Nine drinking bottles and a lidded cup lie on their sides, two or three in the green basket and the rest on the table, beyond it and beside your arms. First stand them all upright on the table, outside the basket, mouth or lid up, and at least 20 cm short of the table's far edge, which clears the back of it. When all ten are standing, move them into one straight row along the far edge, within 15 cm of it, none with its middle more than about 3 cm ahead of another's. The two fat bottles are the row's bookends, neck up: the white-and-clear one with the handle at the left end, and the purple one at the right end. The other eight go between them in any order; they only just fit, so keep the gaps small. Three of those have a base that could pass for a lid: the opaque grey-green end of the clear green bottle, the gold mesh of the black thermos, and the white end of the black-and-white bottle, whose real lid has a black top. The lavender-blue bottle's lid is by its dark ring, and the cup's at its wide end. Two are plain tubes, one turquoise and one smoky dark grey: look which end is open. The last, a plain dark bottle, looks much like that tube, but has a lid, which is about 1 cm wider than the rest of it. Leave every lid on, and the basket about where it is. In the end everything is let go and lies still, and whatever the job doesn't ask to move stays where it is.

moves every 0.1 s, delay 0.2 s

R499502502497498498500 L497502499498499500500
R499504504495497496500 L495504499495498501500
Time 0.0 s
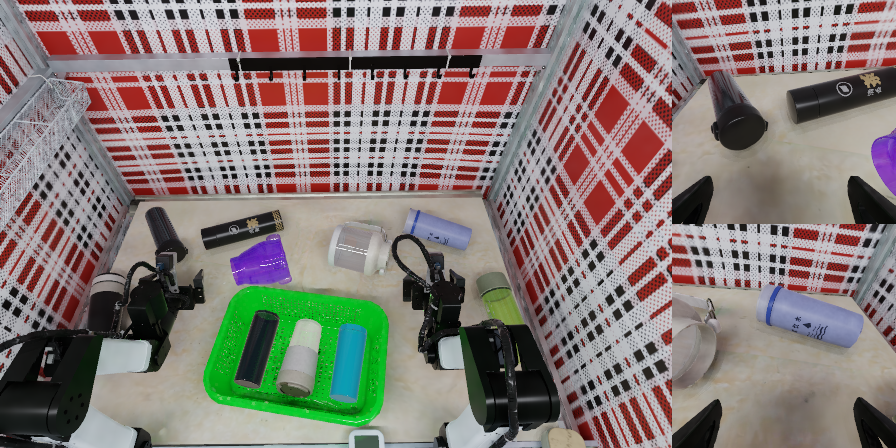C551 R560707381510533594599489493094 L403704381495531595600508503093

R499505512490493491500 L488505498490496502500
R499503520486490488500 L482503498487494502500
R501501528482487484500 L474499498484491503500
R502505529478485482500 L470503496480490504500
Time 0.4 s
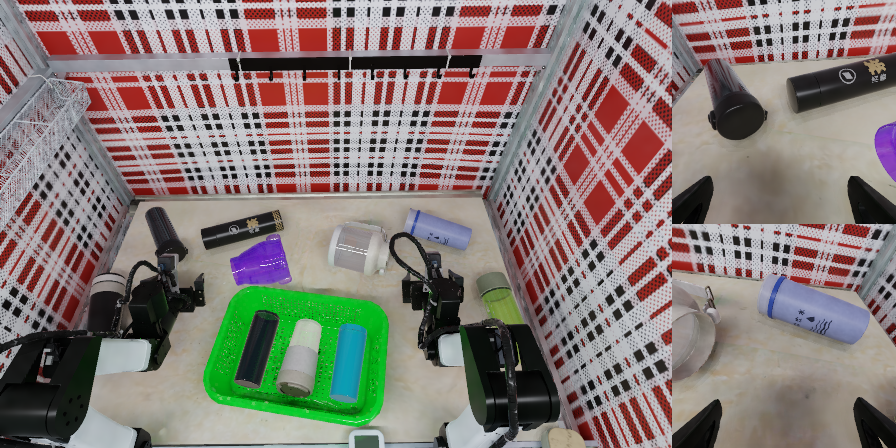C551 R559708383509539592599485496094 L402707380494537593600509503093

R502511528474483479500 L468508493475489504500
R503516525471482478500 L467512490472489505500
R503518521469481478500 L466512486469488505500
R504517519469480478500 L465511482468488505500
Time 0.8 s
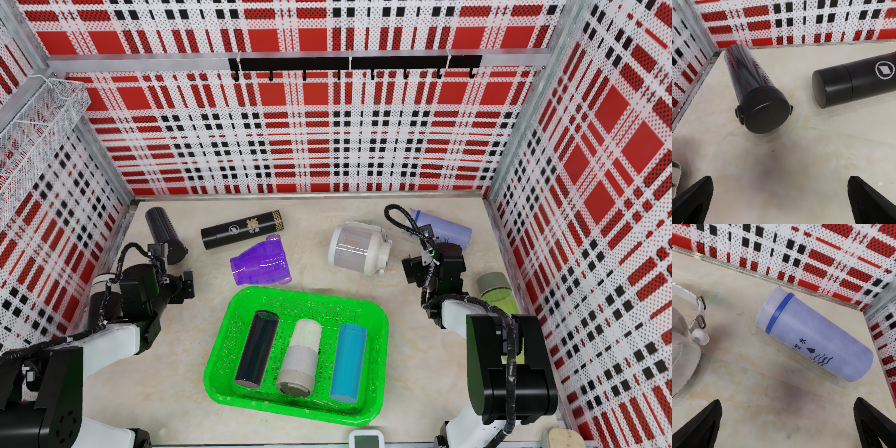C551 R560703396507550586594468511094 L394705381485551585599512510093

R504516516469480479500 L463512478466488505500
R505517513468479480500 L462516474464488504500
R506517510469480481500 L463517470463488504500
R507515508470480482500 L464514468462488504500
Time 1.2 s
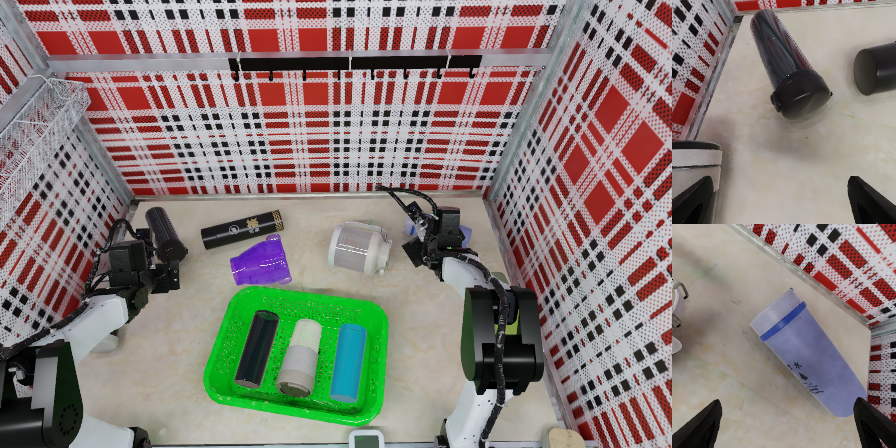C551 R561703408506567574582454535094 L384703381474569567597519517093

R508514505471481482500 L465511467462488503500
R509513503472481482500 L465508467462488503500
R509512501474482482500 L467506466462488503500
R508511499476482483500 L470503466463489503500
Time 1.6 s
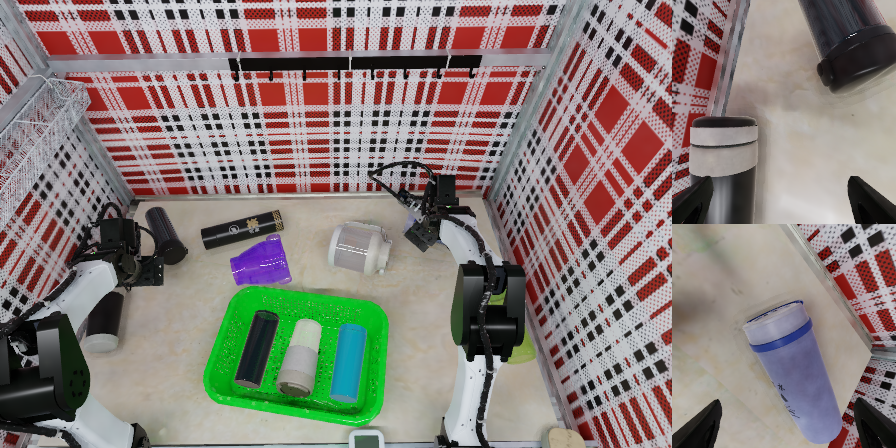C551 R562702418506581559564452559094 L373704378466585540594527521093

R507512496479484485500 L474502467467491503500
R506511494482486486500 L477502468471491502500
R504513492486489490500 L482503471478493502500
R503512493489492493500 L486504476484494502500
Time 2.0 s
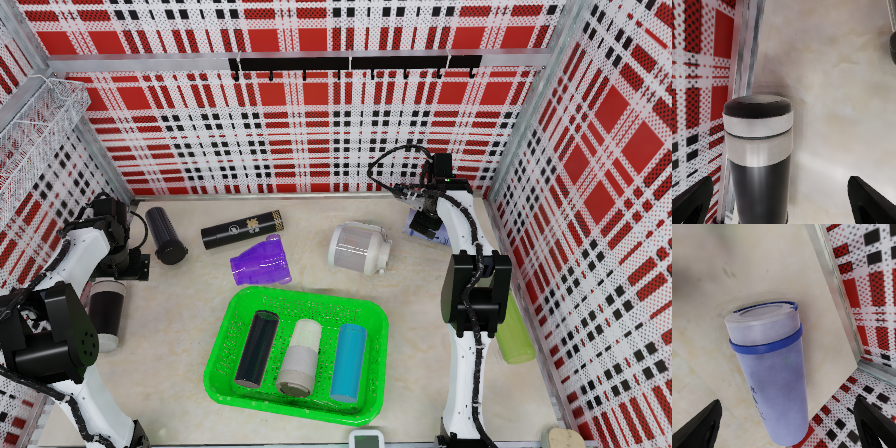C551 R564702424512587548547452575094 L364704375462592511591535521093

R501512492492495496500 L491503480489496501500
R500510494494497497500 L494501485492497501500
R500509494495498498500 L495500489495497501500
R500508494495498498500 L495500491495498502500
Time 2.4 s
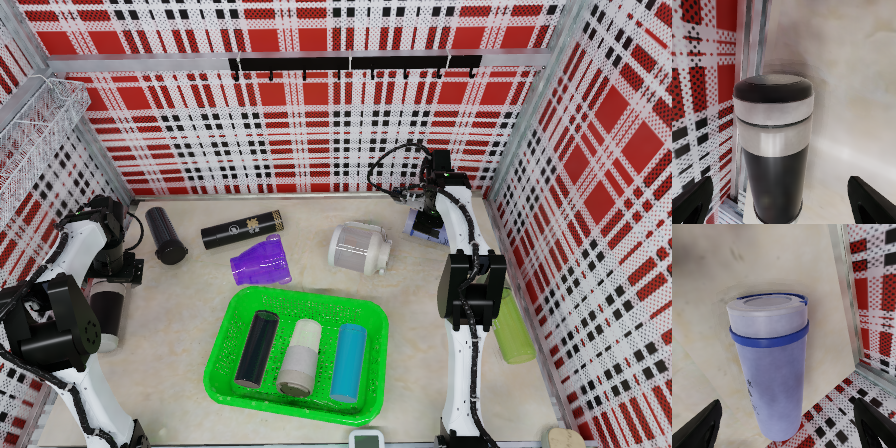C551 R565703424514589544539455580094 L361705371462592499591538519093

R499508495495499499500 L495500491496498502500
R499508495496499499500 L495500492496498502500
R499507496497499499500 L496501493496498501500
R499505497 L497501495497498501500
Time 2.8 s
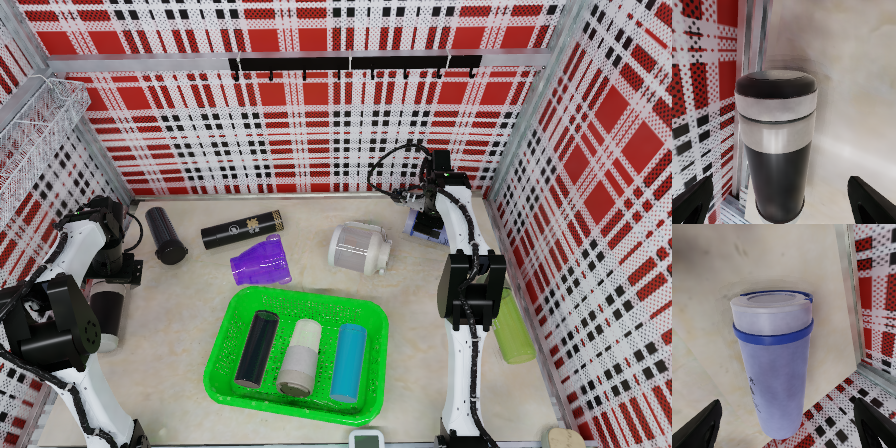C551 R566703423514590542538456581094 L360705370461592497590539519093

R499505497 L498501497
R498504498
R498504499
R498504499
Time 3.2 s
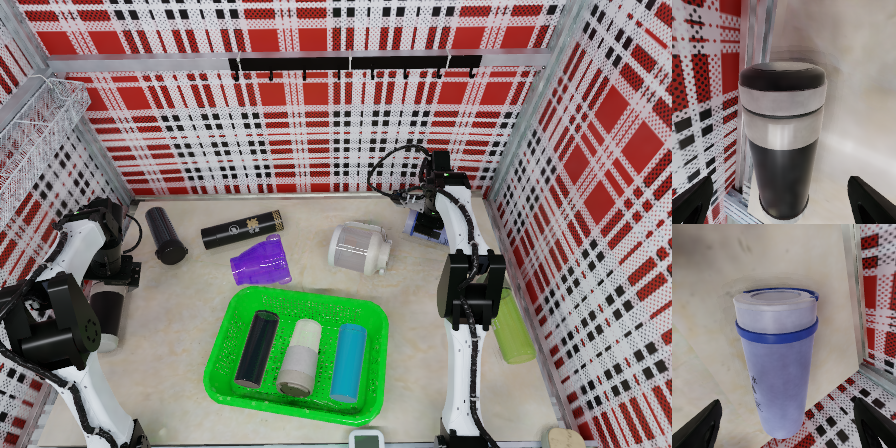C551 R566704423515590541537457582094 L359705369460592494590540519093

R499503499
R500502499
hold
hold
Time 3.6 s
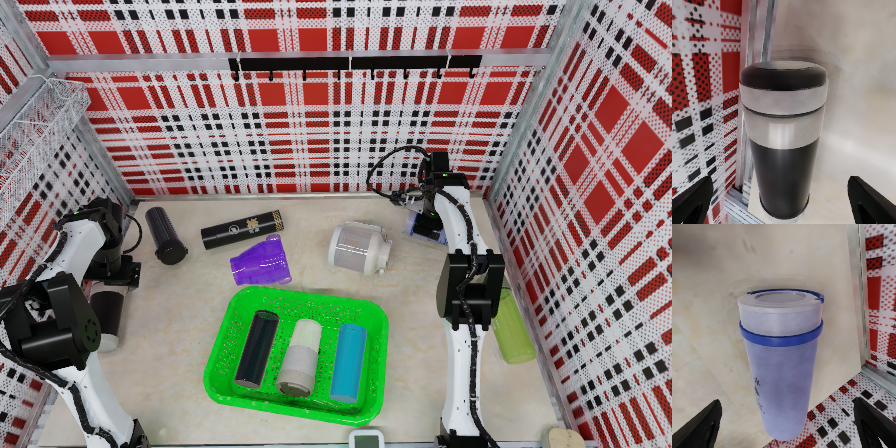C551 R565705422515590540536457583094 L359705369460592494589540520093

hold
R500505504 L498504502501500500500
R500511507501499501500 L495509503502500500500
R502522510 L492520501
R504530513501498501500 L490531498
R506532515 L489537496
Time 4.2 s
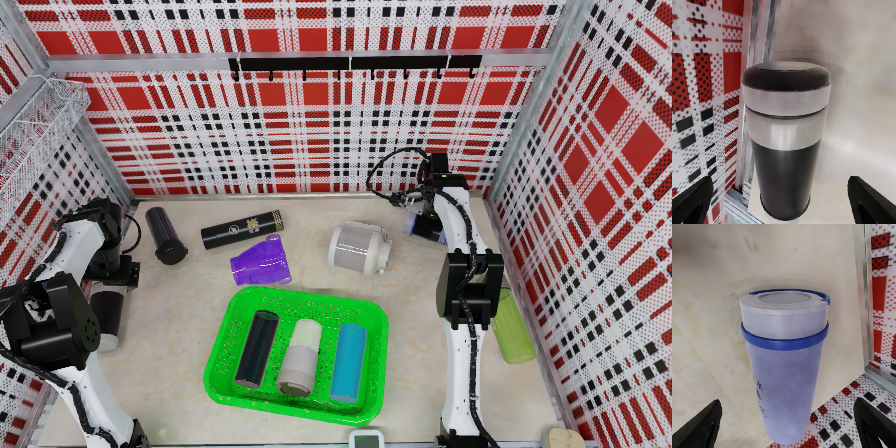C551 R565707422515591539536458583094 L358706369460591494589540521093

R506530517 L488536499
R505522517503499501500 L490531502502503500500
R505515516504500501500 L492526504502503500500
R505507513504500501500 L495519504501503500500
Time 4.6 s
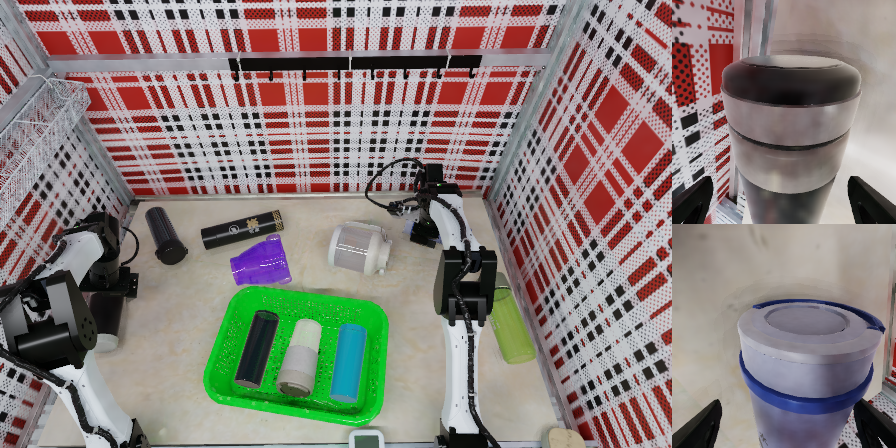C551 R565718425515592537534460585094 L355715366460591492589540522093

R505501511504500502500 L497515504
R505496509504500502500 L499511502
R505494509504500502500 L501509500
R505494508504500502500 L501508499
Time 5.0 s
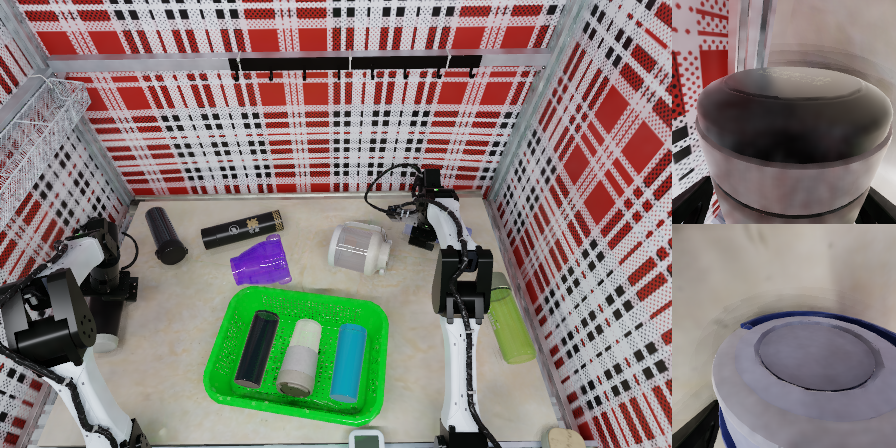C551 R565723427515591538534460585094 L353720367460591494589541522093

R505494508503501502500 L502508498
R505493508503501502500 L502507498
R504493508503501502500 L502507498
R504494504 L502506498
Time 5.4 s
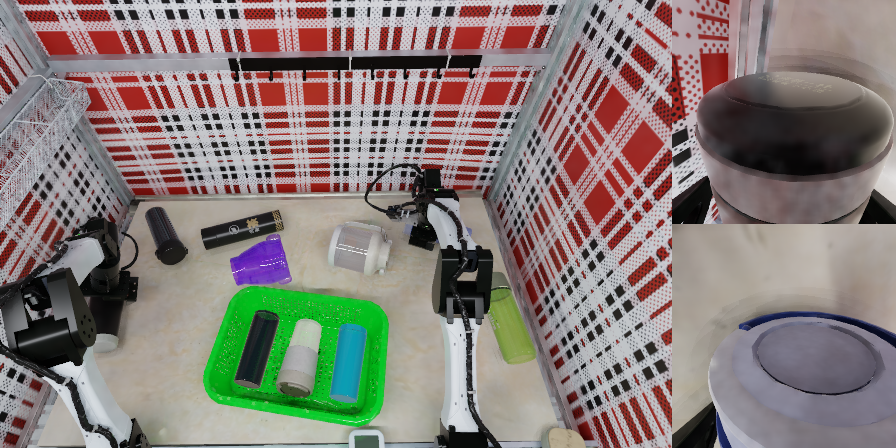C551 R565723427515591538533459585094 L352720367459591494589541522093

R502496502 L501504499
R500497501 L501502500
R499497501
R499498500
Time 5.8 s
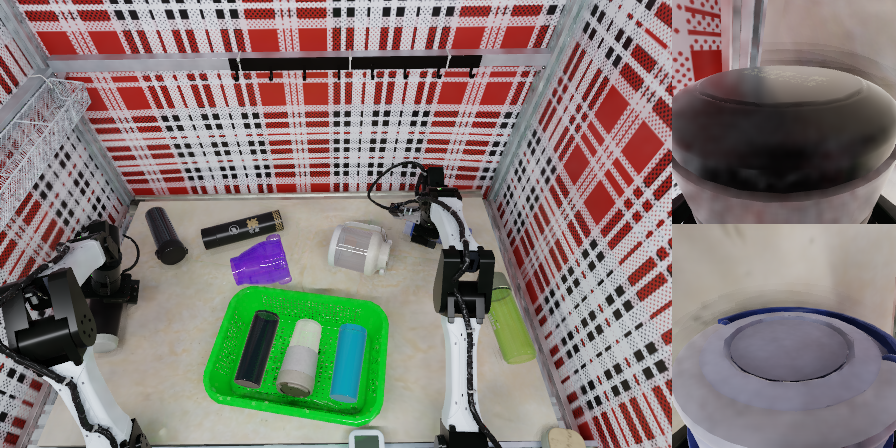C551 R567722429514591540535458584094 L353722366460591494589541520093

hold
hold
hold
R499500499500500500460 L500500500500500499460
R499500500500500500460 L500500500500500499460
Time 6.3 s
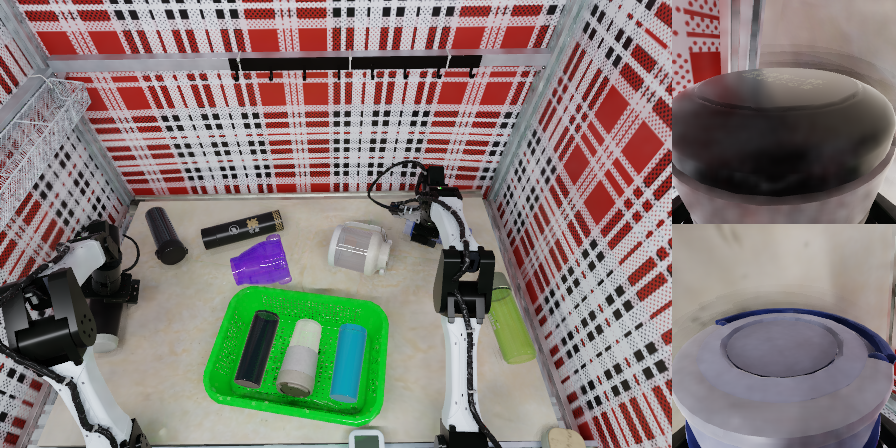C551 R567722429513591540535458584094 L353722367460591494589540520093

R499500500500500500460 L500500500500500500460
R500500500500500499460 L500500500500500500460
R500500500501500499460 L500500500500500500460
R501500500501500499460
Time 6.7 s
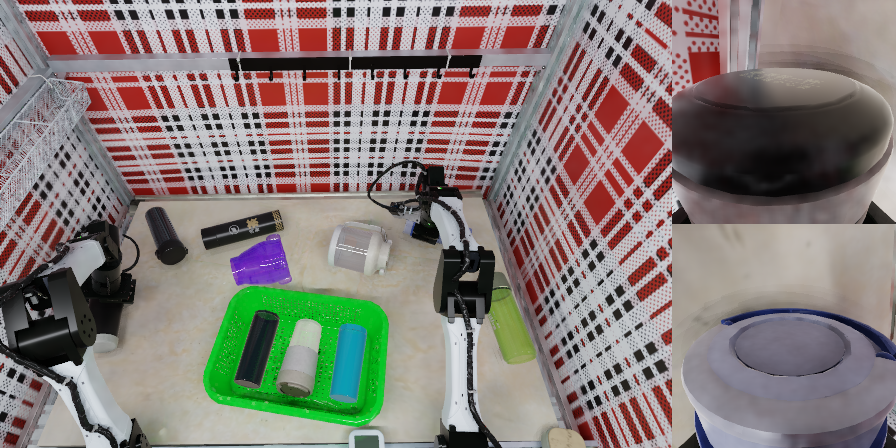C551 R567722429513591540535458584074 L353722367460592494590540520075

R503487504503500499490 L498490500501500502490
R504474507505501499490 L495479501501500504490
R504457510510504500490 L492467503503499509490
R505441515515507501490 L488455507506498514490
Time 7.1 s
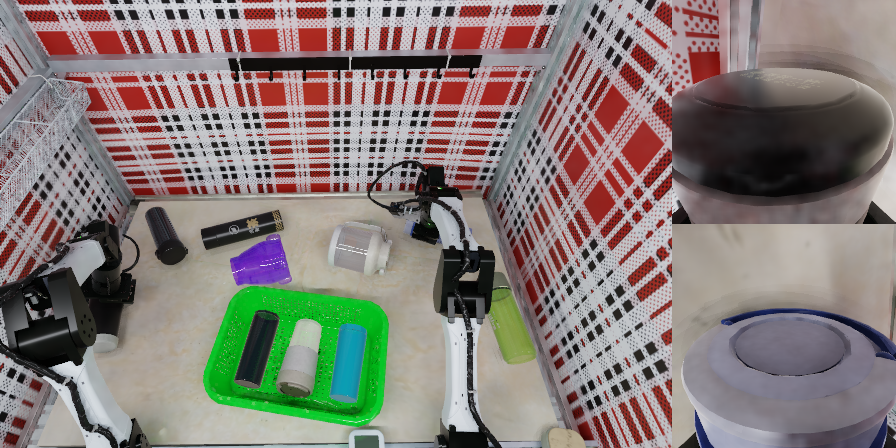C551 R567722429513591540535458584074 L353722367460592494590540520075

R509434517523514503490 L488445515512497523490
R512425517530520504490 L488435525519496532490
R517418515537526506490 L490426533528494538490
R520414518543529506490 L493423538536492539490
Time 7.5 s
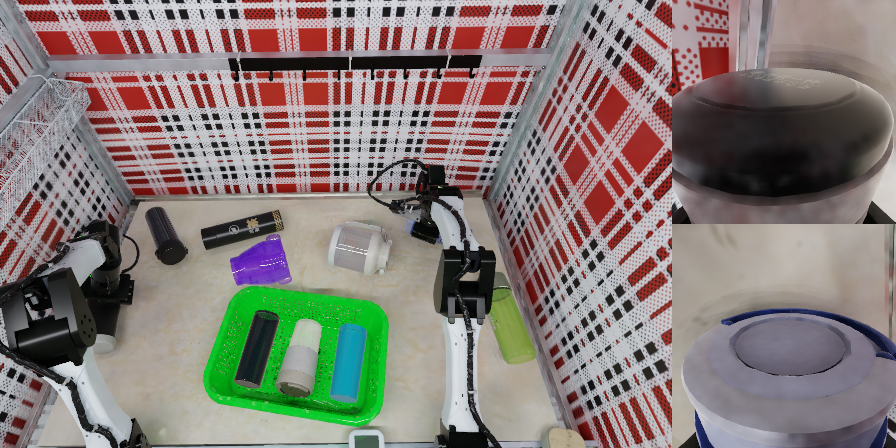C551 R567720428513590541541457581074 L351720366455589493587545520075

R524415519548531506490 L488422540542489537490
R526418518550532506490 L483419541547486535490
R527418514552532507490 L478418542550484533490
R528414512555533507490 L477417542552484531490
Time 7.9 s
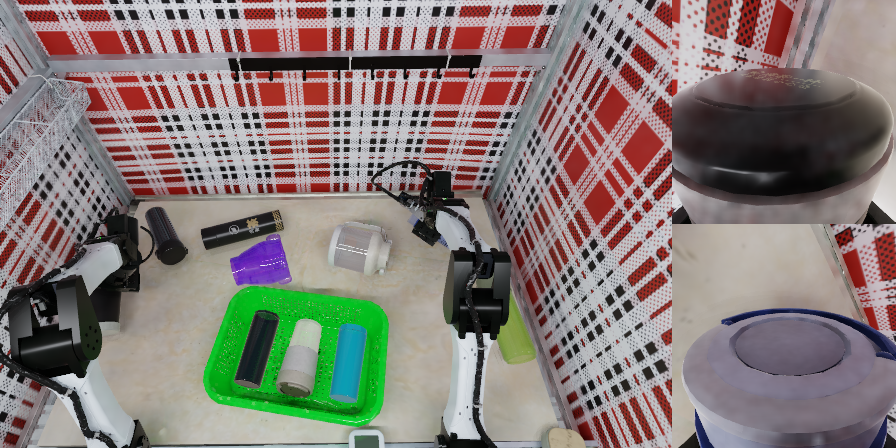C551 R570712424520581556560445558074 L353710375433574510572561533075

R528410508558532508490 L481420540552484529490
R528406506560532508490 L485424538551484527490
R528407501561532509490 L493432533550484525490
R528409497562532511490 L499443529548484523490
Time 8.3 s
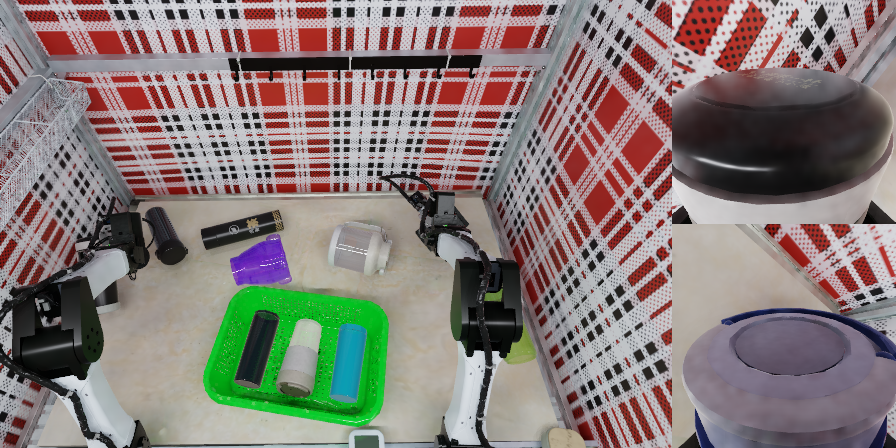C551 R575708420533564570575438521074 L348701384418551525555559559075

R527414491563531513490 L506453523547485519490
R525419487563530514490 L510456520547485516490
R521425482564527516490 L511455516549486513490
R518433478563525517490 L512455513551487511490
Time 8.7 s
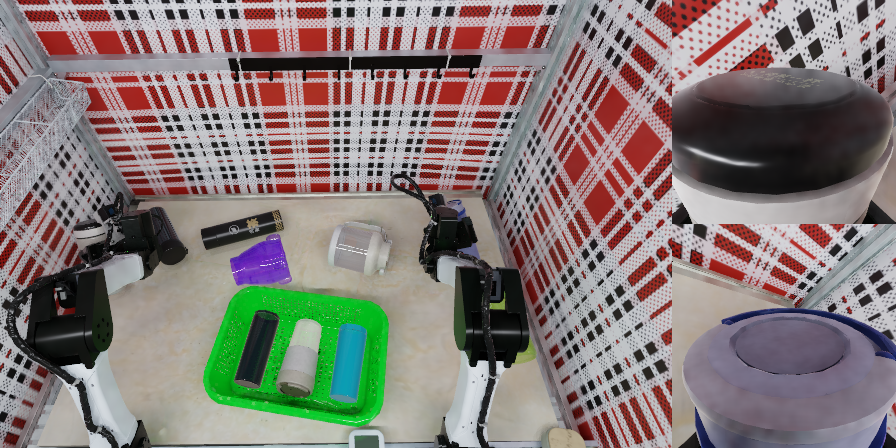C551 R583703415550540577580445477074 L348697393409528530540546579075

R514442478559522517490 L510457510550488508490
R511450479555519516490 L508459508547490506490
R508463483547515513490 L506464506541492504490
R505472485540511510490 L505466506537494503490
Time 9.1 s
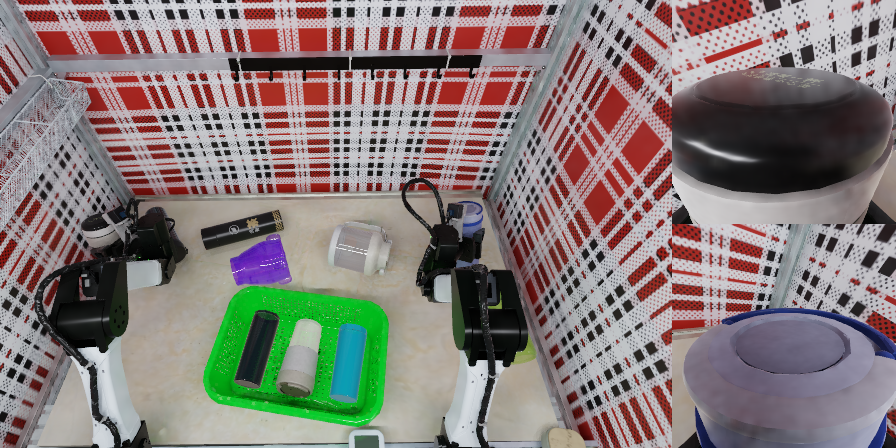C551 R587698409562519576577468445074 L351698398405513530532528590075

R503478490531508507490 L505471506531496502490
R502480493526505504490 L506476505526497502490
R501483495519504503490 L506481505520499501490
R499488495514503502490 L507485505515500501490
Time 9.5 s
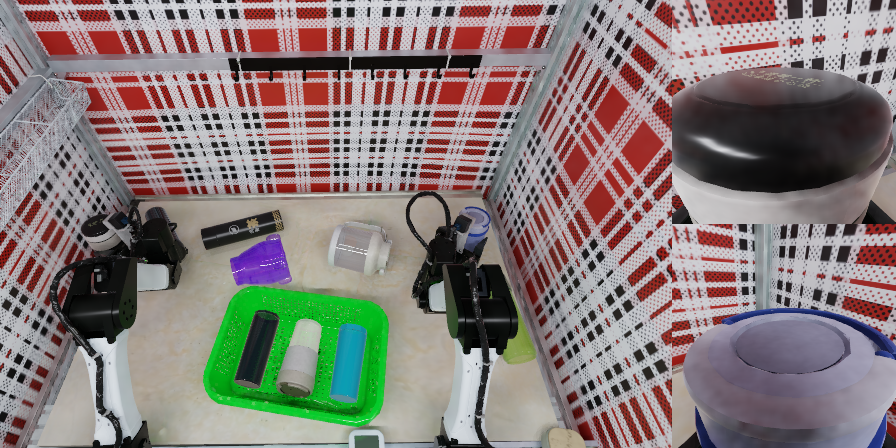C551 R589699405569505572572492431074 L351699398403504526526509596075

R499495495508502501490 L507491505509500501490
R499502495504502501490 L507498505505501500490
R498501495504502501490 L507498506504501500490
R498501495503502501490 L507497506504501500490
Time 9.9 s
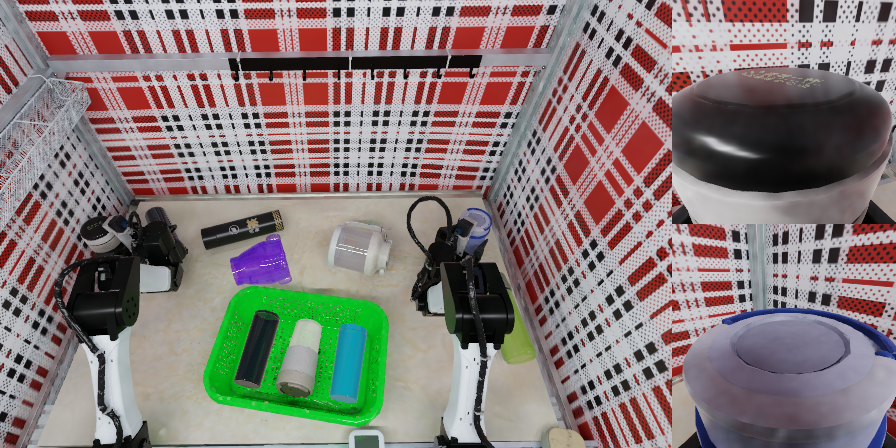C551 R590699405570502571571497430074 L351700398403501524524503597075

R498501496503501501490 L507497506504501500490
R498501496 L507497506503502500490
R498501496 L507497506503502500490
R498501496 L507497506503502500490
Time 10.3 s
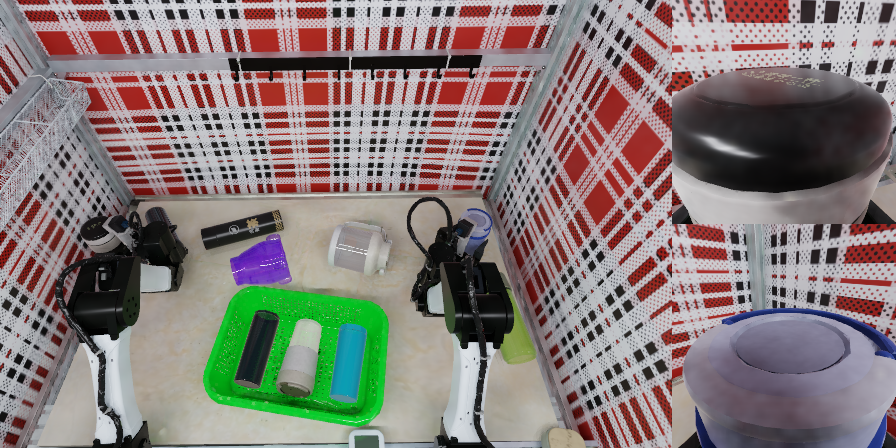C551 R590699404571501571571498429074 L351700398403501524524503597075

R498501497 L507497505503502500490
R498500498 L506497505503502500490
R498500499 L506497504503502500490
L504497504502502500490
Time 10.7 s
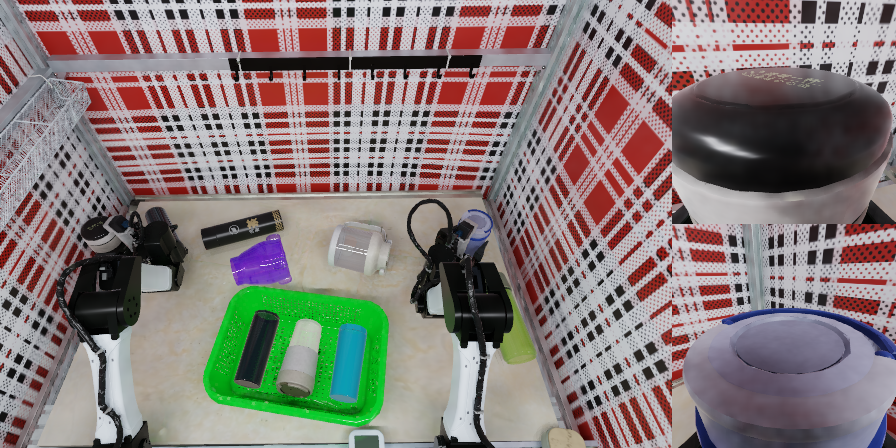C551 R590699404571500570570500429074 L351700398403501523523503597075

L502497503
L500497502
L499497501
L499497501
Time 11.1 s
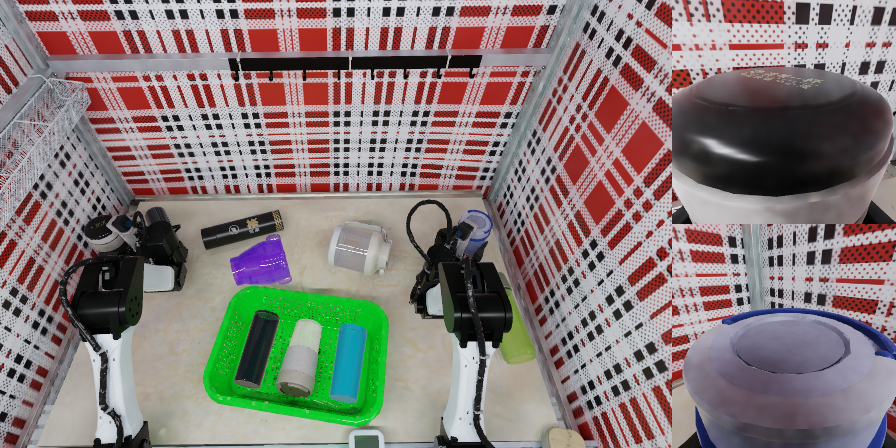C551 R589699403571500570570500429074 L353700399403501524524502597075

L499497501
L499497501
L499497500
L499498499
L499498499
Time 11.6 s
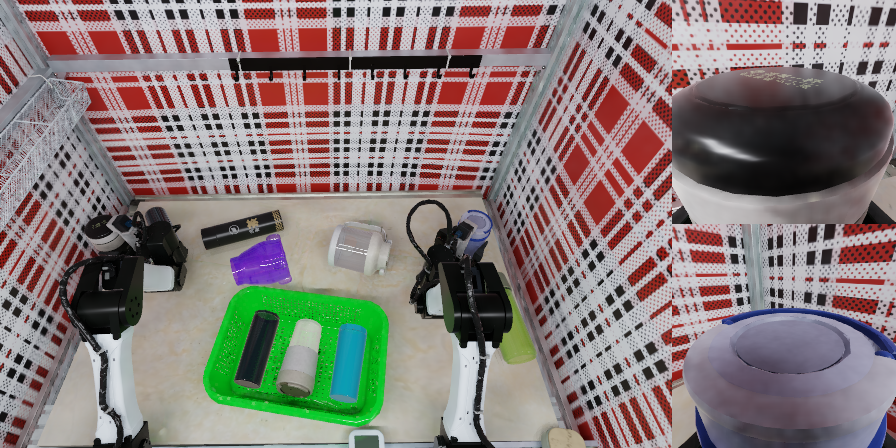C551 R589699403571500570570500429074 L353700399403501525525502597075

L499498499
L499498499
L499498499
L499498499
L499498499
L499498499
R500500500500500500520 L499498499501499500519
R500500500500500500520 L499498499501499500519
R500501500499500500518 L499498499501499500517
L499501498
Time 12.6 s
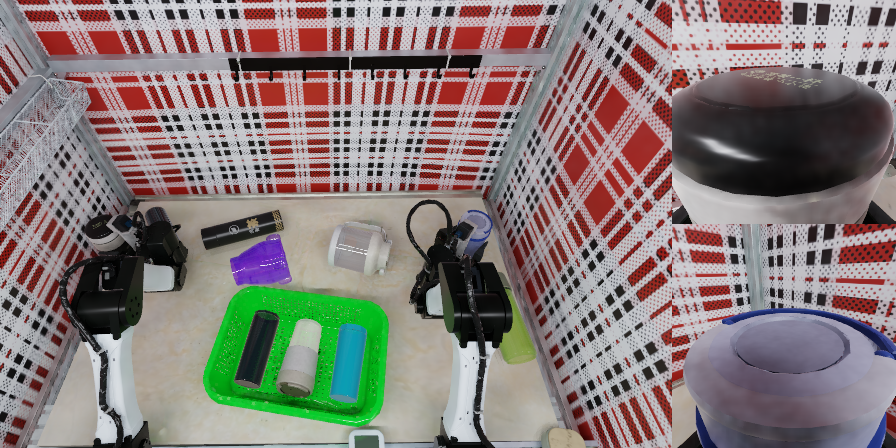C551 R589699403571500570570501429083 L353699400403501525525501597084

R502500499 L499503498
R502500500 L499503498
R500496495500502499500 L504501496
R497492491501502499500 L509499494497498500500
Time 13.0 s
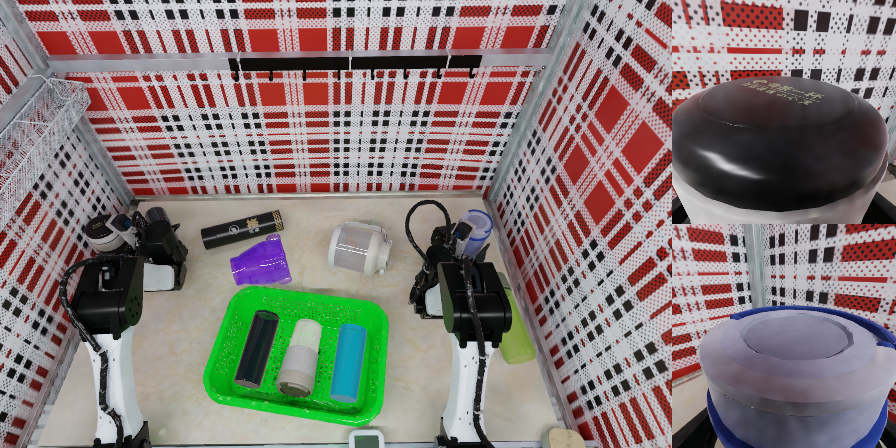C551 R589700403571501571571500429093 L353699400403500526526498597092

R490489482501503500500 L518496490498498500500
R483482476503503500500 L528493487498497500500
R472475471504502503500 L542488487495500500500
R467472469505501506500 L551484488493503501500
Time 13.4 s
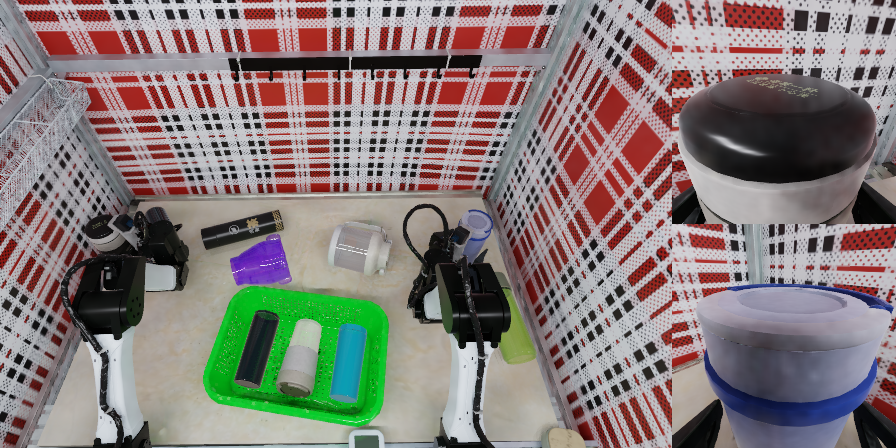C551 R587703400571504570570497429093 L356698399403500525525499597092

R471478478506501513500 L552485503480512503500
R479487488505501519500 L549489518467519505500
R487497495503502525500 L539496529457525508500
R488503497500501527500 L534502535451529509500
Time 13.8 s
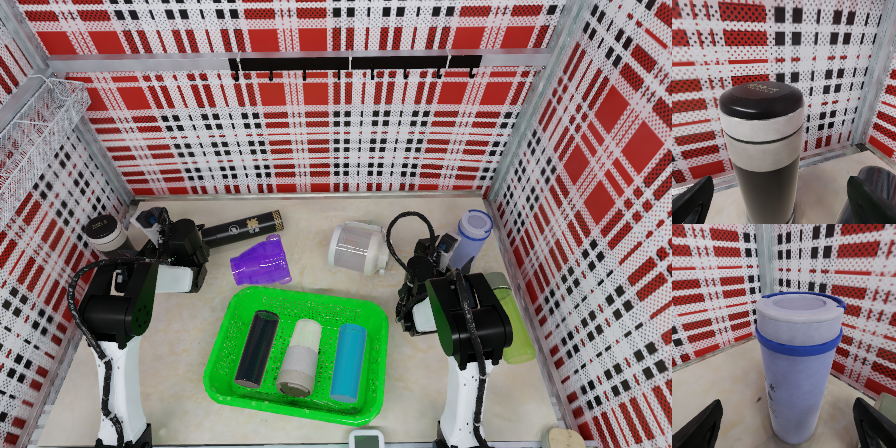C551 R575698393568507573573503431093 L372693399406501533533505594092

R485503500500500530500 L531508536450532508500
R482503502500499532500 L530512534450534507500
R478505501498498535500 L532515529451536505500
R476506499496498538500 L533517525452537504500
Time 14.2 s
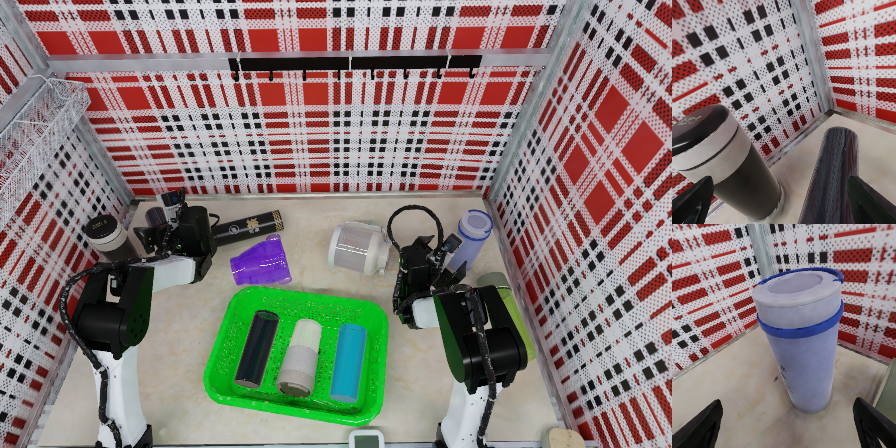C551 R571700392565524572569521431093 L382691410417514554555542573092

R471506497494499542500 L533518519453538502500
R467505496492499545500 L532518514455539501500
R462503494490501548500 L531518508457540500495
R460501492488503551500 L528518504458540500495
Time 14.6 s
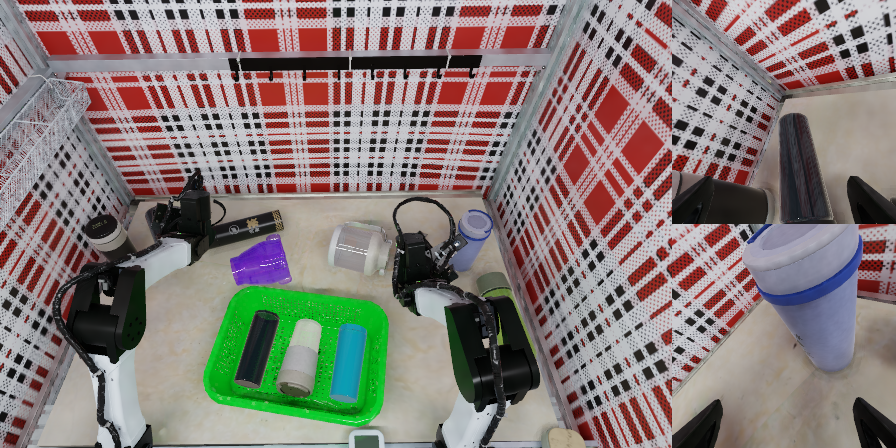C551 R564702392550548572559542431093 L392693421440539570572565526092

R459498491485506553500 L527521498459541499495
R458494489484508554500 L529528494460542499500
R461494488481510554500 L531542485459544499500
R462498486478511554500 L532549477458545498500
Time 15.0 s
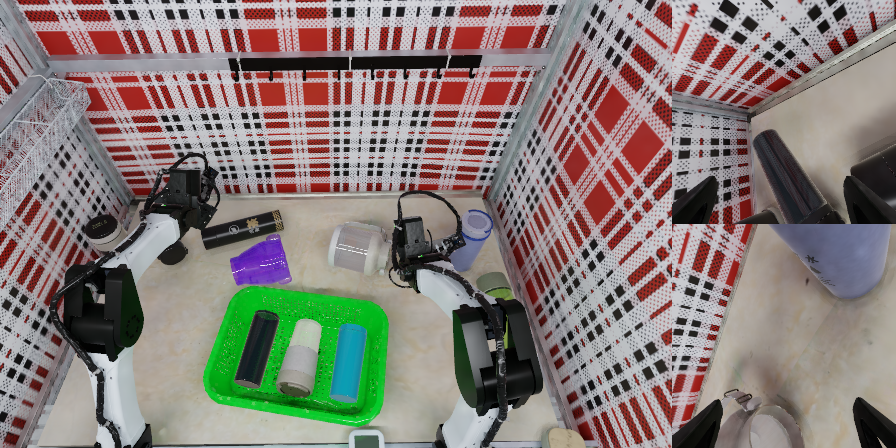C551 R553704393525570566537556426093 L399690426463559572574566484087

R465502487475511552500 L531547471461545497500
R467501487475510549500 L529542467465543495500
R473498490478509542500 L525539466471537495500
R478495493482508535500 L522538469476532495500
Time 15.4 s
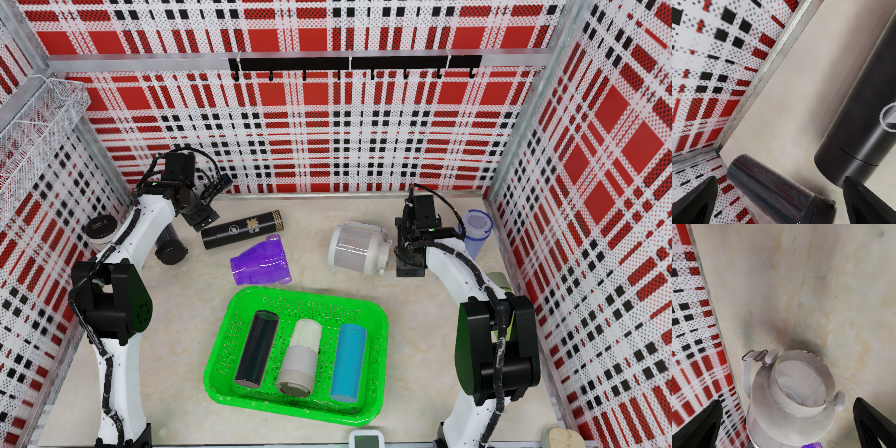C551 R542701392490584553500554416093 L408695427491580559558552438086

R486496496487506525500 L517535475481523496500
R491498499491504517500 L512530482486516497500
R496498500495502510500 L506523486490509498500
R498496501498501505500 L503518489492506498500
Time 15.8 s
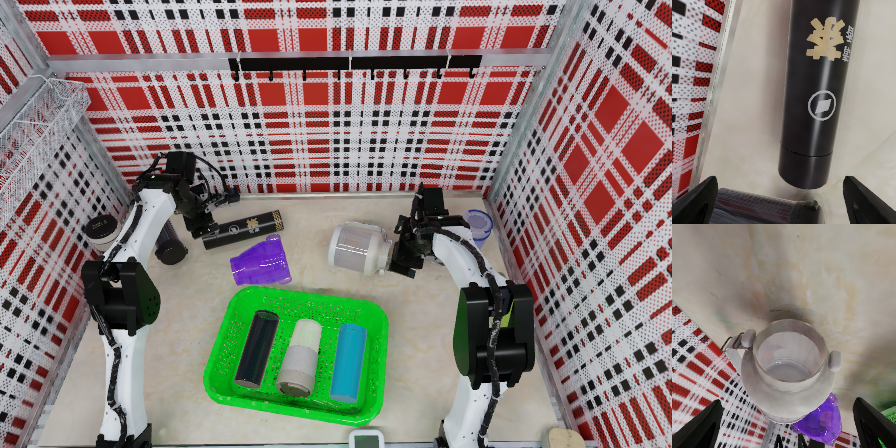C551 R535702391463585538475531408093 L415702422511591541535535413086

R500493502499501503500 L501514492494504498500
R502493502 L500513493495502498500
R502493502 L500514494495502499500
R502494502 L499514494495501499500
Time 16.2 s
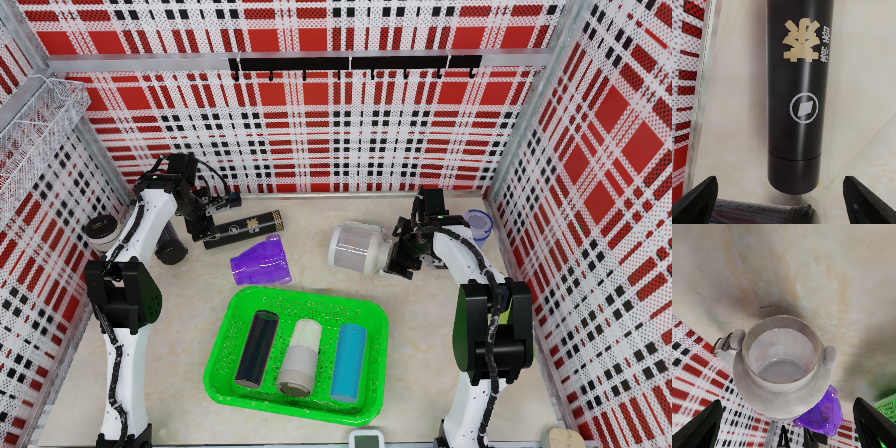C551 R534703390459584536473527408093 L416703420514592537531532410086

R502495502 L499514494495501499500
R502497501 L499512495496501499500
L499508497
L500504498
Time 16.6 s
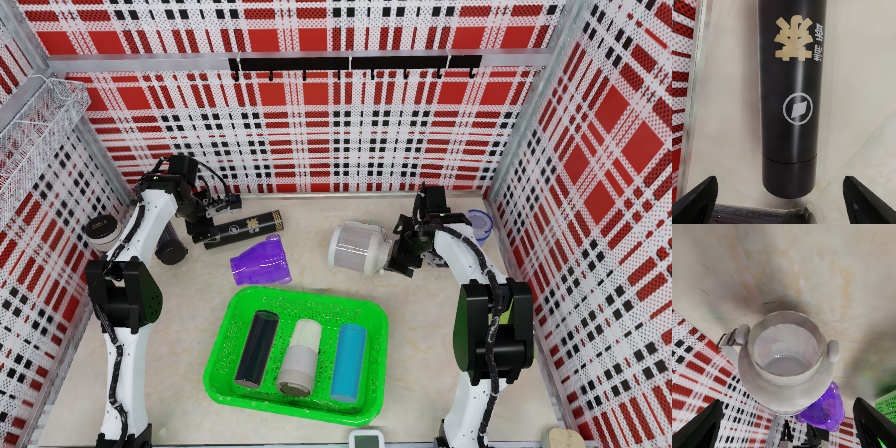C551 R534701391458583537472527408093 L416705419515593534530529409086

L500502498
L500502499
hold
hold
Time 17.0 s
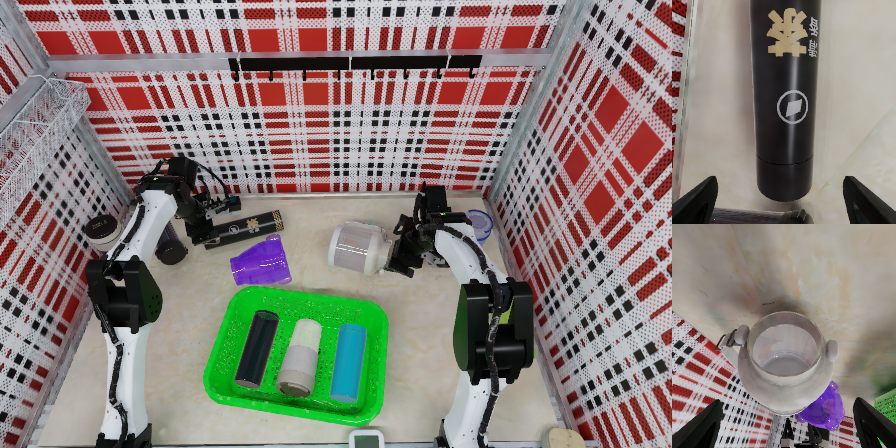C551 R534701391458584536472526408093 L416707418516593533530527408086

hold
R499506503 L501505503
R499512506 L501510506
R498522510501499500500 L504521509
R498530512 L507528513501499501500
R497533512 L508529516
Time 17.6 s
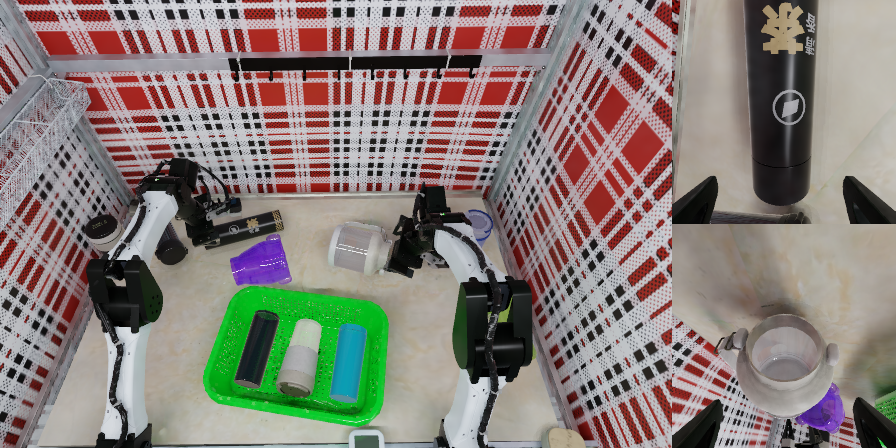C551 R534703391458584535472525407093 L416709418516594532530526408086

R496535510 L508528517
R496530508 L507521516503499501500
R496524507 L508515514503499501500
R497517505 L508507513504499501500
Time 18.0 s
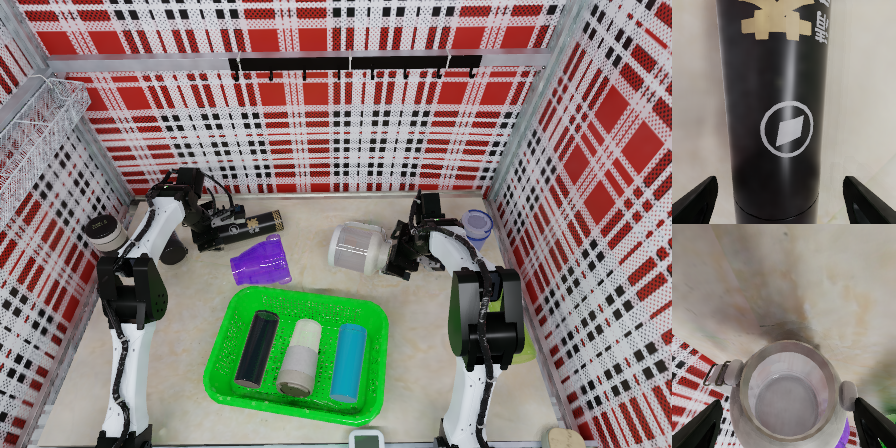C551 R534711395458584535472525407093 L416718421516594530530524408086

R497513503 L508499513505499501500
R497510500 L507493512506499501500
R498508498 L506491511505499501500
R498508497 L505492510505499501500
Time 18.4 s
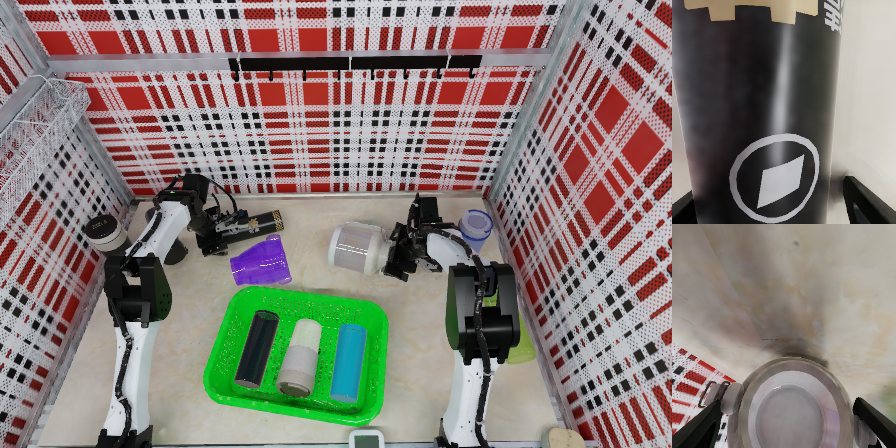C551 R534716397458583536472526408093 L417725422516595528530523407086

R498508497 L504492509504499501500
R498508496 L505493507504499501500
R499507497 L504493507503499501500
R499504498 L503496504
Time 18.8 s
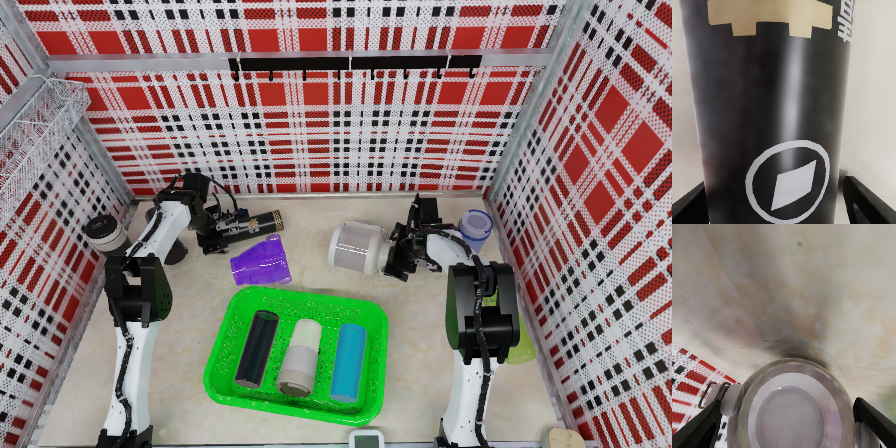C551 R534717397458583537472527408093 L417724423516594530530525408086

L501496503
hold
hold
hold
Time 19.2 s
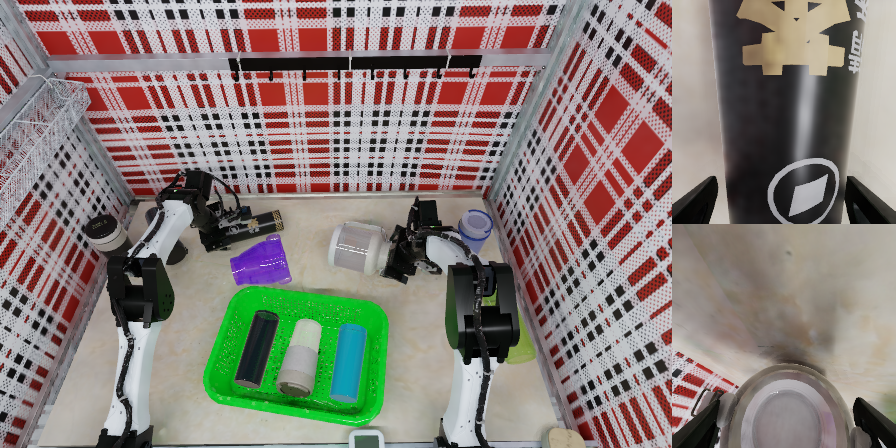C551 R534718397458583536472526408093 L419723425515593533530527409086

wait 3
L499502499
L499502498
R499499499500499499460 L499502498499500500460
R499499500500499500460 L500502498499500500460
R500499500500500500460 L500501499500500500460
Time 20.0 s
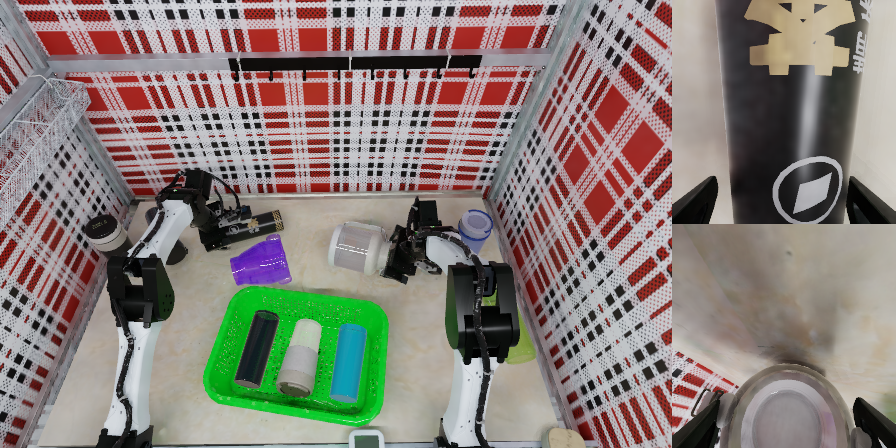C551 R534718397458583537472526408086 L419723425514593533530528409077

R500499500500500500460 L500501499500500499460
R500499500500500500460 L500501499500500499460
L500501499500500499460
R497489503502499501490 L503487504503501498490
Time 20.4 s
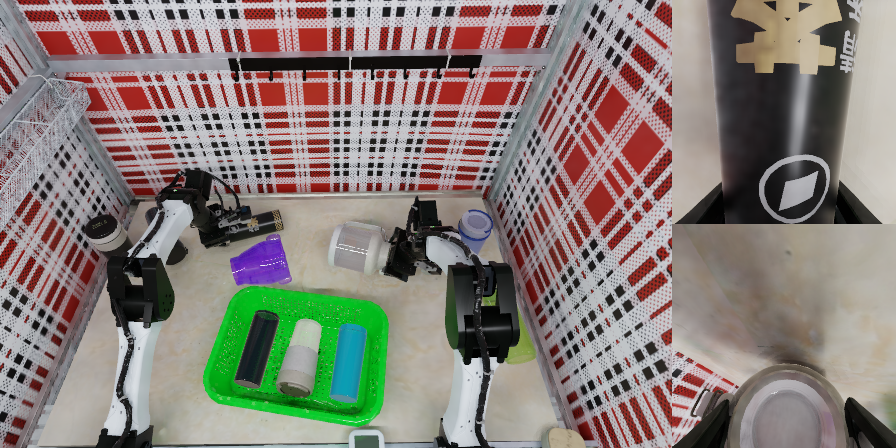C551 R534718397458583536472526408080 L418723425514593533530527409063

R496479506505499503490 L505472508506501497490
R498469507506499499490 L499458506507500502490
R501460507507499495490 L492443505508499507490
R498448507512495484490 L476427500511499518490
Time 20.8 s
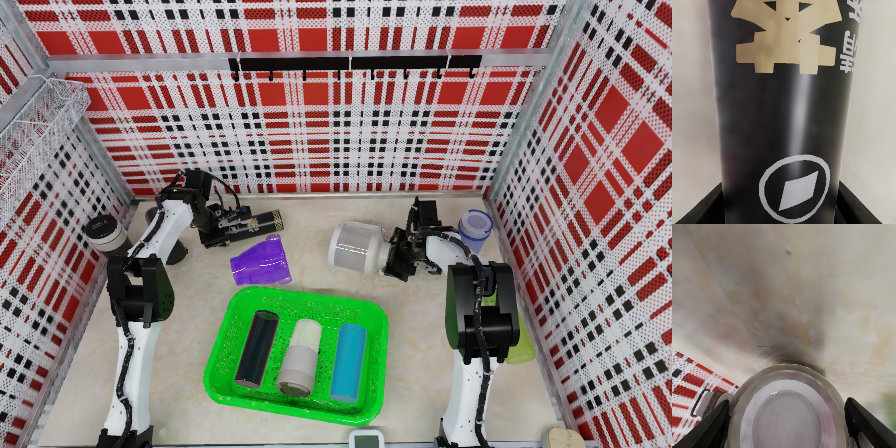C551 R534718397458583536472526408080 L418722424514594532530527409063

R496438508517490475490 L463417493513499528490
R490430507522485466490 L454416478511500536490
R487425508525481461490 L450410470511501540490
R487425507526480458490 L449409466511502542490
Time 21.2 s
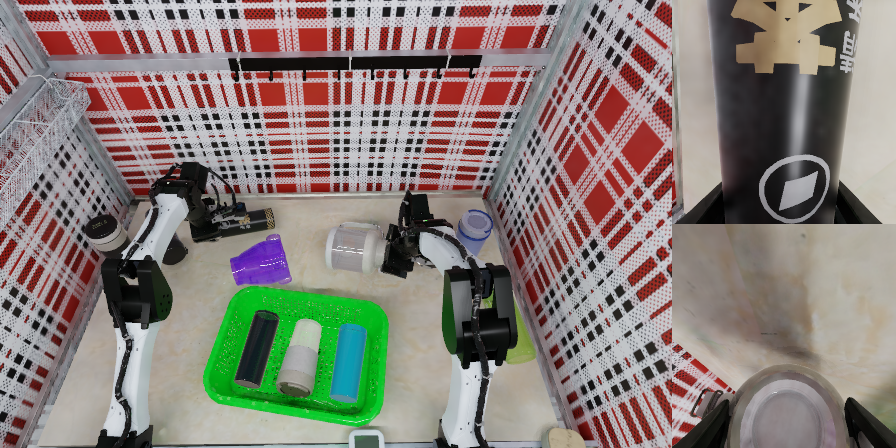C551 R531713396469588536483532407080 L411713422498594533526532409063

R489425507526481457490 L448412465511501543490
R490429506525482455490 L448419463510501544490
R491431506524483454490 L448423461510501545490
R492437507523484452490 L450427457507501546490
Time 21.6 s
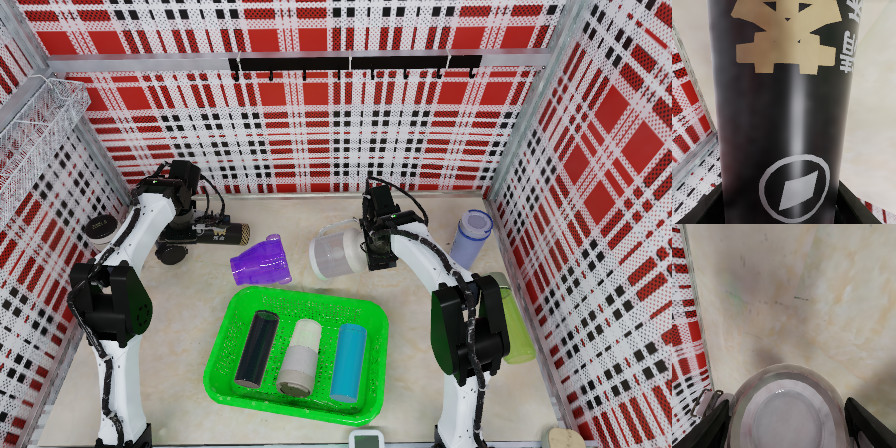C551 R522700394493588546522547414080 L398697407464588532509537408063

R493441507523485451490 L453428455506500547490
R494450507521487451490 L457433454503500549490
R494458507519488451490 L460439451499499551490
R494467508516491455490 L466451452496498548490
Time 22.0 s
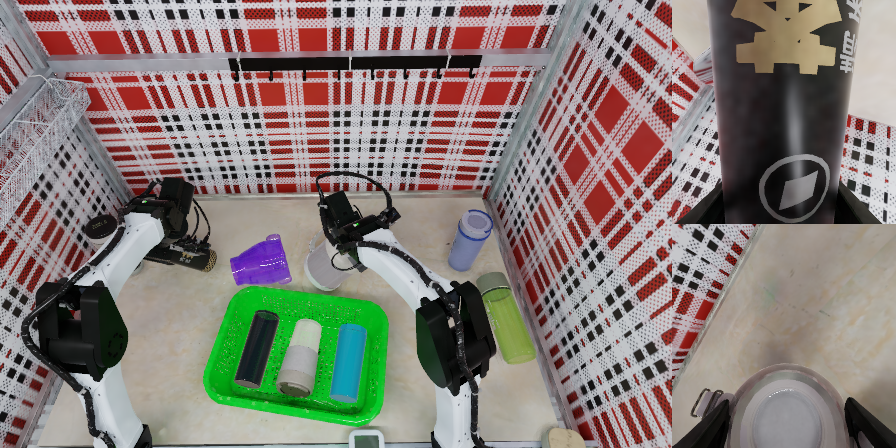C551 R514691392518578560562538431080 L385688389434569530489531405063

R495477508514493459490 L471460454493497546490
R497487508511496468490 L478471465495496538490
R499492508510498476490 L485478473497497531490
R503495508510500485490 L490481486503497522490
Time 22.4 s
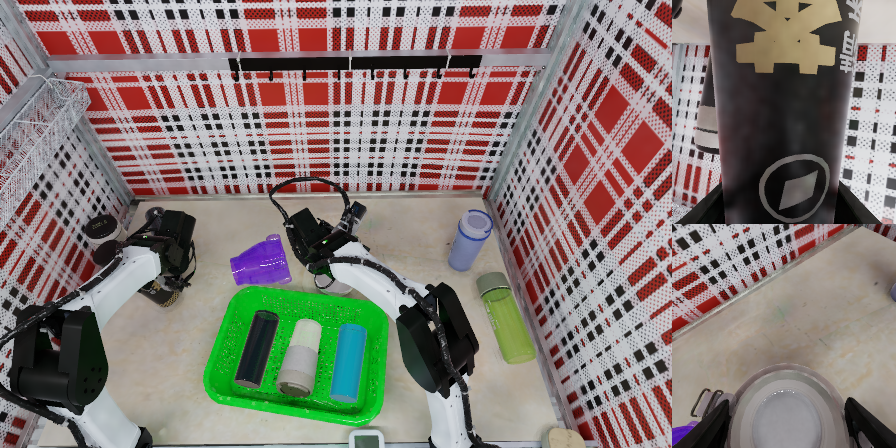C551 R508689391535562570584513447080 L377686372413543525476508403063

R506497508509502491490 L494488492504497515490
R507496508509503495490 L496492497503498509490
R507498507506503496490 L498496498501499506490
R507502505504503496490 L499501499499500504490
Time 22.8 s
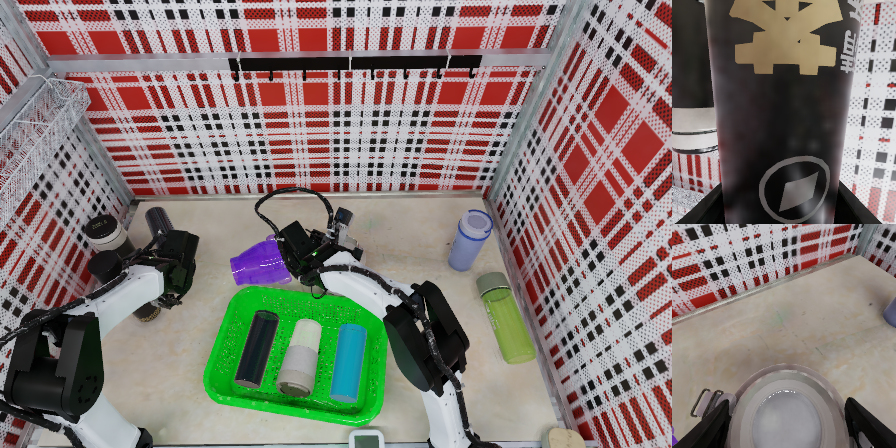C551 R507691391540555574587501451080 L374687368407528523476502403063

R507506503501502496490 L500505498497500501490
R507506503501502497490 L500505498497500501490
R507506502501502497490 L500505498497501500490
R507506502500502497490 L500505498497501500490
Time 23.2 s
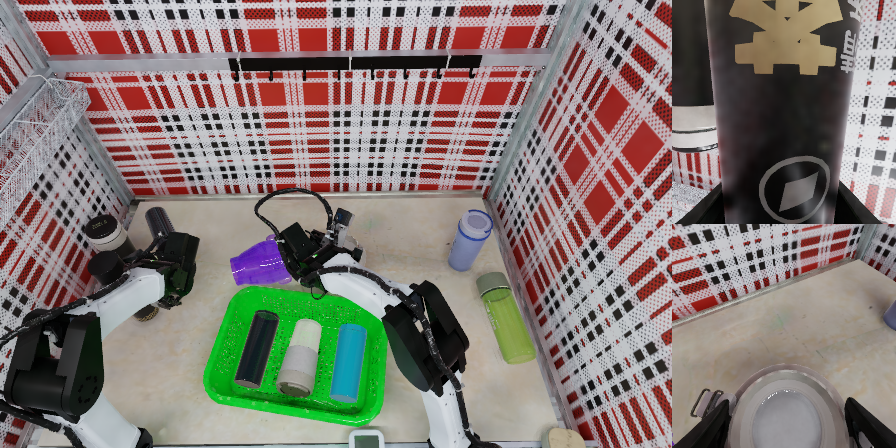C551 R507692391541553575587502451080 L374687368406525523476502403063

R507506502500502497490 L500505498496500500490
R507506502500502497490 L501505498496500500490
R507505502500502497490 L501504498497500500490
R506505502500502498490 L501504499497501500490
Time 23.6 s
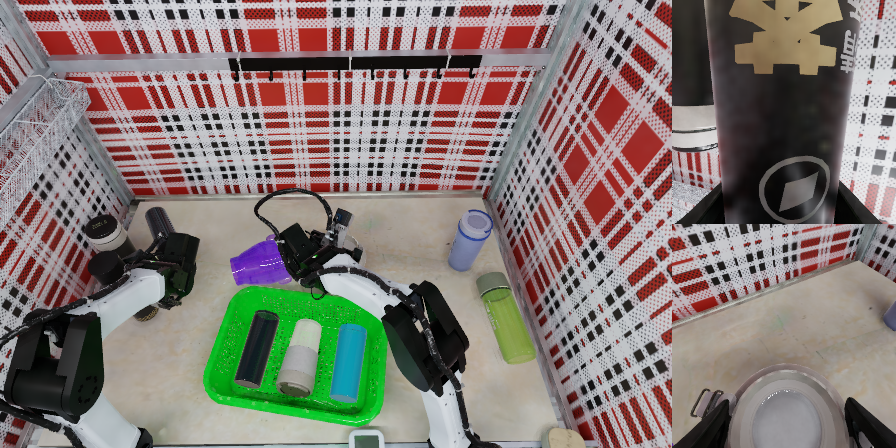C551 R507692391541552575587501451080 L374687368406525523476502403063

R504505501 L500504499497501499490
R503505500 L500504499497501499490
R503505500 L500504499
R503505499 L500503499
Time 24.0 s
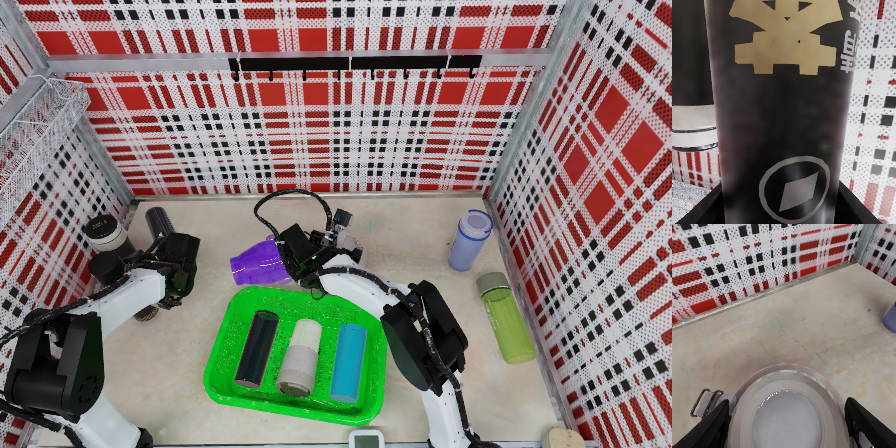C551 R507692392542551575587501451080 L374687367406524523476502403063

R503504499 L500503499
R502504499 L500503499
R502504499 L500503499
R501502499 L500503499
R500500500500500500490 L500503499
R500500500500500500514 L500503499498500500528
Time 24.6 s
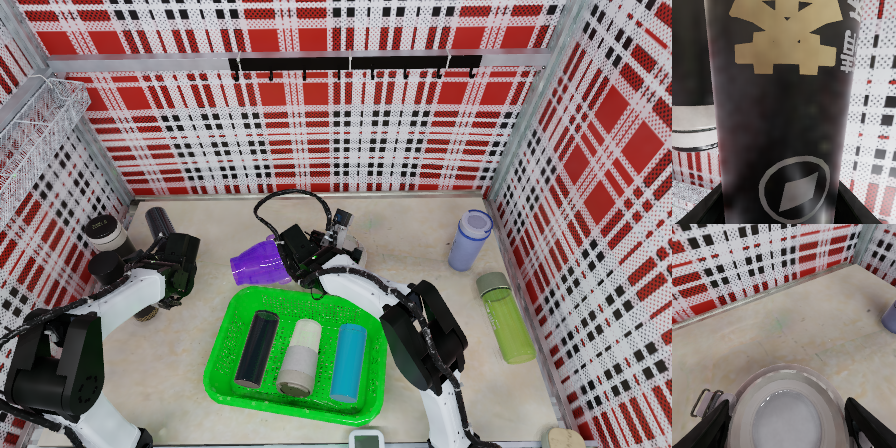C551 R507692392542550575587501451080 L374687367406524523476502403063

R500500500500500500514 L500503499498500500528
R500501500500500500513 L500502499499500500524
R499495501 L499489501504498502500
R499494500 L499483503508498503500
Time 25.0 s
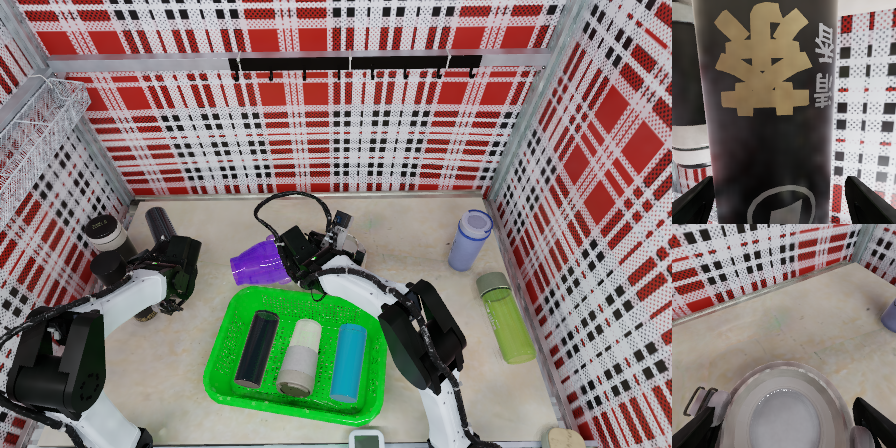C551 R508693392543551575587500450093 L374692367407529523474495403089

R499494500 L498483504508498503500
R498493497 L501481503509498503500
R498492495 L503480502509498503500
R496490491 L506483499508498502500
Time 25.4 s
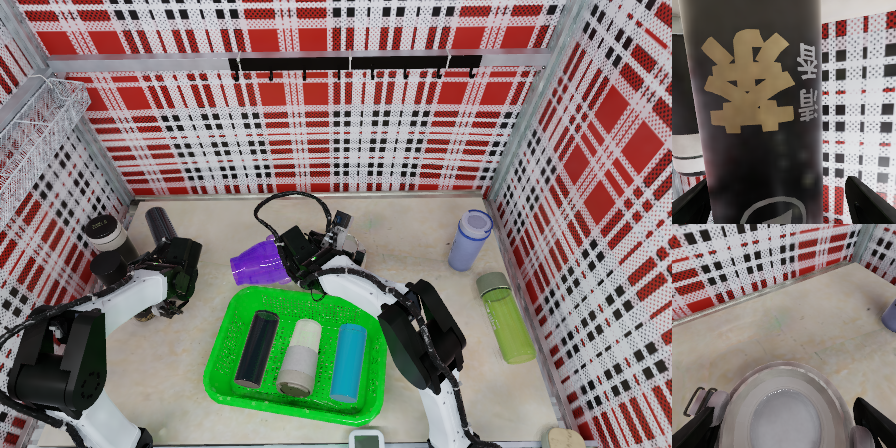C551 R508693392543551575587500450093 L374693366407529523474494404089

R496488487500500500500 L510487497505499502500
R495484482499501499500 L512489495503499501500
R492481479 L513491494
R487479473498499500500 L514493492500499501500
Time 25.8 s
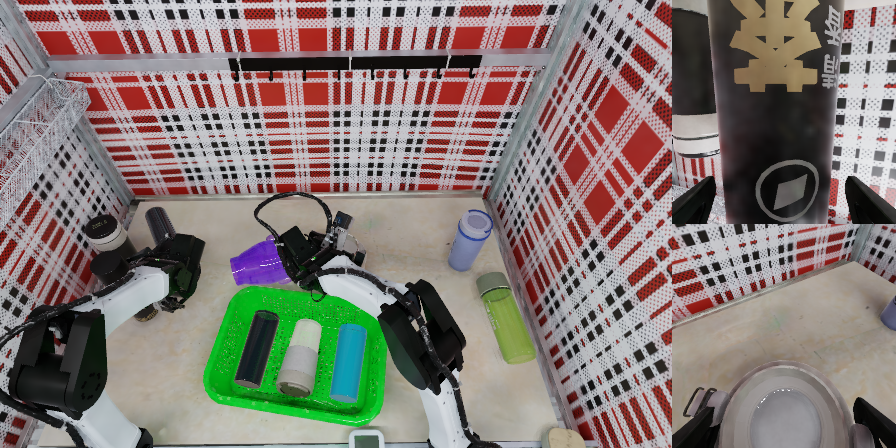C551 R508693391544551574586501449093 L376689367407527523476500403089

R484474473500499503500 L515497490498499502500
R476475469496496509500 L518499488496498502500
R470478465492493514500 L521499487495498501500
R464482462488491519500 L521504492507491491500
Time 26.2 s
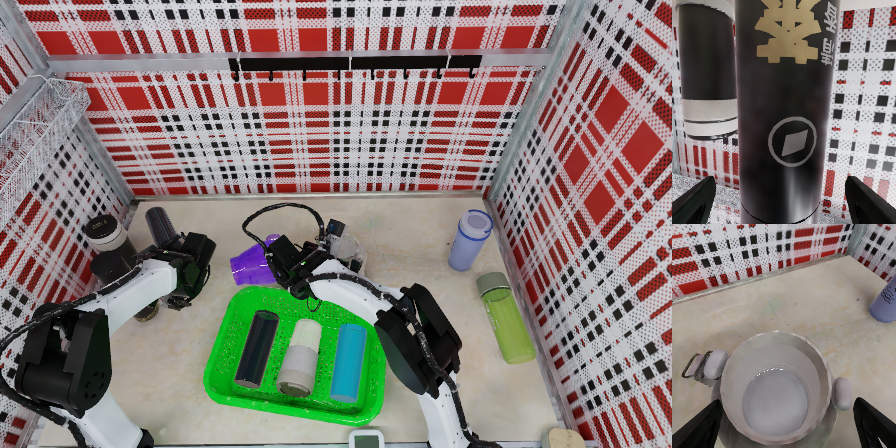C551 R505694383545554571587493451093 L381686366407527524476502403089

R461486460486489521500 L519511497518484481500
R459489458484489522500 L513517505529475472500
R458493457483489522500 L510521509535469467500
R455493456482489522492 L507524514538464465500
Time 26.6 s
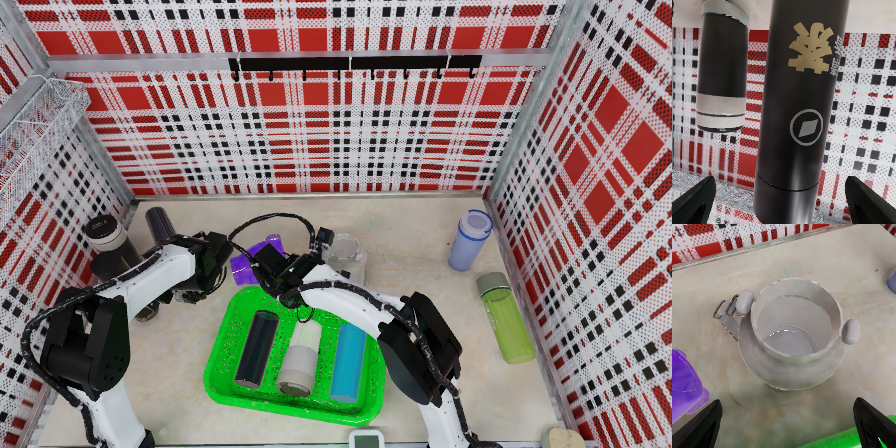C551 R496695373532568565591496460093 L388686368408534521483515403089

R454493455482489522492 L504526518539460463500
R452492454482489522490 L501527524539458464500
R451492453481489522495 L501528530539457464500
R451491453481490522492 L501529536539456464500
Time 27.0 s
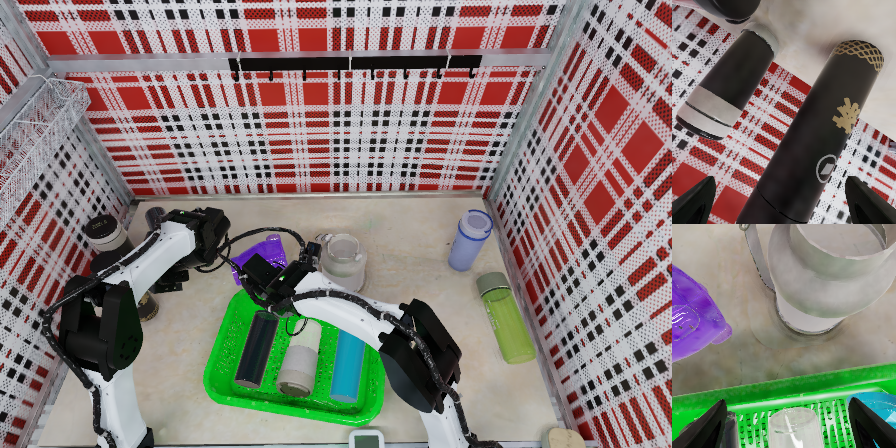C551 R485699360515584552595501470085 L390689376418557512525553419089

R450491453480490522494 L501529541539455464500
R453494454480490521493 L501528545539454464500
R454496455479490520500 L503527548539454464500
R458499460481491518500 L503524549538454465500
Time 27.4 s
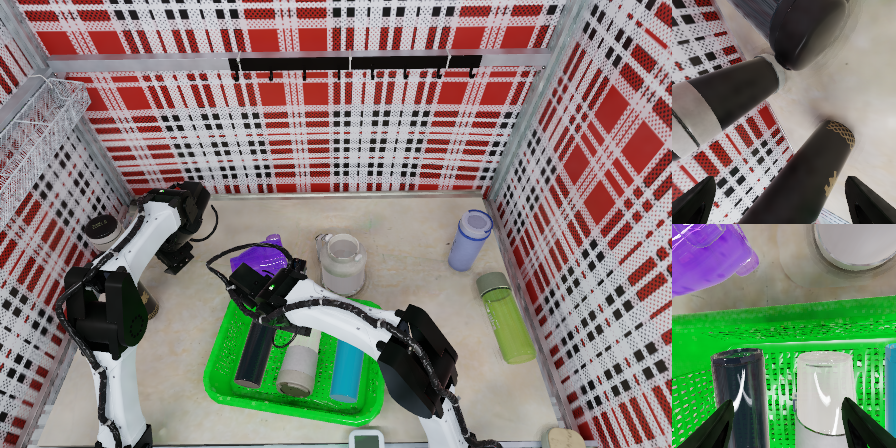C551 R473702347497594534597511478075 L387694387437577509570562464089

R460501464483492516500 L504522550537454465500
R464504472487493513500 L502520547532460469500
R468506479490494511500 L500520542527465473500
R474503486493496509500 L499518531519475480500
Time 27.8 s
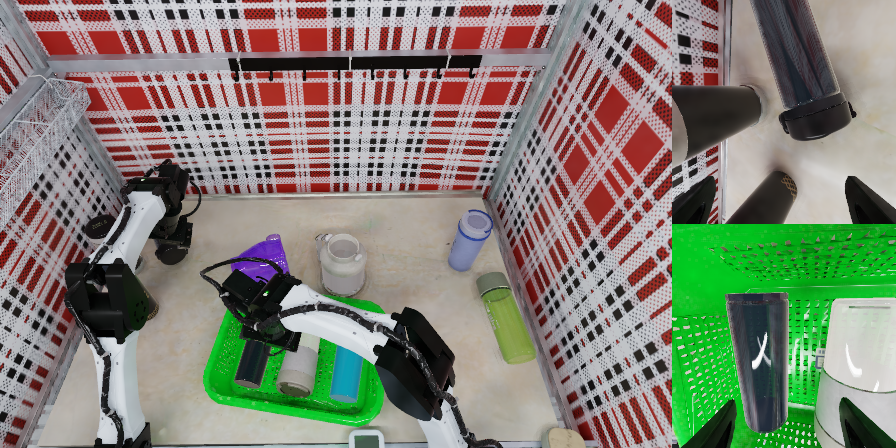C551 R465705336484598515597518482072 L385700401457589517590540520089

R479501490496497508500 L498517524513483486500
R483497493498498507500 L500512516508491491500
R485495494500498506500 L501508512505495494500
R488495495500499505500 L501506509504497496500
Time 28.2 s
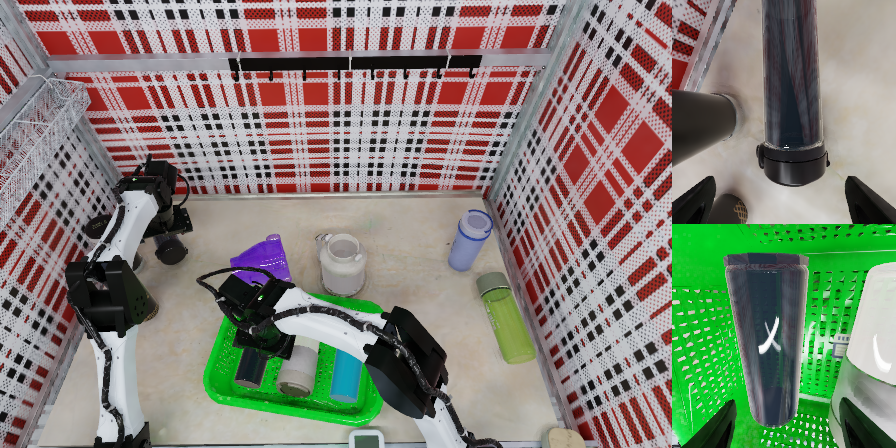C551 R461708333480598507596521483072 L383704408467592523586519548089

R489495495500499505500 L500506508503498497500
R490496495500499504500 L500507507502499498500
R490496495500499504500 L500507506
R491496495500499504500 L499507505
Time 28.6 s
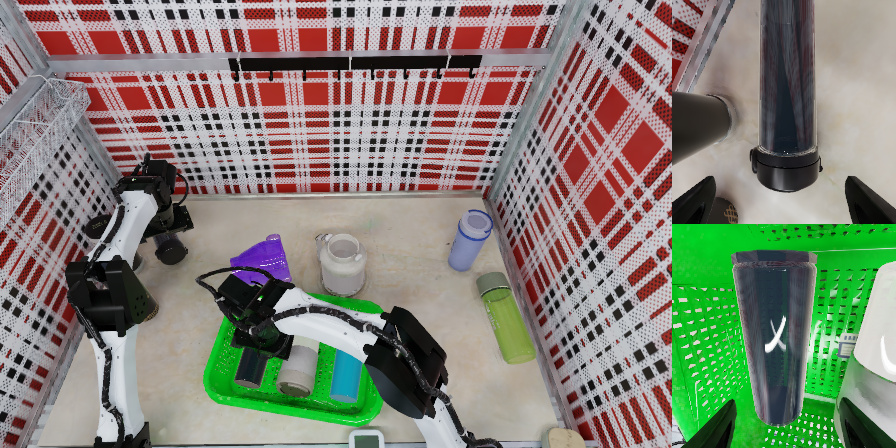C551 R460708333478597507596523484072 L384704409469592525585515550089

R494496497 L499506503
R497497499 L499503502
R499496501
R500496501
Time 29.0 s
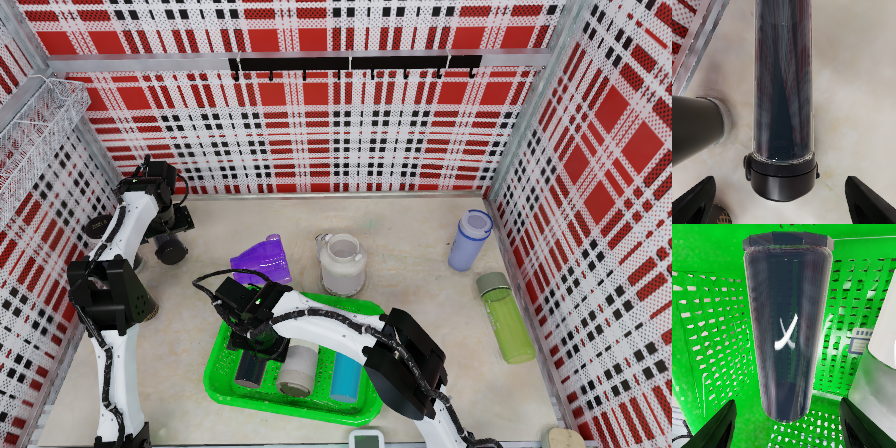C551 R458708331476597506596525484072 L384706410470592526585514551089

R501497501
R501497501
R501497501
R501497501
R501497501
R501497501
R500497501
R501497501
R501497500
R500497500
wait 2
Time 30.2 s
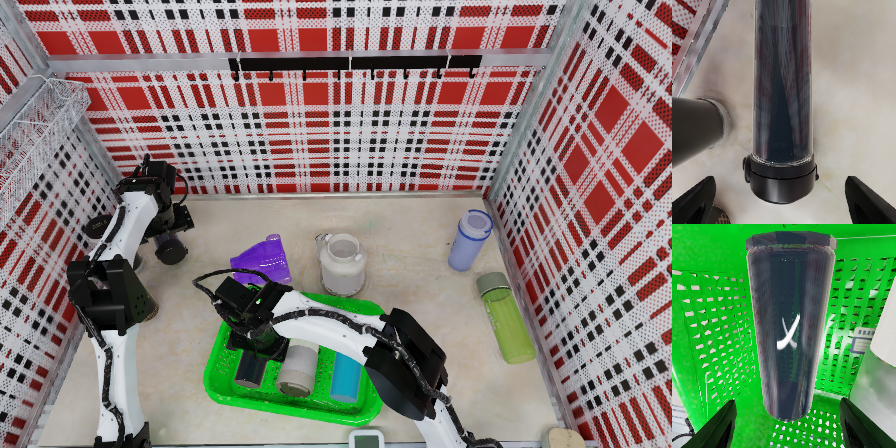C551 R458708331475597506595526484072 L384706410470592526585513551089

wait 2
R498506501 L498507502
R496512502 L496514505
R495523504 L493524508
R494534504 L489531511499500499500
R493541504 L487534511
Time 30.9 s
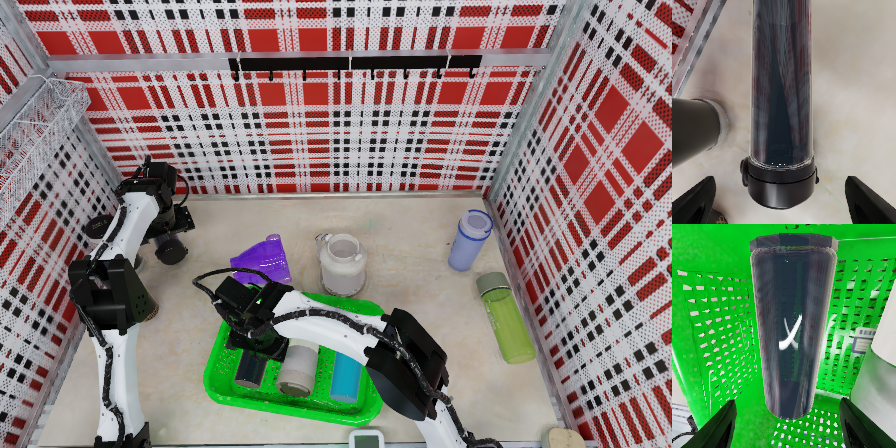C551 R457707332474596507595527485072 L384708411470592526585514551089

R490545504 L486534512
R490542504 L489524512
R492537503 L492518511503501500500
R494529502 L495512508
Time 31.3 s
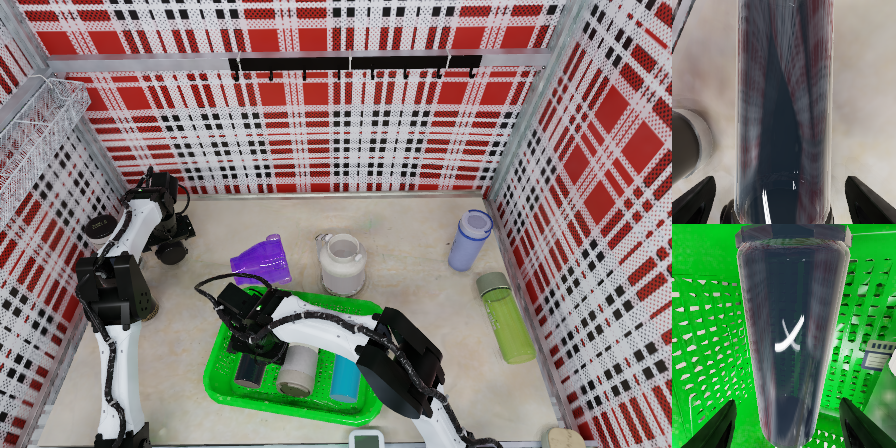C551 R456715332473596507595527485072 L380720413470593522584515552089

R495524502 L496510506
R497522501 L497506504
R499521500499500497500 L497504503
R500521499498500496500 L498503501
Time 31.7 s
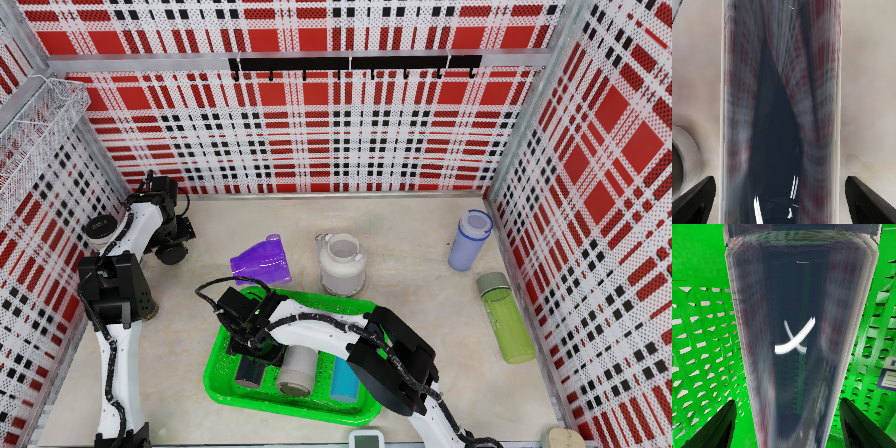C551 R454719333472596508595529485072 L378723415470592524584514552089

R501520498498500496500 L498503501
R500520499498500496500 L498502501
R500518499498500496500 L498502500
R500515499499500497500 L499502500
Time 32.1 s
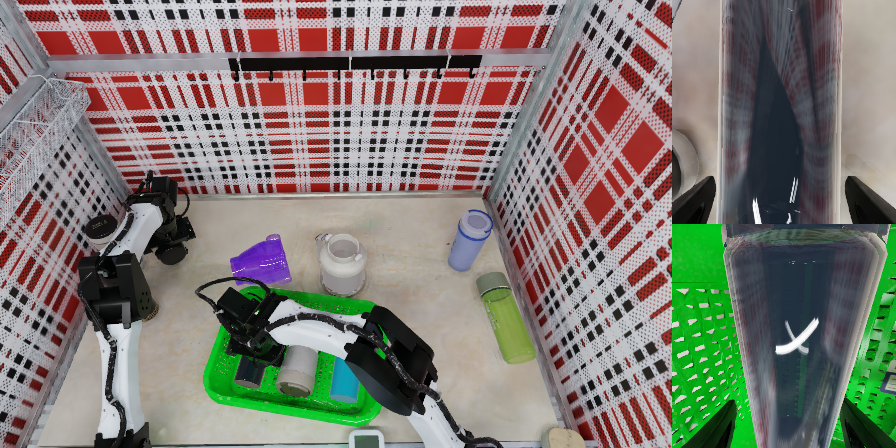C551 R454720333472596507595528485072 L378724415470592525584514552089

R499507500
R497499501
R498498500
R498498500
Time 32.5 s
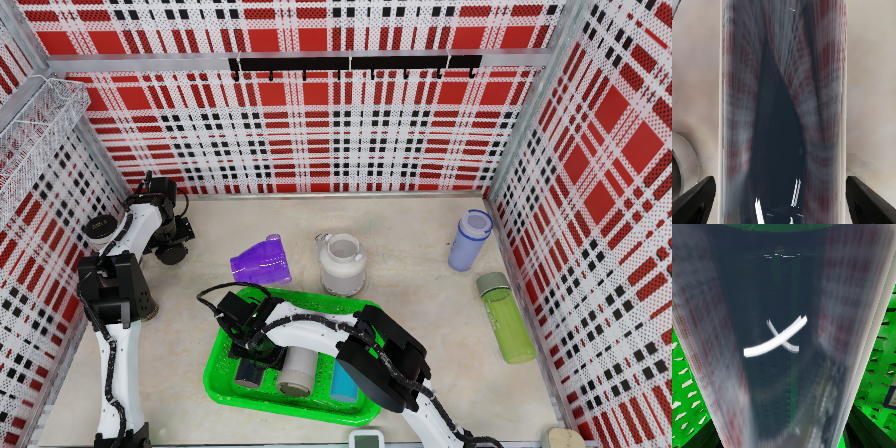C551 R455724333476597506595525484072 L377724415470592525585513552089

R498498500
R499498501
R499498501
R499498502
R499498501
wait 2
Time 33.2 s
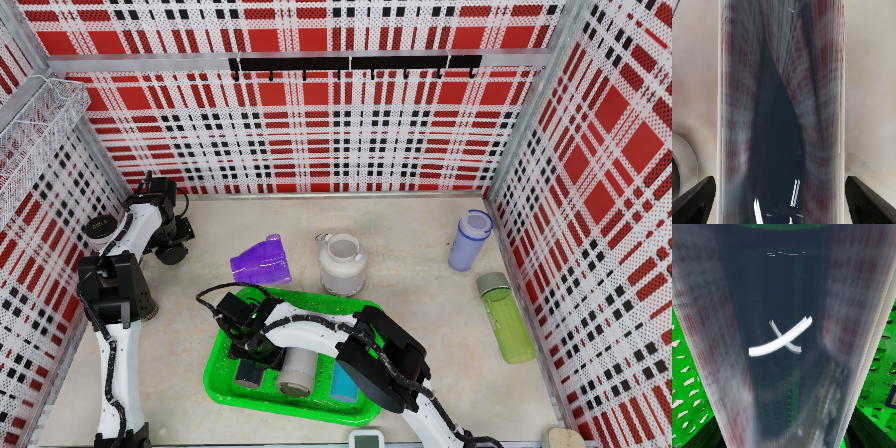C551 R454724333476597506595525484072 L378724415470592525585513552089

hold
R500500500500499500460 L500500500500500500460
R500500500500500500460 L500500500500500500460
R501500500500500500460 L500500500500500500460
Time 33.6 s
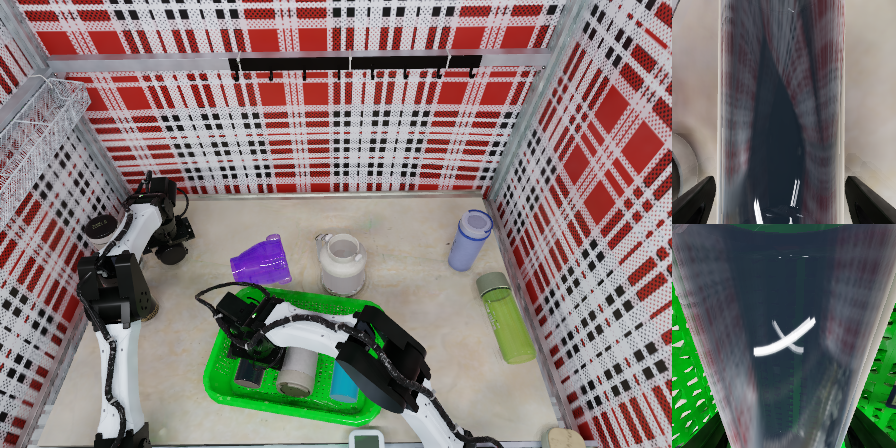C551 R454724333475597506595525484067 L378724415470592525585513552080

R501500500500499500460 L500500500500500500460
R501500500500500500460 L500500500500500500460
L500500500500500500460
R501494500 L499494502501499500490
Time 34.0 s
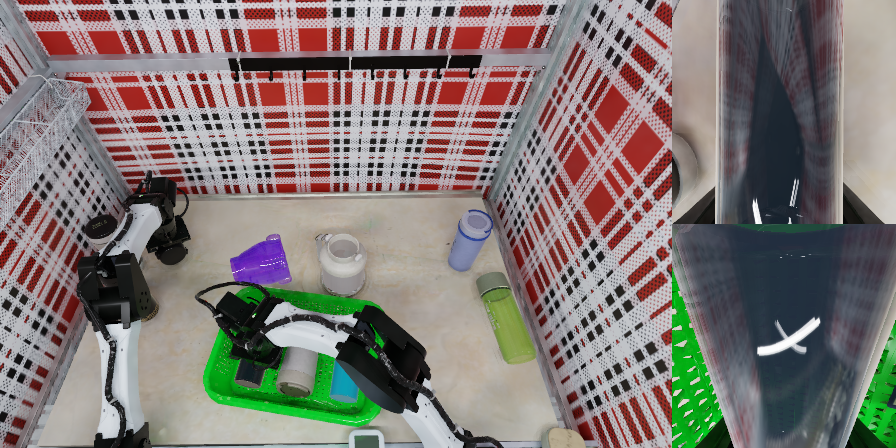C551 R454724333475597507595526484060 L378724415470592525585513551065

R500487501 L498487504503499501490
R501476500 L498482503
R501465501 L498478502
R505451503506498502490 L498468500500503504490
R510439505510497504490 L497459499499507507490
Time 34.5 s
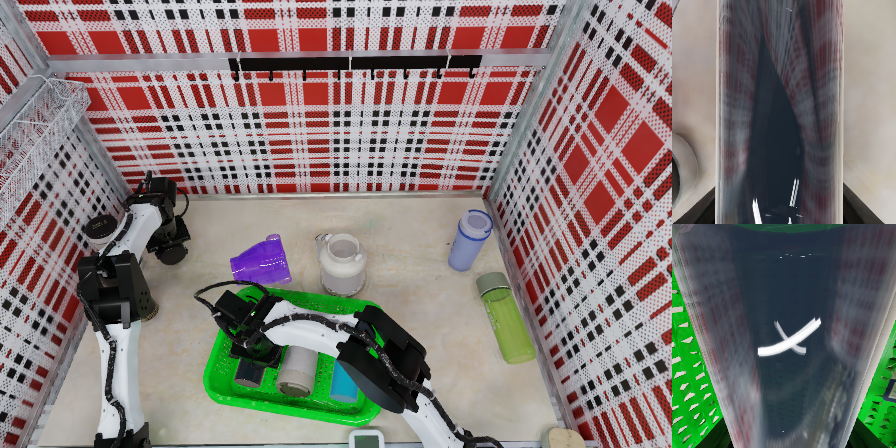C551 R454723333476597506596525484060 L378724415470592525585513551065

R519430509517493507490 L498455497496514512490
R525425513522490509490 L499459492493520517490
R537433520526488510490 L500461487489525521490
R544444528528488510490 L502457487488529523490
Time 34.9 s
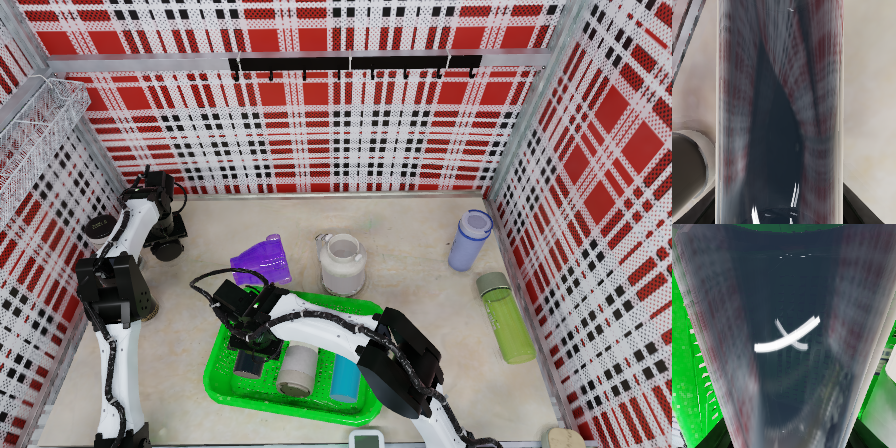C551 R455711334474596511595527487060 L377719415469592524587517547065

R549454540530488510490 L504451487487531524490
R548456548531489511490 L502446488487532525490
R546456552532488512490 L499446487487532525490
R543455553532488513490 L497448486486531526490
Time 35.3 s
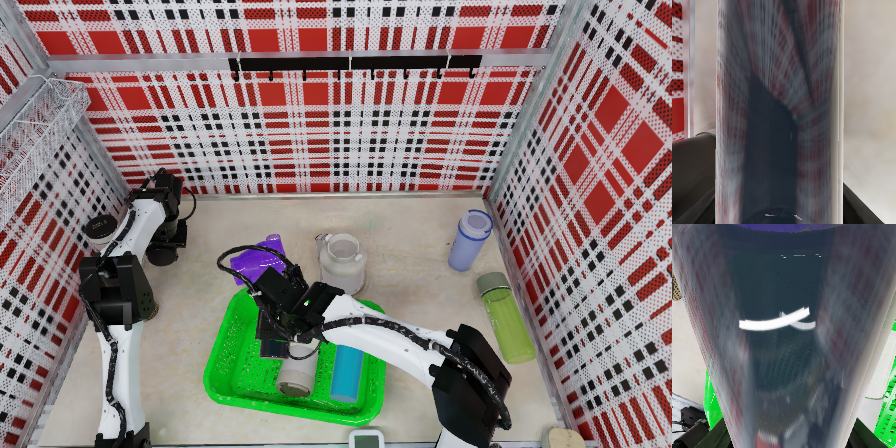C551 R472693340463588531593537507060 L378717410459589517591539514065

R542455552531487513490 L496449486485531526490
R540454550531486513490 L496448489485531526490
R540454548532485513490 L497448490485530526490
R541453546534484512490 L498447491485529526490
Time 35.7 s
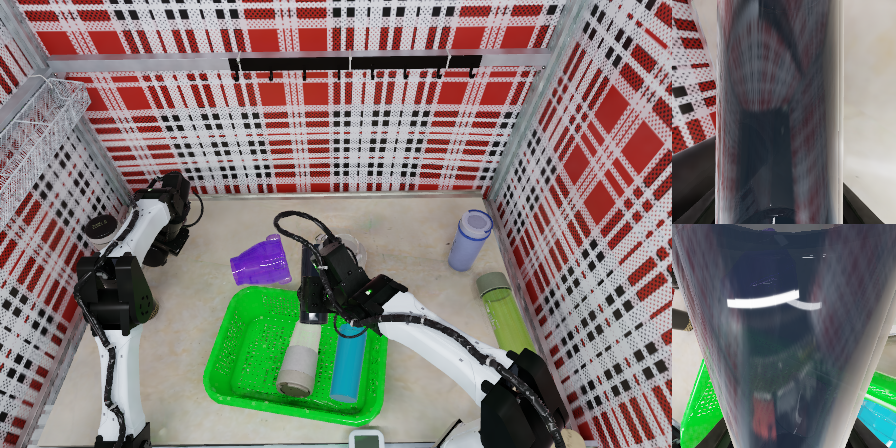C551 R491686357455575549589540520060 L379710405447584515580555476065

R543455543536484512490 L498447492485528526490
R543455542538483511490 L498447492484528526490
R543462540539483509490 L499449491483527526490
R541467539540484507490 L499450490482526526490
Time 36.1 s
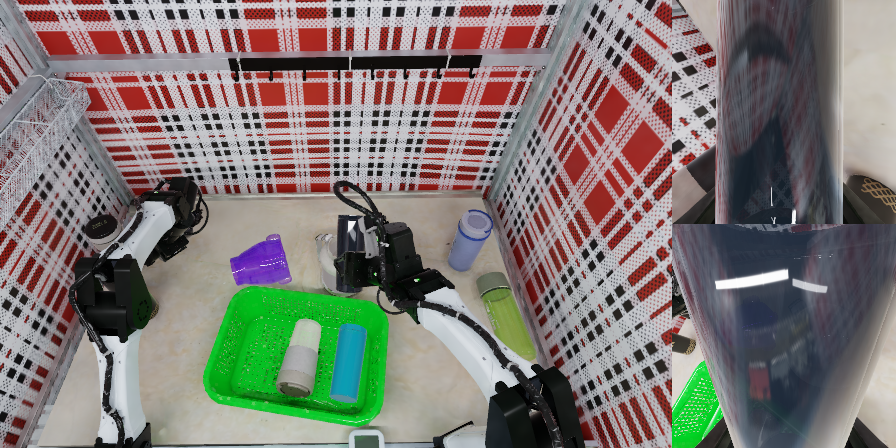C551 R510680374448559562585541533060 L379705401436575515556559442065

R533483536538484504490 L500451490481525526490
R527495533536485502490 L500453490480524526490
R518501528535485500490 L500455490479523526490
R513501526535486499490 L501458489478522526490
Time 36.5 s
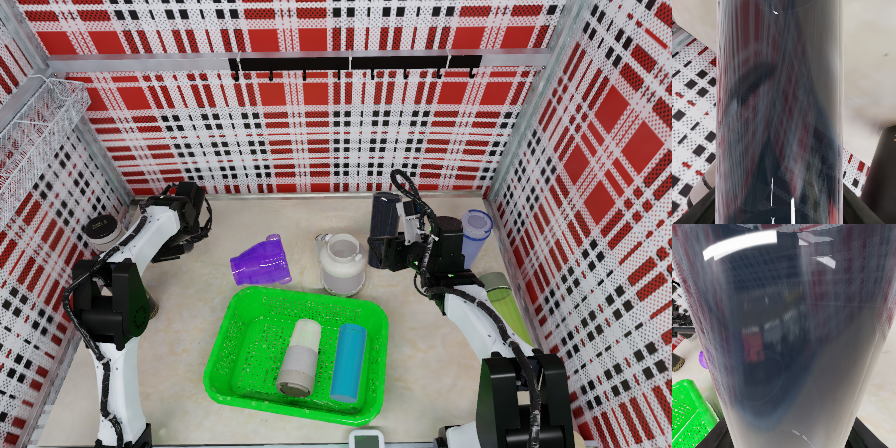C551 R526678386442540571581536546060 L380700398427566516529551419065

R508502523535488498490 L501461489478520525490
R505505521534489498490 L502464489479518524490
R503511517533490497490 L501467491481515521490
R502516515532491496490 L501470492484513519490
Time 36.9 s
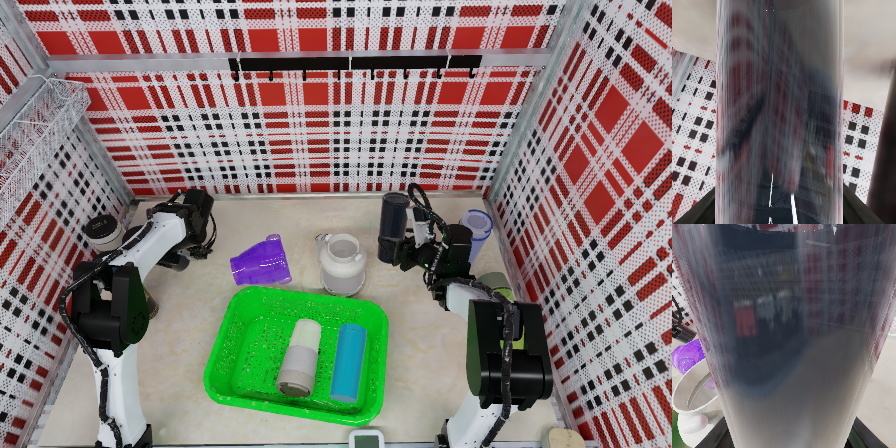C551 R533688397437525573577527558060 L381697394419556518499529404065

R502517512530493496490 L501475493488510516490
R502514511529494496490 L501481494492509513490
R502505508526495496490 L501484497497506510490
R502500506523496496490 L501486499501504507490
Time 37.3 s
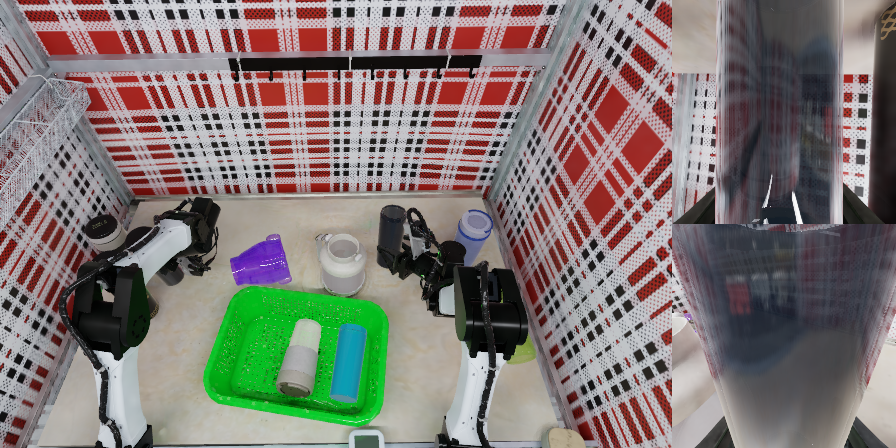C551 R534706403433513573574515566060 L382698391414547519481503402065

R502496502519496497490 L500489499502502505490
R502497500516497498490 L500491499502501503490
R502497498512497498490 L501493498
R502497497509497499490 L502495498
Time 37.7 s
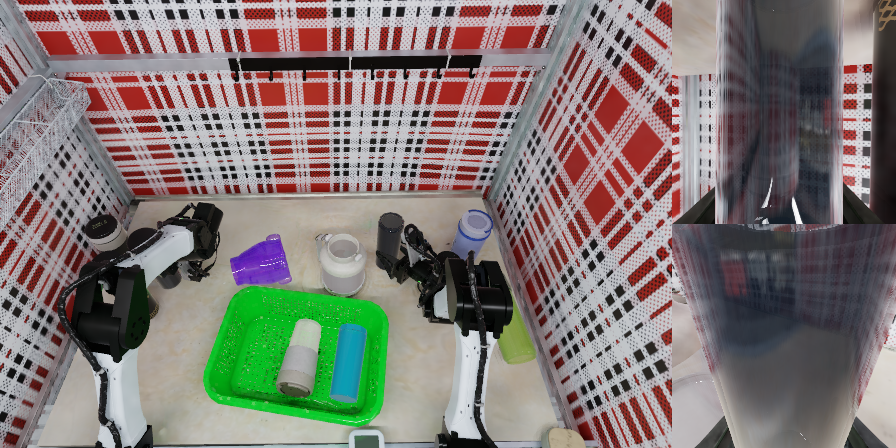C551 R534712406432506573573506568060 L382699391412542521477499403065

R502498497506498499490 L502498497500500500490
R502500497504498499490 L502500497499501499490
R502500496503498499490 L502500497
R502500497503498499490 L503500497
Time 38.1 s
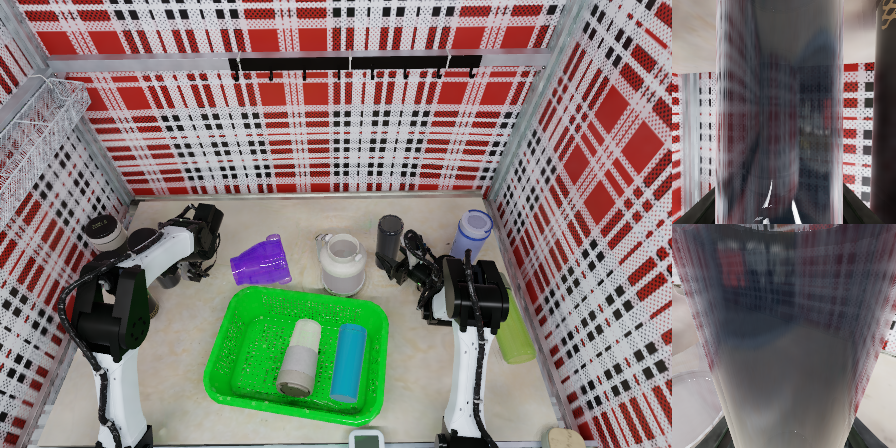C551 R533713406431502572572502569060 L382699391411541521477500403065

R502500497503498499490 L503500497
R503500497503498499490 L503500497
R503500497503498499490 L502500497
R502500497503498499490 L503500497
R502500497 L503500497
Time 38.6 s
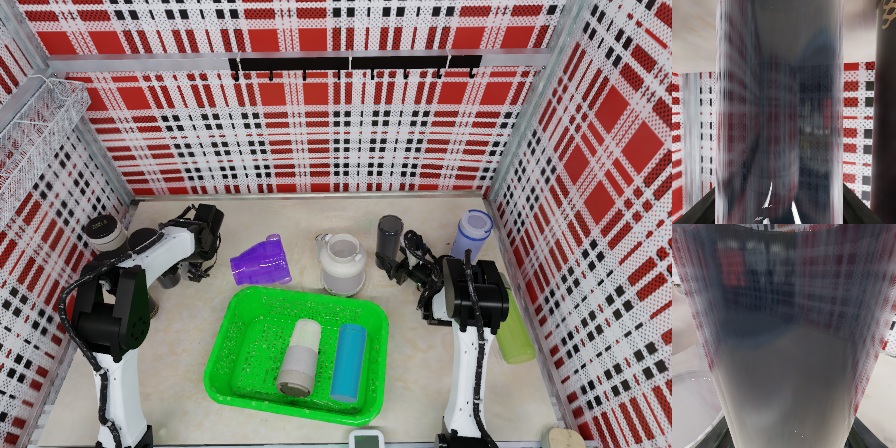C551 R533713406431502572572502569060 L382699391411540522476499403065

R502500498 L502499497
R501500498 L502499497
L501499497
L501499498
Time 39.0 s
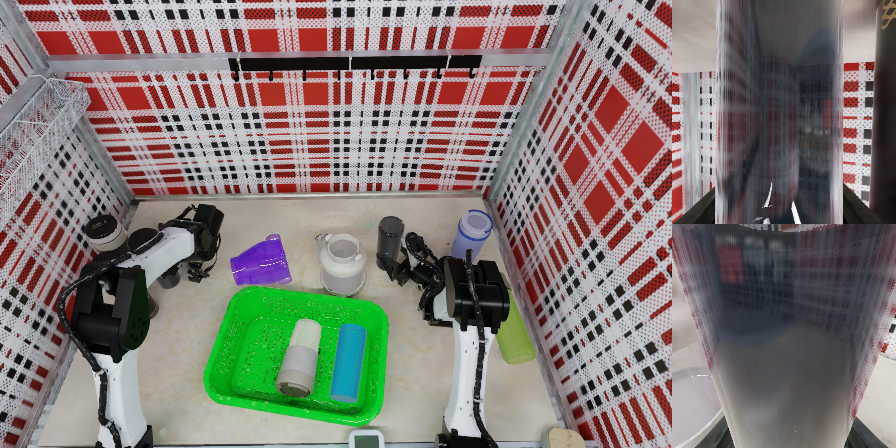C551 R534713405430501571571500570060 L382699391411540522476500403065

L501499498
hold
hold
hold
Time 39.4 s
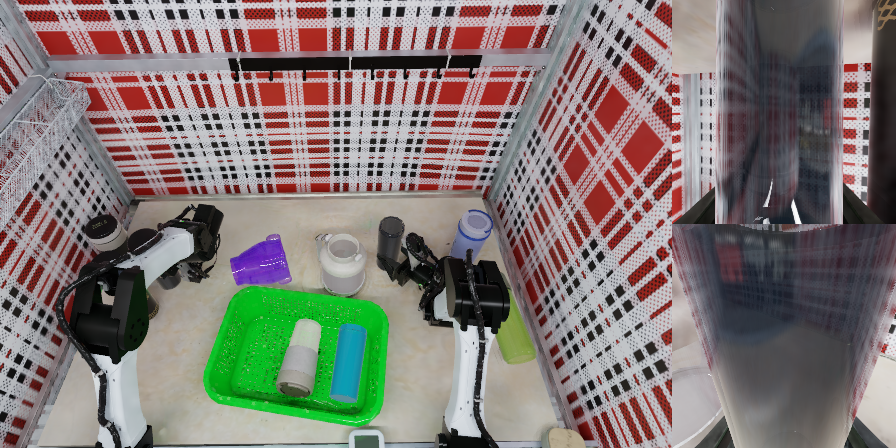C551 R534713405430501571571499570060 L382699390412541522476500403065

hold
hold
R500500500500500501531 L500499500500500500522
R500500500500500500531 L500499500500500500522
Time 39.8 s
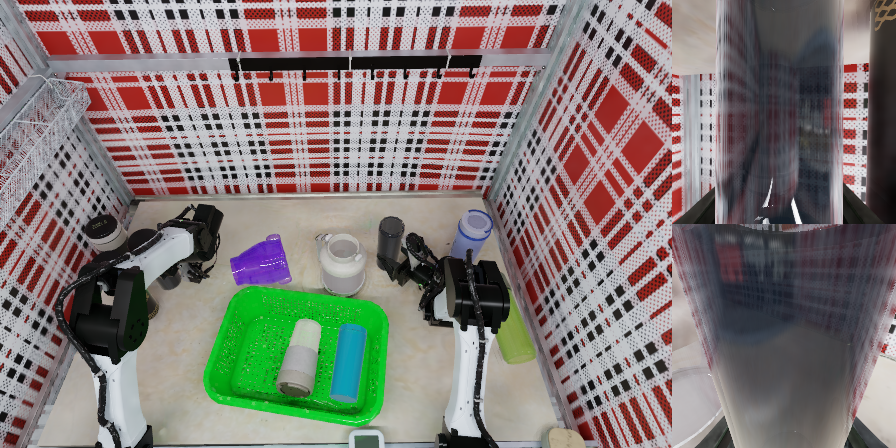C551 R534713405430501571571499570060 L382699390412542522476499403065

R500500500500500500526 L500499500500500500520
L499496502
L498495504503499502500
L498495504503499502500
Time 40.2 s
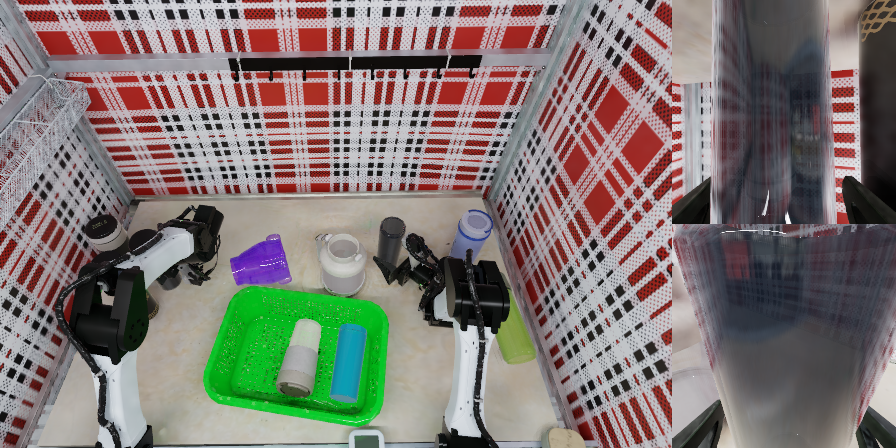C551 R534713405430500571571498570090 L383700389413545521475497403085

L498495504503499502500
R502500497 L502493502503499502500
R504499495 L505492501503499502500
R509495488499499500500 L512490498
R513489484500498500500 L517489495
R521481478 L521487492499499502500
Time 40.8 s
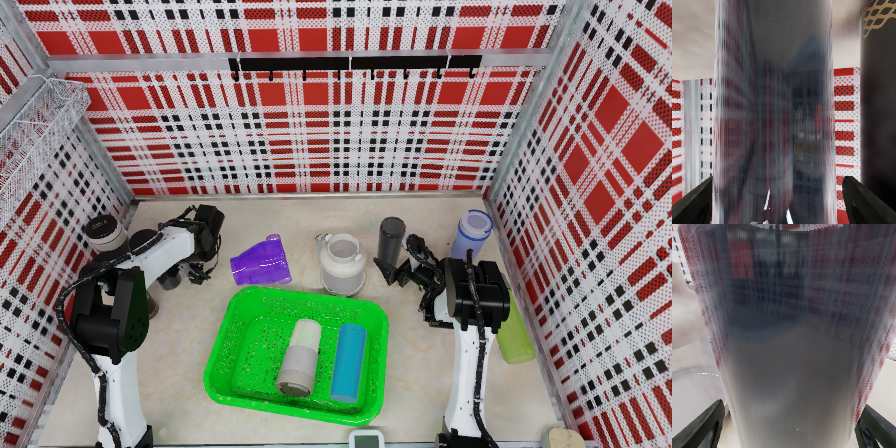C551 R535714404430501571571500570090 L384699389413544521476498403086

R527471475504500500500 L523487490498498502500
R523463474499503501500 L526487488498497501500
R515460474493506502500 L528492485496497500500
R500461476488507503500 L527493478501492491500
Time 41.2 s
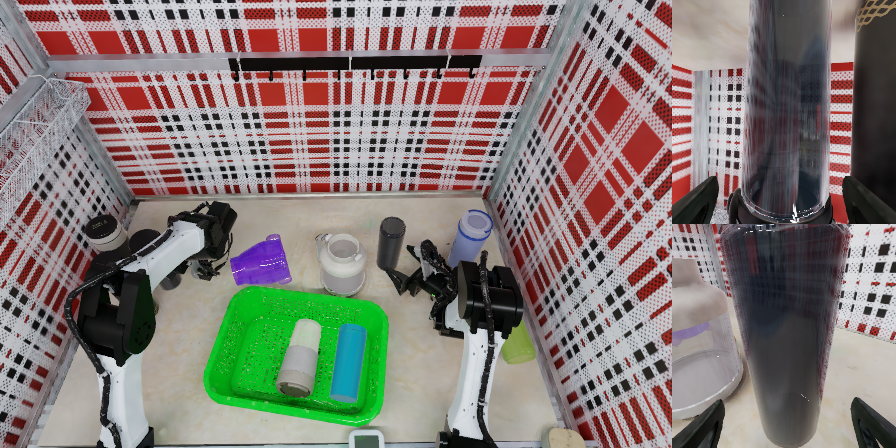C551 R542714397431504572572504569090 L392693389413543523475502403086

R491468479483508504500 L526493474507487482500
R486482481479509504500 L522494469515478471500
R482492480475509505500 L521495466520470464500
R481497480475509504500 L520496467525462460500
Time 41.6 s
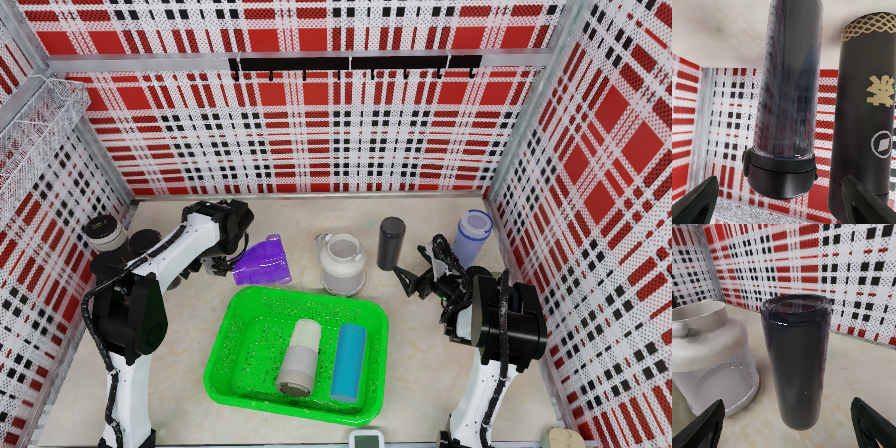C551 R544701389435508576576510564090 L401688385416550522481511402086

R481498479475510503500 L522495469527457458500
R480499478475510501500 L522501474527451459500
R479500475475510501500 L523507477525448460500
R479501473475511499500 L522511483522443463500
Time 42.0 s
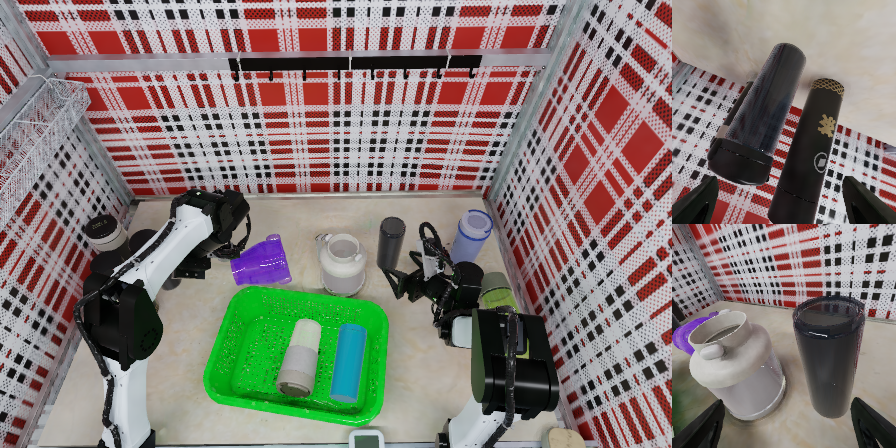C551 R537696382439521577579523557090 L407686378433573514520536409086

R479502471476511499500 L524513487520441465500
R478502469476512498500 L527511491519439468500
R478499469477513497500 L529512493517438470500
R476496467478514496500 L531510494515437472500
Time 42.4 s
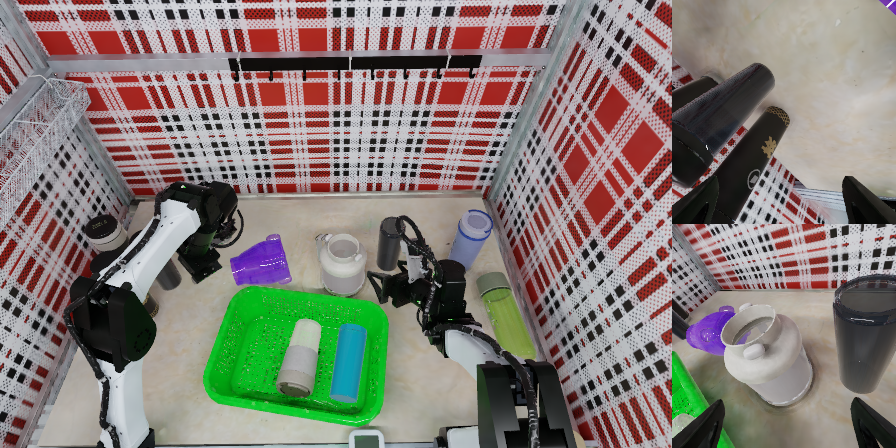C551 R528693374444536574583532547090 L412689374456590504572538443086

R476492466479514495500 L532508496514436473500
R475494462478515495500 L533504497513435474505
R476498459477516495500 L533502497511435473505
R476505456477516494500 L533497499510435472500
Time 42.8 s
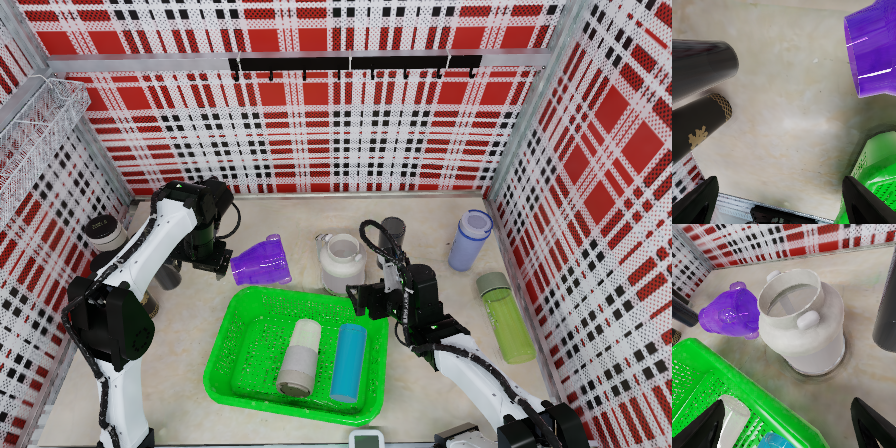C551 R515692362449553568586537536090 L420693371478597499597522499087

R478508455477517494500 L532495501508435471500
R479511454476518493500 L530494507506435469500
R478513455476518493500 L528494511503436467500
R479516454476519492500 L523496519501437465500
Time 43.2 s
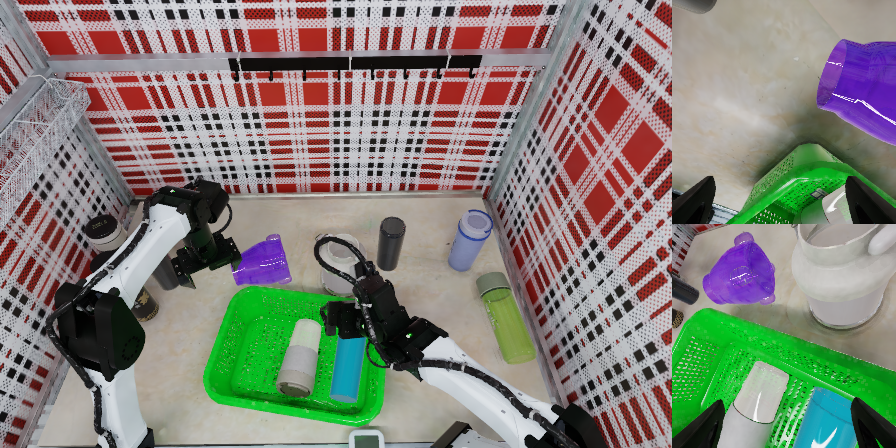C551 R504693349455568558589539524090 L428694369497600501587502550090

R479517453476520491500 L520497525499439463500
R481514458479520492500 L512502533498442462500
R483511462481519493500 L506506539497445462500
R488508472486518494500 L499512540498454467500
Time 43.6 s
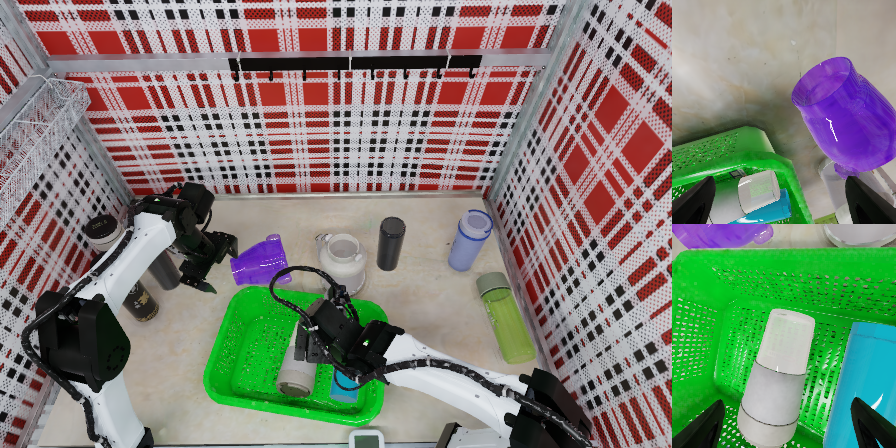C551 R490700331467586540594534504090 L434695371525596511532482593090

R490505478489515495500 L496515538499463472500
R495503488494512496500 L500512529500476479500
R499501493497508497500 L502510522500485485500
R503498497500506498500 L505507515500493490500
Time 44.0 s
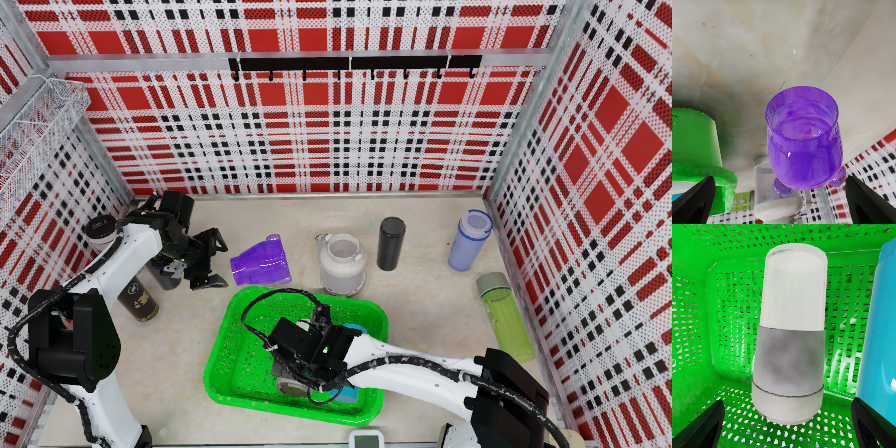C551 R483704322476593528595528487090 L431701380541588523482483597090

R503495499501504499500 L504507509499496493500
R502494499502502499500 L502508505499498495500
R503494500 L502508503498499495500
R503494500 L501508502498499496500
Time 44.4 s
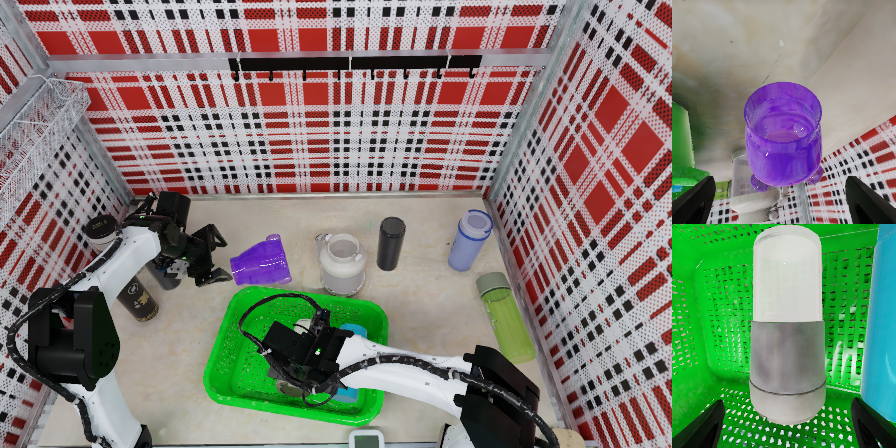C551 R483706320479594527594527481090 L432701384545585528472483594090

R503494500 L501508502498500496500
R502494500 L500507501499500497500
R502494501 L500505500
R501494502 L501502500
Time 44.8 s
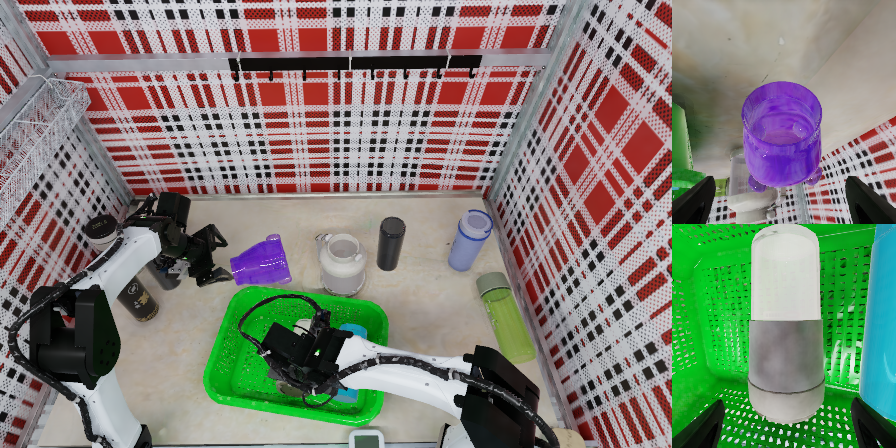C551 R483706320480594527595526481090 L432702384546584528471485594090

R501496501
R500497501
R500497500
R499497500
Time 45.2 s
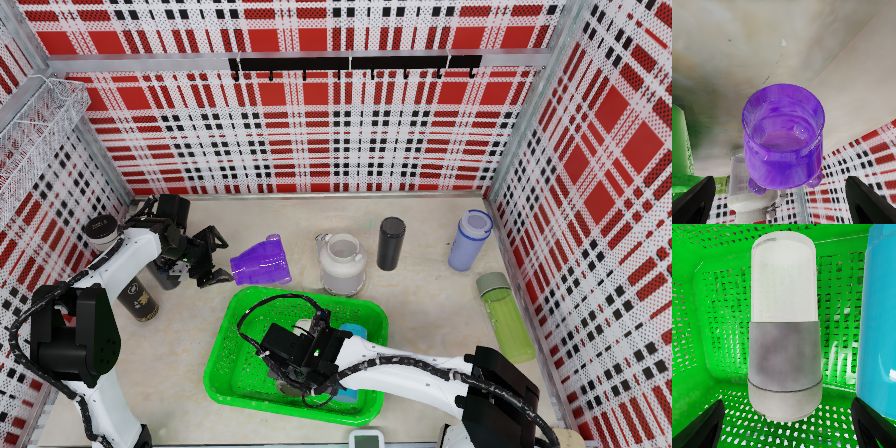C551 R484705320481594529595525481090 L433703384548583528471485594090

R499497500
R499498500
hold
hold
hold
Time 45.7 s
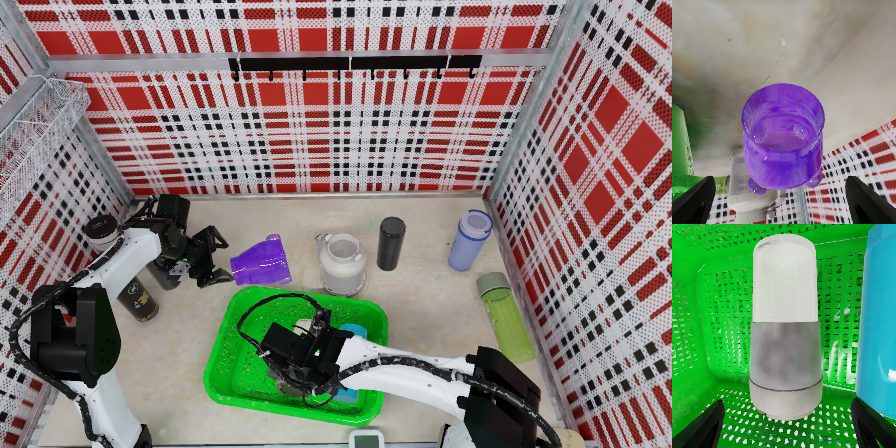C551 R484704320480594529595526481090 L433703384548583528471485594090

hold
R497506502 L501506503
R494512505500499501500 L502512505
R492524509 L504522508
R491536513500499500500 L507529509
R493547512499498497500 L507533508
R495550513499498497500 L507532507
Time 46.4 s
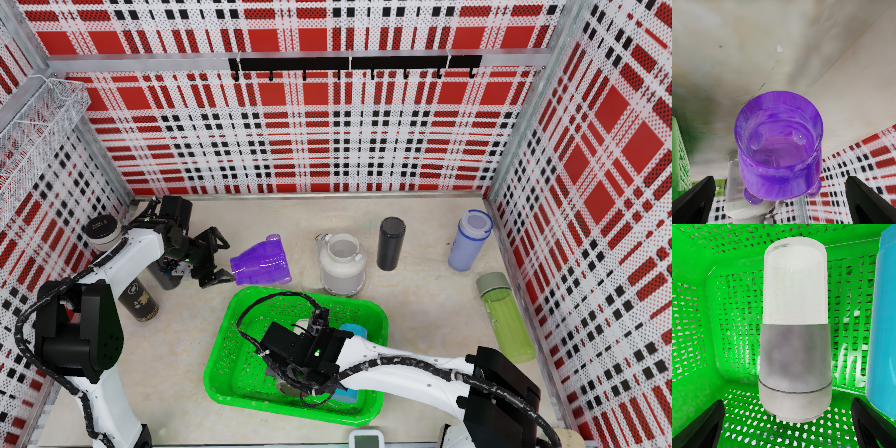C551 R481705321477593530594529481090 L433707386548583527470486594090

R496542511 L508526506
R496536510 L508520506
R497528507499498499500 L507513505
R498524505 L505509504502501500500
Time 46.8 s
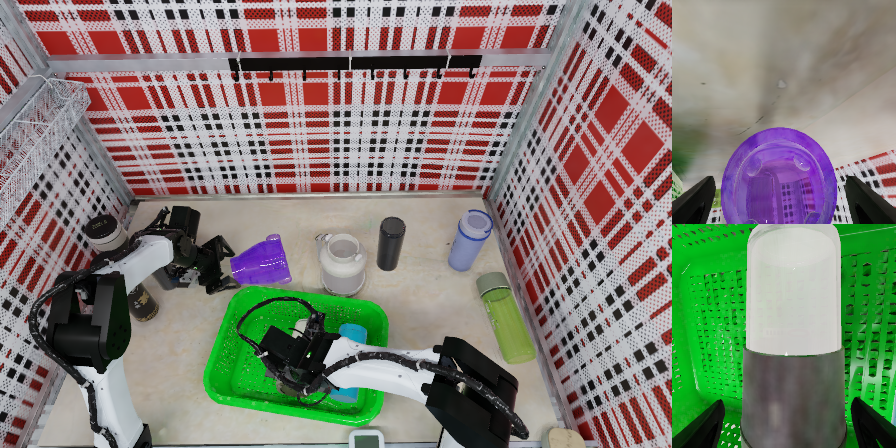C551 R480716325479593530594527482090 L434717387548584526470487595090

R501520503498499498500 L504506502
R502517501498499498500 L503504500
R503516501498499498500 L503503499
R503516501498499498500 L503502499
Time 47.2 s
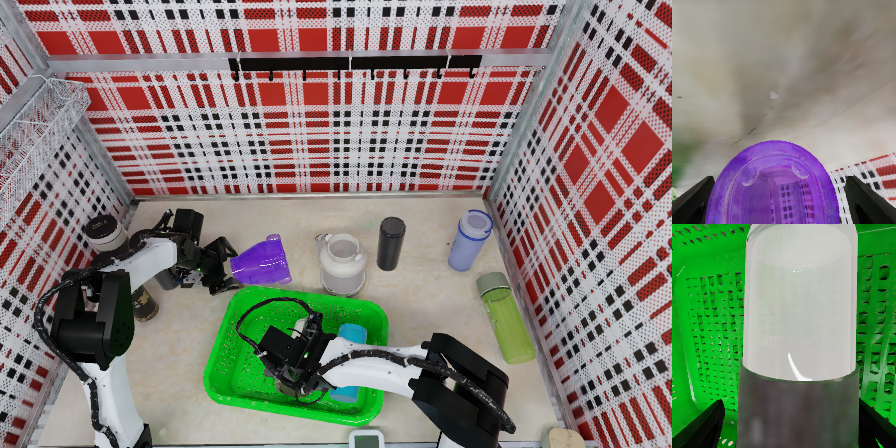C551 R478719326479593531594528482090 L434720388548583528470486594090

R503516500498499498500 L503502498
R503516500498499498500 L503502499
R503514500498499498500 L503502498
R503509499498499499500 L503501498
R502504498 L502501498
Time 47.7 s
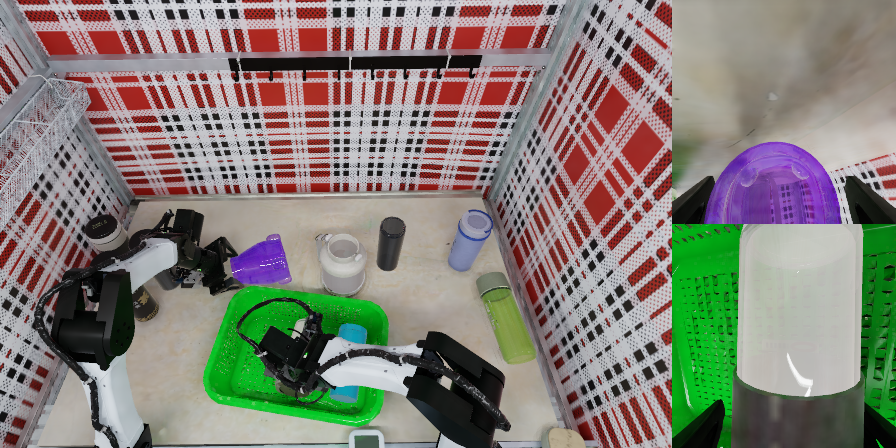C551 R479721327479593531595527482090 L435720389548583528470485594090

R501501498
hold
hold
hold
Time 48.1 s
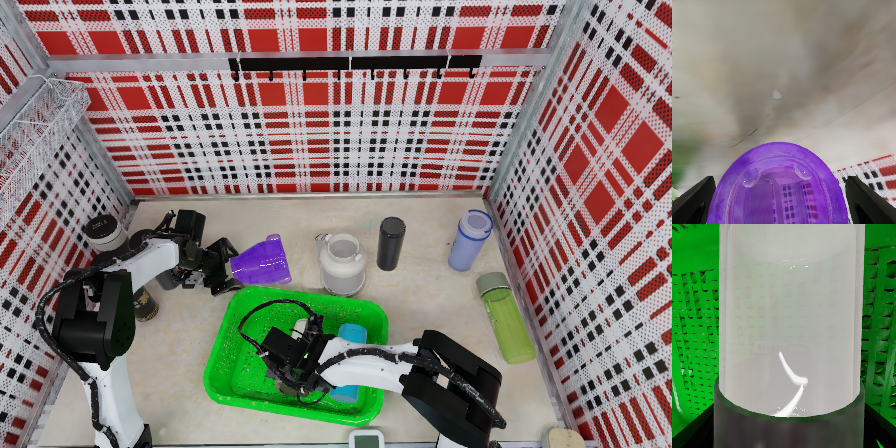C551 R479723326480593529595526482090 L435720388548583528471486595090

R501499500500500499460 L499500500500500500460
R501499500500500499460 L499500500500500500460
R502499500500500499460 L499500500500500500460
R501499500500500499460 L499500500500500500460
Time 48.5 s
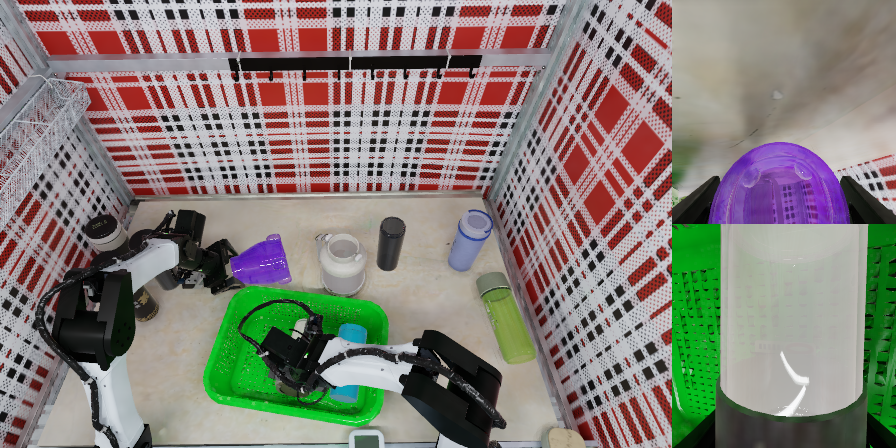C551 R479723326479593529595527482079 L435720388548583528471486595082

R501499499500500499460 L499500500500499500460
R498489503502500501490 L501493502501500499490
R495478506504500503490 L503486503502500498490
R495465504502500504490 L501478503502500500490
R493451502501500506490 L499471503502500501490
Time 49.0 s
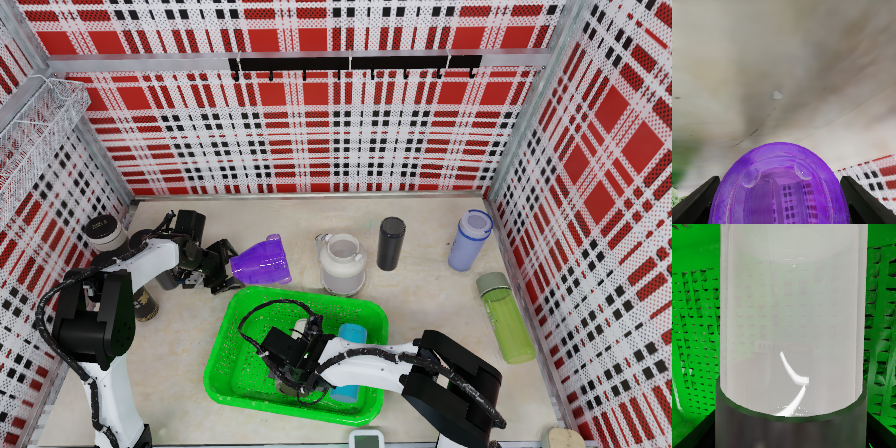C551 R479723326480594529595526483079 L435720388549583528471486595082

R494430500496502515490 L500464507506503510490
R495412500491504524490 L503459512511507518490
R509408504485511529490 L509453518518513526490
R521413506481515531490 L512450522522517531490
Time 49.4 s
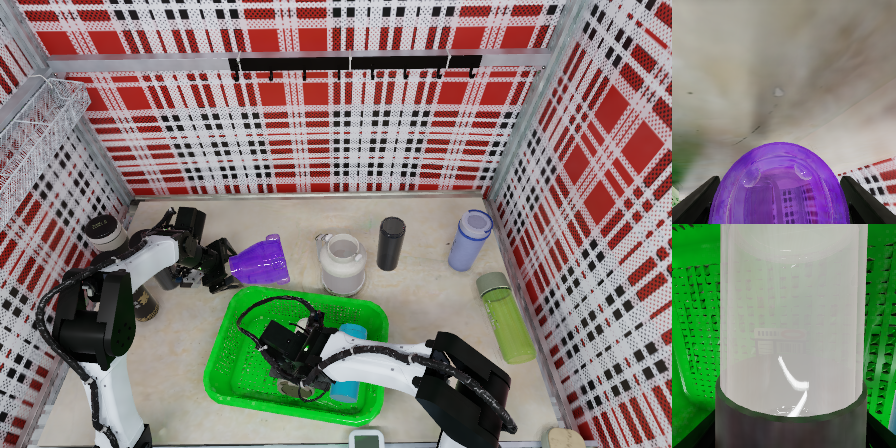C551 R481715325479595523595525481079 L435719388544586526472485595082

R532425510479520530490 L510447524525518534490
R537433512477523529490 L506445525527518536490
R536438522479527528490 L502443525526517538490
R534440531482529528490 L499440525527516540490
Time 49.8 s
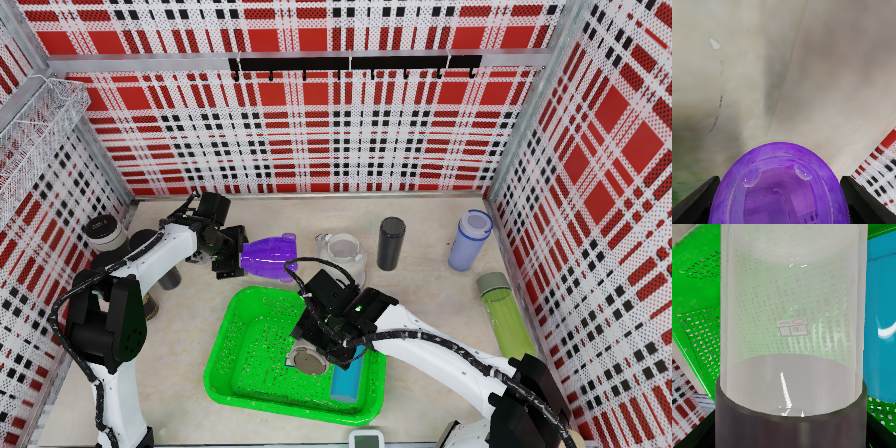C551 R492694329461591513580541456079 L441710393524591534497466594082

R529446544486529528490 L497442524525515542490
R526452553488528527490 L499446521522515543490
R521467558486524529490 L503454518518516545490
R518481561485520531490 L506464515515515547490
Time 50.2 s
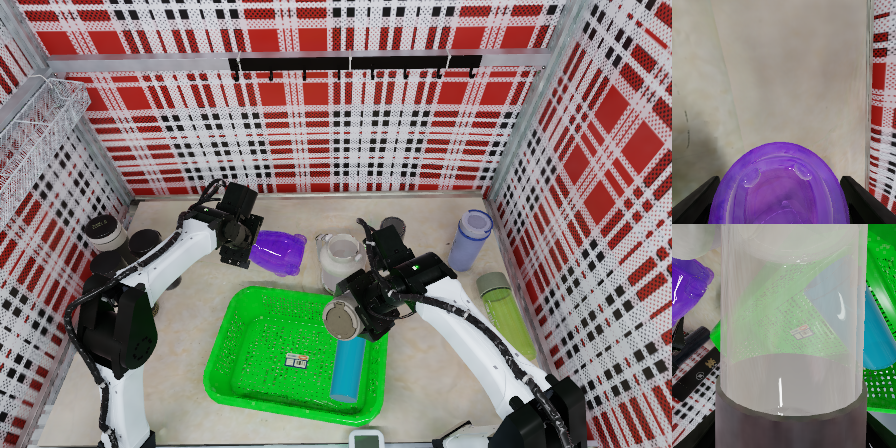C551 R508682341448584512549541423079 L444699398499587550531453582082

R519495552483517534490 L510475509511514548490
R519498545484515538490 L513479505509513549490
R521498534486514541490 L518477503510513545490
R523498528488515544490 L522474502511512541490
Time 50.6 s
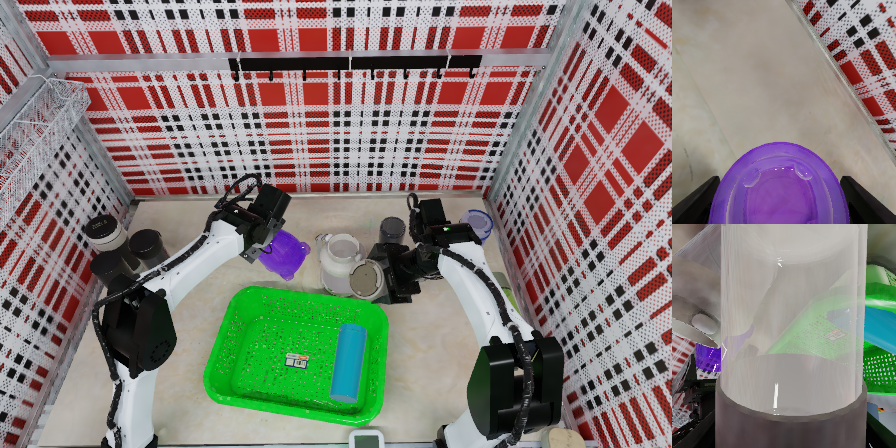C551 R520685359434574511516528405079 L450694400476575561565466568082

R525502518490515542490 L522475501512509534490
R525506510491515540490 L522476503513507527490
R517507506495511533490 L514484505512504518490
R511507506499509527490 L508490507511501511490
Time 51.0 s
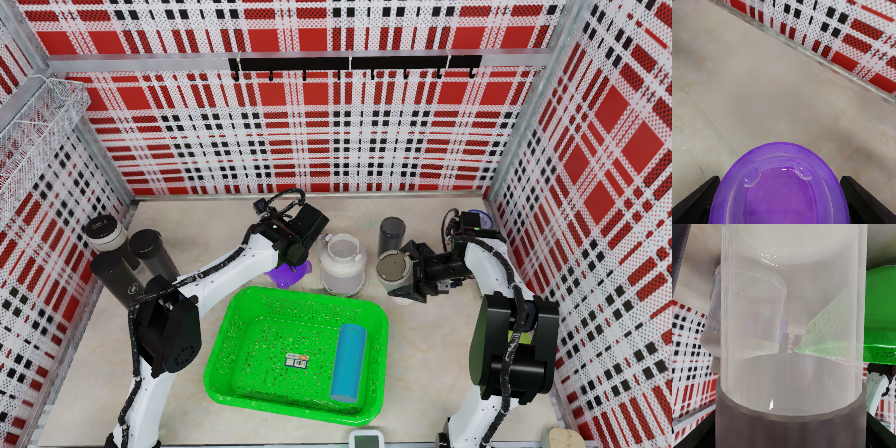C551 R531692366418556514492513401079 L459695398462563568583490555082

R502503506503505520490 L501493508510499506490
R496501505505502516490 L497498507508497504490
R494496505505501513490 L497498506507498504490
R494495504504501511490 L497500504505498503490
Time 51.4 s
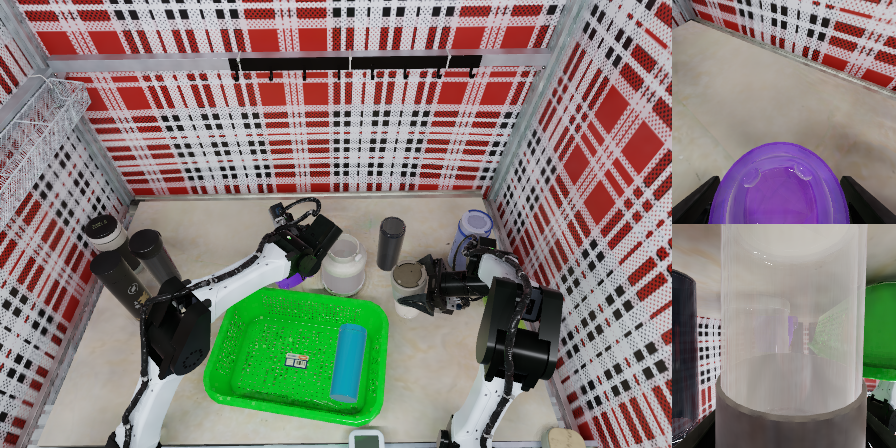C551 R538702367412542520478500403079 L464696398459556573587499549082

R496500502502500507490 L497502502503499504490
R496504500500500505490 L498505501500499503490
R497504500499500504490 L498505501
R497503499499500503490 L498504501
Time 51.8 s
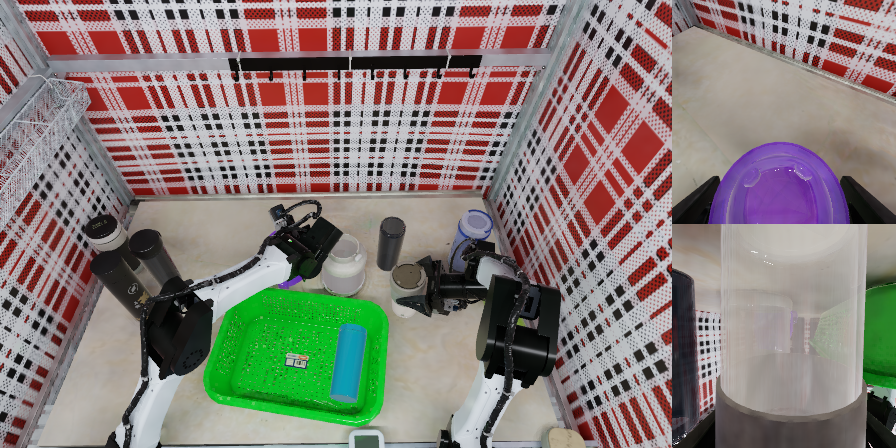C551 R538703367410537522477501403079 L464696399458552574587499550082

R498503499499500503490 L498504501
R497504499499500503490 L498504501
R497504499499500503490 L498504501
R497503499499500503490 L498504501
R498503499 L498504501
R499503499 L498504500
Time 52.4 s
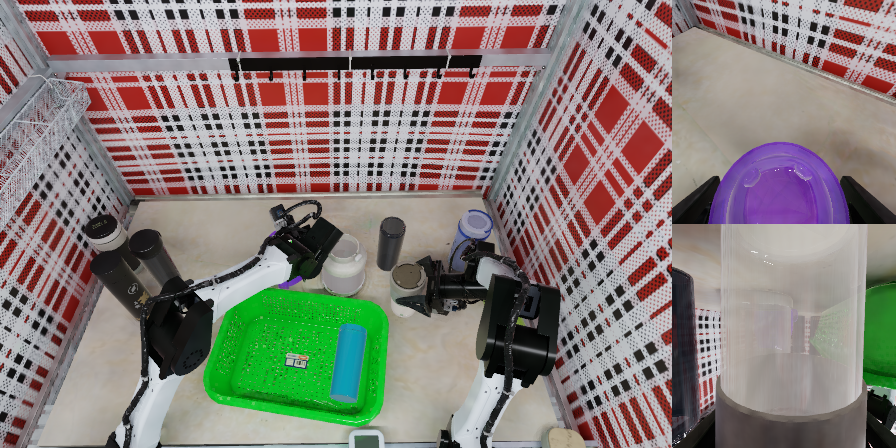C551 R537703368409536522477502403079 L464696399458552574586499550082

R500503499 L498504499
R500503499 L499503499
R500503499 L499503499
R500503499 L499503499
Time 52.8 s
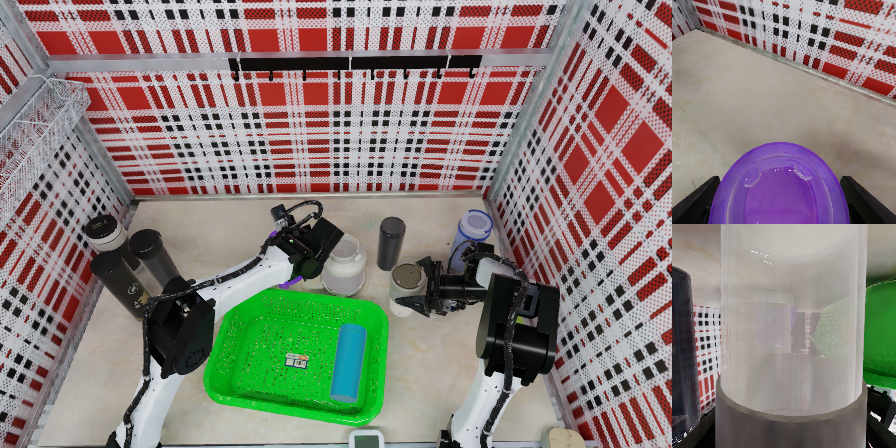C551 R537703368408533522477501403079 L464697399457551575586499551082

R500503499 L500503499
R500503499 L500503499
R500503499 L500503499
R500503499 L500503499
R500503499 L500503499
R500503499 L500503499
R500502499 L499503499
R500502499 L499503499
R500502499 L500503499
R500502499 L500503499
R500502499 L500503499
R500502499499500499516 L500503499499501500514
R500502499499500499516 L500503499499501501512
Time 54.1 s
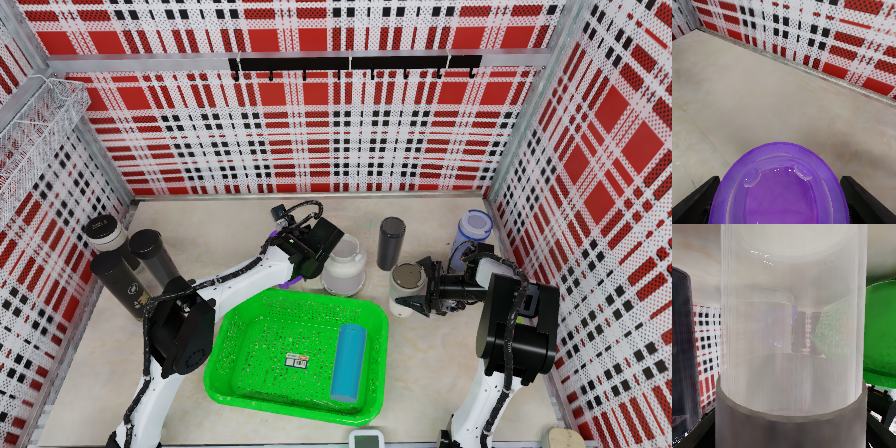C551 R537703368408533522477501403079 L464697399457551575586499551082

R500502499499500499514 L500503499499501501511
R499493502 L501492502504499498500
R499487504504500503500 L501484503506499497500
R499487504504500503500 L501482504506499497500
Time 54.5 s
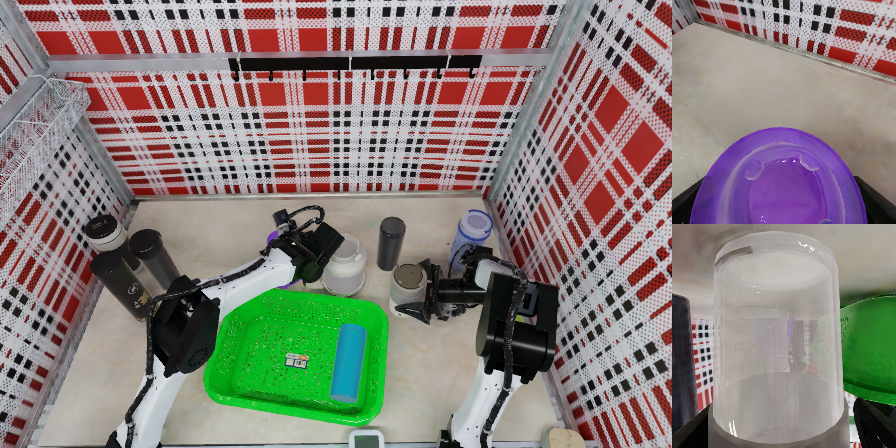C551 R538707366410538521477498403093 L463702398456554572587505549093

R501486503504500503500 L501479502506498497500
R504485502503500504500 L503476500506497497500
R508484500503500503500 L504473496506497497500
R510486498503499503500 L506471491506497497500
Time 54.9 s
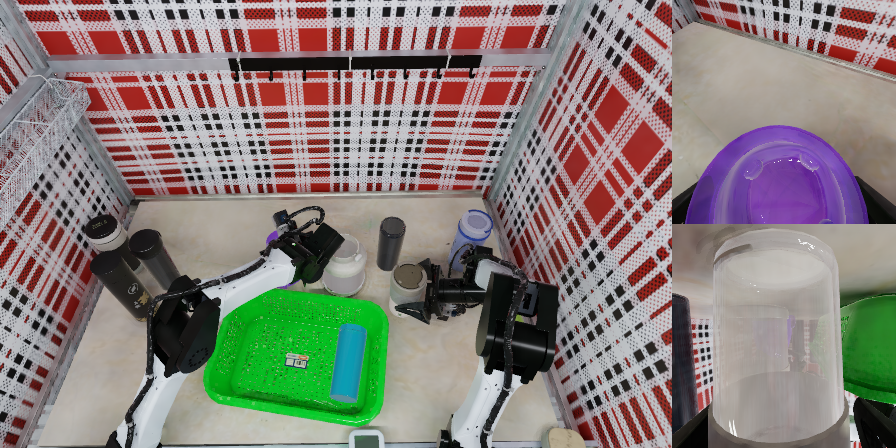C551 R538707366409537521477497403093 L463702398456554572587506549093

R514488496502500502500 L509472485505498498500
R515489495 L511470481505499498500
R516491494 L513464478506499498500
R517492493 L514462476506499497500
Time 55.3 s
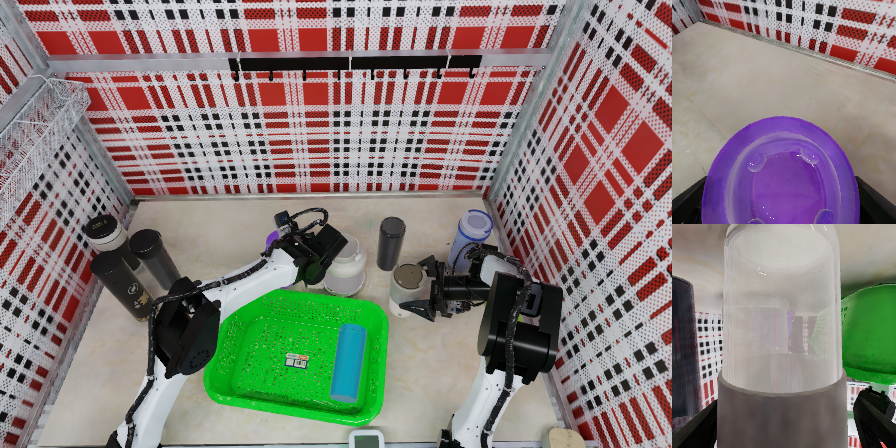C551 R540703366409536521477499403093 L464700395455554571586506550093

R520492491499499502500 L520463470501502493500
R523491489 L523467465496505490500
R528488484502495493500 L523475461490509488500
R531485479506492486500 L524483458485513486500
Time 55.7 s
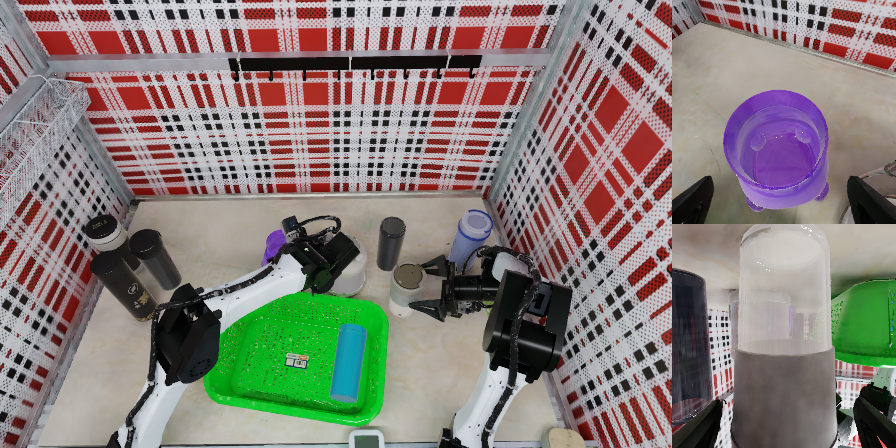C551 R545701365409535521477500403093 L469697389456554572587506548093

R532483472513486473500 L524492455481515486500
R531481467519481464500 L523500453479517487500
R533483463524474455500 L525505451478518488500
R537487463527470451500 L526507449477518488500
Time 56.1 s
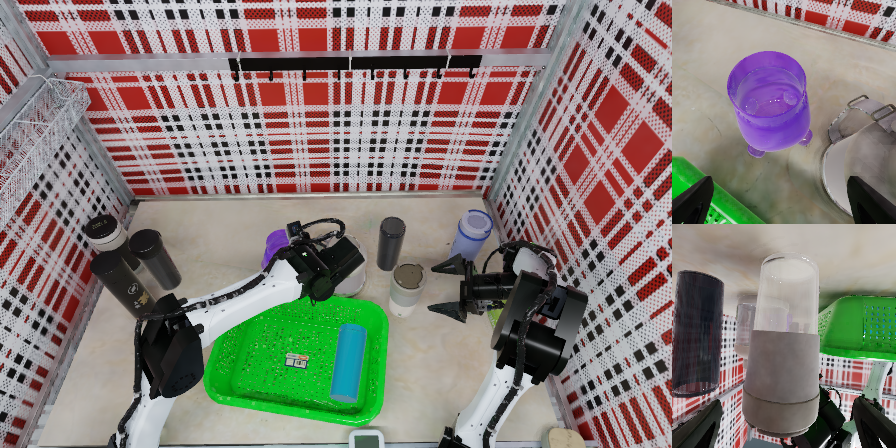C551 R555698361413546520483510402093 L477693376473569567593502536093

R543501463526465450500 L528505447478518488492
R547512462524461450500 L528504446478518487492
R549519461522456452500 L528504444478518487490
R551522462521453453500 L528503444478518487494
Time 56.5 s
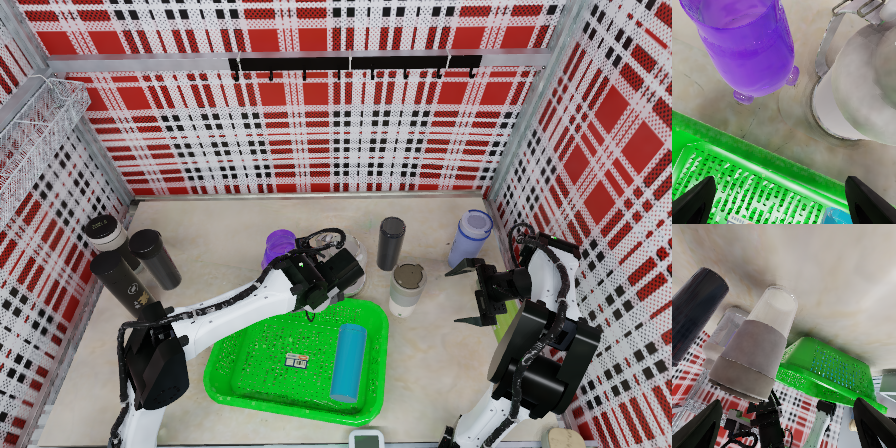C551 R565694352436575517519536409093 L484697361490584553598499520087

R553517465521452453500 L527503445478519487493
R553512467522452452500 L527503445477519486500
R554506472522453451500 L526502447478519486495
R554502476522453450500 L527500450479518485500
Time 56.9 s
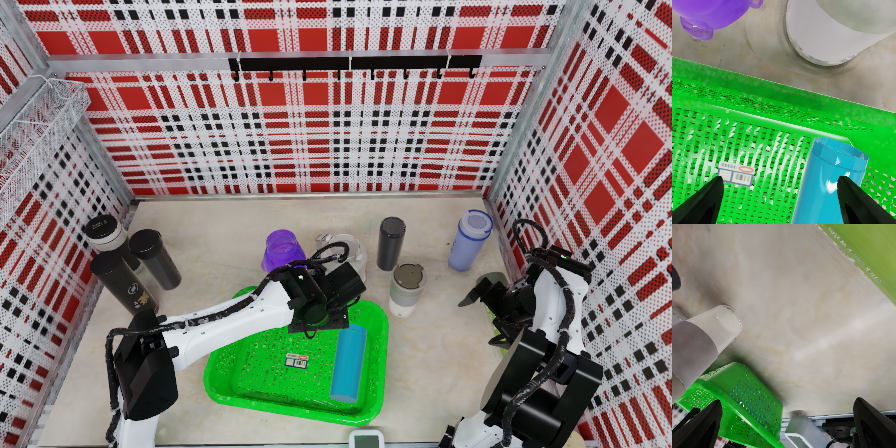C551 R578699340466593514568534435093 L490702346505594533600493504077

R554503482518455451500 L526498456482517486500
R553504486515456451500 L525497461484515486500
R549507492510462456500 L521497469488512487500
R544509496506467461500 L519499475490510489500
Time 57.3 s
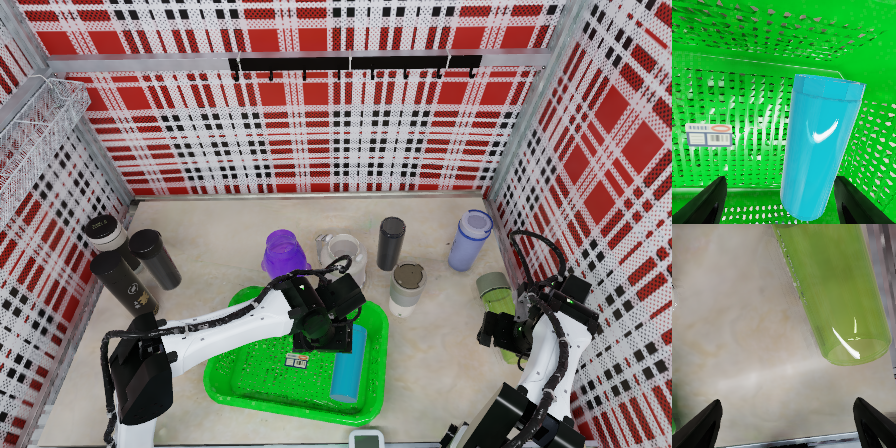C551 R588701331494597524594513469093 L495706334515598512599486493074

R535507501504476471500 L516497482494507491500
R528504504502484478500 L515494488497505492500
R522498505503491484500 L511494492499503493500
R517495505503495488500 L509493495499502494500
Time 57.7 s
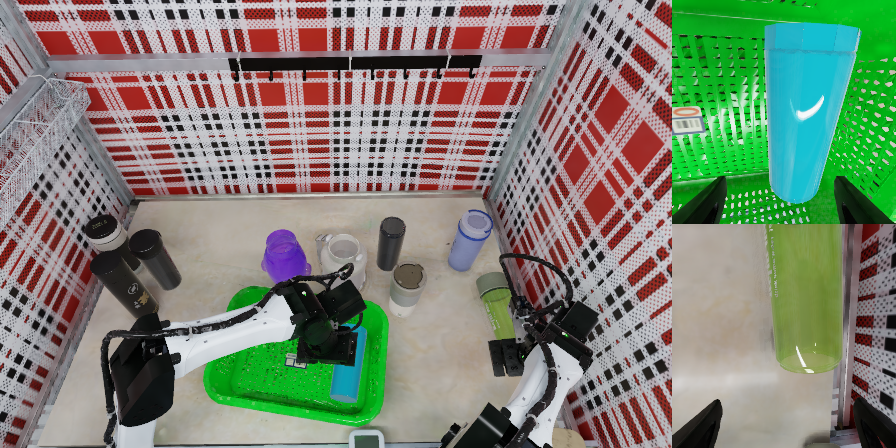C551 R598707327516593533598482503093 L498709326522597499596478486074

R513495503503497491500 L508492496500502495500
R511495502502499493500 L509489498500502495500
R510495501502500494500 L508489498501501495500
R510495501502500494500 L508489498501501495500
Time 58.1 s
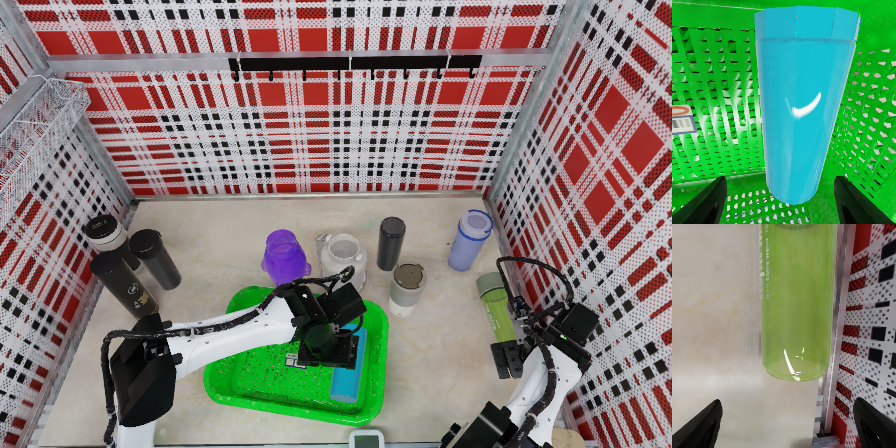C551 R601707328520592535597476509093 L499710325523597497596477485074

R508496501502500495500 L507490498501501496500
R505497501501500497500 L506491499501501496500
R502499501 L504493500
L502495501
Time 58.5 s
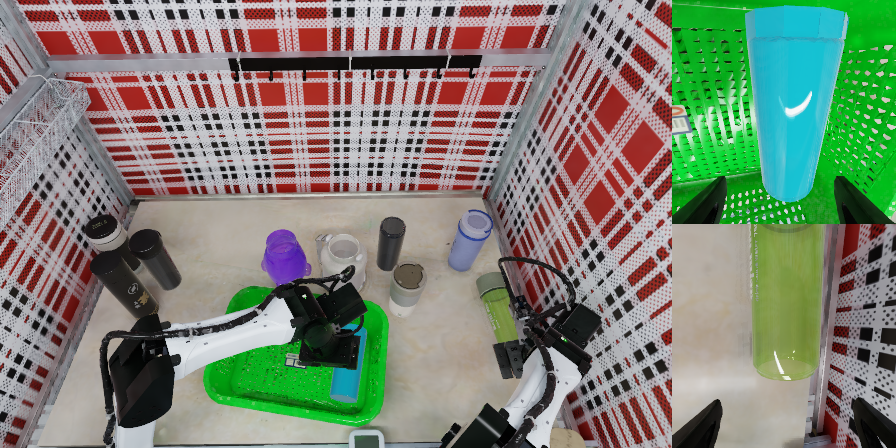C551 R602706328524590536596472508093 L500709325525597497595475484074

L501497501
hold
hold
hold
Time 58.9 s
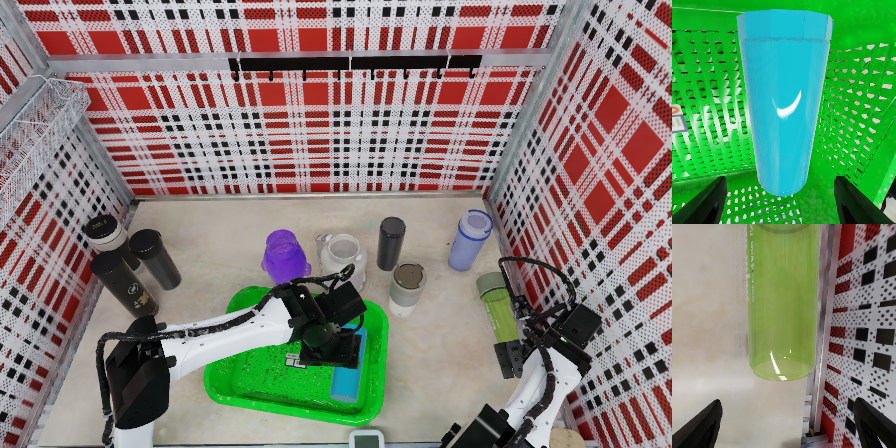C551 R603706329525590536595470508093 L501707325528596498595473483074

R503506503500501500500 L503505501
R506511507500501499500 L505510502
R507522512499502500500 L509521501
R506531516 L511532499
R506534518 L510541497
R507532518 L507549496498500504500
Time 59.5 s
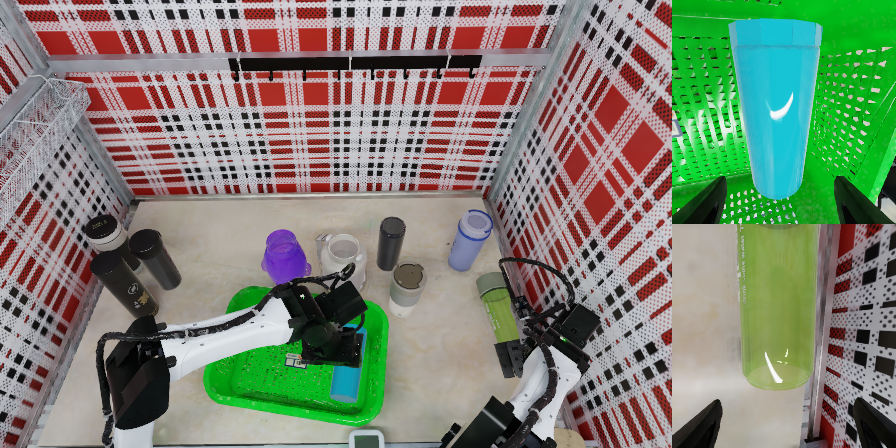C551 R605709330526590535595470508093 L503707325530595499594470482074

R509525516 L504546497498500504500
R509520515502501499500 L503539498498499504500
R506513512 L501531499498499503500
R504510510 L500527498498499503500
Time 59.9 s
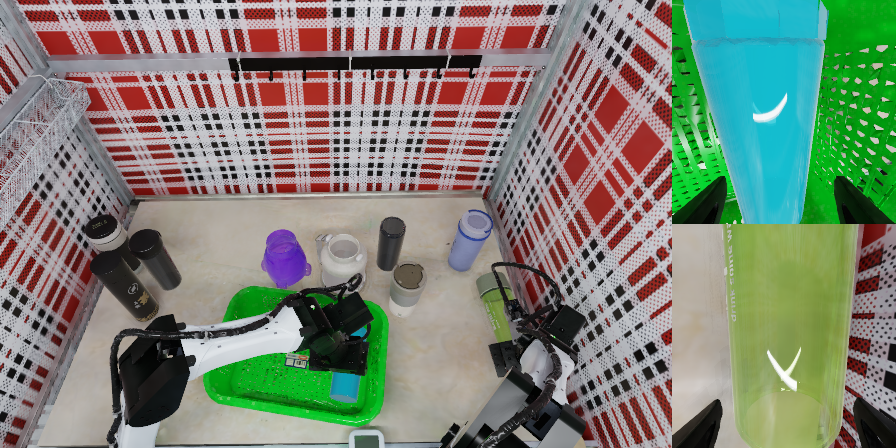C551 R606720333524591533595471508093 L506716325530595499593470481074

R501506507 L498524497498499504500
R499505504 L496523497498499504500
R497504502 L495522496497499505500
R496505501 L495521496497499505500
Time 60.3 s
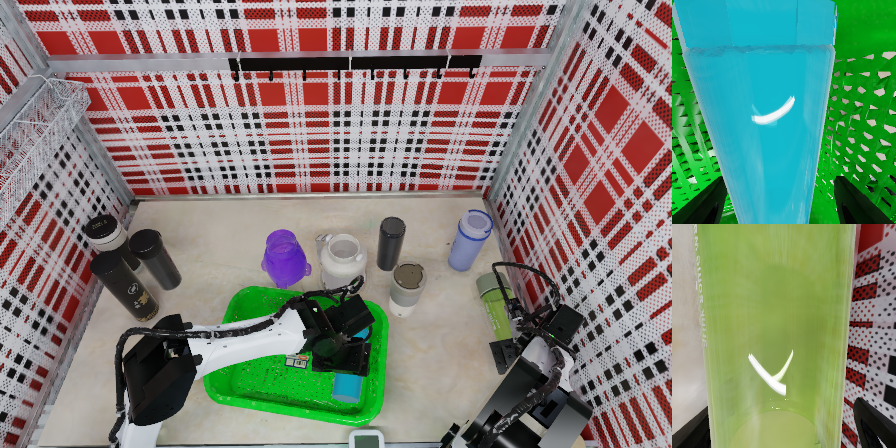C551 R608722336526590535595470508093 L507718325532595499593469480074

R496505501 L494521496497499505500
R496505501 L494521497497499505500
R497504501 L495518497498499504500
R498503500 L496512497498499503500
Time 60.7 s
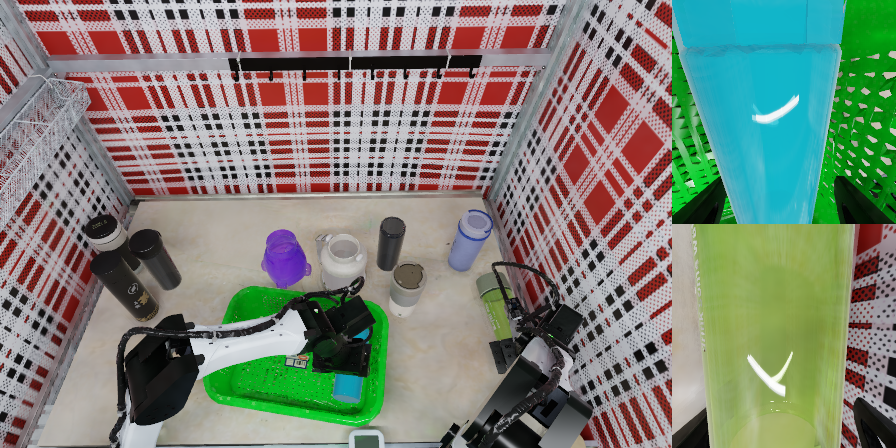C551 R608722336526590535595470508093 L507719325531595499593470480074

L498504499
hold
hold
hold
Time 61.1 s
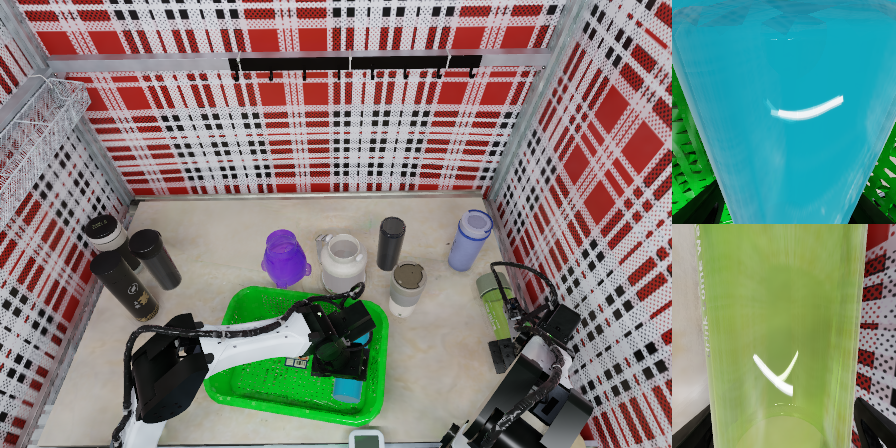C551 R607723336525590535595471507093 L506723324528596497594472482074

R500500500500500500460 L500499500500500500460
R500500500500500500460 L500499500500500500460
R500500500500500500460 L499499500500500500460
R500500500500500500460 L499499500500500500460
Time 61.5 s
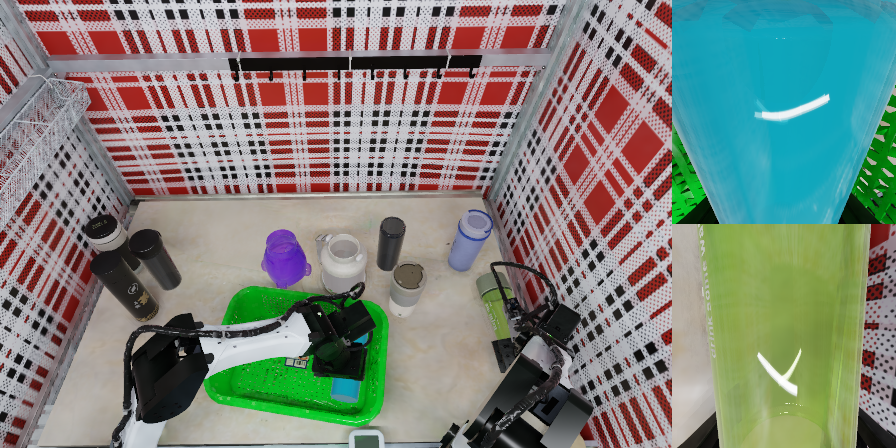C551 R607723336525590535595471507074 L506723324528596497594472482062

R500500500500500500460 L500499500500500500460
R500500500500500500460 L499500500
R503492505503500498490 L500493501
R506483511506500497490 L501486501
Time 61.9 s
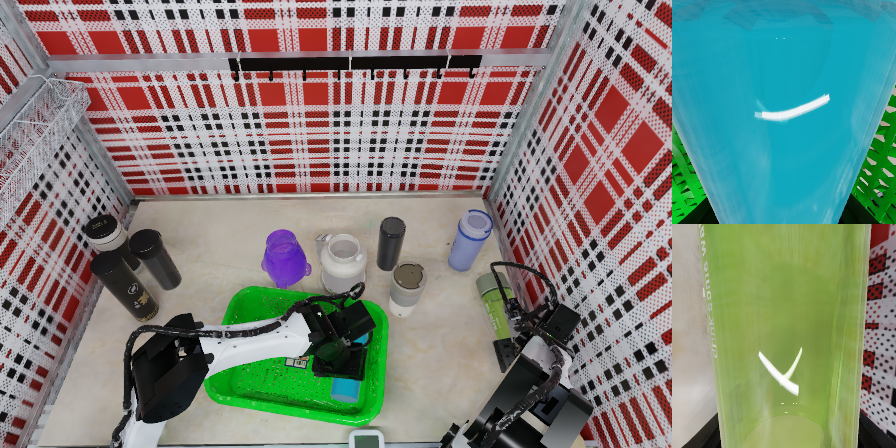C551 R607723336525590535595471507072 L506723324528596497594472482061

R506478510505500497490 L501471502501500499490
R505473509505500497490 L502457503502501498490
R506464507502498495490 L495441507509506492490
R507457505500497492490 L487428510514510486490
R506450507496491485490 L473424518521513481490
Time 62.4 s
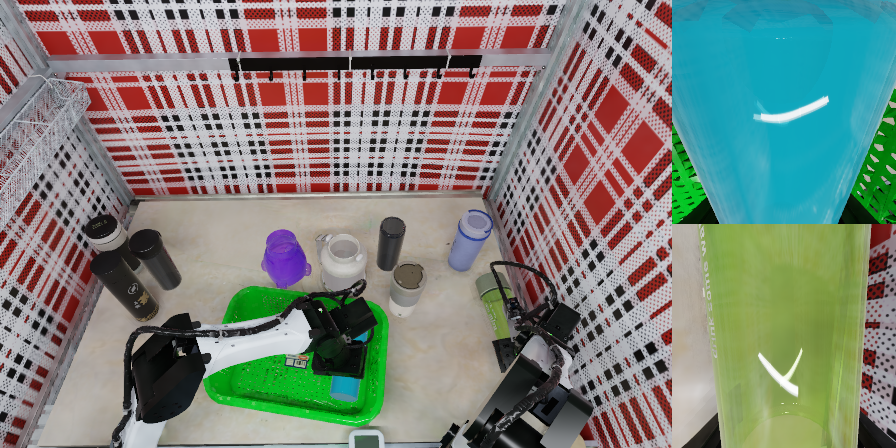C551 R607722336525591533596472507072 L506719324527596496595473482061

R502448507492486479490 L465429526526515478490
R498449507487480475490 L462442541530512477490
R498449506485478472490 L465450550532510476490
R499447506485477470490 L470451557534508475490
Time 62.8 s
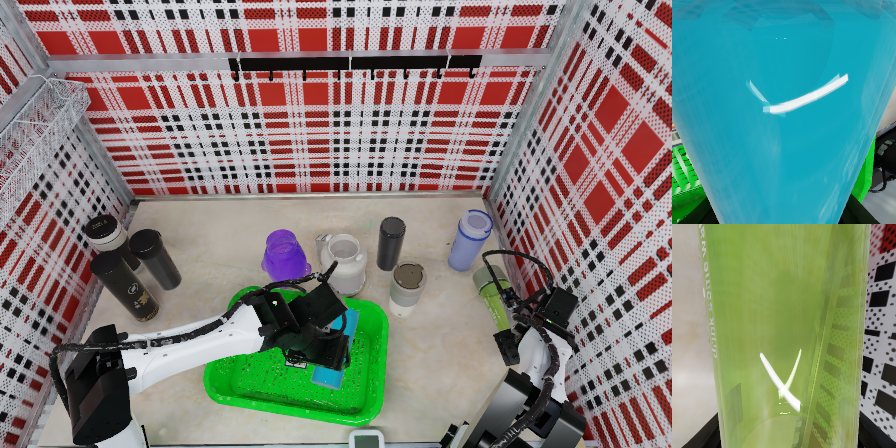C551 R606712338532590530590462519072 L496700326541591507587463467061

R500445506485478468490 L473448561535506475490
R499443507486478467490 L473445564536505475490
R498441507486478466490 L472444565538504476490
R497441506486479466490 L468448566539503479490
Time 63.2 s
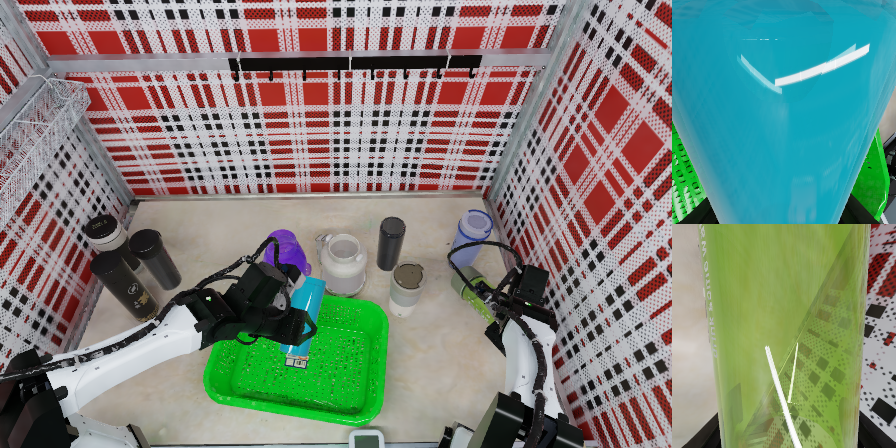C551 R601702341547585525569447549072 L480693342556578528580459456061

R495441505486479466490 L466450565540503482490
R492443504485479466490 L464455563541503485490
R490446503484480466490 L462459561542503488490
R488450503483480466490 L463469557542504491490
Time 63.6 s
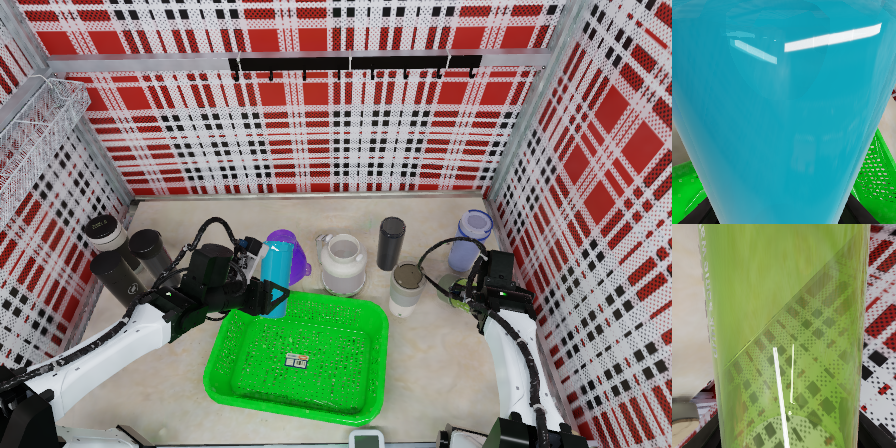C551 R595691344563573527536442573072 L465687361564560548576459449061

R486452503482480466490 L465478555541504494490
R484456504481480466490 L470487550539505496490
R482459504481481465490 L473488546539505498490
R481466505481482465490 L478488542539506498490
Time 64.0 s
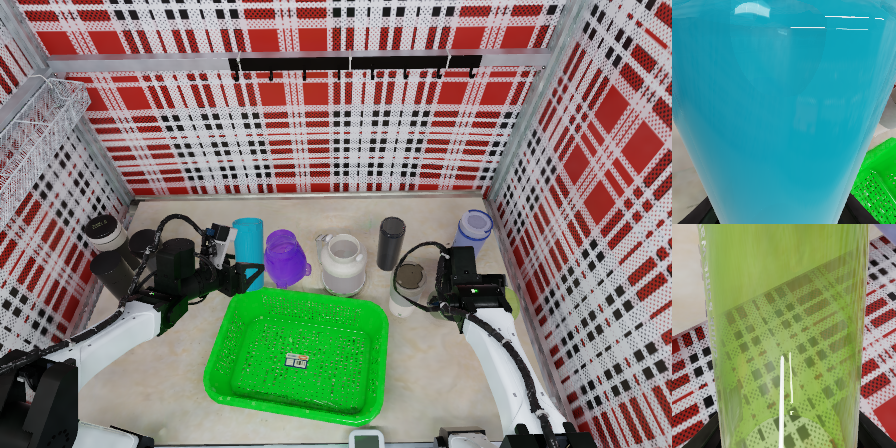C551 R586682347573559534497453588072 L450689378565542564576468443061

R479470505481482466490 L481490539539506499490
R481475505484484468490 L485494536537506499490
R482479504487486470490 L487498533536505499490
R488487503491490476490 L491497530534505498490
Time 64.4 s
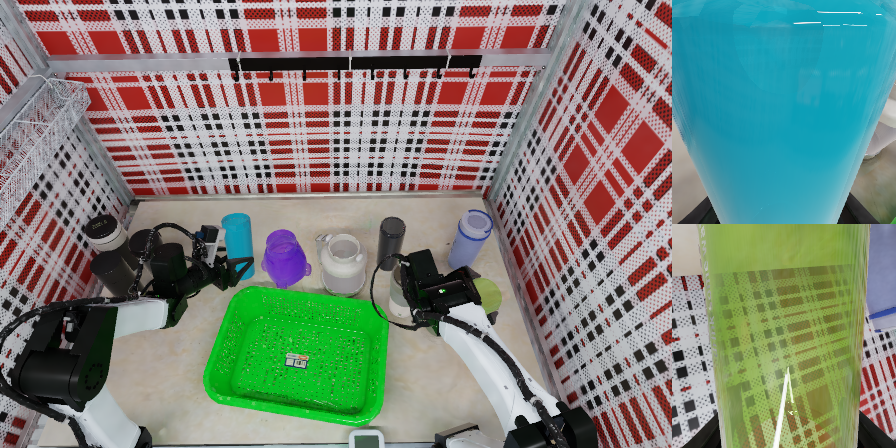C551 R575678350578545543464476590072 L441700391566528570575479437061

R492496501493493480490 L492493529534504498490
R499501500496497485490 L495487524532504498490
R502501500499499488490 L496485519528503498490
R505499500501501491490 L497485512523502499490
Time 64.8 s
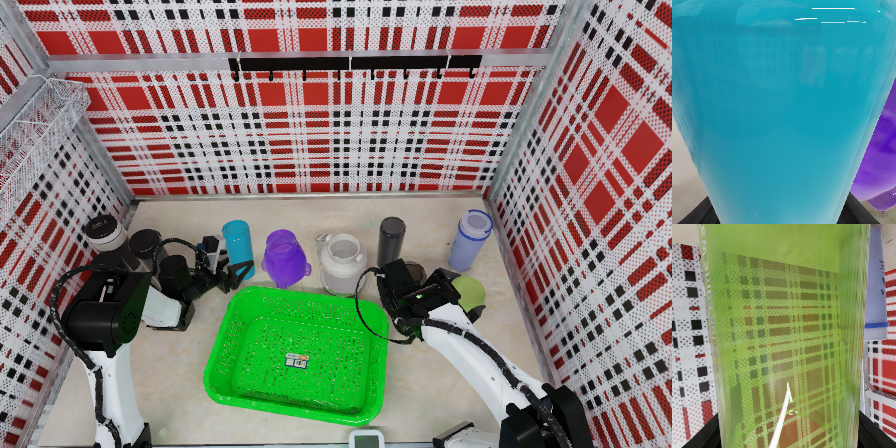C551 R569679352578537549450491586072 L438713398568518571573486433061

R505497499502501492490 L497490506517501500490
R505498499500501493490 L496493503512501500490
R504501498499501494490 L496496503508500500490
R503504497496500496490 L495499503505500500490
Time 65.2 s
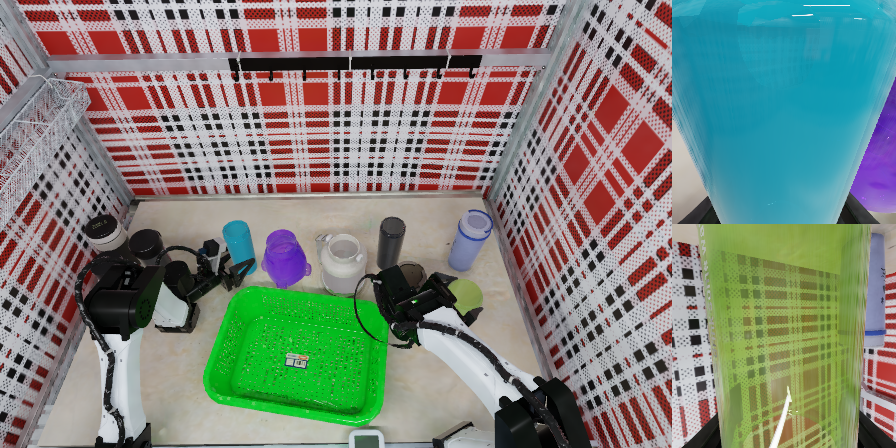C551 R569682352580533550448495585072 L438715402570505571571497430061

R502507496495500498490 L495501502503500500490
R502507496494500498490 L495501502
R502507496494500498490 L495501502
R503507496494500498490 L495501502
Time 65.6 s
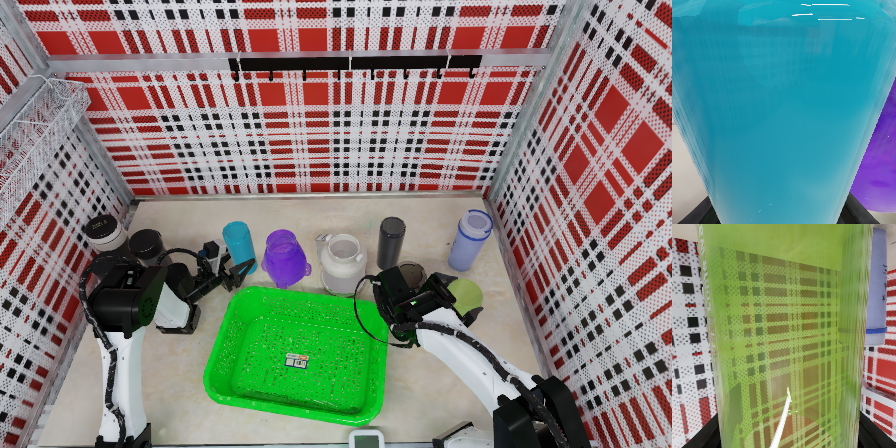C551 R569682352580532551448495585072 L438715402571502571571499429061

R503507496494500499490 L495501502
R503507496494500499490 L495500502
R503507496495500499490 L496500502
R502506497495499499490 L497500502
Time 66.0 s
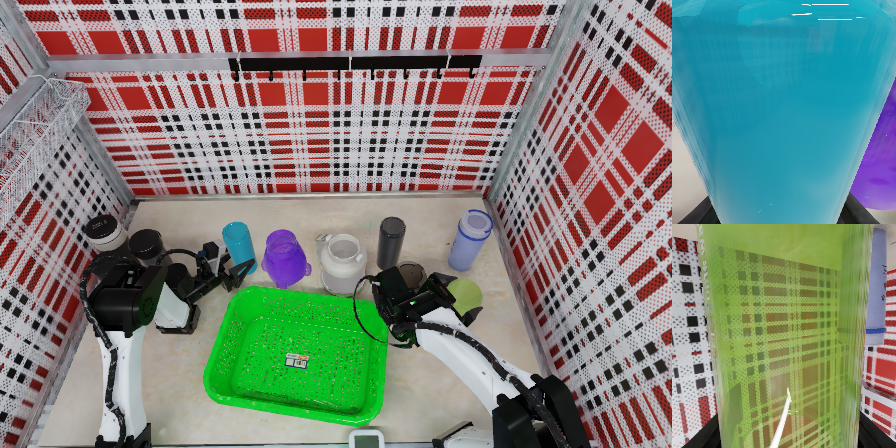C551 R569682352580531551448495585072 L438715402571502570570500429061

R501506497495499499490 L498500501
R501506497495499499490
R502506496496500499490
R501503498498500500490
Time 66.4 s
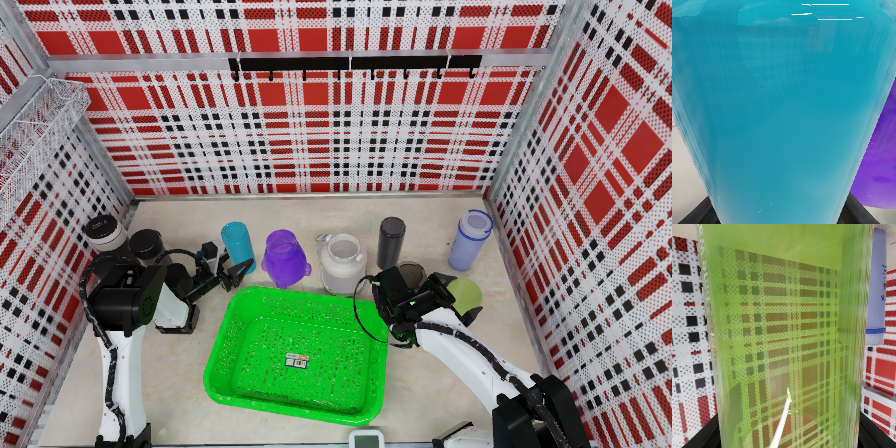C551 R569682352580531551448495585072 L437715402571501570570500429061

R500500500500500500490
R500500500500500500523 L500500501500499500531
R500500500500500500523 L500500501500499500531
R501500500499500500520 L500500501500499500526
R501496501
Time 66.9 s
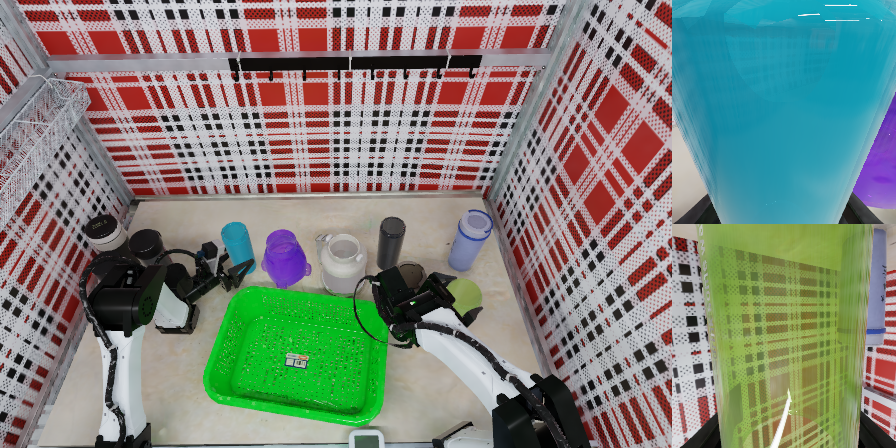C551 R568683352580532551448496585083 L437715403571501571571500429077

R502493501 L501498499
R501493501 L501498499
R499492499 L500495497
R498492497 L499492496
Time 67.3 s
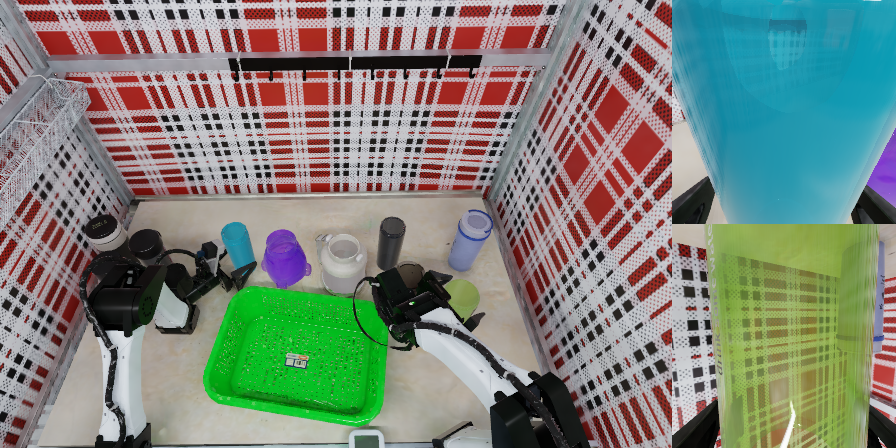C551 R568684352580533551447497585093 L437715403570502571571500430090

R496491496 L497489493
R495490496502501499500 L495484492502502500500
R493489497 L492475490503502500500
R493490496 L491466488504502500500
R492490495 L490461484504503500500
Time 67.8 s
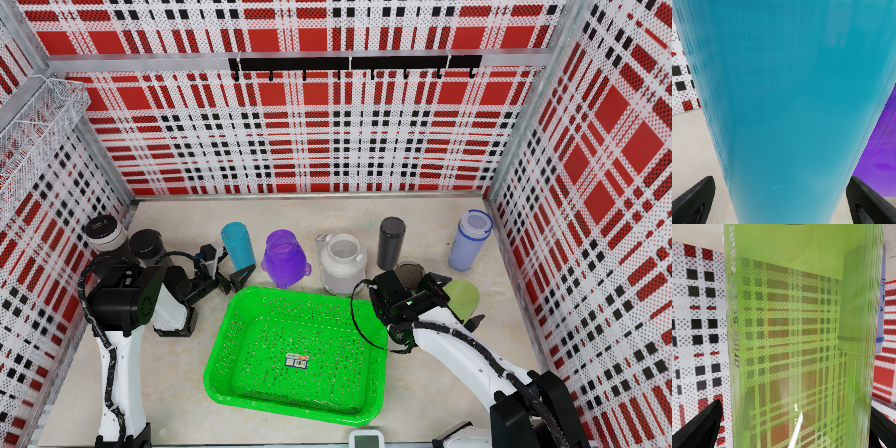C551 R567684351580534550447499585093 L435717401569504572572498431090

R492489494 L489460481504503500500
R493488494502501498500 L487466484501498501500
R493488493 L486471488499494502500
R494488493 L491477490497489503500
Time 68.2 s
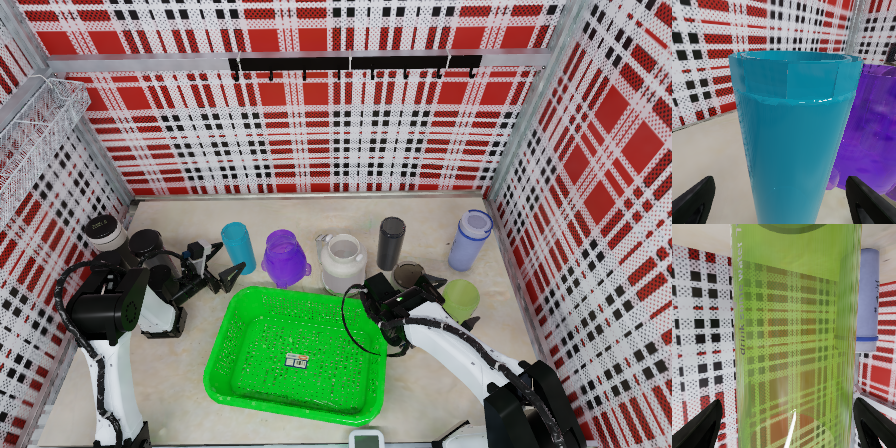C551 R565684349580534550447499585093 L430708397569502573573499431090

R493489492501501498500 L493481491496486504500
R493488492 L497486490494484505500
R492488491 L500489489494485506500
R489489487500502499500 L504491489494487506500
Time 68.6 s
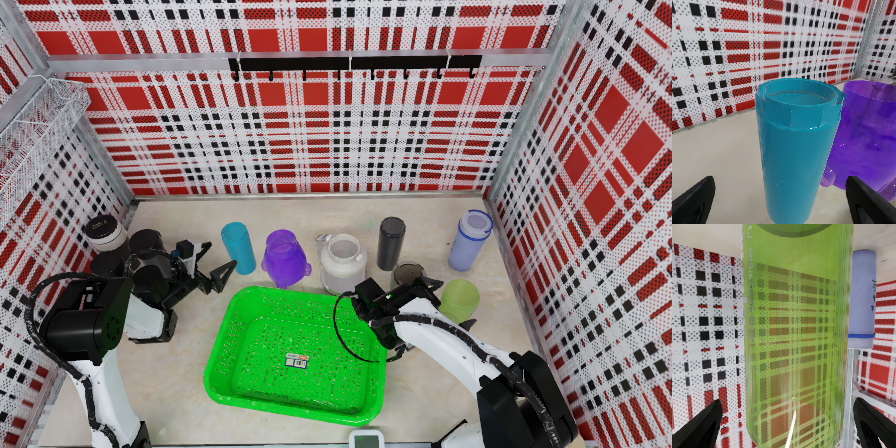C551 R562682347580534549448499585093 L426702394560507579580498440090

R486489484499503500500 L502494490495489506500
R486488485509505514500 L501496492495490505500
R488486487521507528500 L502496492496492504500
R494485489530511540500 L503496493498495503500
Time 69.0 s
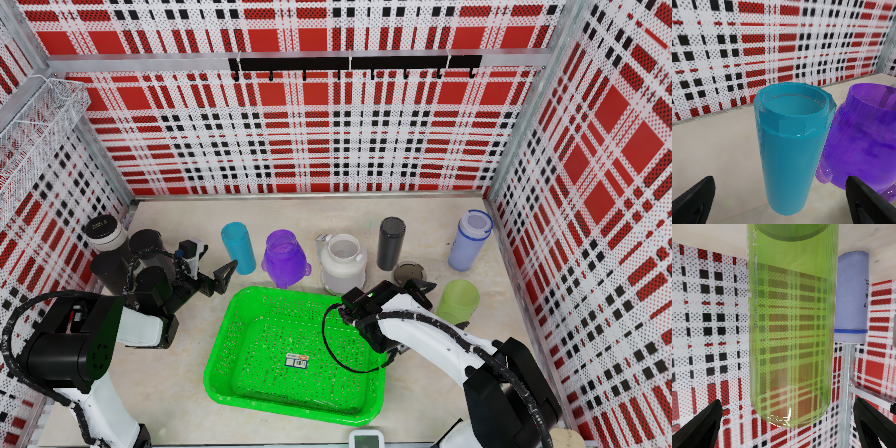C551 R557681345580534550448499585093 L427699390550514586587498450090

R495485493535513548500 L504495493499498502500
R495489497535516552500 L504494495
R495493499533518554500 L505493496
R497498499531522555500 L505490496503501501500
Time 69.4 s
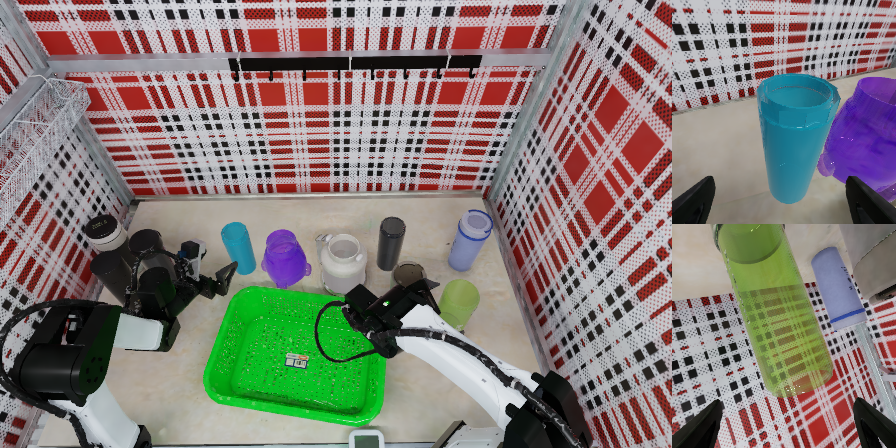C551 R556676341569548554463459583093 L426700389544520588590498456090

R497501498530524556500 L506489496503502501500
R497504497529525557500 L506489496503502501500
R497504497529526557500 L506489496504502501500
R496501498531526557500 L505490497503502501500
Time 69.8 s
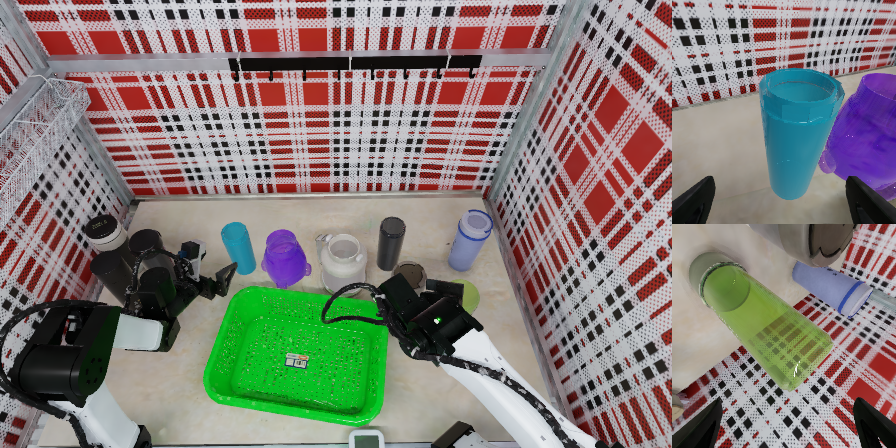C551 R558674339553563557510429569093 L426701389543521588590498456090

R494497501533525557500 L503494498
R492492504534524558500 L502496499
R491488506536523558500
R492485509535522556500
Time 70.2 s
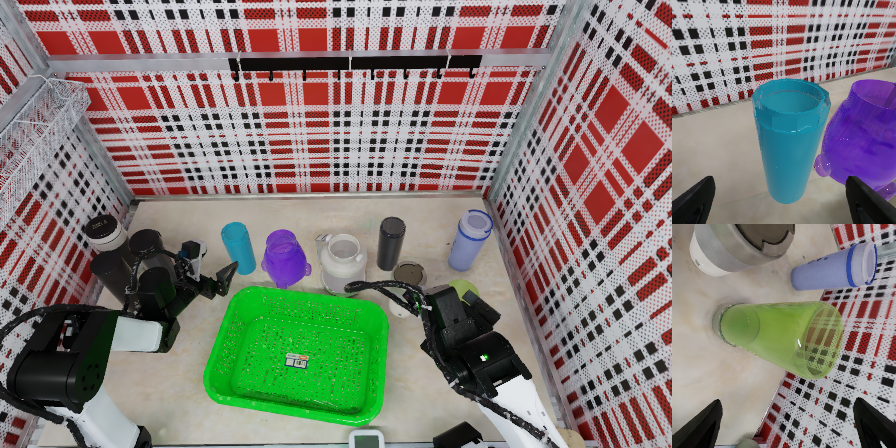C551 R562676334535569563563433539093 L427698388544519588589500455090

R493485510534521554500
R495485513530518546500
R495486515527515539500
R495484516522509528500
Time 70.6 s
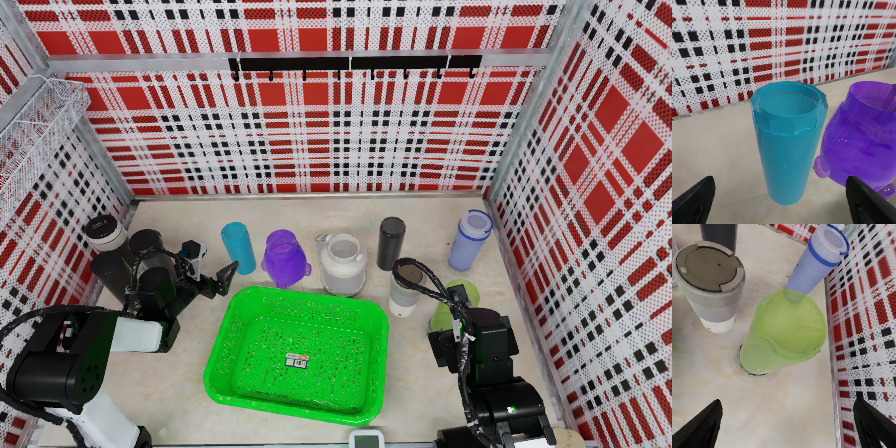C551 R565677332522562575594466501093 L427698388544519588589500455090

R497483516518507520500
R497481514515503513500
R497482512513501508500
R497482510511500505500
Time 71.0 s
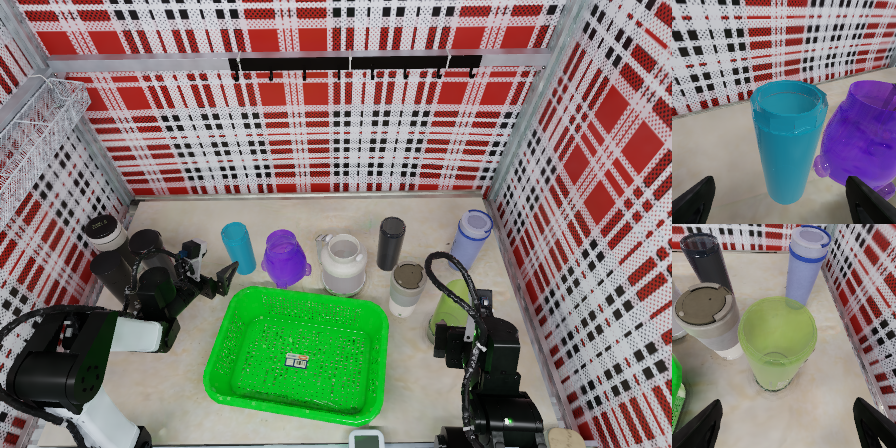C551 R566679333517558580599491485093 L427698388544519588589500455090

R497483508510500504500
R498483508509500503500
R498483507509500503500
R499485506508500502500
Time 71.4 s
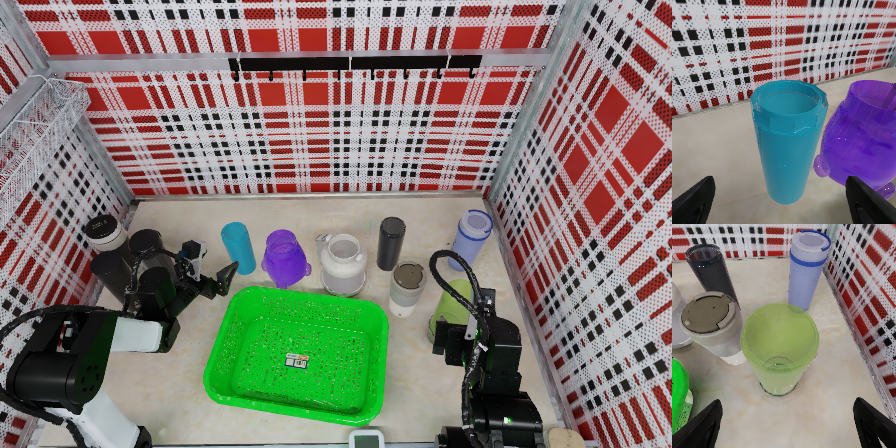C551 R565678334515556581599495485093 L427698388544519588589500455090

R500488504507501501500
R500492503504501500500
R500497502
hold
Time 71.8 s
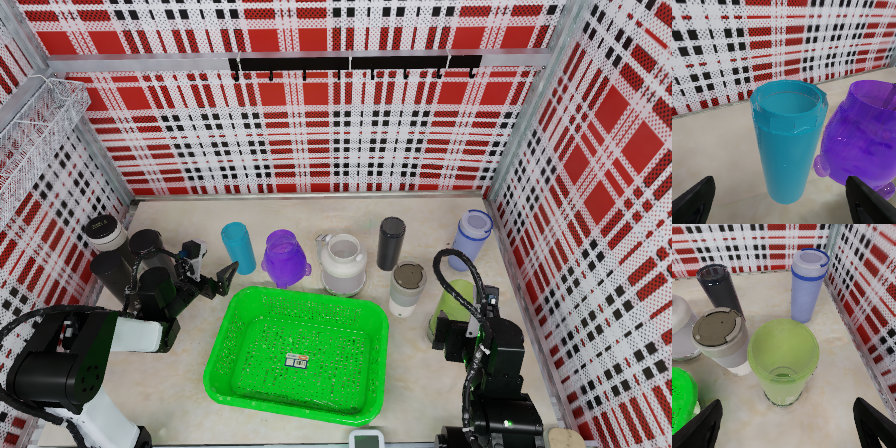C551 R565675336514551585599499484093 L427698388544519588589500455090

hold
hold
hold
hold
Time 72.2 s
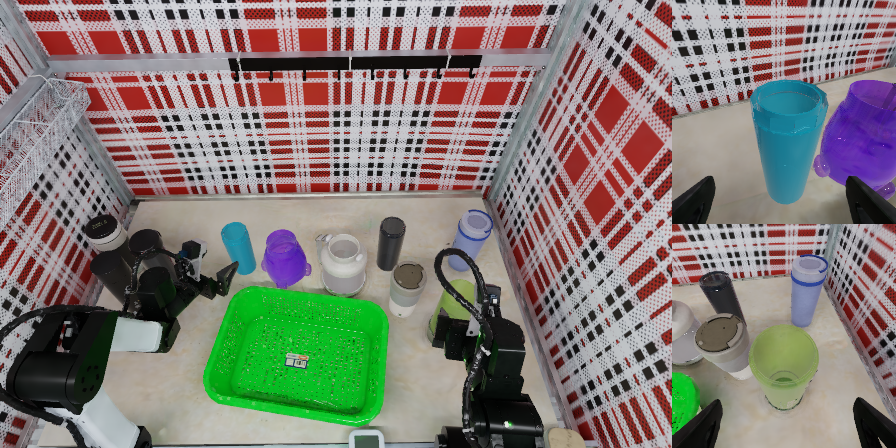C551 R565674336514549586599500484093 L427698388544519588589500455090

R501502499
hold
hold
hold
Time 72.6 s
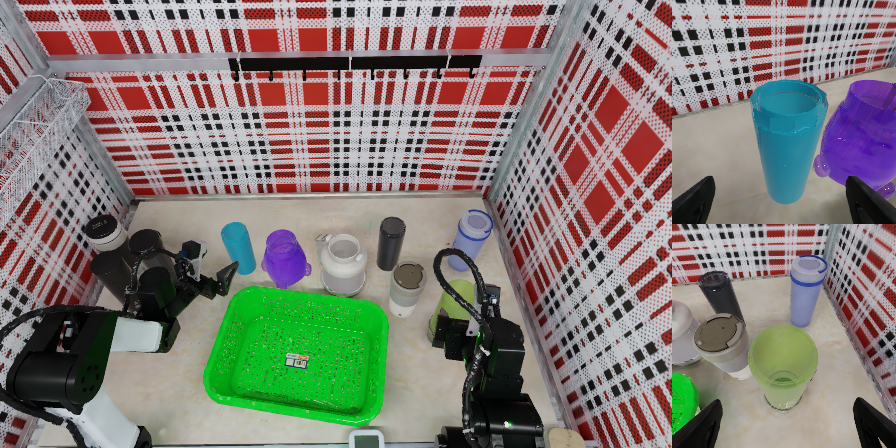C551 R565674336515549586599499484093 L427698388544519588589500455090

hold
R500503506500499500500 L502503506500499500500
R500504513 L504506511499498500500
R502510522 L511508521
R502513529 L515507531
R503513531503499500500 L516505535501499499500
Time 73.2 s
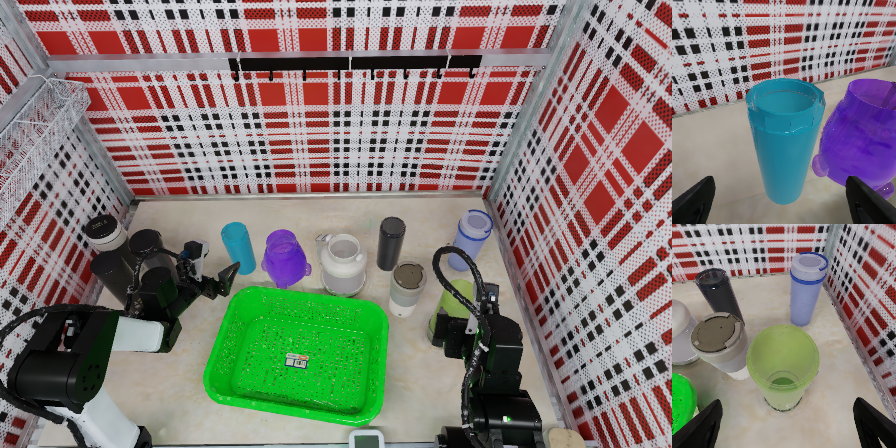C551 R565675338515551585599499484093 L429699389544520587589500455090

R504507532504499500500 L514505535
R504501529506499500500 L511504530
R504497526507498500500 L509503526500499499500
R502495519506498499500 L506503519
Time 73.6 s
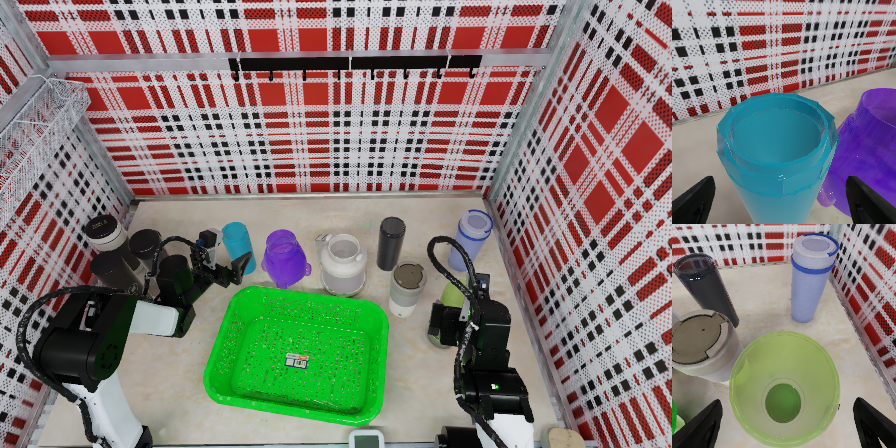C551 R566683346515555582598498483093 L434700398545519587589501454090

R501494514506498499500 L504504515
R500493509505498499500 L502506510
R499494505504498499500 L501506507
R499495503503498499500 L500506506
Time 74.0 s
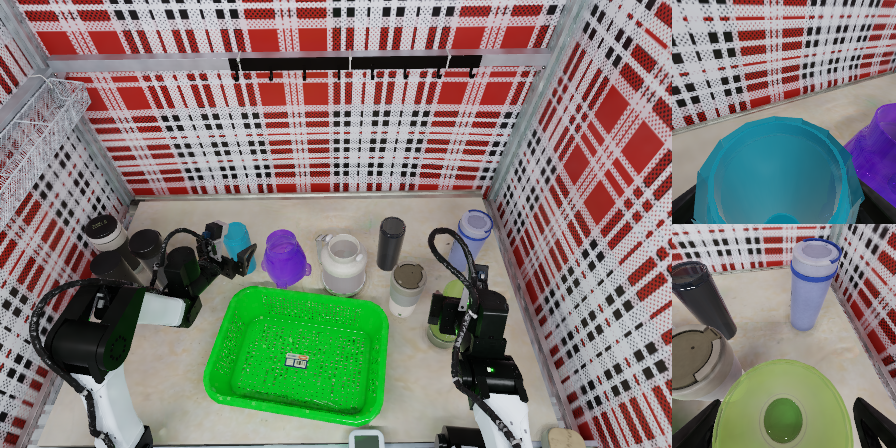C551 R567684352516553583598499482093 L437700403545518588589501454090

R499496502503498499500 L500505505
R499496502502498499500 L500505505
R499497501502498499500 L500505506
R499497501 L500505505
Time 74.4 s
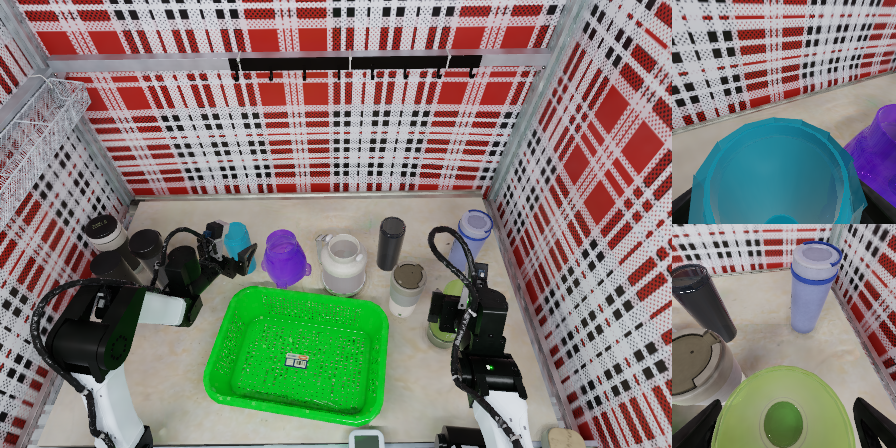C551 R567684352516553583598499482093 L437700403545518588589501454090

R499498500 L500503503
hold
hold
hold
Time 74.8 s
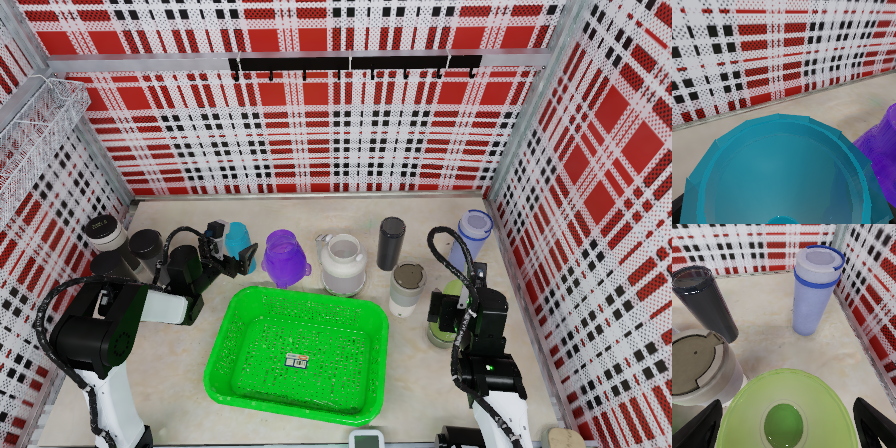C551 R567683353514552584599498484093 L437701404544519588589500455090

hold
hold
hold
R501501500500500501460 L500499500501500500460
R501500500500500501460 L500500500501500500460
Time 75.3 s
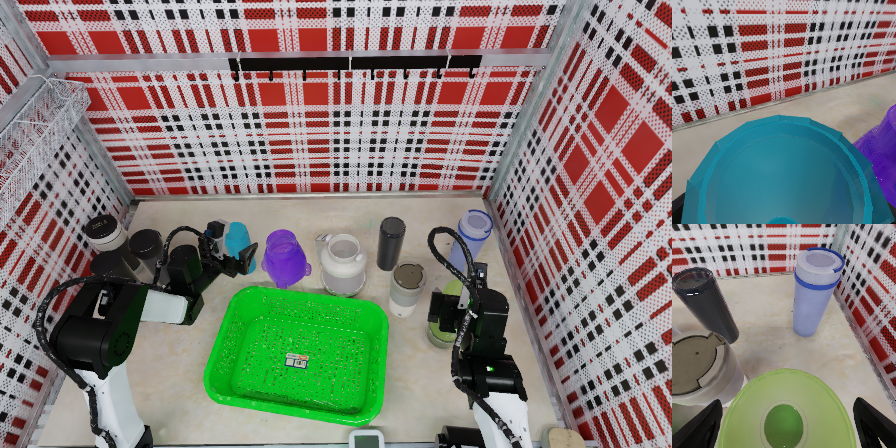C551 R567683353514551585599498484093 L437701405544519588589500455090

R500500500500500500460 L500500500501500500460
R499500500500500500460 L500500500501500500460
R499500500500500500460 L500500500501500500460
R500500500500500500460 L500500500501500500460
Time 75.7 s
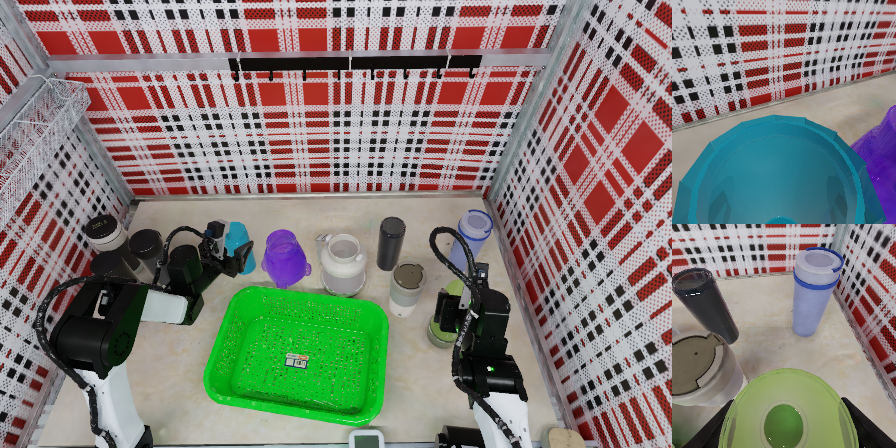C551 R567683353514551585599499484071 L437701405544519588589500455063

R500487503503500500490 L500492500502500500490
R501474506507500499490 L500484501503500500490
R504467514505501497490 L500480502
R509460522504502495490 L501476503
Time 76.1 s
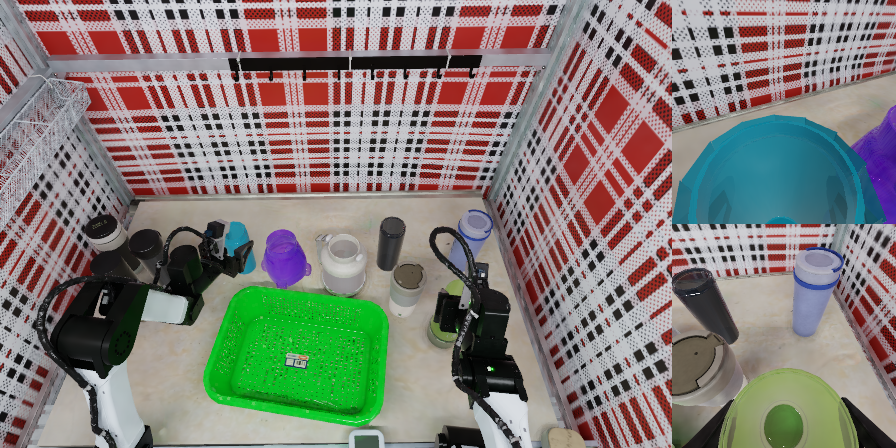C551 R567683353514551585599499484071 L437701405544518588589500455063

R511459541502502494490 L504475512502501500490
R514465553500502493490 L507473520502502500490
R509475564499501495490 L511472530503503500490
R505477571501501496490 L514479534502504501490
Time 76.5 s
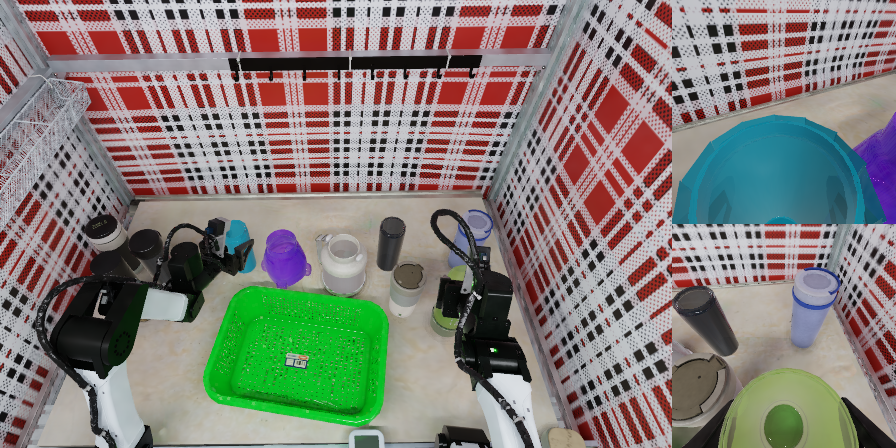C551 R568677357515551585599497484071 L437701406544520588589500455063

R497472575505500498490 L518492537500505501490
R491468579507499499490 L520501537497507501490
R486469580508500499490 L523501537497507501490
R484472579508501500490 L525498536498508501490
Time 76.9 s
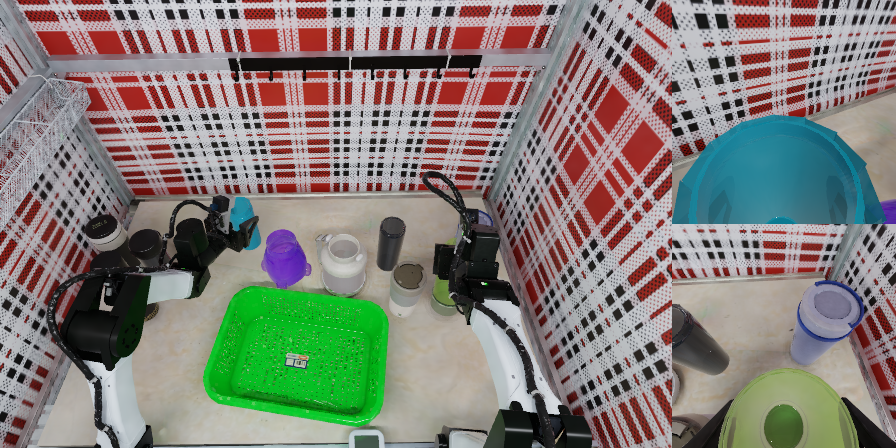C551 R569679380516561577599493486071 L441692420546515588589501454063

R483474579508502499490 L529497533499507501490
R483475578509502499490 L532499531498507502490
R484477576509502498490 L534501528498506502490
R483479574509502498490 L535502526498506502490
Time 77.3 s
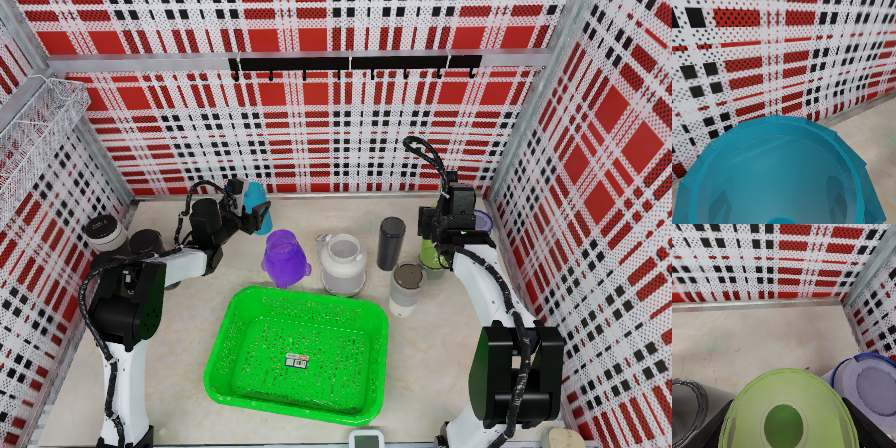C551 R563676404514560579599492489071 L448693433550516585586500449063

R479483572509500499490 L531501522499504501490
R475487570509498501490 L527501520500503501490
R469489561509495503490 L521501516
R465488554510493505490 L518501515501501501490
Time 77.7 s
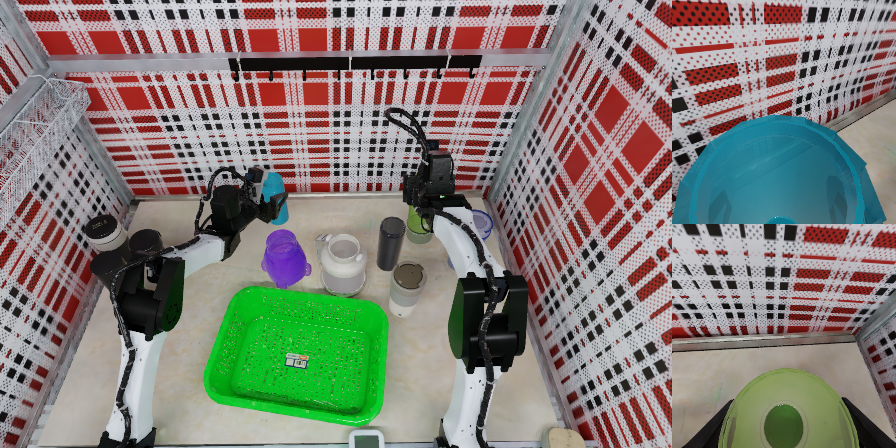C551 R557674429513554583599491490071 L459694442555516582583500444063

R464488541510492507490 L512502510502500500490
R464487533510492508490 L508503507
R473492521508494507490 L503504504
R482495515507496505490 L501501504503500500490
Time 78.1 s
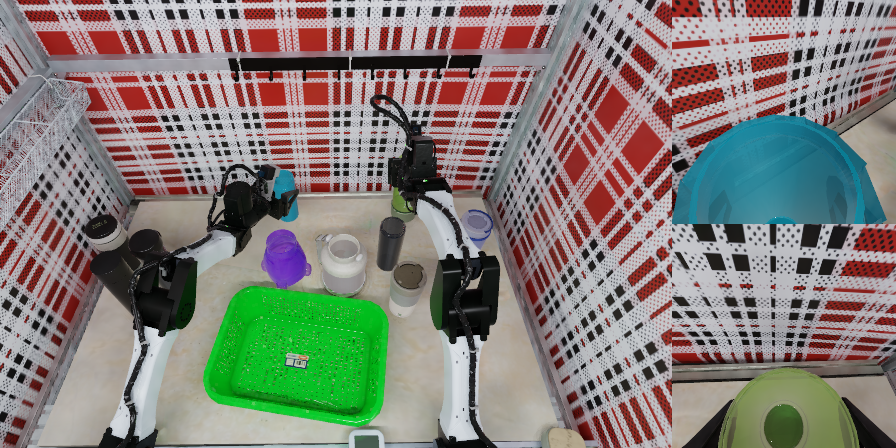C551 R549675445507550587600494495071 L465696447556517581582500443063

R489501509505498504490 L500497503503500500490
R493505508504499503490 L500495502504500500490
R493516505500500502490 L499498502502500500490
R494523503497500502490 L499503501501500500490
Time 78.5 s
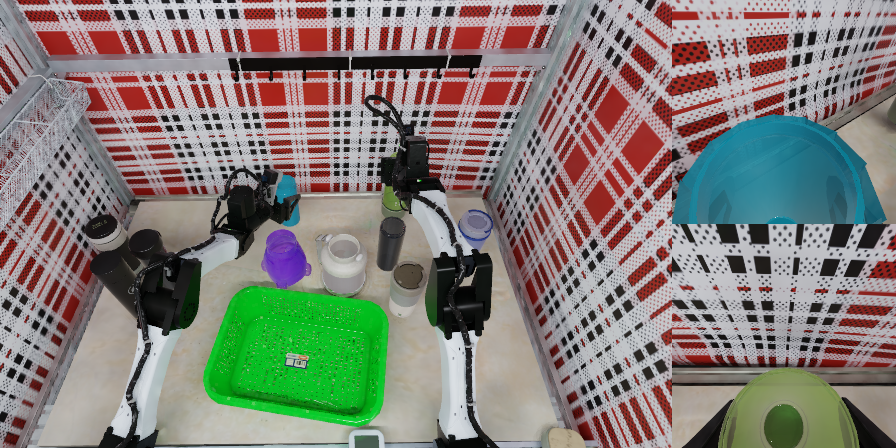C551 R545677447502549587600497499071 L466701447556519581582500443063

R494516504 L499503501
R494511504 L499502501
R494505504 L499502501
R494502504 L499502501
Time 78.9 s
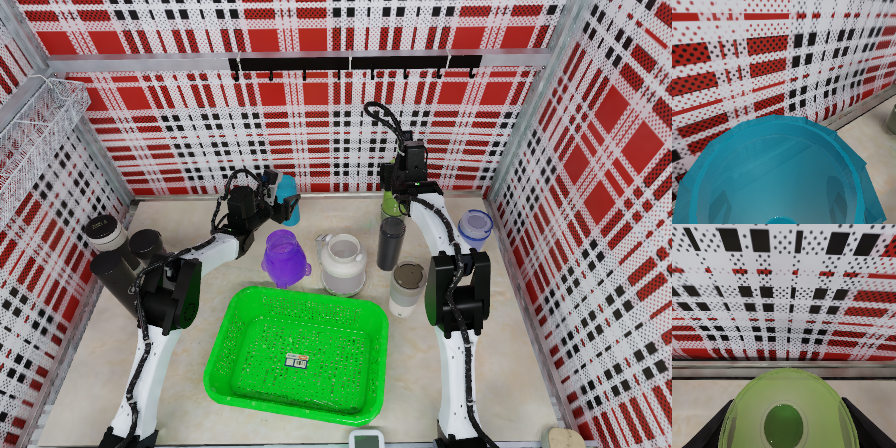C551 R544682447502552586600498499071 L466701447556518581582500443063

R494502504 L499502501
R494502504 L499503501
R494501504 L499502501
R495500503 L499502501
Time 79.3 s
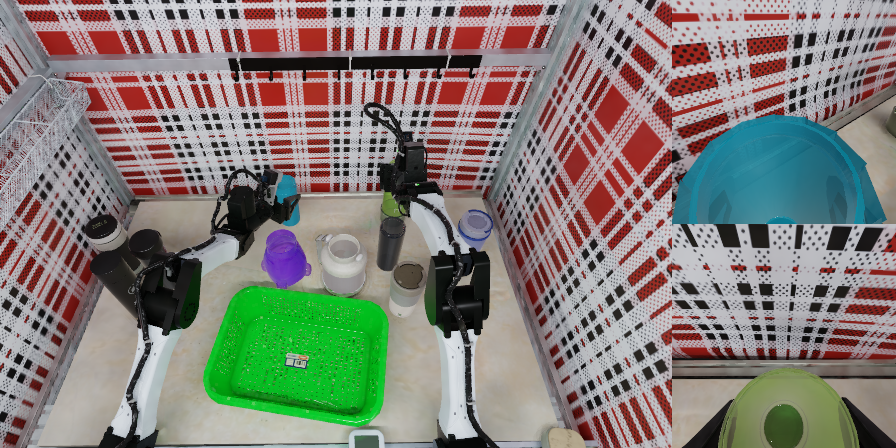C551 R544683447502552585600498499071 L466701447556518581582500443063

R496500503 L499502500
R498500502 L499503500
L499503500
L499503500
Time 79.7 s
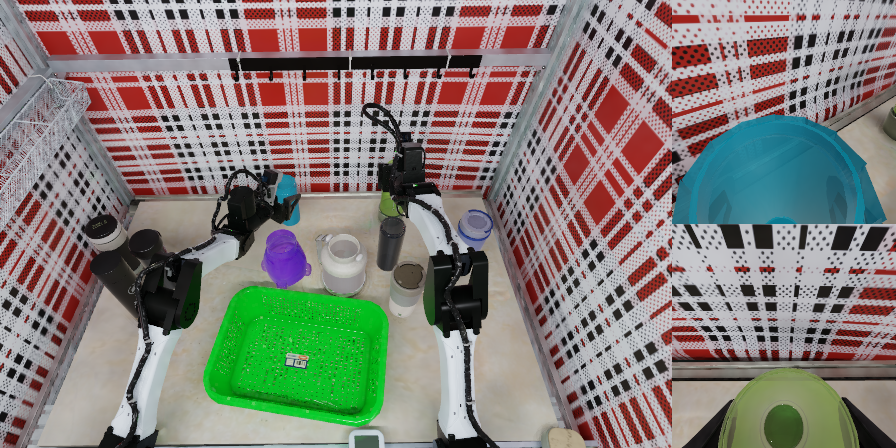C551 R543683447502551586600499499071 L466701447556517581582500443063

L500502500
L500502500
L500502500
L500502500
L500502500
L500502500
L500502500
L500502499
L500502499
L499502499
L500502499
L500502499
L500502499
R500500500500500500523 L500502499499500501525
R500500500500500499523 L500502499499500501525
R500500500500500499521 L499502499499500501522
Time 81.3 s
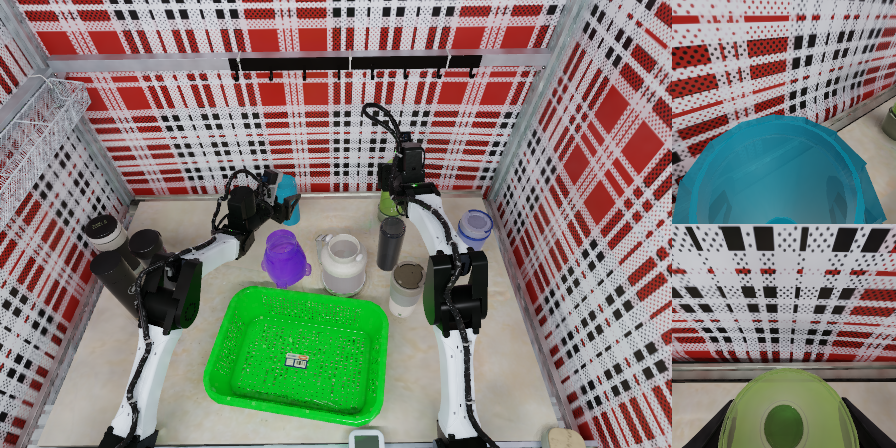C551 R543683448501551586600499499072 L466701447556517581582501443064

L499499500
R501502499 L500497500
R501502499 L500497500
R501502499 L500497500
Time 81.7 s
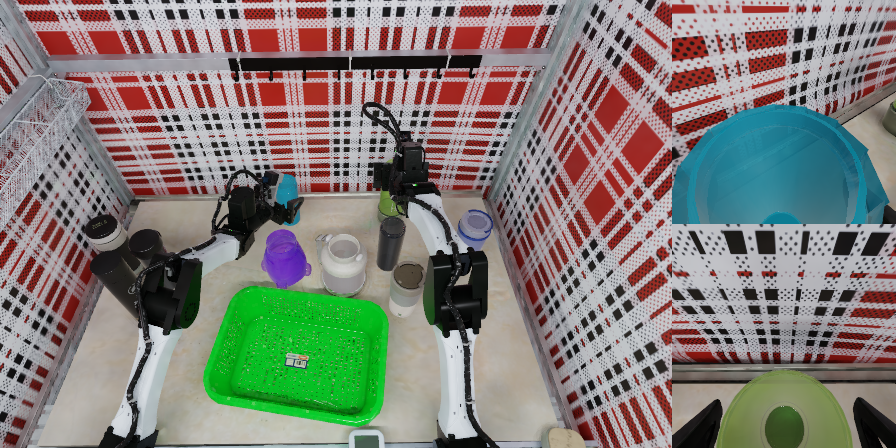C551 R543682448501550586600500499093 L466702447556519581582501443086

R500499495 L498493498502500499500
R500495491500500500500 L496488495503500498500
R500488483 L492482489504500498500
R502480475 L490470485506500498500
R502462465 L486453479508500497500
R502443459506501500500 L481437476511501496500
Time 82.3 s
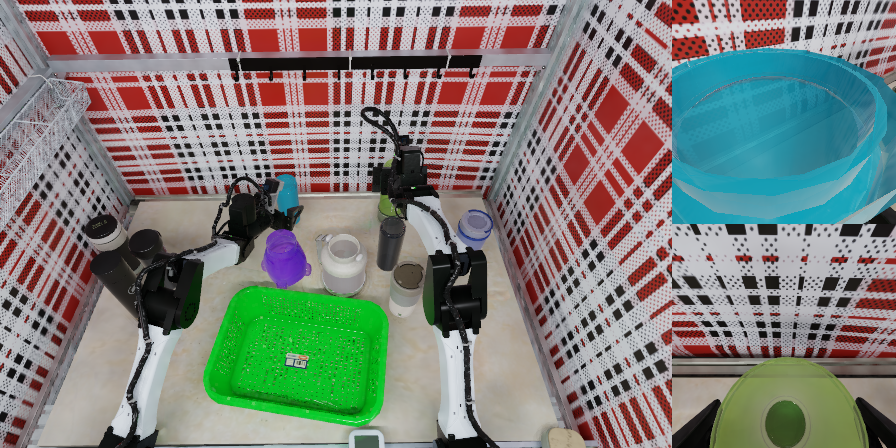C551 R542687446501553585600499500093 L465710443556525579582499443086

R508435452510502499500 L479427482508500495500
R514437449512503498500 L480428488503500495500
R529455448514506497500 L491421487498500496500
R539471449515508496500 L500421479493500497500
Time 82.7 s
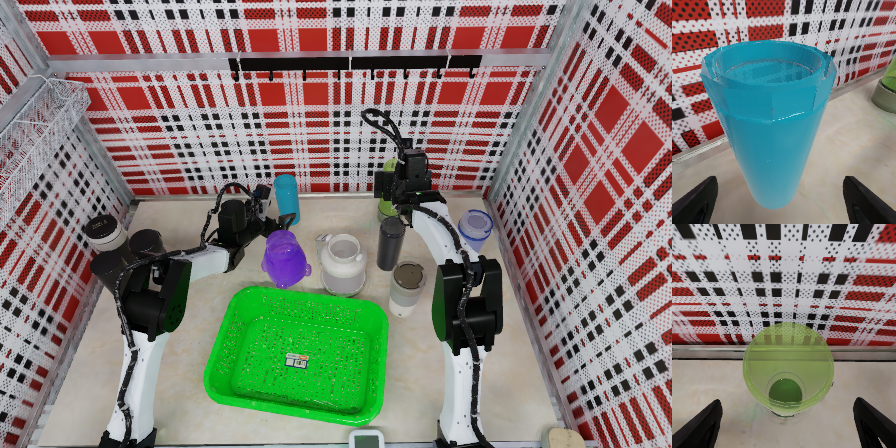C551 R543678434500552585600499500093 L459705436555525579582498443086

R548484448515509495500 L518436460492502500500
R555486448516510494500 L529449446493503502500
R559481447518511493500 L542471431493505505500
R557475445521511492500 L546489426493505507500
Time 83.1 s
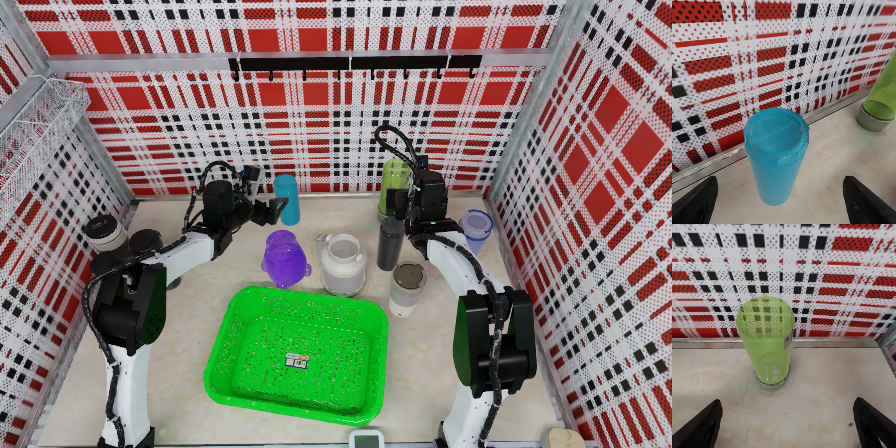C551 R551675416505545589600497496093 L458686430555528579583495444086

R555479447522510493500 L541496427494504508505
R554487449522509493500 L535495430495502508505
R549506458519508496500 L534494434497501507500
R542520465516505499500 L536494436498501507500
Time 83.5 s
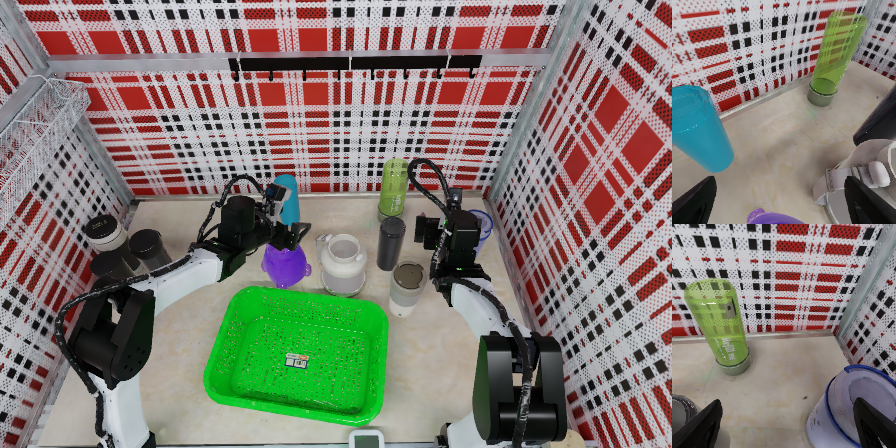C551 R568677399517533593598493484093 L475686406559540570578495437090

R529524478513502502500 L533500447498501506500
R521524487511501504500 L528507457497501505500
R513514496509500504500 L517504475498499503500
R509505499508500503500 L511499486499498501500
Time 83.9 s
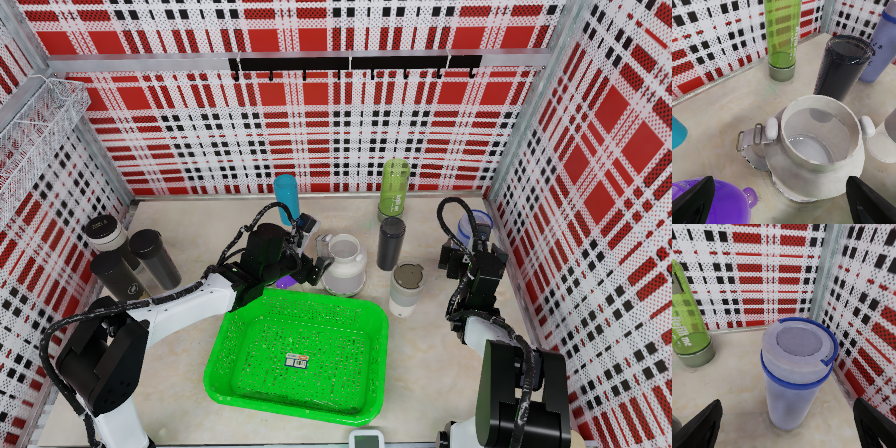C551 R581687388525525593597494476093 L488688387560548565574499432091

R506494499507500502500 L504492495
R504492497506500501500 L502490498
R504495495503500501500 L501490500
R504498495 L501490500
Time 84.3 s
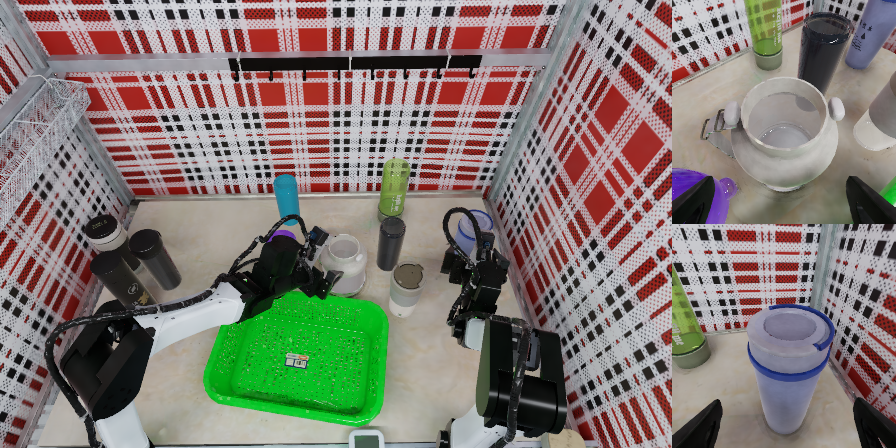C551 R584692389524521595597497476093 L494692380558552563573501431091

R504501494 L501490499
R504501494 L501490499
R503501494 L502490499
R501500496 L502490499
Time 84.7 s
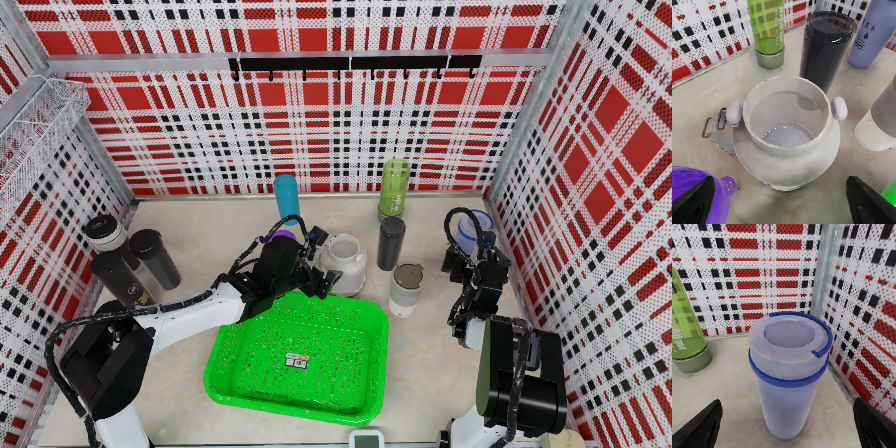C551 R585691389524519595597498476093 L493692380558552563574501432091

R500497498 L501490500
R500496499 L500490501
R500495499 L500489501
R500496499 L500490501
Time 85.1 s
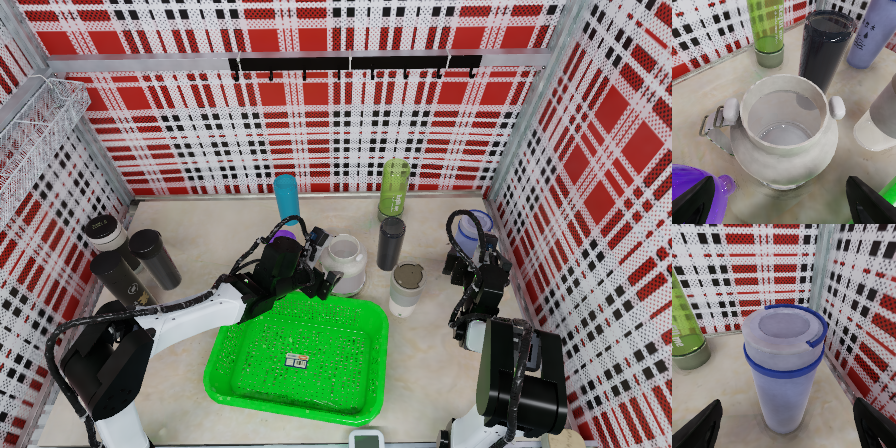C551 R585692388524520595597499476093 L494693379557552563574500433091

R500497500 L501493501
L501497501
hold
hold
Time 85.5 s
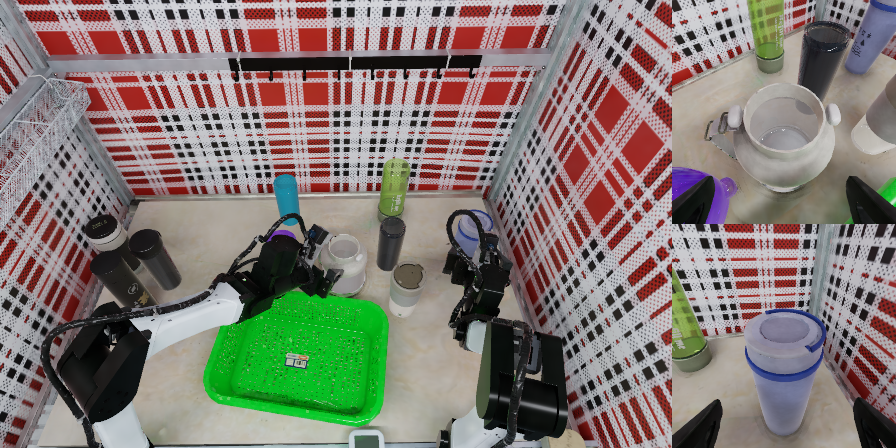C551 R585691388524519595597499476093 L494690379558551564574500433091

hold
R502504506 L504504505
R504507512499501501500 L508508509499500501500
R505509523 L516511516
R507510534 L520519521498501503500
R508507539 L521527522496501504500
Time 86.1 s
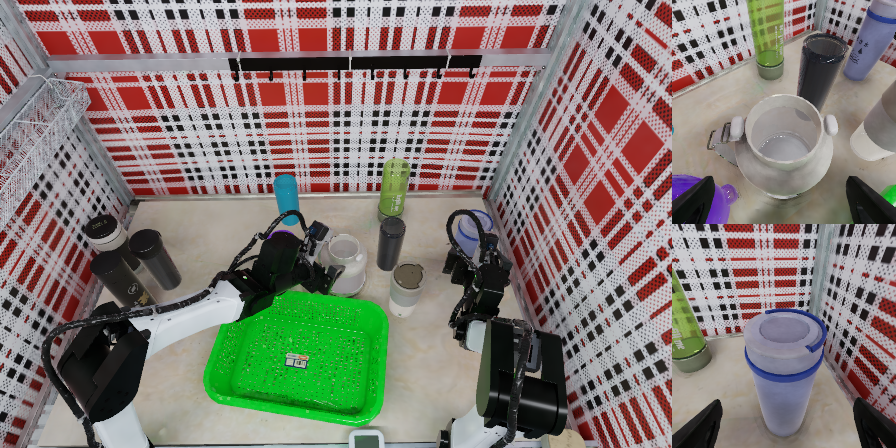C551 R585692389524519595597499476093 L495687381559548565574500433091

R509505538 L520528521496501504500
R508503533501501499500 L518523518497501504500
R507502528501501499500 L515519515497501503500
R505503521 L510518510497501503500
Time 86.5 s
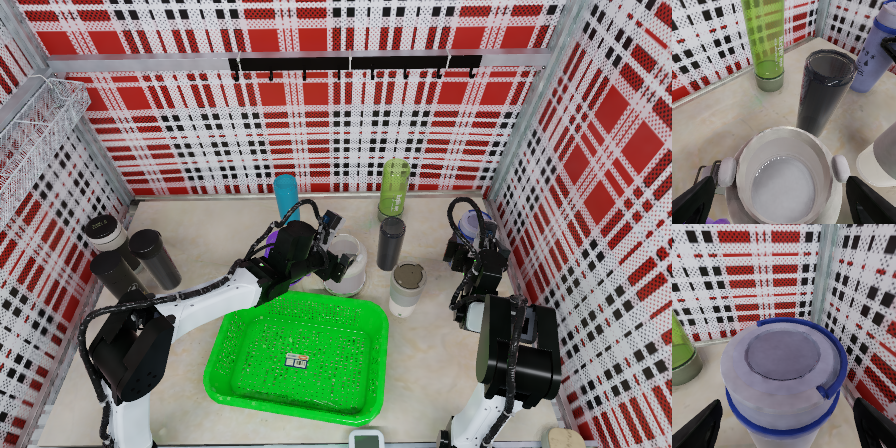C551 R588694399524520595597500476093 L502688389559548565574500433091

R503503516 L507520506497501503500
R502505511 L504522502497501504500
R501506508 L502524501497501504500
R501508507 L502523500497501504500
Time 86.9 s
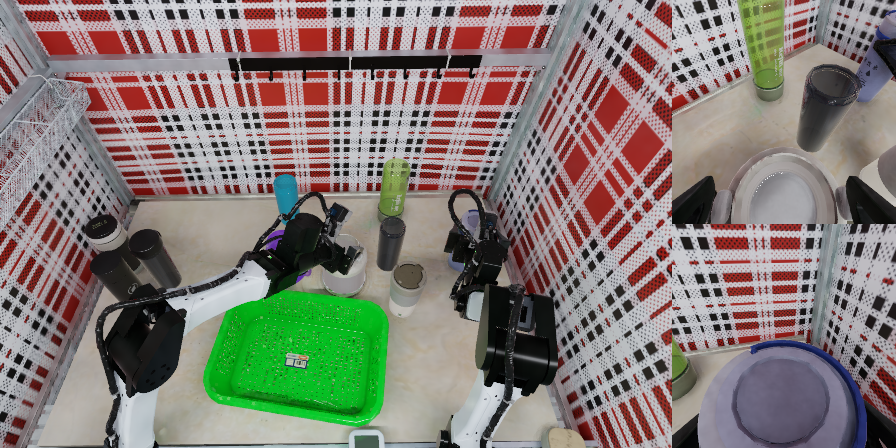C551 R589693404524518595597500475093 L505686393559547565574500433091

R501508506 L502522500497501503500
R501508506 L502523500497500503500
R501507506 L502523500497501503500
R500506505 L501520500497501503500
R499504503 L501511499
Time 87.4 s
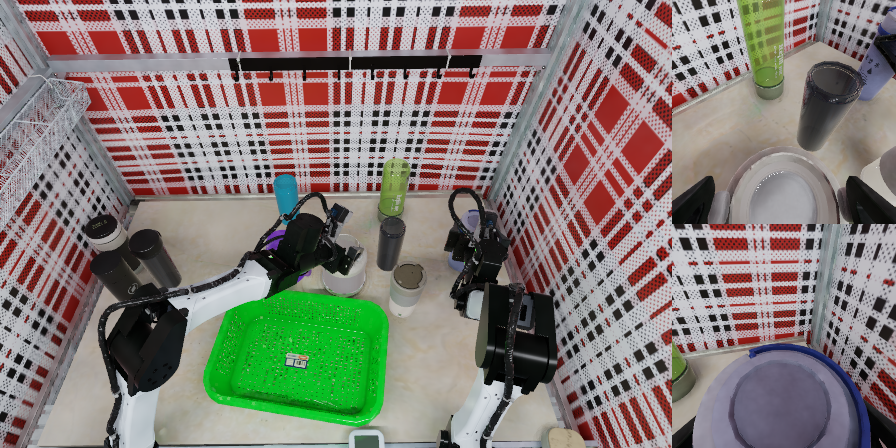C551 R590693405524518595597500475093 L506688393559548565574500433091

R498503501 L500503499
R498503501
R499503500
R500503500
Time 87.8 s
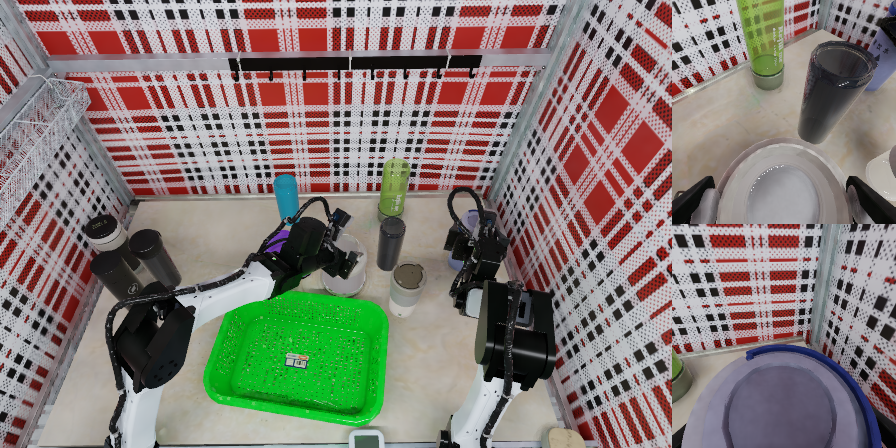C551 R590694406525518595597500474093 L506693393558551564574500433091

hold
hold
hold
hold
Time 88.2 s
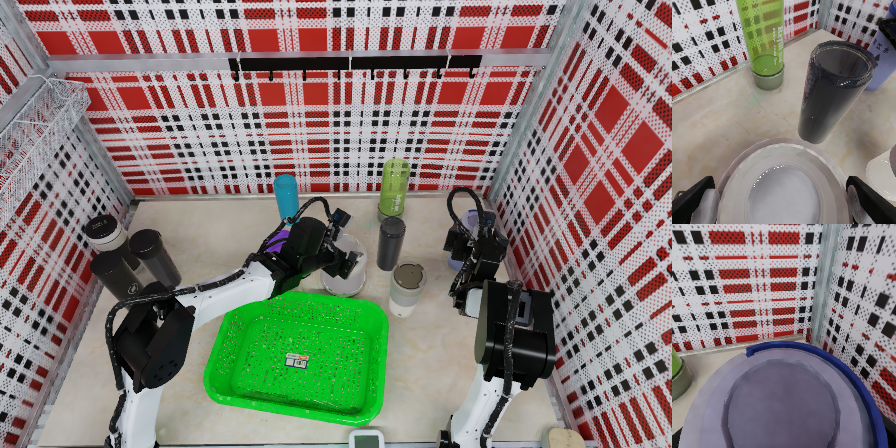C551 R590694406525519595597500474093 L506693393558551564574500433091

hold
R500499500501499500460 L500499500500500500460
R500499500501500500460 L500499500500500500460
R500500500501500500460 L500499500500499500460
R500500500501500500460 L500499500500499500460
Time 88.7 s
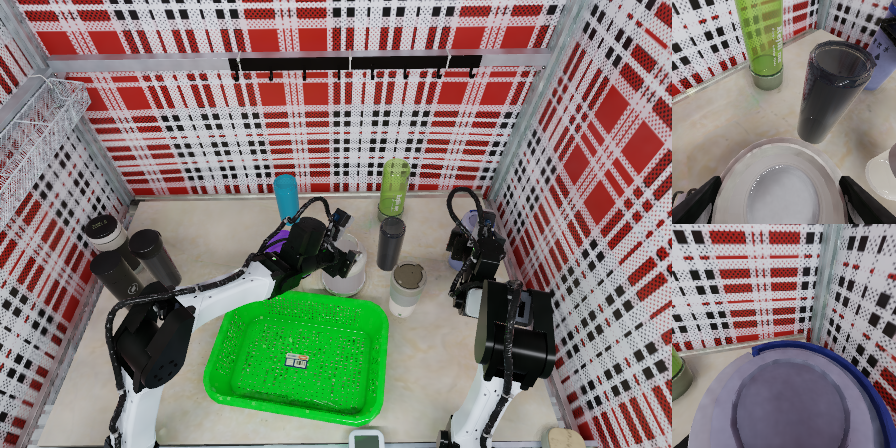C551 R590694406525519595597500475079 L506693393558551563574500432081

R500500500501500500460 L500499500500499500460
R501483501505500499490 L502483502503500497490
R502466503510500498490 L504468503505500495490
R501462503509500498490 L502454504505499494490
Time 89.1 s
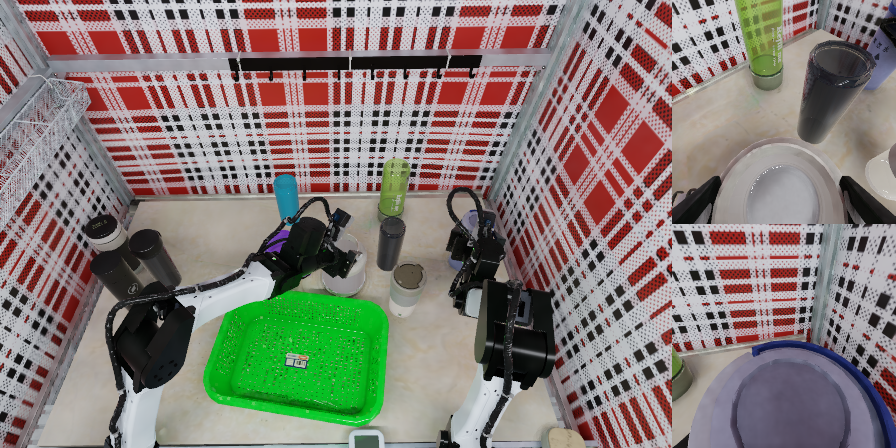C551 R590694406525519595597499475079 L506693393558551563574500432081

R501458503509500498490 L500442505505498493490
R497455509508498498490 L494421510506494489490
R493452514508496498490 L487404515507489485490
R488450523508493498490 L474392523508484481490
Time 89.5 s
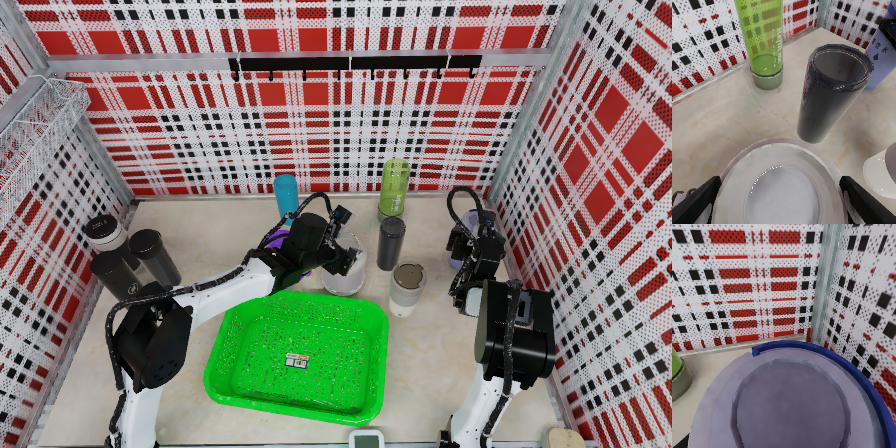C551 R590694407525520595597499475079 L506690393557553563574500432081

R483449531509490498490 L464386528509480478490
R478451540510488498490 L448393534509477478490
R475460544509486498490 L437404537508475479490
R473472545507486498490 L429419536507474482490
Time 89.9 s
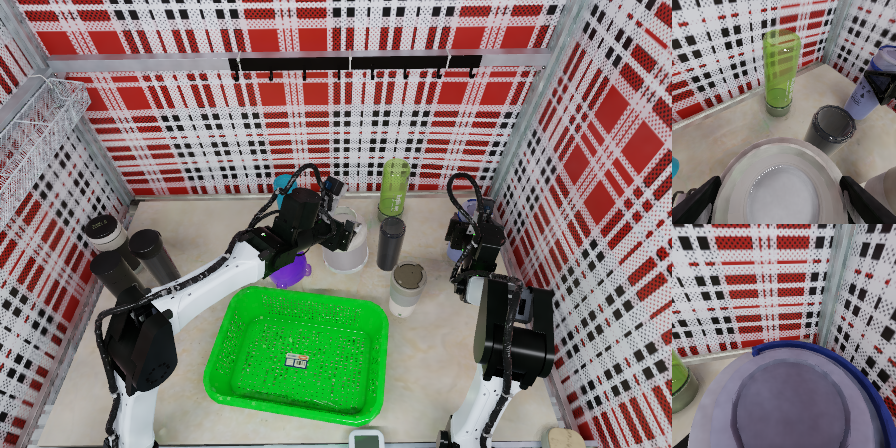C551 R588689413521520596598500479079 L502668398555545570581492441081

R473477544505486498490 L426428534506474484490
R473475544506486497490 L422439531506475487490
R474470544507486497490 L419445529506475490490
R475467540509486497490 L415456526506476494490
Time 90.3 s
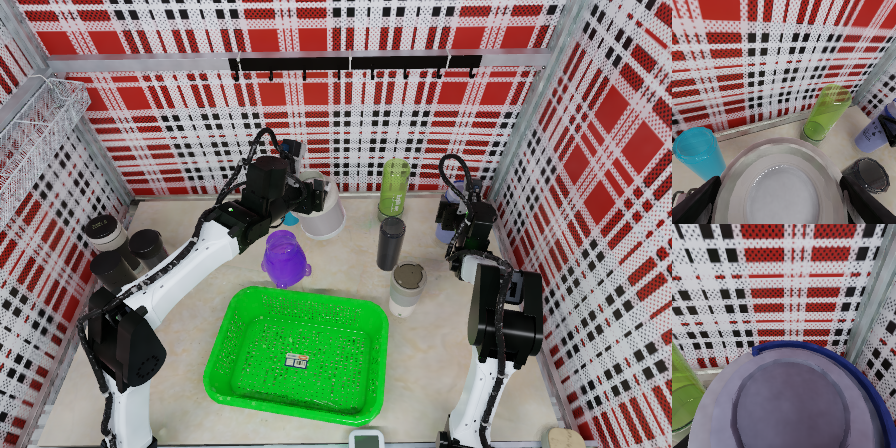C551 R581688428509521597600501490079 L483653410541538583591484463081

R475467537510487497490 L414463525505476497490
R477468531510488497490 L414475523504476499490
R478469527510489497490 L416482522503477501490
R481471522511491497490 L418493522501477503490
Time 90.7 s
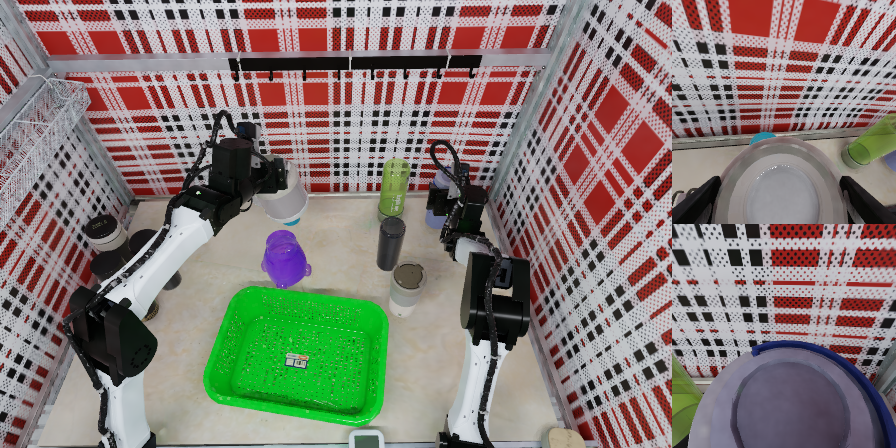C551 R575688441499520598600501501079 L457651420520541589597483486081

R484471518512493497490 L420502523500478504490
R488474512512495497490 L422512525499478505490
R491475508512496497490 L422523527497478505490
R494472506512497497490 L423528527496478505490
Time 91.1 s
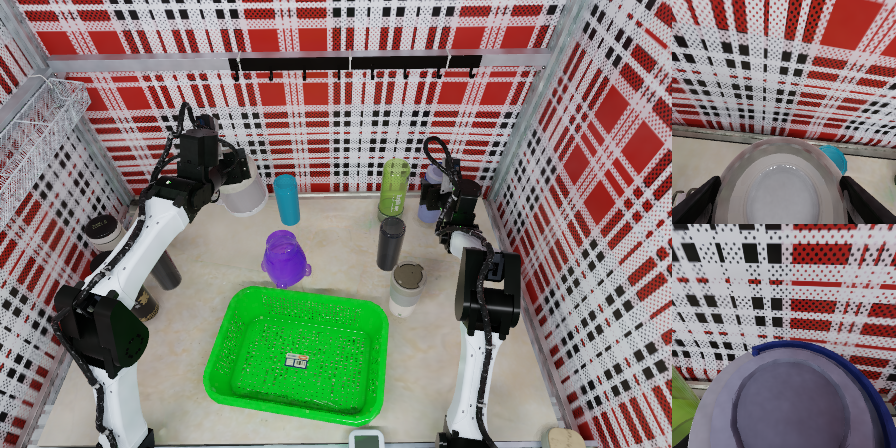C551 R572690447493520598600501507079 L435652425501544590599487505081

R495467505514497497490 L423527526497478505490
R495471504511497498490 L422523525500478505490
R495477504509497498490 L422520525502478504490
R495489502505498499490 L421517525503478504490
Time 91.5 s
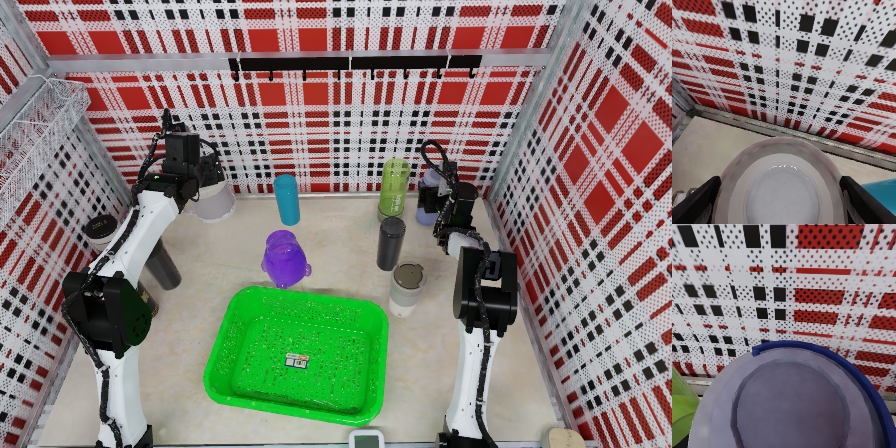C551 R571694448491520598600500509079 L410667433478553582596496528081

R495501501502498499490 L420516525505478503490
R495500501 L419516522506478503490
R495500501 L419516519507478503490
R496500501 L423511515508480503490
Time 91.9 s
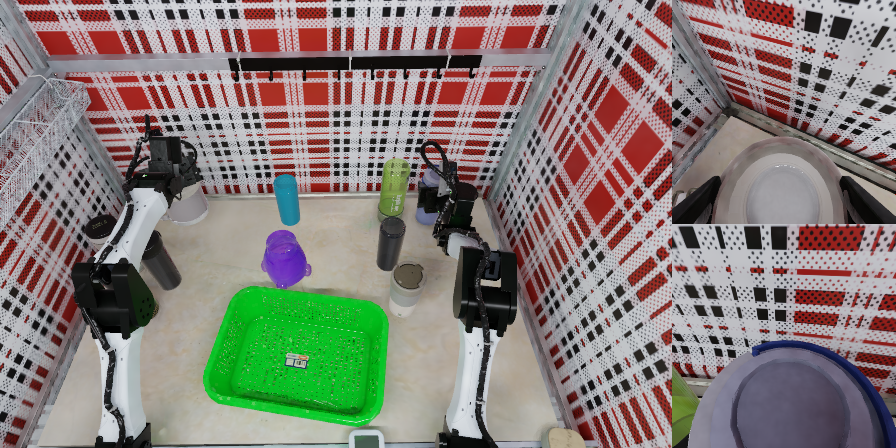C551 R571694448491519598600500509079 L387678440461555574589501546081

R496500500 L427506511510481502490
R496500500 L441496507511485502490
R496500500 L453488505512488502490
R496500500 L471489504510492502490
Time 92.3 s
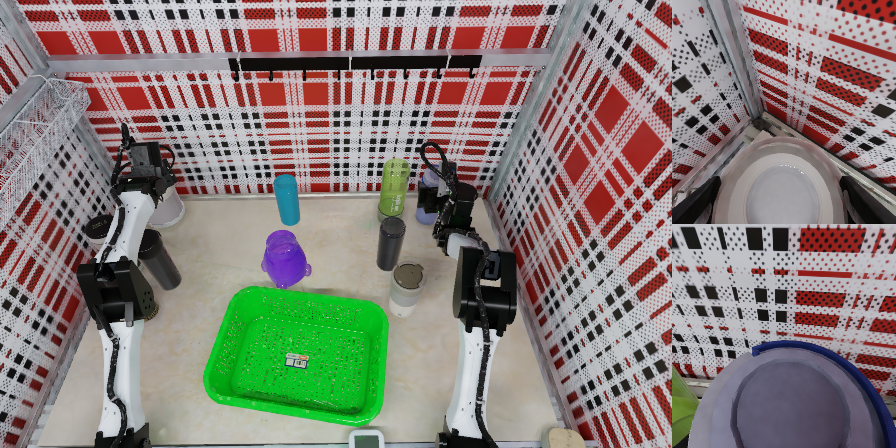C551 R570694448491518598600499509079 L365687445448552568580501560081

R497500500 L484491505510494502490
R498500500 L491497505508496502490
L492504503506496501490
L493502501503497501490
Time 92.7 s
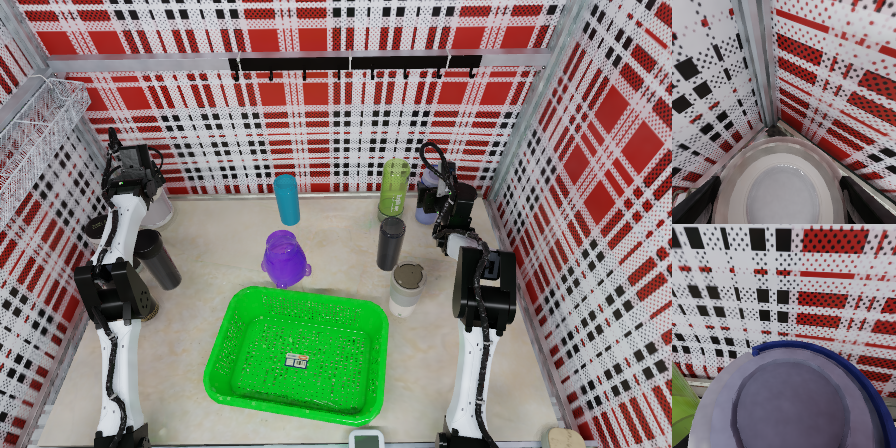C551 R570694448491518598600499510079 L358688445444551566576500564081

L494501499502497500490
L495501498501497500490
L494500498501497500490
L494500498501497500490
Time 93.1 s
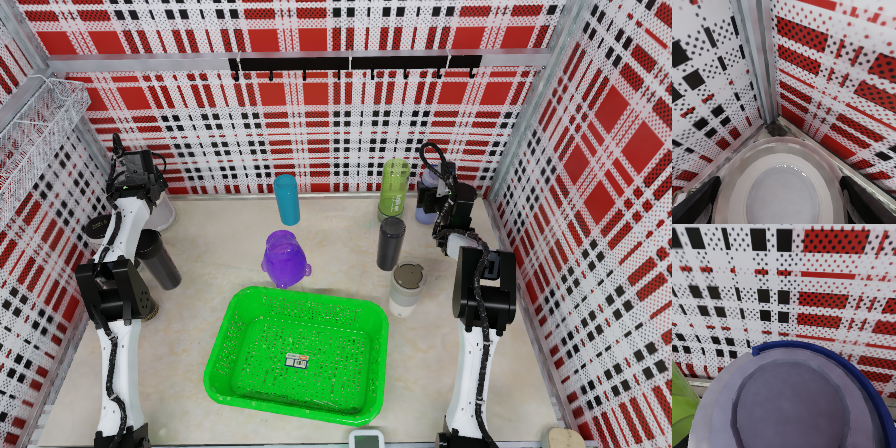C551 R570694448490518598599499510079 L357693445444551565576501565081

L495500498501497500490
L495500498501497500490
L495500498501497500490
L495500499
L495500499
L495500499
L496500499
L496500500
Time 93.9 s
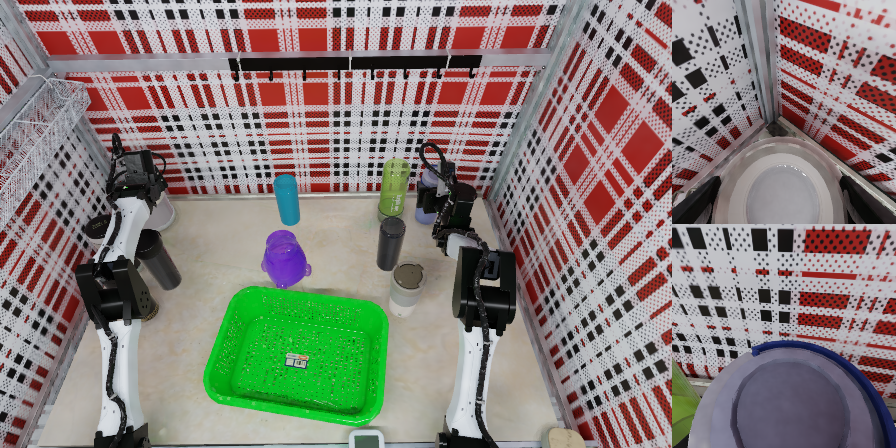C551 R570694448490518598599499510079 L357693445443551565575500566081

L497500500
L497500500
L498500500
L498500501
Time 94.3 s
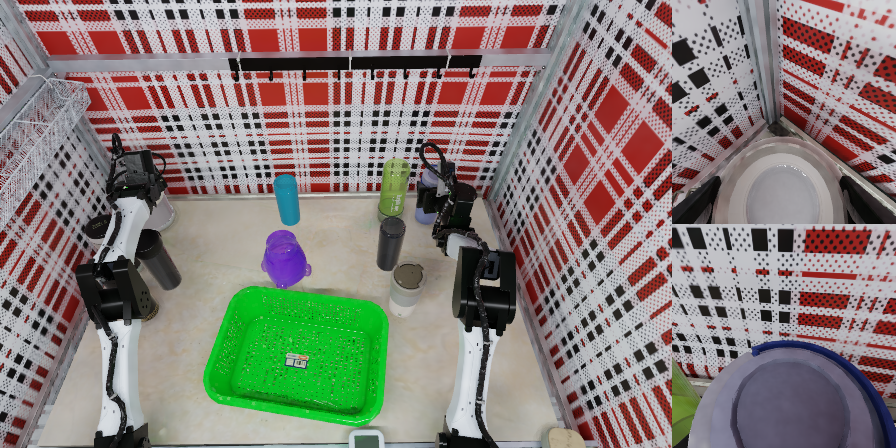C551 R570694448490518598599499510079 L357693445443551564575500567081

L498500501
hold
hold
hold
hold
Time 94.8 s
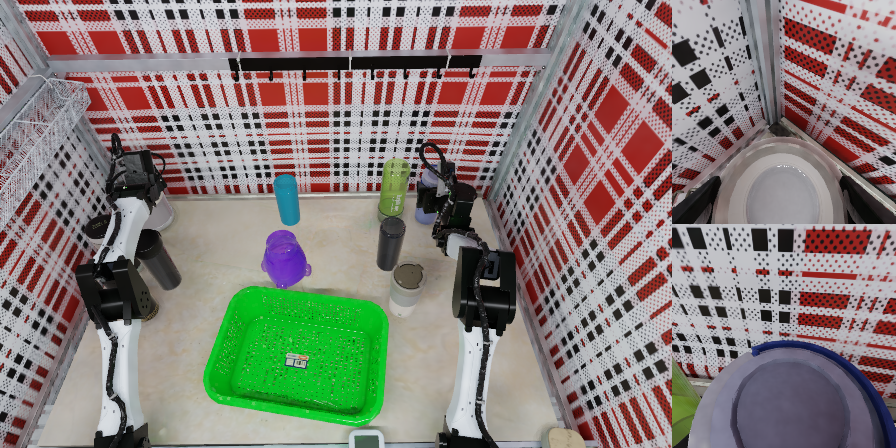C551 R570694448490518598599499510079 L356693445442551564574500567081

hold
R500500500499500500516 L500500500501501500514
R500500500499500500516 L501500500501501500513
R500500500499500500514 L501500500500501500512
R502500500 L503500498
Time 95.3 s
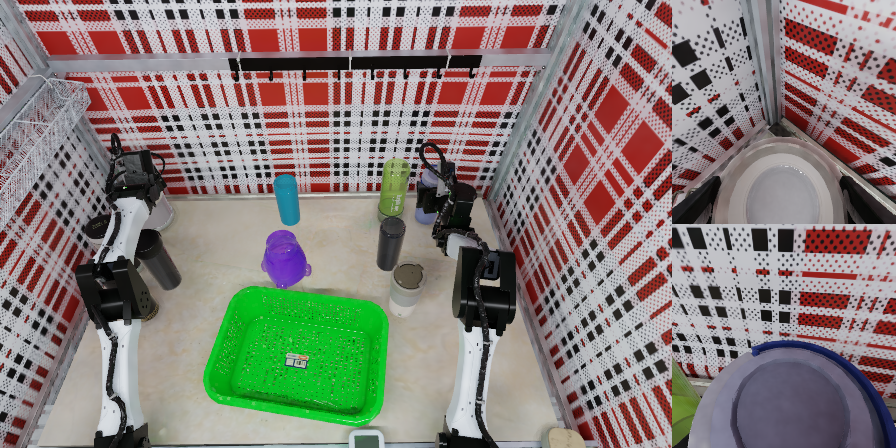C551 R569694448489518598599499511086 L356693445442550564574500567087

R505500500 L504500497
R505500500 L504500497
R505496496500501500500 L505496496498501499500
R506492492502501500500 L506492494
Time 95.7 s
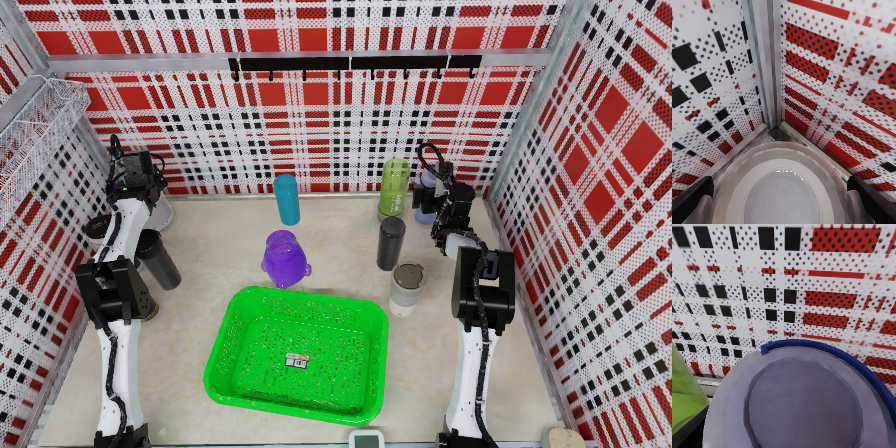C551 R568695448488518598599499512093 L355693446441549565574499567092

R506490484 L509489491500500499500
R506486477 L511484490
R506471470504500499500 L515478488
R508454467508500499500 L517472488505500500500
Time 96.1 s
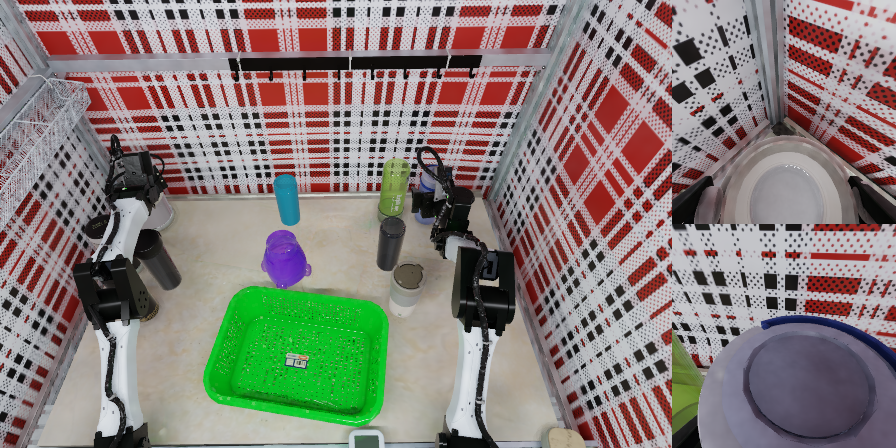C551 R568700446488523597599500512093 L356694443442551563574501567092

R502456459505491497500 L524469481506496503500
R495467452501481496500 L531465476508492506500
R492480454496472494500 L549464477511488509500
R491492457492466492500 L563465481513486511500
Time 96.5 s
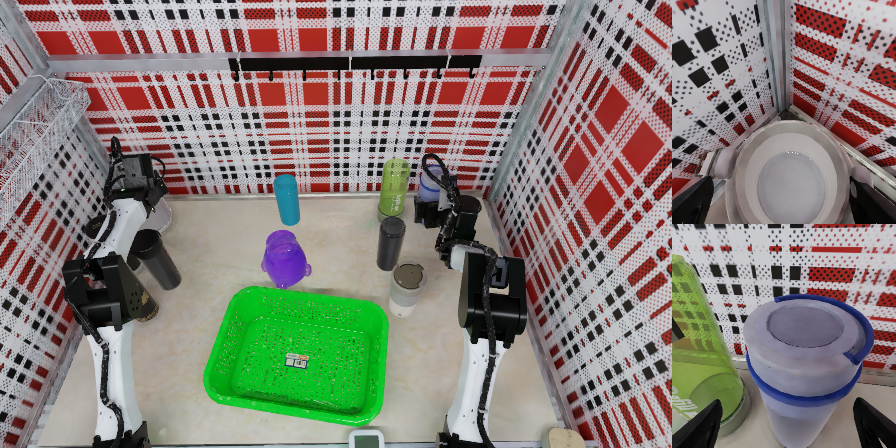C551 R568696435484525596599501516093 L359692436441554560573504568093

R487499459491463492500 L571468478515487511500
R483500458491461493500 L571471471515487510500
R479495458494461495500 L561474457515487509500
R477492457497462497500 L552471451516487509500
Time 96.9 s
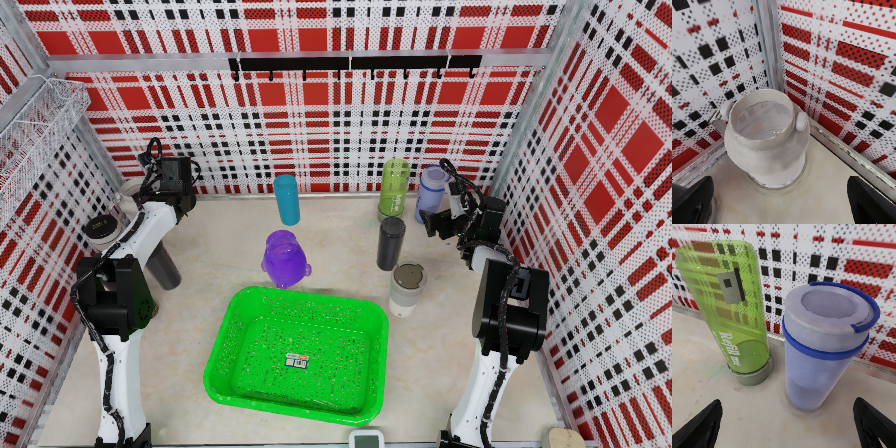C551 R568695424460534585591499542093 L381686430432544559568508573093

R477495457498464499500 L544476441516488509500
R477501457498467501500 L540481437516488509500
R478506459497470502500 L530493432516490508495
R479513459496472504500 L522500431516490508495
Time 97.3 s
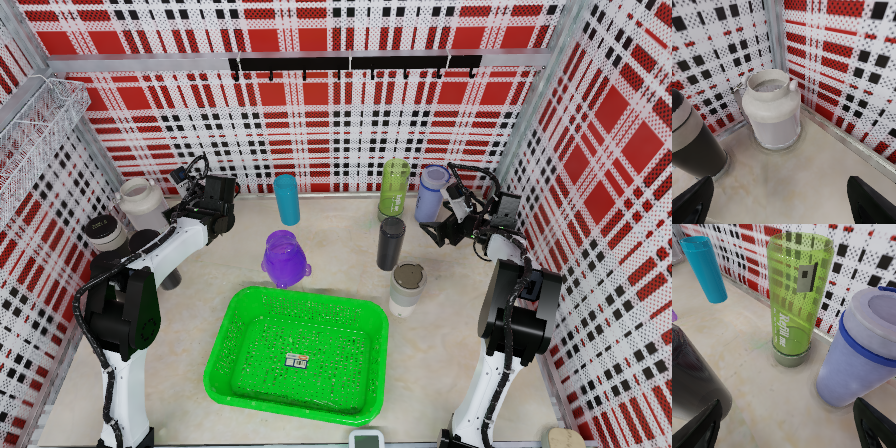C551 R563692416436539567571496570093 L401682414425532557563509577093

R480513460496474505500 L501511435514491504500
R480509461497476505500 L486516443513492501500
R480503465498480505500 L475516454511492499500
R480499469498483506500 L471513464510492498500
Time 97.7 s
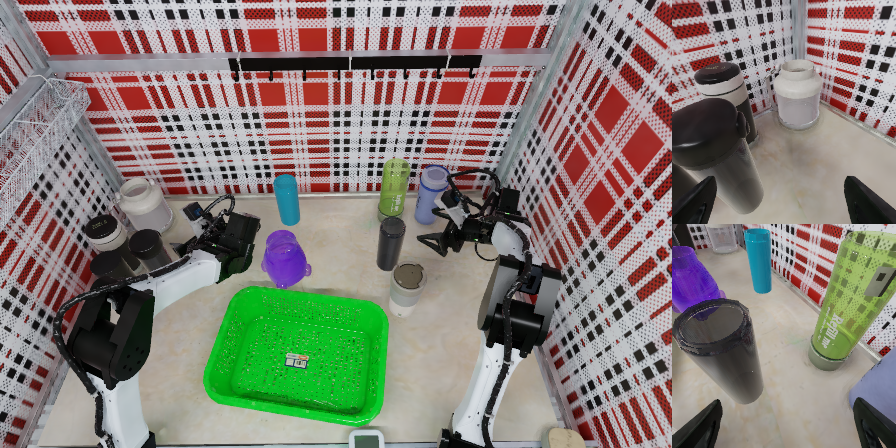C551 R557694408422540547550496586093 L407687393420522556559509581088

R481496475499487507500 L478506478510494499500
R482496481499490507500 L484502485508495500500
R485497485498493507500 L494497493507497501500
R488497489498495506500 L498494497505498501500
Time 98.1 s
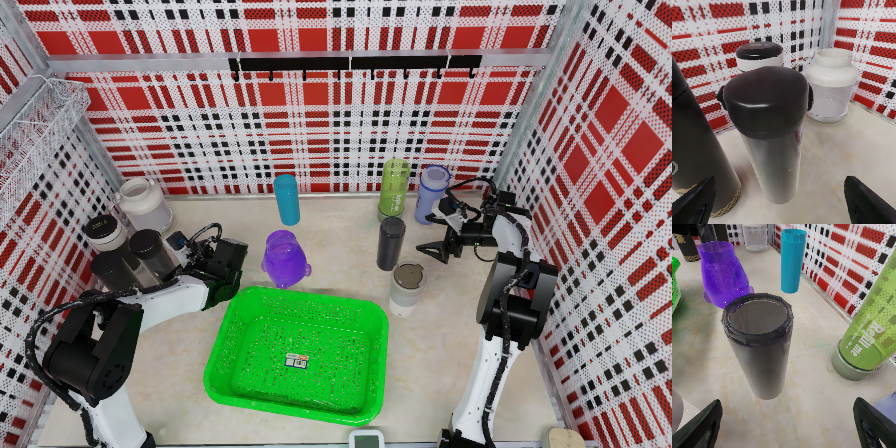C551 R554694403416540536537495593093 L400693381417521552554505584088

R492497492498497505500 L498494498504498501500
R494497493497498505500 L498494497502498501500
R494498494497498505500 L498495497502498502500
R495497494497499505500 L498496497
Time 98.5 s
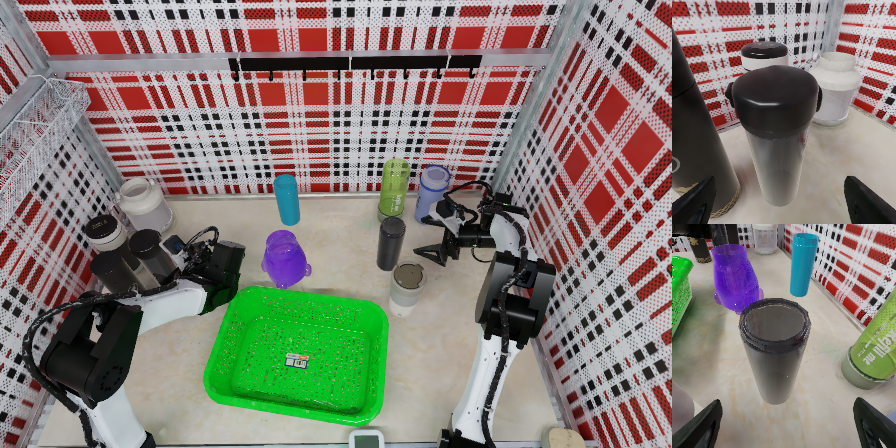C551 R552694401414539533534495594093 L399693380417520552554501584088

R495499495498499505500 L498497497
R496499496498499503500 L499498498
R497501497
R498502498
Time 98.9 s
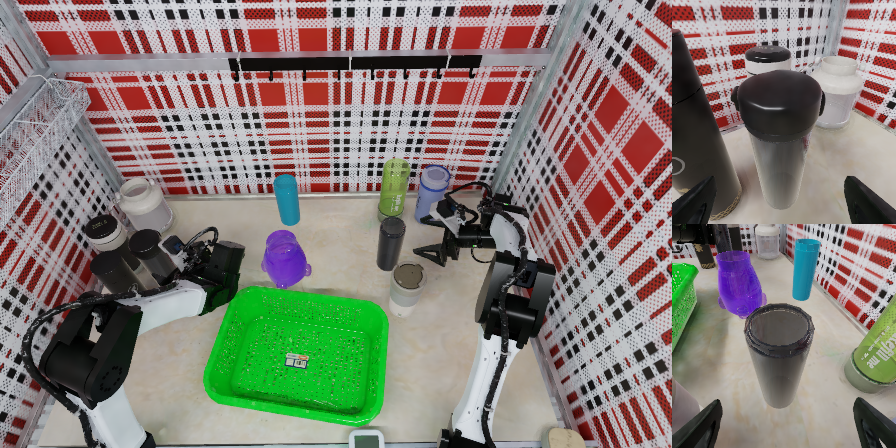C551 R551693400412536532533497594093 L399693380416518552552500585088

hold
hold
hold
hold
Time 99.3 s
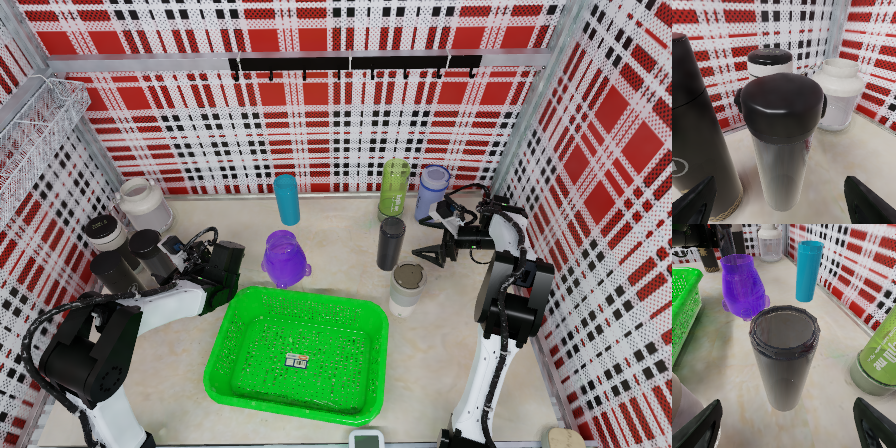C551 R550694399412536530532499595093 L398692379416517551552500585088

R498500503 L499501502
R495500505501501500500 L497501504
R489502506 L493502507500501499500
R484505507 L489504510
R481503507 L485506513
R481497510503502499500 L485507517499503498500
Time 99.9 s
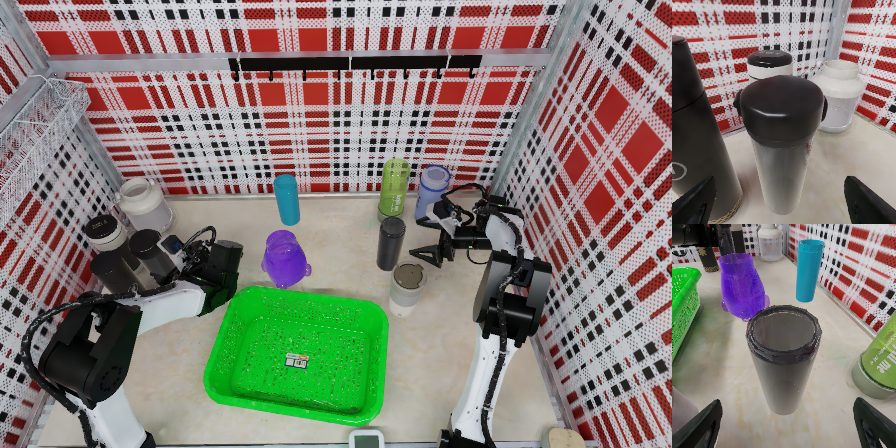C551 R548696400411535530532500595093 L397692380415516551552501586088

R482493511505502498500 L484509519499504498500
R483490513506503498500 L483511521498504499500
R483488513507503497500 L483513521498504499500
R482489513506503497500 L483516521497504499500
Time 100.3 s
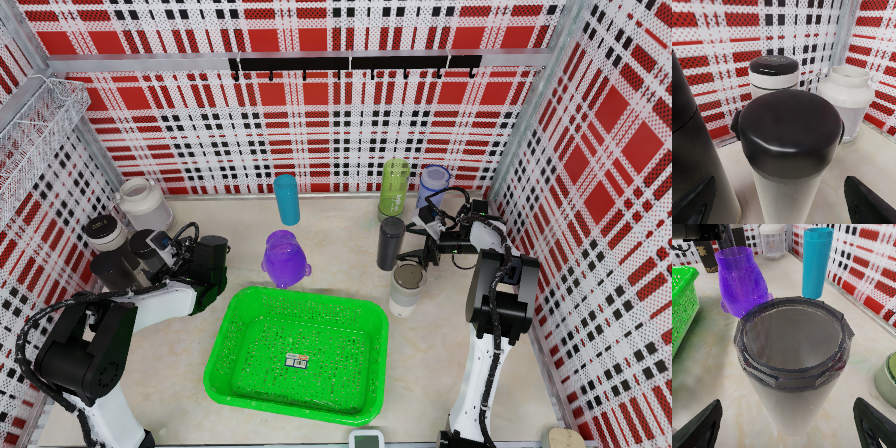C551 R541702401411535528531504595093 L391691383415516550550499586088

R485489513506502497500 L486515518497504499500
R488489512506502496500 L489513516498504499500
R494489511506503496500 L494512514499504499500
R497491508505503496500 L496511513499504499500
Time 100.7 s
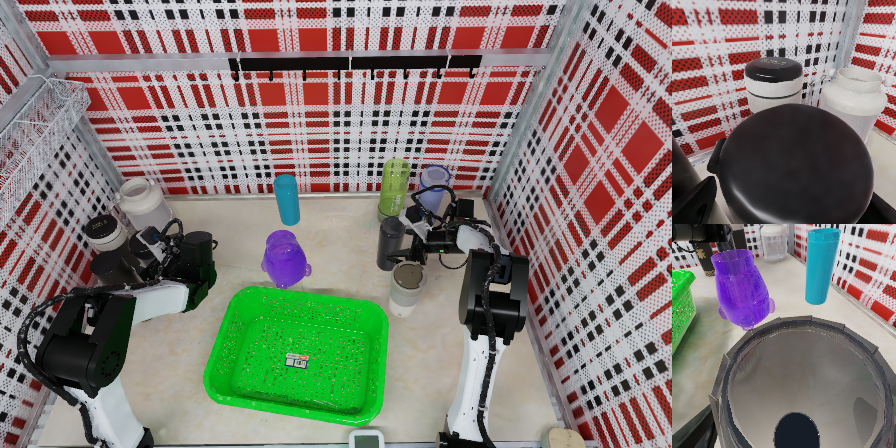C551 R533703402410534527530504595093 L384693386414517549550500587088

R500490507504503496500 L499512511498503499500
R502489506505503496500 L500512509498503499500
R503488505505503496500 L501511508498503499500
R503489505505503496500 L502510508499503499500
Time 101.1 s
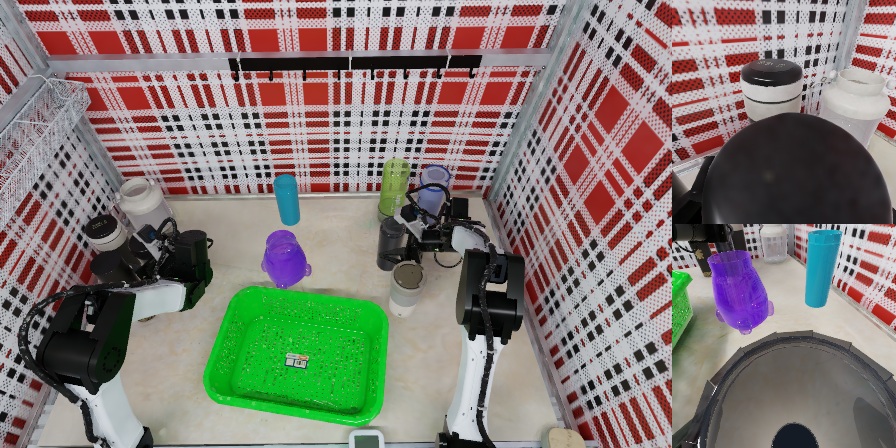C551 R531703404410534527530504595093 L382693387415516550550500586088

R503489505504503496500 L502510508499503499500
R503488504504503496500 L501511508499503498500
R503488504504502496500 L501510507499502499500
R502490503504502497500 L501505505
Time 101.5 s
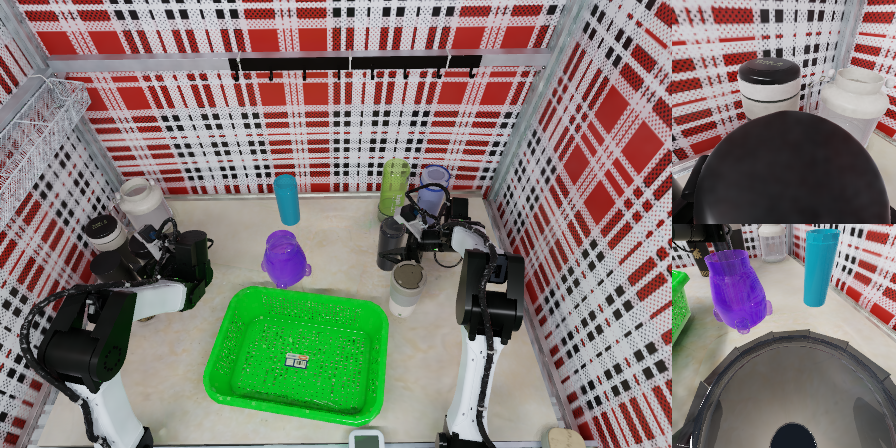C551 R531703404410534528531503595093 L382694388415517550551501586088

R501495502 L501500503
L501497503
R500503500 L501496502
R500502499 L500497501
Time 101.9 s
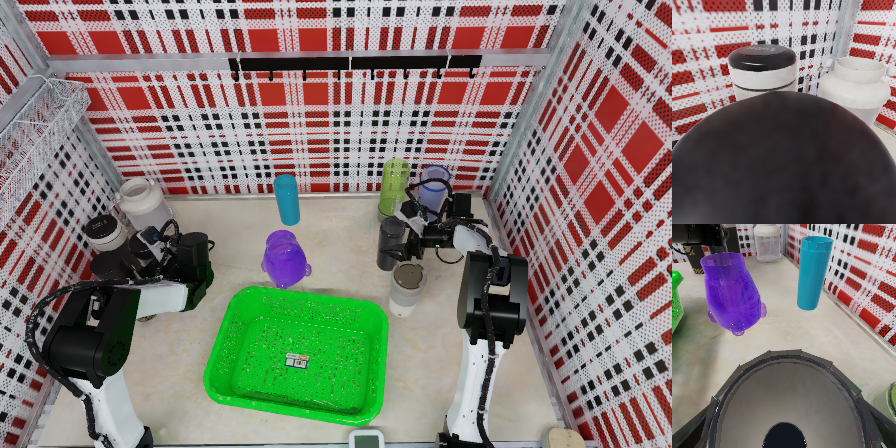C551 R532700405412536532533498594093 L382697389416518551552502585088

R500502499
R500502499
R500502499
R500502499
hold
R500501500499499501460 L500500499499500500460
R500501500500499501460 L500500499499500500460
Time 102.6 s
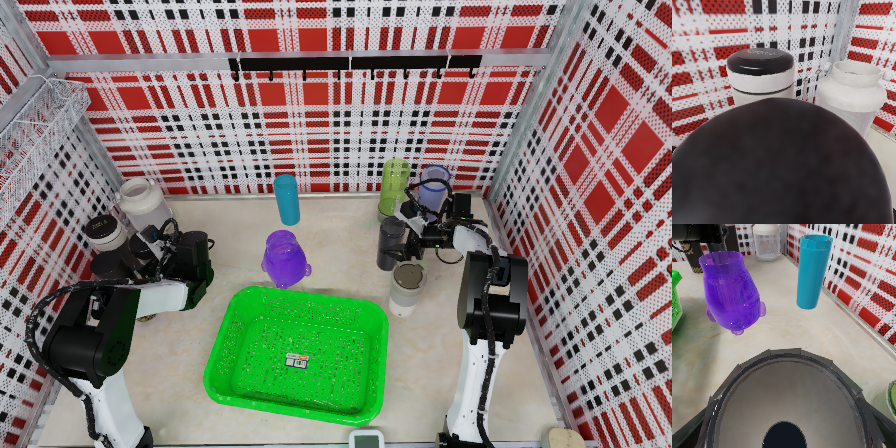C551 R532700405412536532533498594093 L382696390416518552552500585088

R500501500499499501460 L500500499499500500460
R500501500500500501460 L500500499499500500460
R500501500500500501460 L500500499499500500460
R500501500499500501460 L500500499499500500460
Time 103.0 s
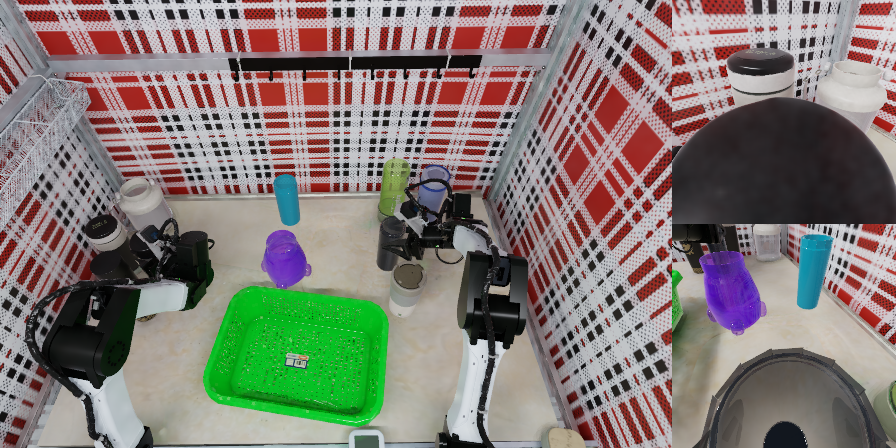C551 R532700405412536532533499594062 L382696390416518552552500585065

R499493500501499501490 L500492500501500500490
R499486500 L500484500502500500490
R498481507500502499490 L507478508502504499490
R497476515500505497490 L514472517502509498490
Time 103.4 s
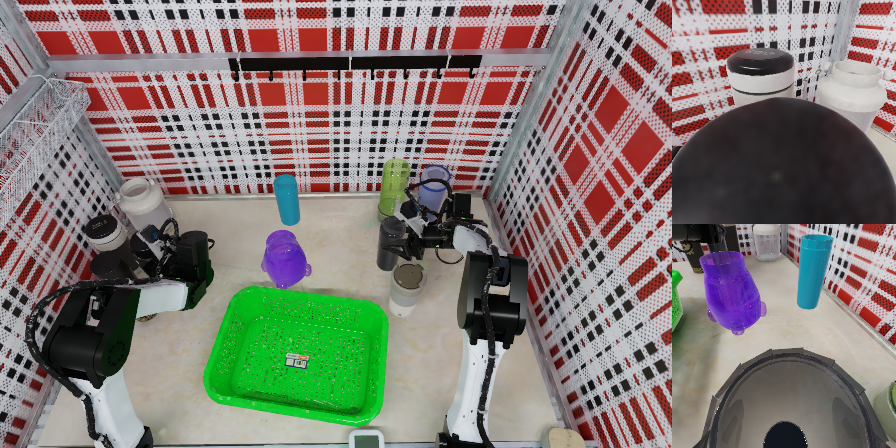C551 R532700405412536531533499594062 L382696390416518551552501585065

R488475530500510493490 L529470533503516497490
R480476542499515490490 L541470544503522497490
R470476554501520490490 L553475553503527498490
R464477561502524491490 L562482558502531499490
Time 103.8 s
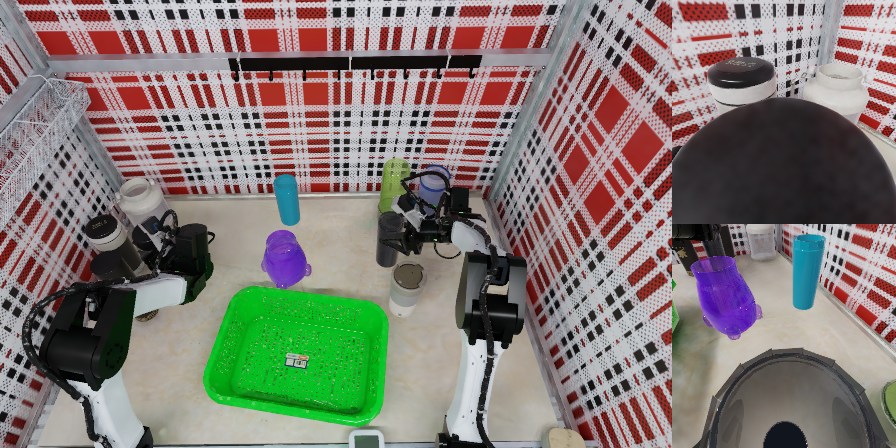C551 R530697408415540533537502593062 L385691395421520557559501581065

R463483565503528494490 L565493560500532500490
R465490568504531496490 L567498560501533500490
R467496568506533499490 L568495560503533500490
R468495567508535501490 L569491560505534500490
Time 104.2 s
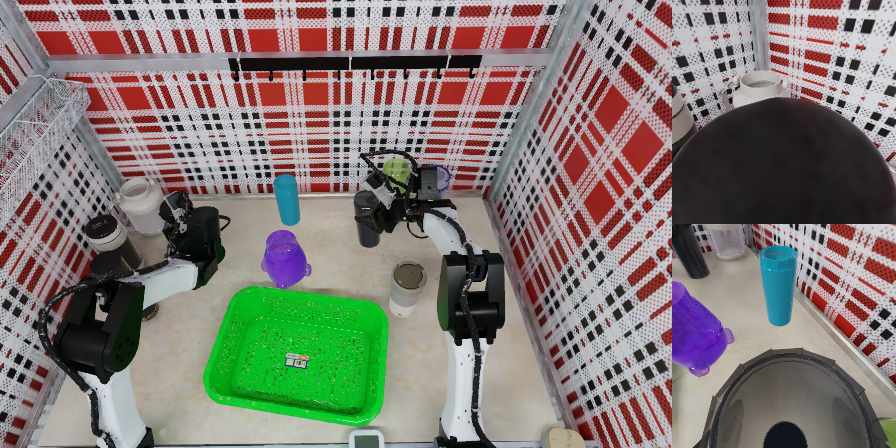C551 R517691420423547544549498587062 L399687410437521574576499565065

R468490563511535505490 L570487559507534500490
R466482560513534508490 L570486557508535500490
R469477551515531510490 L565487549509533501490
R472474544515528512490 L560488543509530501490
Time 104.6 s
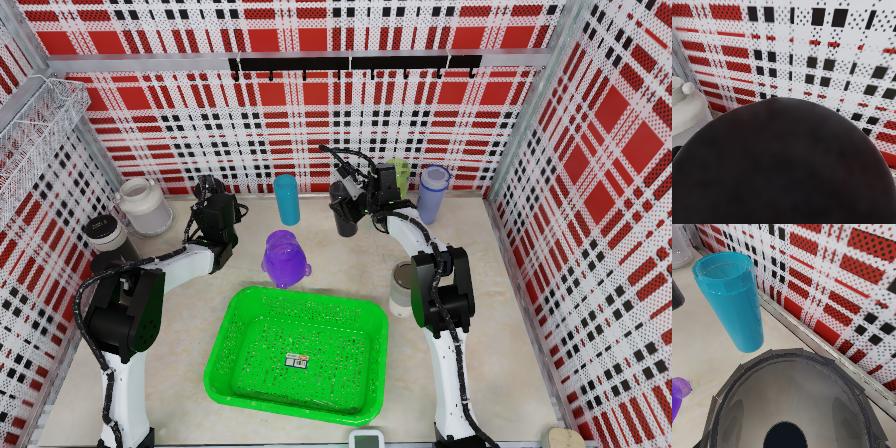C551 R500696436440550563571496570062 L418689431466523591593500536065

R479477533514522512490 L550491533509525501490
R484479527514518512490 L541492526510520501490
R494484521512513509490 L529497516509514501490
R501487519511510507490 L520499510509509500490
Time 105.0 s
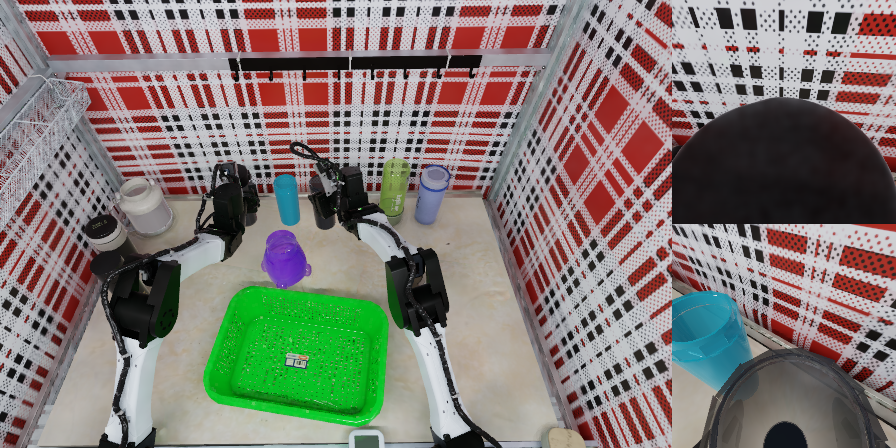C551 R488698443451543575583498556062 L432691444490521597599499511065

R505488517510508506490 L514497506508506499490
R505491514509507504490 L511493504508504499490
R505495512507506503490 L510497503506503499490
R506500510505506502490 L509503502504503500490
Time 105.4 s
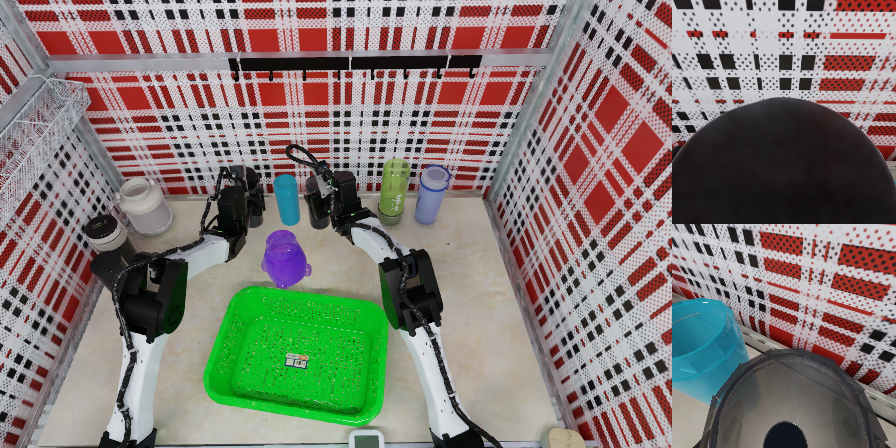C551 R486700445453540579586500551062 L435695446497521598600501503065

R505500509505505502490 L509503502504503500490
R505500509505505502490 L509502502504503500490
R505500509505505502490 L509503502503503499490
R505500509505505502490 L508503502503502499490
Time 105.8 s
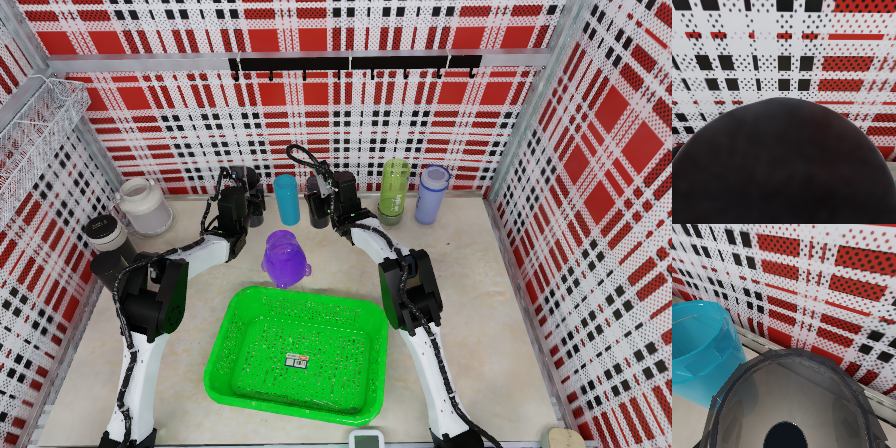C551 R486700445454539579586500550062 L436695446497520598600501503065

R505500509505505502490 L508503501503502499490
R504500507504504501490 L508502501503502499490
R503500505503503501490 L508502501503502500490
R502500503 L507502500
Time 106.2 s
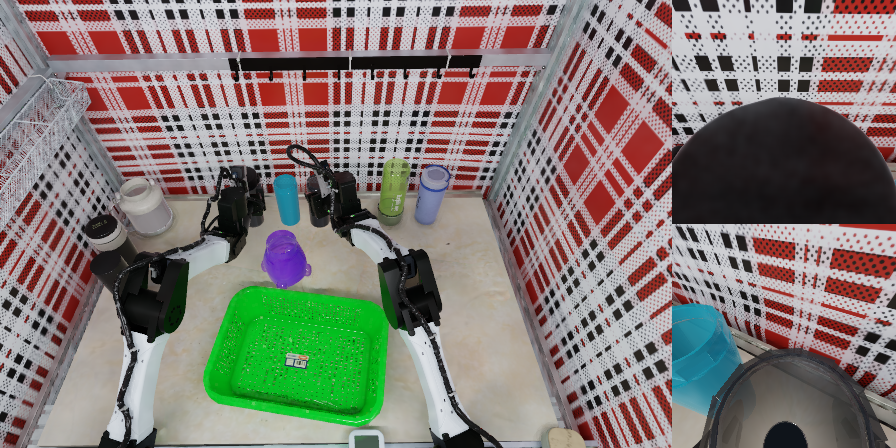C551 R487700446455537581587500548062 L436695447497519598600501503065

R501500502 L506502500
L504502499
L502502499
L501503499
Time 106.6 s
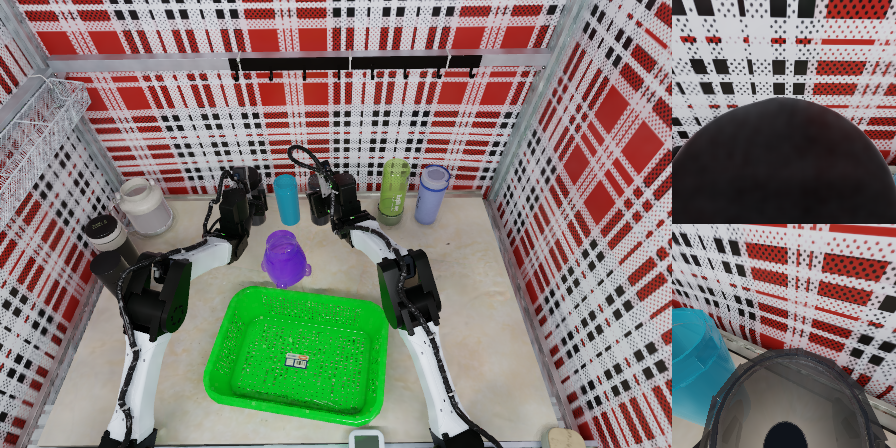C551 R487700447457535583589500546062 L437695447498517599600500502065

L501502500
L501503500
L501502500
L501502500
L501502500
L500502500
L501502500
L500502500
L500502500
L500502500
L501502500
L500502500
L500502500
L500502499
L500502499
R501500500500500500525 L500502499499500500522
R501500500500500500525 L500502499499500500522
R501500500500500500522 L500502499499500500520
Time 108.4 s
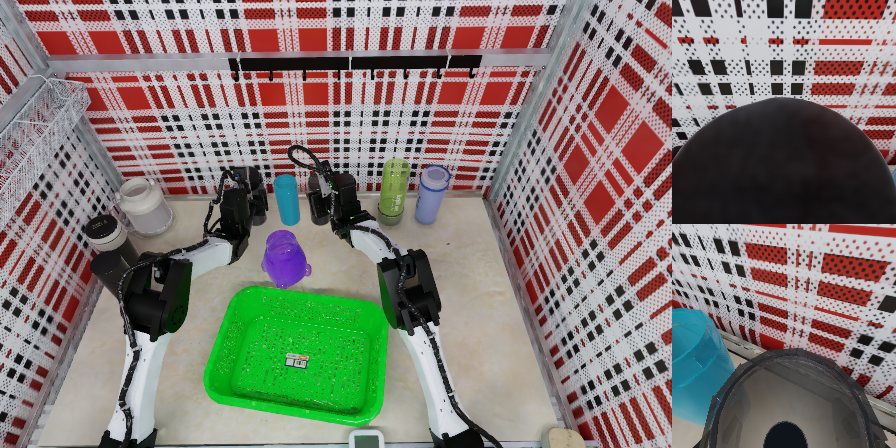C551 R487700447457535583589500546062 L438695447499517599600501501065

L497497500
R500497500 L494493501
R500497500 L494492501
R500497500 L494492501
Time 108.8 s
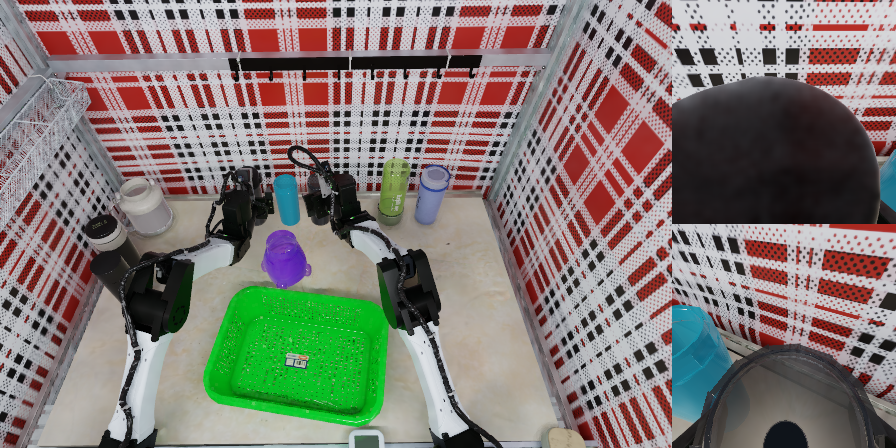C551 R487700447457535583589500546085 L439698447500519598600501500086

R502494497 L496488497503499499500
R502492494 L497485493503499499500
R506487488501500500500 L498481483504499499500
R509479483503500501500 L497471476505499498500
R512462478506500502500 L497455466507500497500
R513441477510500503500 L501443459510500496500
R515427469512497505500 L491437454508502498500
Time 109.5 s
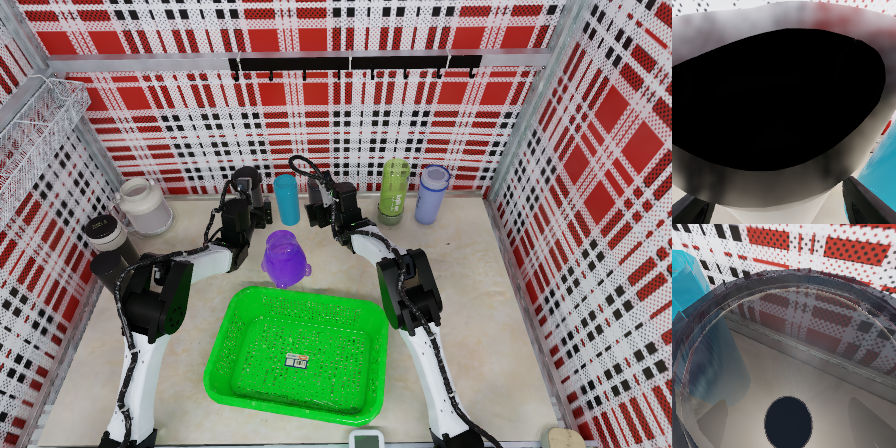C551 R489709443458543580589501546085 L438704441500525597600503500086

R518424462512495506500 L479439453506503500500
R529428455511491507500 L462440455503504501500
R538433453510488508500 L451443458501504503500
R547440451510485507500 L444447459499503504500
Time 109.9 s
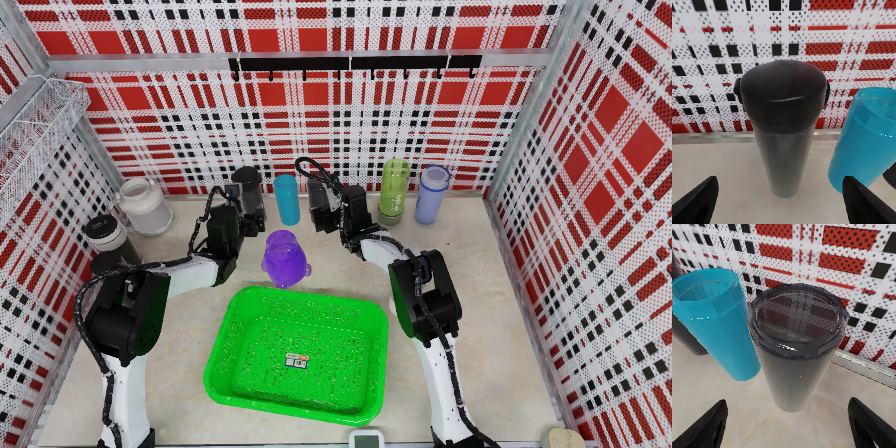C551 R494699431456541580588502548085 L435691425503523597600502497086

R551445450511483506500 L447454457497504504500
R547451444512481506500 L453459453496504504500
R542455437513479505500 L456463451496504503500
R535460430513479505500 L455466449498503503500
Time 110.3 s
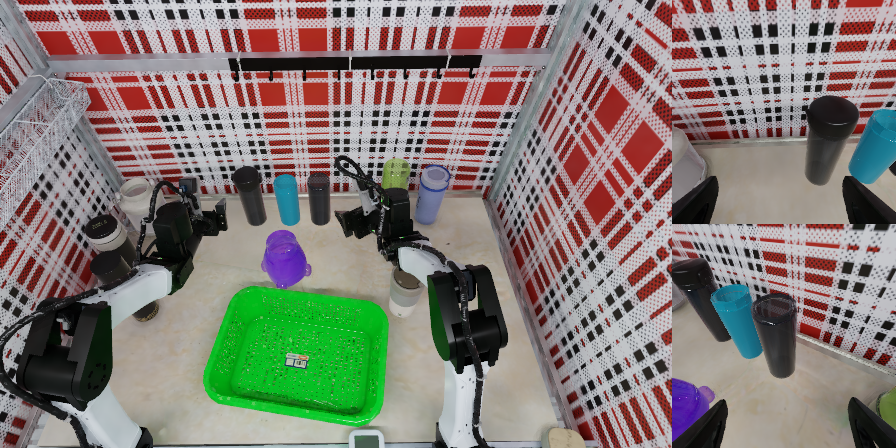C551 R513686418447535577583506555085 L416673413502522598600504497086

R531463426514479505500 L454468447500501503500
R528468423514480506505 L454476444502500504500
R528473421514482505505 L455481441503499504500
R528483420513486504505 L458492438504499504500
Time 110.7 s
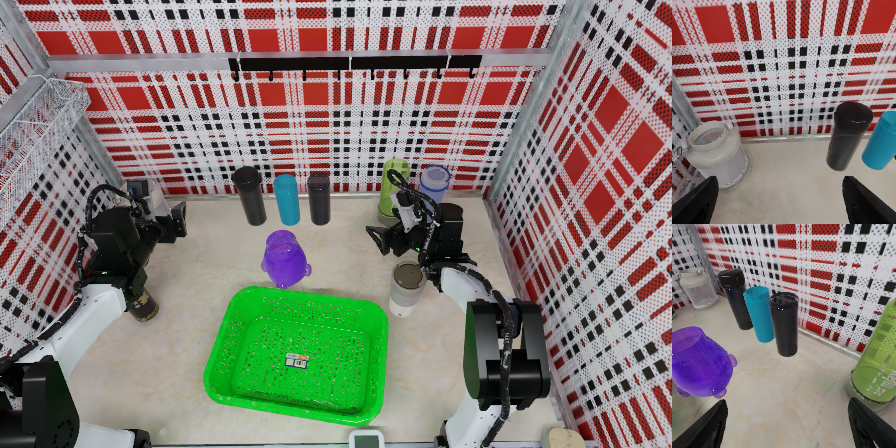C551 R528680402437528572576507564085 L401661399500521598600506498086

R527491421512489503500 L462500436505499505500
R527506427511496501500 L472515435504500503500
R528519433509502499500 L479525436503502502500
R526536444506509496500 L489536443502503498500
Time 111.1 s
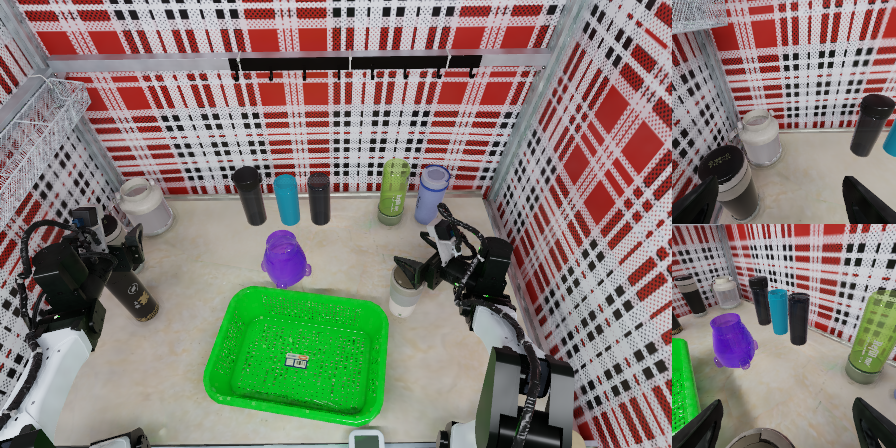C551 R543677377430518569571505570092 L382658376492517598599509506086

R524545454505514494500 L494543449501503495500
R510542468504512494500 L500543464501504494500
R501536479503509494500 L501539476501503494500
R496517491505505494500 L504524488502503497500
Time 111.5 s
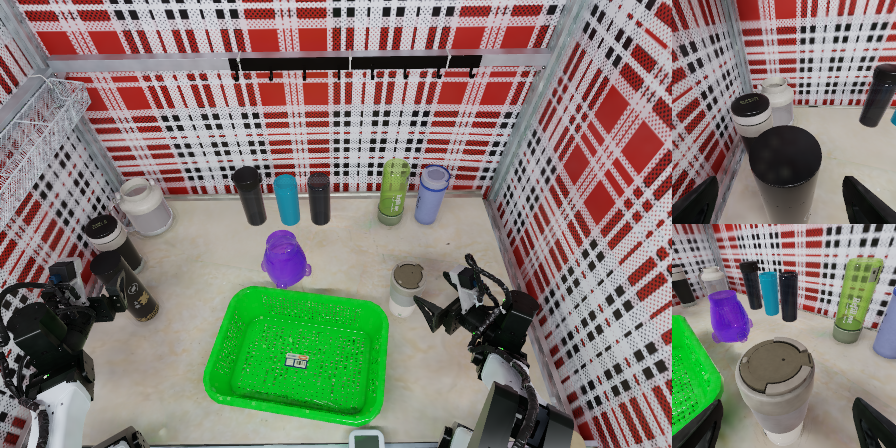C551 R553691360440519578580506560092 L375674357489519598599505510086

R494507497506503495500 L504512494503502499500
R494501499505501496500 L503499498505502501500
R496499498504500498500 L500494499505501502500
R498499498 L500493500504501501500
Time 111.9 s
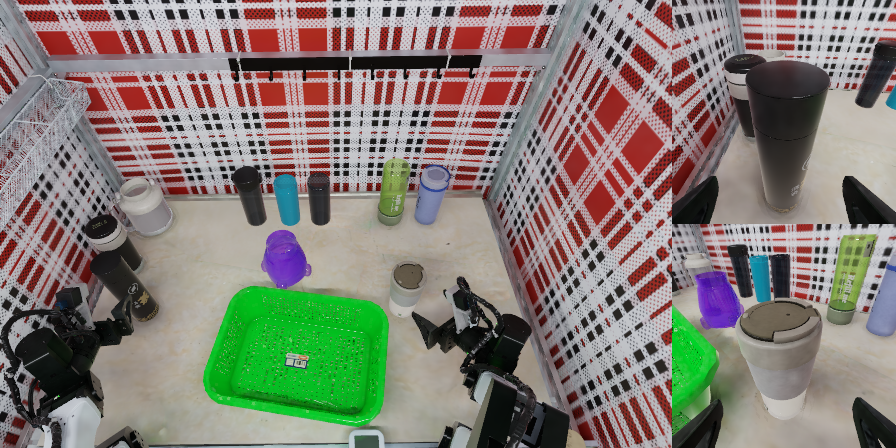C551 R553699356445520581583502555092 L376685352492523597600499508086

R497500497 L499493499503500501500
R497501496 L500494499
R497501496 L500494499
R497501496 L500494499
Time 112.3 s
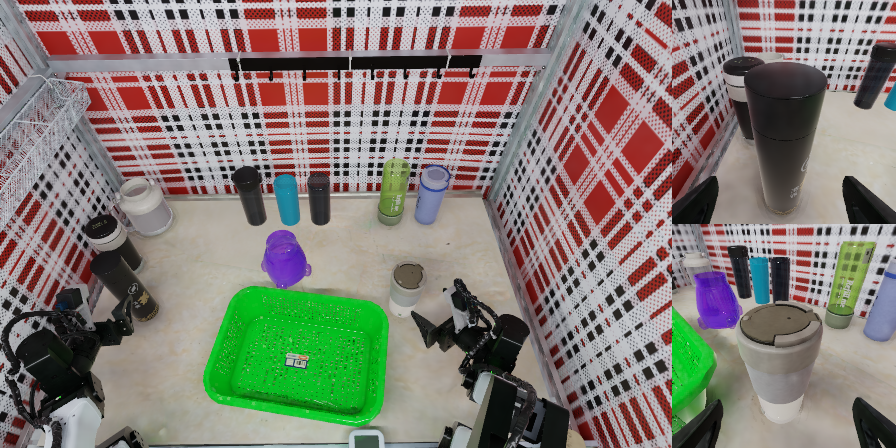C551 R553698357446519582583500555092 L376685352493521597600499508086

R498499498 L500496499
R498498499
R499498500
R499499499
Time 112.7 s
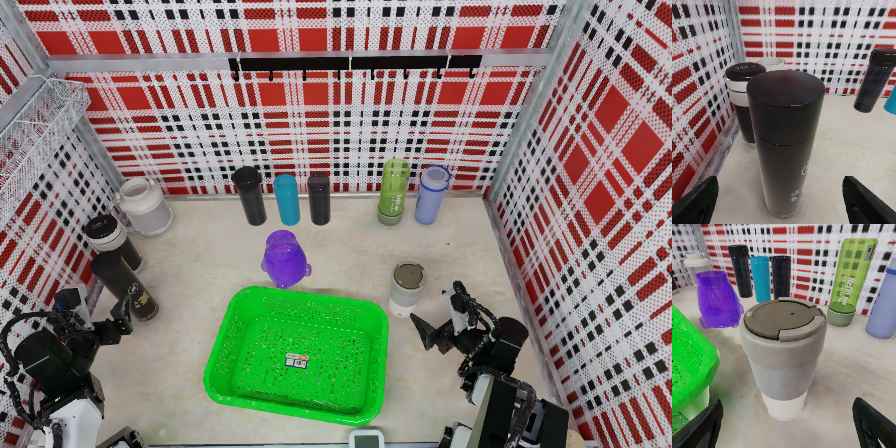C551 R553699356446519582584501555092 L376684352492519598600500508086

hold
hold
hold
hold
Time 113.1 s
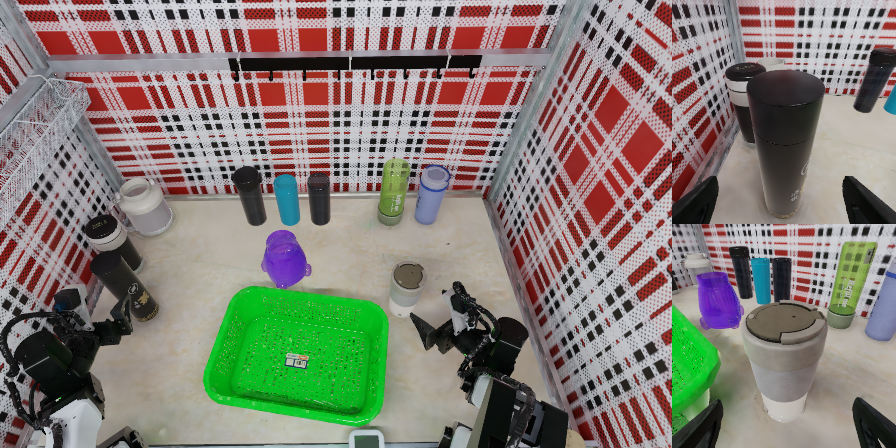C551 R552698356446518582583500555092 L376684352492519598600500508086

hold
R500501505499501500500 L497501505
R501503509499503499500 L494502510500498500500
R496504516499503499500 L495503518
R493506522500504500500 L496502524
R489505527500503500500 L498497529503499503500
R489501531502504499500 L497492531504498504500
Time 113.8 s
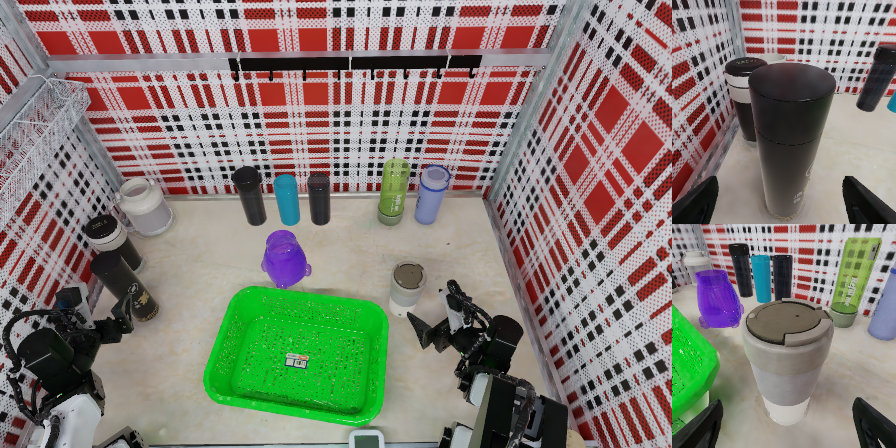C551 R550700357446520582583501555092 L375687354492522597600498508086

R491495534505504498500 L495485532506498505500
R491493535506503499500 L494483532507498504500
R494493530505503499500 L494483528506498504500
R494493526505503499500 L495485524506499503500
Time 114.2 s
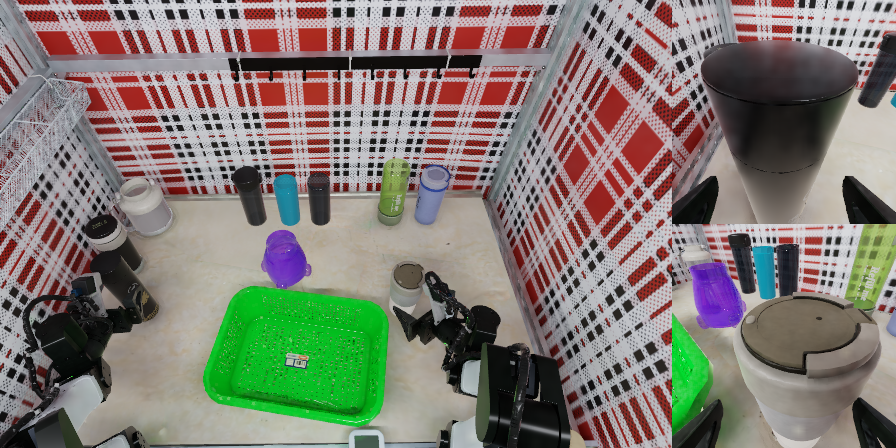C551 R543704364444522580582502557092 L376691362494524597600498507086

R496492520504502499500 L497484519505499503500
R498495516503502500500 L497487516504499502500
R501495512503502500500 L498488512504500502500
R502497509 L498490509503500502500
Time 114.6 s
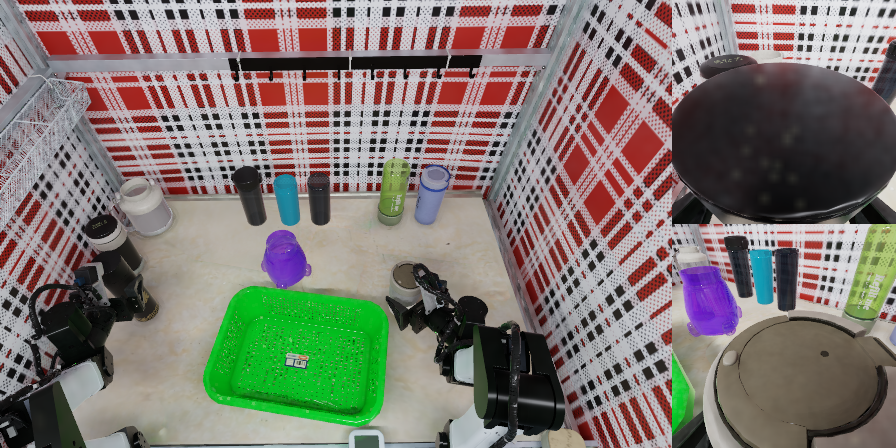C551 R540703369445521581583501556092 L375690368493521597600499508086

R502497508 L499491507
R502497507 L499491507
R502497507 L499491506
R502497507 L499491507
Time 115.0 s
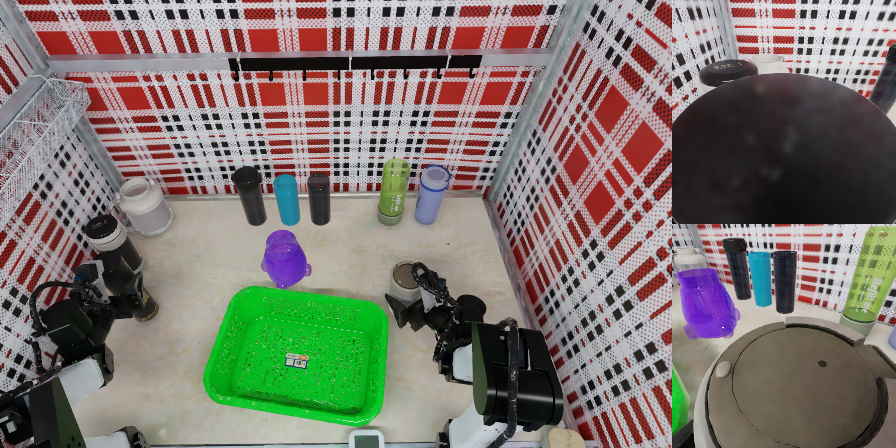C551 R540703370445520581583500556092 L375690369493521598600499507086

R502497506 L499493506
R501498504 L500497503
hold
hold
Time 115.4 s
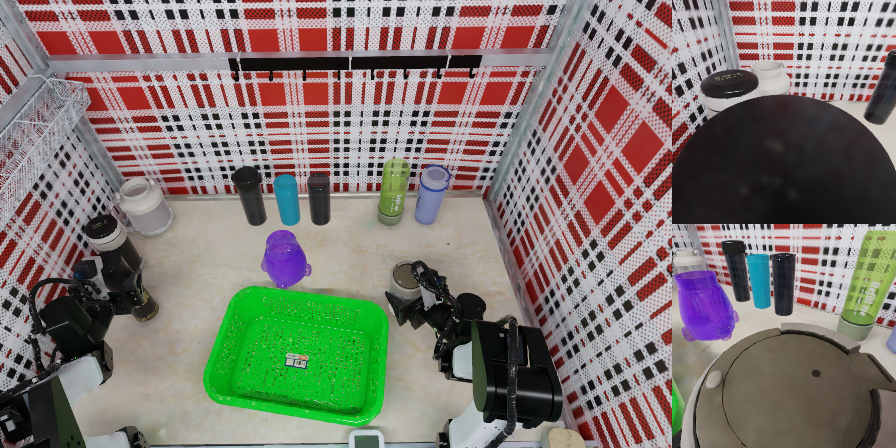C551 R540702371446519582583499555092 L375687370493518598600500507086

hold
hold
R500500500500500500460 L500501500500500500460
R500500500499500500460 L500501500500500500460
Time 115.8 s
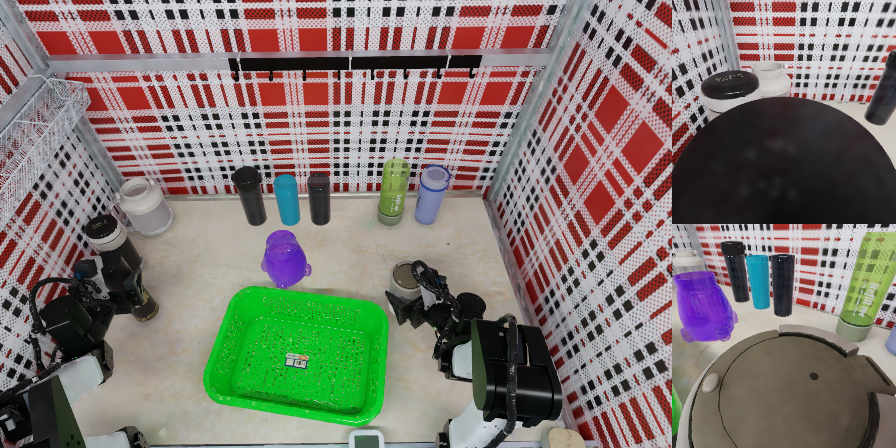C551 R540702372446518582583499555092 L375687370492518598600501508086

R500500500499500500460 L500501500500500500460
R500500500499499500460 L500501500500500500460
R500500500499499500460 L500501500500500500460
L500501500499500500460
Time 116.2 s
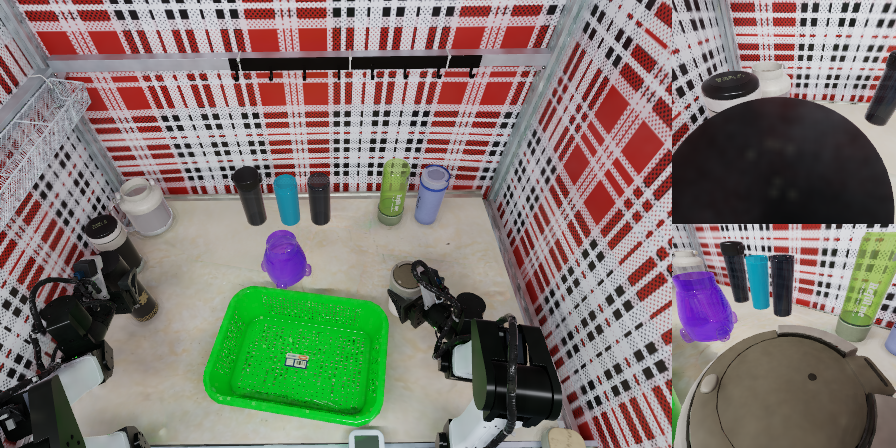C551 R540702372446518582583499555079 L374687370492518598600501508063

R500487501504500499490 L500484501504500502490
R500475502509499499490 L499468502508501504490
R501470506508501499490 L501463507507501503490
R503465511507503499490 L502458512506502503490
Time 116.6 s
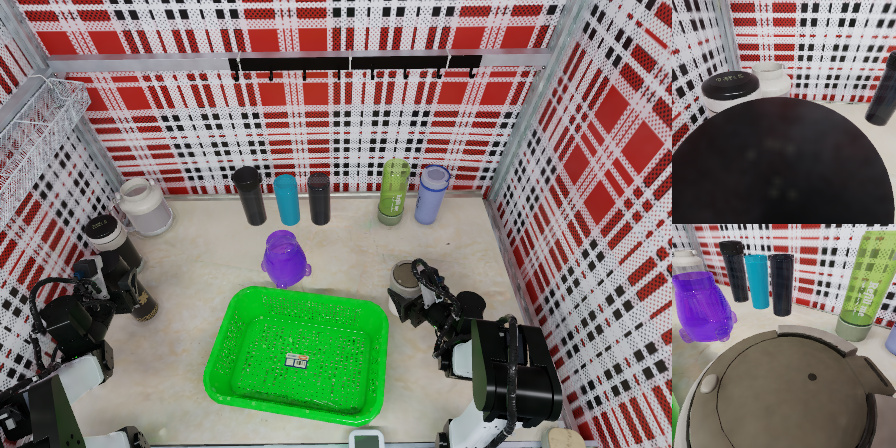C551 R541702372446519582584500555079 L374687370492518598600501508063

R501461532507506499490 L510456530505505502490
R498459551507508499490 L518458544504508501490
R492462567506511500490 L526465558503510501490
R489470574505513501490 L528474564501510500490
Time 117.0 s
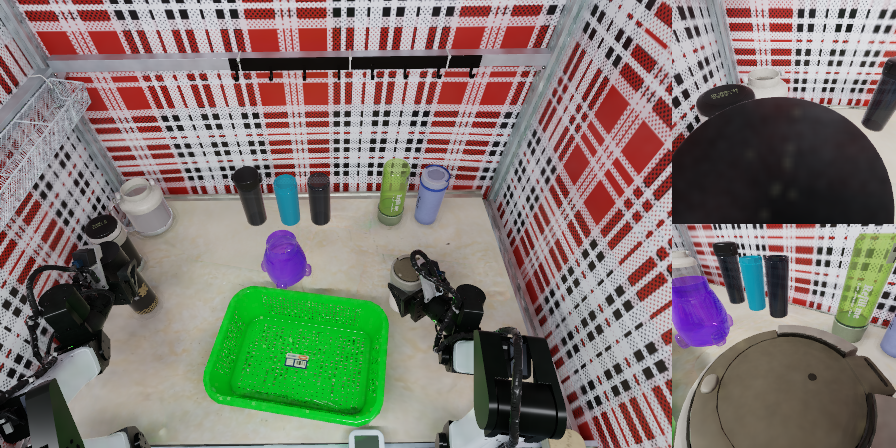C551 R541700374448521583585501553079 L375683374494519598600500506063

R484478574503515502490 L529479565502509500490
R482480573504517503490 L529478565503508500490
R478477571505519503490 L529475565505506500490
R476473570508521503490 L529473565507505500490
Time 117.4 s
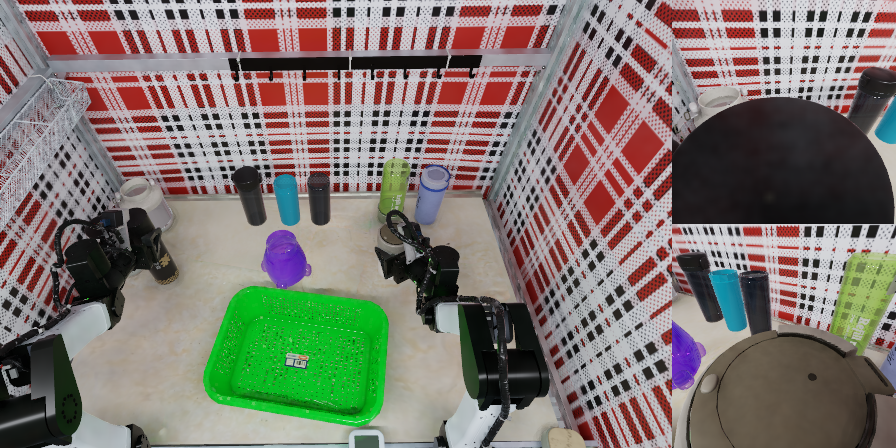C551 R533694398456523587589500545079 L387679397509523597600499491063

R477470569509522504490 L529473564508504500490
R478470568510523504490 L529474564508504500490
R485470567511524504490 L530475562509503500490
R490470566512525504490 L531474561510503500490
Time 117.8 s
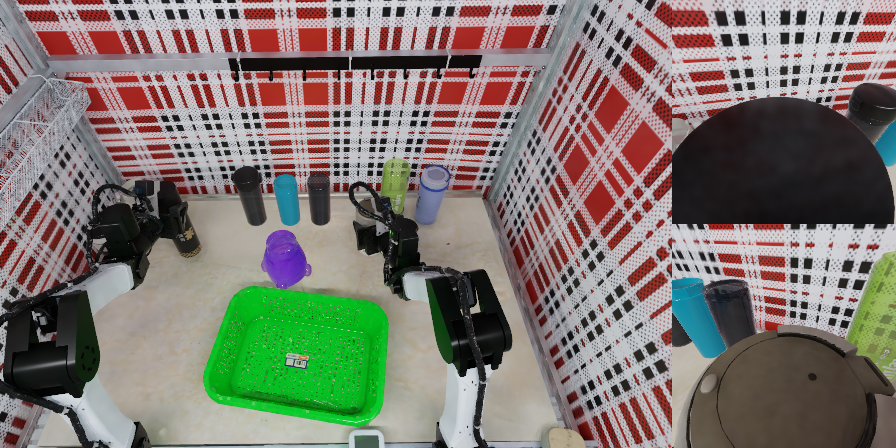C551 R521695418469525592595501532079 L398679418517523596599499483063

R497469560513523504490 L531473554511503499490
R502468554514521504490 L529472548512503499490
R505470543515517505490 L523473537513502499490
R506471535516514505490 L517475529513501499490
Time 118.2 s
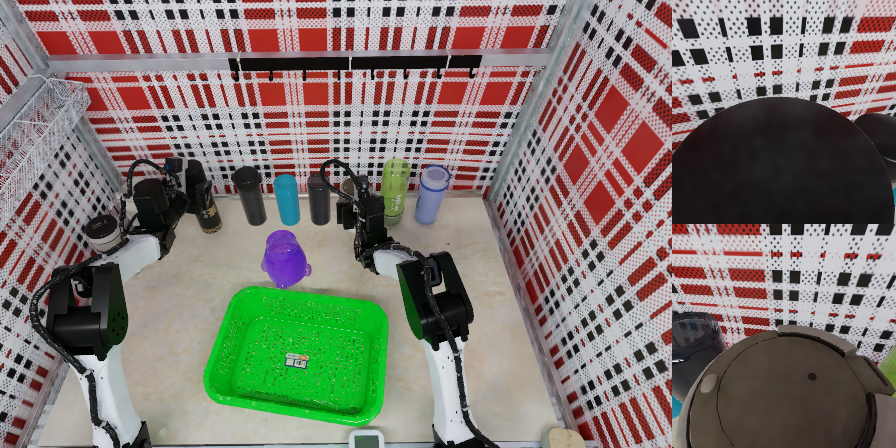C551 R514696437487523596599500514079 L409680438522520595597501478063

R505476523515510505490 L508480517512500499490
R503479514514506505490 L502482510511499499490
R502481507512504504490 L499484505510499499490
R500481506511503504490 L498484504509499499490
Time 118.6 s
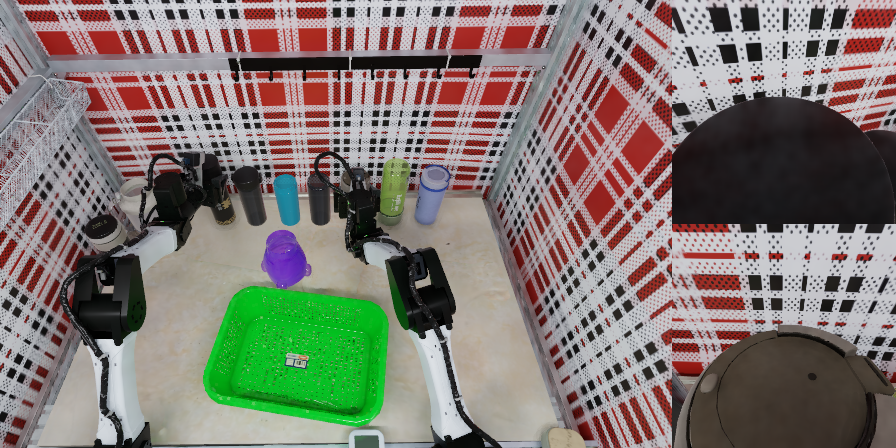C551 R515698447498520598600499503079 L415683446524518595597501475063

R500487504508502503490 L498494503505499499490
R500501503504502502490 L498505501501499499490
R500500503504501502490 L498503501
R500500503504501502490 L499502501
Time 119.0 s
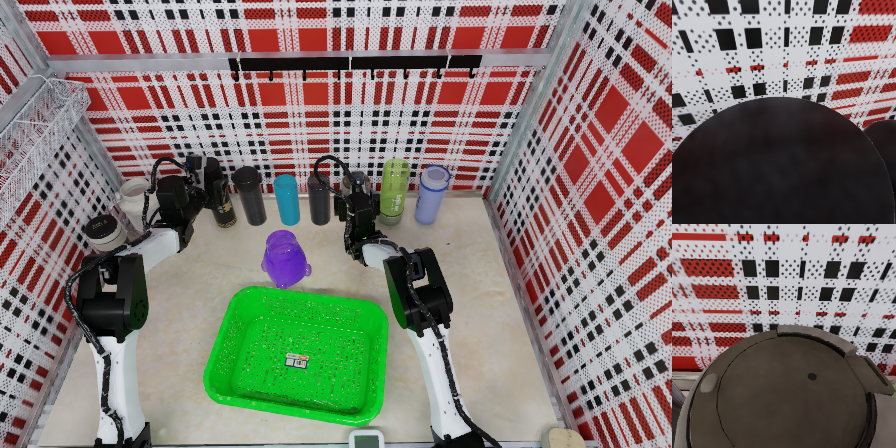C551 R515702447500522598600498501079 L415687447524519595597501476063

R500500503504501502490 L499501500
R499500503504501502490 L499501500
R500500503504501502490 L499502500
R500499503503501501490 L499501500
L499501501
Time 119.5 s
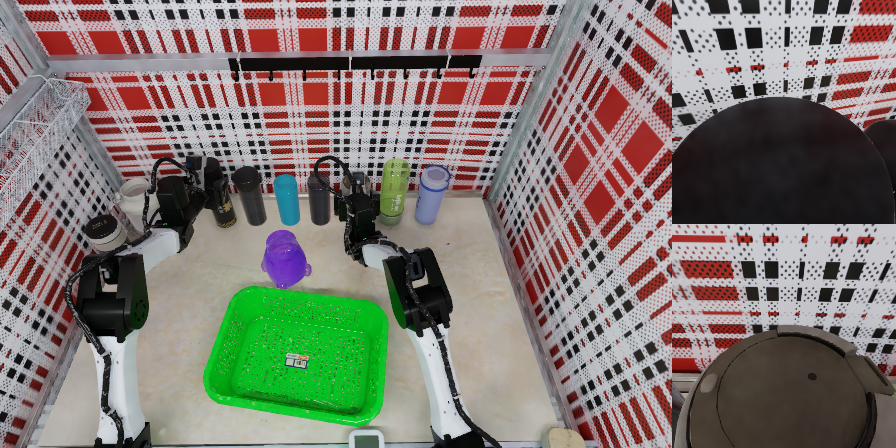C551 R515702447500520598600499500079 L415687447524519595597501476063

hold
hold
hold
hold
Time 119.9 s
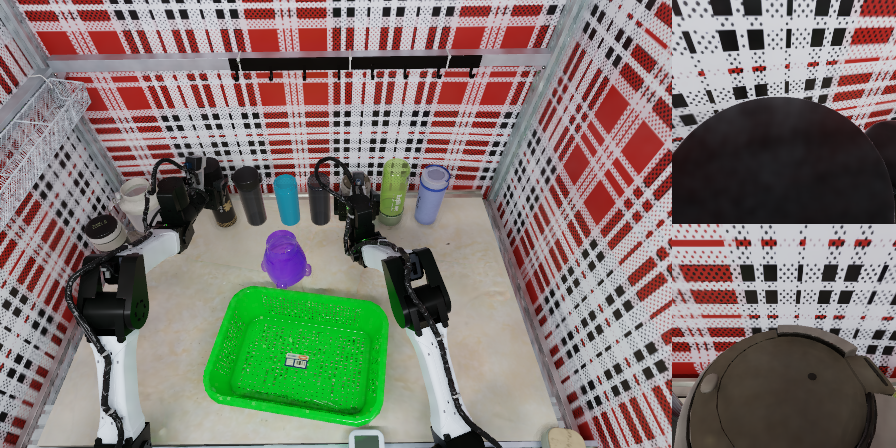C551 R515702448501518598600499499079 L415687447523518596597501476063

R500500500500500500515 L500502500499500500514
R499499500500500500515 L500501500499500500514
R500499500500500500514 L500502500499500500513
R500502499 L500503499
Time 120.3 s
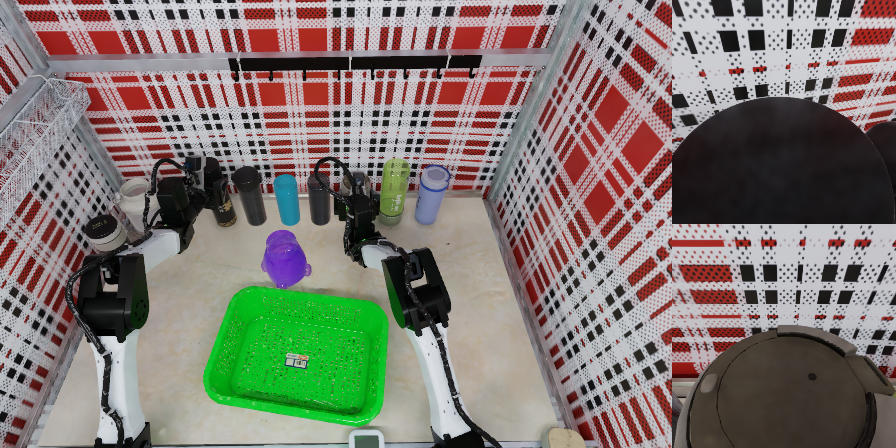C551 R515702448501518598600500499086 L415686447523517596597501476069

R500504499 L500503499
R500505499 L500503499
R500503495 L499500496
R500501491 L499498492499501500500
R500498486 L497495485
R501494481500500500500 L495490479
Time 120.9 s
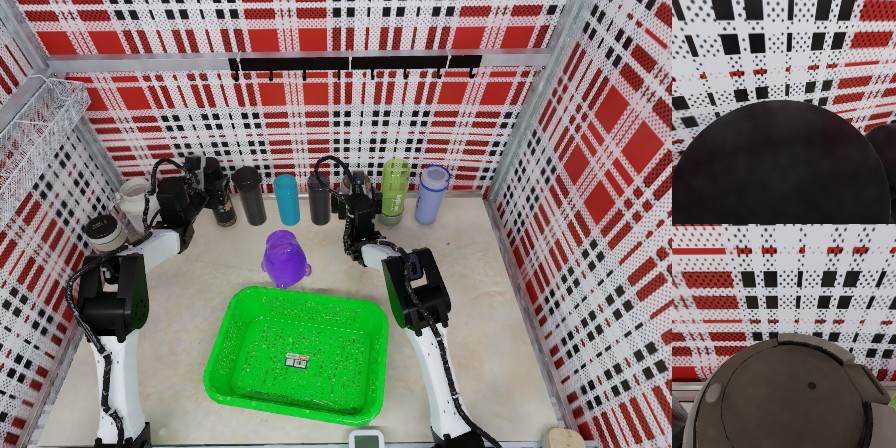C551 R515701448501517599600500499093 L415687447523517596597501477075

R502481477 L494474474503500500500
R502465476505501502500 L494458473507501500500
R502453471508501503500 L488450466510499500500
R501449466509501504500 L481451460510496500500
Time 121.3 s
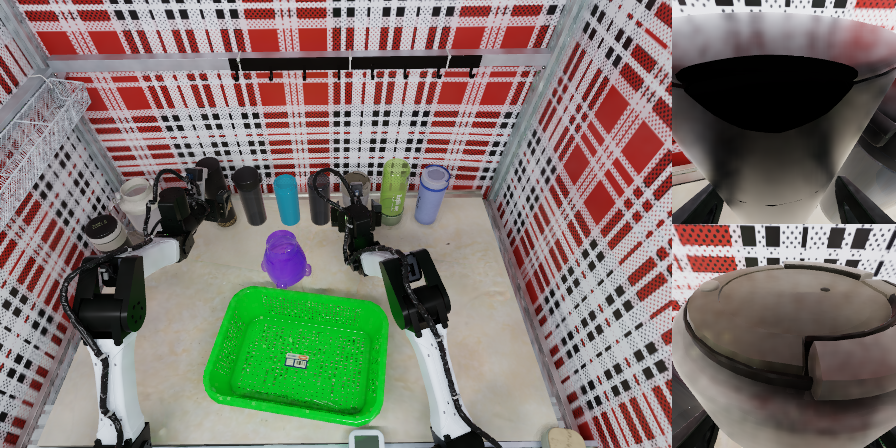C551 R515709442501524597600497500093 L415694441523525594597499477075

R492455454503494502500 L468464451507490500500
R483462446498487501500 L458472447506485500500
R474465440493481500500 L451479444506481500500
R467469437490477499500 L447483443506479500500
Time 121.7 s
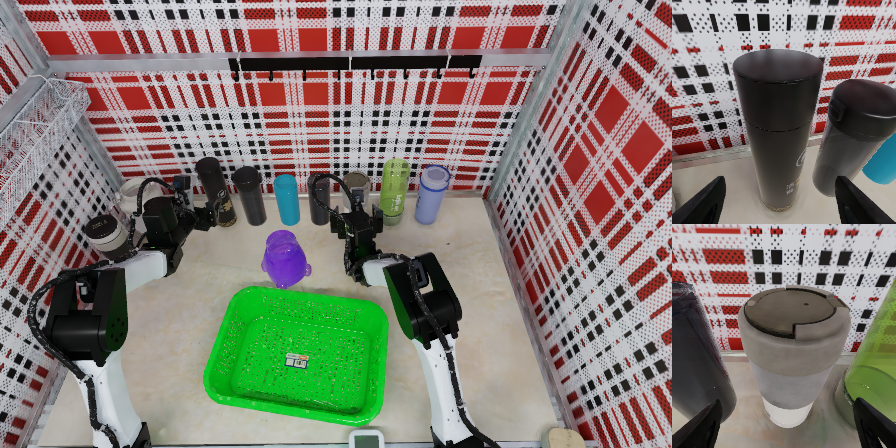C551 R515703432500522598600498500093 L412688429521522595598499479075

R462476434488475498500 L446484442506479501508
R461485430486474497500 L446485442507479501508
R459496430485473495500 L444487444507479501510
R459502430484473494500 L443491446507479501506
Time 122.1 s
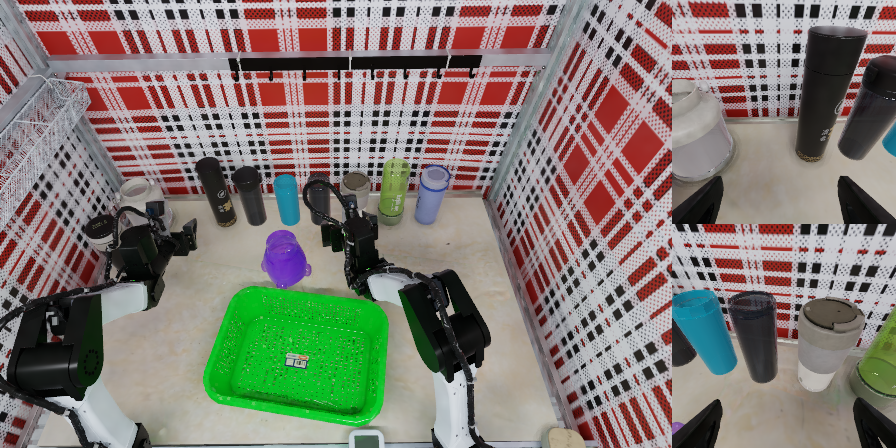C551 R505691412480529594598499521093 L396689407501524597600500499081

R455511437485475493500 L438495455506480501507
R453517442485476492500 L435497462505481501505
R456520456488480492500 L440495477505484501500
R461518468490484492500 L447494486505487501500
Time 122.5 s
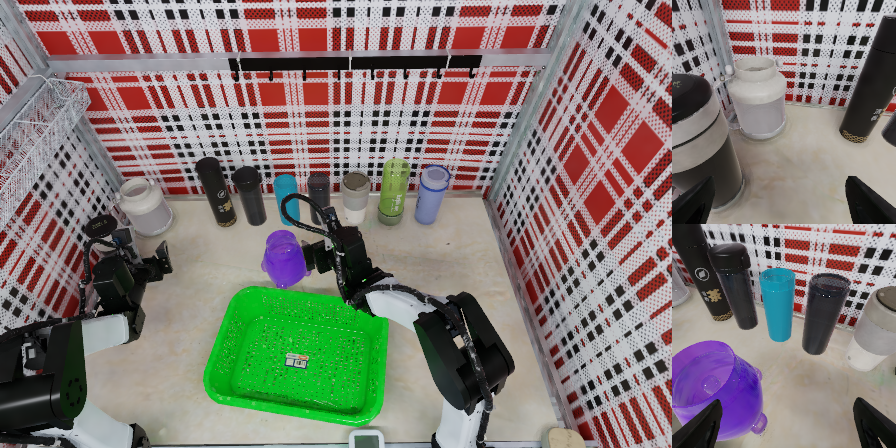C551 R490689395460540582590501544093 L378692390480523595598500520091

R473507484495489495500 L464491497505492502500
R481502494497492496500 L475494502504495501500
R492505496497495497500 L487490504504498501500
R497505496498496497500 L492486504504499502500
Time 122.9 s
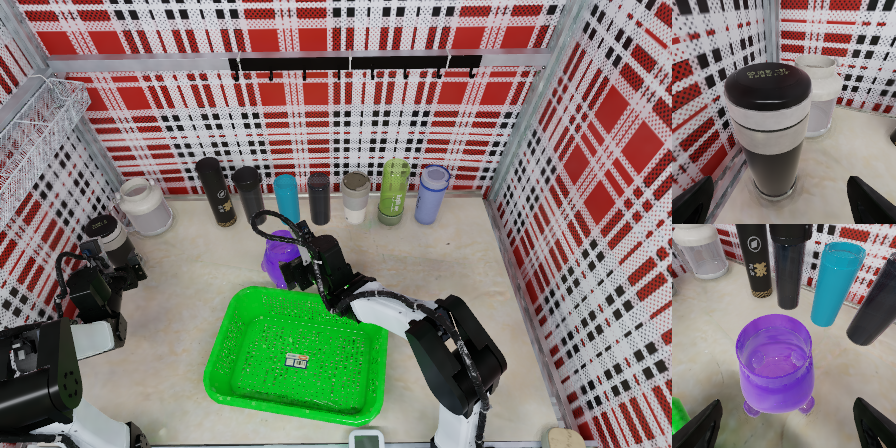C551 R477693386451548573583500556093 L363694385467522592594500534092

R498505495498496497500 L494485503504499502500
R499504495498496498500 L495487502504499502500
R498504495498496498500 L495488502504500502500
R498503495499496498500 L495488502503500501500
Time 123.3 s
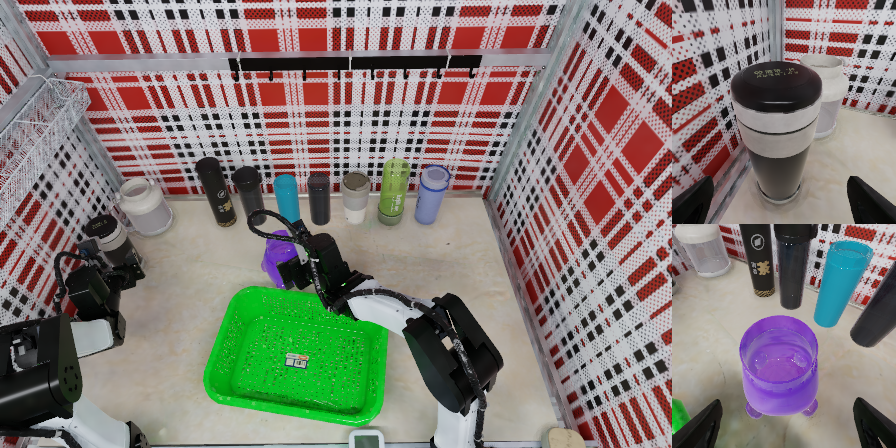C551 R476693386450549572582500557093 L361694385466522591594500535092

R499502496499497498500 L496490501
R500501498 L497493501
R500500499 L500497500
R500498500 L501497500
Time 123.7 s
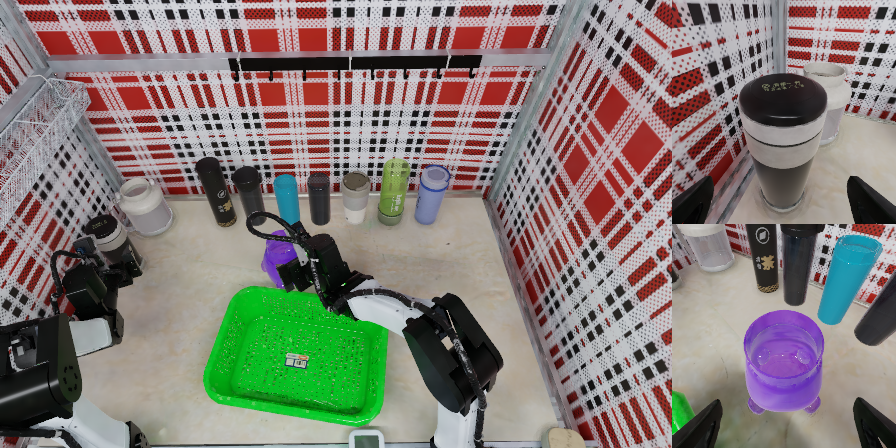C551 R476694385449551570581499559093 L360692386465519592593500536092

R500497501 L501497500
R500497501 L501497500
R501498501 L500498499
R501498500 L500498499
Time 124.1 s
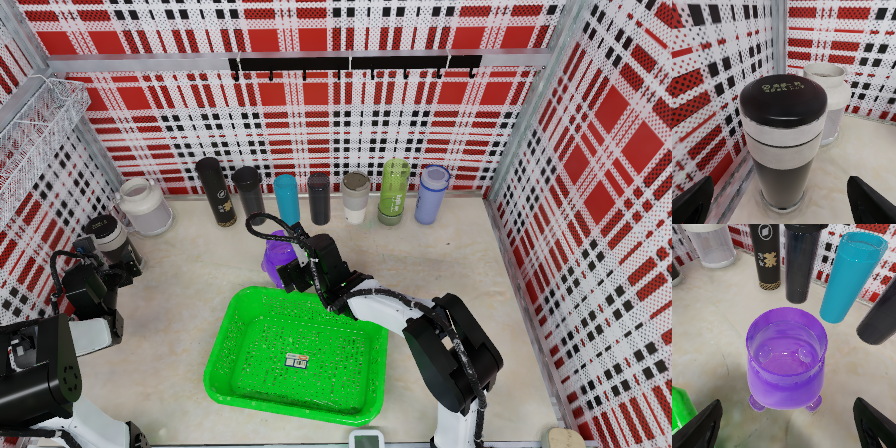C551 R476695385449551569580499560093 L360692386465519592593500536092

hold
hold
hold
L500502500
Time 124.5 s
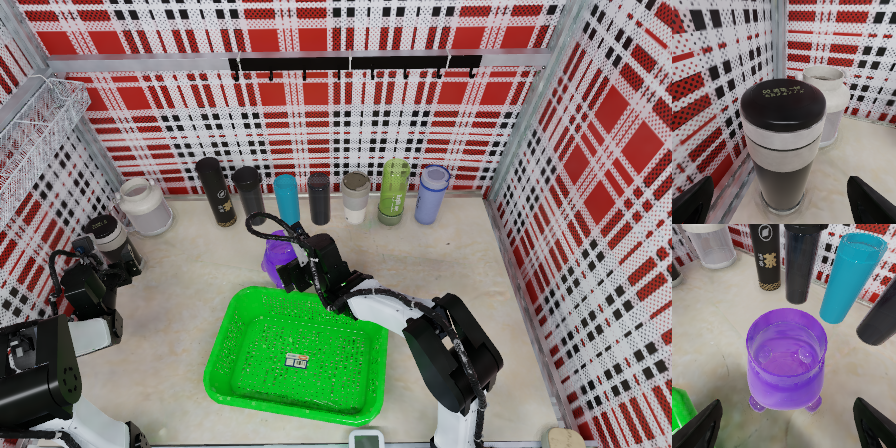C551 R476694385449551569580499560093 L360691386465518592593500536092

hold
hold
hold
hold
hold
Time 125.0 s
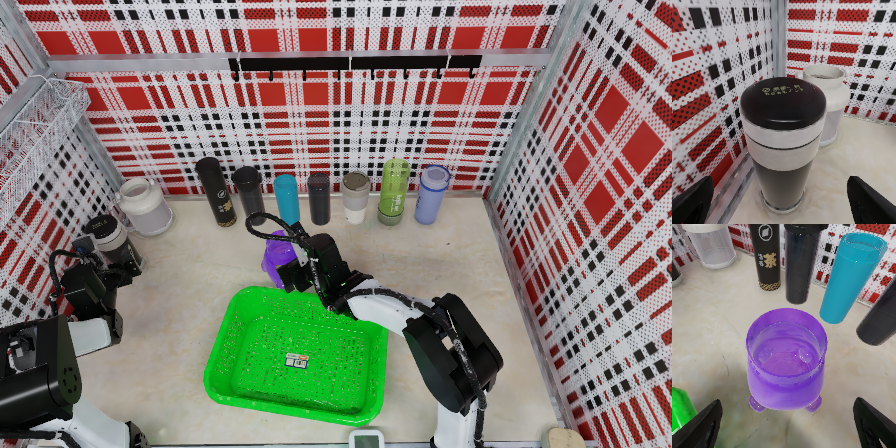C551 R476694385449551569580499560093 L360691386465519592593500536092

R497503505 L498504506
R494506509499501499500 L495507512499499500500
R487508518 L492510522
R481512525 L490515529
R480517525 L490516532
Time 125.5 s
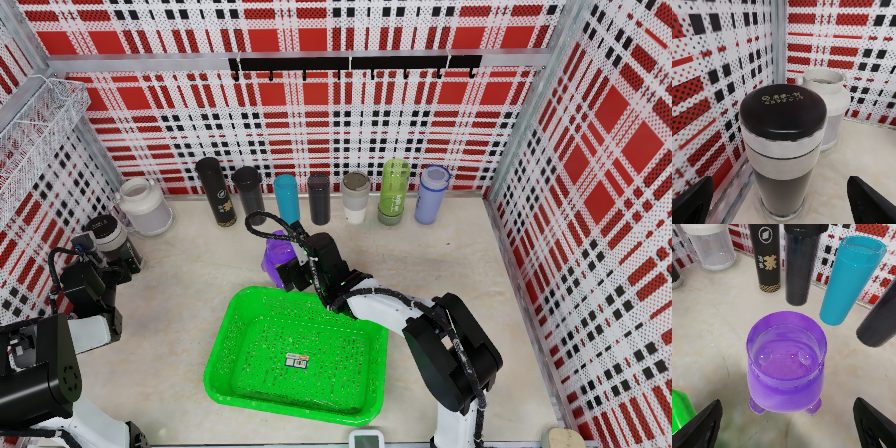C551 R475693386449550569580499560093 L359690388465518592593500536092

R482519523497500498500 L490516531498500500500
R485516519498500499500 L491514526
R487512517 L493514522498500500500
R491511512 L497513515
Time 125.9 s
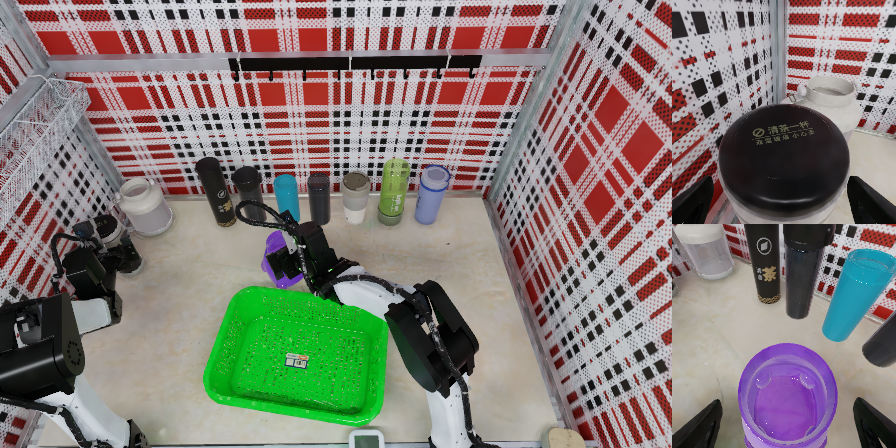C551 R468694394448550570580499560093 L355691398465517592593500536092

R493511509 L499513511
R497513505 L501515506
R498514503 L501515504
R499516502498501498500 L502517502497500499500
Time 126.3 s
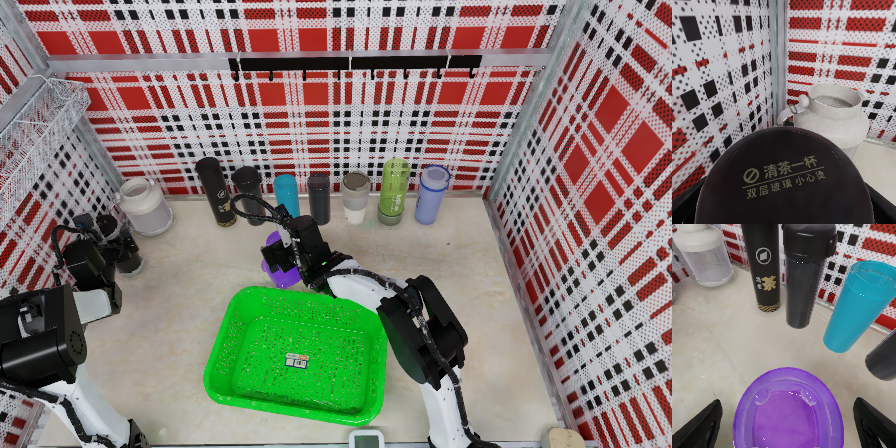C551 R465693398448548570580499560093 L353690403465516592593500535092

R499515502 L502517502497500499500
R499515502 L502516502
R499515502 L502515502
R499512502 L501511502
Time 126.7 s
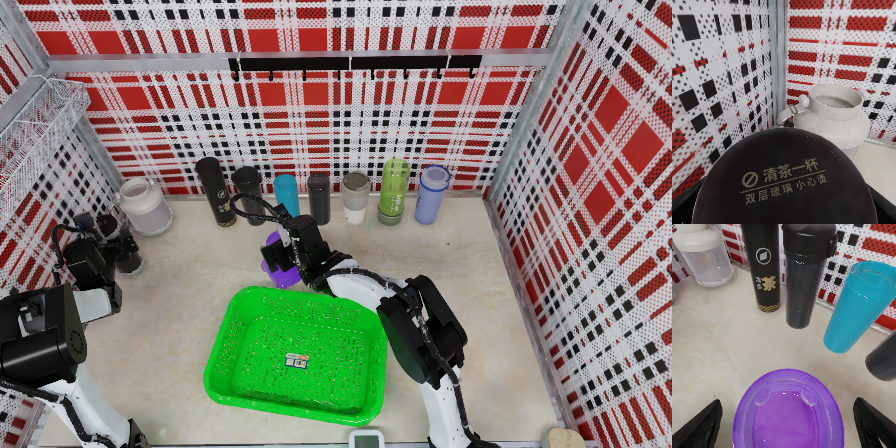C551 R465694398448549570580499560093 L353691403465516592593500535092

R499506501 L500505501
hold
R499496501
R499496501
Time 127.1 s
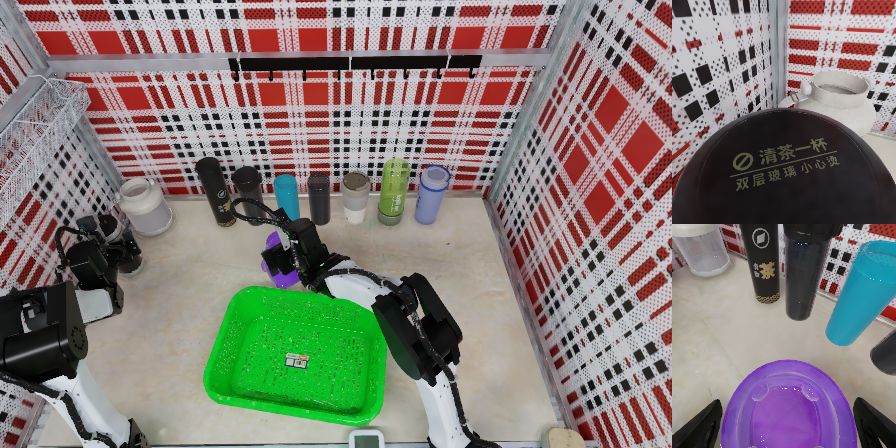C551 R465698398449551569580499560093 L353695403465519592593500536092

R499496500
R499497500
R499497500
R499497500
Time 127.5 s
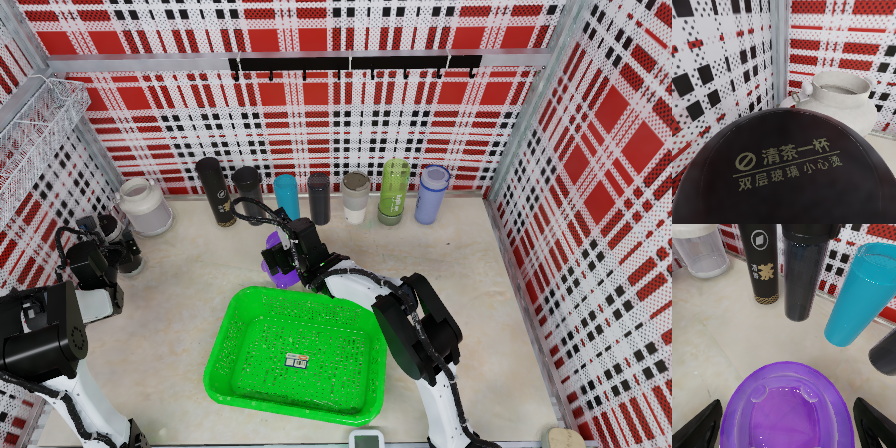C551 R465698398450551570580499559093 L352695403465519592593500536092

R499498500
R500498500
hold
hold
hold
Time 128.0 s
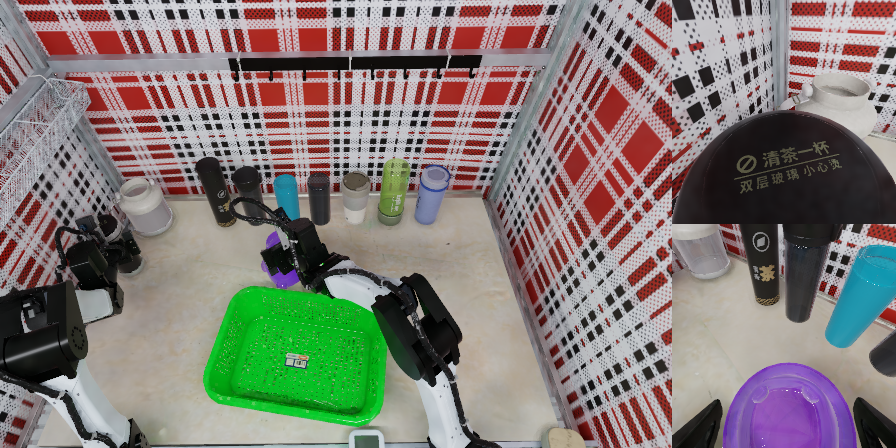C551 R465697398449551570580499560093 L352694403464518592593500536092

hold
R500499500499500500460 L501501500500500500460
R501499500499500500460 L501500500500500500460
R500499500499500500460 L499501499500499500460
R500499500499499500460 L499501499500500500460
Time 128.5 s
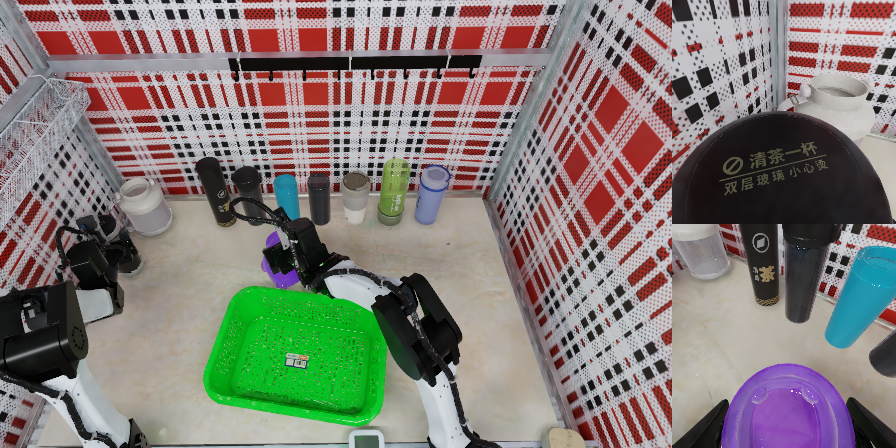C551 R465697398449551570580499559082 L353694404465518592593500536077

R500499500500500500460 L499501499500500500460
R500488501501500501490 L498477501507500502490
R499476503503500503490 L498454503513500505490
R510468506502504500490 L499450503513500505490
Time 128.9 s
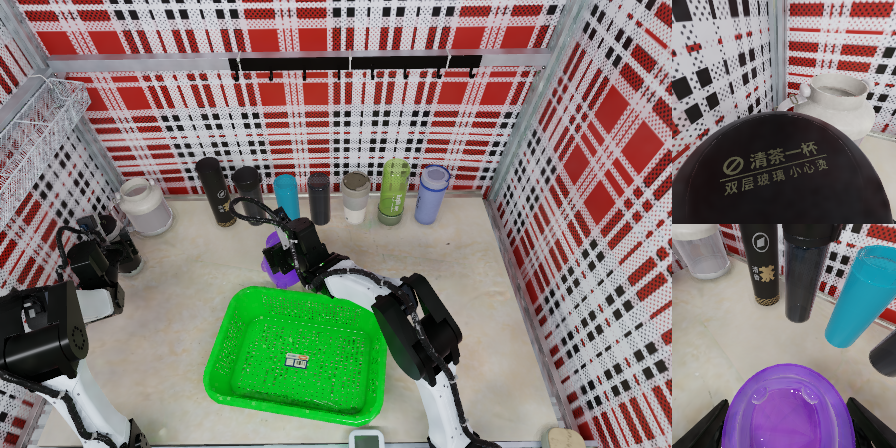C551 R465697398449551570580499559082 L353694404465518592593501536077

R520461509502507498490 L499445503513500505490
R541456514501513495490 L506442508514502505490
R558452517500516494490 L514439513515504505490
R577450522498519493490 L525438519516508504490
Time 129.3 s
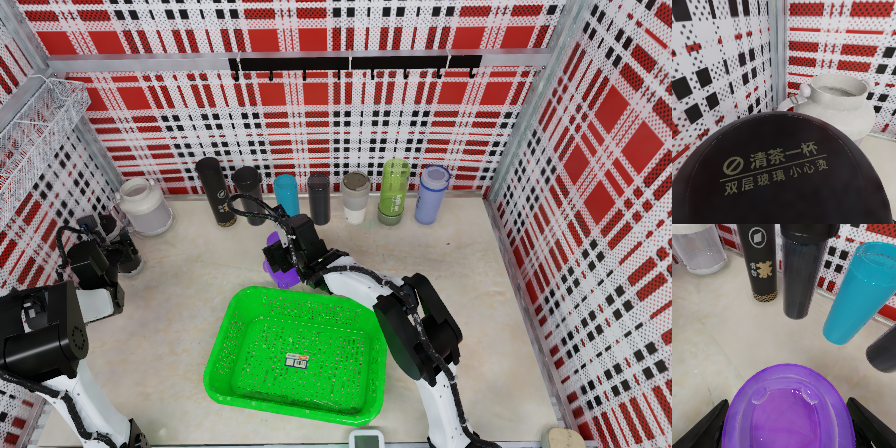C551 R466696399453555569581497558082 L353694404465519592593501536076

R586453523497520493490 L534436525516511504490
R588459519495519493490 L539435530516514503490
R586465514493518494490 L541437533514516501490
R585469511493516494490 L543443535512517500490
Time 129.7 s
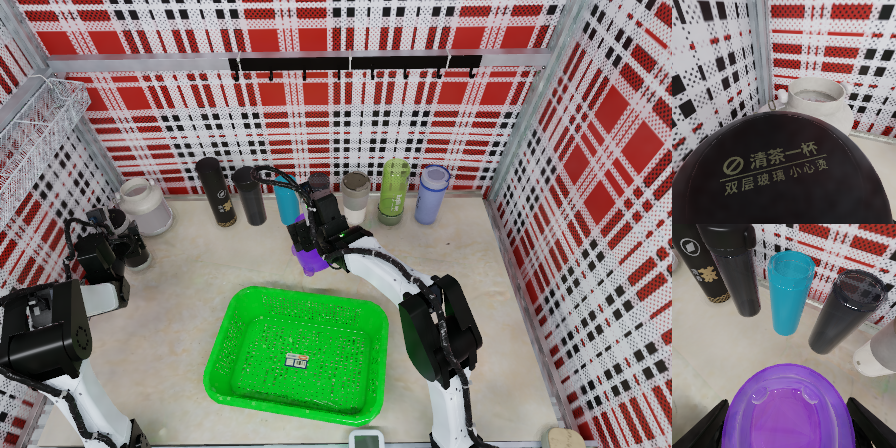C551 R487686406469561573590494543082 L359692409470519594595501530076

R585470509493516494490 L543451535509517499490
R586470508495516493490 L542461537508516499490
R586469508496516492490 L541467538507516499490
R586472508497516490490 L537469540509515501490
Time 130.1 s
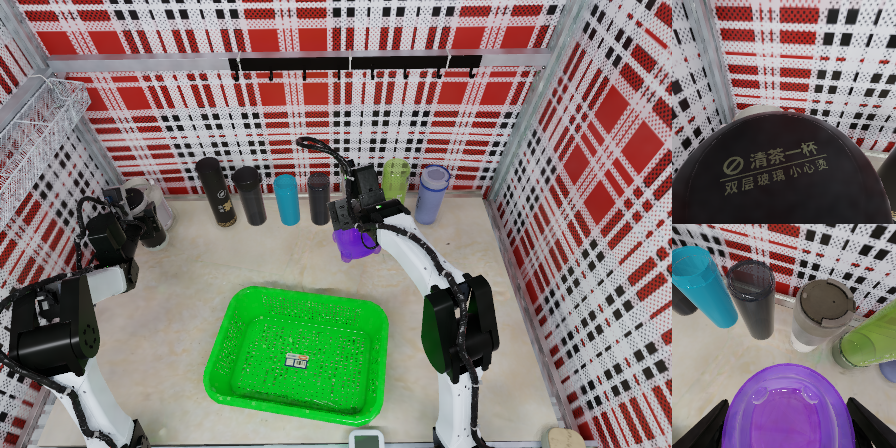C551 R514679413486568572596492526082 L372685420485517597599499515076

R587478508496517489490 L533468541511514503490
R588488509495518487490 L528463539513512504490
R588498510493518485490 L524459537515511505490
R587506511493518485490 L519455532516510505490
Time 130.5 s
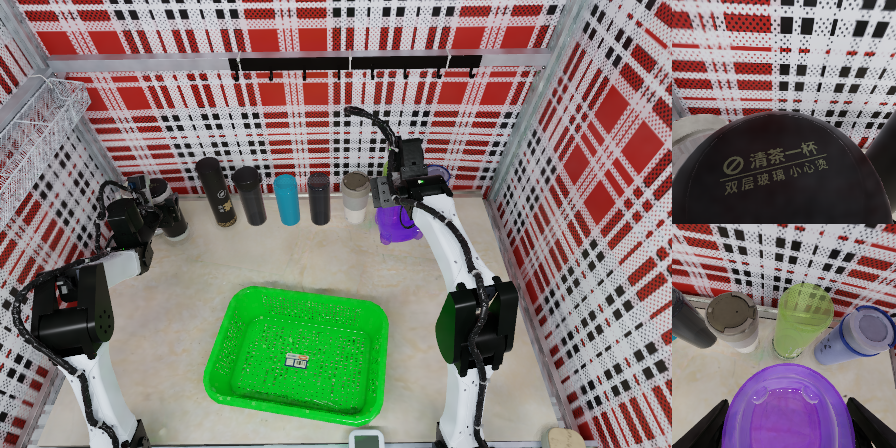C551 R541667417504569573599486507082 L382689432498520598600497502076

R586507512494517485490 L516453528516509505490
R583507518499515489490 L513453523516508505490
R580507524503513492490 L511453520515507505490
R571511535509507499490 L510456515515506504490
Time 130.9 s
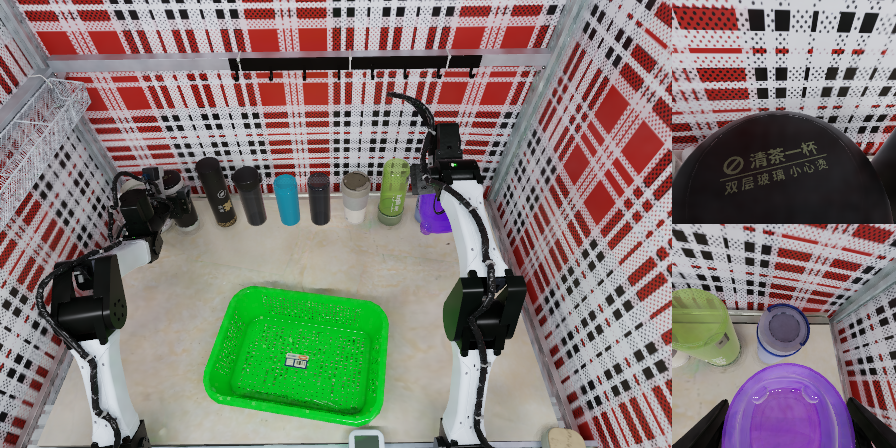C551 R564666422523570568597477491082 L386691441505519598600498495076

R563512546516502505490 L508459510515505504490
R548516554522494510490 L507461506515504503490
R535516558527489513490 L506460505515503503490
R522518552527487512490 L506462504514503503490
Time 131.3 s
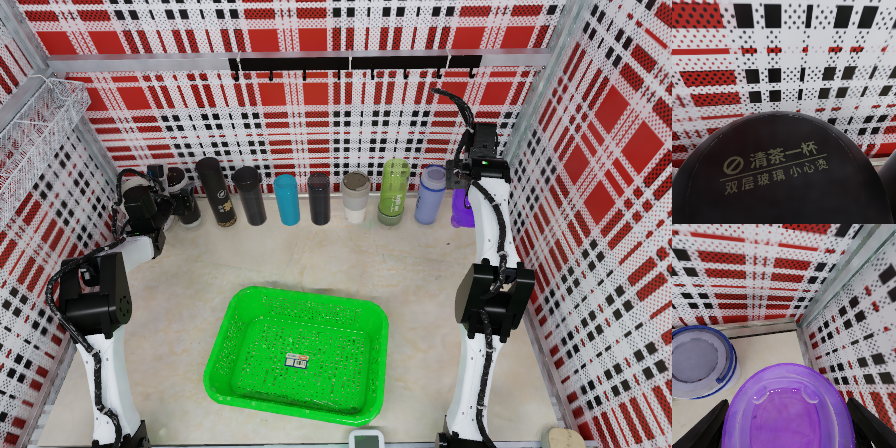C551 R591672431532566568595478477082 L388693446508519598600500491076

R514523544525486510490 L505469504511503502490
R507527532519489507490 L505486503506503501490
R504527524515491505490 L505502501501502500490
R500522517512494503490 L505501501
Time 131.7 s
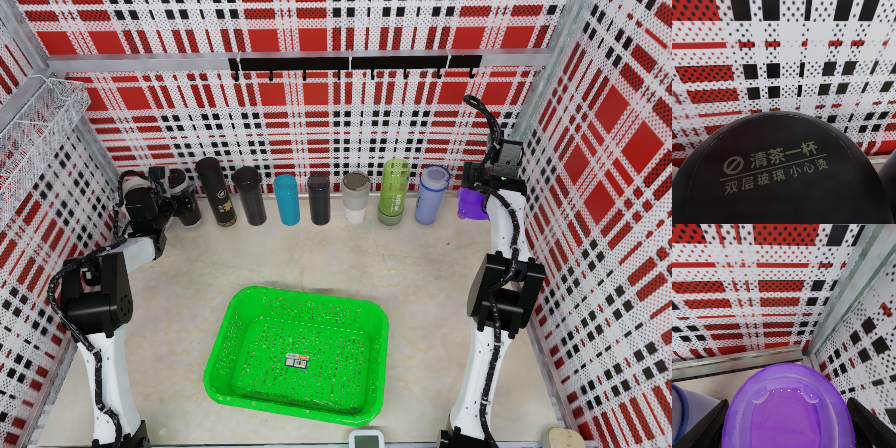C551 R601682443520556581598493481082 L388694446509518598600500491076

R500517512510496501490 L505501501
R500513509507497501490 L505501501
R501512507505498500490 L505501501
R501513505503499501490 L505501501
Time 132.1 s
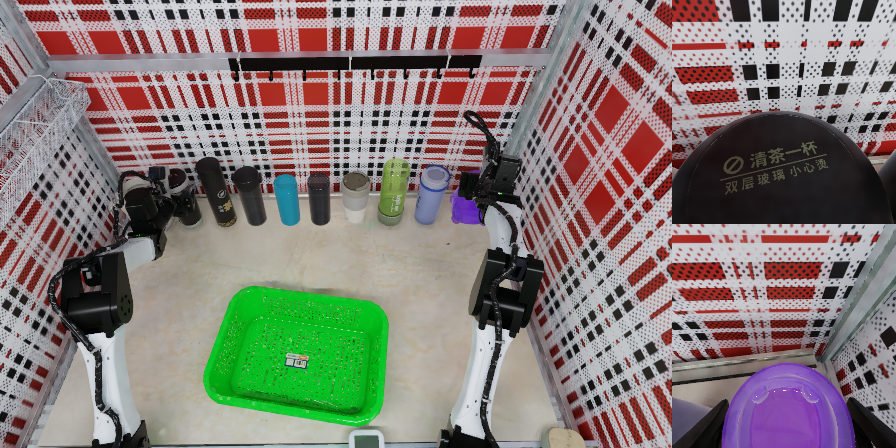C551 R601692446513552584599497486082 L388694446509518598600500491076

R501517502501499501490 L505501501
R501516501 L504501501
R501513502 L504501501
R501509503 L504501500
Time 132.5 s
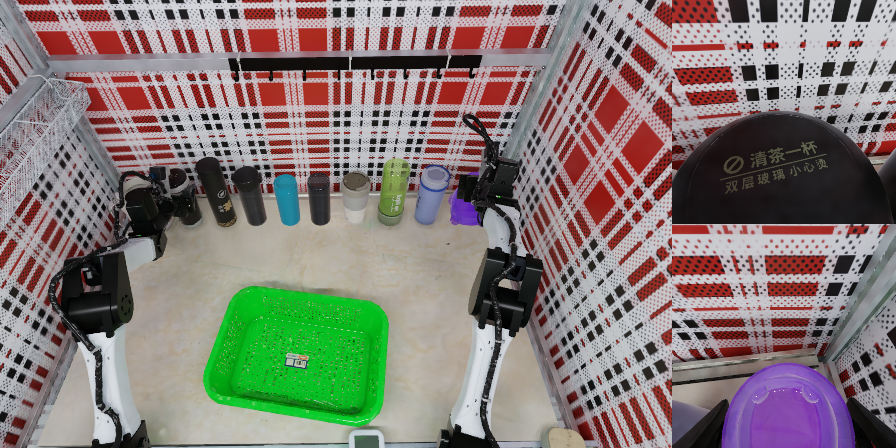C551 R601695447513552585599498487082 L388694446509517598600501491076

R502506503 L503501500
R502505503 L503501500
R502505503 L503501500
R501505503 L503501500
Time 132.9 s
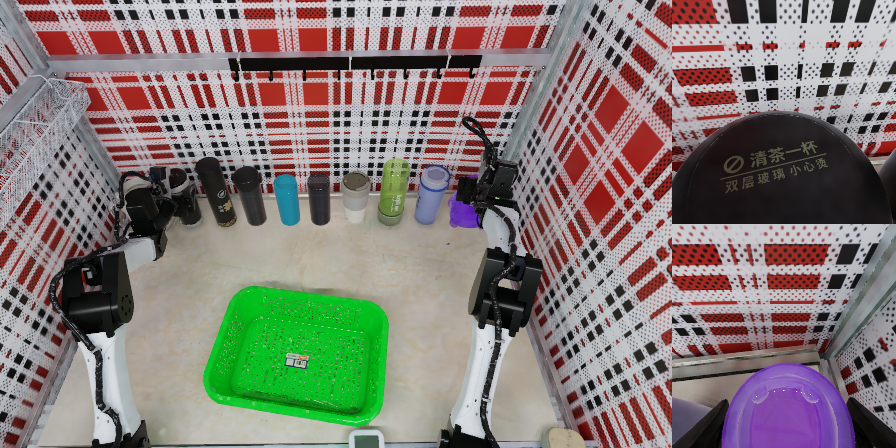C551 R601696446513552584599498487082 L388694446509517598600501490076

R501504502 L503501500
R501502501 L502501500
L502501500
R502501499 L502501500
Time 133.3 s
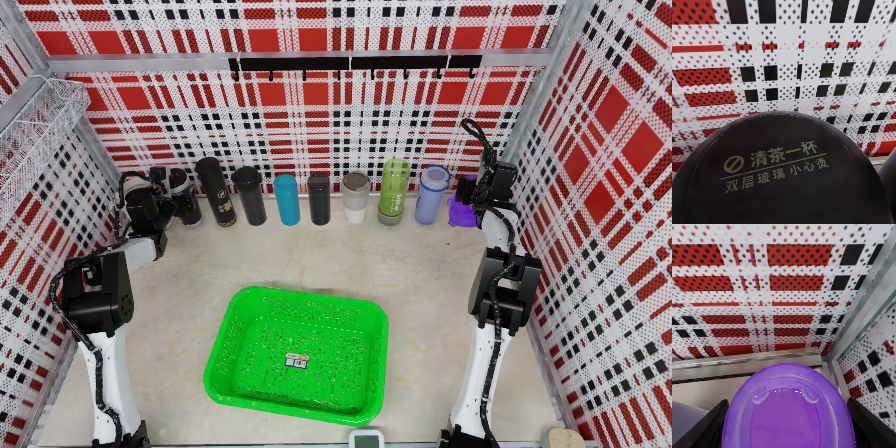C551 R600697447511550586599498488082 L388694447510517598599501490076

R502500499
hold
hold
hold
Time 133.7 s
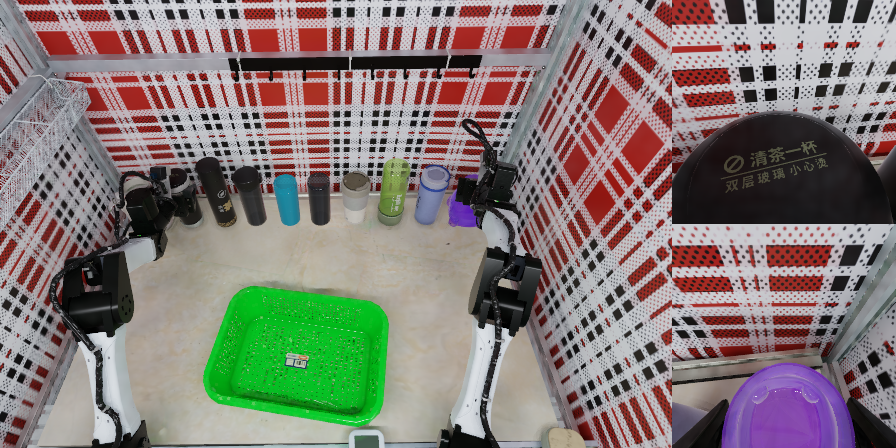C551 R601697447511550586599499488082 L389694447510517598599501490076

hold
hold
R500500500499500500514 L500501499499500500518
R500501500499500500512 L500501499499500500518
R500500500499500500511 L500501499499500500516
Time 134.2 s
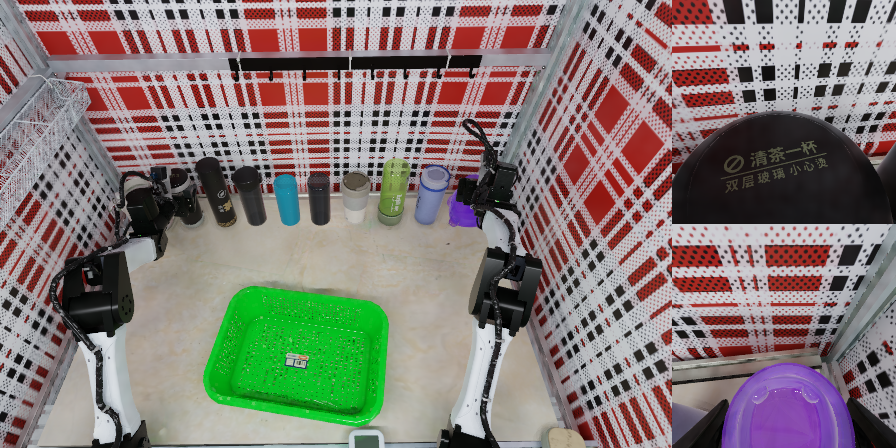C551 R601697447511550586599499488082 L389694447510517598599501489077

L495501499
L492501499
L492501499
R499500496 L492498496
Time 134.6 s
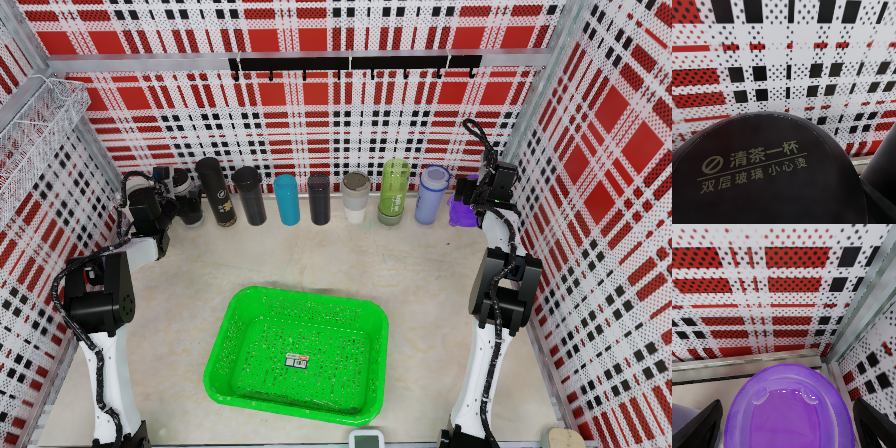C551 R601697448512550586599498488093 L391694447513517598599500487093

R498498492499500500500 L493494492501499501500
R497493485 L495491484
R496487479 L494487477
R496468470 L494474470504500501500
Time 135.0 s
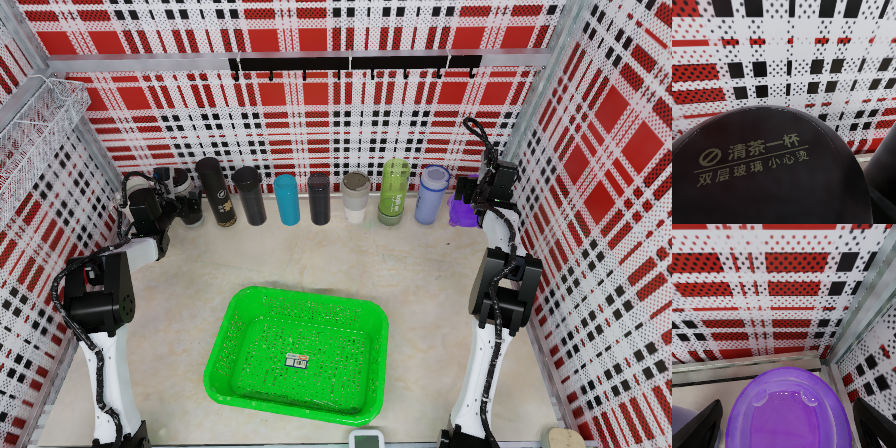C551 R601697447511550586599499488093 L391696446512519597599500487093

R497446466505500498500 L494458468507500502500
R494436458506500498500 L494446460509500502500
R492436455506500498500 L494442453509499502500
R489448458505500499500 L496445455508499502500
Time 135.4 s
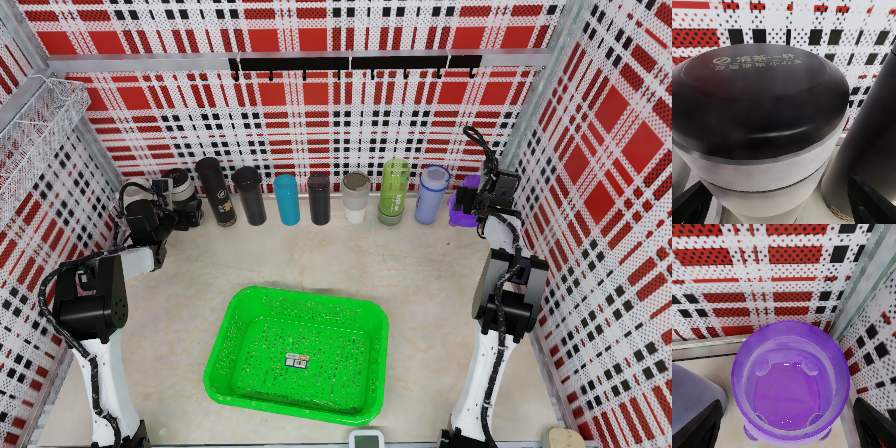C551 R600697438511555583599500487093 L391699436513525596599498487093

R488460463503499499500 L499448460507499502500
R490475473 L500460472506500502500
R492486480 L499474479504500502500
R494491486 L498487487
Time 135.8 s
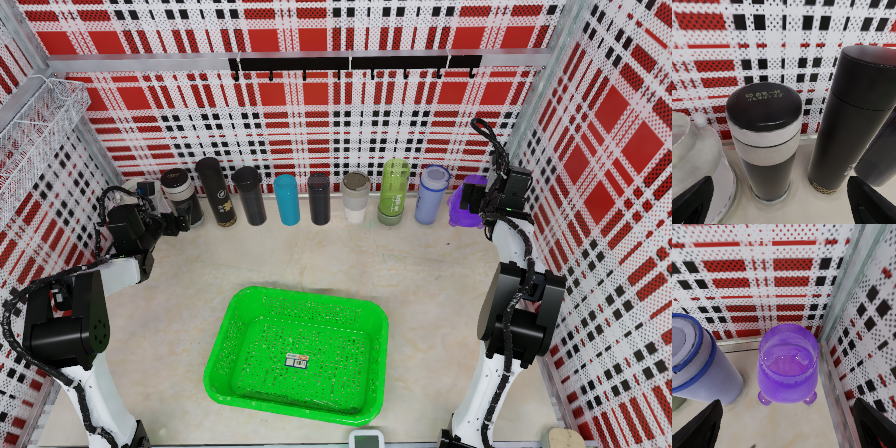C551 R597683427512551585599499486093 L391686423512521597599499488093

R495493489 L496493491
R496491491 L496492493
R496489491 L495489494
R496489491 L495489494
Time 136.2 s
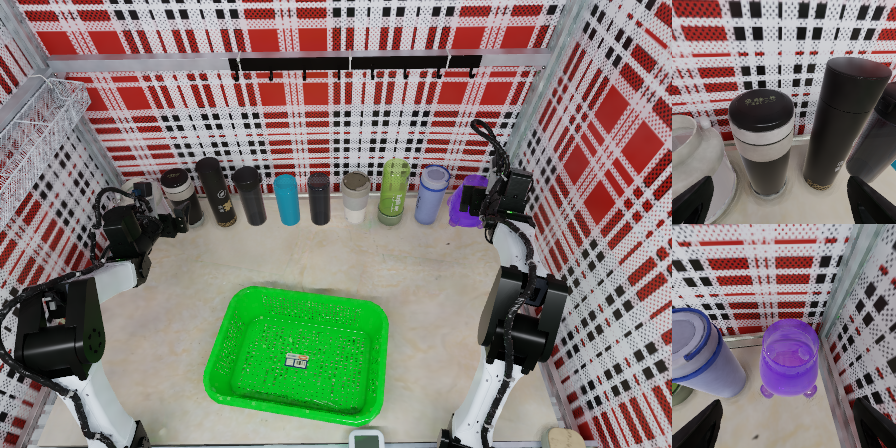C551 R597682425512552585599499486093 L392684421513520597599499487093

R496489491 L495489494502499501500
R497489493 L496488495503499501500
R498492496 L498490497
R499499498 L499494499
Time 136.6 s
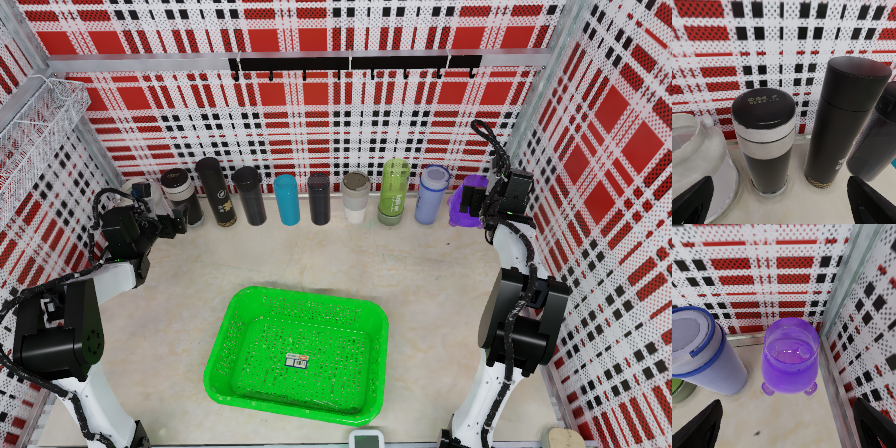C551 R596681423512551585599499487093 L391683420512520597599499488093

R500505499
R500506499
R500504500
R500503501
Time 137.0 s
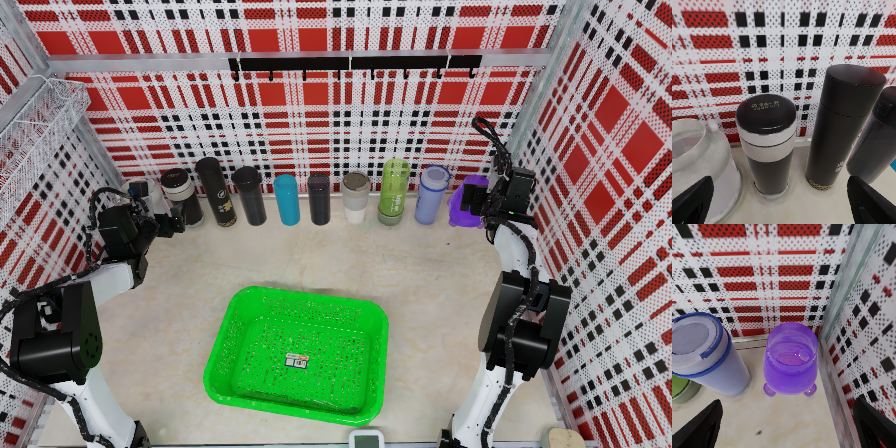C551 R596679422512550586599499487093 L391681419512519597599500488093

R500502501
R500502501
R501502501
R500502501
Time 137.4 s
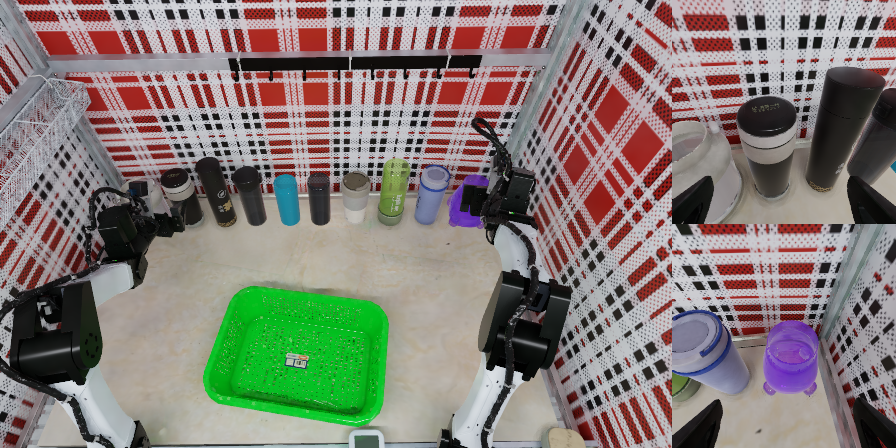C551 R595679422511551585599499487093 L391681419512518598599500488093

R500502501 L500502500
R501502501 L500502500
L500502500
R500502501 L500502500
hold
R500502501
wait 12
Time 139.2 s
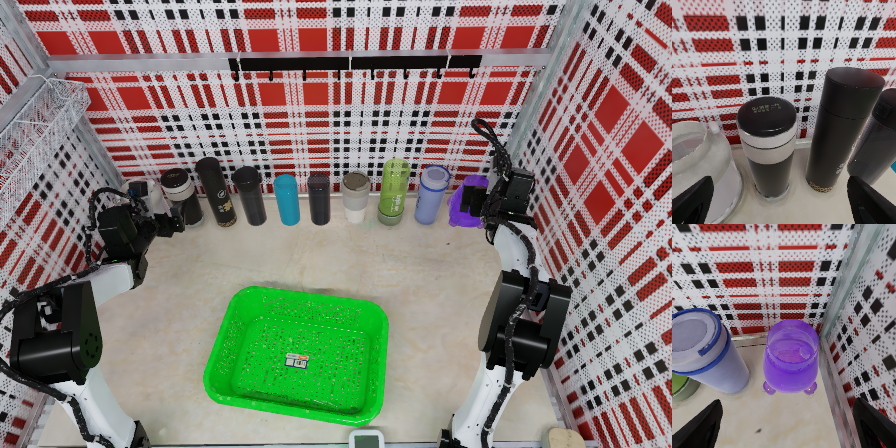C551 R596680422511551585599499487093 L391681419512518598599500488093

done
